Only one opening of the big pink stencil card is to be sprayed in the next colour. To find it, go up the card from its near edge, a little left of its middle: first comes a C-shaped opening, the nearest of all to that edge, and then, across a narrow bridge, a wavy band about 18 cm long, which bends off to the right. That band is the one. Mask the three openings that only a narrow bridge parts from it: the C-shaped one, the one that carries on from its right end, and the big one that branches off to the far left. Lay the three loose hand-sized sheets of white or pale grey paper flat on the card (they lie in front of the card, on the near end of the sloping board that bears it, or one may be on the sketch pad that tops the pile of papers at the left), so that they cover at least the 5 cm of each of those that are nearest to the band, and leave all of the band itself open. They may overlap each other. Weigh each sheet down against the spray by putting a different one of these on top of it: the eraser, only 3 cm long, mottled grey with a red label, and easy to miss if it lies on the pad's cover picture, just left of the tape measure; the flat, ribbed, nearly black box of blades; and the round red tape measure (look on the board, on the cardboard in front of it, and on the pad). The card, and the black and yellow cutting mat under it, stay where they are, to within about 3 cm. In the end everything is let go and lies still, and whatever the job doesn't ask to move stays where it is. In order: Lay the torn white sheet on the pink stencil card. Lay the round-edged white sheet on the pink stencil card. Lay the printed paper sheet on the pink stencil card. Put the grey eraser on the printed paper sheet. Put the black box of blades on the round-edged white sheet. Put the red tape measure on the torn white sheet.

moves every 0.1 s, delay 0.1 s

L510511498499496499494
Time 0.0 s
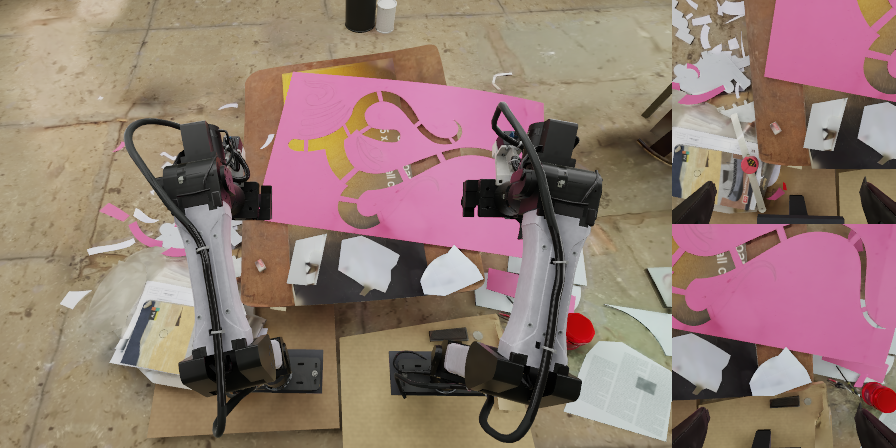C560 R574648344504587550600497497092 L454653346500590544600500500092

L520522496499492497494
L528527492499488496500
L520516491500487497500
L518515491501485497493
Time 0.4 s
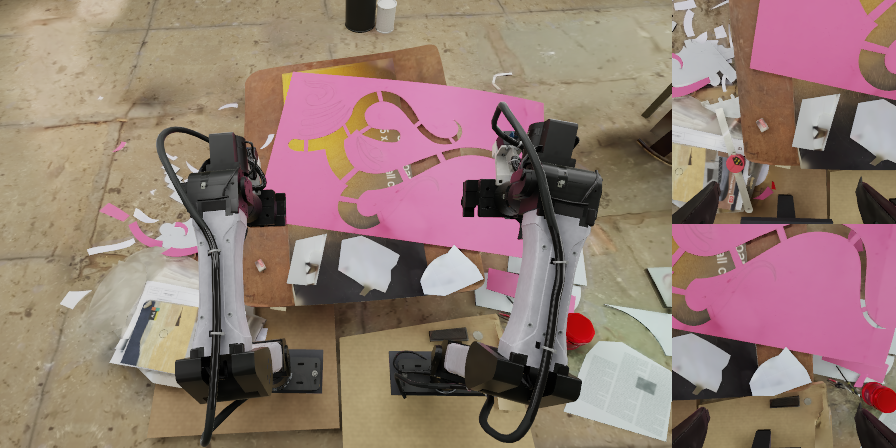C560 R574648344504587550600497497092 L461661345501591541600498503087

L520519493501484497493
L525525491500483496500
L517518493501484497500
L516518494501483497494
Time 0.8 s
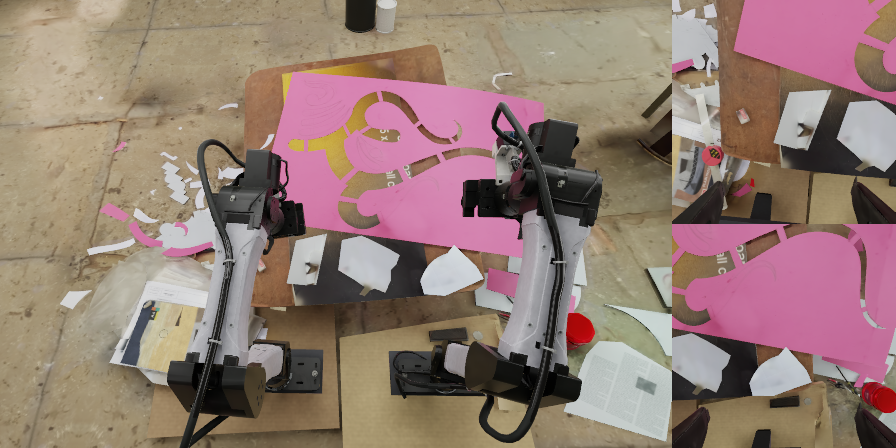C560 R574648344504587550600497497092 L470670343499592539599495513080

L519519494502482497494
L524524493501482496500
L516517494501484497500
L516517495502483497493
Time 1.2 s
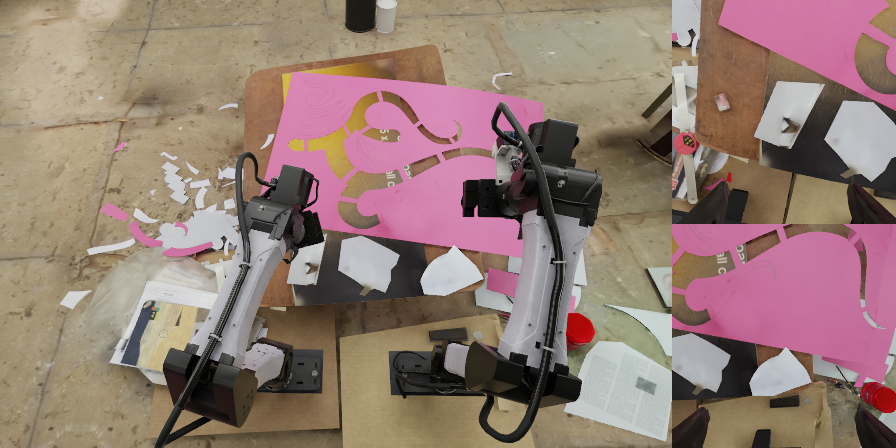C560 R574648344504587550600497497092 L478678341497593537597493525075

L519520496502483497493
L524526494501482496500
L516520495501484497500
L517522496500483498494
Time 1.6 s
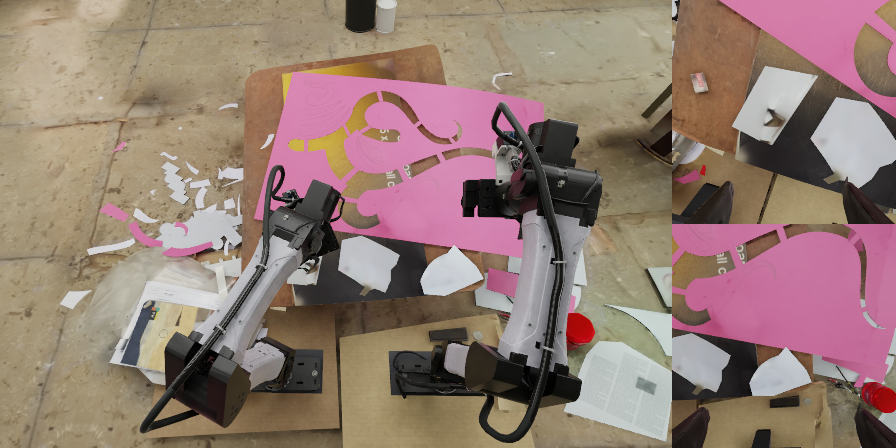C560 R574648344504587550600497497092 L486686339496593537593489536069

L520524497501483498494
L525529496500482498500
L516523496500484498500
L516522496501484498493
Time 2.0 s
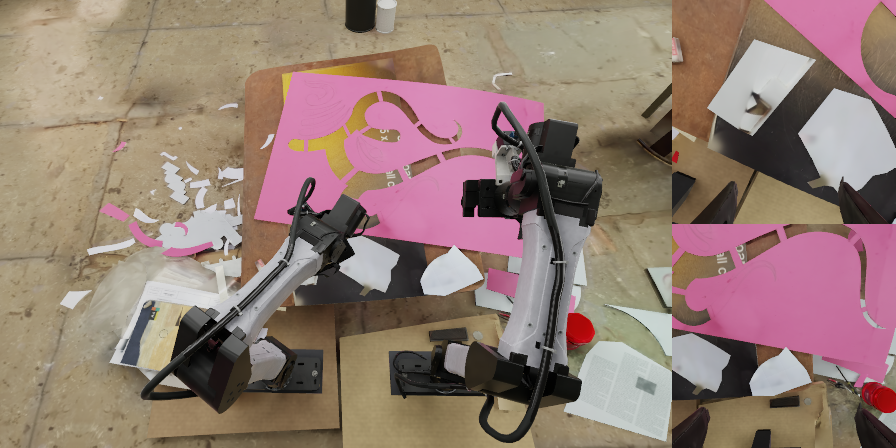C560 R574648344504587550600497497092 L494695337494594534587488548063

L520523496502483498493
L525529495501483498500
L517523496501485498500
L516523497501484498493
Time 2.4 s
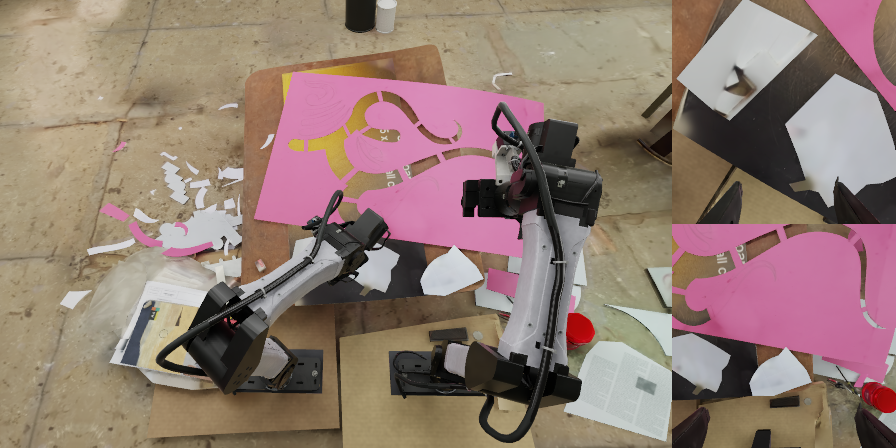C560 R574648344504587550600497497092 L503705335492594532579486560057

L518525498502484498493
L521530497501484498500
L514524496500486499500
L508520499501487499494
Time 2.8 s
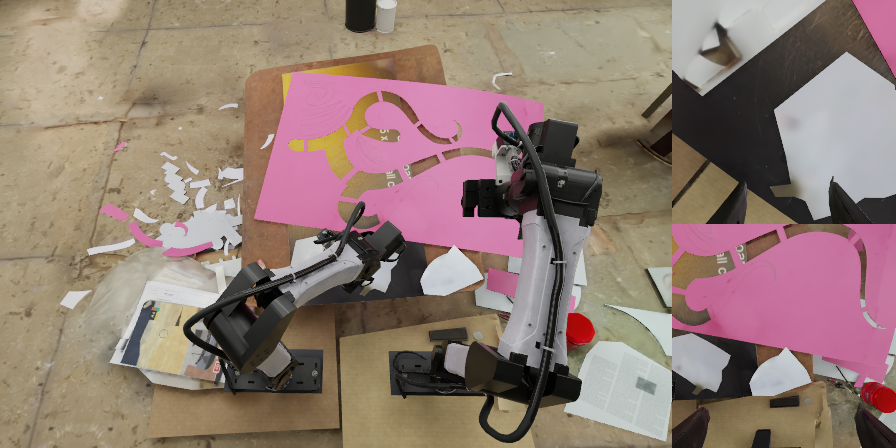C560 R574648344504587550600497497092 L509712334490594531572485568051

L505519502502488499494
L503519502502490500500
L501518501501492501500
L500514502501493501500
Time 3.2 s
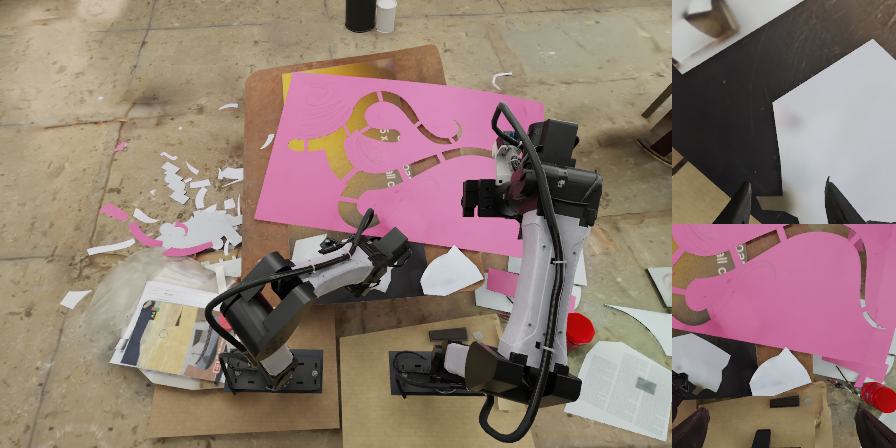C560 R574648344504587550600497497092 L512719334489595530564483575045

L500511502501494501500
L500510501501495501500
L500509501501496501500
L500509501501496501500
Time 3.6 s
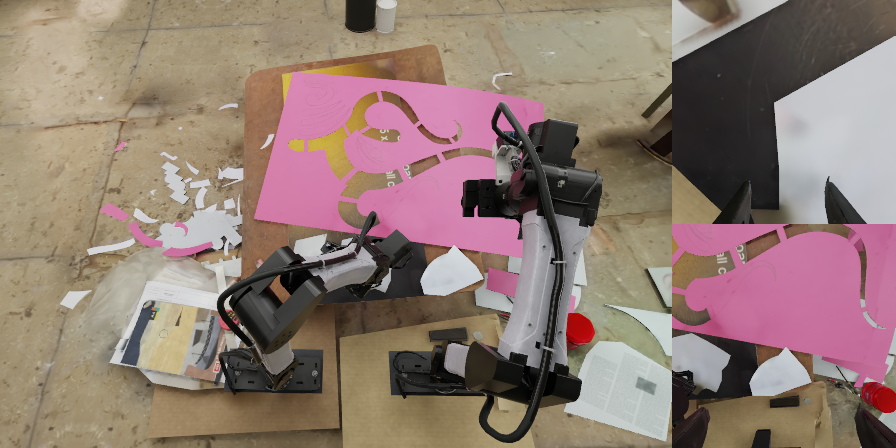C560 R574648344504587550600497497092 L512723335488595529559483579045

L500510501501497501500
L500507500
L499504499
L499502500
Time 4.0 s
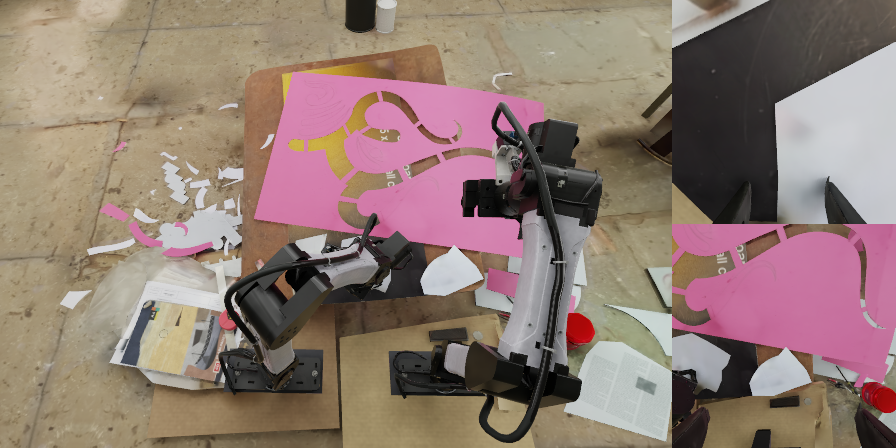C560 R574648344504587550600497497092 L513725335488595529557483580045

L499502500
L499502500
L498502500
L498501500
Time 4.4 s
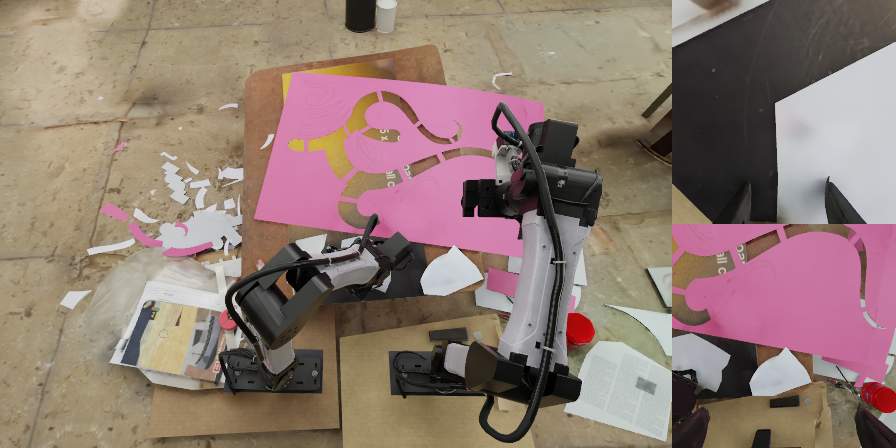C560 R574648344504587550600497497092 L513725335487595530557483580045

L499501500
hold
hold
hold
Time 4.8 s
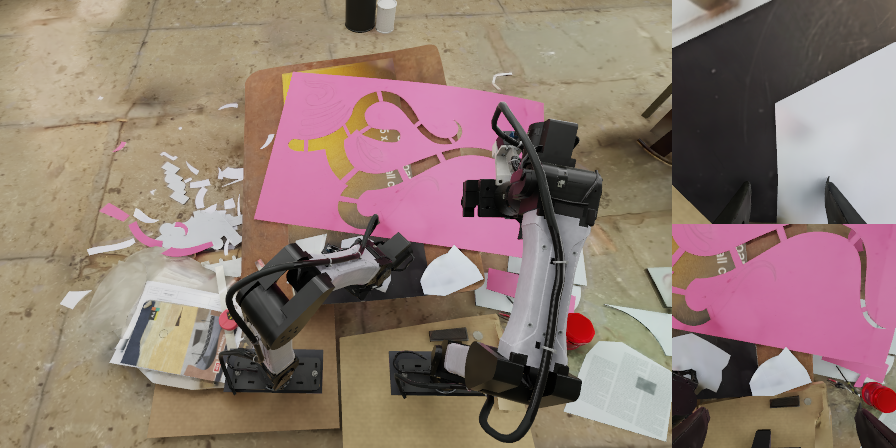C560 R574648344504587550600497497092 L513725335487594530557482580045

hold
L499501500500499500460
L499501500500500500460
L499502497498500500479
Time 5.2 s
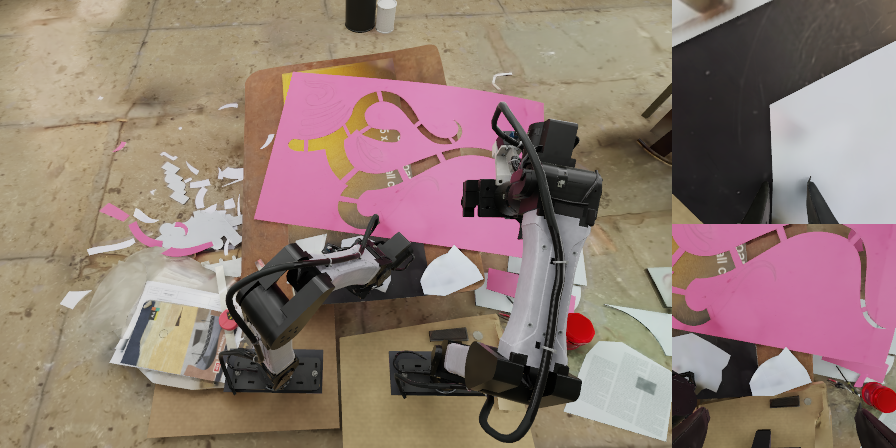C560 R574648344504587550600497497092 L512725335485594531557483580009

L502501500499500499492
L502501500500500499492
L502500500500500498492
hold
hold
hold
L502501499
L502500499
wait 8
R500512497499505501494 L502485500
R501524493498510503494 L502470501499501499492
R502531489498515504500 L504456503
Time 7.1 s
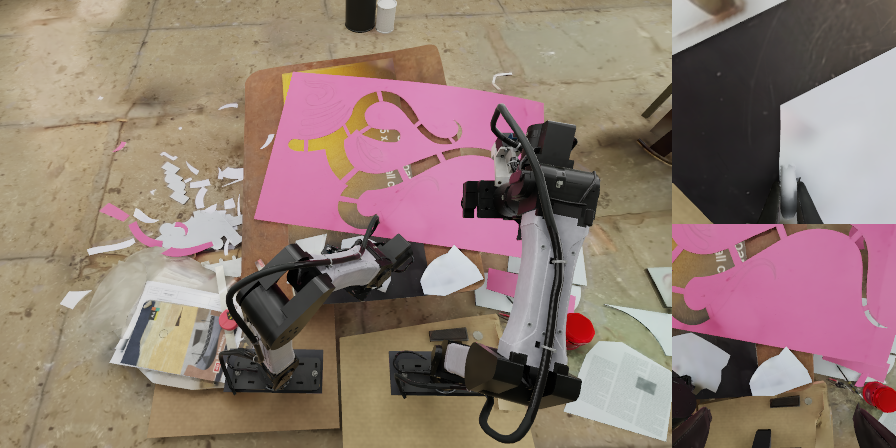C560 R574651344504587549600497496088 L511725334484594529557485580009

R501518490500514503500 L510457508503501495492
R501512492501513502500 L513452512505509494492
R502511494502512502500 L509451510504517497492
R502515493501513502495 L508446509504524499492
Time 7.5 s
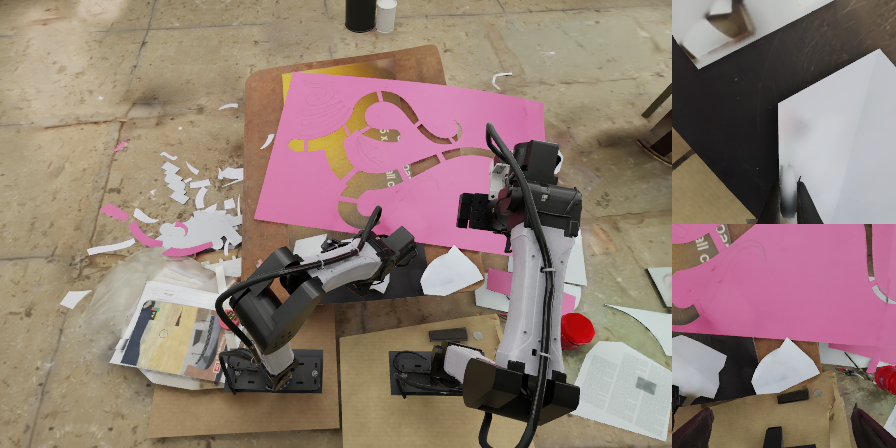C560 R574659341507589546599500485087 L511716334483594528560488579009

R502516493500513502495 L508442510504527500492
R502515493501513502495 L507442510504529501492
R503515493501513502500 L506444510504529502492
R503515493501513502500 L506447512505530502492
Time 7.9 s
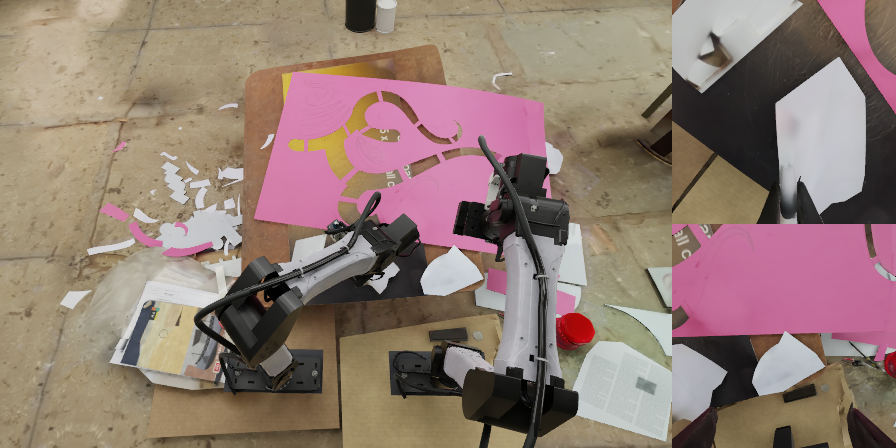C560 R574666339510590543597502475081 L513703335487594532578490561009

R502515493501513502500 L506449515505530503492
R502516493501513502494 L505456522505530504492
R503516493502513501494 L505461528505530504492
R503516493502513501495 L505469533505530505492
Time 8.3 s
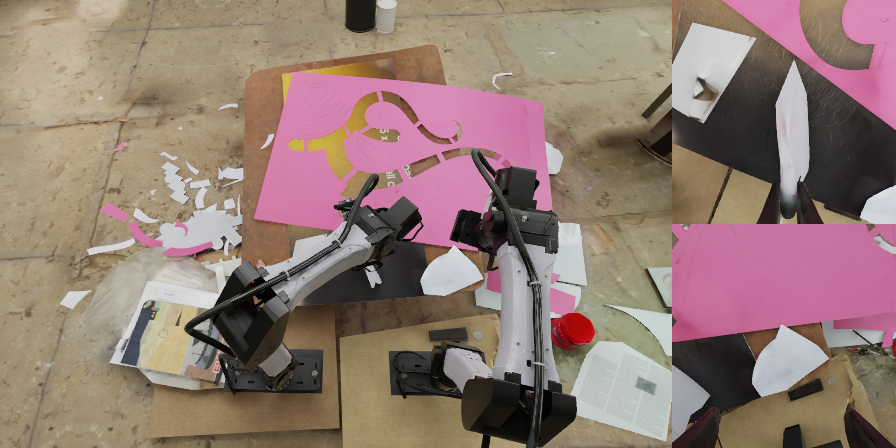C560 R575673337512590541593504464075 L514692342492592538594493535009

R503516493501513501500 L506476535504531507492
R503516494501514501500 L508481538504531508492
R503516494502514501500 L509481539504531508492
R503516494502514501495 L509479540505531507492
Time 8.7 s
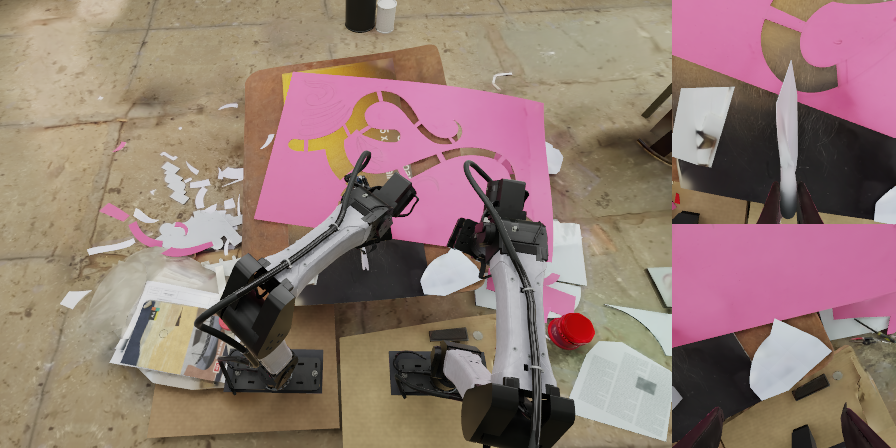C560 R575679335515591539589504456073 L515689352495591540599500512009

R504515493502514501495 L509478540505531507492
R504516494502514501495 L509478540505531508492
R504516494502513501500 L509478540506531508492
R503516494502513501500 L510478540507531508492
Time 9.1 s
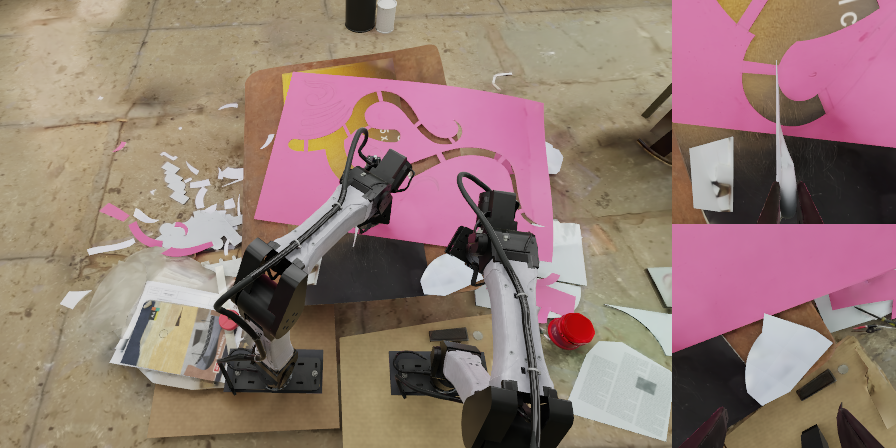C560 R575687333518591536583506445067 L517687366499590544598510482009

R503516494502513501500 L509478540507531508492
R503516494502514500495 L509477540507531508492
R504516494502514500495 L509477540507530509492
R504516494502514500495 L508479539508530509492
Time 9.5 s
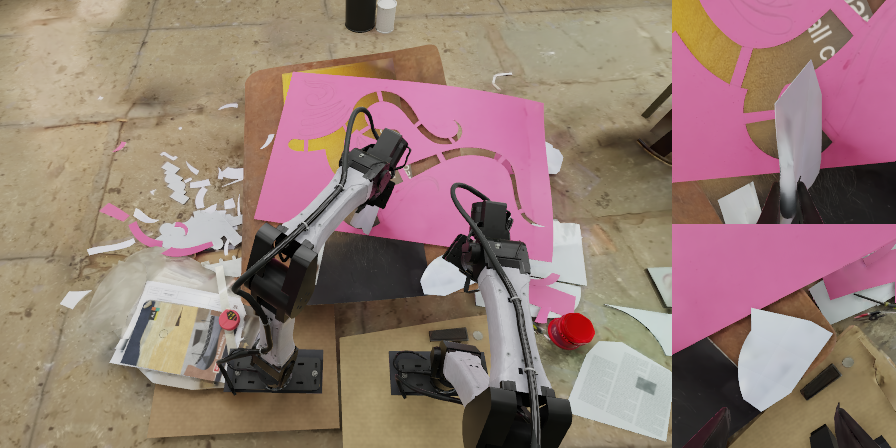C560 R575692331520592534578507438064 L519685378503588547590519459009

R505516494502514500500 L506480538508530509492
R504516494502514500500 L500485535508530509492
R504516494502514500500 L495487534509530509492
R504515495503513500494 L488493533507524507492
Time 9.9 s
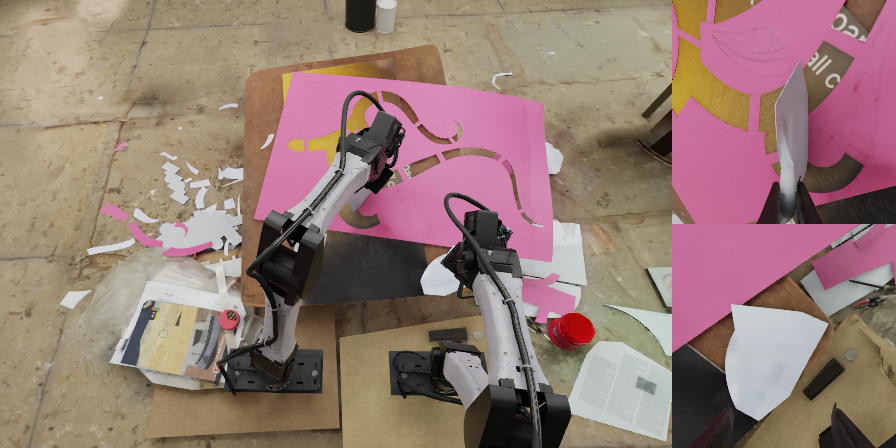C560 R575699329522592532571507430061 L519685390507586550574530439009

R504513496503512499494 L484496533505518505492
R504510497503511499500 L485497530504512502492
R504509498502510499500 L485498531504509500492
R505510498502510499500 L485497532504507498492
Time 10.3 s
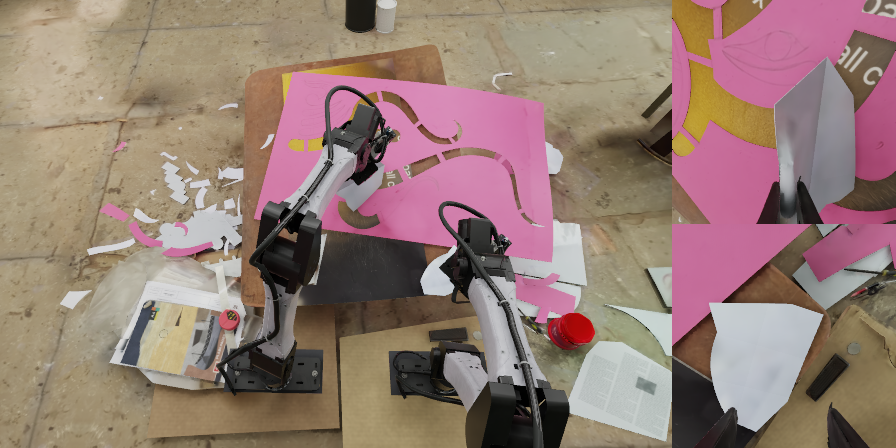C560 R575705327525592530563508423055 L512690401508586551561536430009

R504511498502510499500 L483497534504505498492
R504513497502510499495 L481498535503505498492
R504513497501510499495 L482498535503504497492
R505512497501510499500 L482498535504504497492
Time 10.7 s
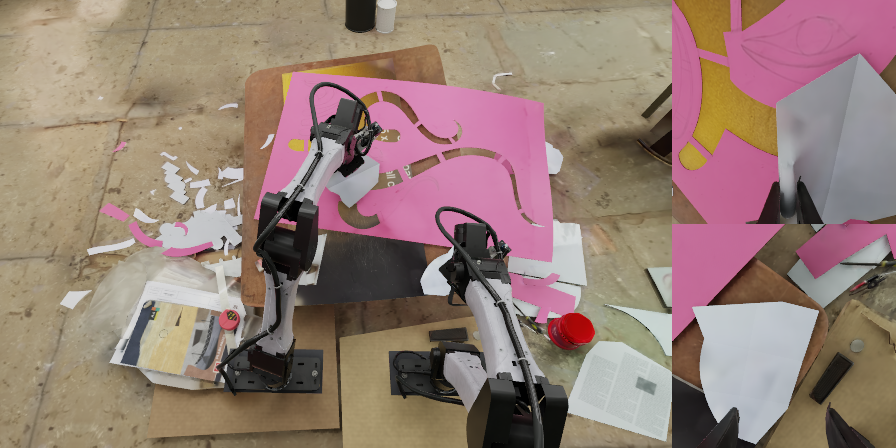C560 R576709327526592529558509419051 L504696412508586551561536429009

R505513499501510499500 L482499533503504497492
R505513500502511499500 L482500534503504497492
R504513499501510499500 L484499531503504497492
R504512499501510499495 L487501525503504498492
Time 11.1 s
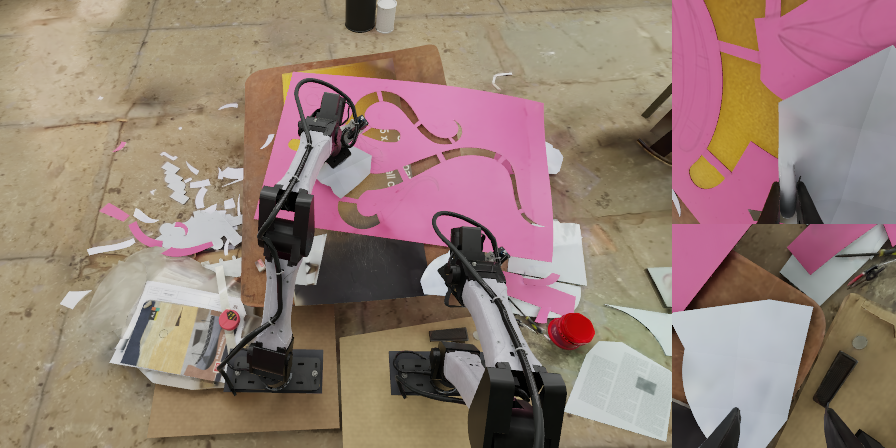C560 R576713327528592528552510415051 L497700421509585551561536429009

R505511500501509498495 L491500519503504498492
R505510500501509498500 L495499516503504498492
R505508500501508498500 L497495515503504497492
R504505500502506498500 L499490512504503497492
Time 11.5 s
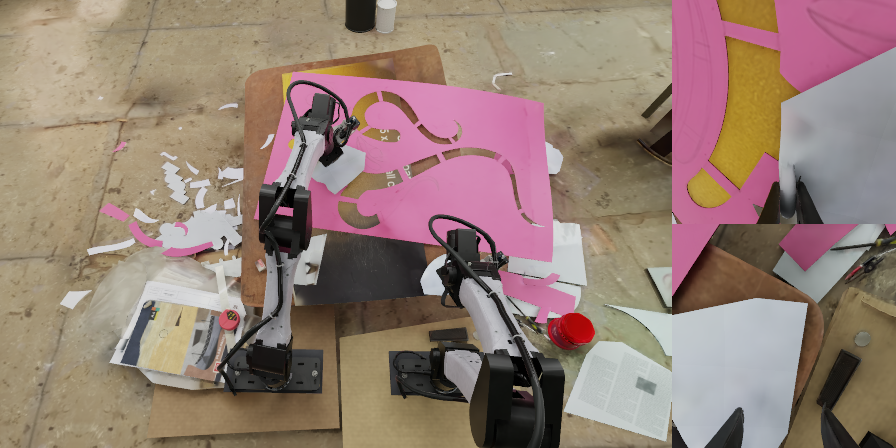C560 R576717327529592526547510412047 L493706427509586551560536429009

R504505500502506498500 L499490509504503497492
R504505500501506499500 L500490508503503498492
R504505500501506499500 L500494507503503498492
R504505500501506498500 L499496507502502498492
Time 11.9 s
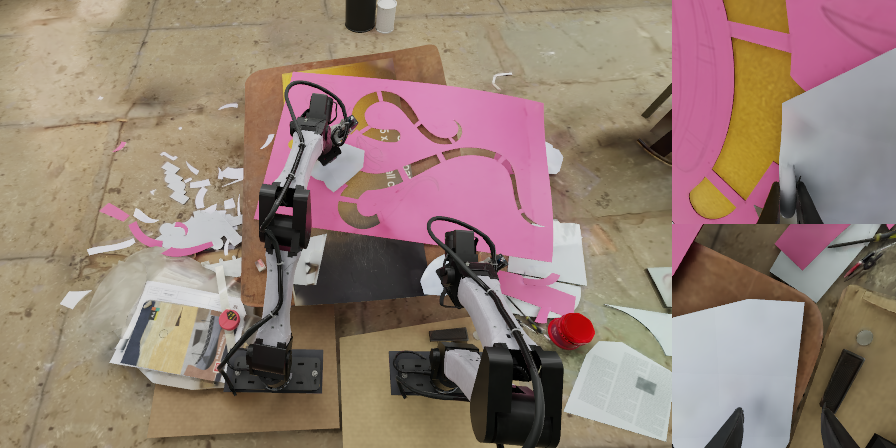C560 R576719327530592525543510410047 L492708429510585551560536428009

R504506500501506498500 L498496506502502498492
R504506500501506498500 L498498506502502498492
R504505499501505498500 L499495506502502497492
R504502499501504498500 L500493504502502497492
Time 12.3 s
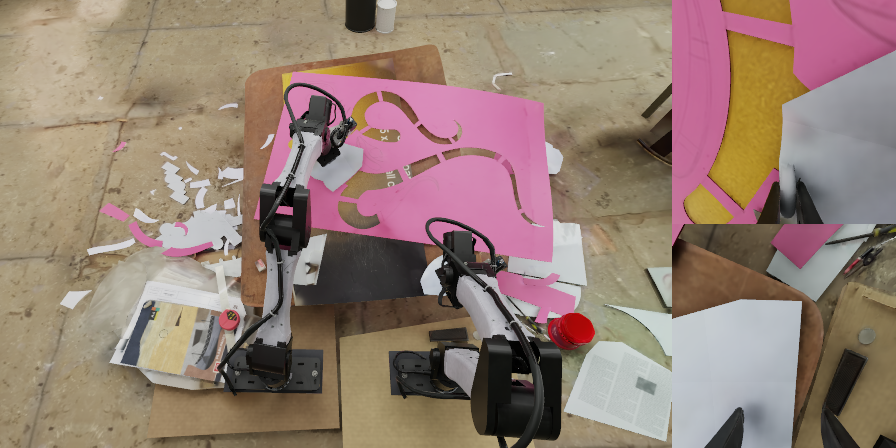C560 R577721327531592524540511409047 L491710430510585552560537429009

R504500499501503498500 L500493503502502498492
R504500500501503498500 L500493503502502498492
R504500500501503498500 L500494502
R503500500501503498500 L500494501
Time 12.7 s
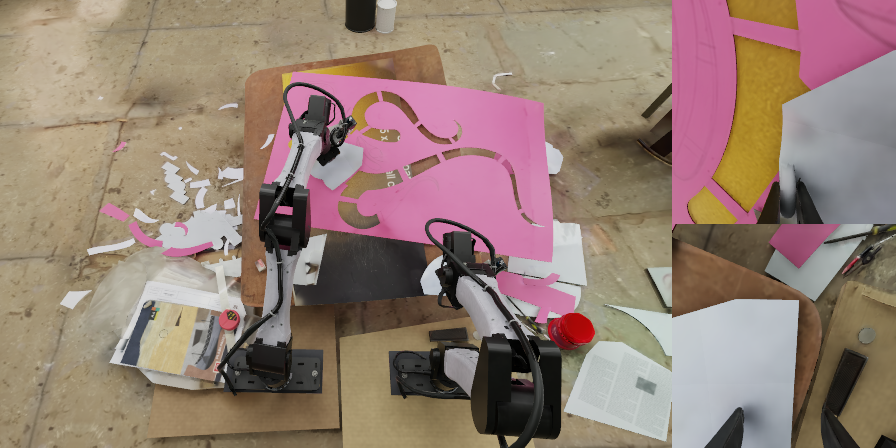C560 R577721327531592524539511409047 L491709431511584553560537429009

R503500499 L500495501
L501494501
L501495501
L501495501
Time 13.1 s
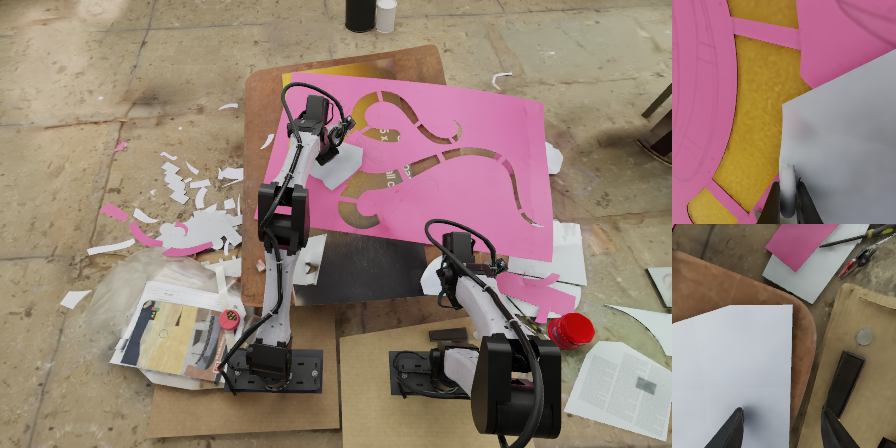C560 R578721327533591524538511408047 L491709431512584553559536428009

L501495501
L500495501
L500495501
L500495501
L500495501
L500496501
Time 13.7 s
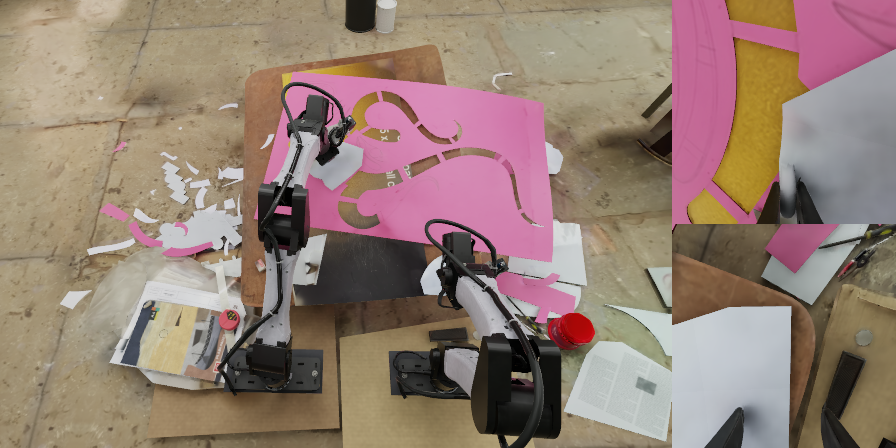C560 R578721327534591524537511408047 L491709431513584553559536428009

L500497500
L500498500
L500498500
L500498500
hold
L500498500
L500498500
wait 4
R499499500500500500460 L500498500500500500532
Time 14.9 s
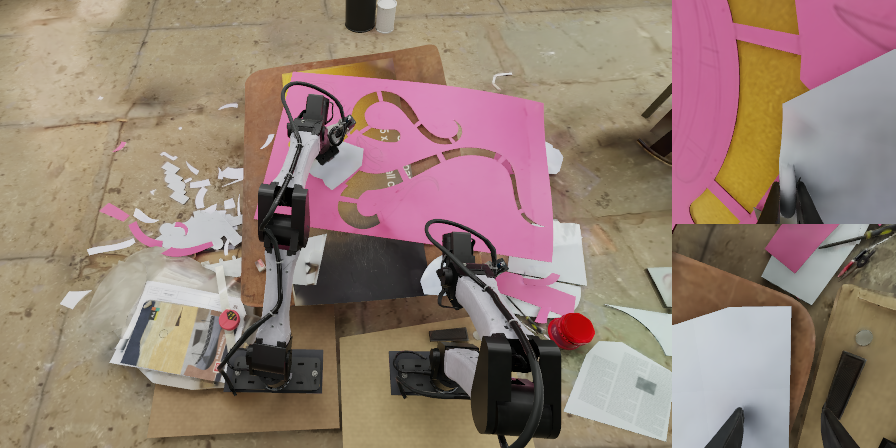C560 R578721327534591524537511408047 L491709431513584553559536428009

R499499500500500500460 L500499500500500500532
R500499500500500500476 L500498501500500500521
R500499500500500500491
R500499500500500500492
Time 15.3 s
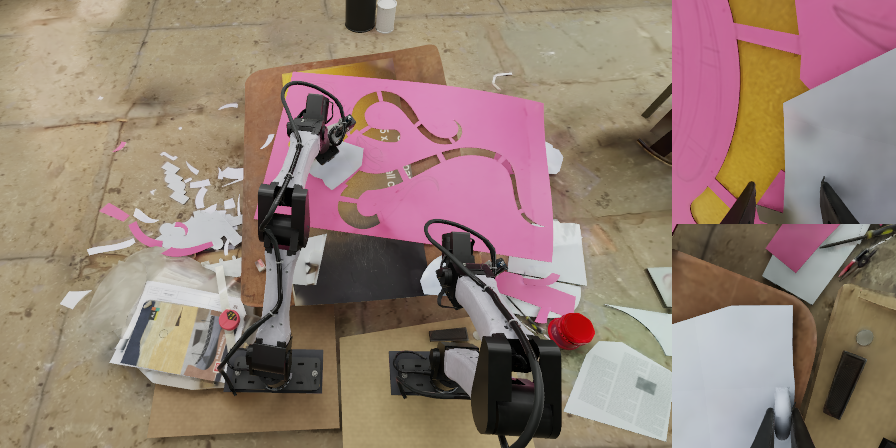C560 R578721327533591524538511408009 L491708431513584553559536428039

R500499500500500500492 L500502500
R500499500 L500503499
R500500500 L500503500
R500500500 L500503499
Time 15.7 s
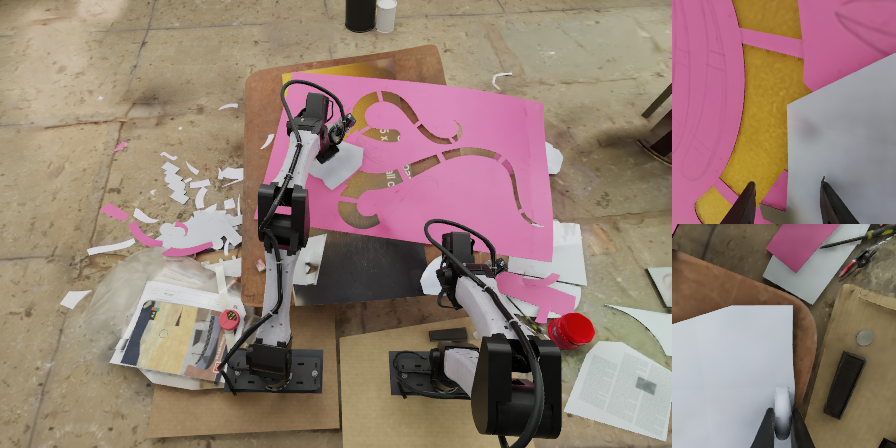C560 R578721327533591524538511408009 L491707431513584553559537428039

L500503500
L500504500
L500503500
L500503500
L500503500
L500503500
L500504500
L500504499
L500504499
L500504499
R500485501 L500500499
R500470501 L500496499
R500454509503499500492 L500492500
R500461515506499500492 L500491502
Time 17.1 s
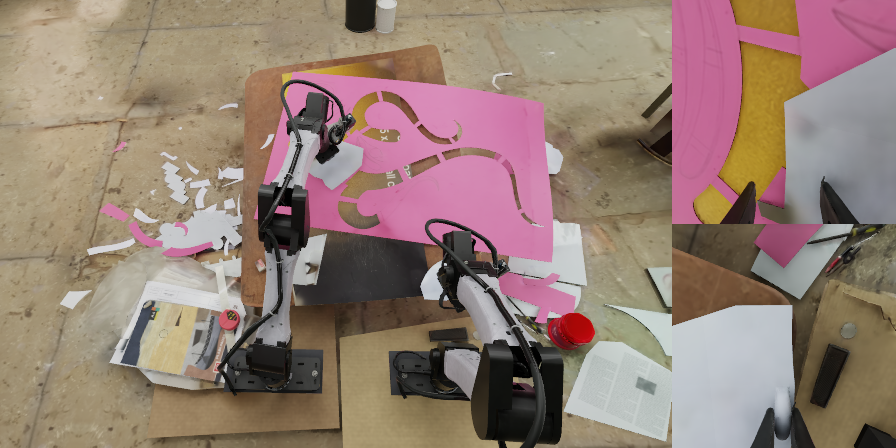C560 R577717324533592519538506408009 L491707431513584552559536428039

R499455514504491500492 L500478502504500500500
R498447509500483499492 L500468501505500499500
R496440514501478499492 L499470488503498498500
R496443517502477499492 L499469476503495496500
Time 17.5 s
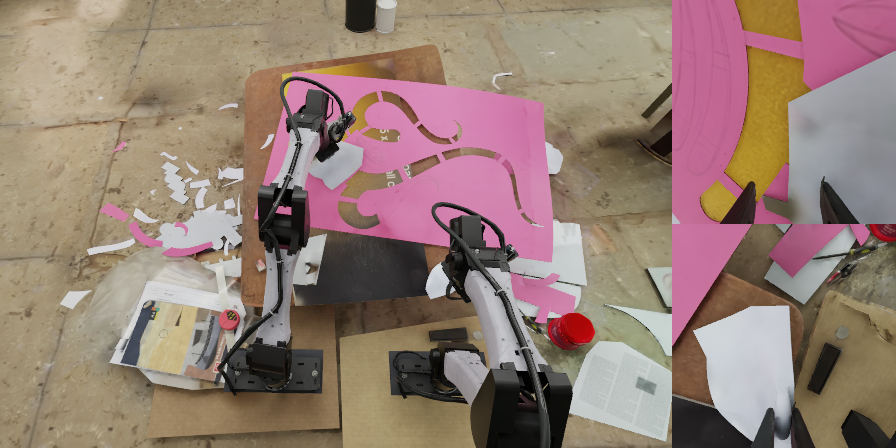C560 R577702326531592522545506411009 L491705431513584552559536428039

R496455513500479499492 L499470468502493495500
R490468520499480499492 L499470462502491494500
R485478527498480499492 L499474460502490493500
R480484532498481499492 L499483454500490493500
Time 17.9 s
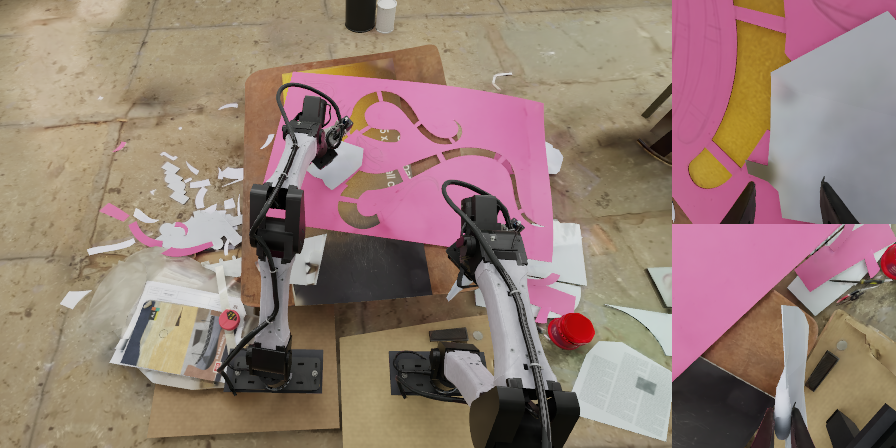C560 R575687331528592528563504423009 L489703419513585552565532431039

R484489522499486499492 L501485468500492495500
R482491525499486499492 L502487467500493495500
R479492531499485499492 L503489463500492494500
R475493539499483499492 L502491454499491494500
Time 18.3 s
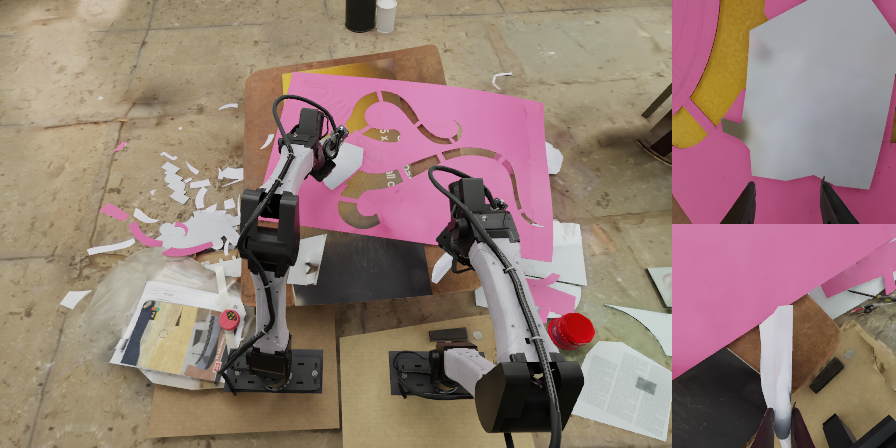C560 R570686338525592529573502432009 L488704410512586550571527435039

R482495529500487499492 L503485468502493495500
R481494530501487499492 L503485468502492495500
R478492534501485499492 L502489463501491494500
R473492542501483499492 L501494454499490494500
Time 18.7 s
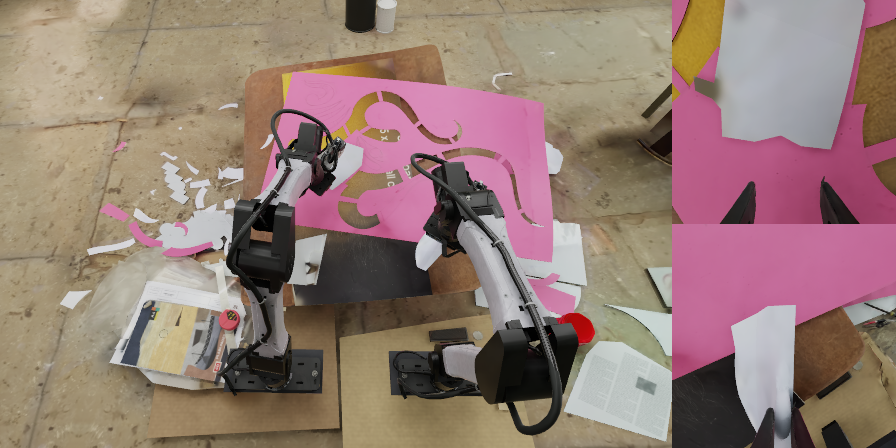C560 R563685348522593530583498444009 L488705397513587548577521440039

R480494531501487499492 L502491468501493496500
R479494531501487500492 L502491468501492496500
R477493535502485499492 L501494464501491495500
R472493541501482499492 L499496454499490495500
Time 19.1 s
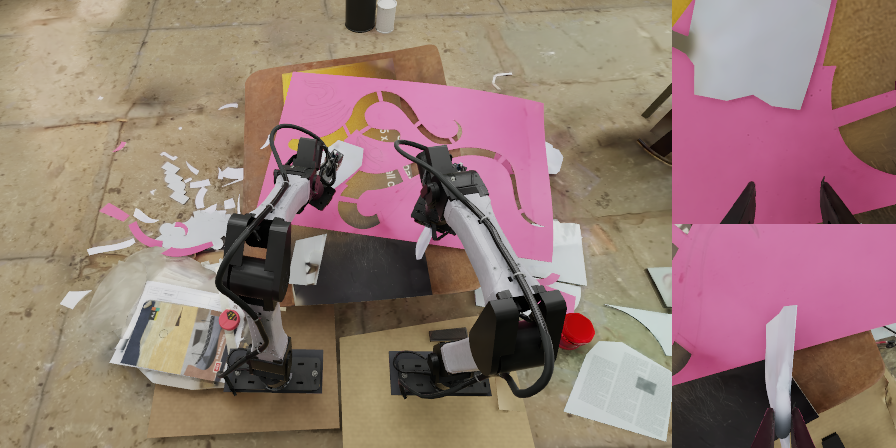C560 R558684356520593532589496454009 L488706387513588546582517445039

R479497530500486499492 L500493468501492496500
R479496530501486499492 L500493469501492496500
R476494534501485499492 L500497464500491496500
R471494540501482499492 L499500455499490495500
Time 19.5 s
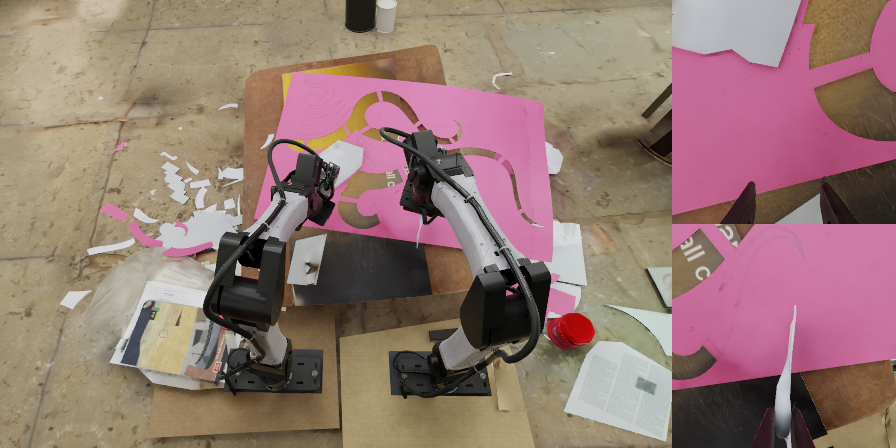C560 R551683365518593534594494466009 L488707376514588545586512451039

R478497529500486499492 L499496468501492496500
R479498527500485499492 L498498469501492496500
R476496532500484499492 L498502465500491496500
R471496539500482498492 L498506456498490496500
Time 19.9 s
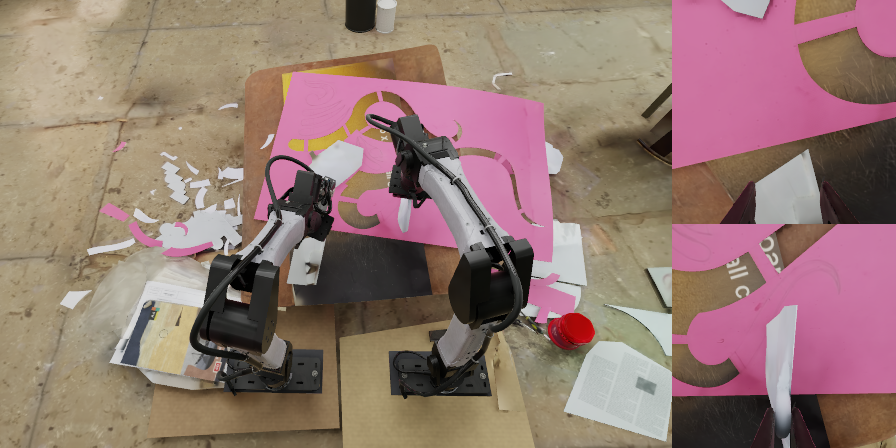C560 R544681377514592537598493481009 L487709363514589543590506457039

R477500527500485499492 L499502469500492497500
R477501526500485499492 L499507473500491497500
R476497531501484499492 L498515471499490497500
R470497539501482498492 L497521466498489497500
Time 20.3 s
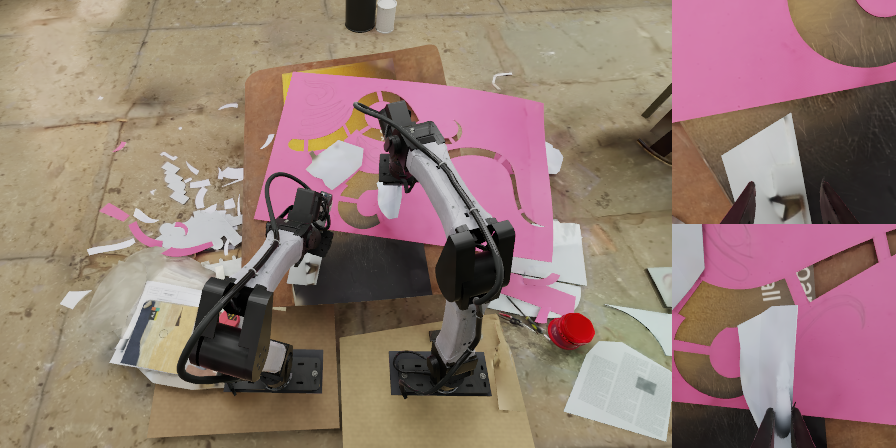C560 R538680386511591539599490495009 L488712353515590542593501464039

R477502527499485498492 L497513476499491498500
R479504527500484498492 L499520486499491497505
R481501530500483498492 L500529494500490496505
R480500534501482498492 L500538491497489497500
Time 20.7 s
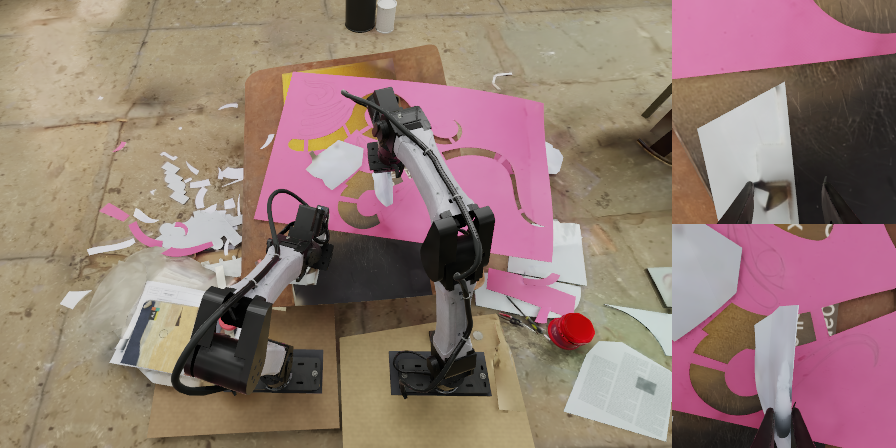C560 R532680396508591540599487509009 L488717350516588544596497472044

R496509530501482498492 L498531487494492499500
R513516525500482498492 L498516489496495500500
R516513519500485498492 L498504494500497500500
R528517516499490499492 L498503495
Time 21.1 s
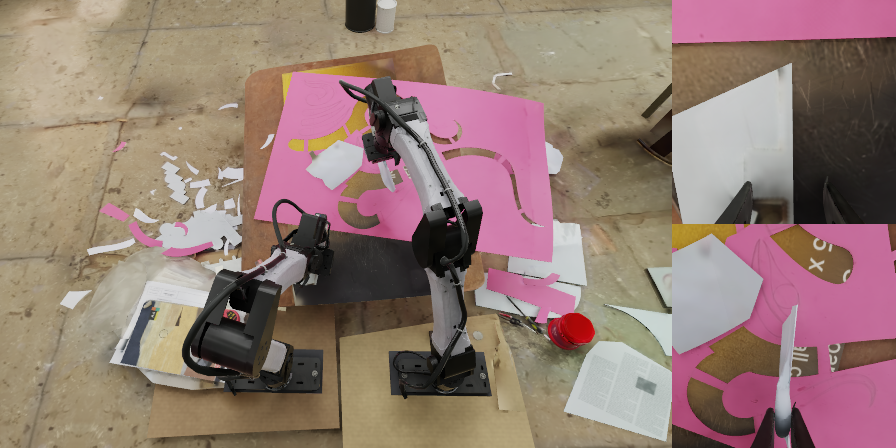C560 R532680403504590543596485523009 L488724348515590540597494477044

R531522515498493500492 L498503494
R533526512497495500492 L498503493
R536525513497496500492 L498501495
R536526513498496501492 L499499497
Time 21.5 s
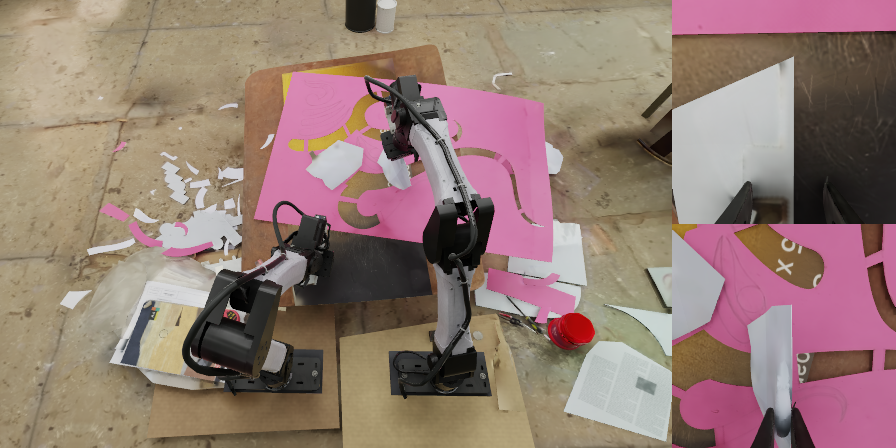C560 R543684407504590543595483526009 L488725348514590540597494478044

R534526513498496501492 L499500498
R534530511497496501492
R534530512497496501492
R530530511497496502492
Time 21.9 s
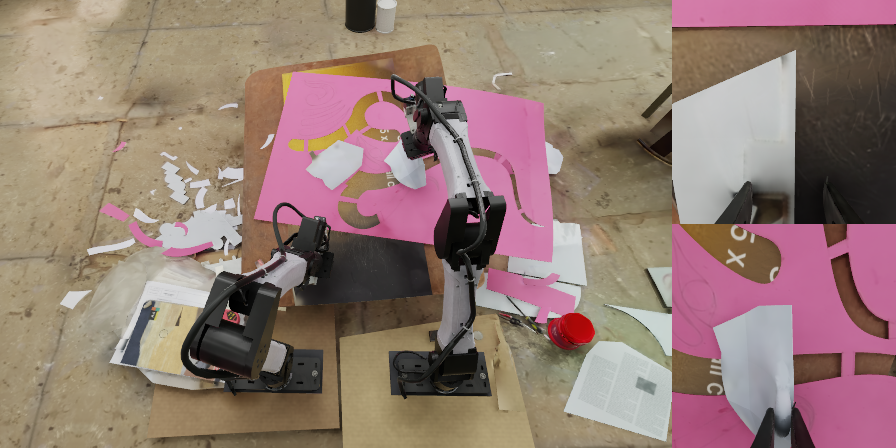C560 R557688412505590544595482525009 L487725347514590540598495479044

R525531510497496502492
R518529509498496502492
R513527507498496502492
R510527505497496502492
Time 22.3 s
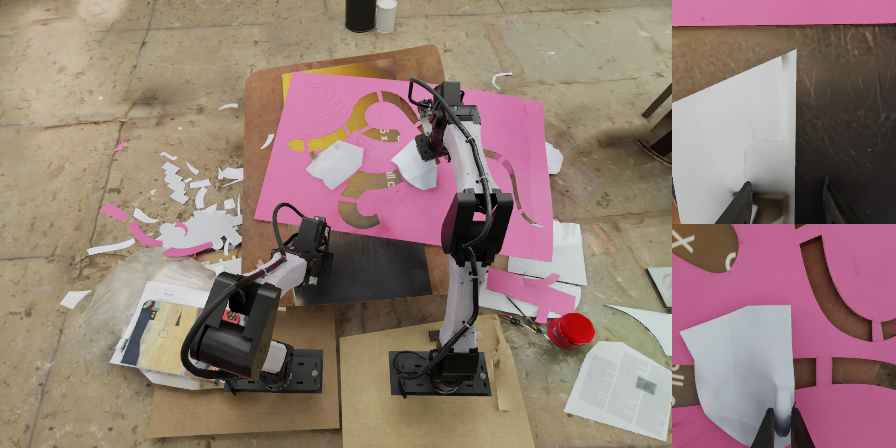C560 R565693414505590544595482526009 L487725347514590540598495479044

R506523503497497502492
R505523503497497502492
R504522503498498502492
R504523503498498502492
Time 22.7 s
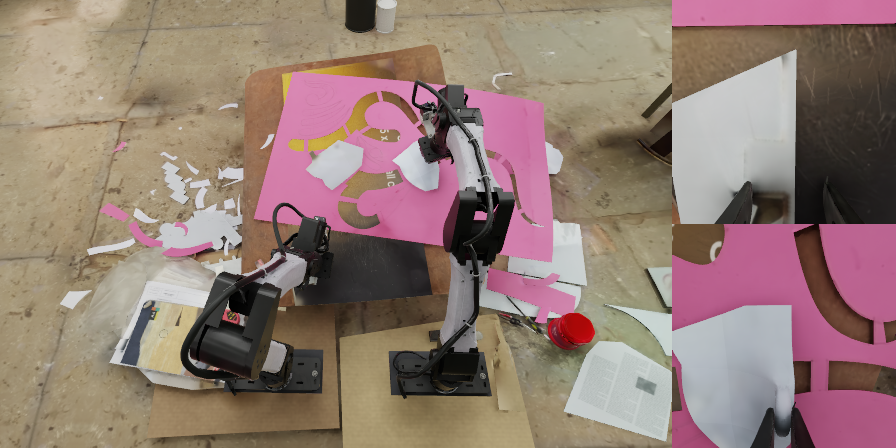C560 R567696415504590543594482528009 L487725347514590540598495479044

R505525502497498502492
R505524502498498502492
R505524502498499502492
R504522500497499503492
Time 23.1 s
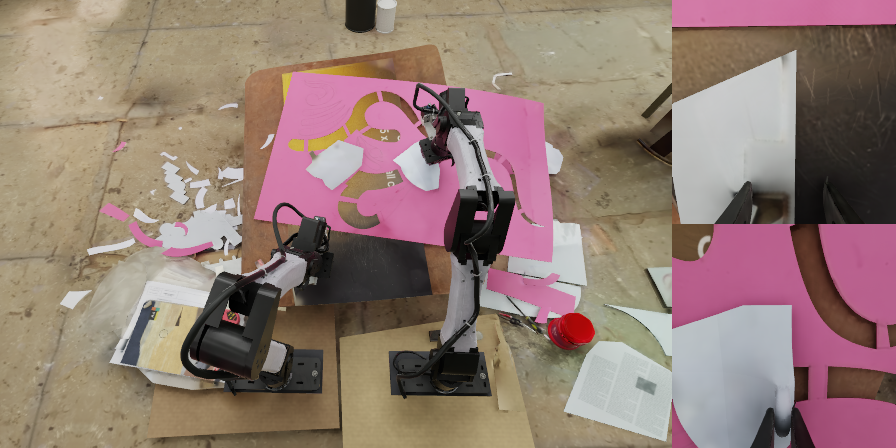C560 R569699415504590543594482528009 L487725347514590541598495479044

R502517501498499503492
R502516501498498502492
R501516501498498502492
R501516501498498502492
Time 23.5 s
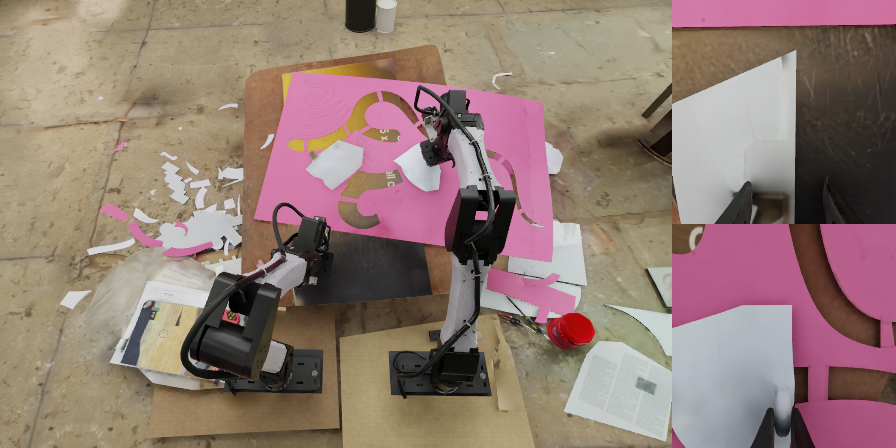C560 R569700415504590543594482528009 L487725347514590541598495479044

R501516501498499502492
R501514500498499502492
R500509500
R499502500
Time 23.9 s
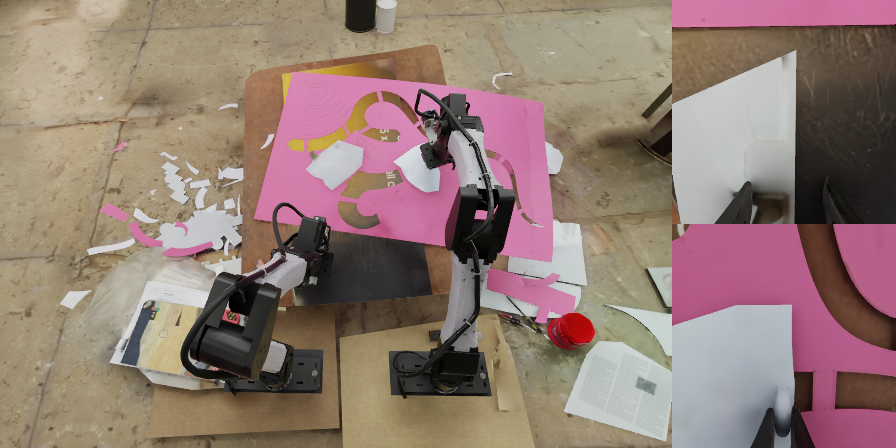C560 R569704415502591541594485529009 L487725347514590541598495479044

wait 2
R500498501
hold
R500498500
R500498500
hold
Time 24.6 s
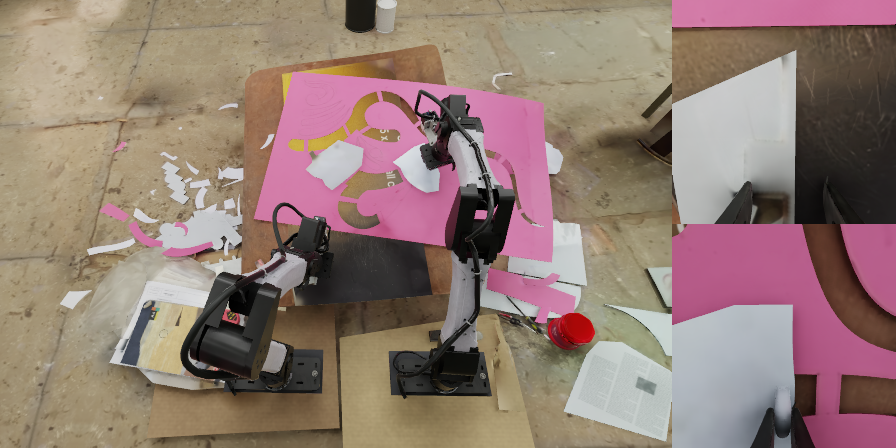C560 R569704415502591542594485529009 L487725347514590541598495479044

R500498500
R500498500
R500498500500500500532 L500499500500500500460
R500498500500500500532 L500499500500500500460
R500498500500500500521 L500499500500500500480
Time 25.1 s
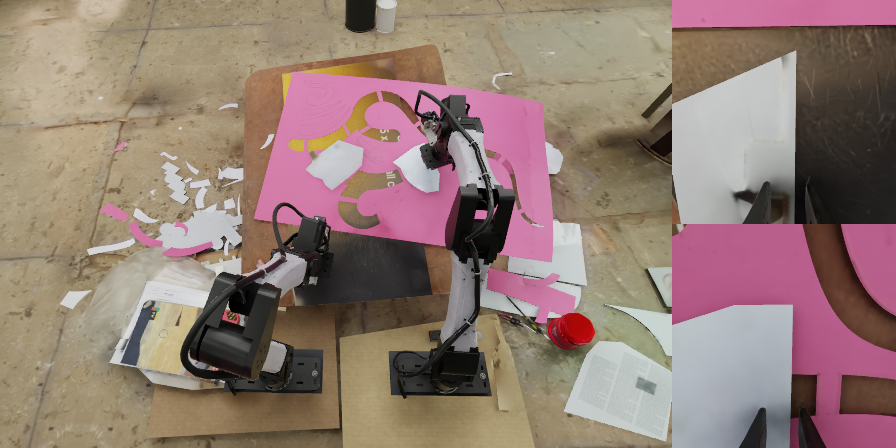C560 R569704415502591542594485529029 L487725347514590541598495479015

R500498500 L500500500500500500492
R500498500 L500500500499500500492
R500498500 L500500500499500500492
R500498500
R500498501
R500498501
R500497502
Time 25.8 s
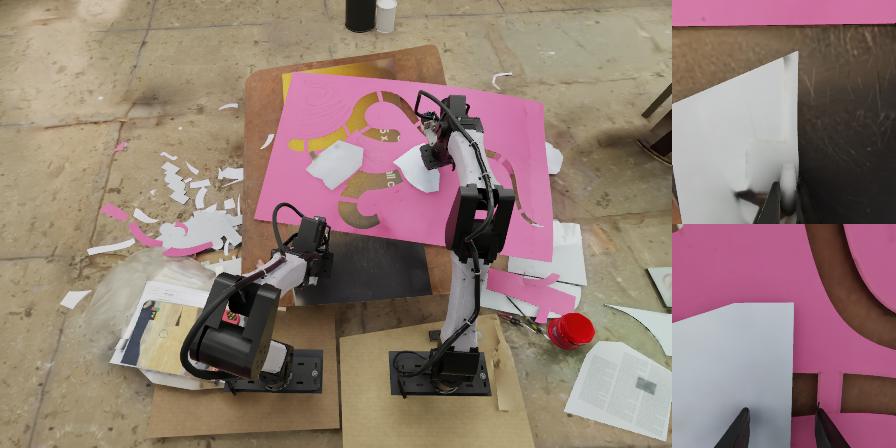C560 R569705415502591541594485529039 L487725347513591540598495479009

R500497502 L501499502
R500497502 L501499502
L501499502
L501499502
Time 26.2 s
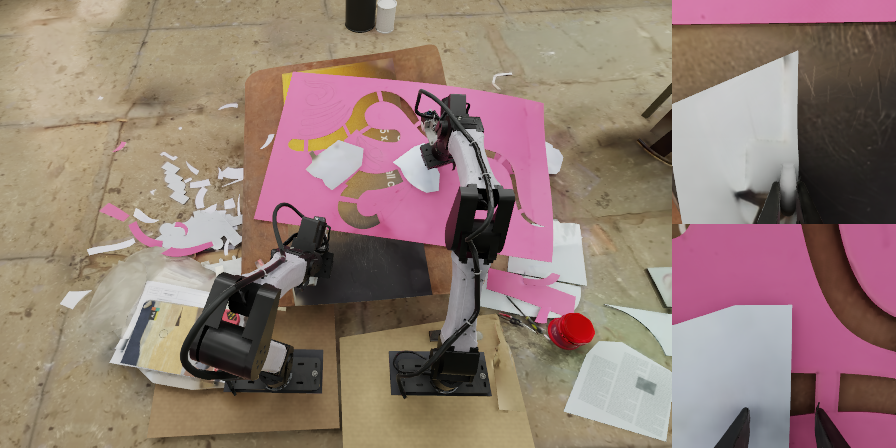C560 R569704415502591542594485529039 L487725347513591540598495479009

hold
hold
hold
hold
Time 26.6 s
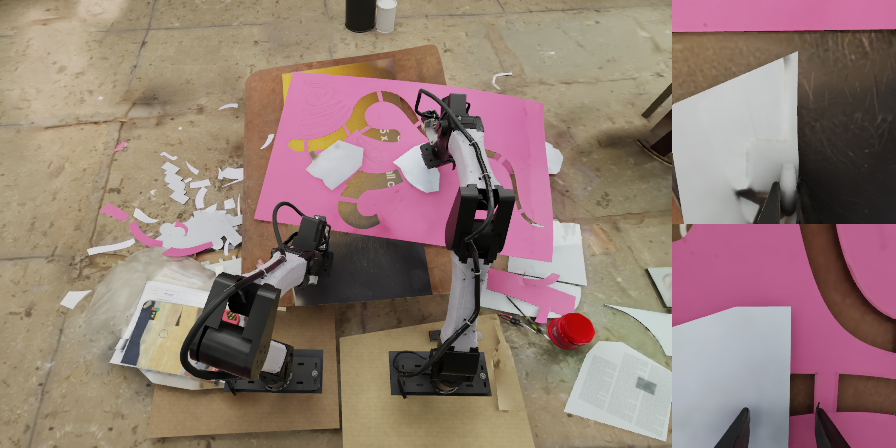C560 R569703416502591542594485529039 L488725347514590541598495479009

hold
R500497500 L504487501499498500492
R500492500 L508472502499496499492
R500490501 L511465507502495498492
R500481501 L509465510503487497492
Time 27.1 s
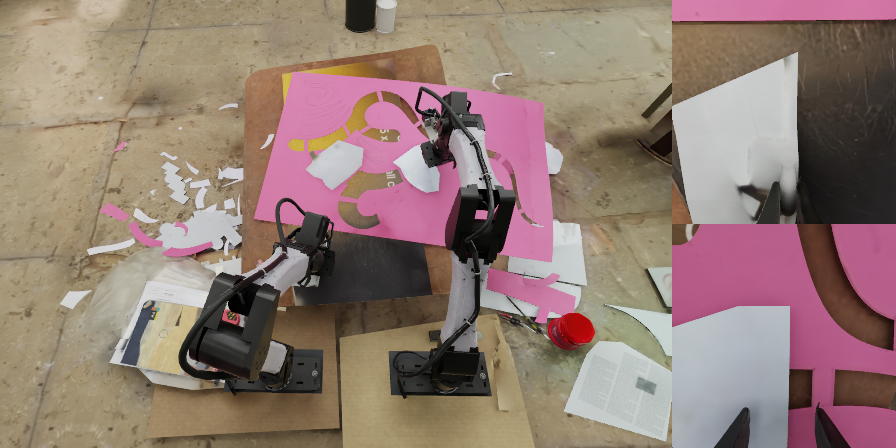C560 R569701415502591542594485529039 L489722346513592536598494480009

R500474500 L506471508501480496492
R501477489499507503500 L504476506499474495492
R502486478499513506500 L503477506499471495492
R503497462496519509500 L503478506499470495492
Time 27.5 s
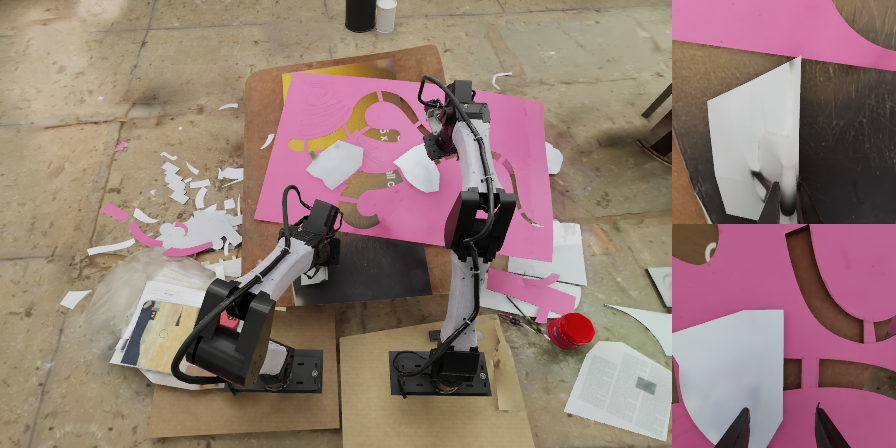C560 R569696412501592538595487527039 L492712347509593535600491499009

R505490456498523510500 L503480506499471495492
R505484466501520508500 L501487505499477496492
R504485466502521508505 L501489504499477497492
R503493462500522508505 L501489503498477497492
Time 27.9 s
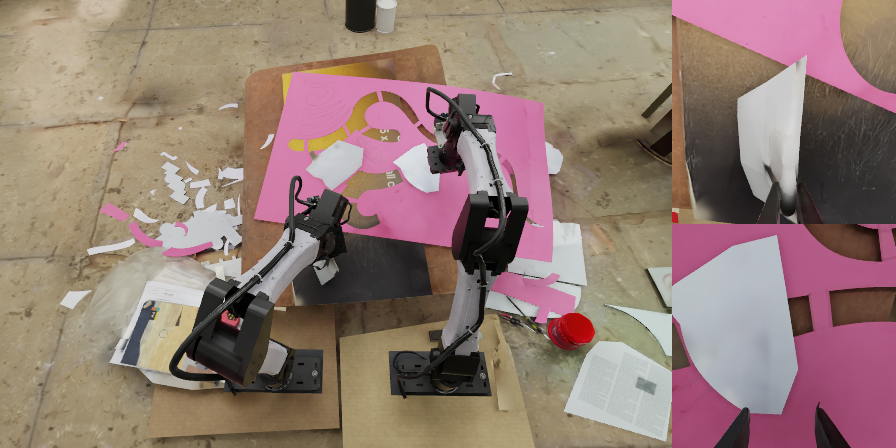C560 R570696402501594535599494511040 L494707348506594535597487521009

R502497464499519507500 L502490503499480498492
R503496464499520508500 L502489505500479498492
R503497461499522508500 L503489504500477498492
R503496466500519507500 L503491504500480498492
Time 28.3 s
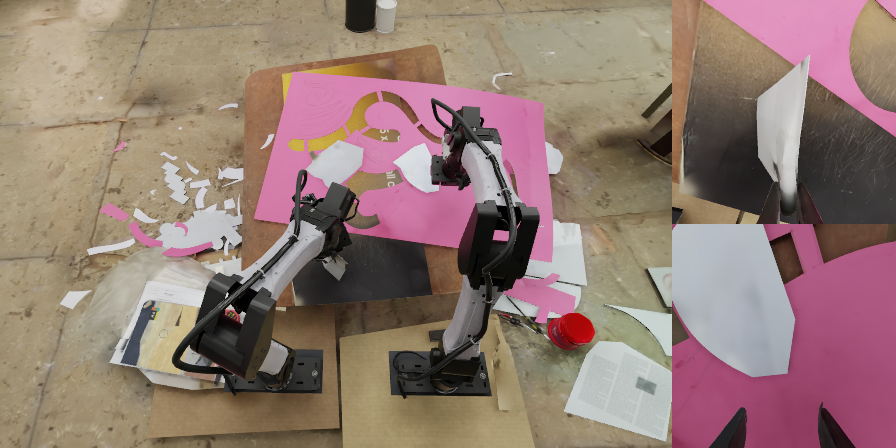C560 R571697390501595531600501493043 L495703349502595532591485539009

R503496465500520507500 L503492505501478498492
R503498461500522507500 L504493504500477499492
R503499465499519506500 L504494504500480499492
R503499464499521506505 L505495506501478499492
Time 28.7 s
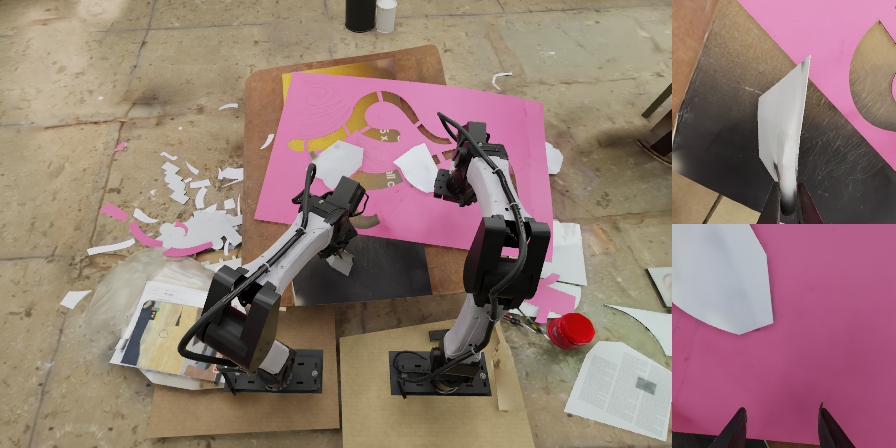C560 R572698379501596528597506475043 L498700350498595530581484556009

R503501461499522507505 L505495507501477499492
R502502464499519506500 L504497506501480499492
R503500464499521506500 L504498506501478499492
R502502461499522506500 L505499507501477500492
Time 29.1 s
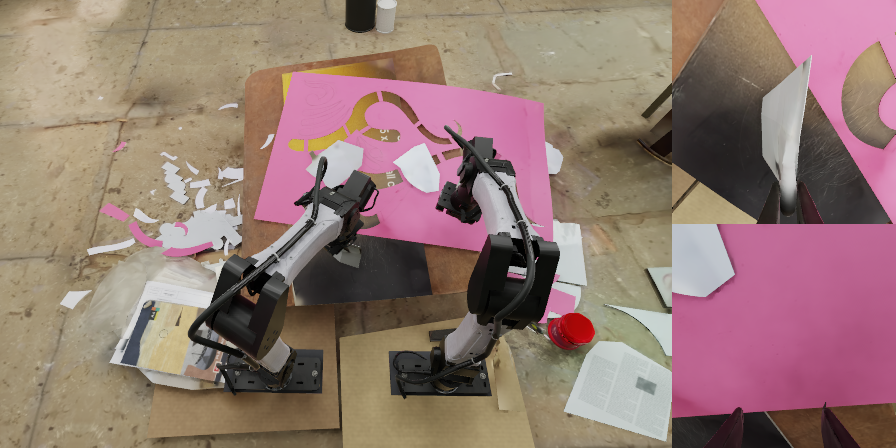C560 R573699366501597524589511456048 L500699351494596528567483572009

R502503465499519505500 L505500507502480500492
R503503463498521505500 L504501508502479500492
R503505459497522505500 L503501508502477500492
R502505462497520504500 L503501509502480500492
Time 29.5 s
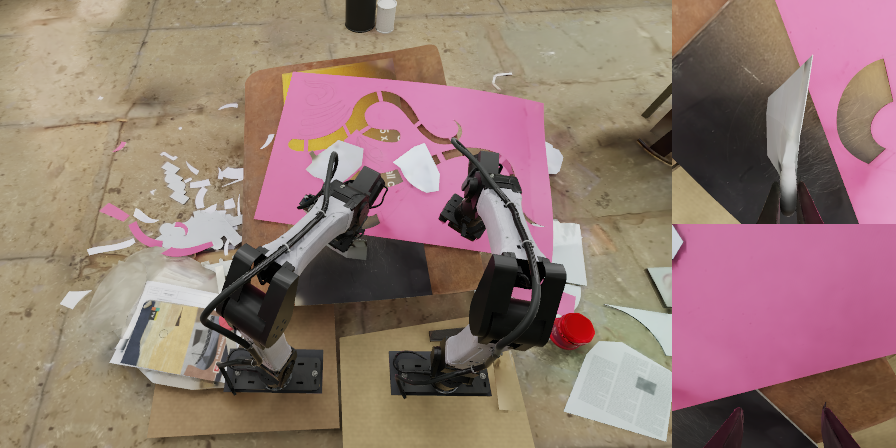C560 R574700355500598522579513440048 L503699354490596526551482584009

R502505461498520504506 L503503511502479500492
R502506458497522505506 L503503513502478500492
R502507461497520504500 L503504512502482501492
R501506464497519504500 L505507520502488501492
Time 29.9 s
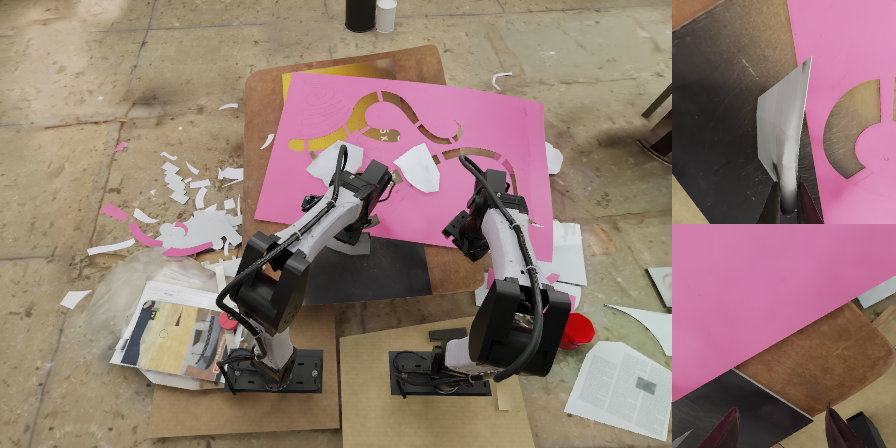C560 R574701344500598519565514426053 L506700357486596524533481592009

R501507464497519504500 L507509530502493502492
R502509460496520504500 L507511537502496502492
R501508460497520503500 L506514539501497503492
R501509460496520503500 L503513541501498503492
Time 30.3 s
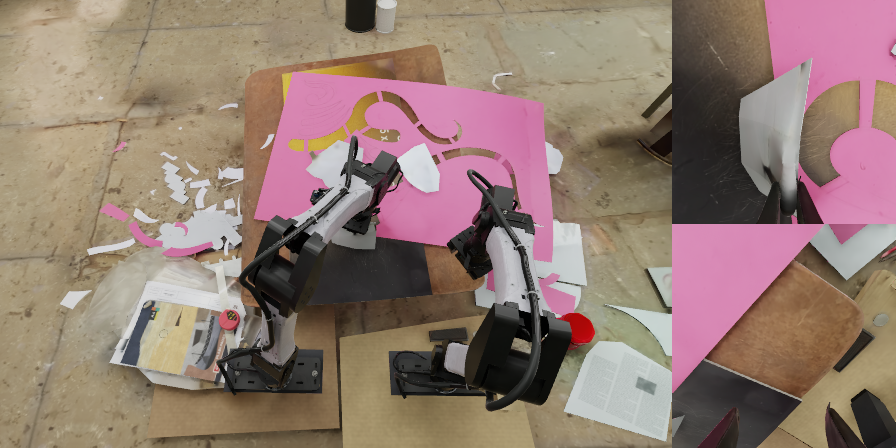C560 R575702335500599516553514416053 L510702366486596524529480594009

R501510461496520503500 L503513541501498503492
R502513460496521503505 L502516537500499503492
R501515461496521503505 L501517533500500503492
R500515464496519503500 L499517528499500503492
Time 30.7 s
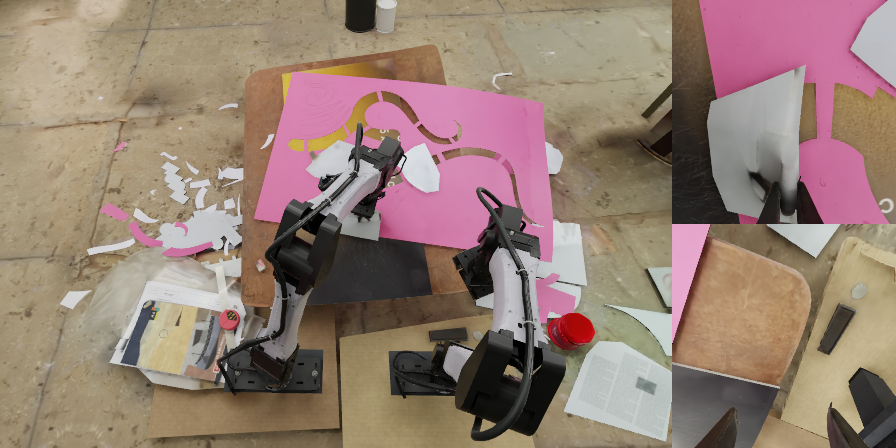C560 R576703323500599513535512407056 L514706379486596525527479594009

R499511475497514502500 L496512517499500503492
R499512478497511502500 L495511511
R499513479497511501500 L495510508
R498514478497510501500 L495511508
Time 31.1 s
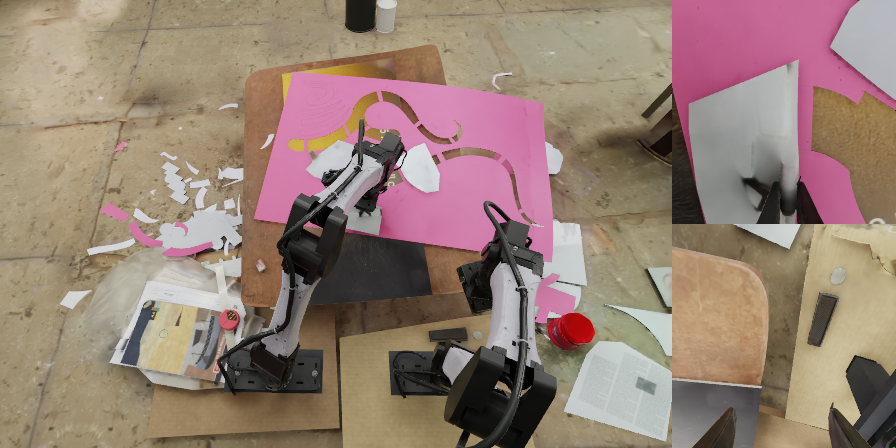C560 R577706317500599511522511403057 L516709385485596525527480594009

R498513481497509501500 L494512507
R499512483497508501500 L493511506
R499512483497508501500 L494510506
R498511483497507501500 L494509507
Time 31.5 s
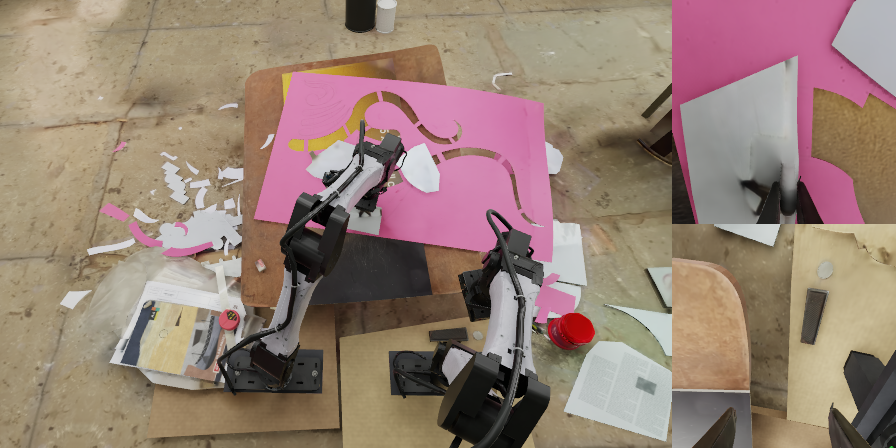C560 R577708313499599510514510402057 L516712385485596524527481594009

R498511484497507501500 L495509507
R498511485497506501500 L495509507
R498509487497505501500 L494507506
R497508489498504501500 L494506505
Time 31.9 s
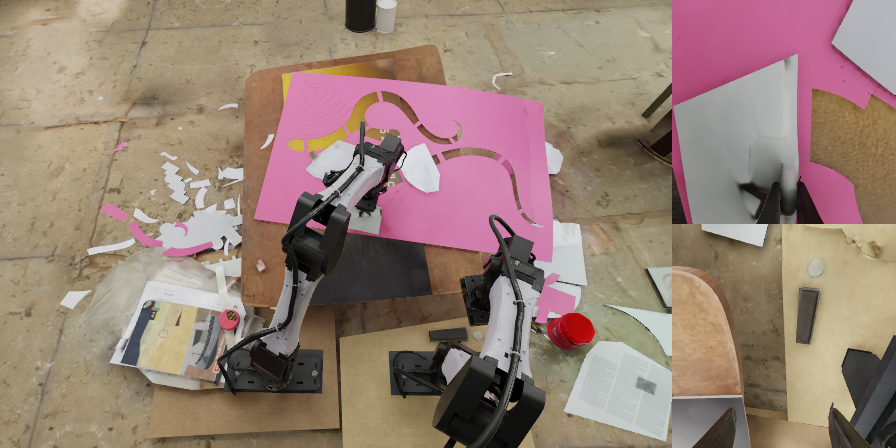C560 R577709311499600509510509401057 L516713386485596524527481594009

R497507491498503500500 L494505505
R497507492498503500500 L494505505
R497507492498503500500 L494505505
R497507491498502500500 L494504503
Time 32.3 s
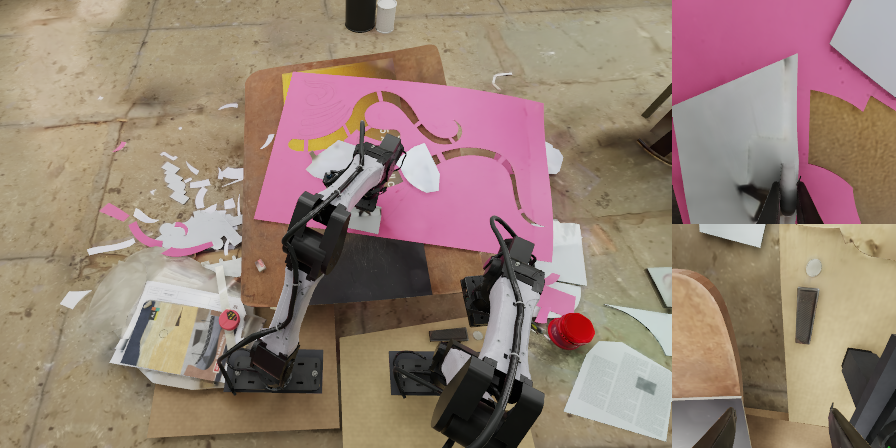C560 R577709310499600509509509401057 L516714387485596524527481594009

R498505493 L496502502
R499503496 L498501501
R500502498
hold
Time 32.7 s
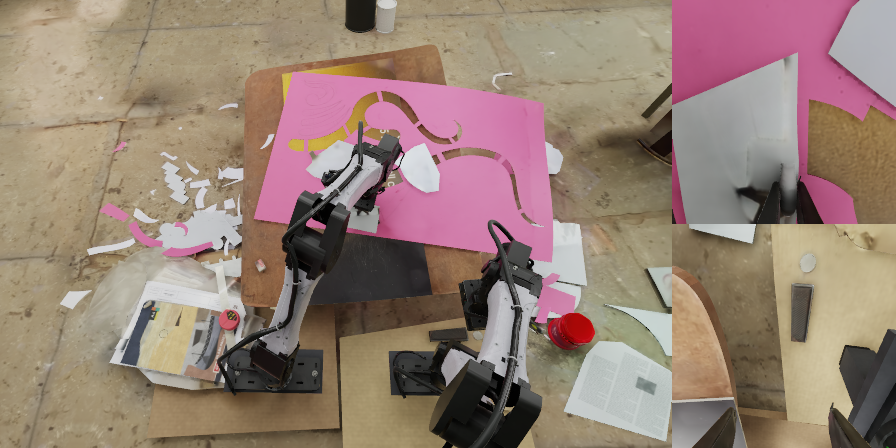C560 R576711308499600508507508401057 L515714388483596524528481594009

hold
hold
hold
hold
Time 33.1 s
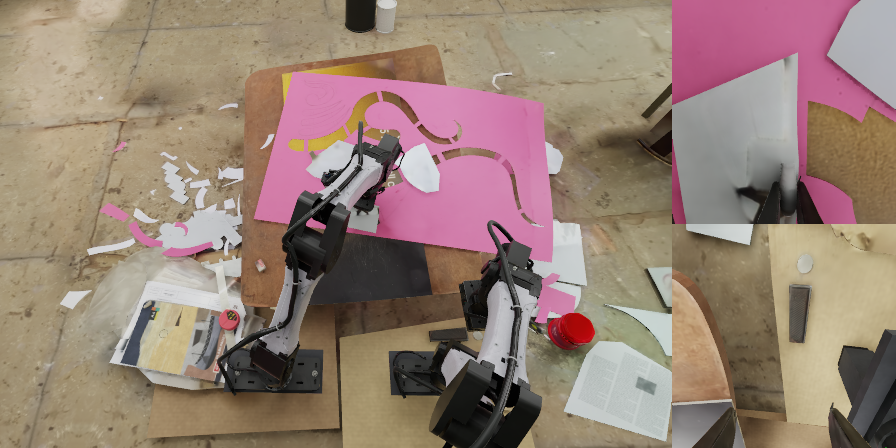C560 R576711308499600508506508401057 L514714388483596524528481594009

L500501499500500500532
L500501499500500500532
L500501499499500500521
L499501498
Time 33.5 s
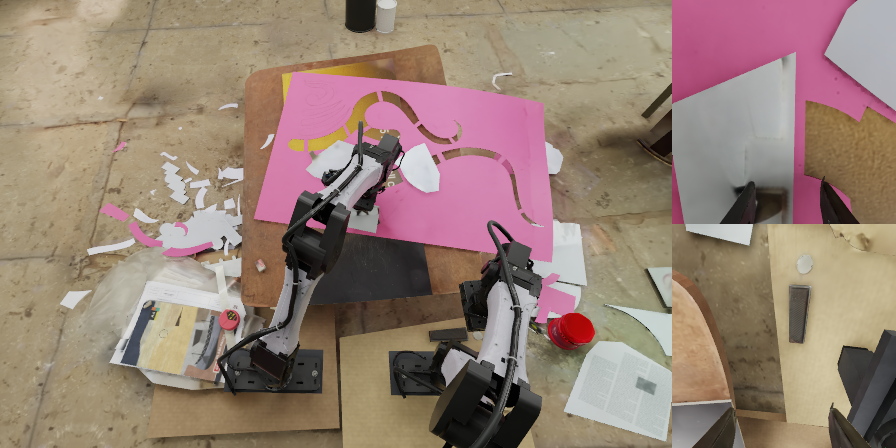C560 R576711308500600508506508401057 L515714388483595525528480594039

hold
hold
L500494499
L500488499
L501474501
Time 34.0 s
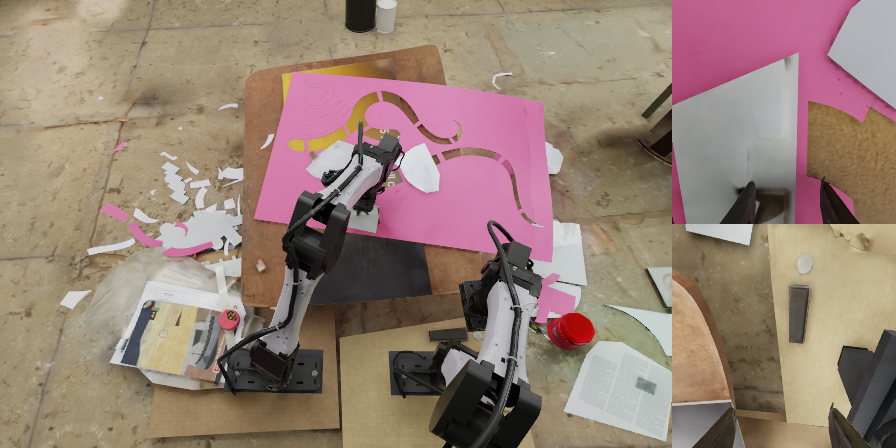C560 R576711308500600508506508401057 L514714387483596524528482594039

L502462504
L491468497502505498500
L478480490501509498500
L475487485499509498500
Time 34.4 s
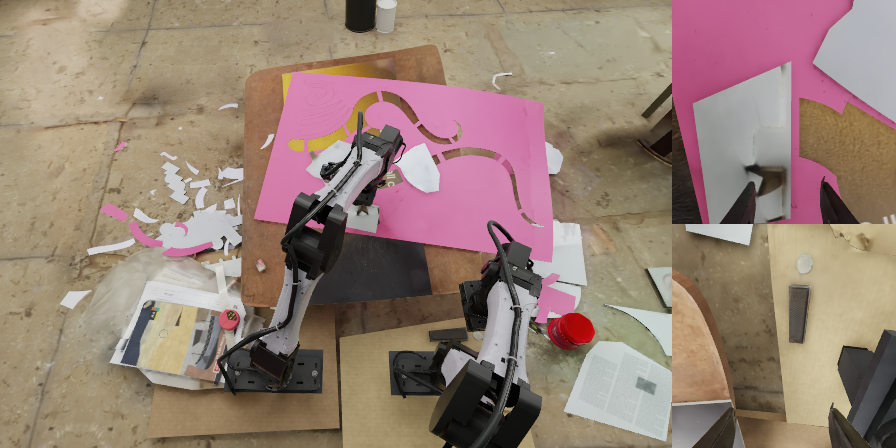C560 R576711308500600508506508401057 L513708386482596523530483594039

L473483483500510496500
L475484480501512495500
L472488475499513495500
L470491475498514495505
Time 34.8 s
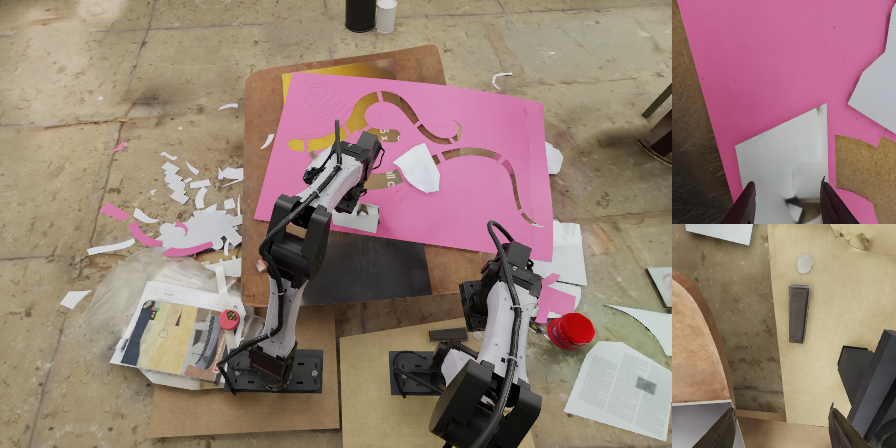C560 R576711308500600508506508401057 L501708381484596522537486592039

L470493475498515495505
L471494475499515495500
L472495475499516495500
L472495475500516495500
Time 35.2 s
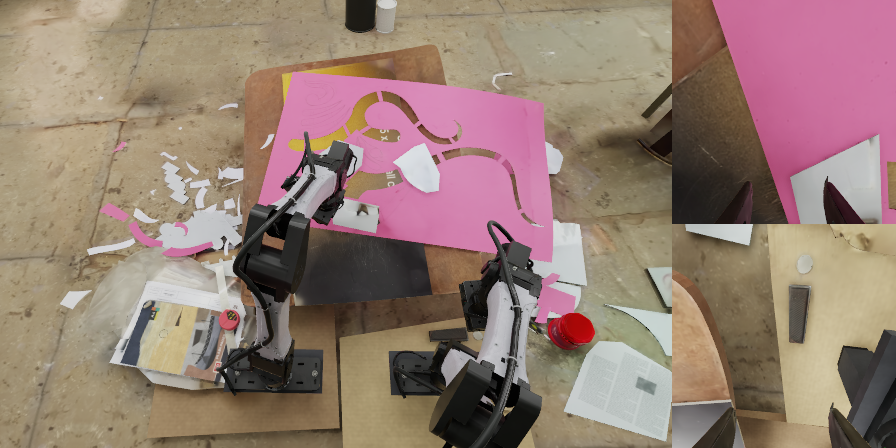C560 R576711308500600508506508401057 L489710374488597519547488588044

L473496476500516495500
L472496476500516495500
L472497476500516495500
L473497476500516495500
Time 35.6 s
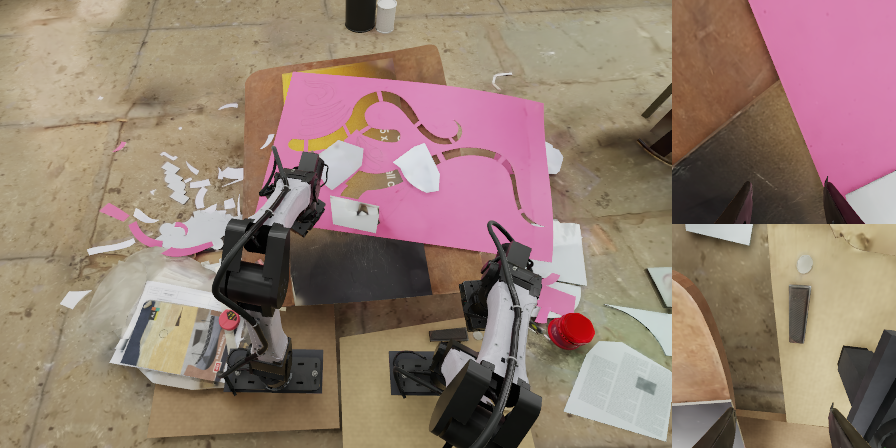C560 R576711308500600508506508401057 L477712366492598518556490582044

L474497477501517495505
L474498477502518494505
L475498478502517494500
L475500478502518495500
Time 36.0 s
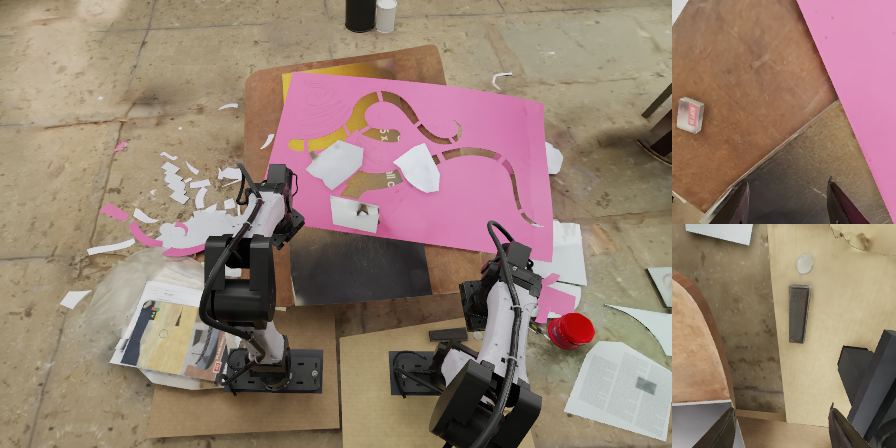C560 R576711308500600508506508401057 L464714358497599515565491575048

L476502480503518495500
L478502481503517495500
L488499487503514495500
L493499491504513496500
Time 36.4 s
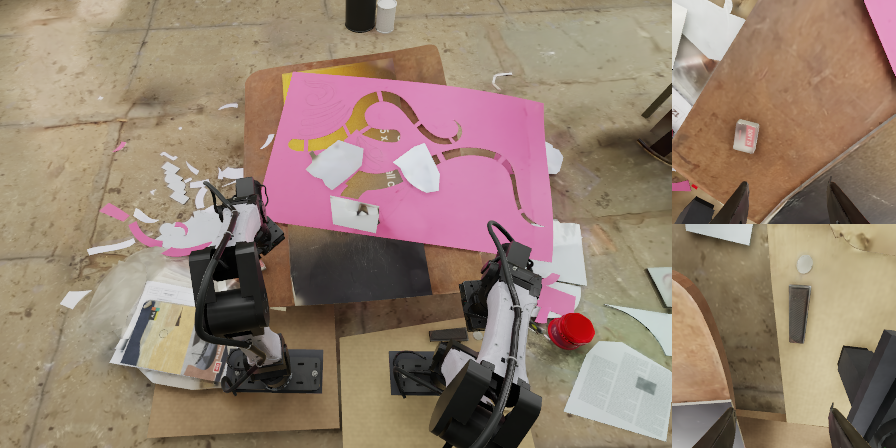C560 R576711308500600508506508401057 L452717351501599513574490567048

L495500493504512496500
L494501492504510496500
L496501493504509496500
L498500495504508496500
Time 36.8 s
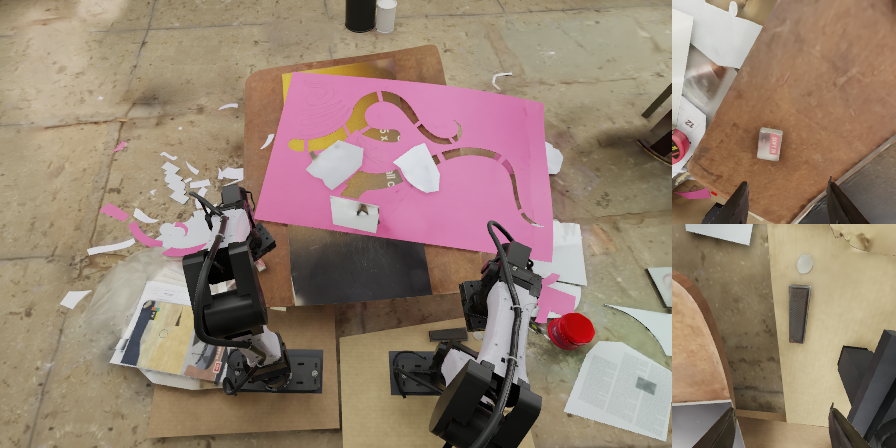C560 R576711308500600508506508401057 L449719348504599513579489561048

L500499496504506496500
L500499497504505497500
L501500497504505497500
L500500497504505496500
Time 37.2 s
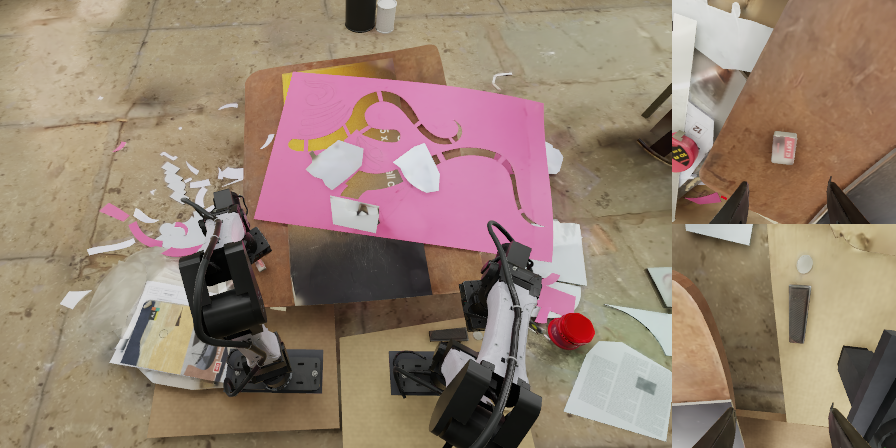C560 R576711308500600508506508401057 L446720347505599513581488557048

L501499497503504496500
L503498498503503497500
L506498499503503497500
L506498500503502497500
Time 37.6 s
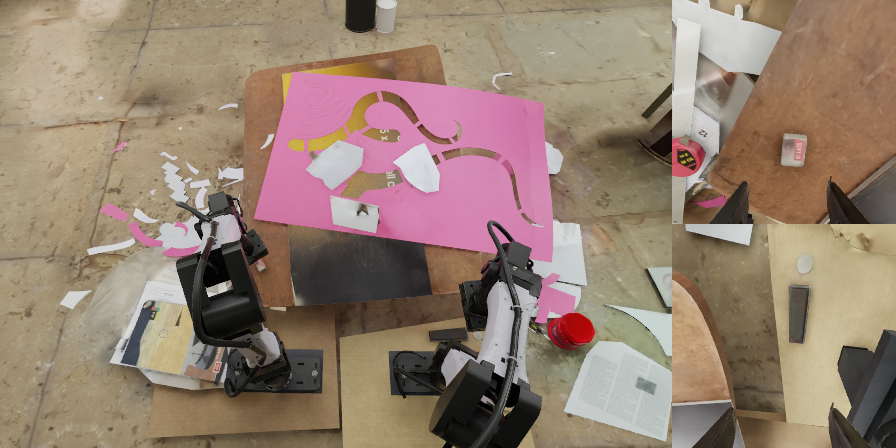C560 R576711308500600508506508401057 L444721346506599513583488555048

L506497501503501497500
L506497501503501497500
L506497501503500496500
L505497501503500497500
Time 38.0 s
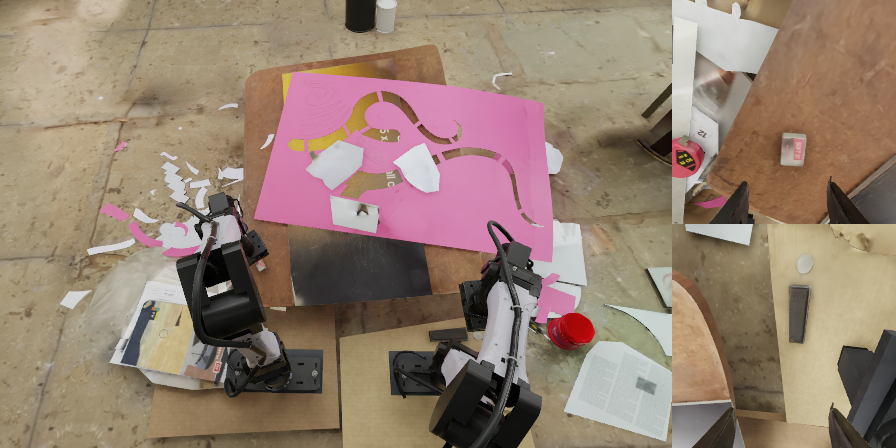C560 R576711308500600508506508401057 L445721345507599513583486554048

L503496501503500498500
L502496501
L501497501
hold
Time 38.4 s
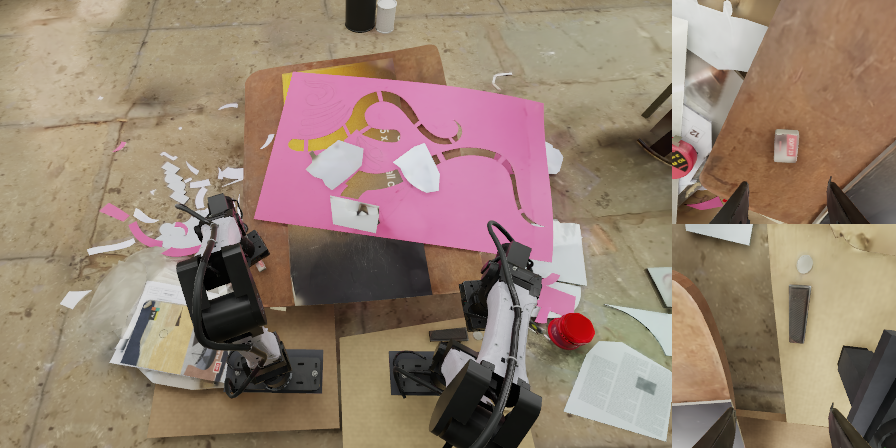C560 R576711308500600508506508401057 L446721346509598516583484553048

hold
hold
L500509501500501501500
L501516502500502501500
L503520500498503501500
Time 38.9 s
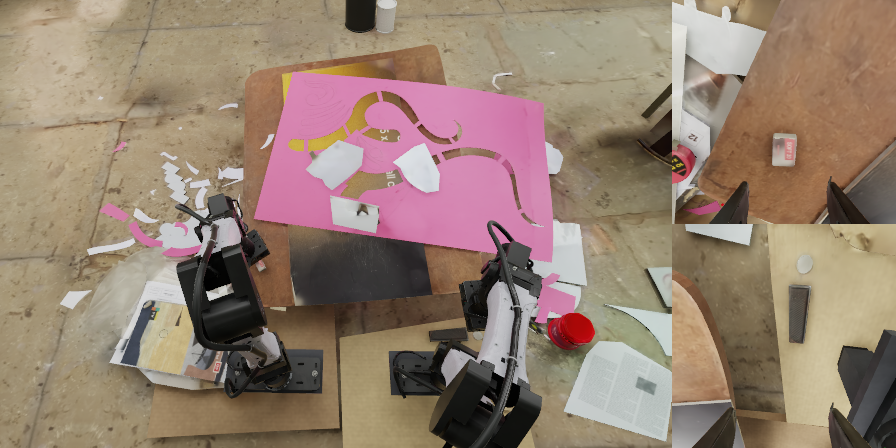C560 R576711308500600508506508401057 L446721347509598518583483553048

L504522498496503500500
L504522497496503500500
L504517497496503500500
L504515497496502500500
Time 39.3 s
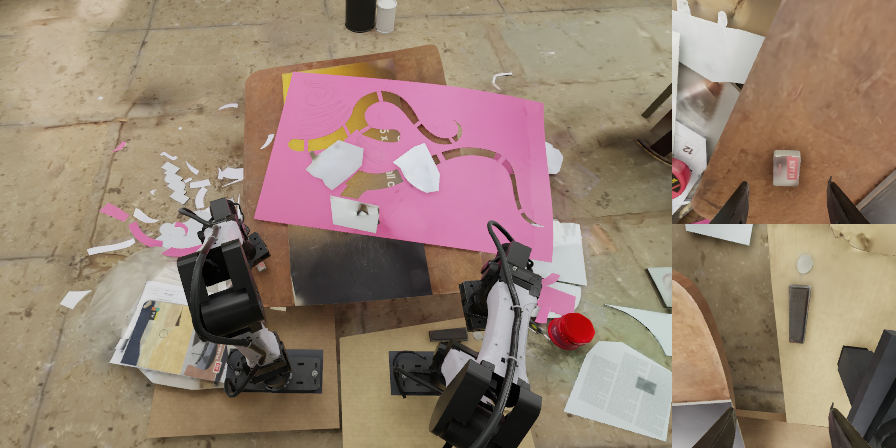C560 R576711308500600508506508401057 L446725347508598519584483552048

L505515498496502500500
L505517498496502500500
L505517497496502500500
L504516497496501500500
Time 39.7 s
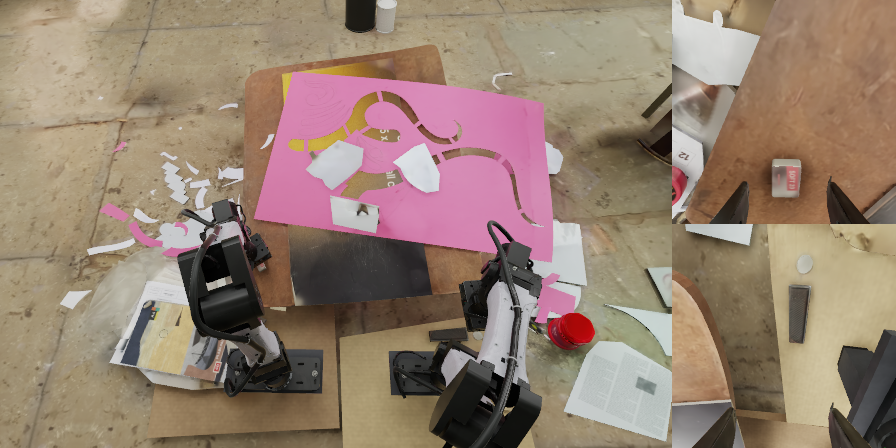C560 R576711308500600508506508401057 L446728348508598519584483551048

L504513497496501500500
L504511496496501499500
L504509496496501500500
L504509497496501500500
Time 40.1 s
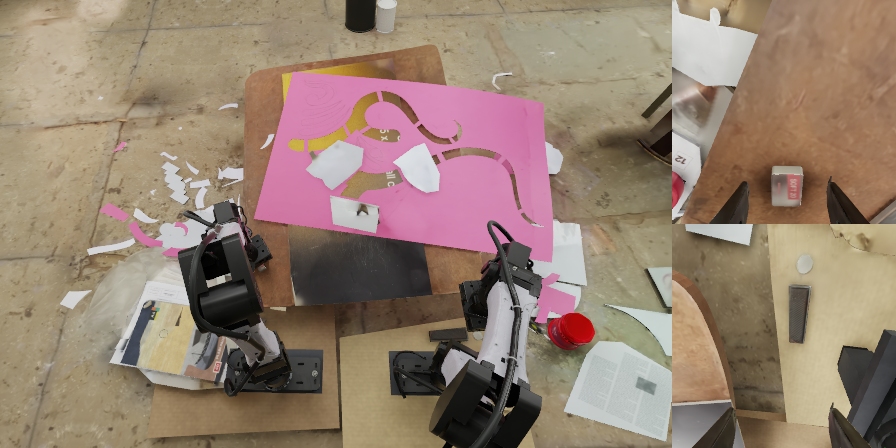C560 R576711308500600508506508401057 L446729348508598519585483551048

L504509497496501500500
L503509497496501500500
L502506498
L500503499
hold
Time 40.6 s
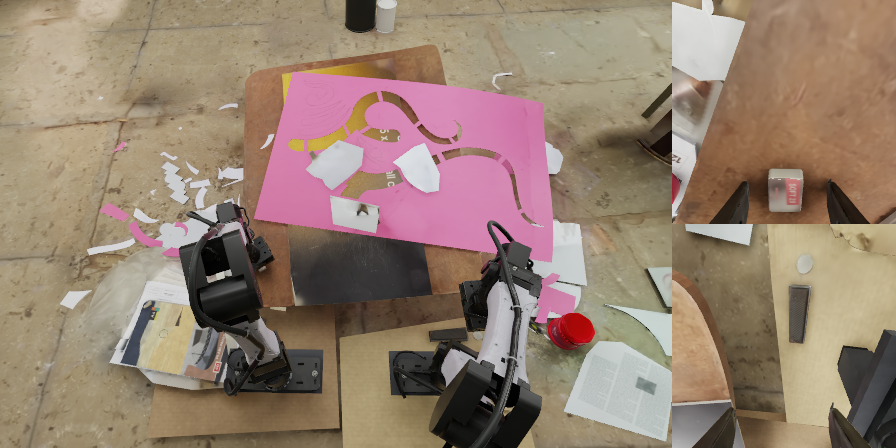C560 R576711308500600508506508401057 L447731347510598516585483550048

hold
hold
L499500500500500500460
L499500500500500500460
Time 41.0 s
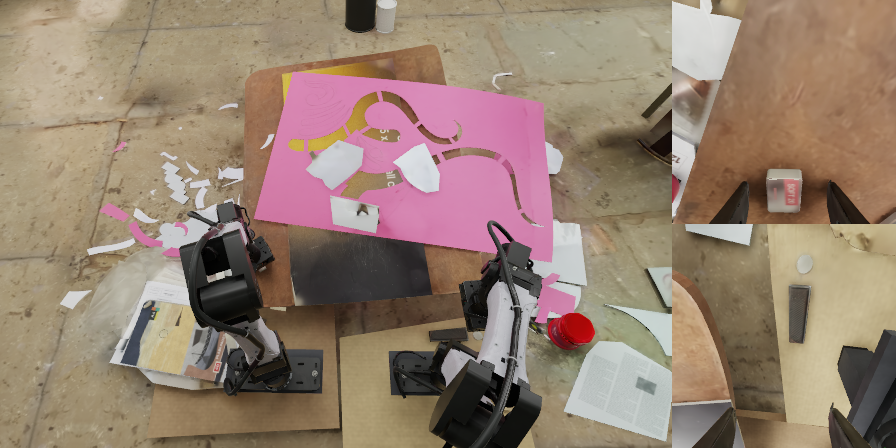C560 R576711308500600508506508401057 L447731347509598516585484550037

L500500501500500500482
L500500500500500499490
L500500500500500499490
L500500500500500499490
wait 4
L501494501
L501488501
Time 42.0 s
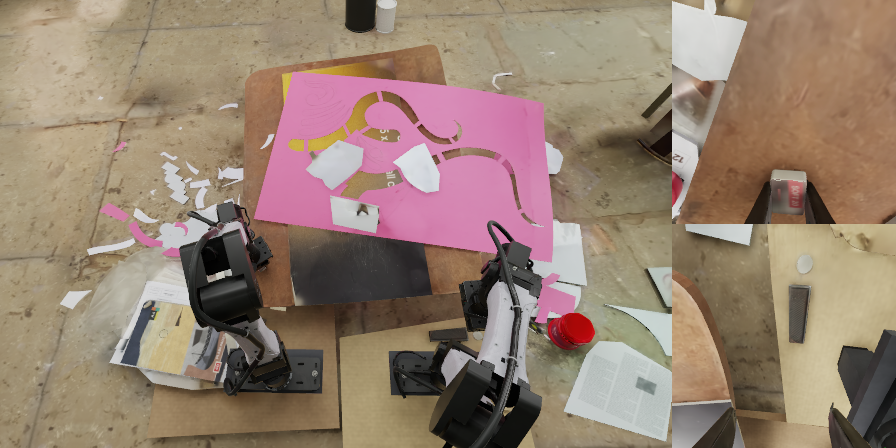C560 R576711308500600508506508401057 L447731347509598515585485550019

L502470501502503501490
L502452504504506502490
L512449515508509504490
L522455528512512505490
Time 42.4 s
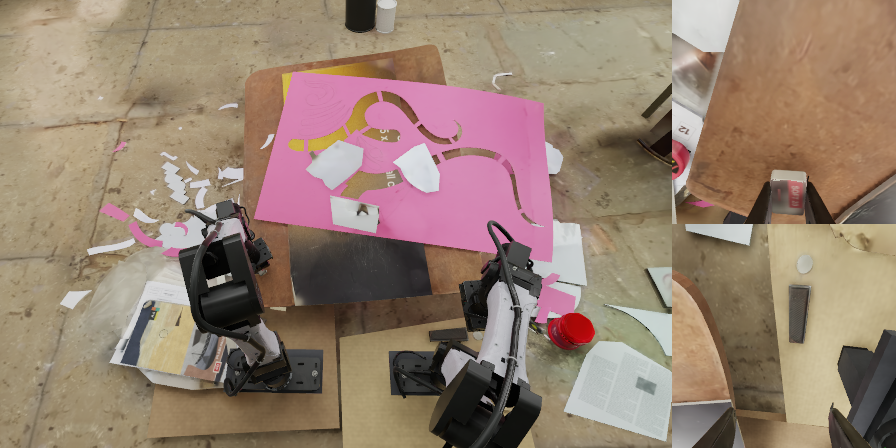C560 R576711308500600508506508401057 L449723344511599510586486548019

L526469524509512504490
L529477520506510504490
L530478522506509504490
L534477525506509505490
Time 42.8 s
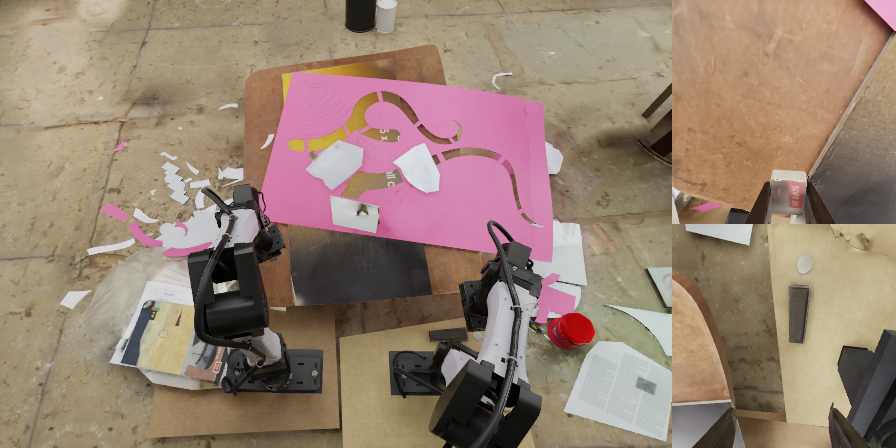C560 R576711308500600508506508401057 L461718350512598513593484533019

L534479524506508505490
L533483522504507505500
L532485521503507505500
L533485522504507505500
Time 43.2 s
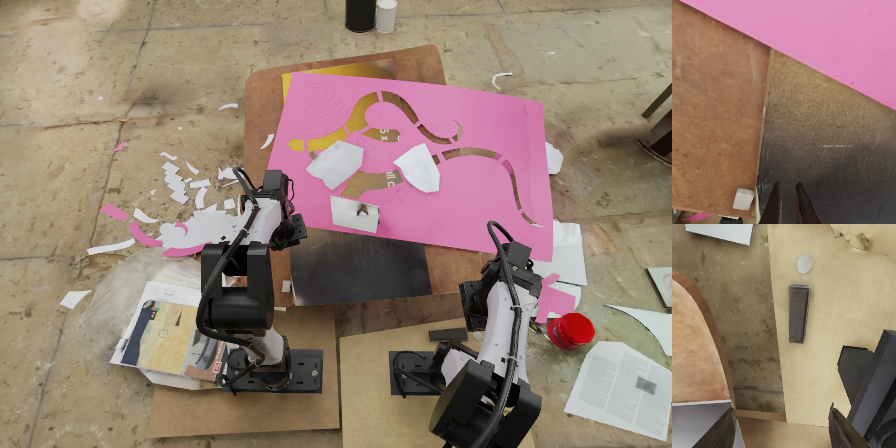C560 R576711308500600508506508401057 L473714356512598515597485522007

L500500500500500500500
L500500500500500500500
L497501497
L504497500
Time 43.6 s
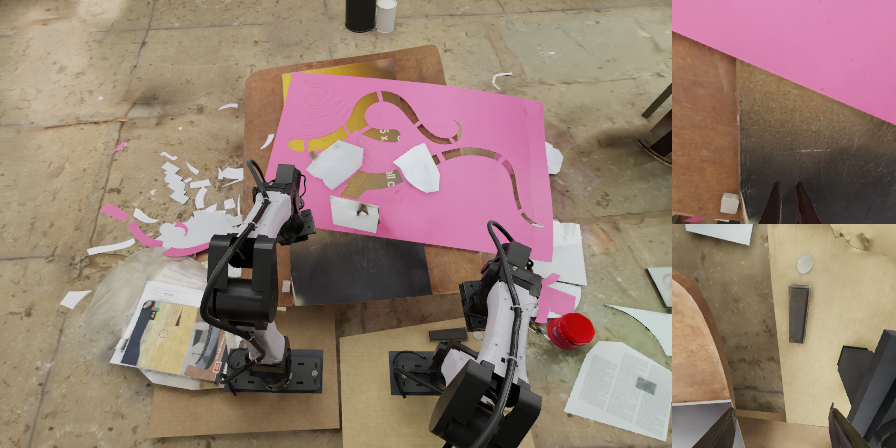C560 R576711308500600508506508401057 L476713358511598514597487519007

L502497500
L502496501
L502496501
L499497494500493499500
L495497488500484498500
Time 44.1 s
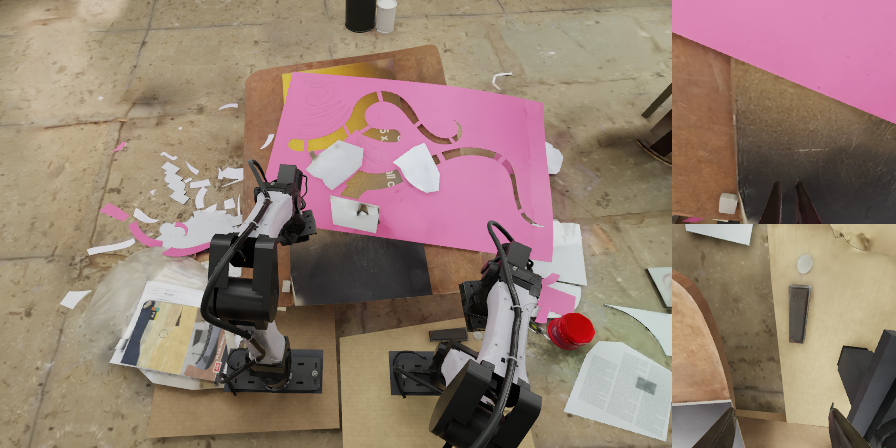C560 R576711308500600508506508401057 L477714358511599513597487519007

L492498482499477497509
L490497479499472497509
L489495481500470497509
L487496482501469496505
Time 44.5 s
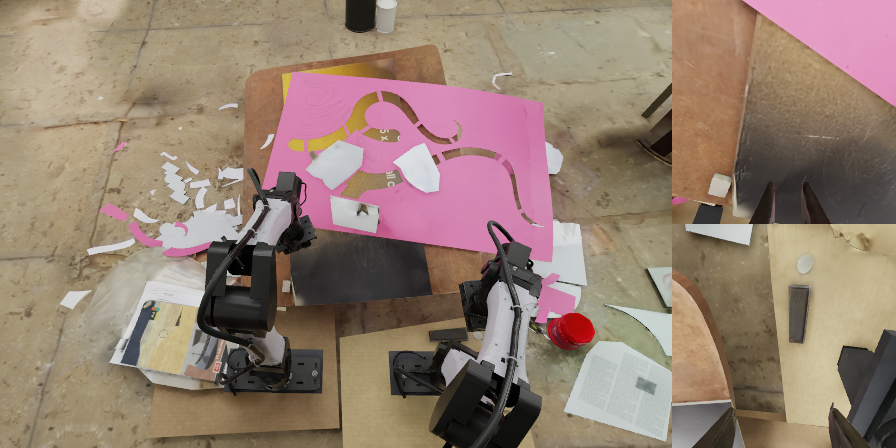C560 R576711308500600508506508401057 L476715352511599511592486536016

L486497482501468496508
L487498481500468496506
L488498481500468496508
L488499481500468496505
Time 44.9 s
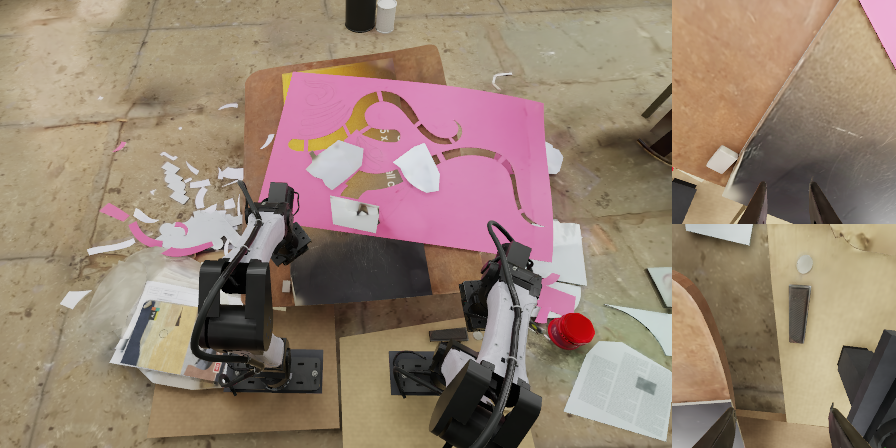C560 R576711308500600508506508401057 L473715346511599513577484561026

L488501482500468496508
L488502482499469496506
L488504482499469496508
L488505482500469496505
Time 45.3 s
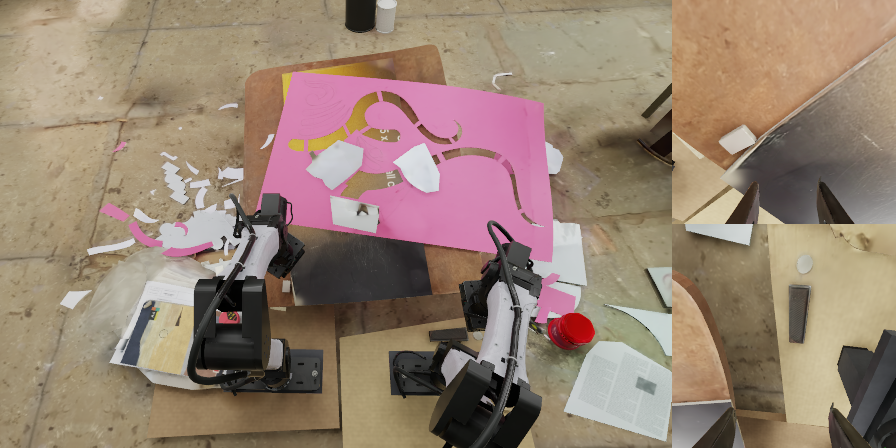C560 R576711308500600508506508401057 L470716339510599513553484583037

L490506484500470496507
L491506486500473497505
L492505488500477497500
L494503492500483498500
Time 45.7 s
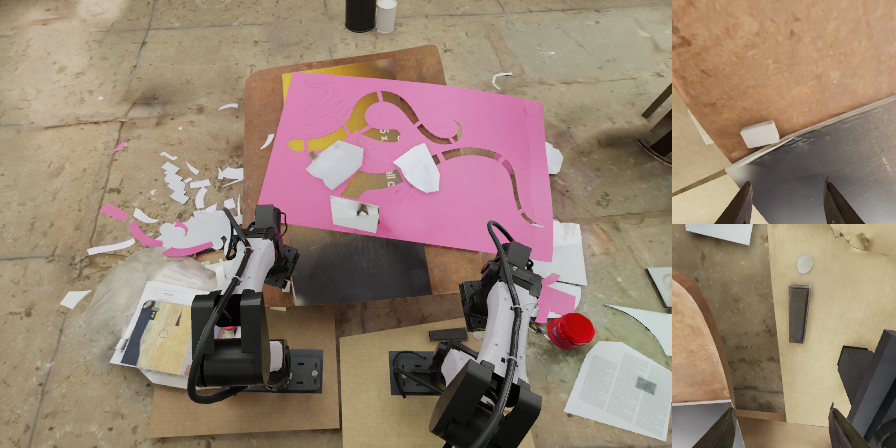C560 R576711308500600508506508401057 L468718335510599514532484593044

L494502493501486499506
L494503493501486499506
L493504491501486499500
L493504492501485498500
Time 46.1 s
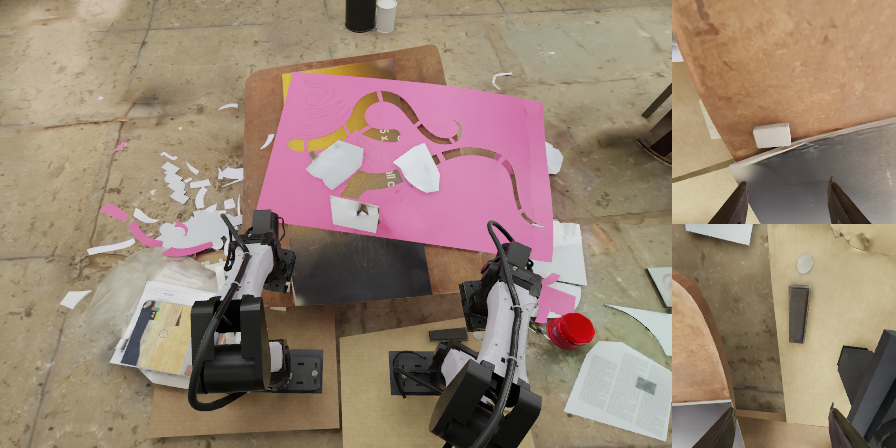C560 R576711308500600508506508401057 L467719333509599514519484597049

L494504492501486499500
L495502494501490499500
L497501496501493499500
L497500498502495500500
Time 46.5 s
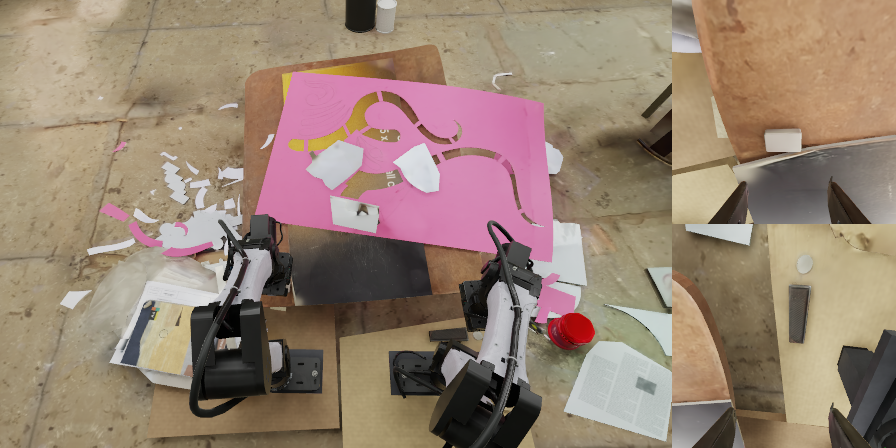C560 R576711308500600508506508401057 L466721331509599514509485598049

L497500498502496500500
L497500498502497500500
L497500498
L498499498
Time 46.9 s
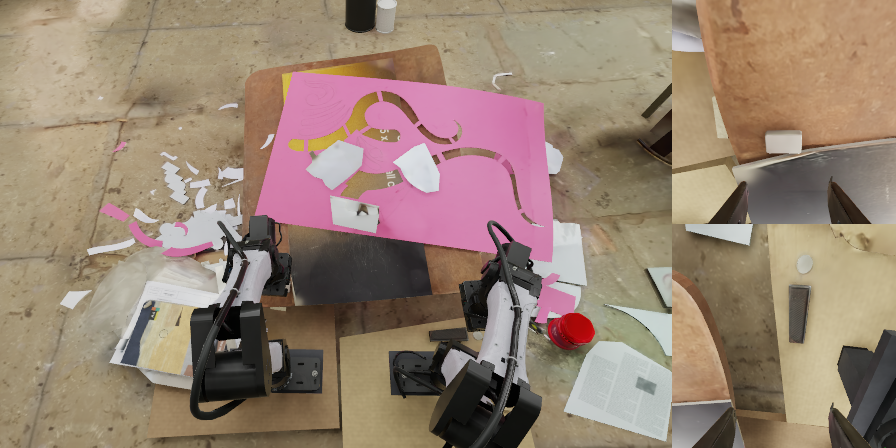C560 R576711308500600508506508401057 L465721331509598516507484598049

hold
hold
hold
hold
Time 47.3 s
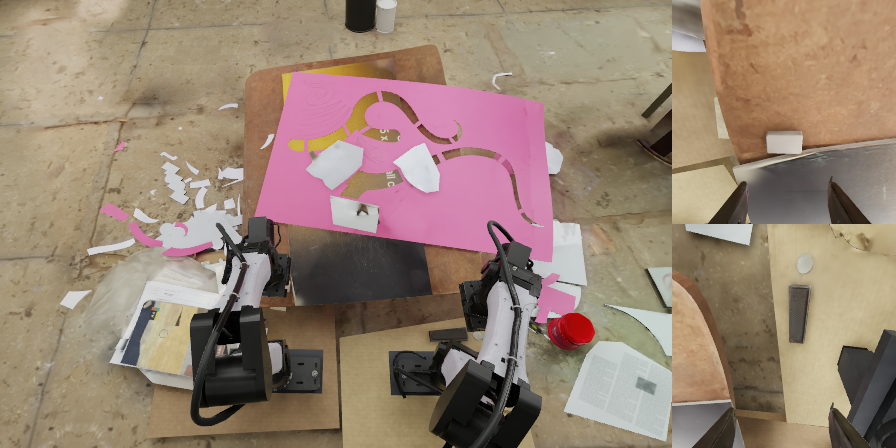C560 R576711308500600508506508401057 L465720331509598517506483598049

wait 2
L500510502
L500517503499501500500
L501522500497501500500
L501522497495501500500
L501518497496501500500
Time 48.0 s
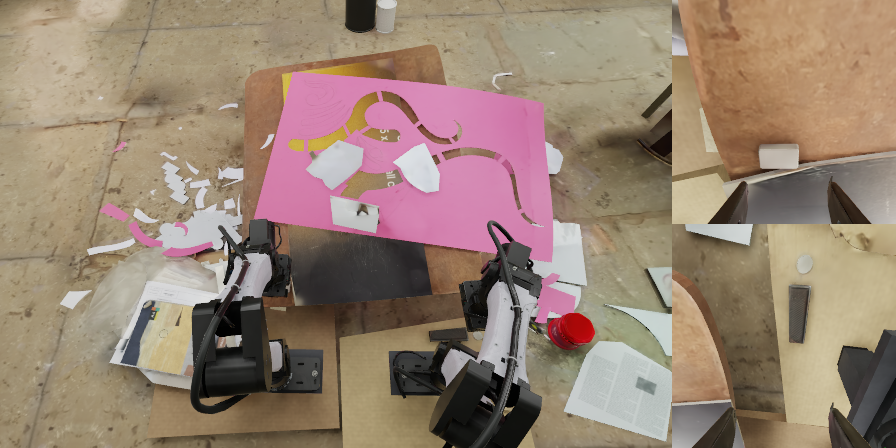C560 R576711308500600508506508401057 L465725332509598518506481598049

L501513498497501500500
L501511498497501500500
L501511499
L502512499
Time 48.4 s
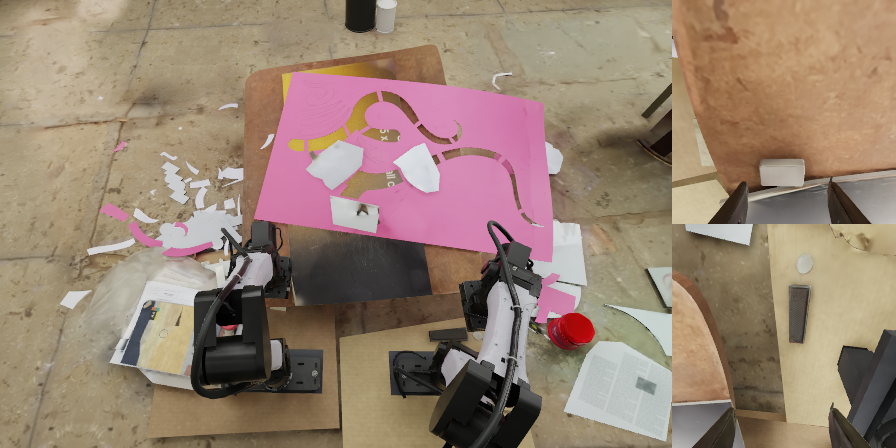C560 R576711308500600508506508401057 L465728332509598517506483598049

L502513498
L502512498
L502509497
L502506497
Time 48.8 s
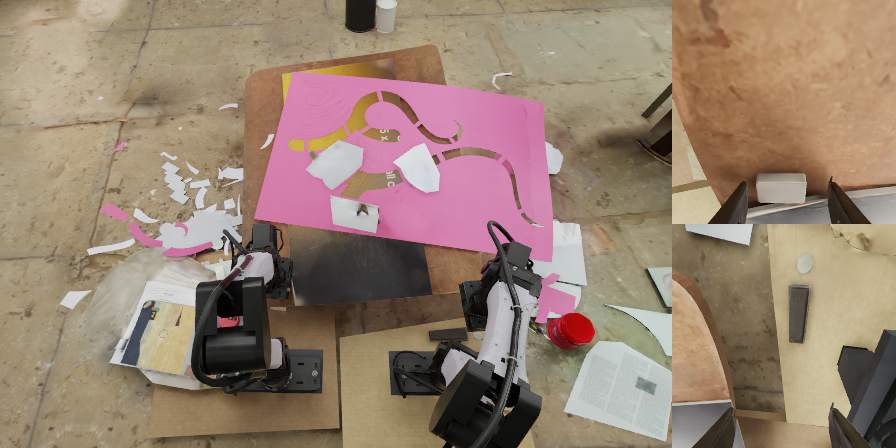C560 R576711308500600508506508401057 L465731333509598517506483598049

L501504498
L501504498
L502504498
L501503499
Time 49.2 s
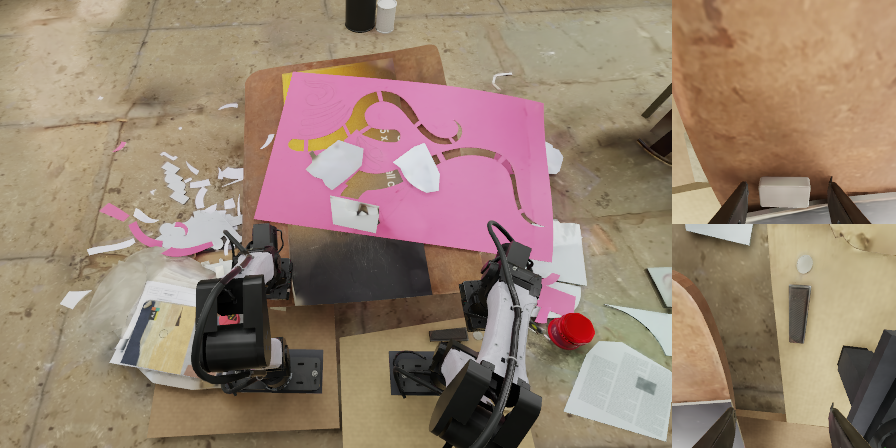C560 R576711308500600508506508401057 L465732332509598516505484599049

L501502499
hold
hold
hold
L501500500500501500469
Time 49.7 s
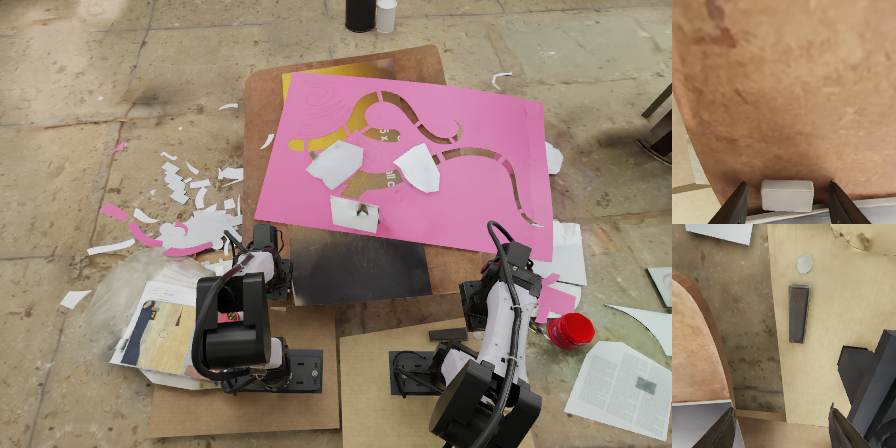C560 R576711308500600508506508401057 L465732332509598515505485599049

L501500500500501500469
L500500499500501500485
L500500499500501500489
L500500499500500500489
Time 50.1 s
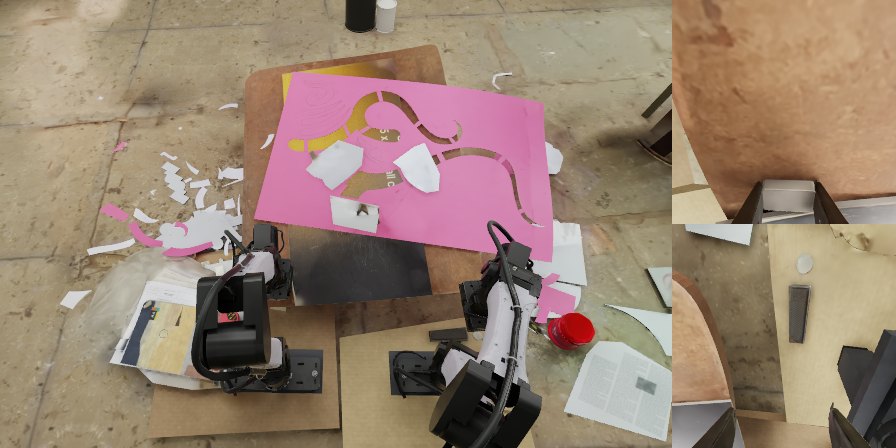C560 R576711308499600508506508401057 L465732332509598515506484599030

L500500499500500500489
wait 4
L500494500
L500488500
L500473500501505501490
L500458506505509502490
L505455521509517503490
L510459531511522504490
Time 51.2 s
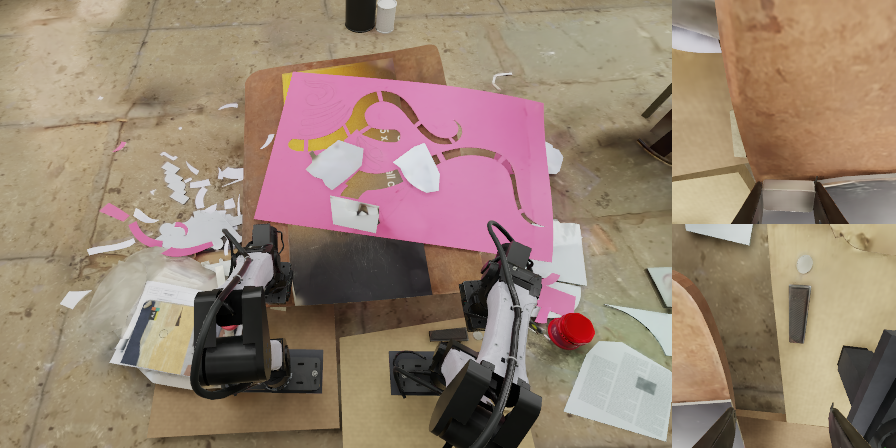C560 R576711308499600508506508401057 L466725328509599511513488598030

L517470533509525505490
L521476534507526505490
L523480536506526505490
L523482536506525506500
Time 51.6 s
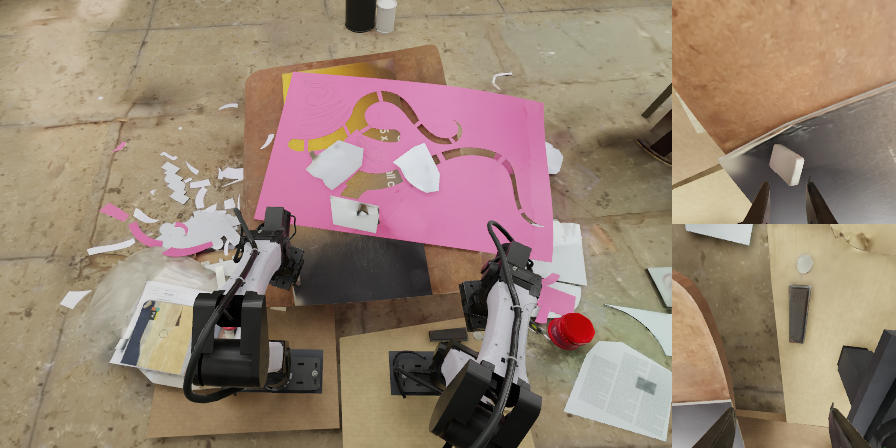C560 R576711308499600508506508401057 L473719336511599514537483592020

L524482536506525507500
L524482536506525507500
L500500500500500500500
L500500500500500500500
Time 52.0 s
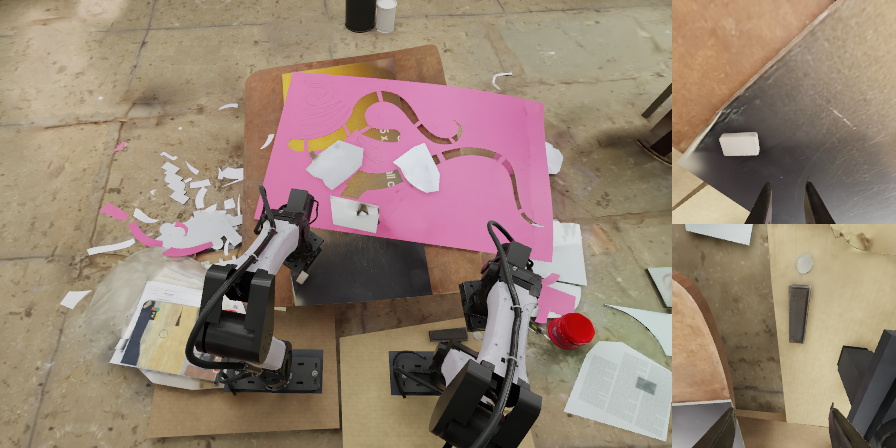C560 R576711308499600508506508401057 L482716343511599513559483579019

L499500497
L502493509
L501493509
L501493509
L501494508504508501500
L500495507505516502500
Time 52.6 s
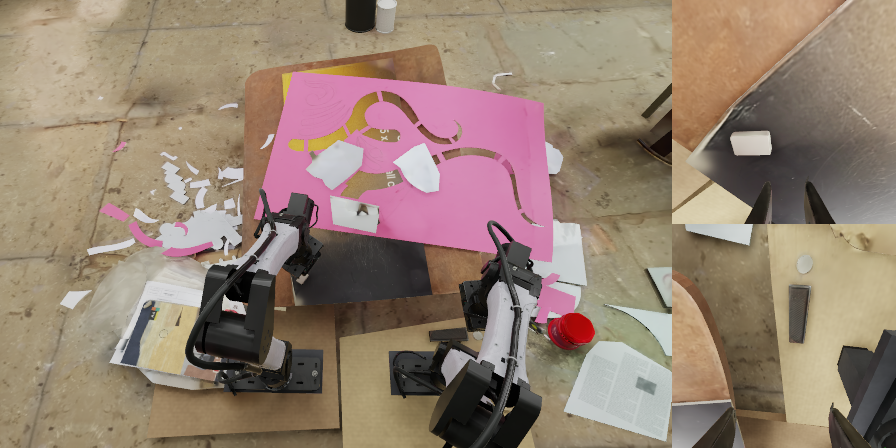C560 R576711308499600508506508401057 L481718341510599511559485579019

L499497506506523503506
L498498505506527504506
L497500502506528504508
L496501500506529505505
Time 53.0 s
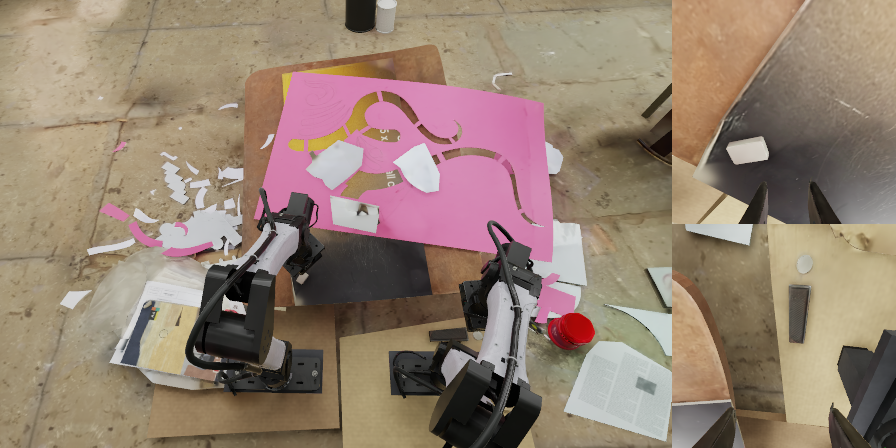C560 R576711308499600508506508401057 L481718342510599512574484565025

L495501499505529505506
L495500499506529505500
L495499500507529505506
L495499500506529505500
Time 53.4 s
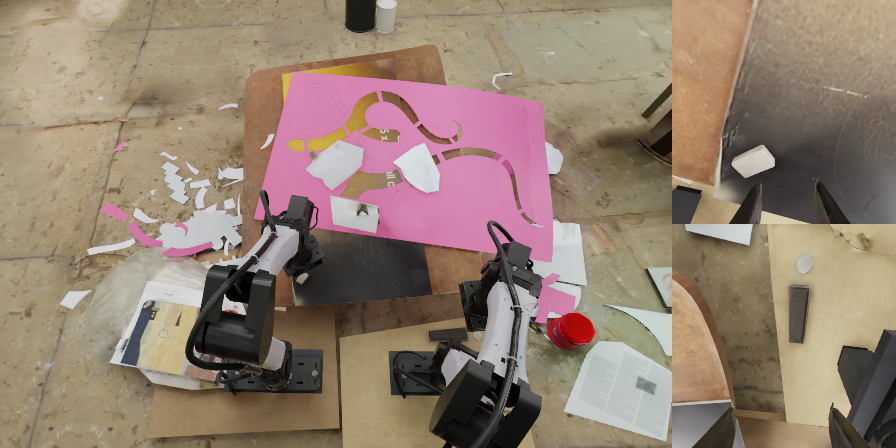C560 R576711308499600508506508401057 L481719341510599513590485541033

L495499500506529506506
L495500501507529506500
L494500500507529506505
L494499501507529506500
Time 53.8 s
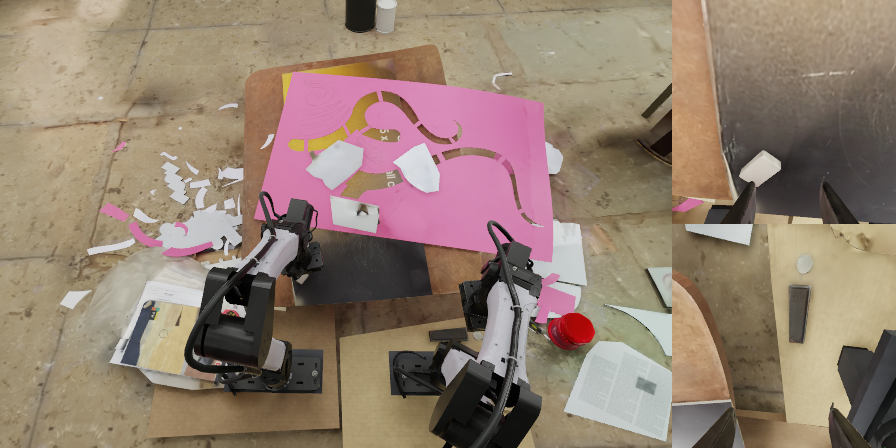C560 R576711308499600508506508401057 L481720340510599514598488513040

L493499501506529506500
L493499501506529506500
L493499501507529506500
L493499502507529506500
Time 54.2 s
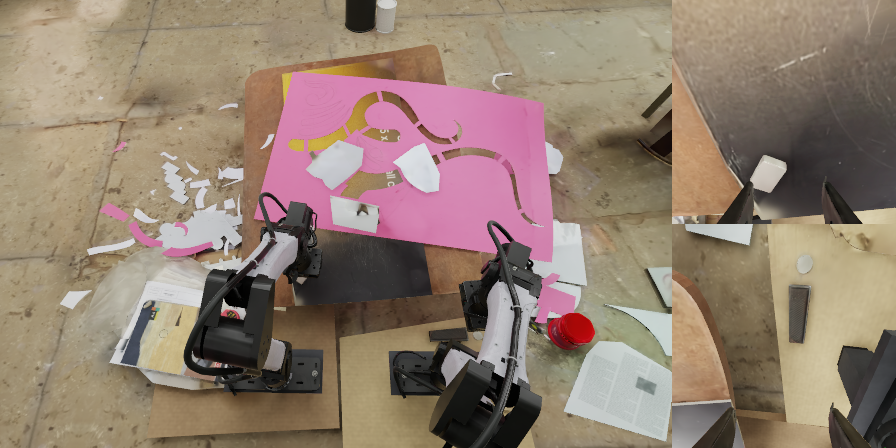C560 R576711308499600508506508401057 L480722339511598514598492484042

L493499502507529507500
L493499502507528507500
L492503501506522506500
L492505501505516504500
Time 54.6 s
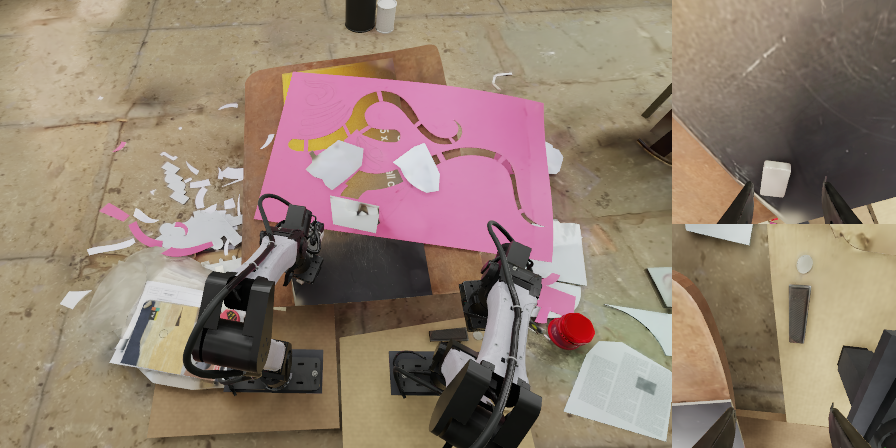C560 R576711308499600508506508401057 L480723339510598516590497457042

L491506500503511503500
L492503501503507503500
L494504502502503502500
L495506503
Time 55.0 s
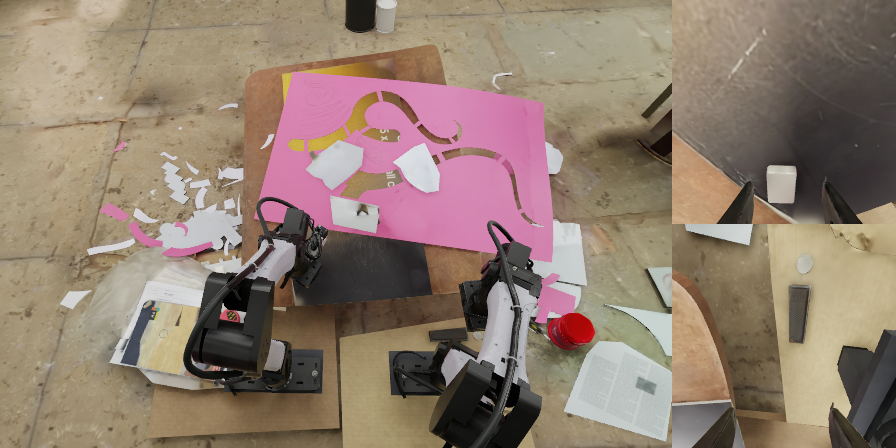C560 R576711308499600508506508401057 L479725338510598517584500446042

L496508503
L496510501
L495508500
L495505500
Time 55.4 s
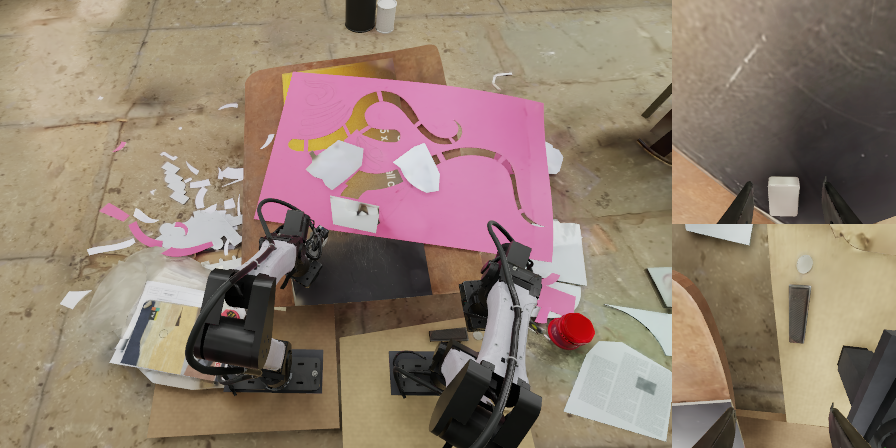C560 R576711308499600508506508401057 L479726339511598518584501446042

L496502500
L496502500
L496502500
L496502501
L496502501
L496501500
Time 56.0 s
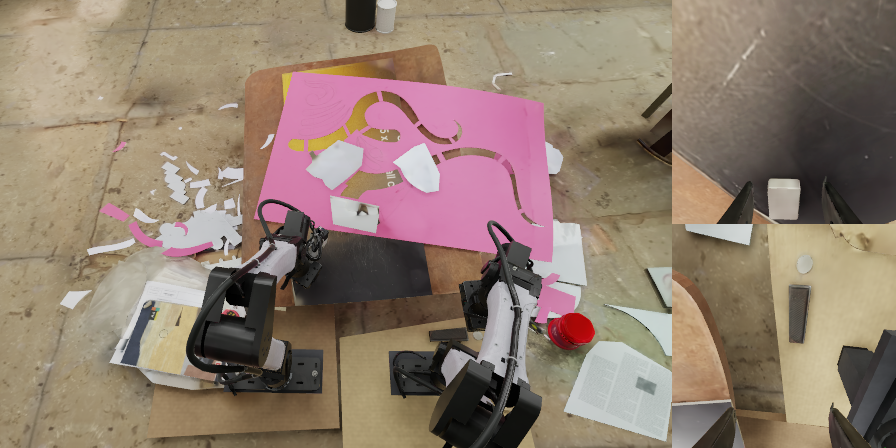C560 R576711308499600508506508401057 L479727339510598518584501446042

L498500500
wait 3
L498500498
L497501495499501500500
L496501493
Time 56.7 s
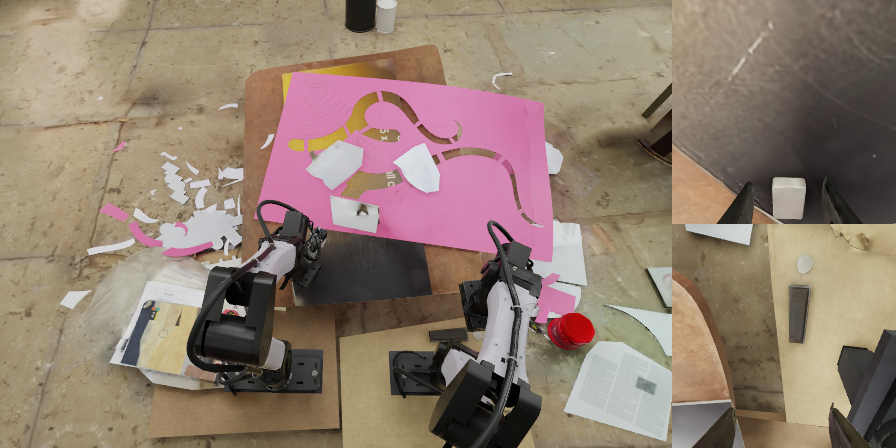C560 R576711308499600508506508401057 L477728339509598518584502446042

L498501496
L499501498
hold
hold
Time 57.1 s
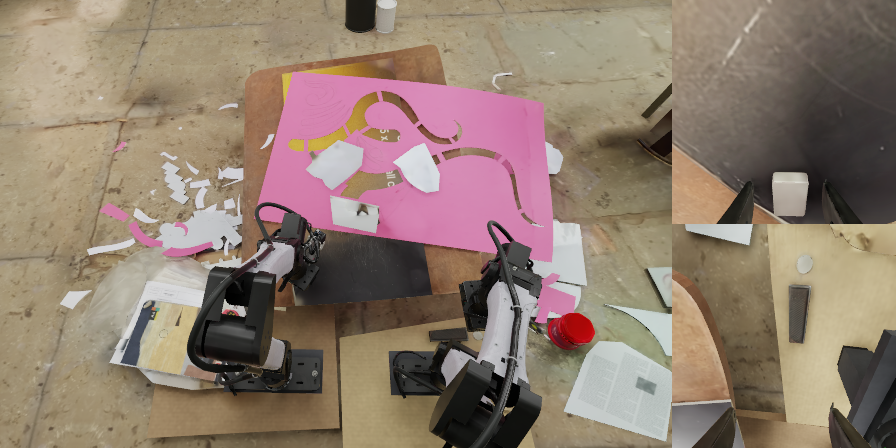C560 R576711308499600508506508401057 L477729337509598516584502445042

hold
hold
hold
hold
hold
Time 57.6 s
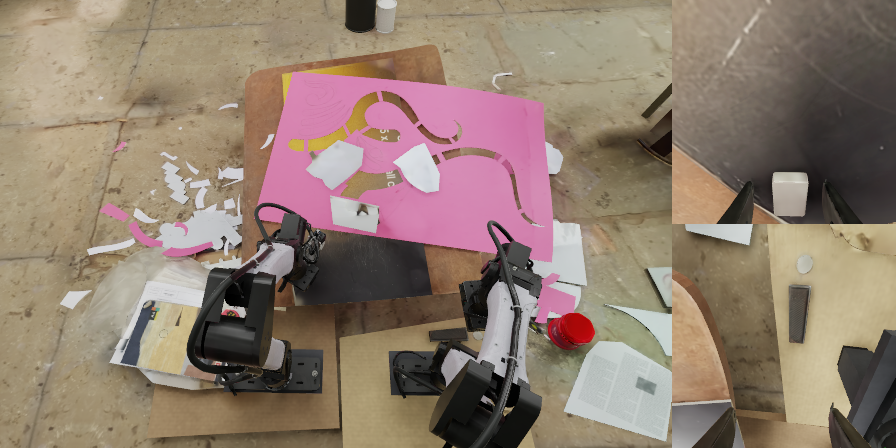C560 R576711308499600508506508401057 L477729337509598517584502445042

hold
L500501500
L501502500
L500502500
L500502500
L501502500
L501502500
L501502500
L501502500
L501502500
L501502500
L501502500
L501502500
L501502500
L501502500
L501502500
L501502500499500501495
L501502500499500501495
L500502500499500501494
L499502501499500501494
L499502501499500501494
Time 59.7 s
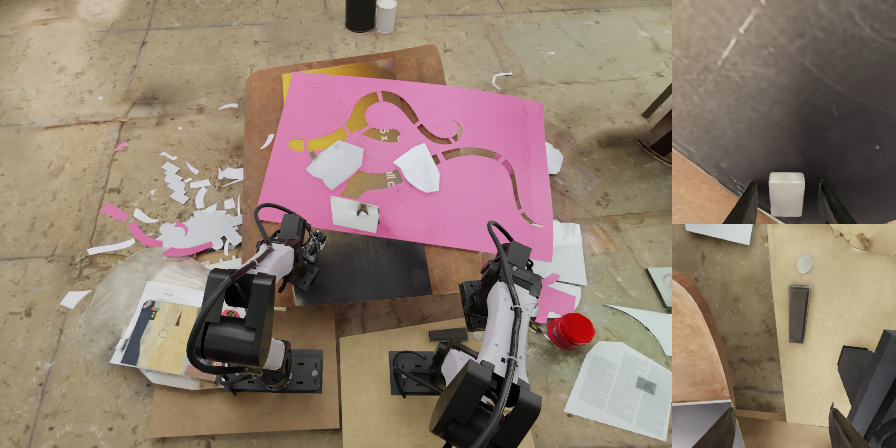C560 R576711308499600508506508401057 L477729337510598517584501445036

L499502501499500501494
L499502501499500501494
L499502501500500501494
L499502500500500501494
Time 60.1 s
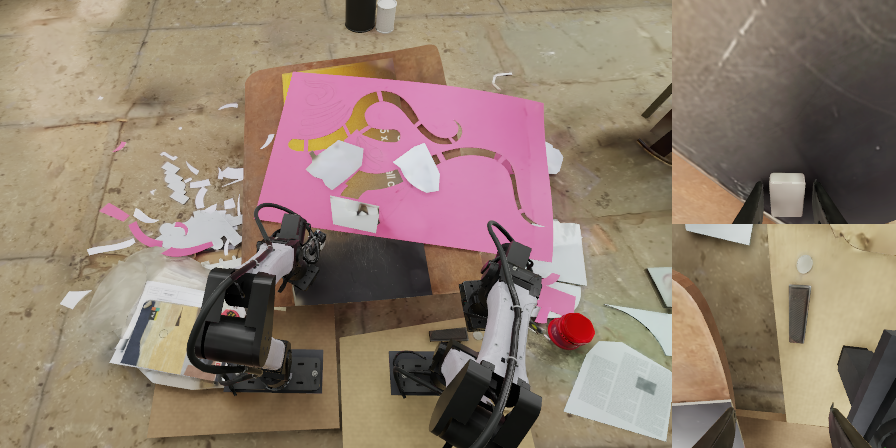C560 R576711308499600508506508401057 L477729337510598517584501445028

L499502500499500501494
L499502500499500501494
L498501500499500501494
L498501500499500501494
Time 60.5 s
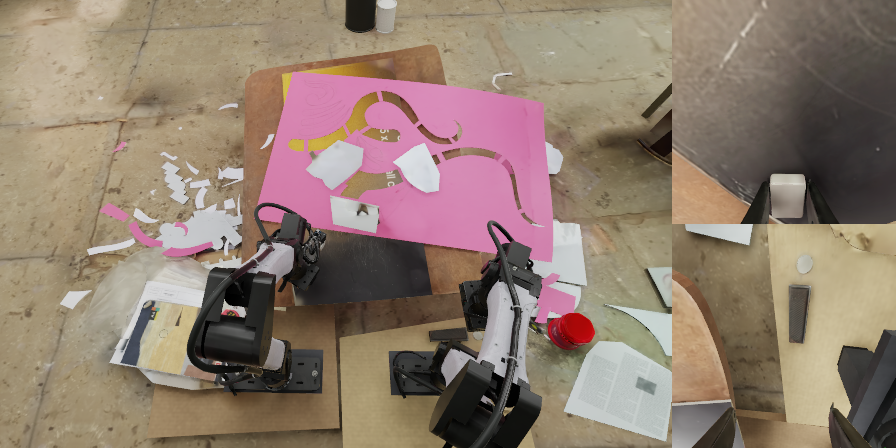C560 R576711308499600508506508401057 L477729338510598517584501445020

L499501499500500501494
L499501499500500501494
L499501499500500501495
L498501499500500501495
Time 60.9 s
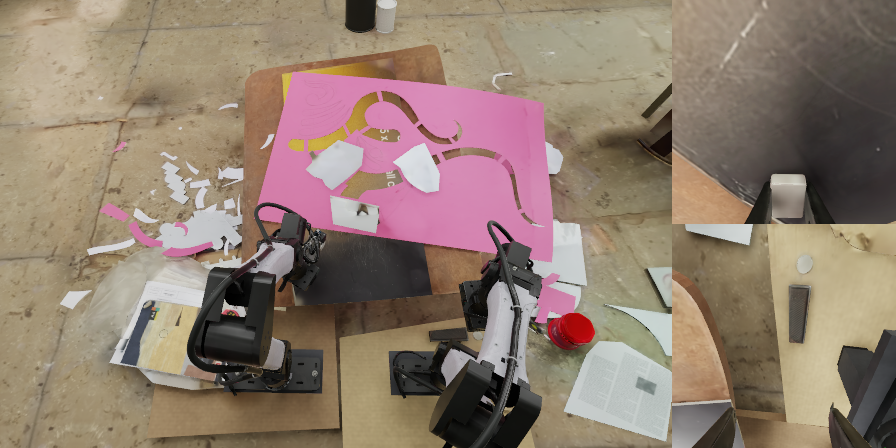C560 R576711308499600508506508401057 L477729338510598517584501445019

L498495498499500501507
L497488497
L498488498
L500488503
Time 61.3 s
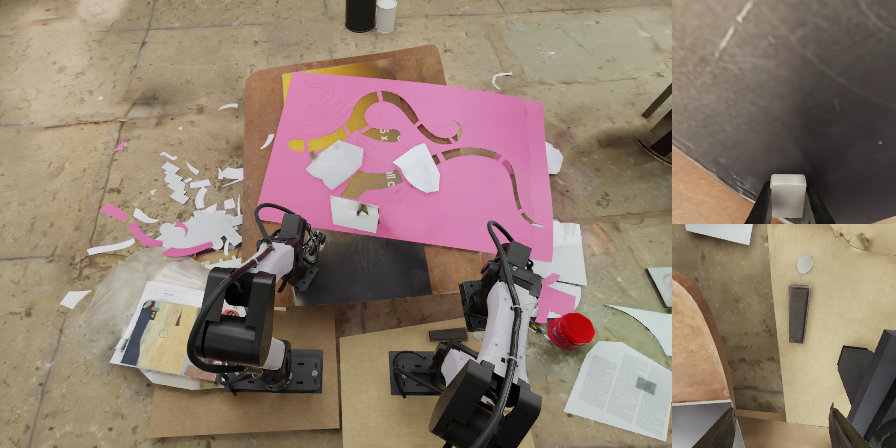C560 R576711308499600508506508401057 L476729336508599514584501445019

L503487508505500498500
L504487508505500498500
L504487508504500498500
L504487507504500497500
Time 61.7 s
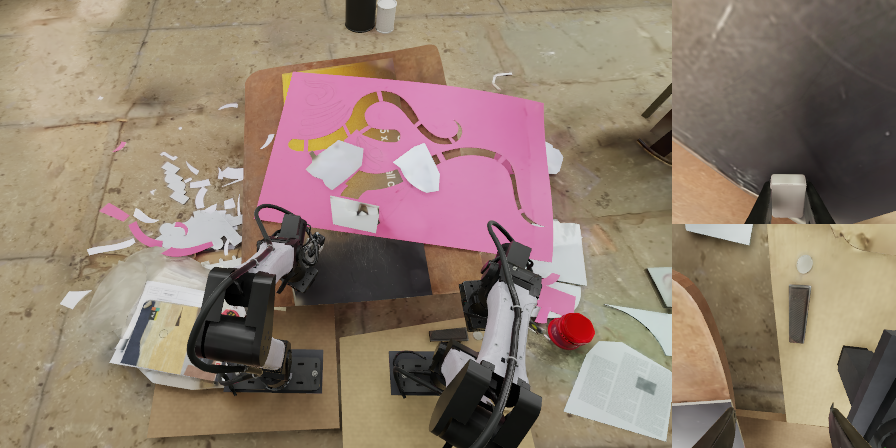C560 R576711308499600508506508401057 L475729335507599514584502445019

L505489508504500497500
L504491508504500498500
L503495504
L503498501
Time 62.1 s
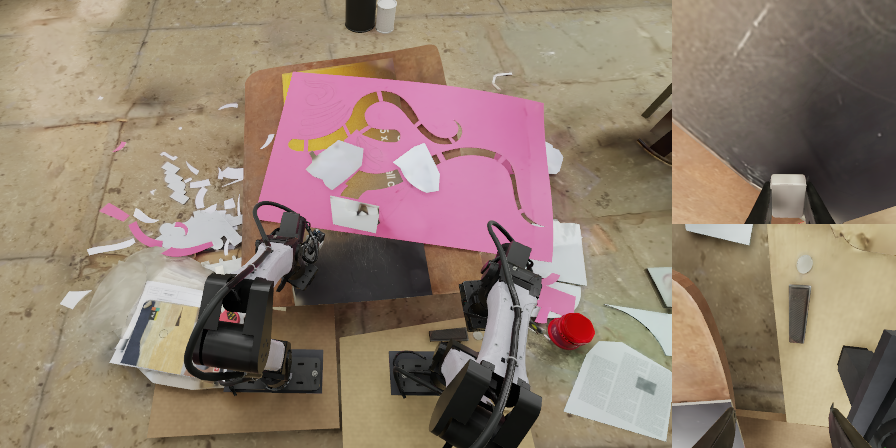C560 R576711308499600508506508401057 L476726337507598517584503445019

L502499501
L502499500
L502500500
hold
hold
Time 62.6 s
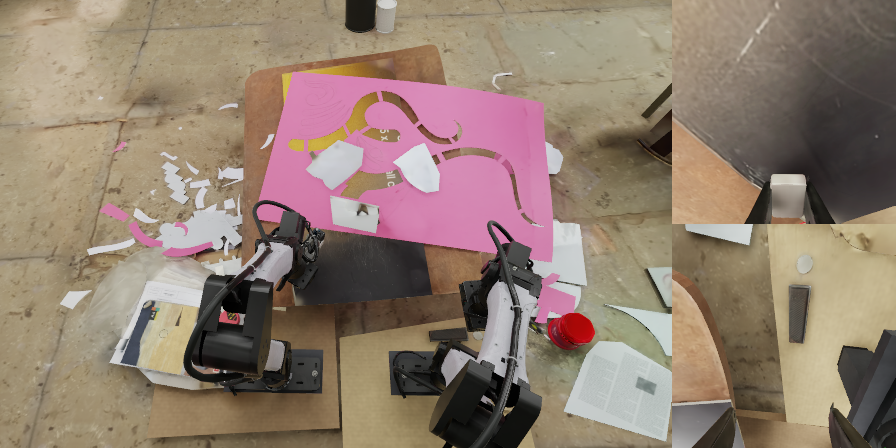C560 R576711308499600508506508401057 L476726337508598518584503445019

hold
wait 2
L509495509499497499500
L518489518499494499500
L527487528500492498500
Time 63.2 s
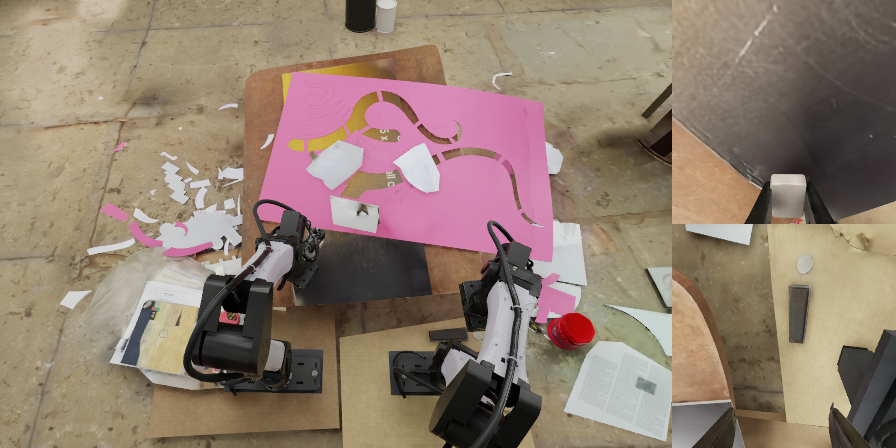C560 R576711308499600508506508401057 L477724338508598517584502447019

L529490529499490499500
L518496518498491500500
L517498518497491500500
L519498522497490501500
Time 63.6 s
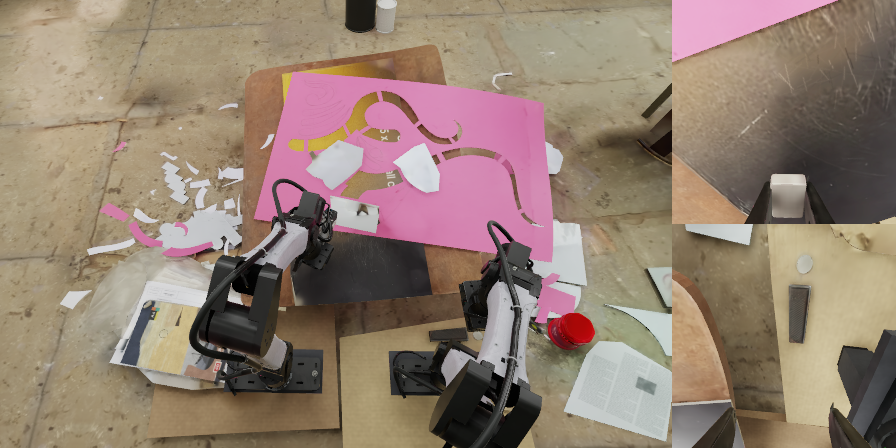C560 R576711308499600508506508401057 L486719347511598519588500452019

L521499523498492501500
L522498525499491502500
L522498526499491502500
L520499525499492502500
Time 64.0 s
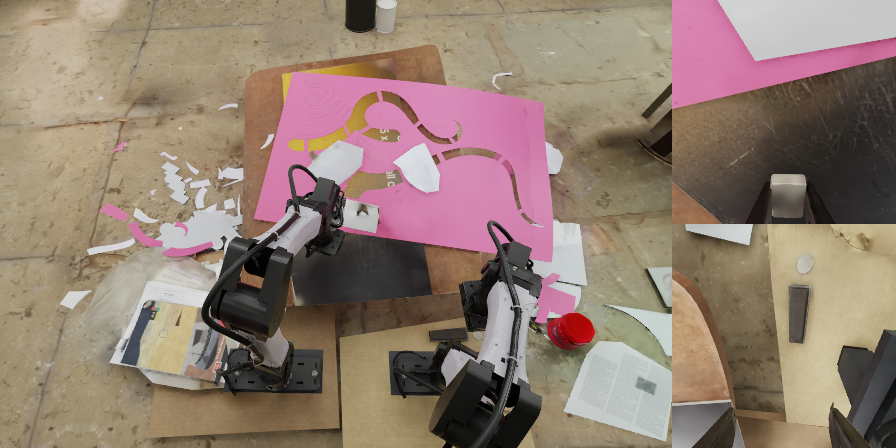C560 R576711308499600508506508401057 L495716355512598518591497459019

L520499525499491502500
L522499527498491503500
L521501525499492503500
L521501527499491502500
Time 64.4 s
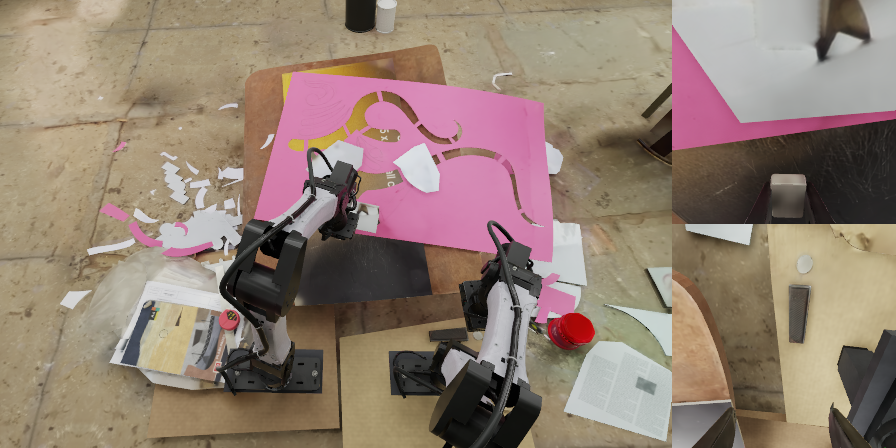C560 R576711308499600508506508401057 L503713364512598518594495465019

L520501526499491503500
L520502526500492503500
L517505522500493503500
L513507518499494503500
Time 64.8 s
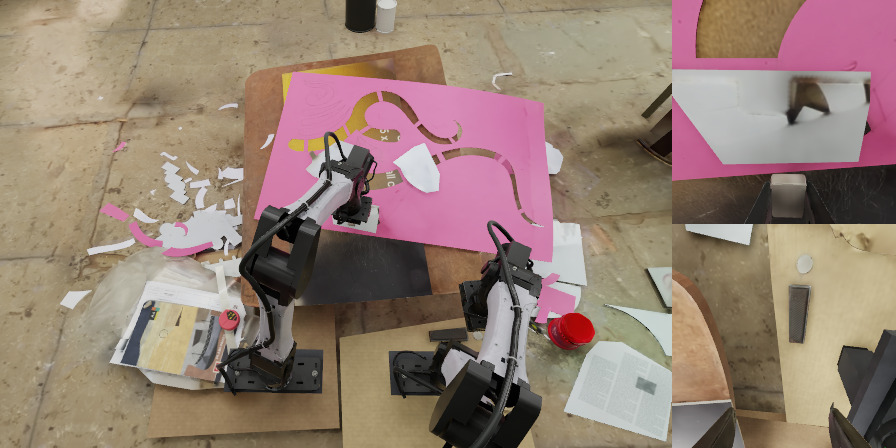C560 R576711308499600508506508401057 L512710372512597519596493472019

L509509515499495504500
L507510513499496504500
L505511510499497504500
L504512509499498504500
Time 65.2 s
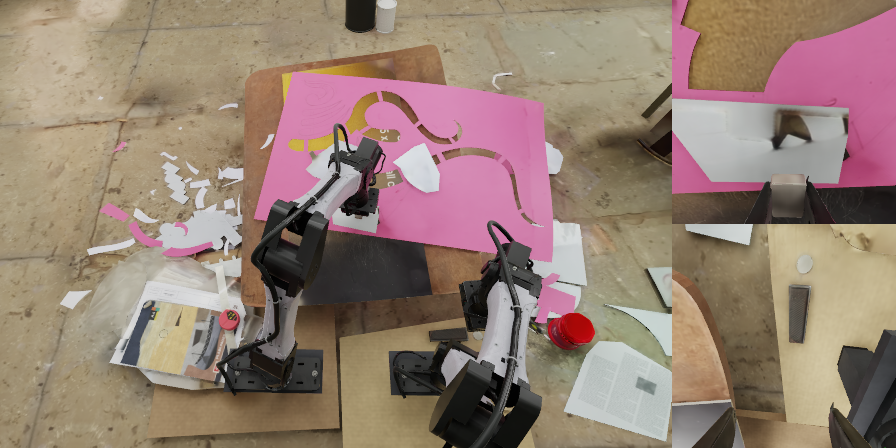C560 R576711308499600508506508401057 L516709377512597519597493477019

L503514507499499505500
L503516507499499505500
L503517506499499505500
L502517506499500505500
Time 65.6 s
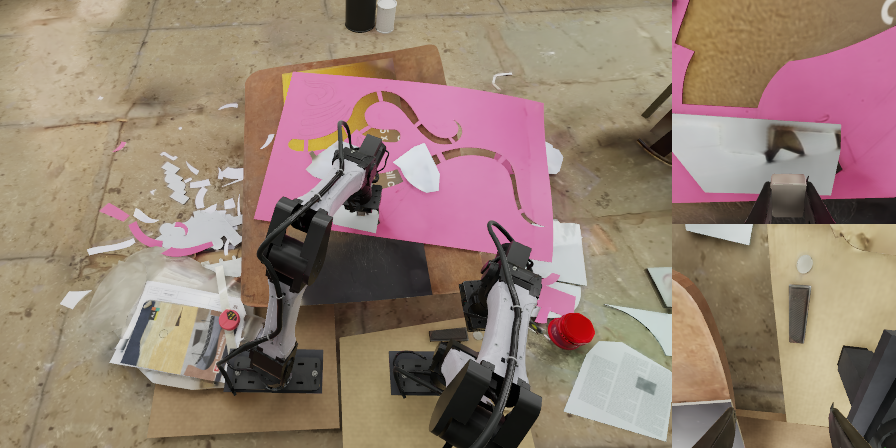C560 R576711308499600508506508401057 L518710379512597519597492478019

L500515504499500505500
L498513503499500505500
L498512502500500505500
L498512502500500504500
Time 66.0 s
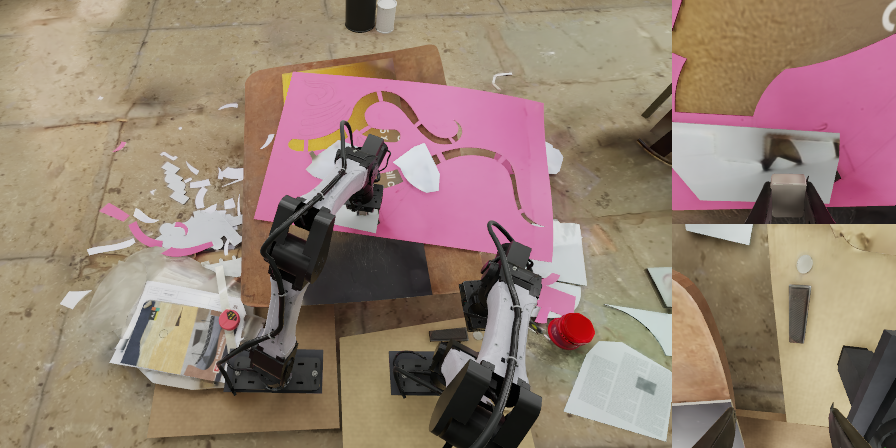C560 R576711308499600508506508401057 L518711380512598519597492479019

L498512501500500504500
L498512501500500504500
L498512501499500504500
L498510500499500503500
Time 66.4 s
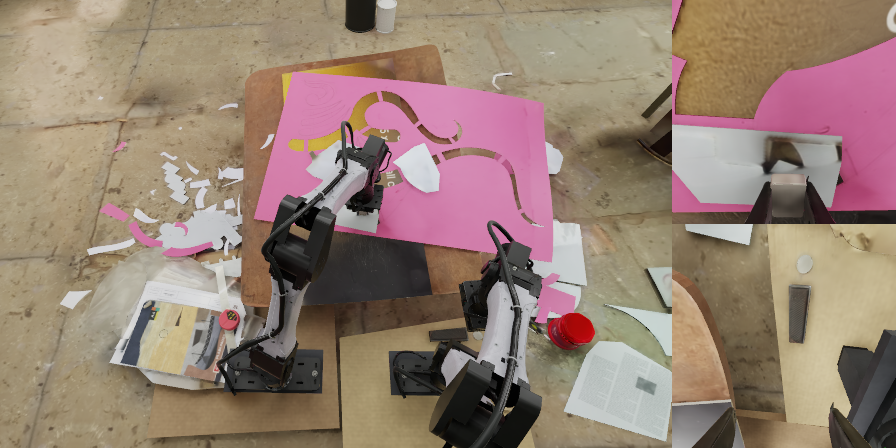C560 R576711308499600508506508401057 L518712380510598519597494479019

L499505501
hold
hold
hold
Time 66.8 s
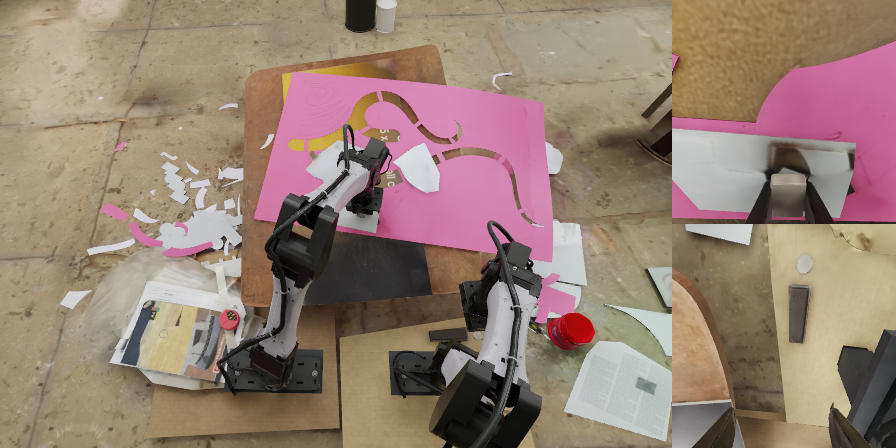C560 R576711308499600508506508401057 L518714380507598518598496479019

hold
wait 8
L500499499500500500516
L500499499500500500516
L500499500500500500509
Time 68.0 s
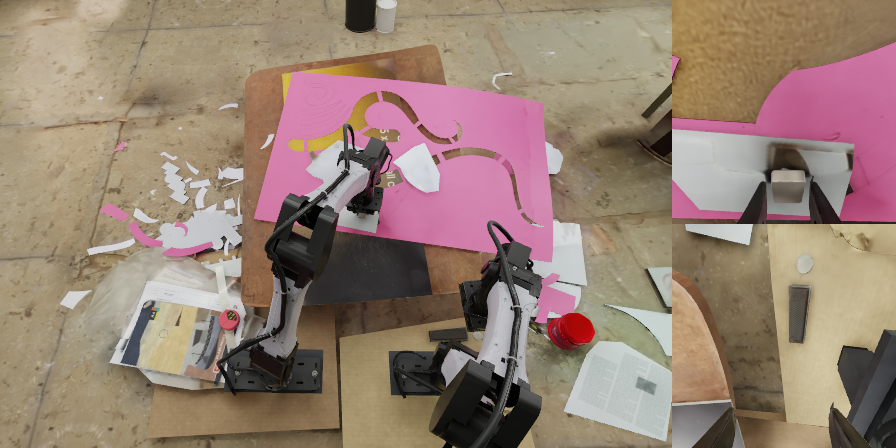C560 R576711308499600508506508401057 L518714380508598518598496479029

hold
hold
hold
L499494499
L499488499
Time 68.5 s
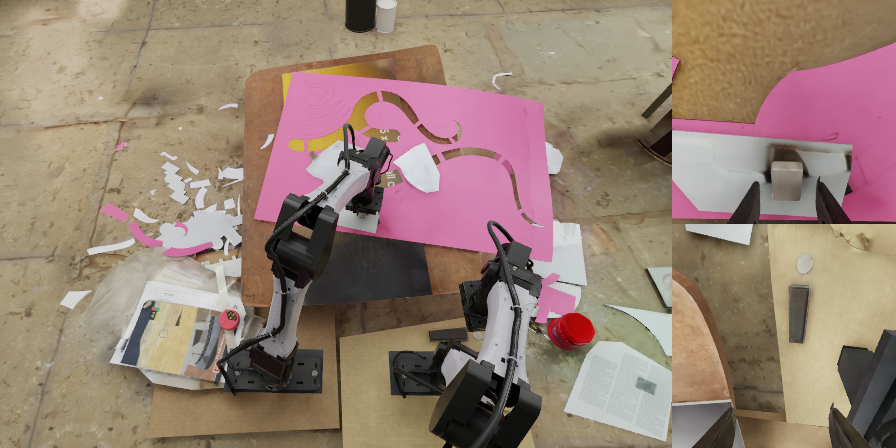C560 R576711308499600508506508401057 L518714381508598518598496479034

L500475499
L500464500
L490465494502499499500
L479470487504499499500
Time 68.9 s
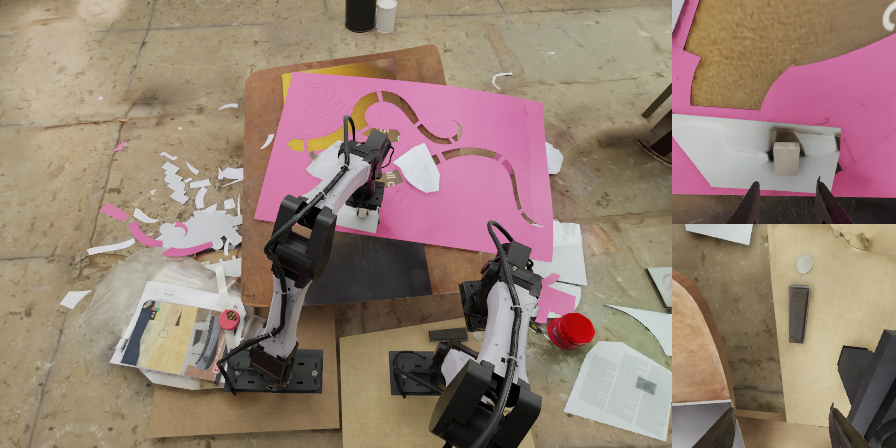C560 R576711308499600508506508401057 L518707380507598517598497479034

L466482477503498500508
L460491474504498500508
L456500474503498501500
L455506471501499502505
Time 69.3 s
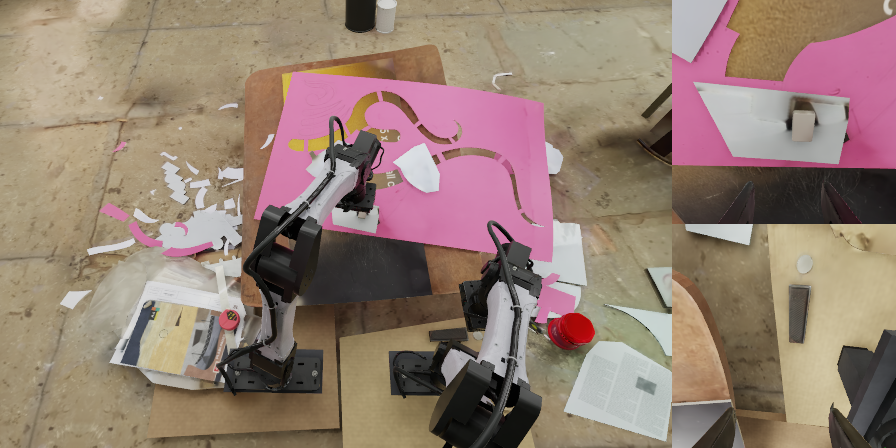C560 R576711308499600508506508401057 L511702374509597522598496481041

L456507471501499502505
L456506471
L457505471502500502505
L458506471502500502505
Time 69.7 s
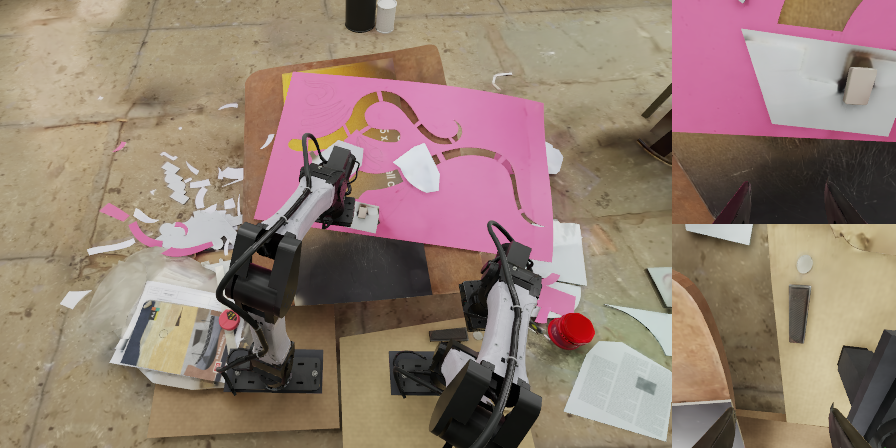C560 R576711308499600508506508401057 L498704366507597523599497484046

L459507470502500502500
R501510499499500500500 L459509470502500501505
R502521498498500500500 L459509469502500501505
R502530495497499501500 L460510469
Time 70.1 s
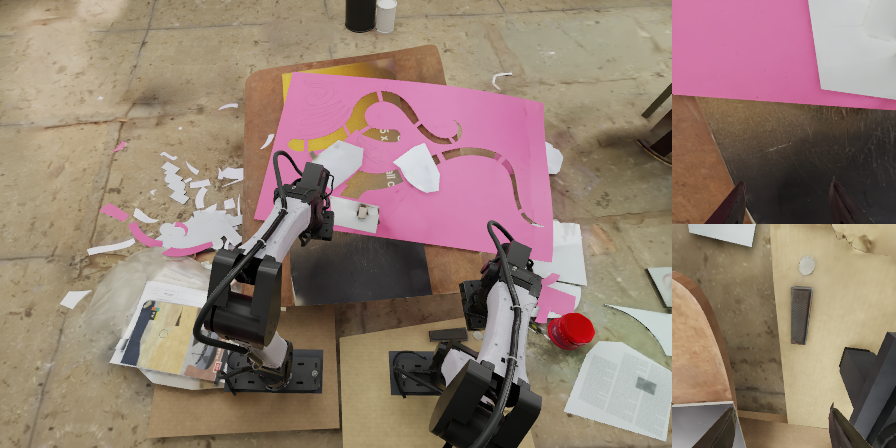C560 R577712309500600509507509401057 L485706358505596527599498487053

R499533492496499501500 L462510469501502501505
R499534492497499501500 L463511469501502500505
R499533493 L465512468501502500500
R499533493497500501494 L466512468501503499506
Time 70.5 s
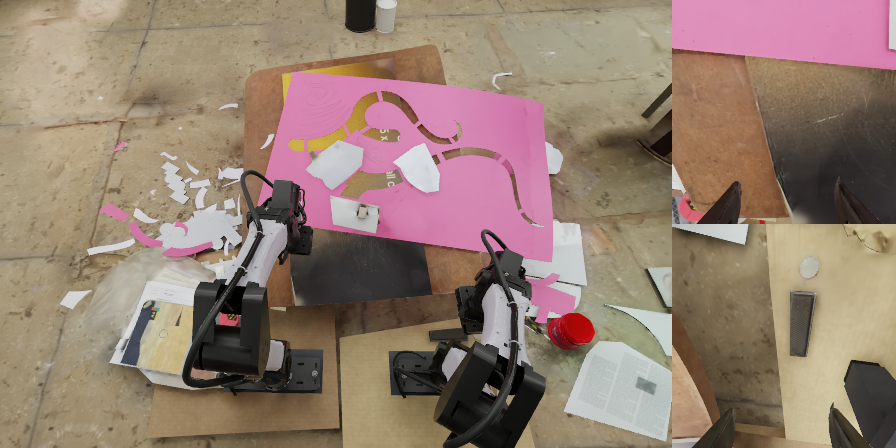C560 R577722309500600508508508401057 L471708350503595530600500490058

R499533493497500501494 L468512468501503499506
R499533493497500501500 L468512469501503499500
R498533492497501501500 L470512469502504499505
R498533491496501501500 L470513469502505499505
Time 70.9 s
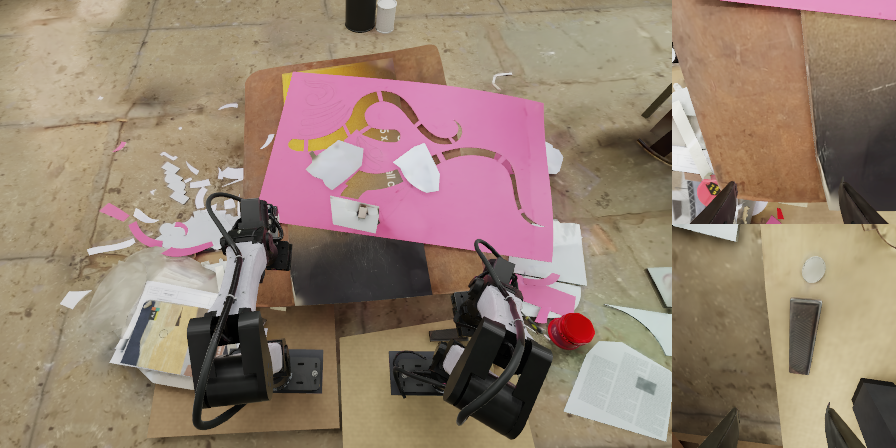C560 R577734309500600509508509401052 L456711341501595532600501494066

R497533490496501501500 L472514469502505498500
R497532490496501501500 L473514470502506498505
R497531489496501501500 L474514471502506498505
R497531489496500501500 L475513472503506498500
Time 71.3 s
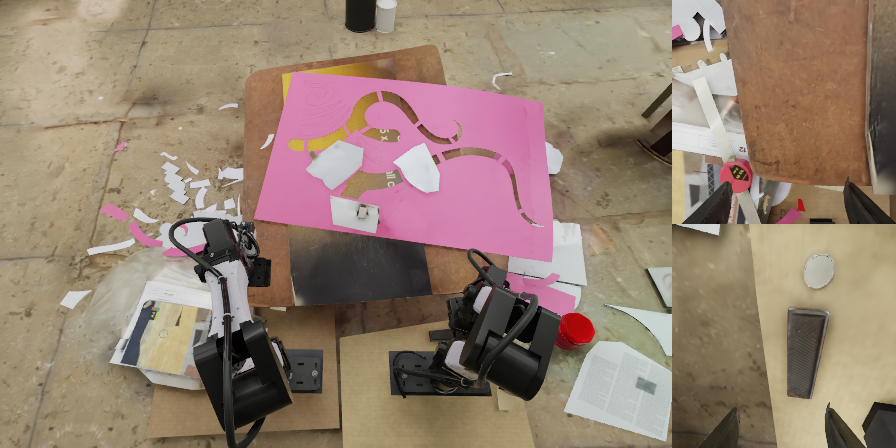C560 R577744309500600509508509401052 L443713332500594534600501498072

R497529488496500501500 L476514472503507498505
R497527487496501501500 L477515473504507498505
R497523487497501501500 L480515476504508498500
R497516487497501501500 L491514483503508497500
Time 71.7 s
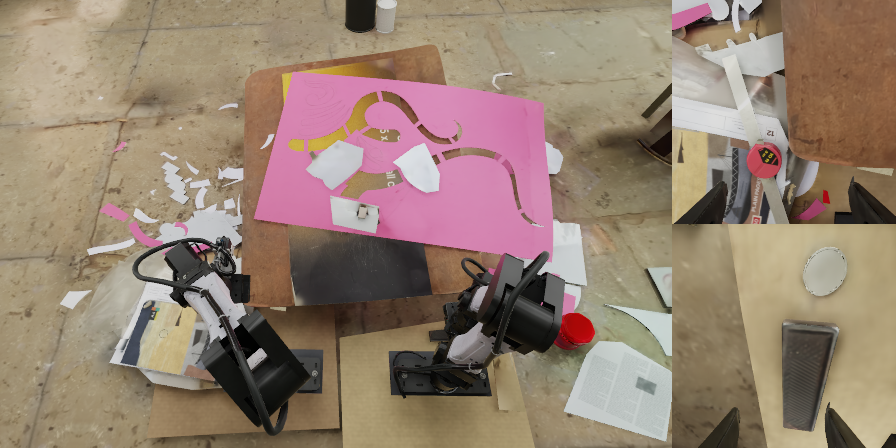C560 R577752309500600508508508401052 L432715324498593536600502500077

R497512488496500501500 L497516486503508497505
R498509491 L498516488503506497505
R499508493 L498517487502505496500
R500507494 L501516489502504496500
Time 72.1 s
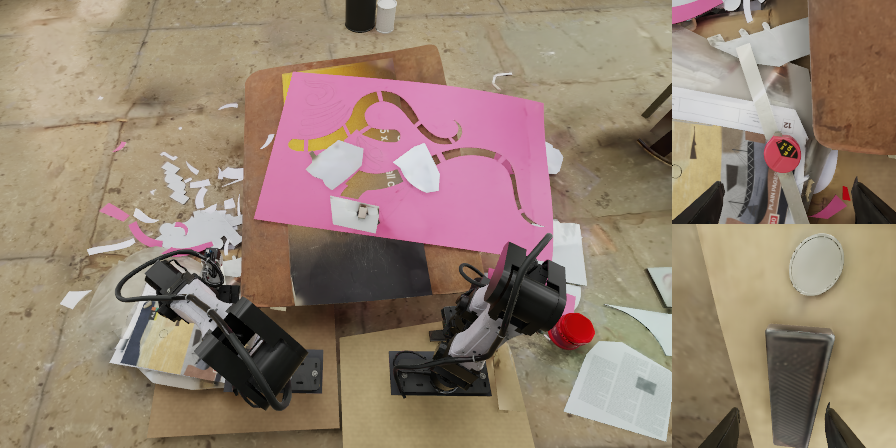C560 R577756307499600507508507401052 L426718320498593537600503498081

R500506494 L503514491502504496500
R500505494 L504512492502503496500
R500505494 L505512493502503496500
R500505494 L505511493503503497500
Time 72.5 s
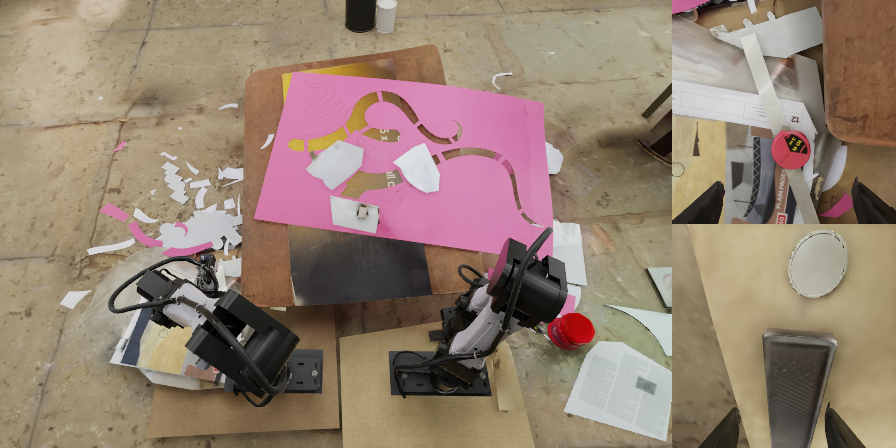C560 R577757307499600507508507401052 L423721318499593538600503496081

R499505493 L505511493503502496500
R499504493 L506511493502502496500
R499503493 L509510496502502496500
R499503493 L510508497502502496500
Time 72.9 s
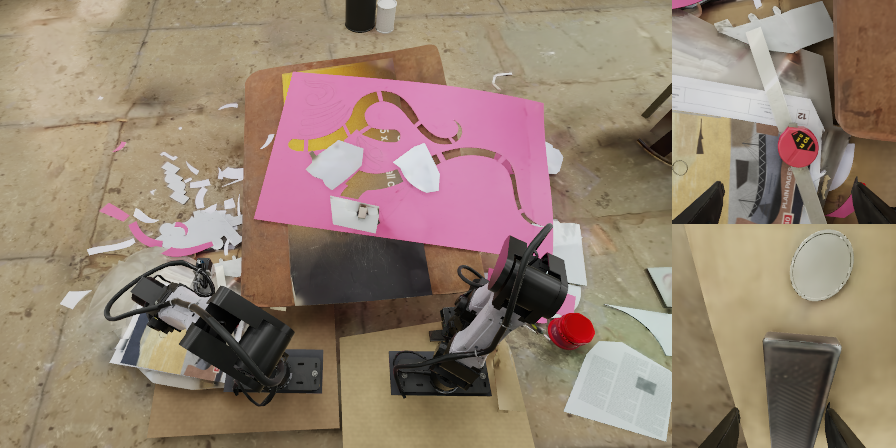C560 R577758307499600507508507401052 L421722317499592538600503496081

R499503493 L511507497502502496500
R499502493 L512507497502502495500
R500501494 L512507497502501495500
R501501496 L512507498502501495500
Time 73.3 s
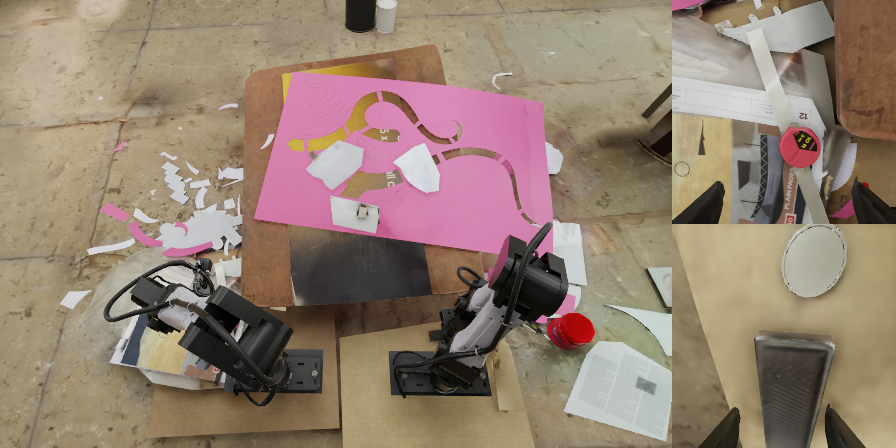C560 R576759306499600506508506400052 L421722316499592539600503495081

R501501498 L510505499502501496500
L506503500
L503501500
hold
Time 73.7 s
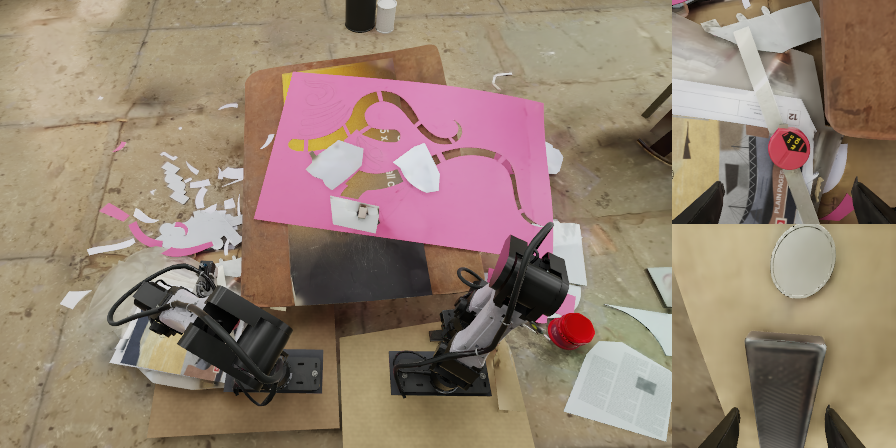C560 R577759306499600505508505400052 L424724316503592540600500495081

hold
hold
hold
R500501500
R500501500501500500495
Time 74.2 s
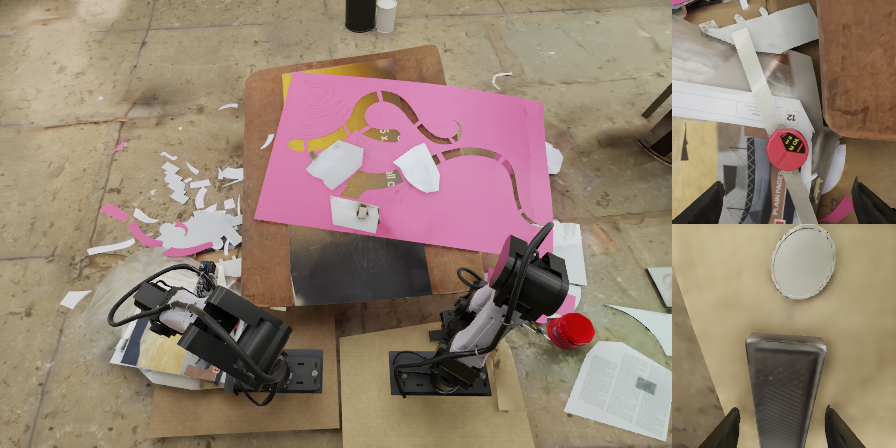C560 R577759306499600505508505400052 L424724316503591541600499494081

R499501500500500500495
R499501500500500500491
R499500501501500501491
R499500503501500501491
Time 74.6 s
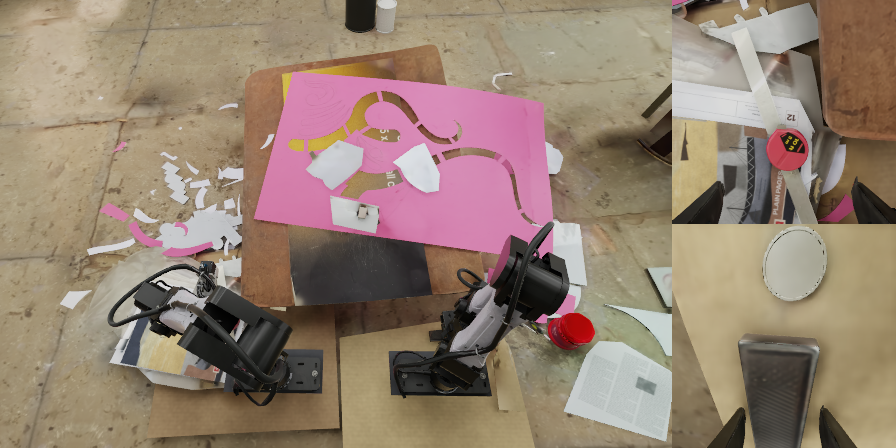C560 R577759305500600504507504400043 L424724316503591541600499494081

R499500504502500501491
R499500504502500501491
R499499504502500501491
R499499504501500501491
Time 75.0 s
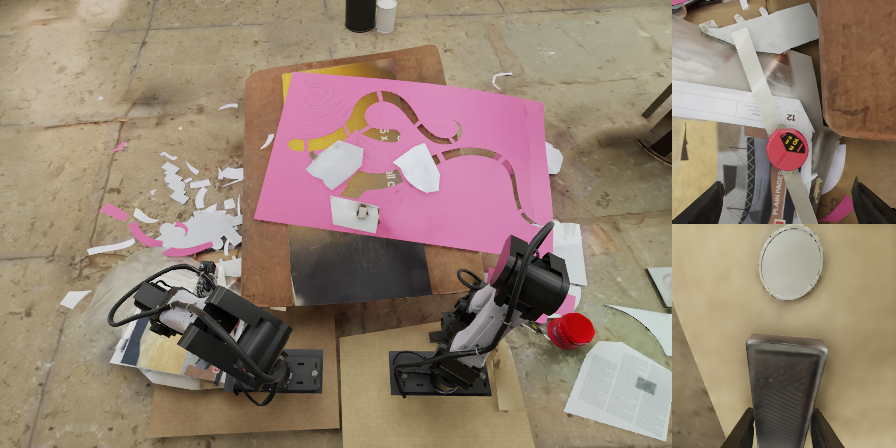C560 R577759305500600504507504400034 L424724316503591541600499494081

R500499504501500501495
R500499504501500501495
R500492504501500501495
R500485504501500500506
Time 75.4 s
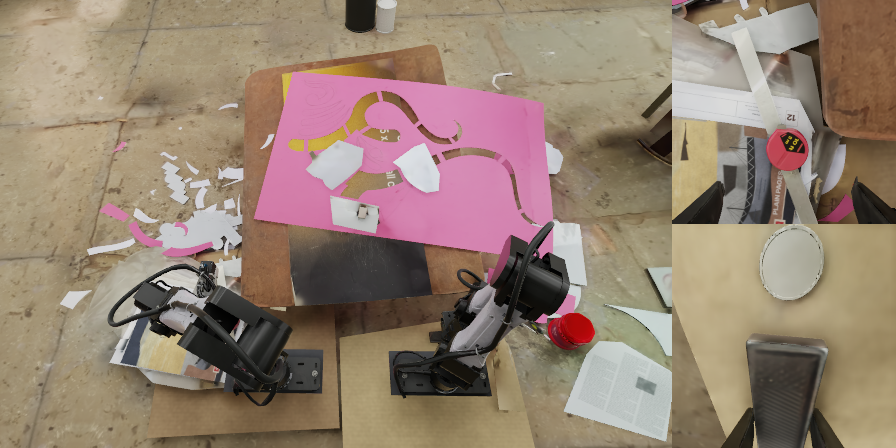C560 R577759304499600504507504400034 L424724316503591541600499494081

R502486506503500499500
R505491509504500498500
R502497504
R501498503
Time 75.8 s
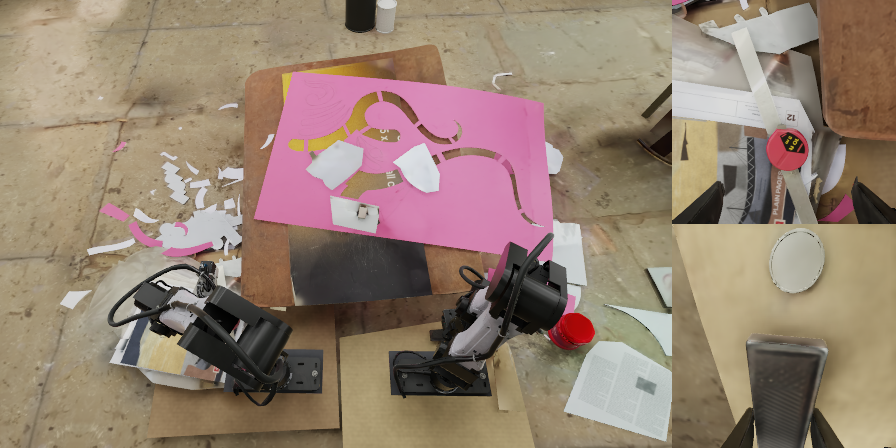C560 R577756305499600505507505400034 L424724316503591541600499494081

R501498503
R501498502
R502498503
R501498503
R501499502
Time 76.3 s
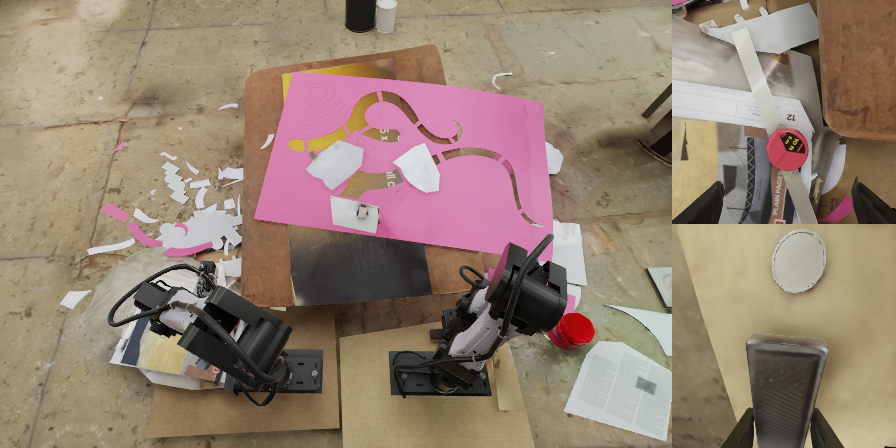C560 R577756305499600505507505400034 L424724316503591541600499494081

R501499502
hold
hold
hold
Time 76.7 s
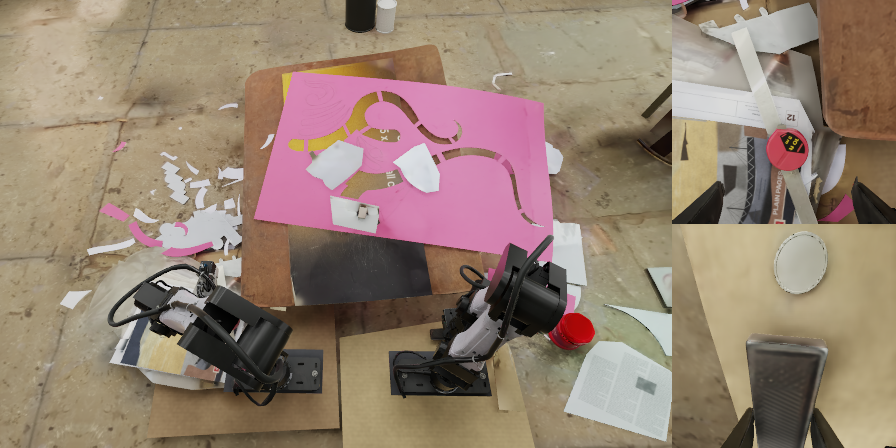C560 R577756306499600506507506400034 L424724316503591541600499494081

hold
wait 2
R501485501 L500511497
R502470502 L500521495
R505474507503500498500 L502519495
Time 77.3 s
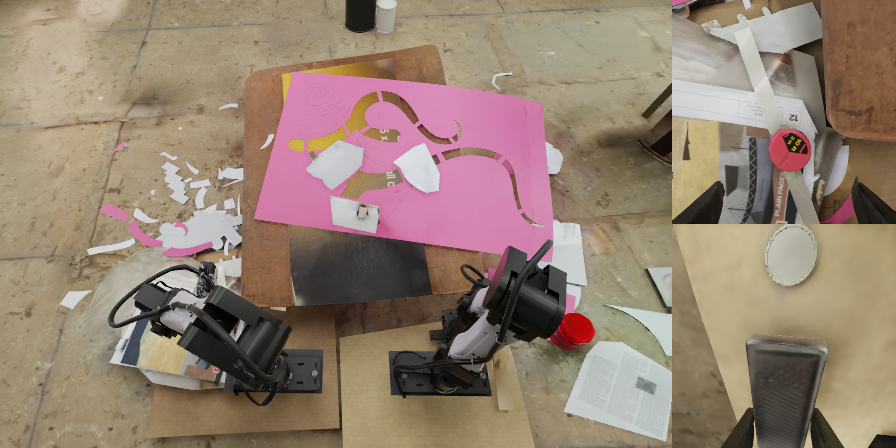C560 R576753304497600502507503400034 L423725316502591541600500495081

R507473511505500497500 L504519497
R503469504 L501520500
R503468504 L502521500
R506465509503500498500 L504522499
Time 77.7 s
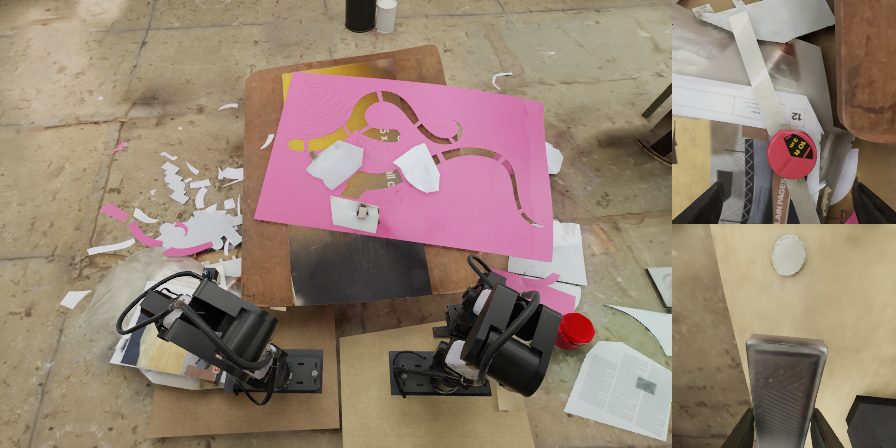C560 R576741305498600504507504400034 L424733315502591541600500496081

R505463507 L502522500
R504465506 L503521499
R506463508503500498500 L504521499
R504461506 L503521500
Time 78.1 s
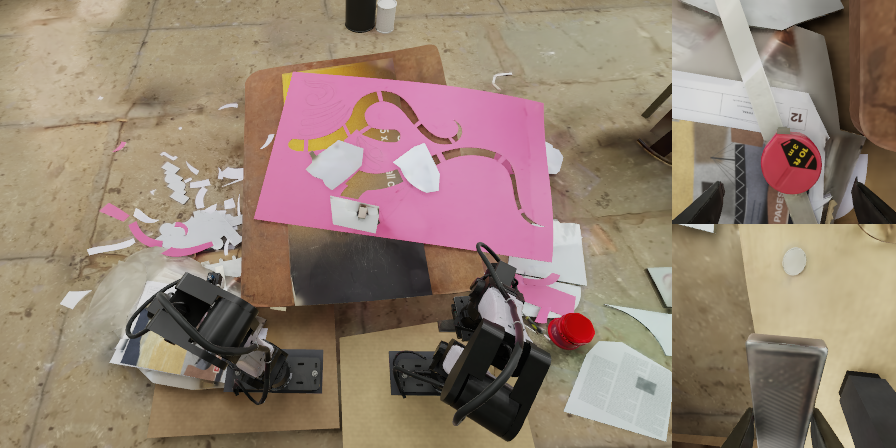C560 R576730305498600504507504400034 L424740315502591541600500496081

R504463506503500498500 L503519500
R505462508503499498500 L504517499
R504461507502498499500 L503515500
R504466508502497499500 L502512500
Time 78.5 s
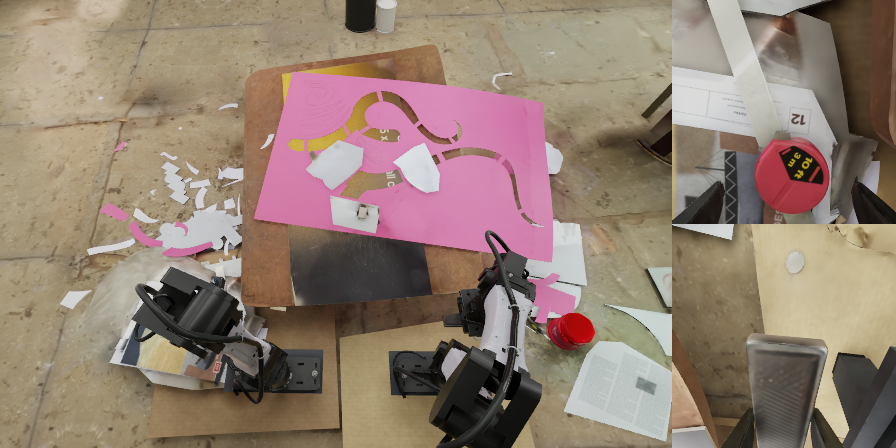C560 R577717305498600504507504400034 L424746315502591541600500496081

R502472517503490497500 L503513500
R499477524503482497500 L502514500
R497483534503478496500 L503511500
R496489539502476496500 L504506499
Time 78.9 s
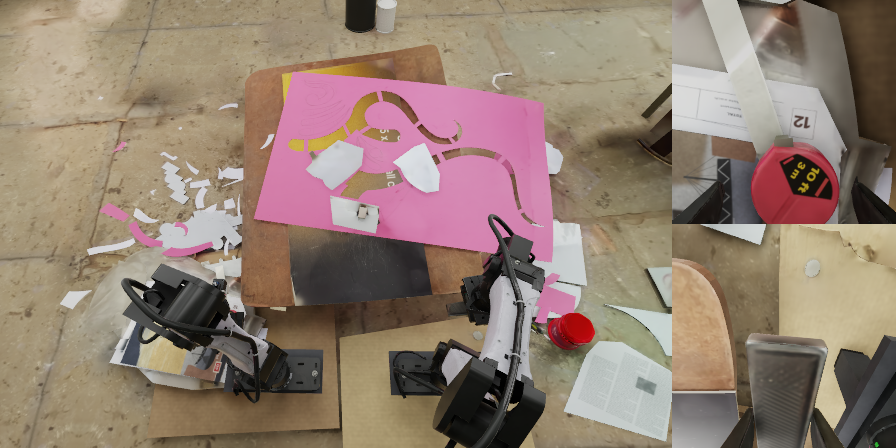C560 R576707311500600508518508402034 L424750315502591540600500496081

R497495530500482497500 L502502500
R499495533501483496500
R499495537501482495500
R500495534502484495500
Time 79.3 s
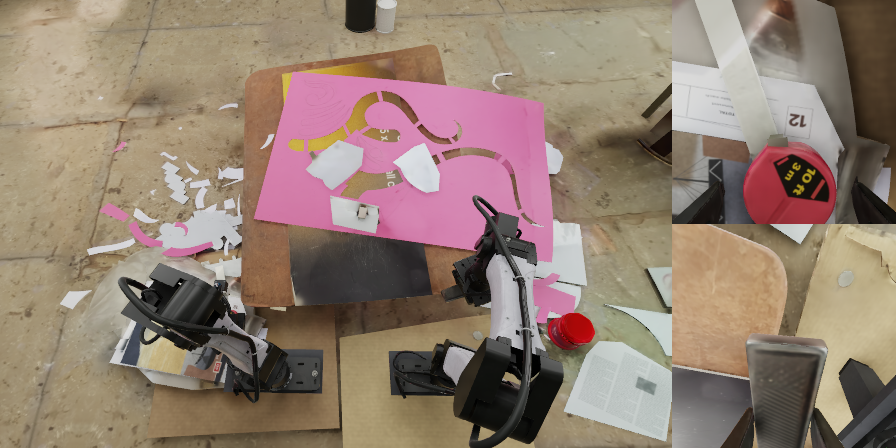C560 R574705321499600509539509408034 L424750314503592540600499496081

R499496535501483495500
R499496538501481494500
R499497535502483495500
R499497536502482494500
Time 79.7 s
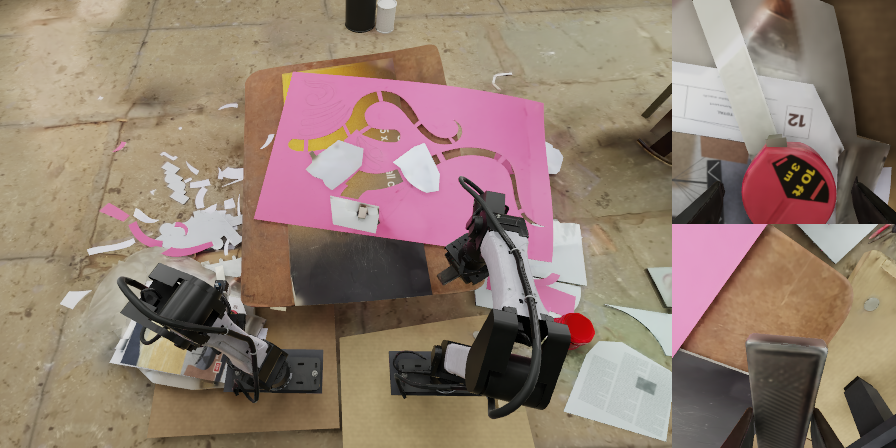C560 R572703334500599511557509418034 L424751314503592540600499495081

R498496539501480494500
R499497536501482494500
R499498536501481494500
R499497539502480493500
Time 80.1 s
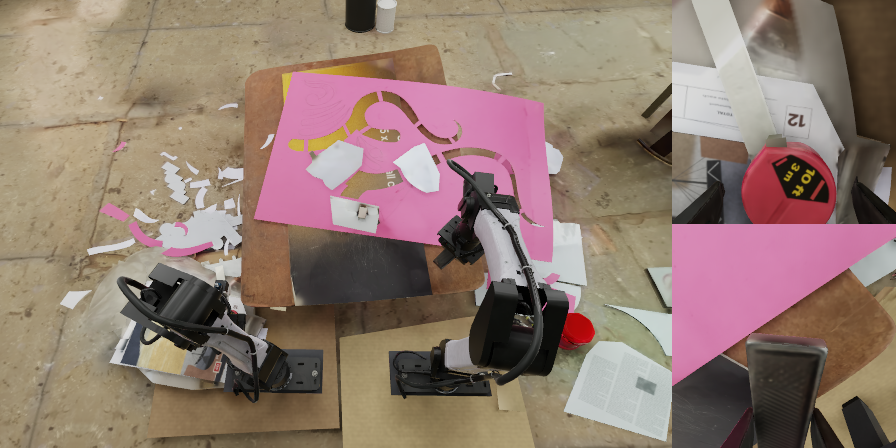C560 R570702343501599513569508428034 L424751314503592540600499495081

R499498536502482494500
R498498537501481494500
R498498540501480493500
R498499535501482494500
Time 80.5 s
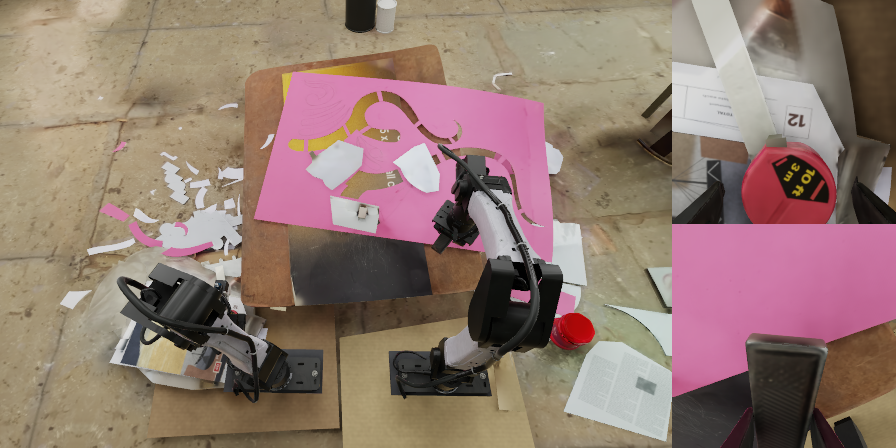C560 R569700355503599516582507443034 L424751314503592540600499495081

R498500534500481493500
R497499538500480493500
R498500534500482493500
R497501534499481493500
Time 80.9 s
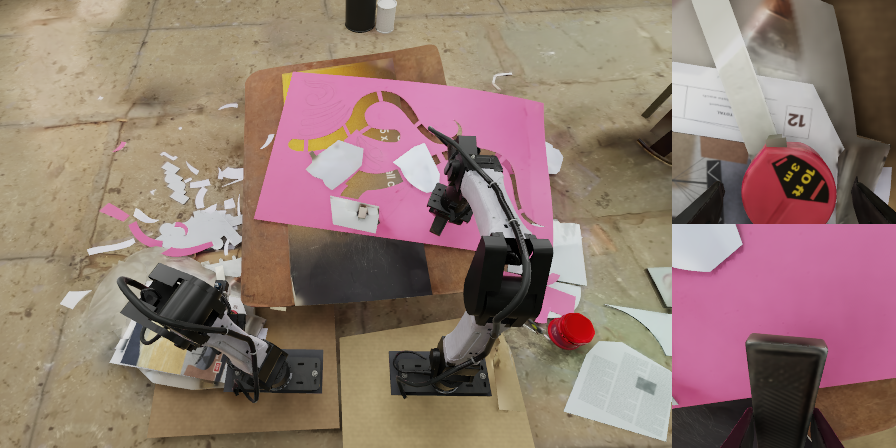C560 R567698367504598518591504459034 L424751314503592540600499495081

R497501537499480492500
R497501534500482493500
R497503534500481493500
R497502537499479492500
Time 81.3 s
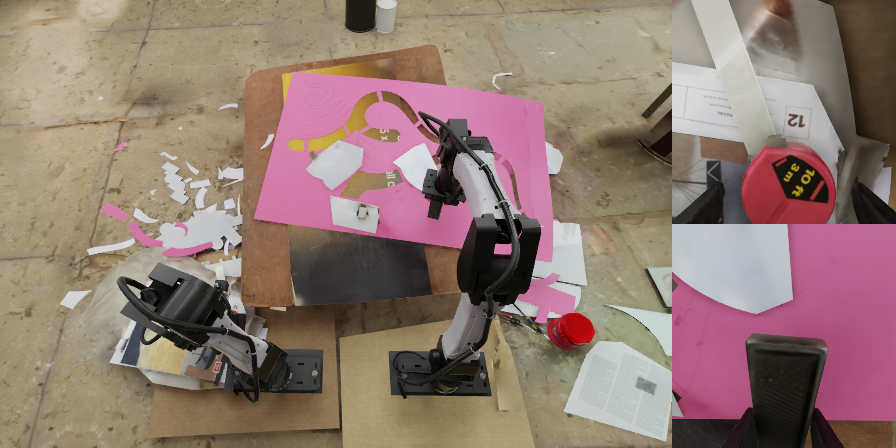C560 R565696378505598520597500476034 L424751314503592540600499495081

R498502534500482493500
R496504535499481493500
R496503537499480492500
R497504535500482493500
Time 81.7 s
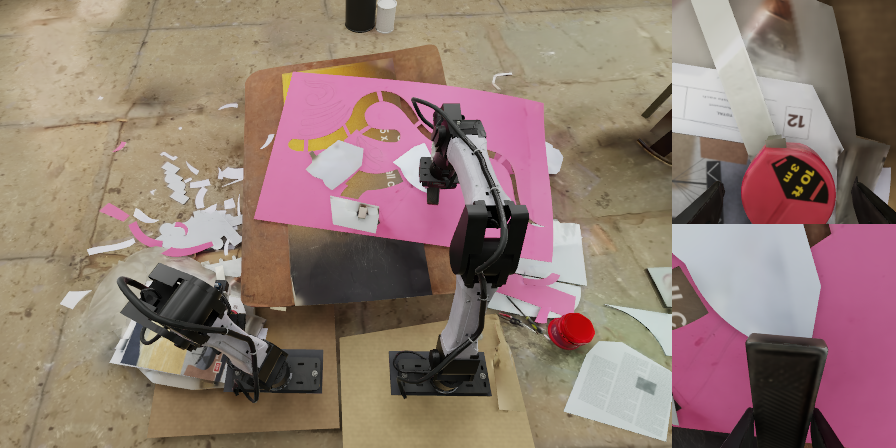C560 R564695389506597522600495494034 L424751314503591540600499495081

R496507534499480492500
R497508534499480492500
R497509532500482492500
R498516525499484493500
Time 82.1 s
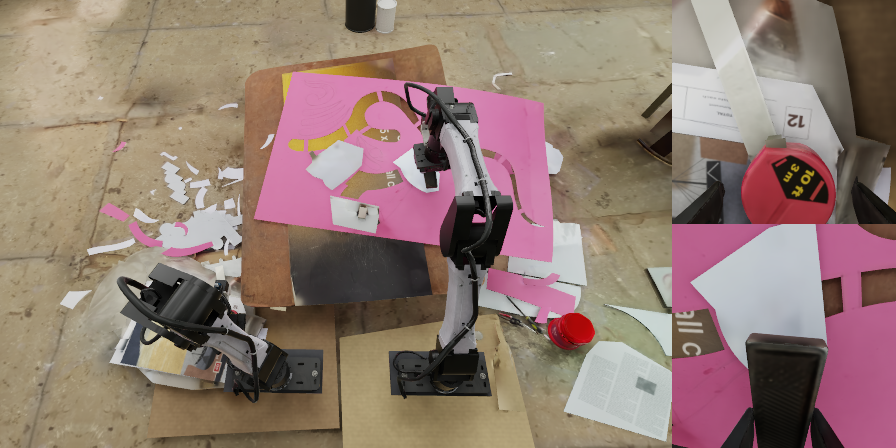C560 R562693401508597525598489514034 L424751314503591540600499495081

R500520520498487494500
R501521518498489494500
R501521515498490495500
R501520511498493496500
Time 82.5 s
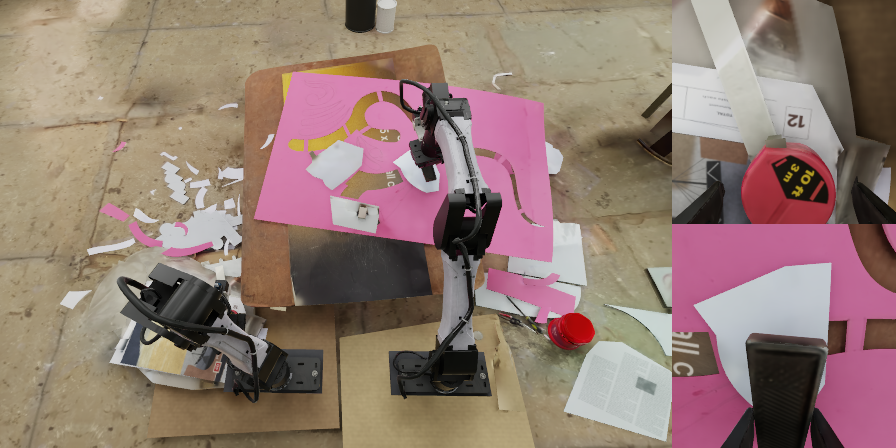C560 R561697407509596526596485525034 L424751314503591540600499495081

R501519508498495497500
R501519507498497498500
R501519507499498498500
R501520508
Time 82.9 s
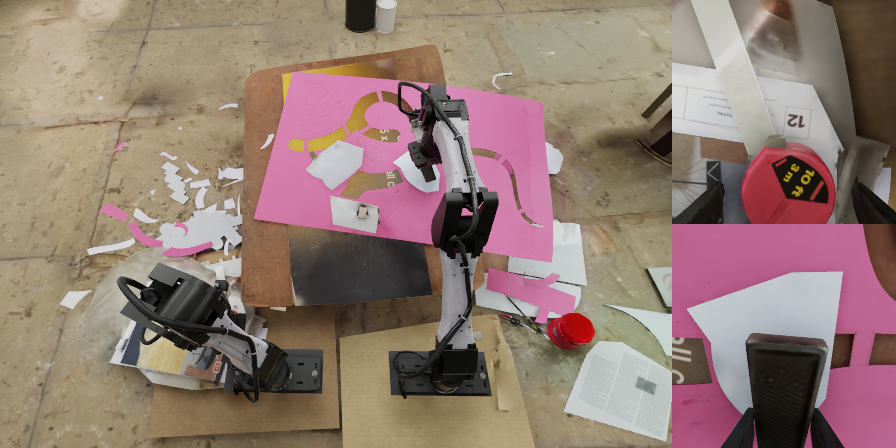C560 R561699408509596526595484528034 L424751314503591540600499495081

R501520506
R501521501496499498500
R501521500496499498500
R501520500496500498500
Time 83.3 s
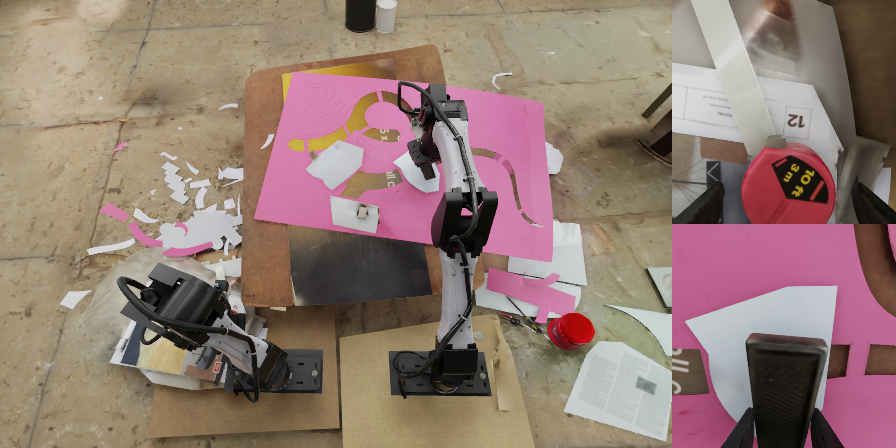C560 R561699410509596528594483528034 L424751314503591540600499495081

R501519500496500498500
R501519500496500498500
R501517500497499499500
R500509500
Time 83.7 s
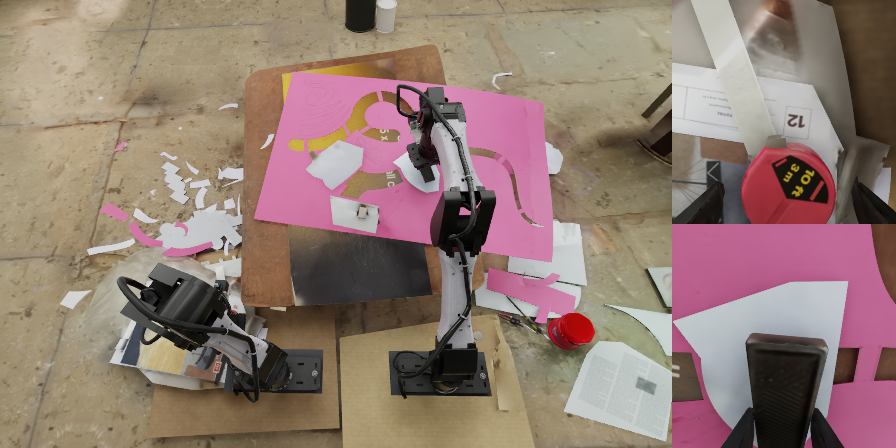C560 R562703410510596525594483529034 L424751314503591540600499495081

hold
hold
hold
R500499500500500500518 L499500500500500500495
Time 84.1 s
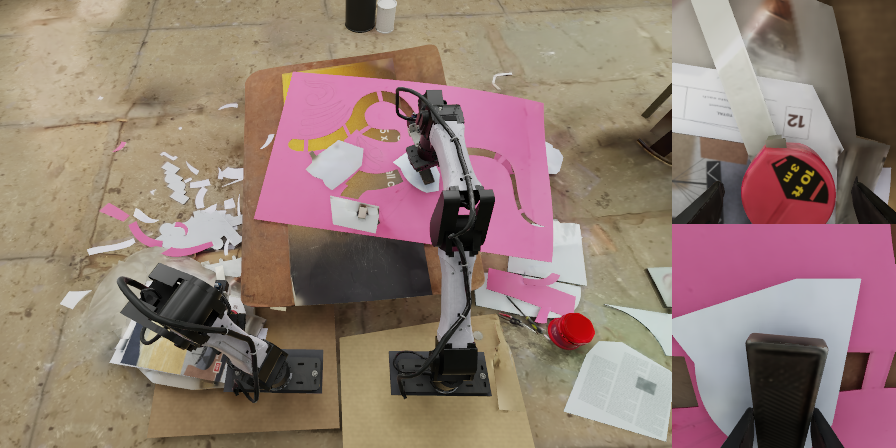C560 R562704410510596524594483529034 L424751314503591540600499495081

R500498500500500500518 L499500500500500500495
R500498500500500500510 L499500500500500500490
R500498500 L499500501500500501490
R500498501 L499500501500500501490
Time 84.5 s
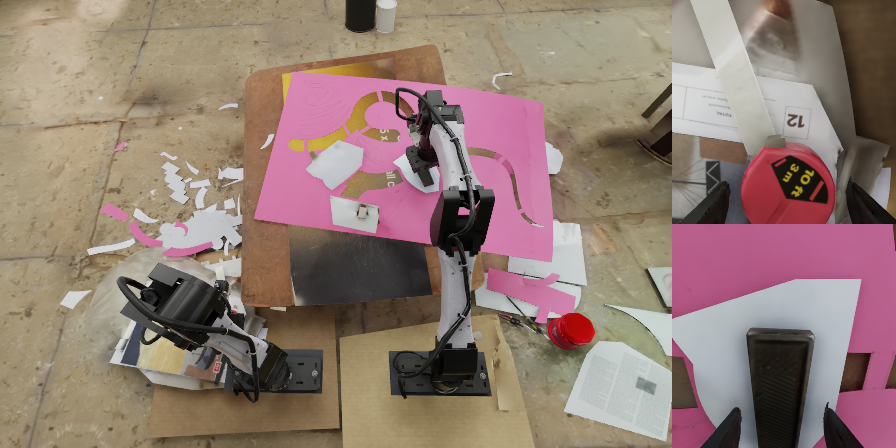C560 R562704410510597524594483530050 L424751314503591540600499495069

R500498501 L500500500500500500490
R500498502 L500500499499500500490
L500500500499500500490
R500503500 L500500500499500500490
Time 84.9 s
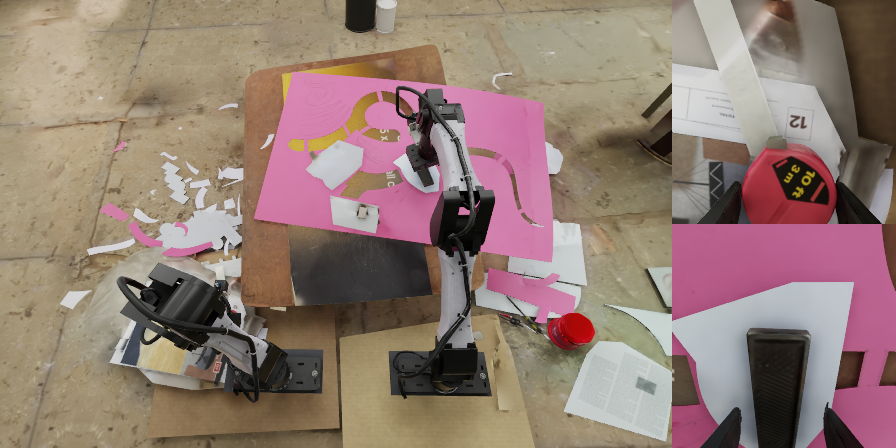C560 R562703410510596525594483529050 L424751315502591541600500495057

R500503499 L500500499499500500490
L499500499499500500495
L499500500500500500495
R500495500 L498497500500500501495
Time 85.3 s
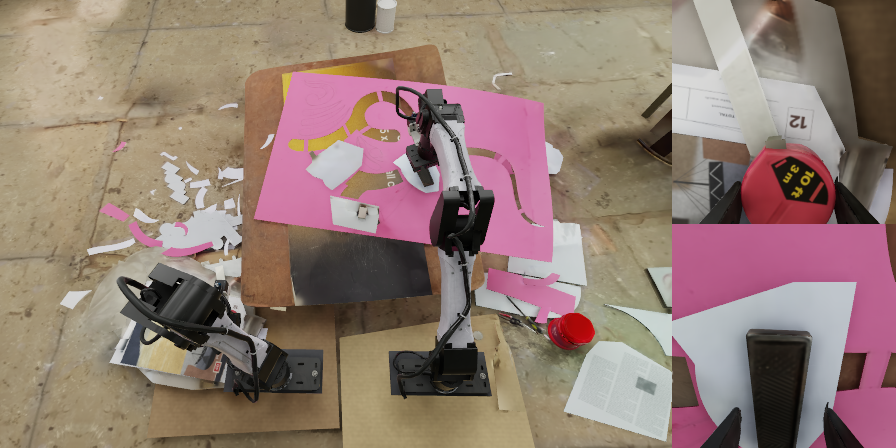C560 R562704410510596525594483530050 L424751315502591541600500495056

R500489500 L499494500500500501505
R500475502505500500500 L499491500
R500464504511500500500 L497487500
R504459495509500500500 L494489502
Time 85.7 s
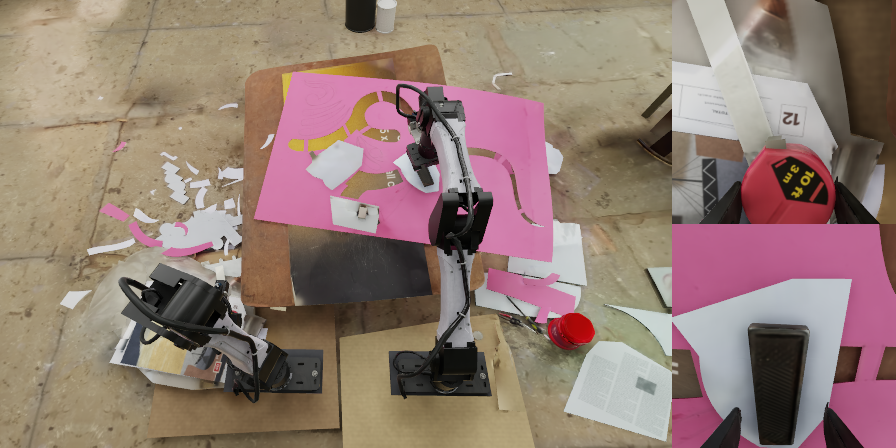C560 R562702410510596525594483529050 L426750314505592539600497495056

R508450484507500500500 L493492503501500503500
R514453475507500500500 L494495502
R517464469505500500500 L494495502
R520474470504501500500 L493495502501500503500
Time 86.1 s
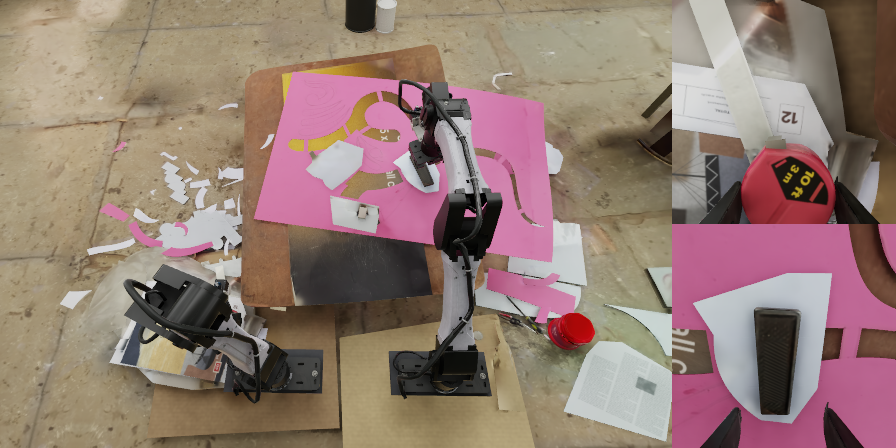C560 R563693404510595529593481530050 L426749314505592539600497495056

R516480481503501501500 L493495502501500503500
R512484484503501501500 L494496502
R510486484503500501500 L496497501
R510484483504500501500
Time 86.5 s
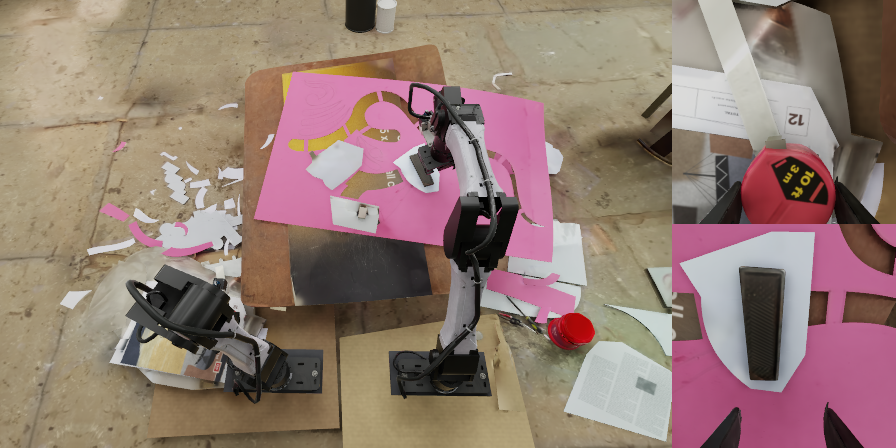C560 R567692399511596528594481530051 L424748315503592540600499495056

R511480486505500501500
R510480488505501501500
R508482489505500501500
R507484489504500502500
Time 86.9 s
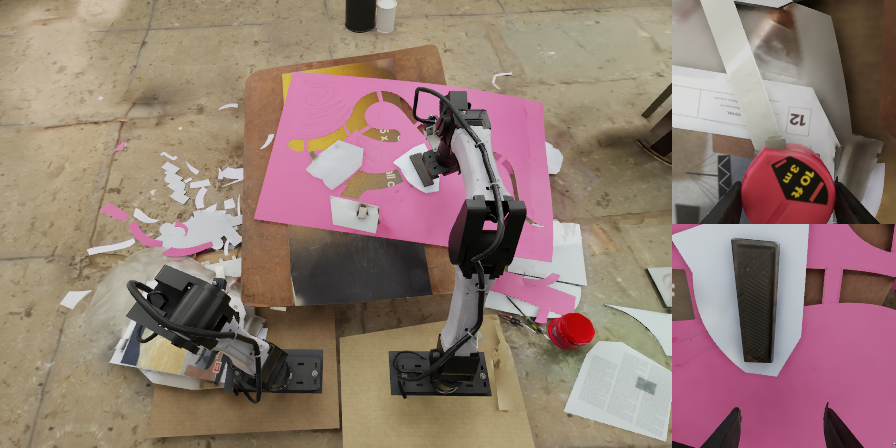C560 R569692395511595528593480530050 L424748315502592540600500495056

R507484488504500502500
R507484490504501502500
R505483492505501502500
R503484495505501502500
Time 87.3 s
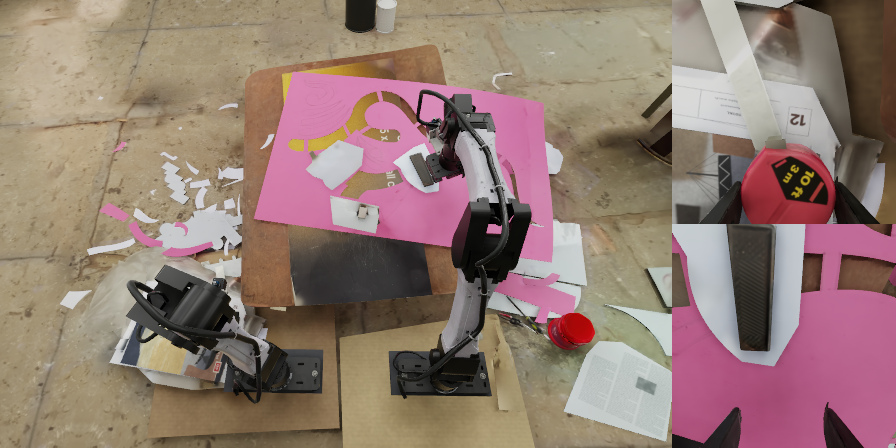C560 R571691393511596527593480530051 L424747315502592540600500495056

R502485496505500502500
R502485496504500502500
R502485496504500501500
R502486497504501501500
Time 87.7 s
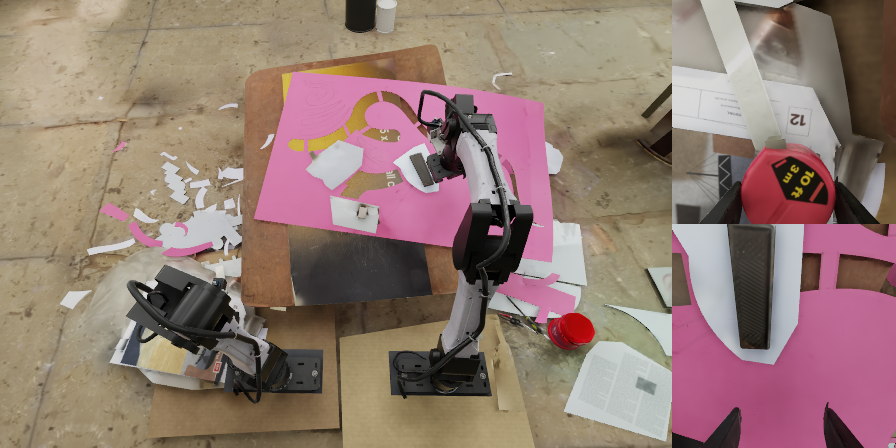C560 R571690392511595529594480529050 L424747315502592540600500494056

R501492498
hold
R500503500
R500503500
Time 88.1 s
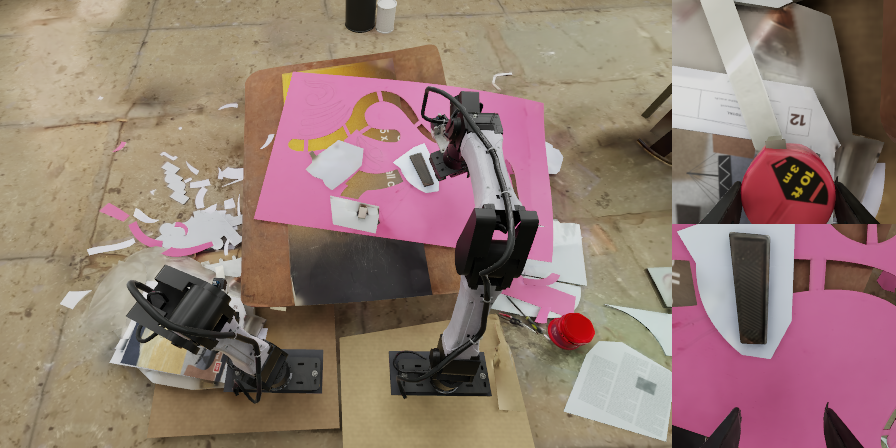C560 R571687392510594532594480529051 L424747315502592540600500494056

R500503501
R500503501
R500503500
R500503500
R500502500
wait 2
L500485501
L500469501
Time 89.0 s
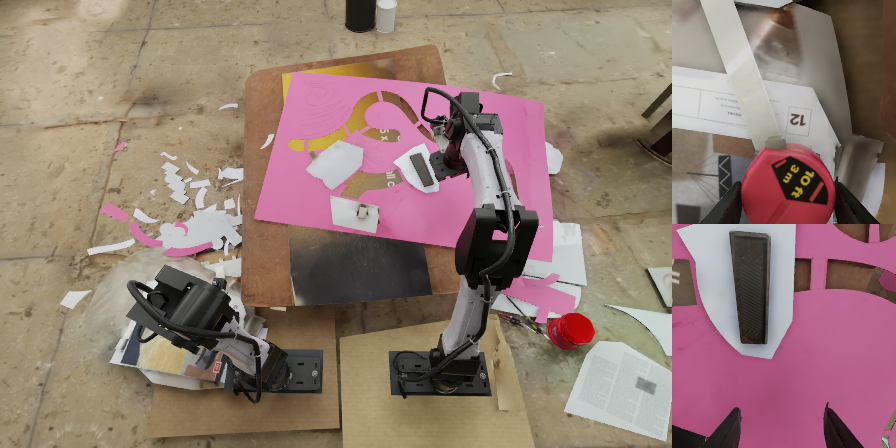C560 R571687392510594532594480529051 L425747314504592539600498494056

L495454503
L492449504502499504500
L494448506502499503500
L497449508502499503500
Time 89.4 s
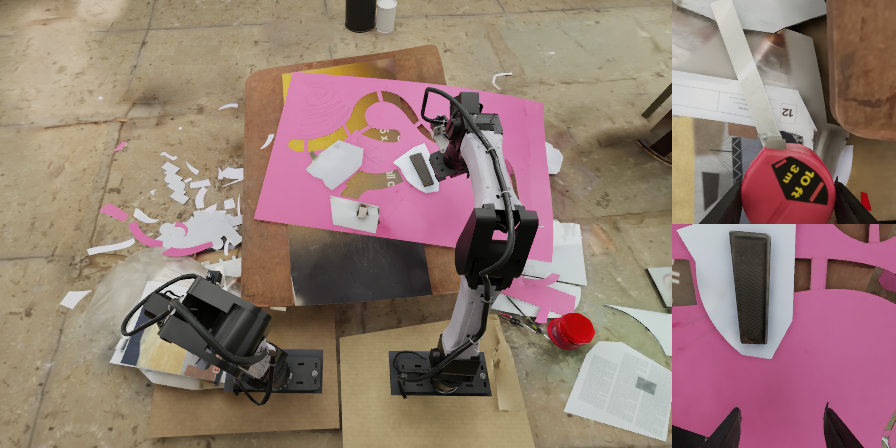C560 R571687392510594532594480529051 L425732314504592539600498495056

L504462520502498502500
L511475530502496501500
L517486530501494497500
L519491529501491496500
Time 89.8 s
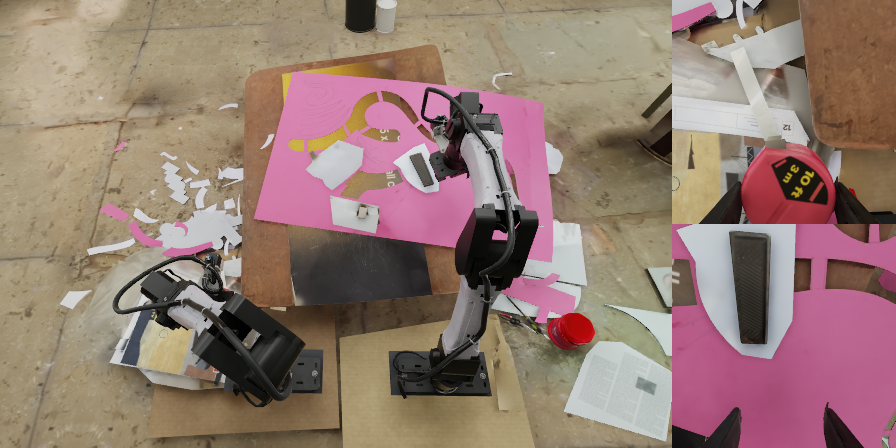C560 R571687392510594532594480529051 L428719321502591542600502491056

L519491532501490496500
L519491536501490497500
L512493526501490497500
L511494527501489498500
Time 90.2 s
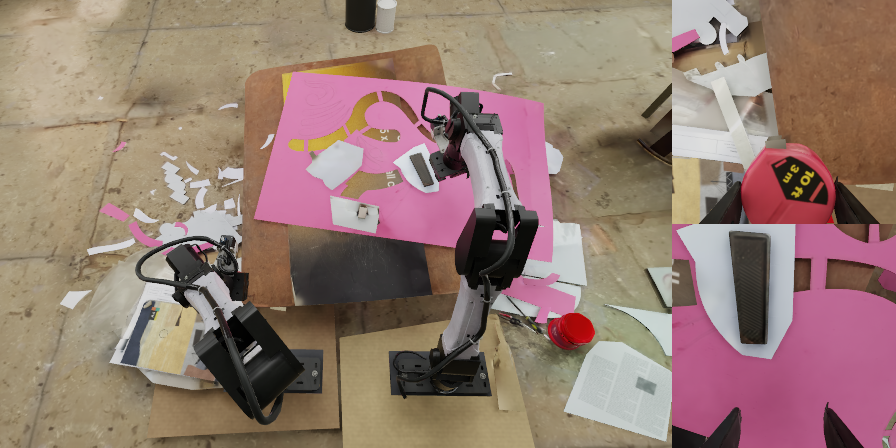C560 R571687392510594532594480528051 L437716332504590543600499494056

L513494530501490498500
L517492537501491498500
L510495527500491498500
L511497527499490498500
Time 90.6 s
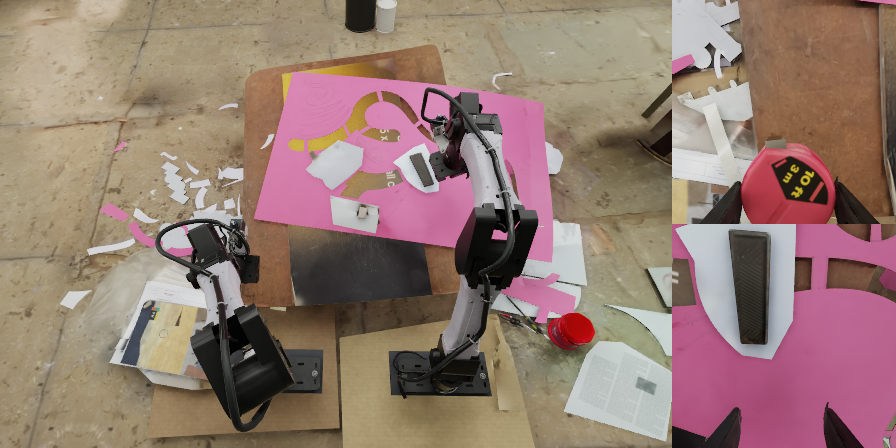C560 R571688392510594532594480528051 L442714341503589545600499496056

L513497530500491498500
L517495537501491498500
L511497528500491498500
L511497528500491499500
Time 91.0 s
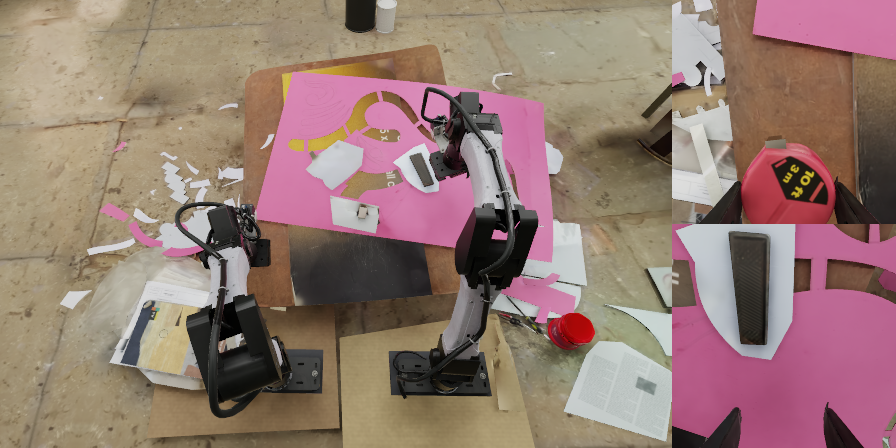C560 R571687392510594532594480528051 L448712350503589546600497499056

L513497532500491499500
L517495538501492499500
L511497529501492499500
L511497529501492500500
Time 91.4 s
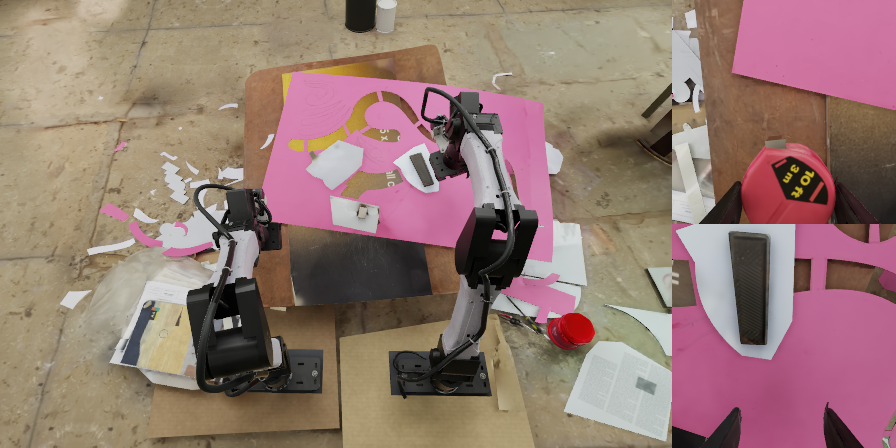C560 R571687392510594532594480528051 L455710360503588547600495503056

L514497532501492500500
L518496539501493500500
L512498530501493500500
L511498530501492500500
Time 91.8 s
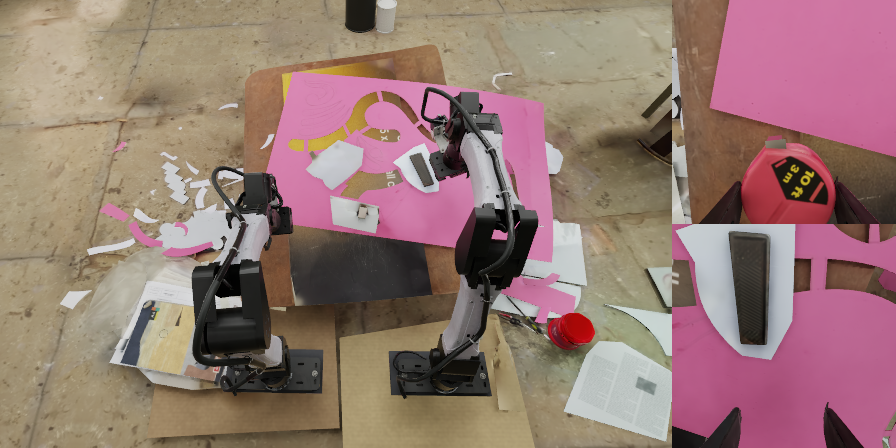C560 R571687392510594532594480528051 L461708369503587548600494505056

L514498533501492500500
L519497539501493499500
L513500528500494500500
L513501527500493500500
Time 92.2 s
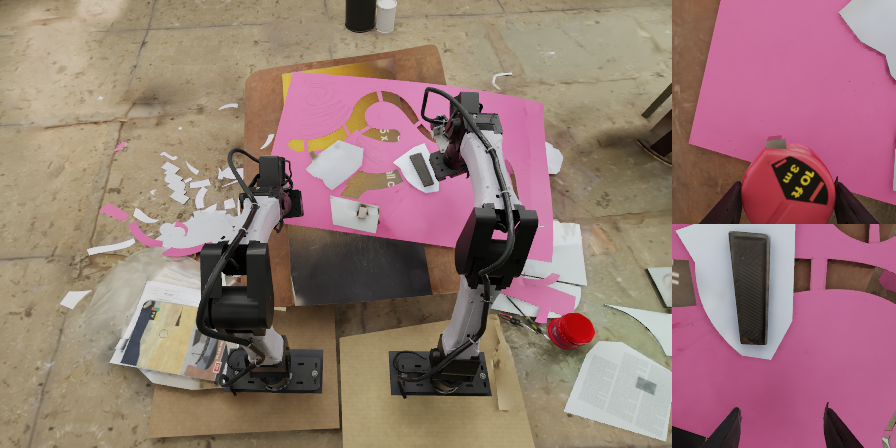C560 R571687392510594532594480528051 L467705380502586551599492508056

L515500530500493500500
L520499538501493500500
L514501528500494500500
L513502528500493500500
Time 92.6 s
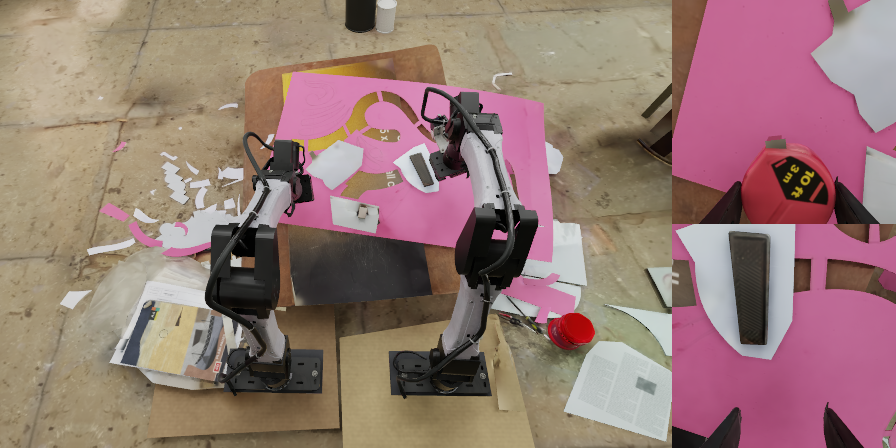C560 R571687392510594532594480528051 L473703390502585552599491511056

L514502531500493500500
L520500539501493500500
L515503528501494500500
L515504529501494500500
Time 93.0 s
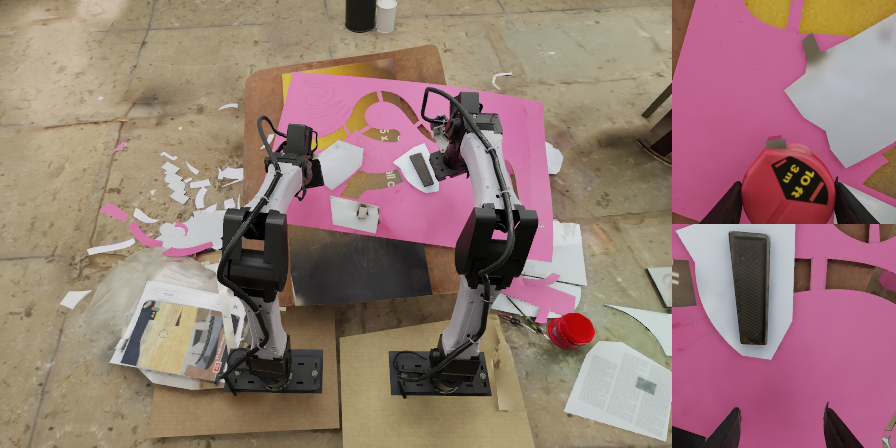C560 R571687392510594532594480528051 L479700399502585553599489513056

L515504532501493500500
L518504537501493501500
L514507526500494501500
L510514521500495501500
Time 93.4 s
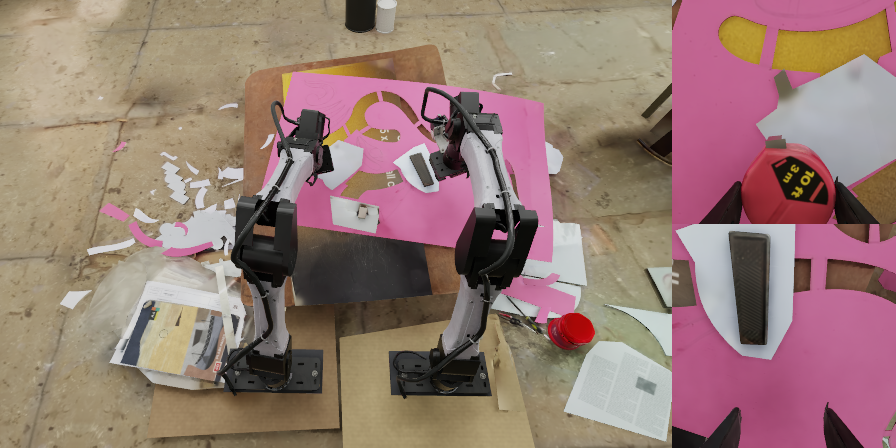C560 R571687392510594532594480528051 L485698409501584555598488516056

L507519519500495501500
L507522518500495501500
L507522516500495501500
L505518513500496501500
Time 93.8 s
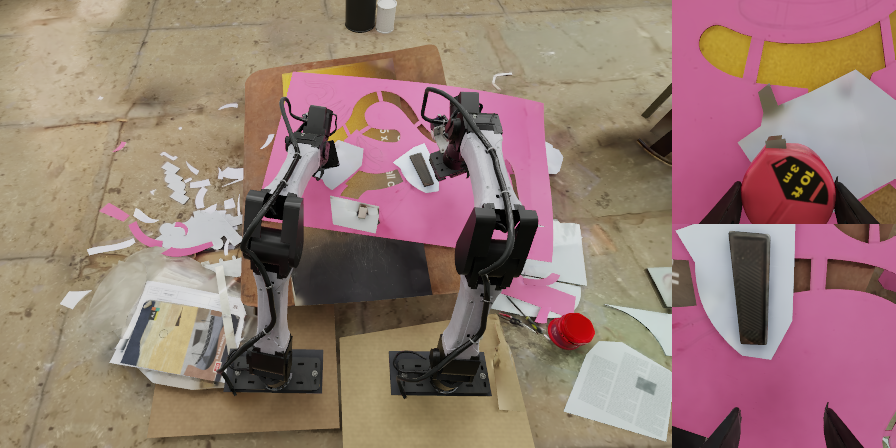C560 R571687392510594532594480528051 L488701414501584555598487518056

L503515512501496501500
L502515510501497502500
L502517509501497502500
L502519508500497502500
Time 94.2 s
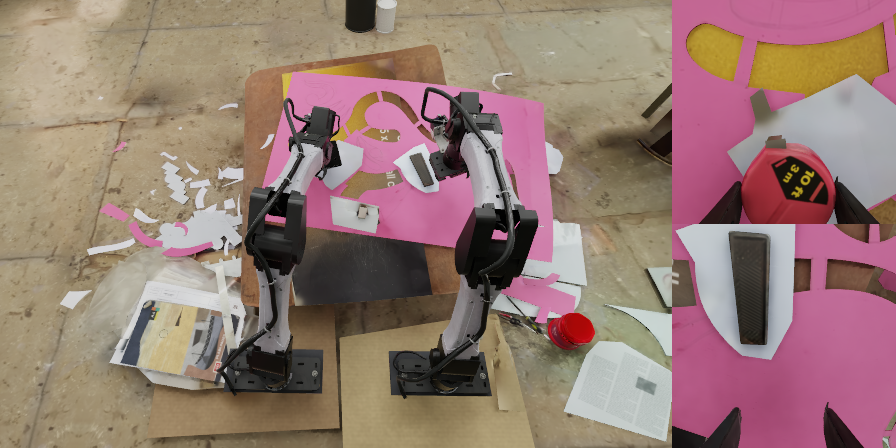C560 R571687392510594532594480528051 L489703416501583555597487519056

L502520507500497502500
L501520507499497502500
L501517506499497502500
L501515505499497502500
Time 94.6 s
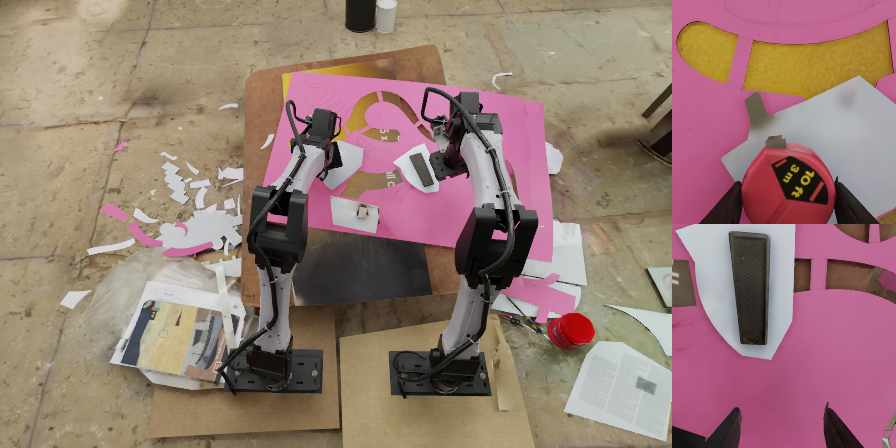C560 R571687392510594532594480528051 L490706417500583555597487519056

L500512504
L500511504
L500511504
L500511504
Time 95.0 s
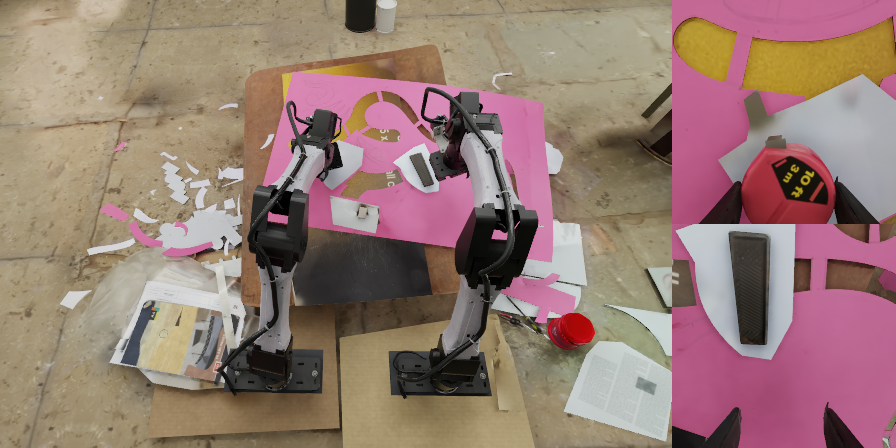C560 R571687392510594532594480528051 L490707417500583555597487520056

L500510503
L500506502
L499501502
L500498502
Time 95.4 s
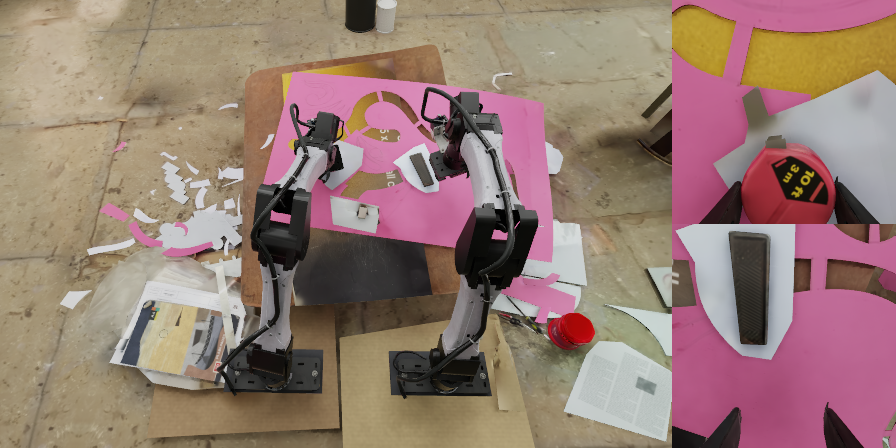C560 R571687392510594532594480528051 L490710418498584554597489522056

L500498501
hold
hold
hold
L501500500500501500528
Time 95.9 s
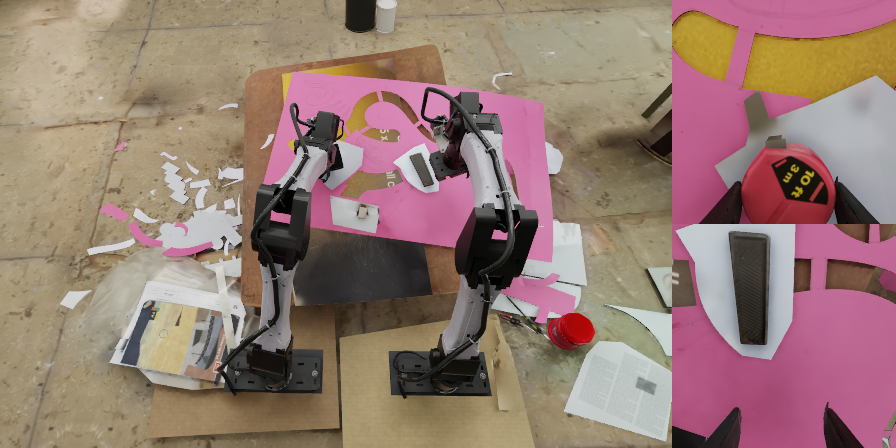C560 R571687392510594532594480528051 L490709418497584555597489522056

L501500500500501500528
L500501499500501500515
hold
L500502498
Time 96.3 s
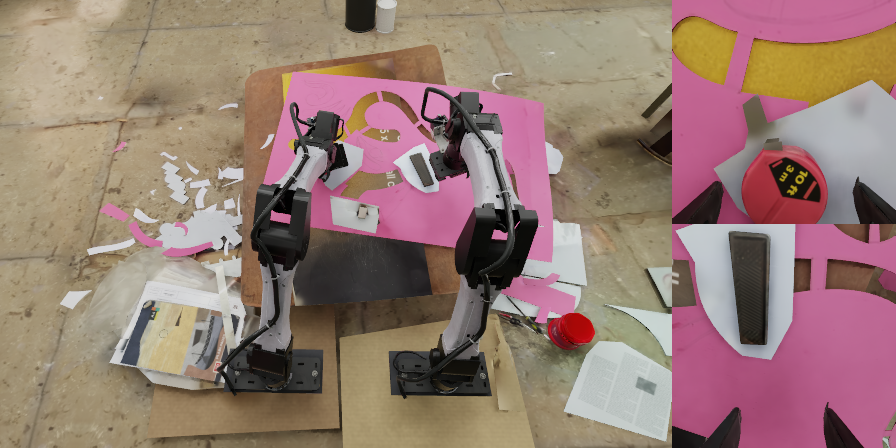C560 R571687392510594532594480528051 L490709419497583556597488522083

L500502497
L500496497
L500490497
L500476498
L501460502
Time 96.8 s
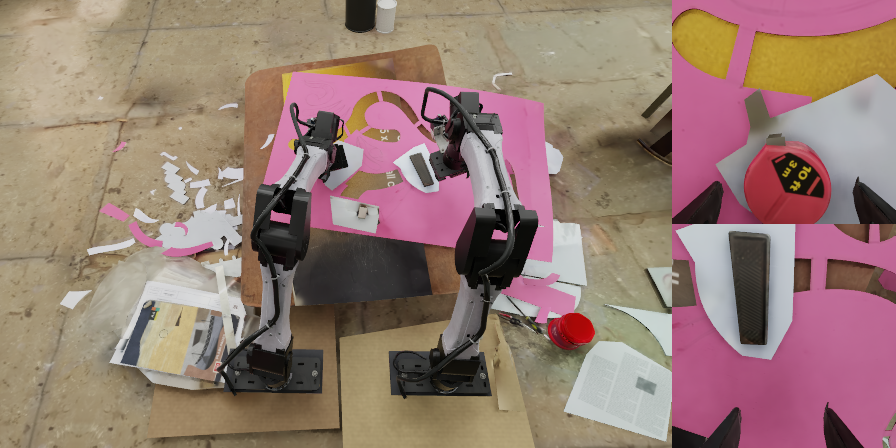C560 R571687392510594532594480528051 L490708417497585553597490522083

L501441501503501499500
L500430497504501499500
L499423489504501499500
L498417483506501498500
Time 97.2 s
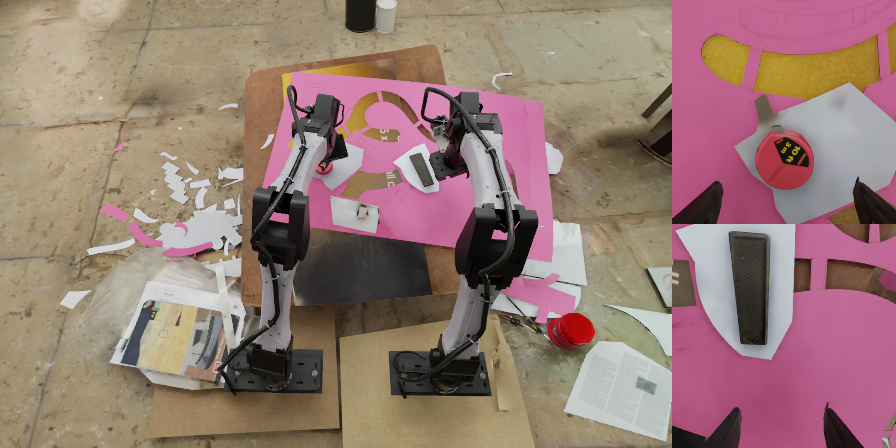C560 R571687392510594532594480528051 L490696416496586550597491523083

L499434488507501498500
L500452495508501498500
L501473497505501498500
L500486496
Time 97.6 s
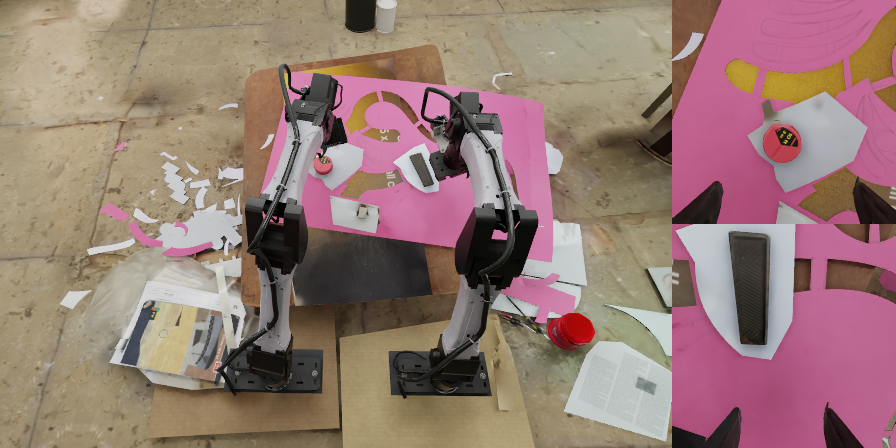C560 R571687392510594532594480528051 L489680413497584554597489522083

L500488496
L500487496
L501487497
L500488497
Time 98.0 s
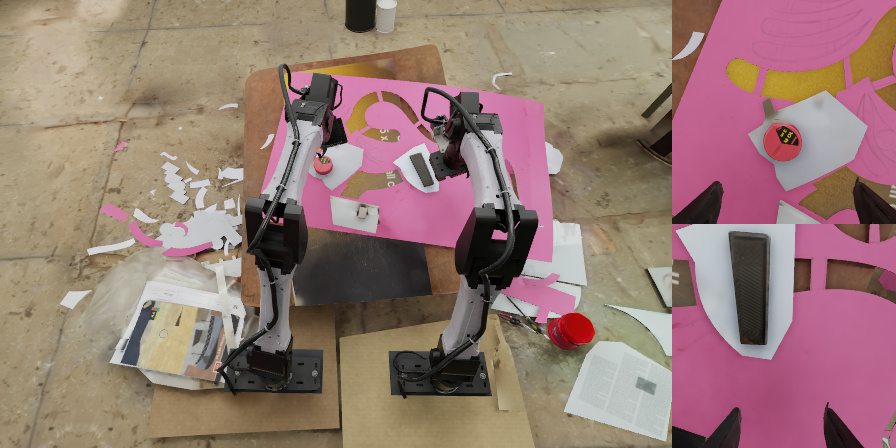C560 R571687392510594532594480528051 L489680413497584554597489522083

L500490499
L500494500
hold
L500502501
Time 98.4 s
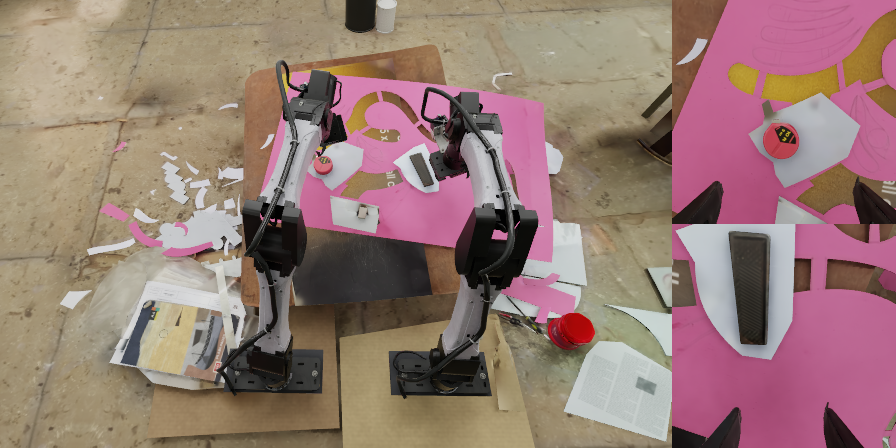C560 R571687392510594532594480528051 L489676412498583556597488521083

L500502501
L499502501
L500502501
L499502501
L500503500
L500504500
L500504500
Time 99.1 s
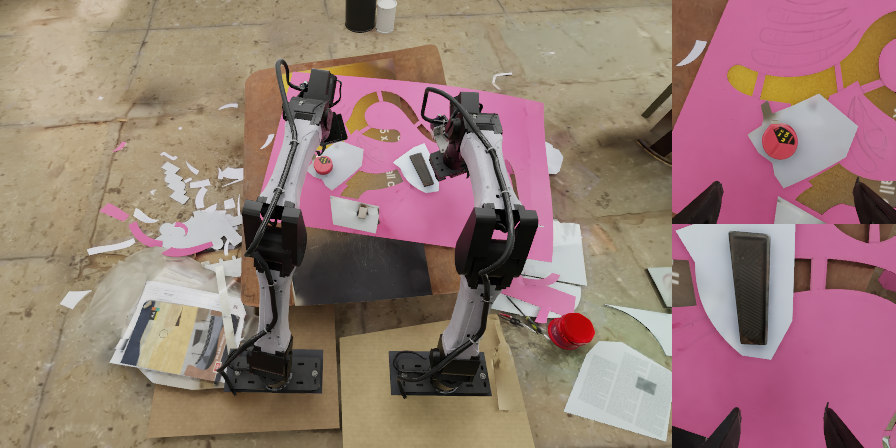C560 R571687392510594532594480528051 L489676413498583556597488521083

L499504500
L499504500
L500504500
L500504500
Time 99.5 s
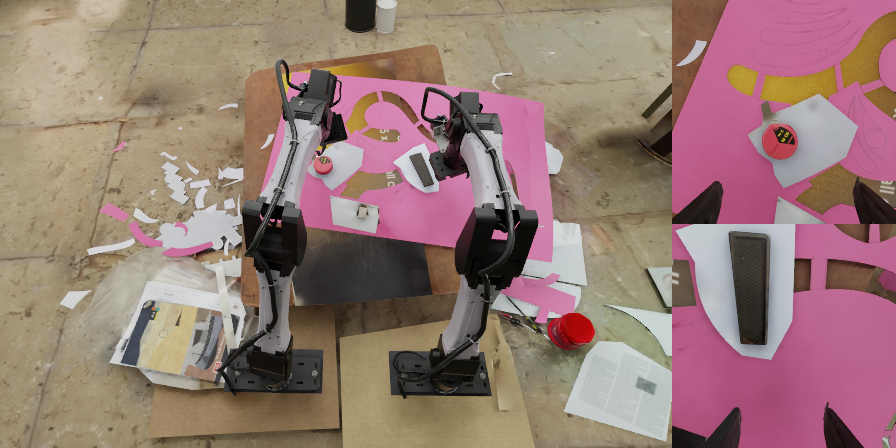C560 R571687392510594532594480528051 L489676413498583556597488521083

L500504500
L500504500
L500504500
L500504500
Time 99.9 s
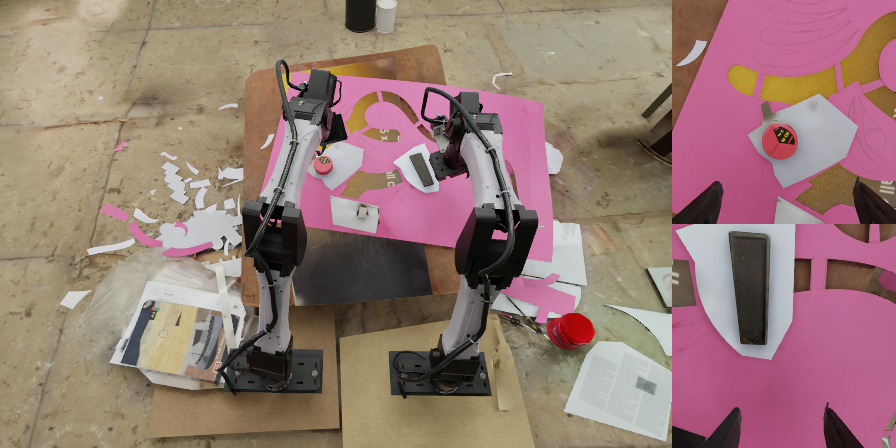C560 R571687392510594532594480528051 L489676413498583556597488521083

L500504500
L500504500
L500503500
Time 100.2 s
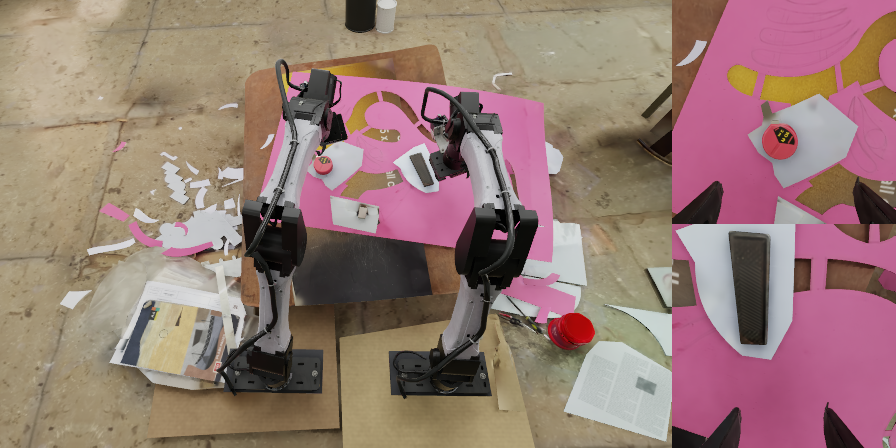C560 R571687392510594532594480528051 L489676413498583556597488521083

done
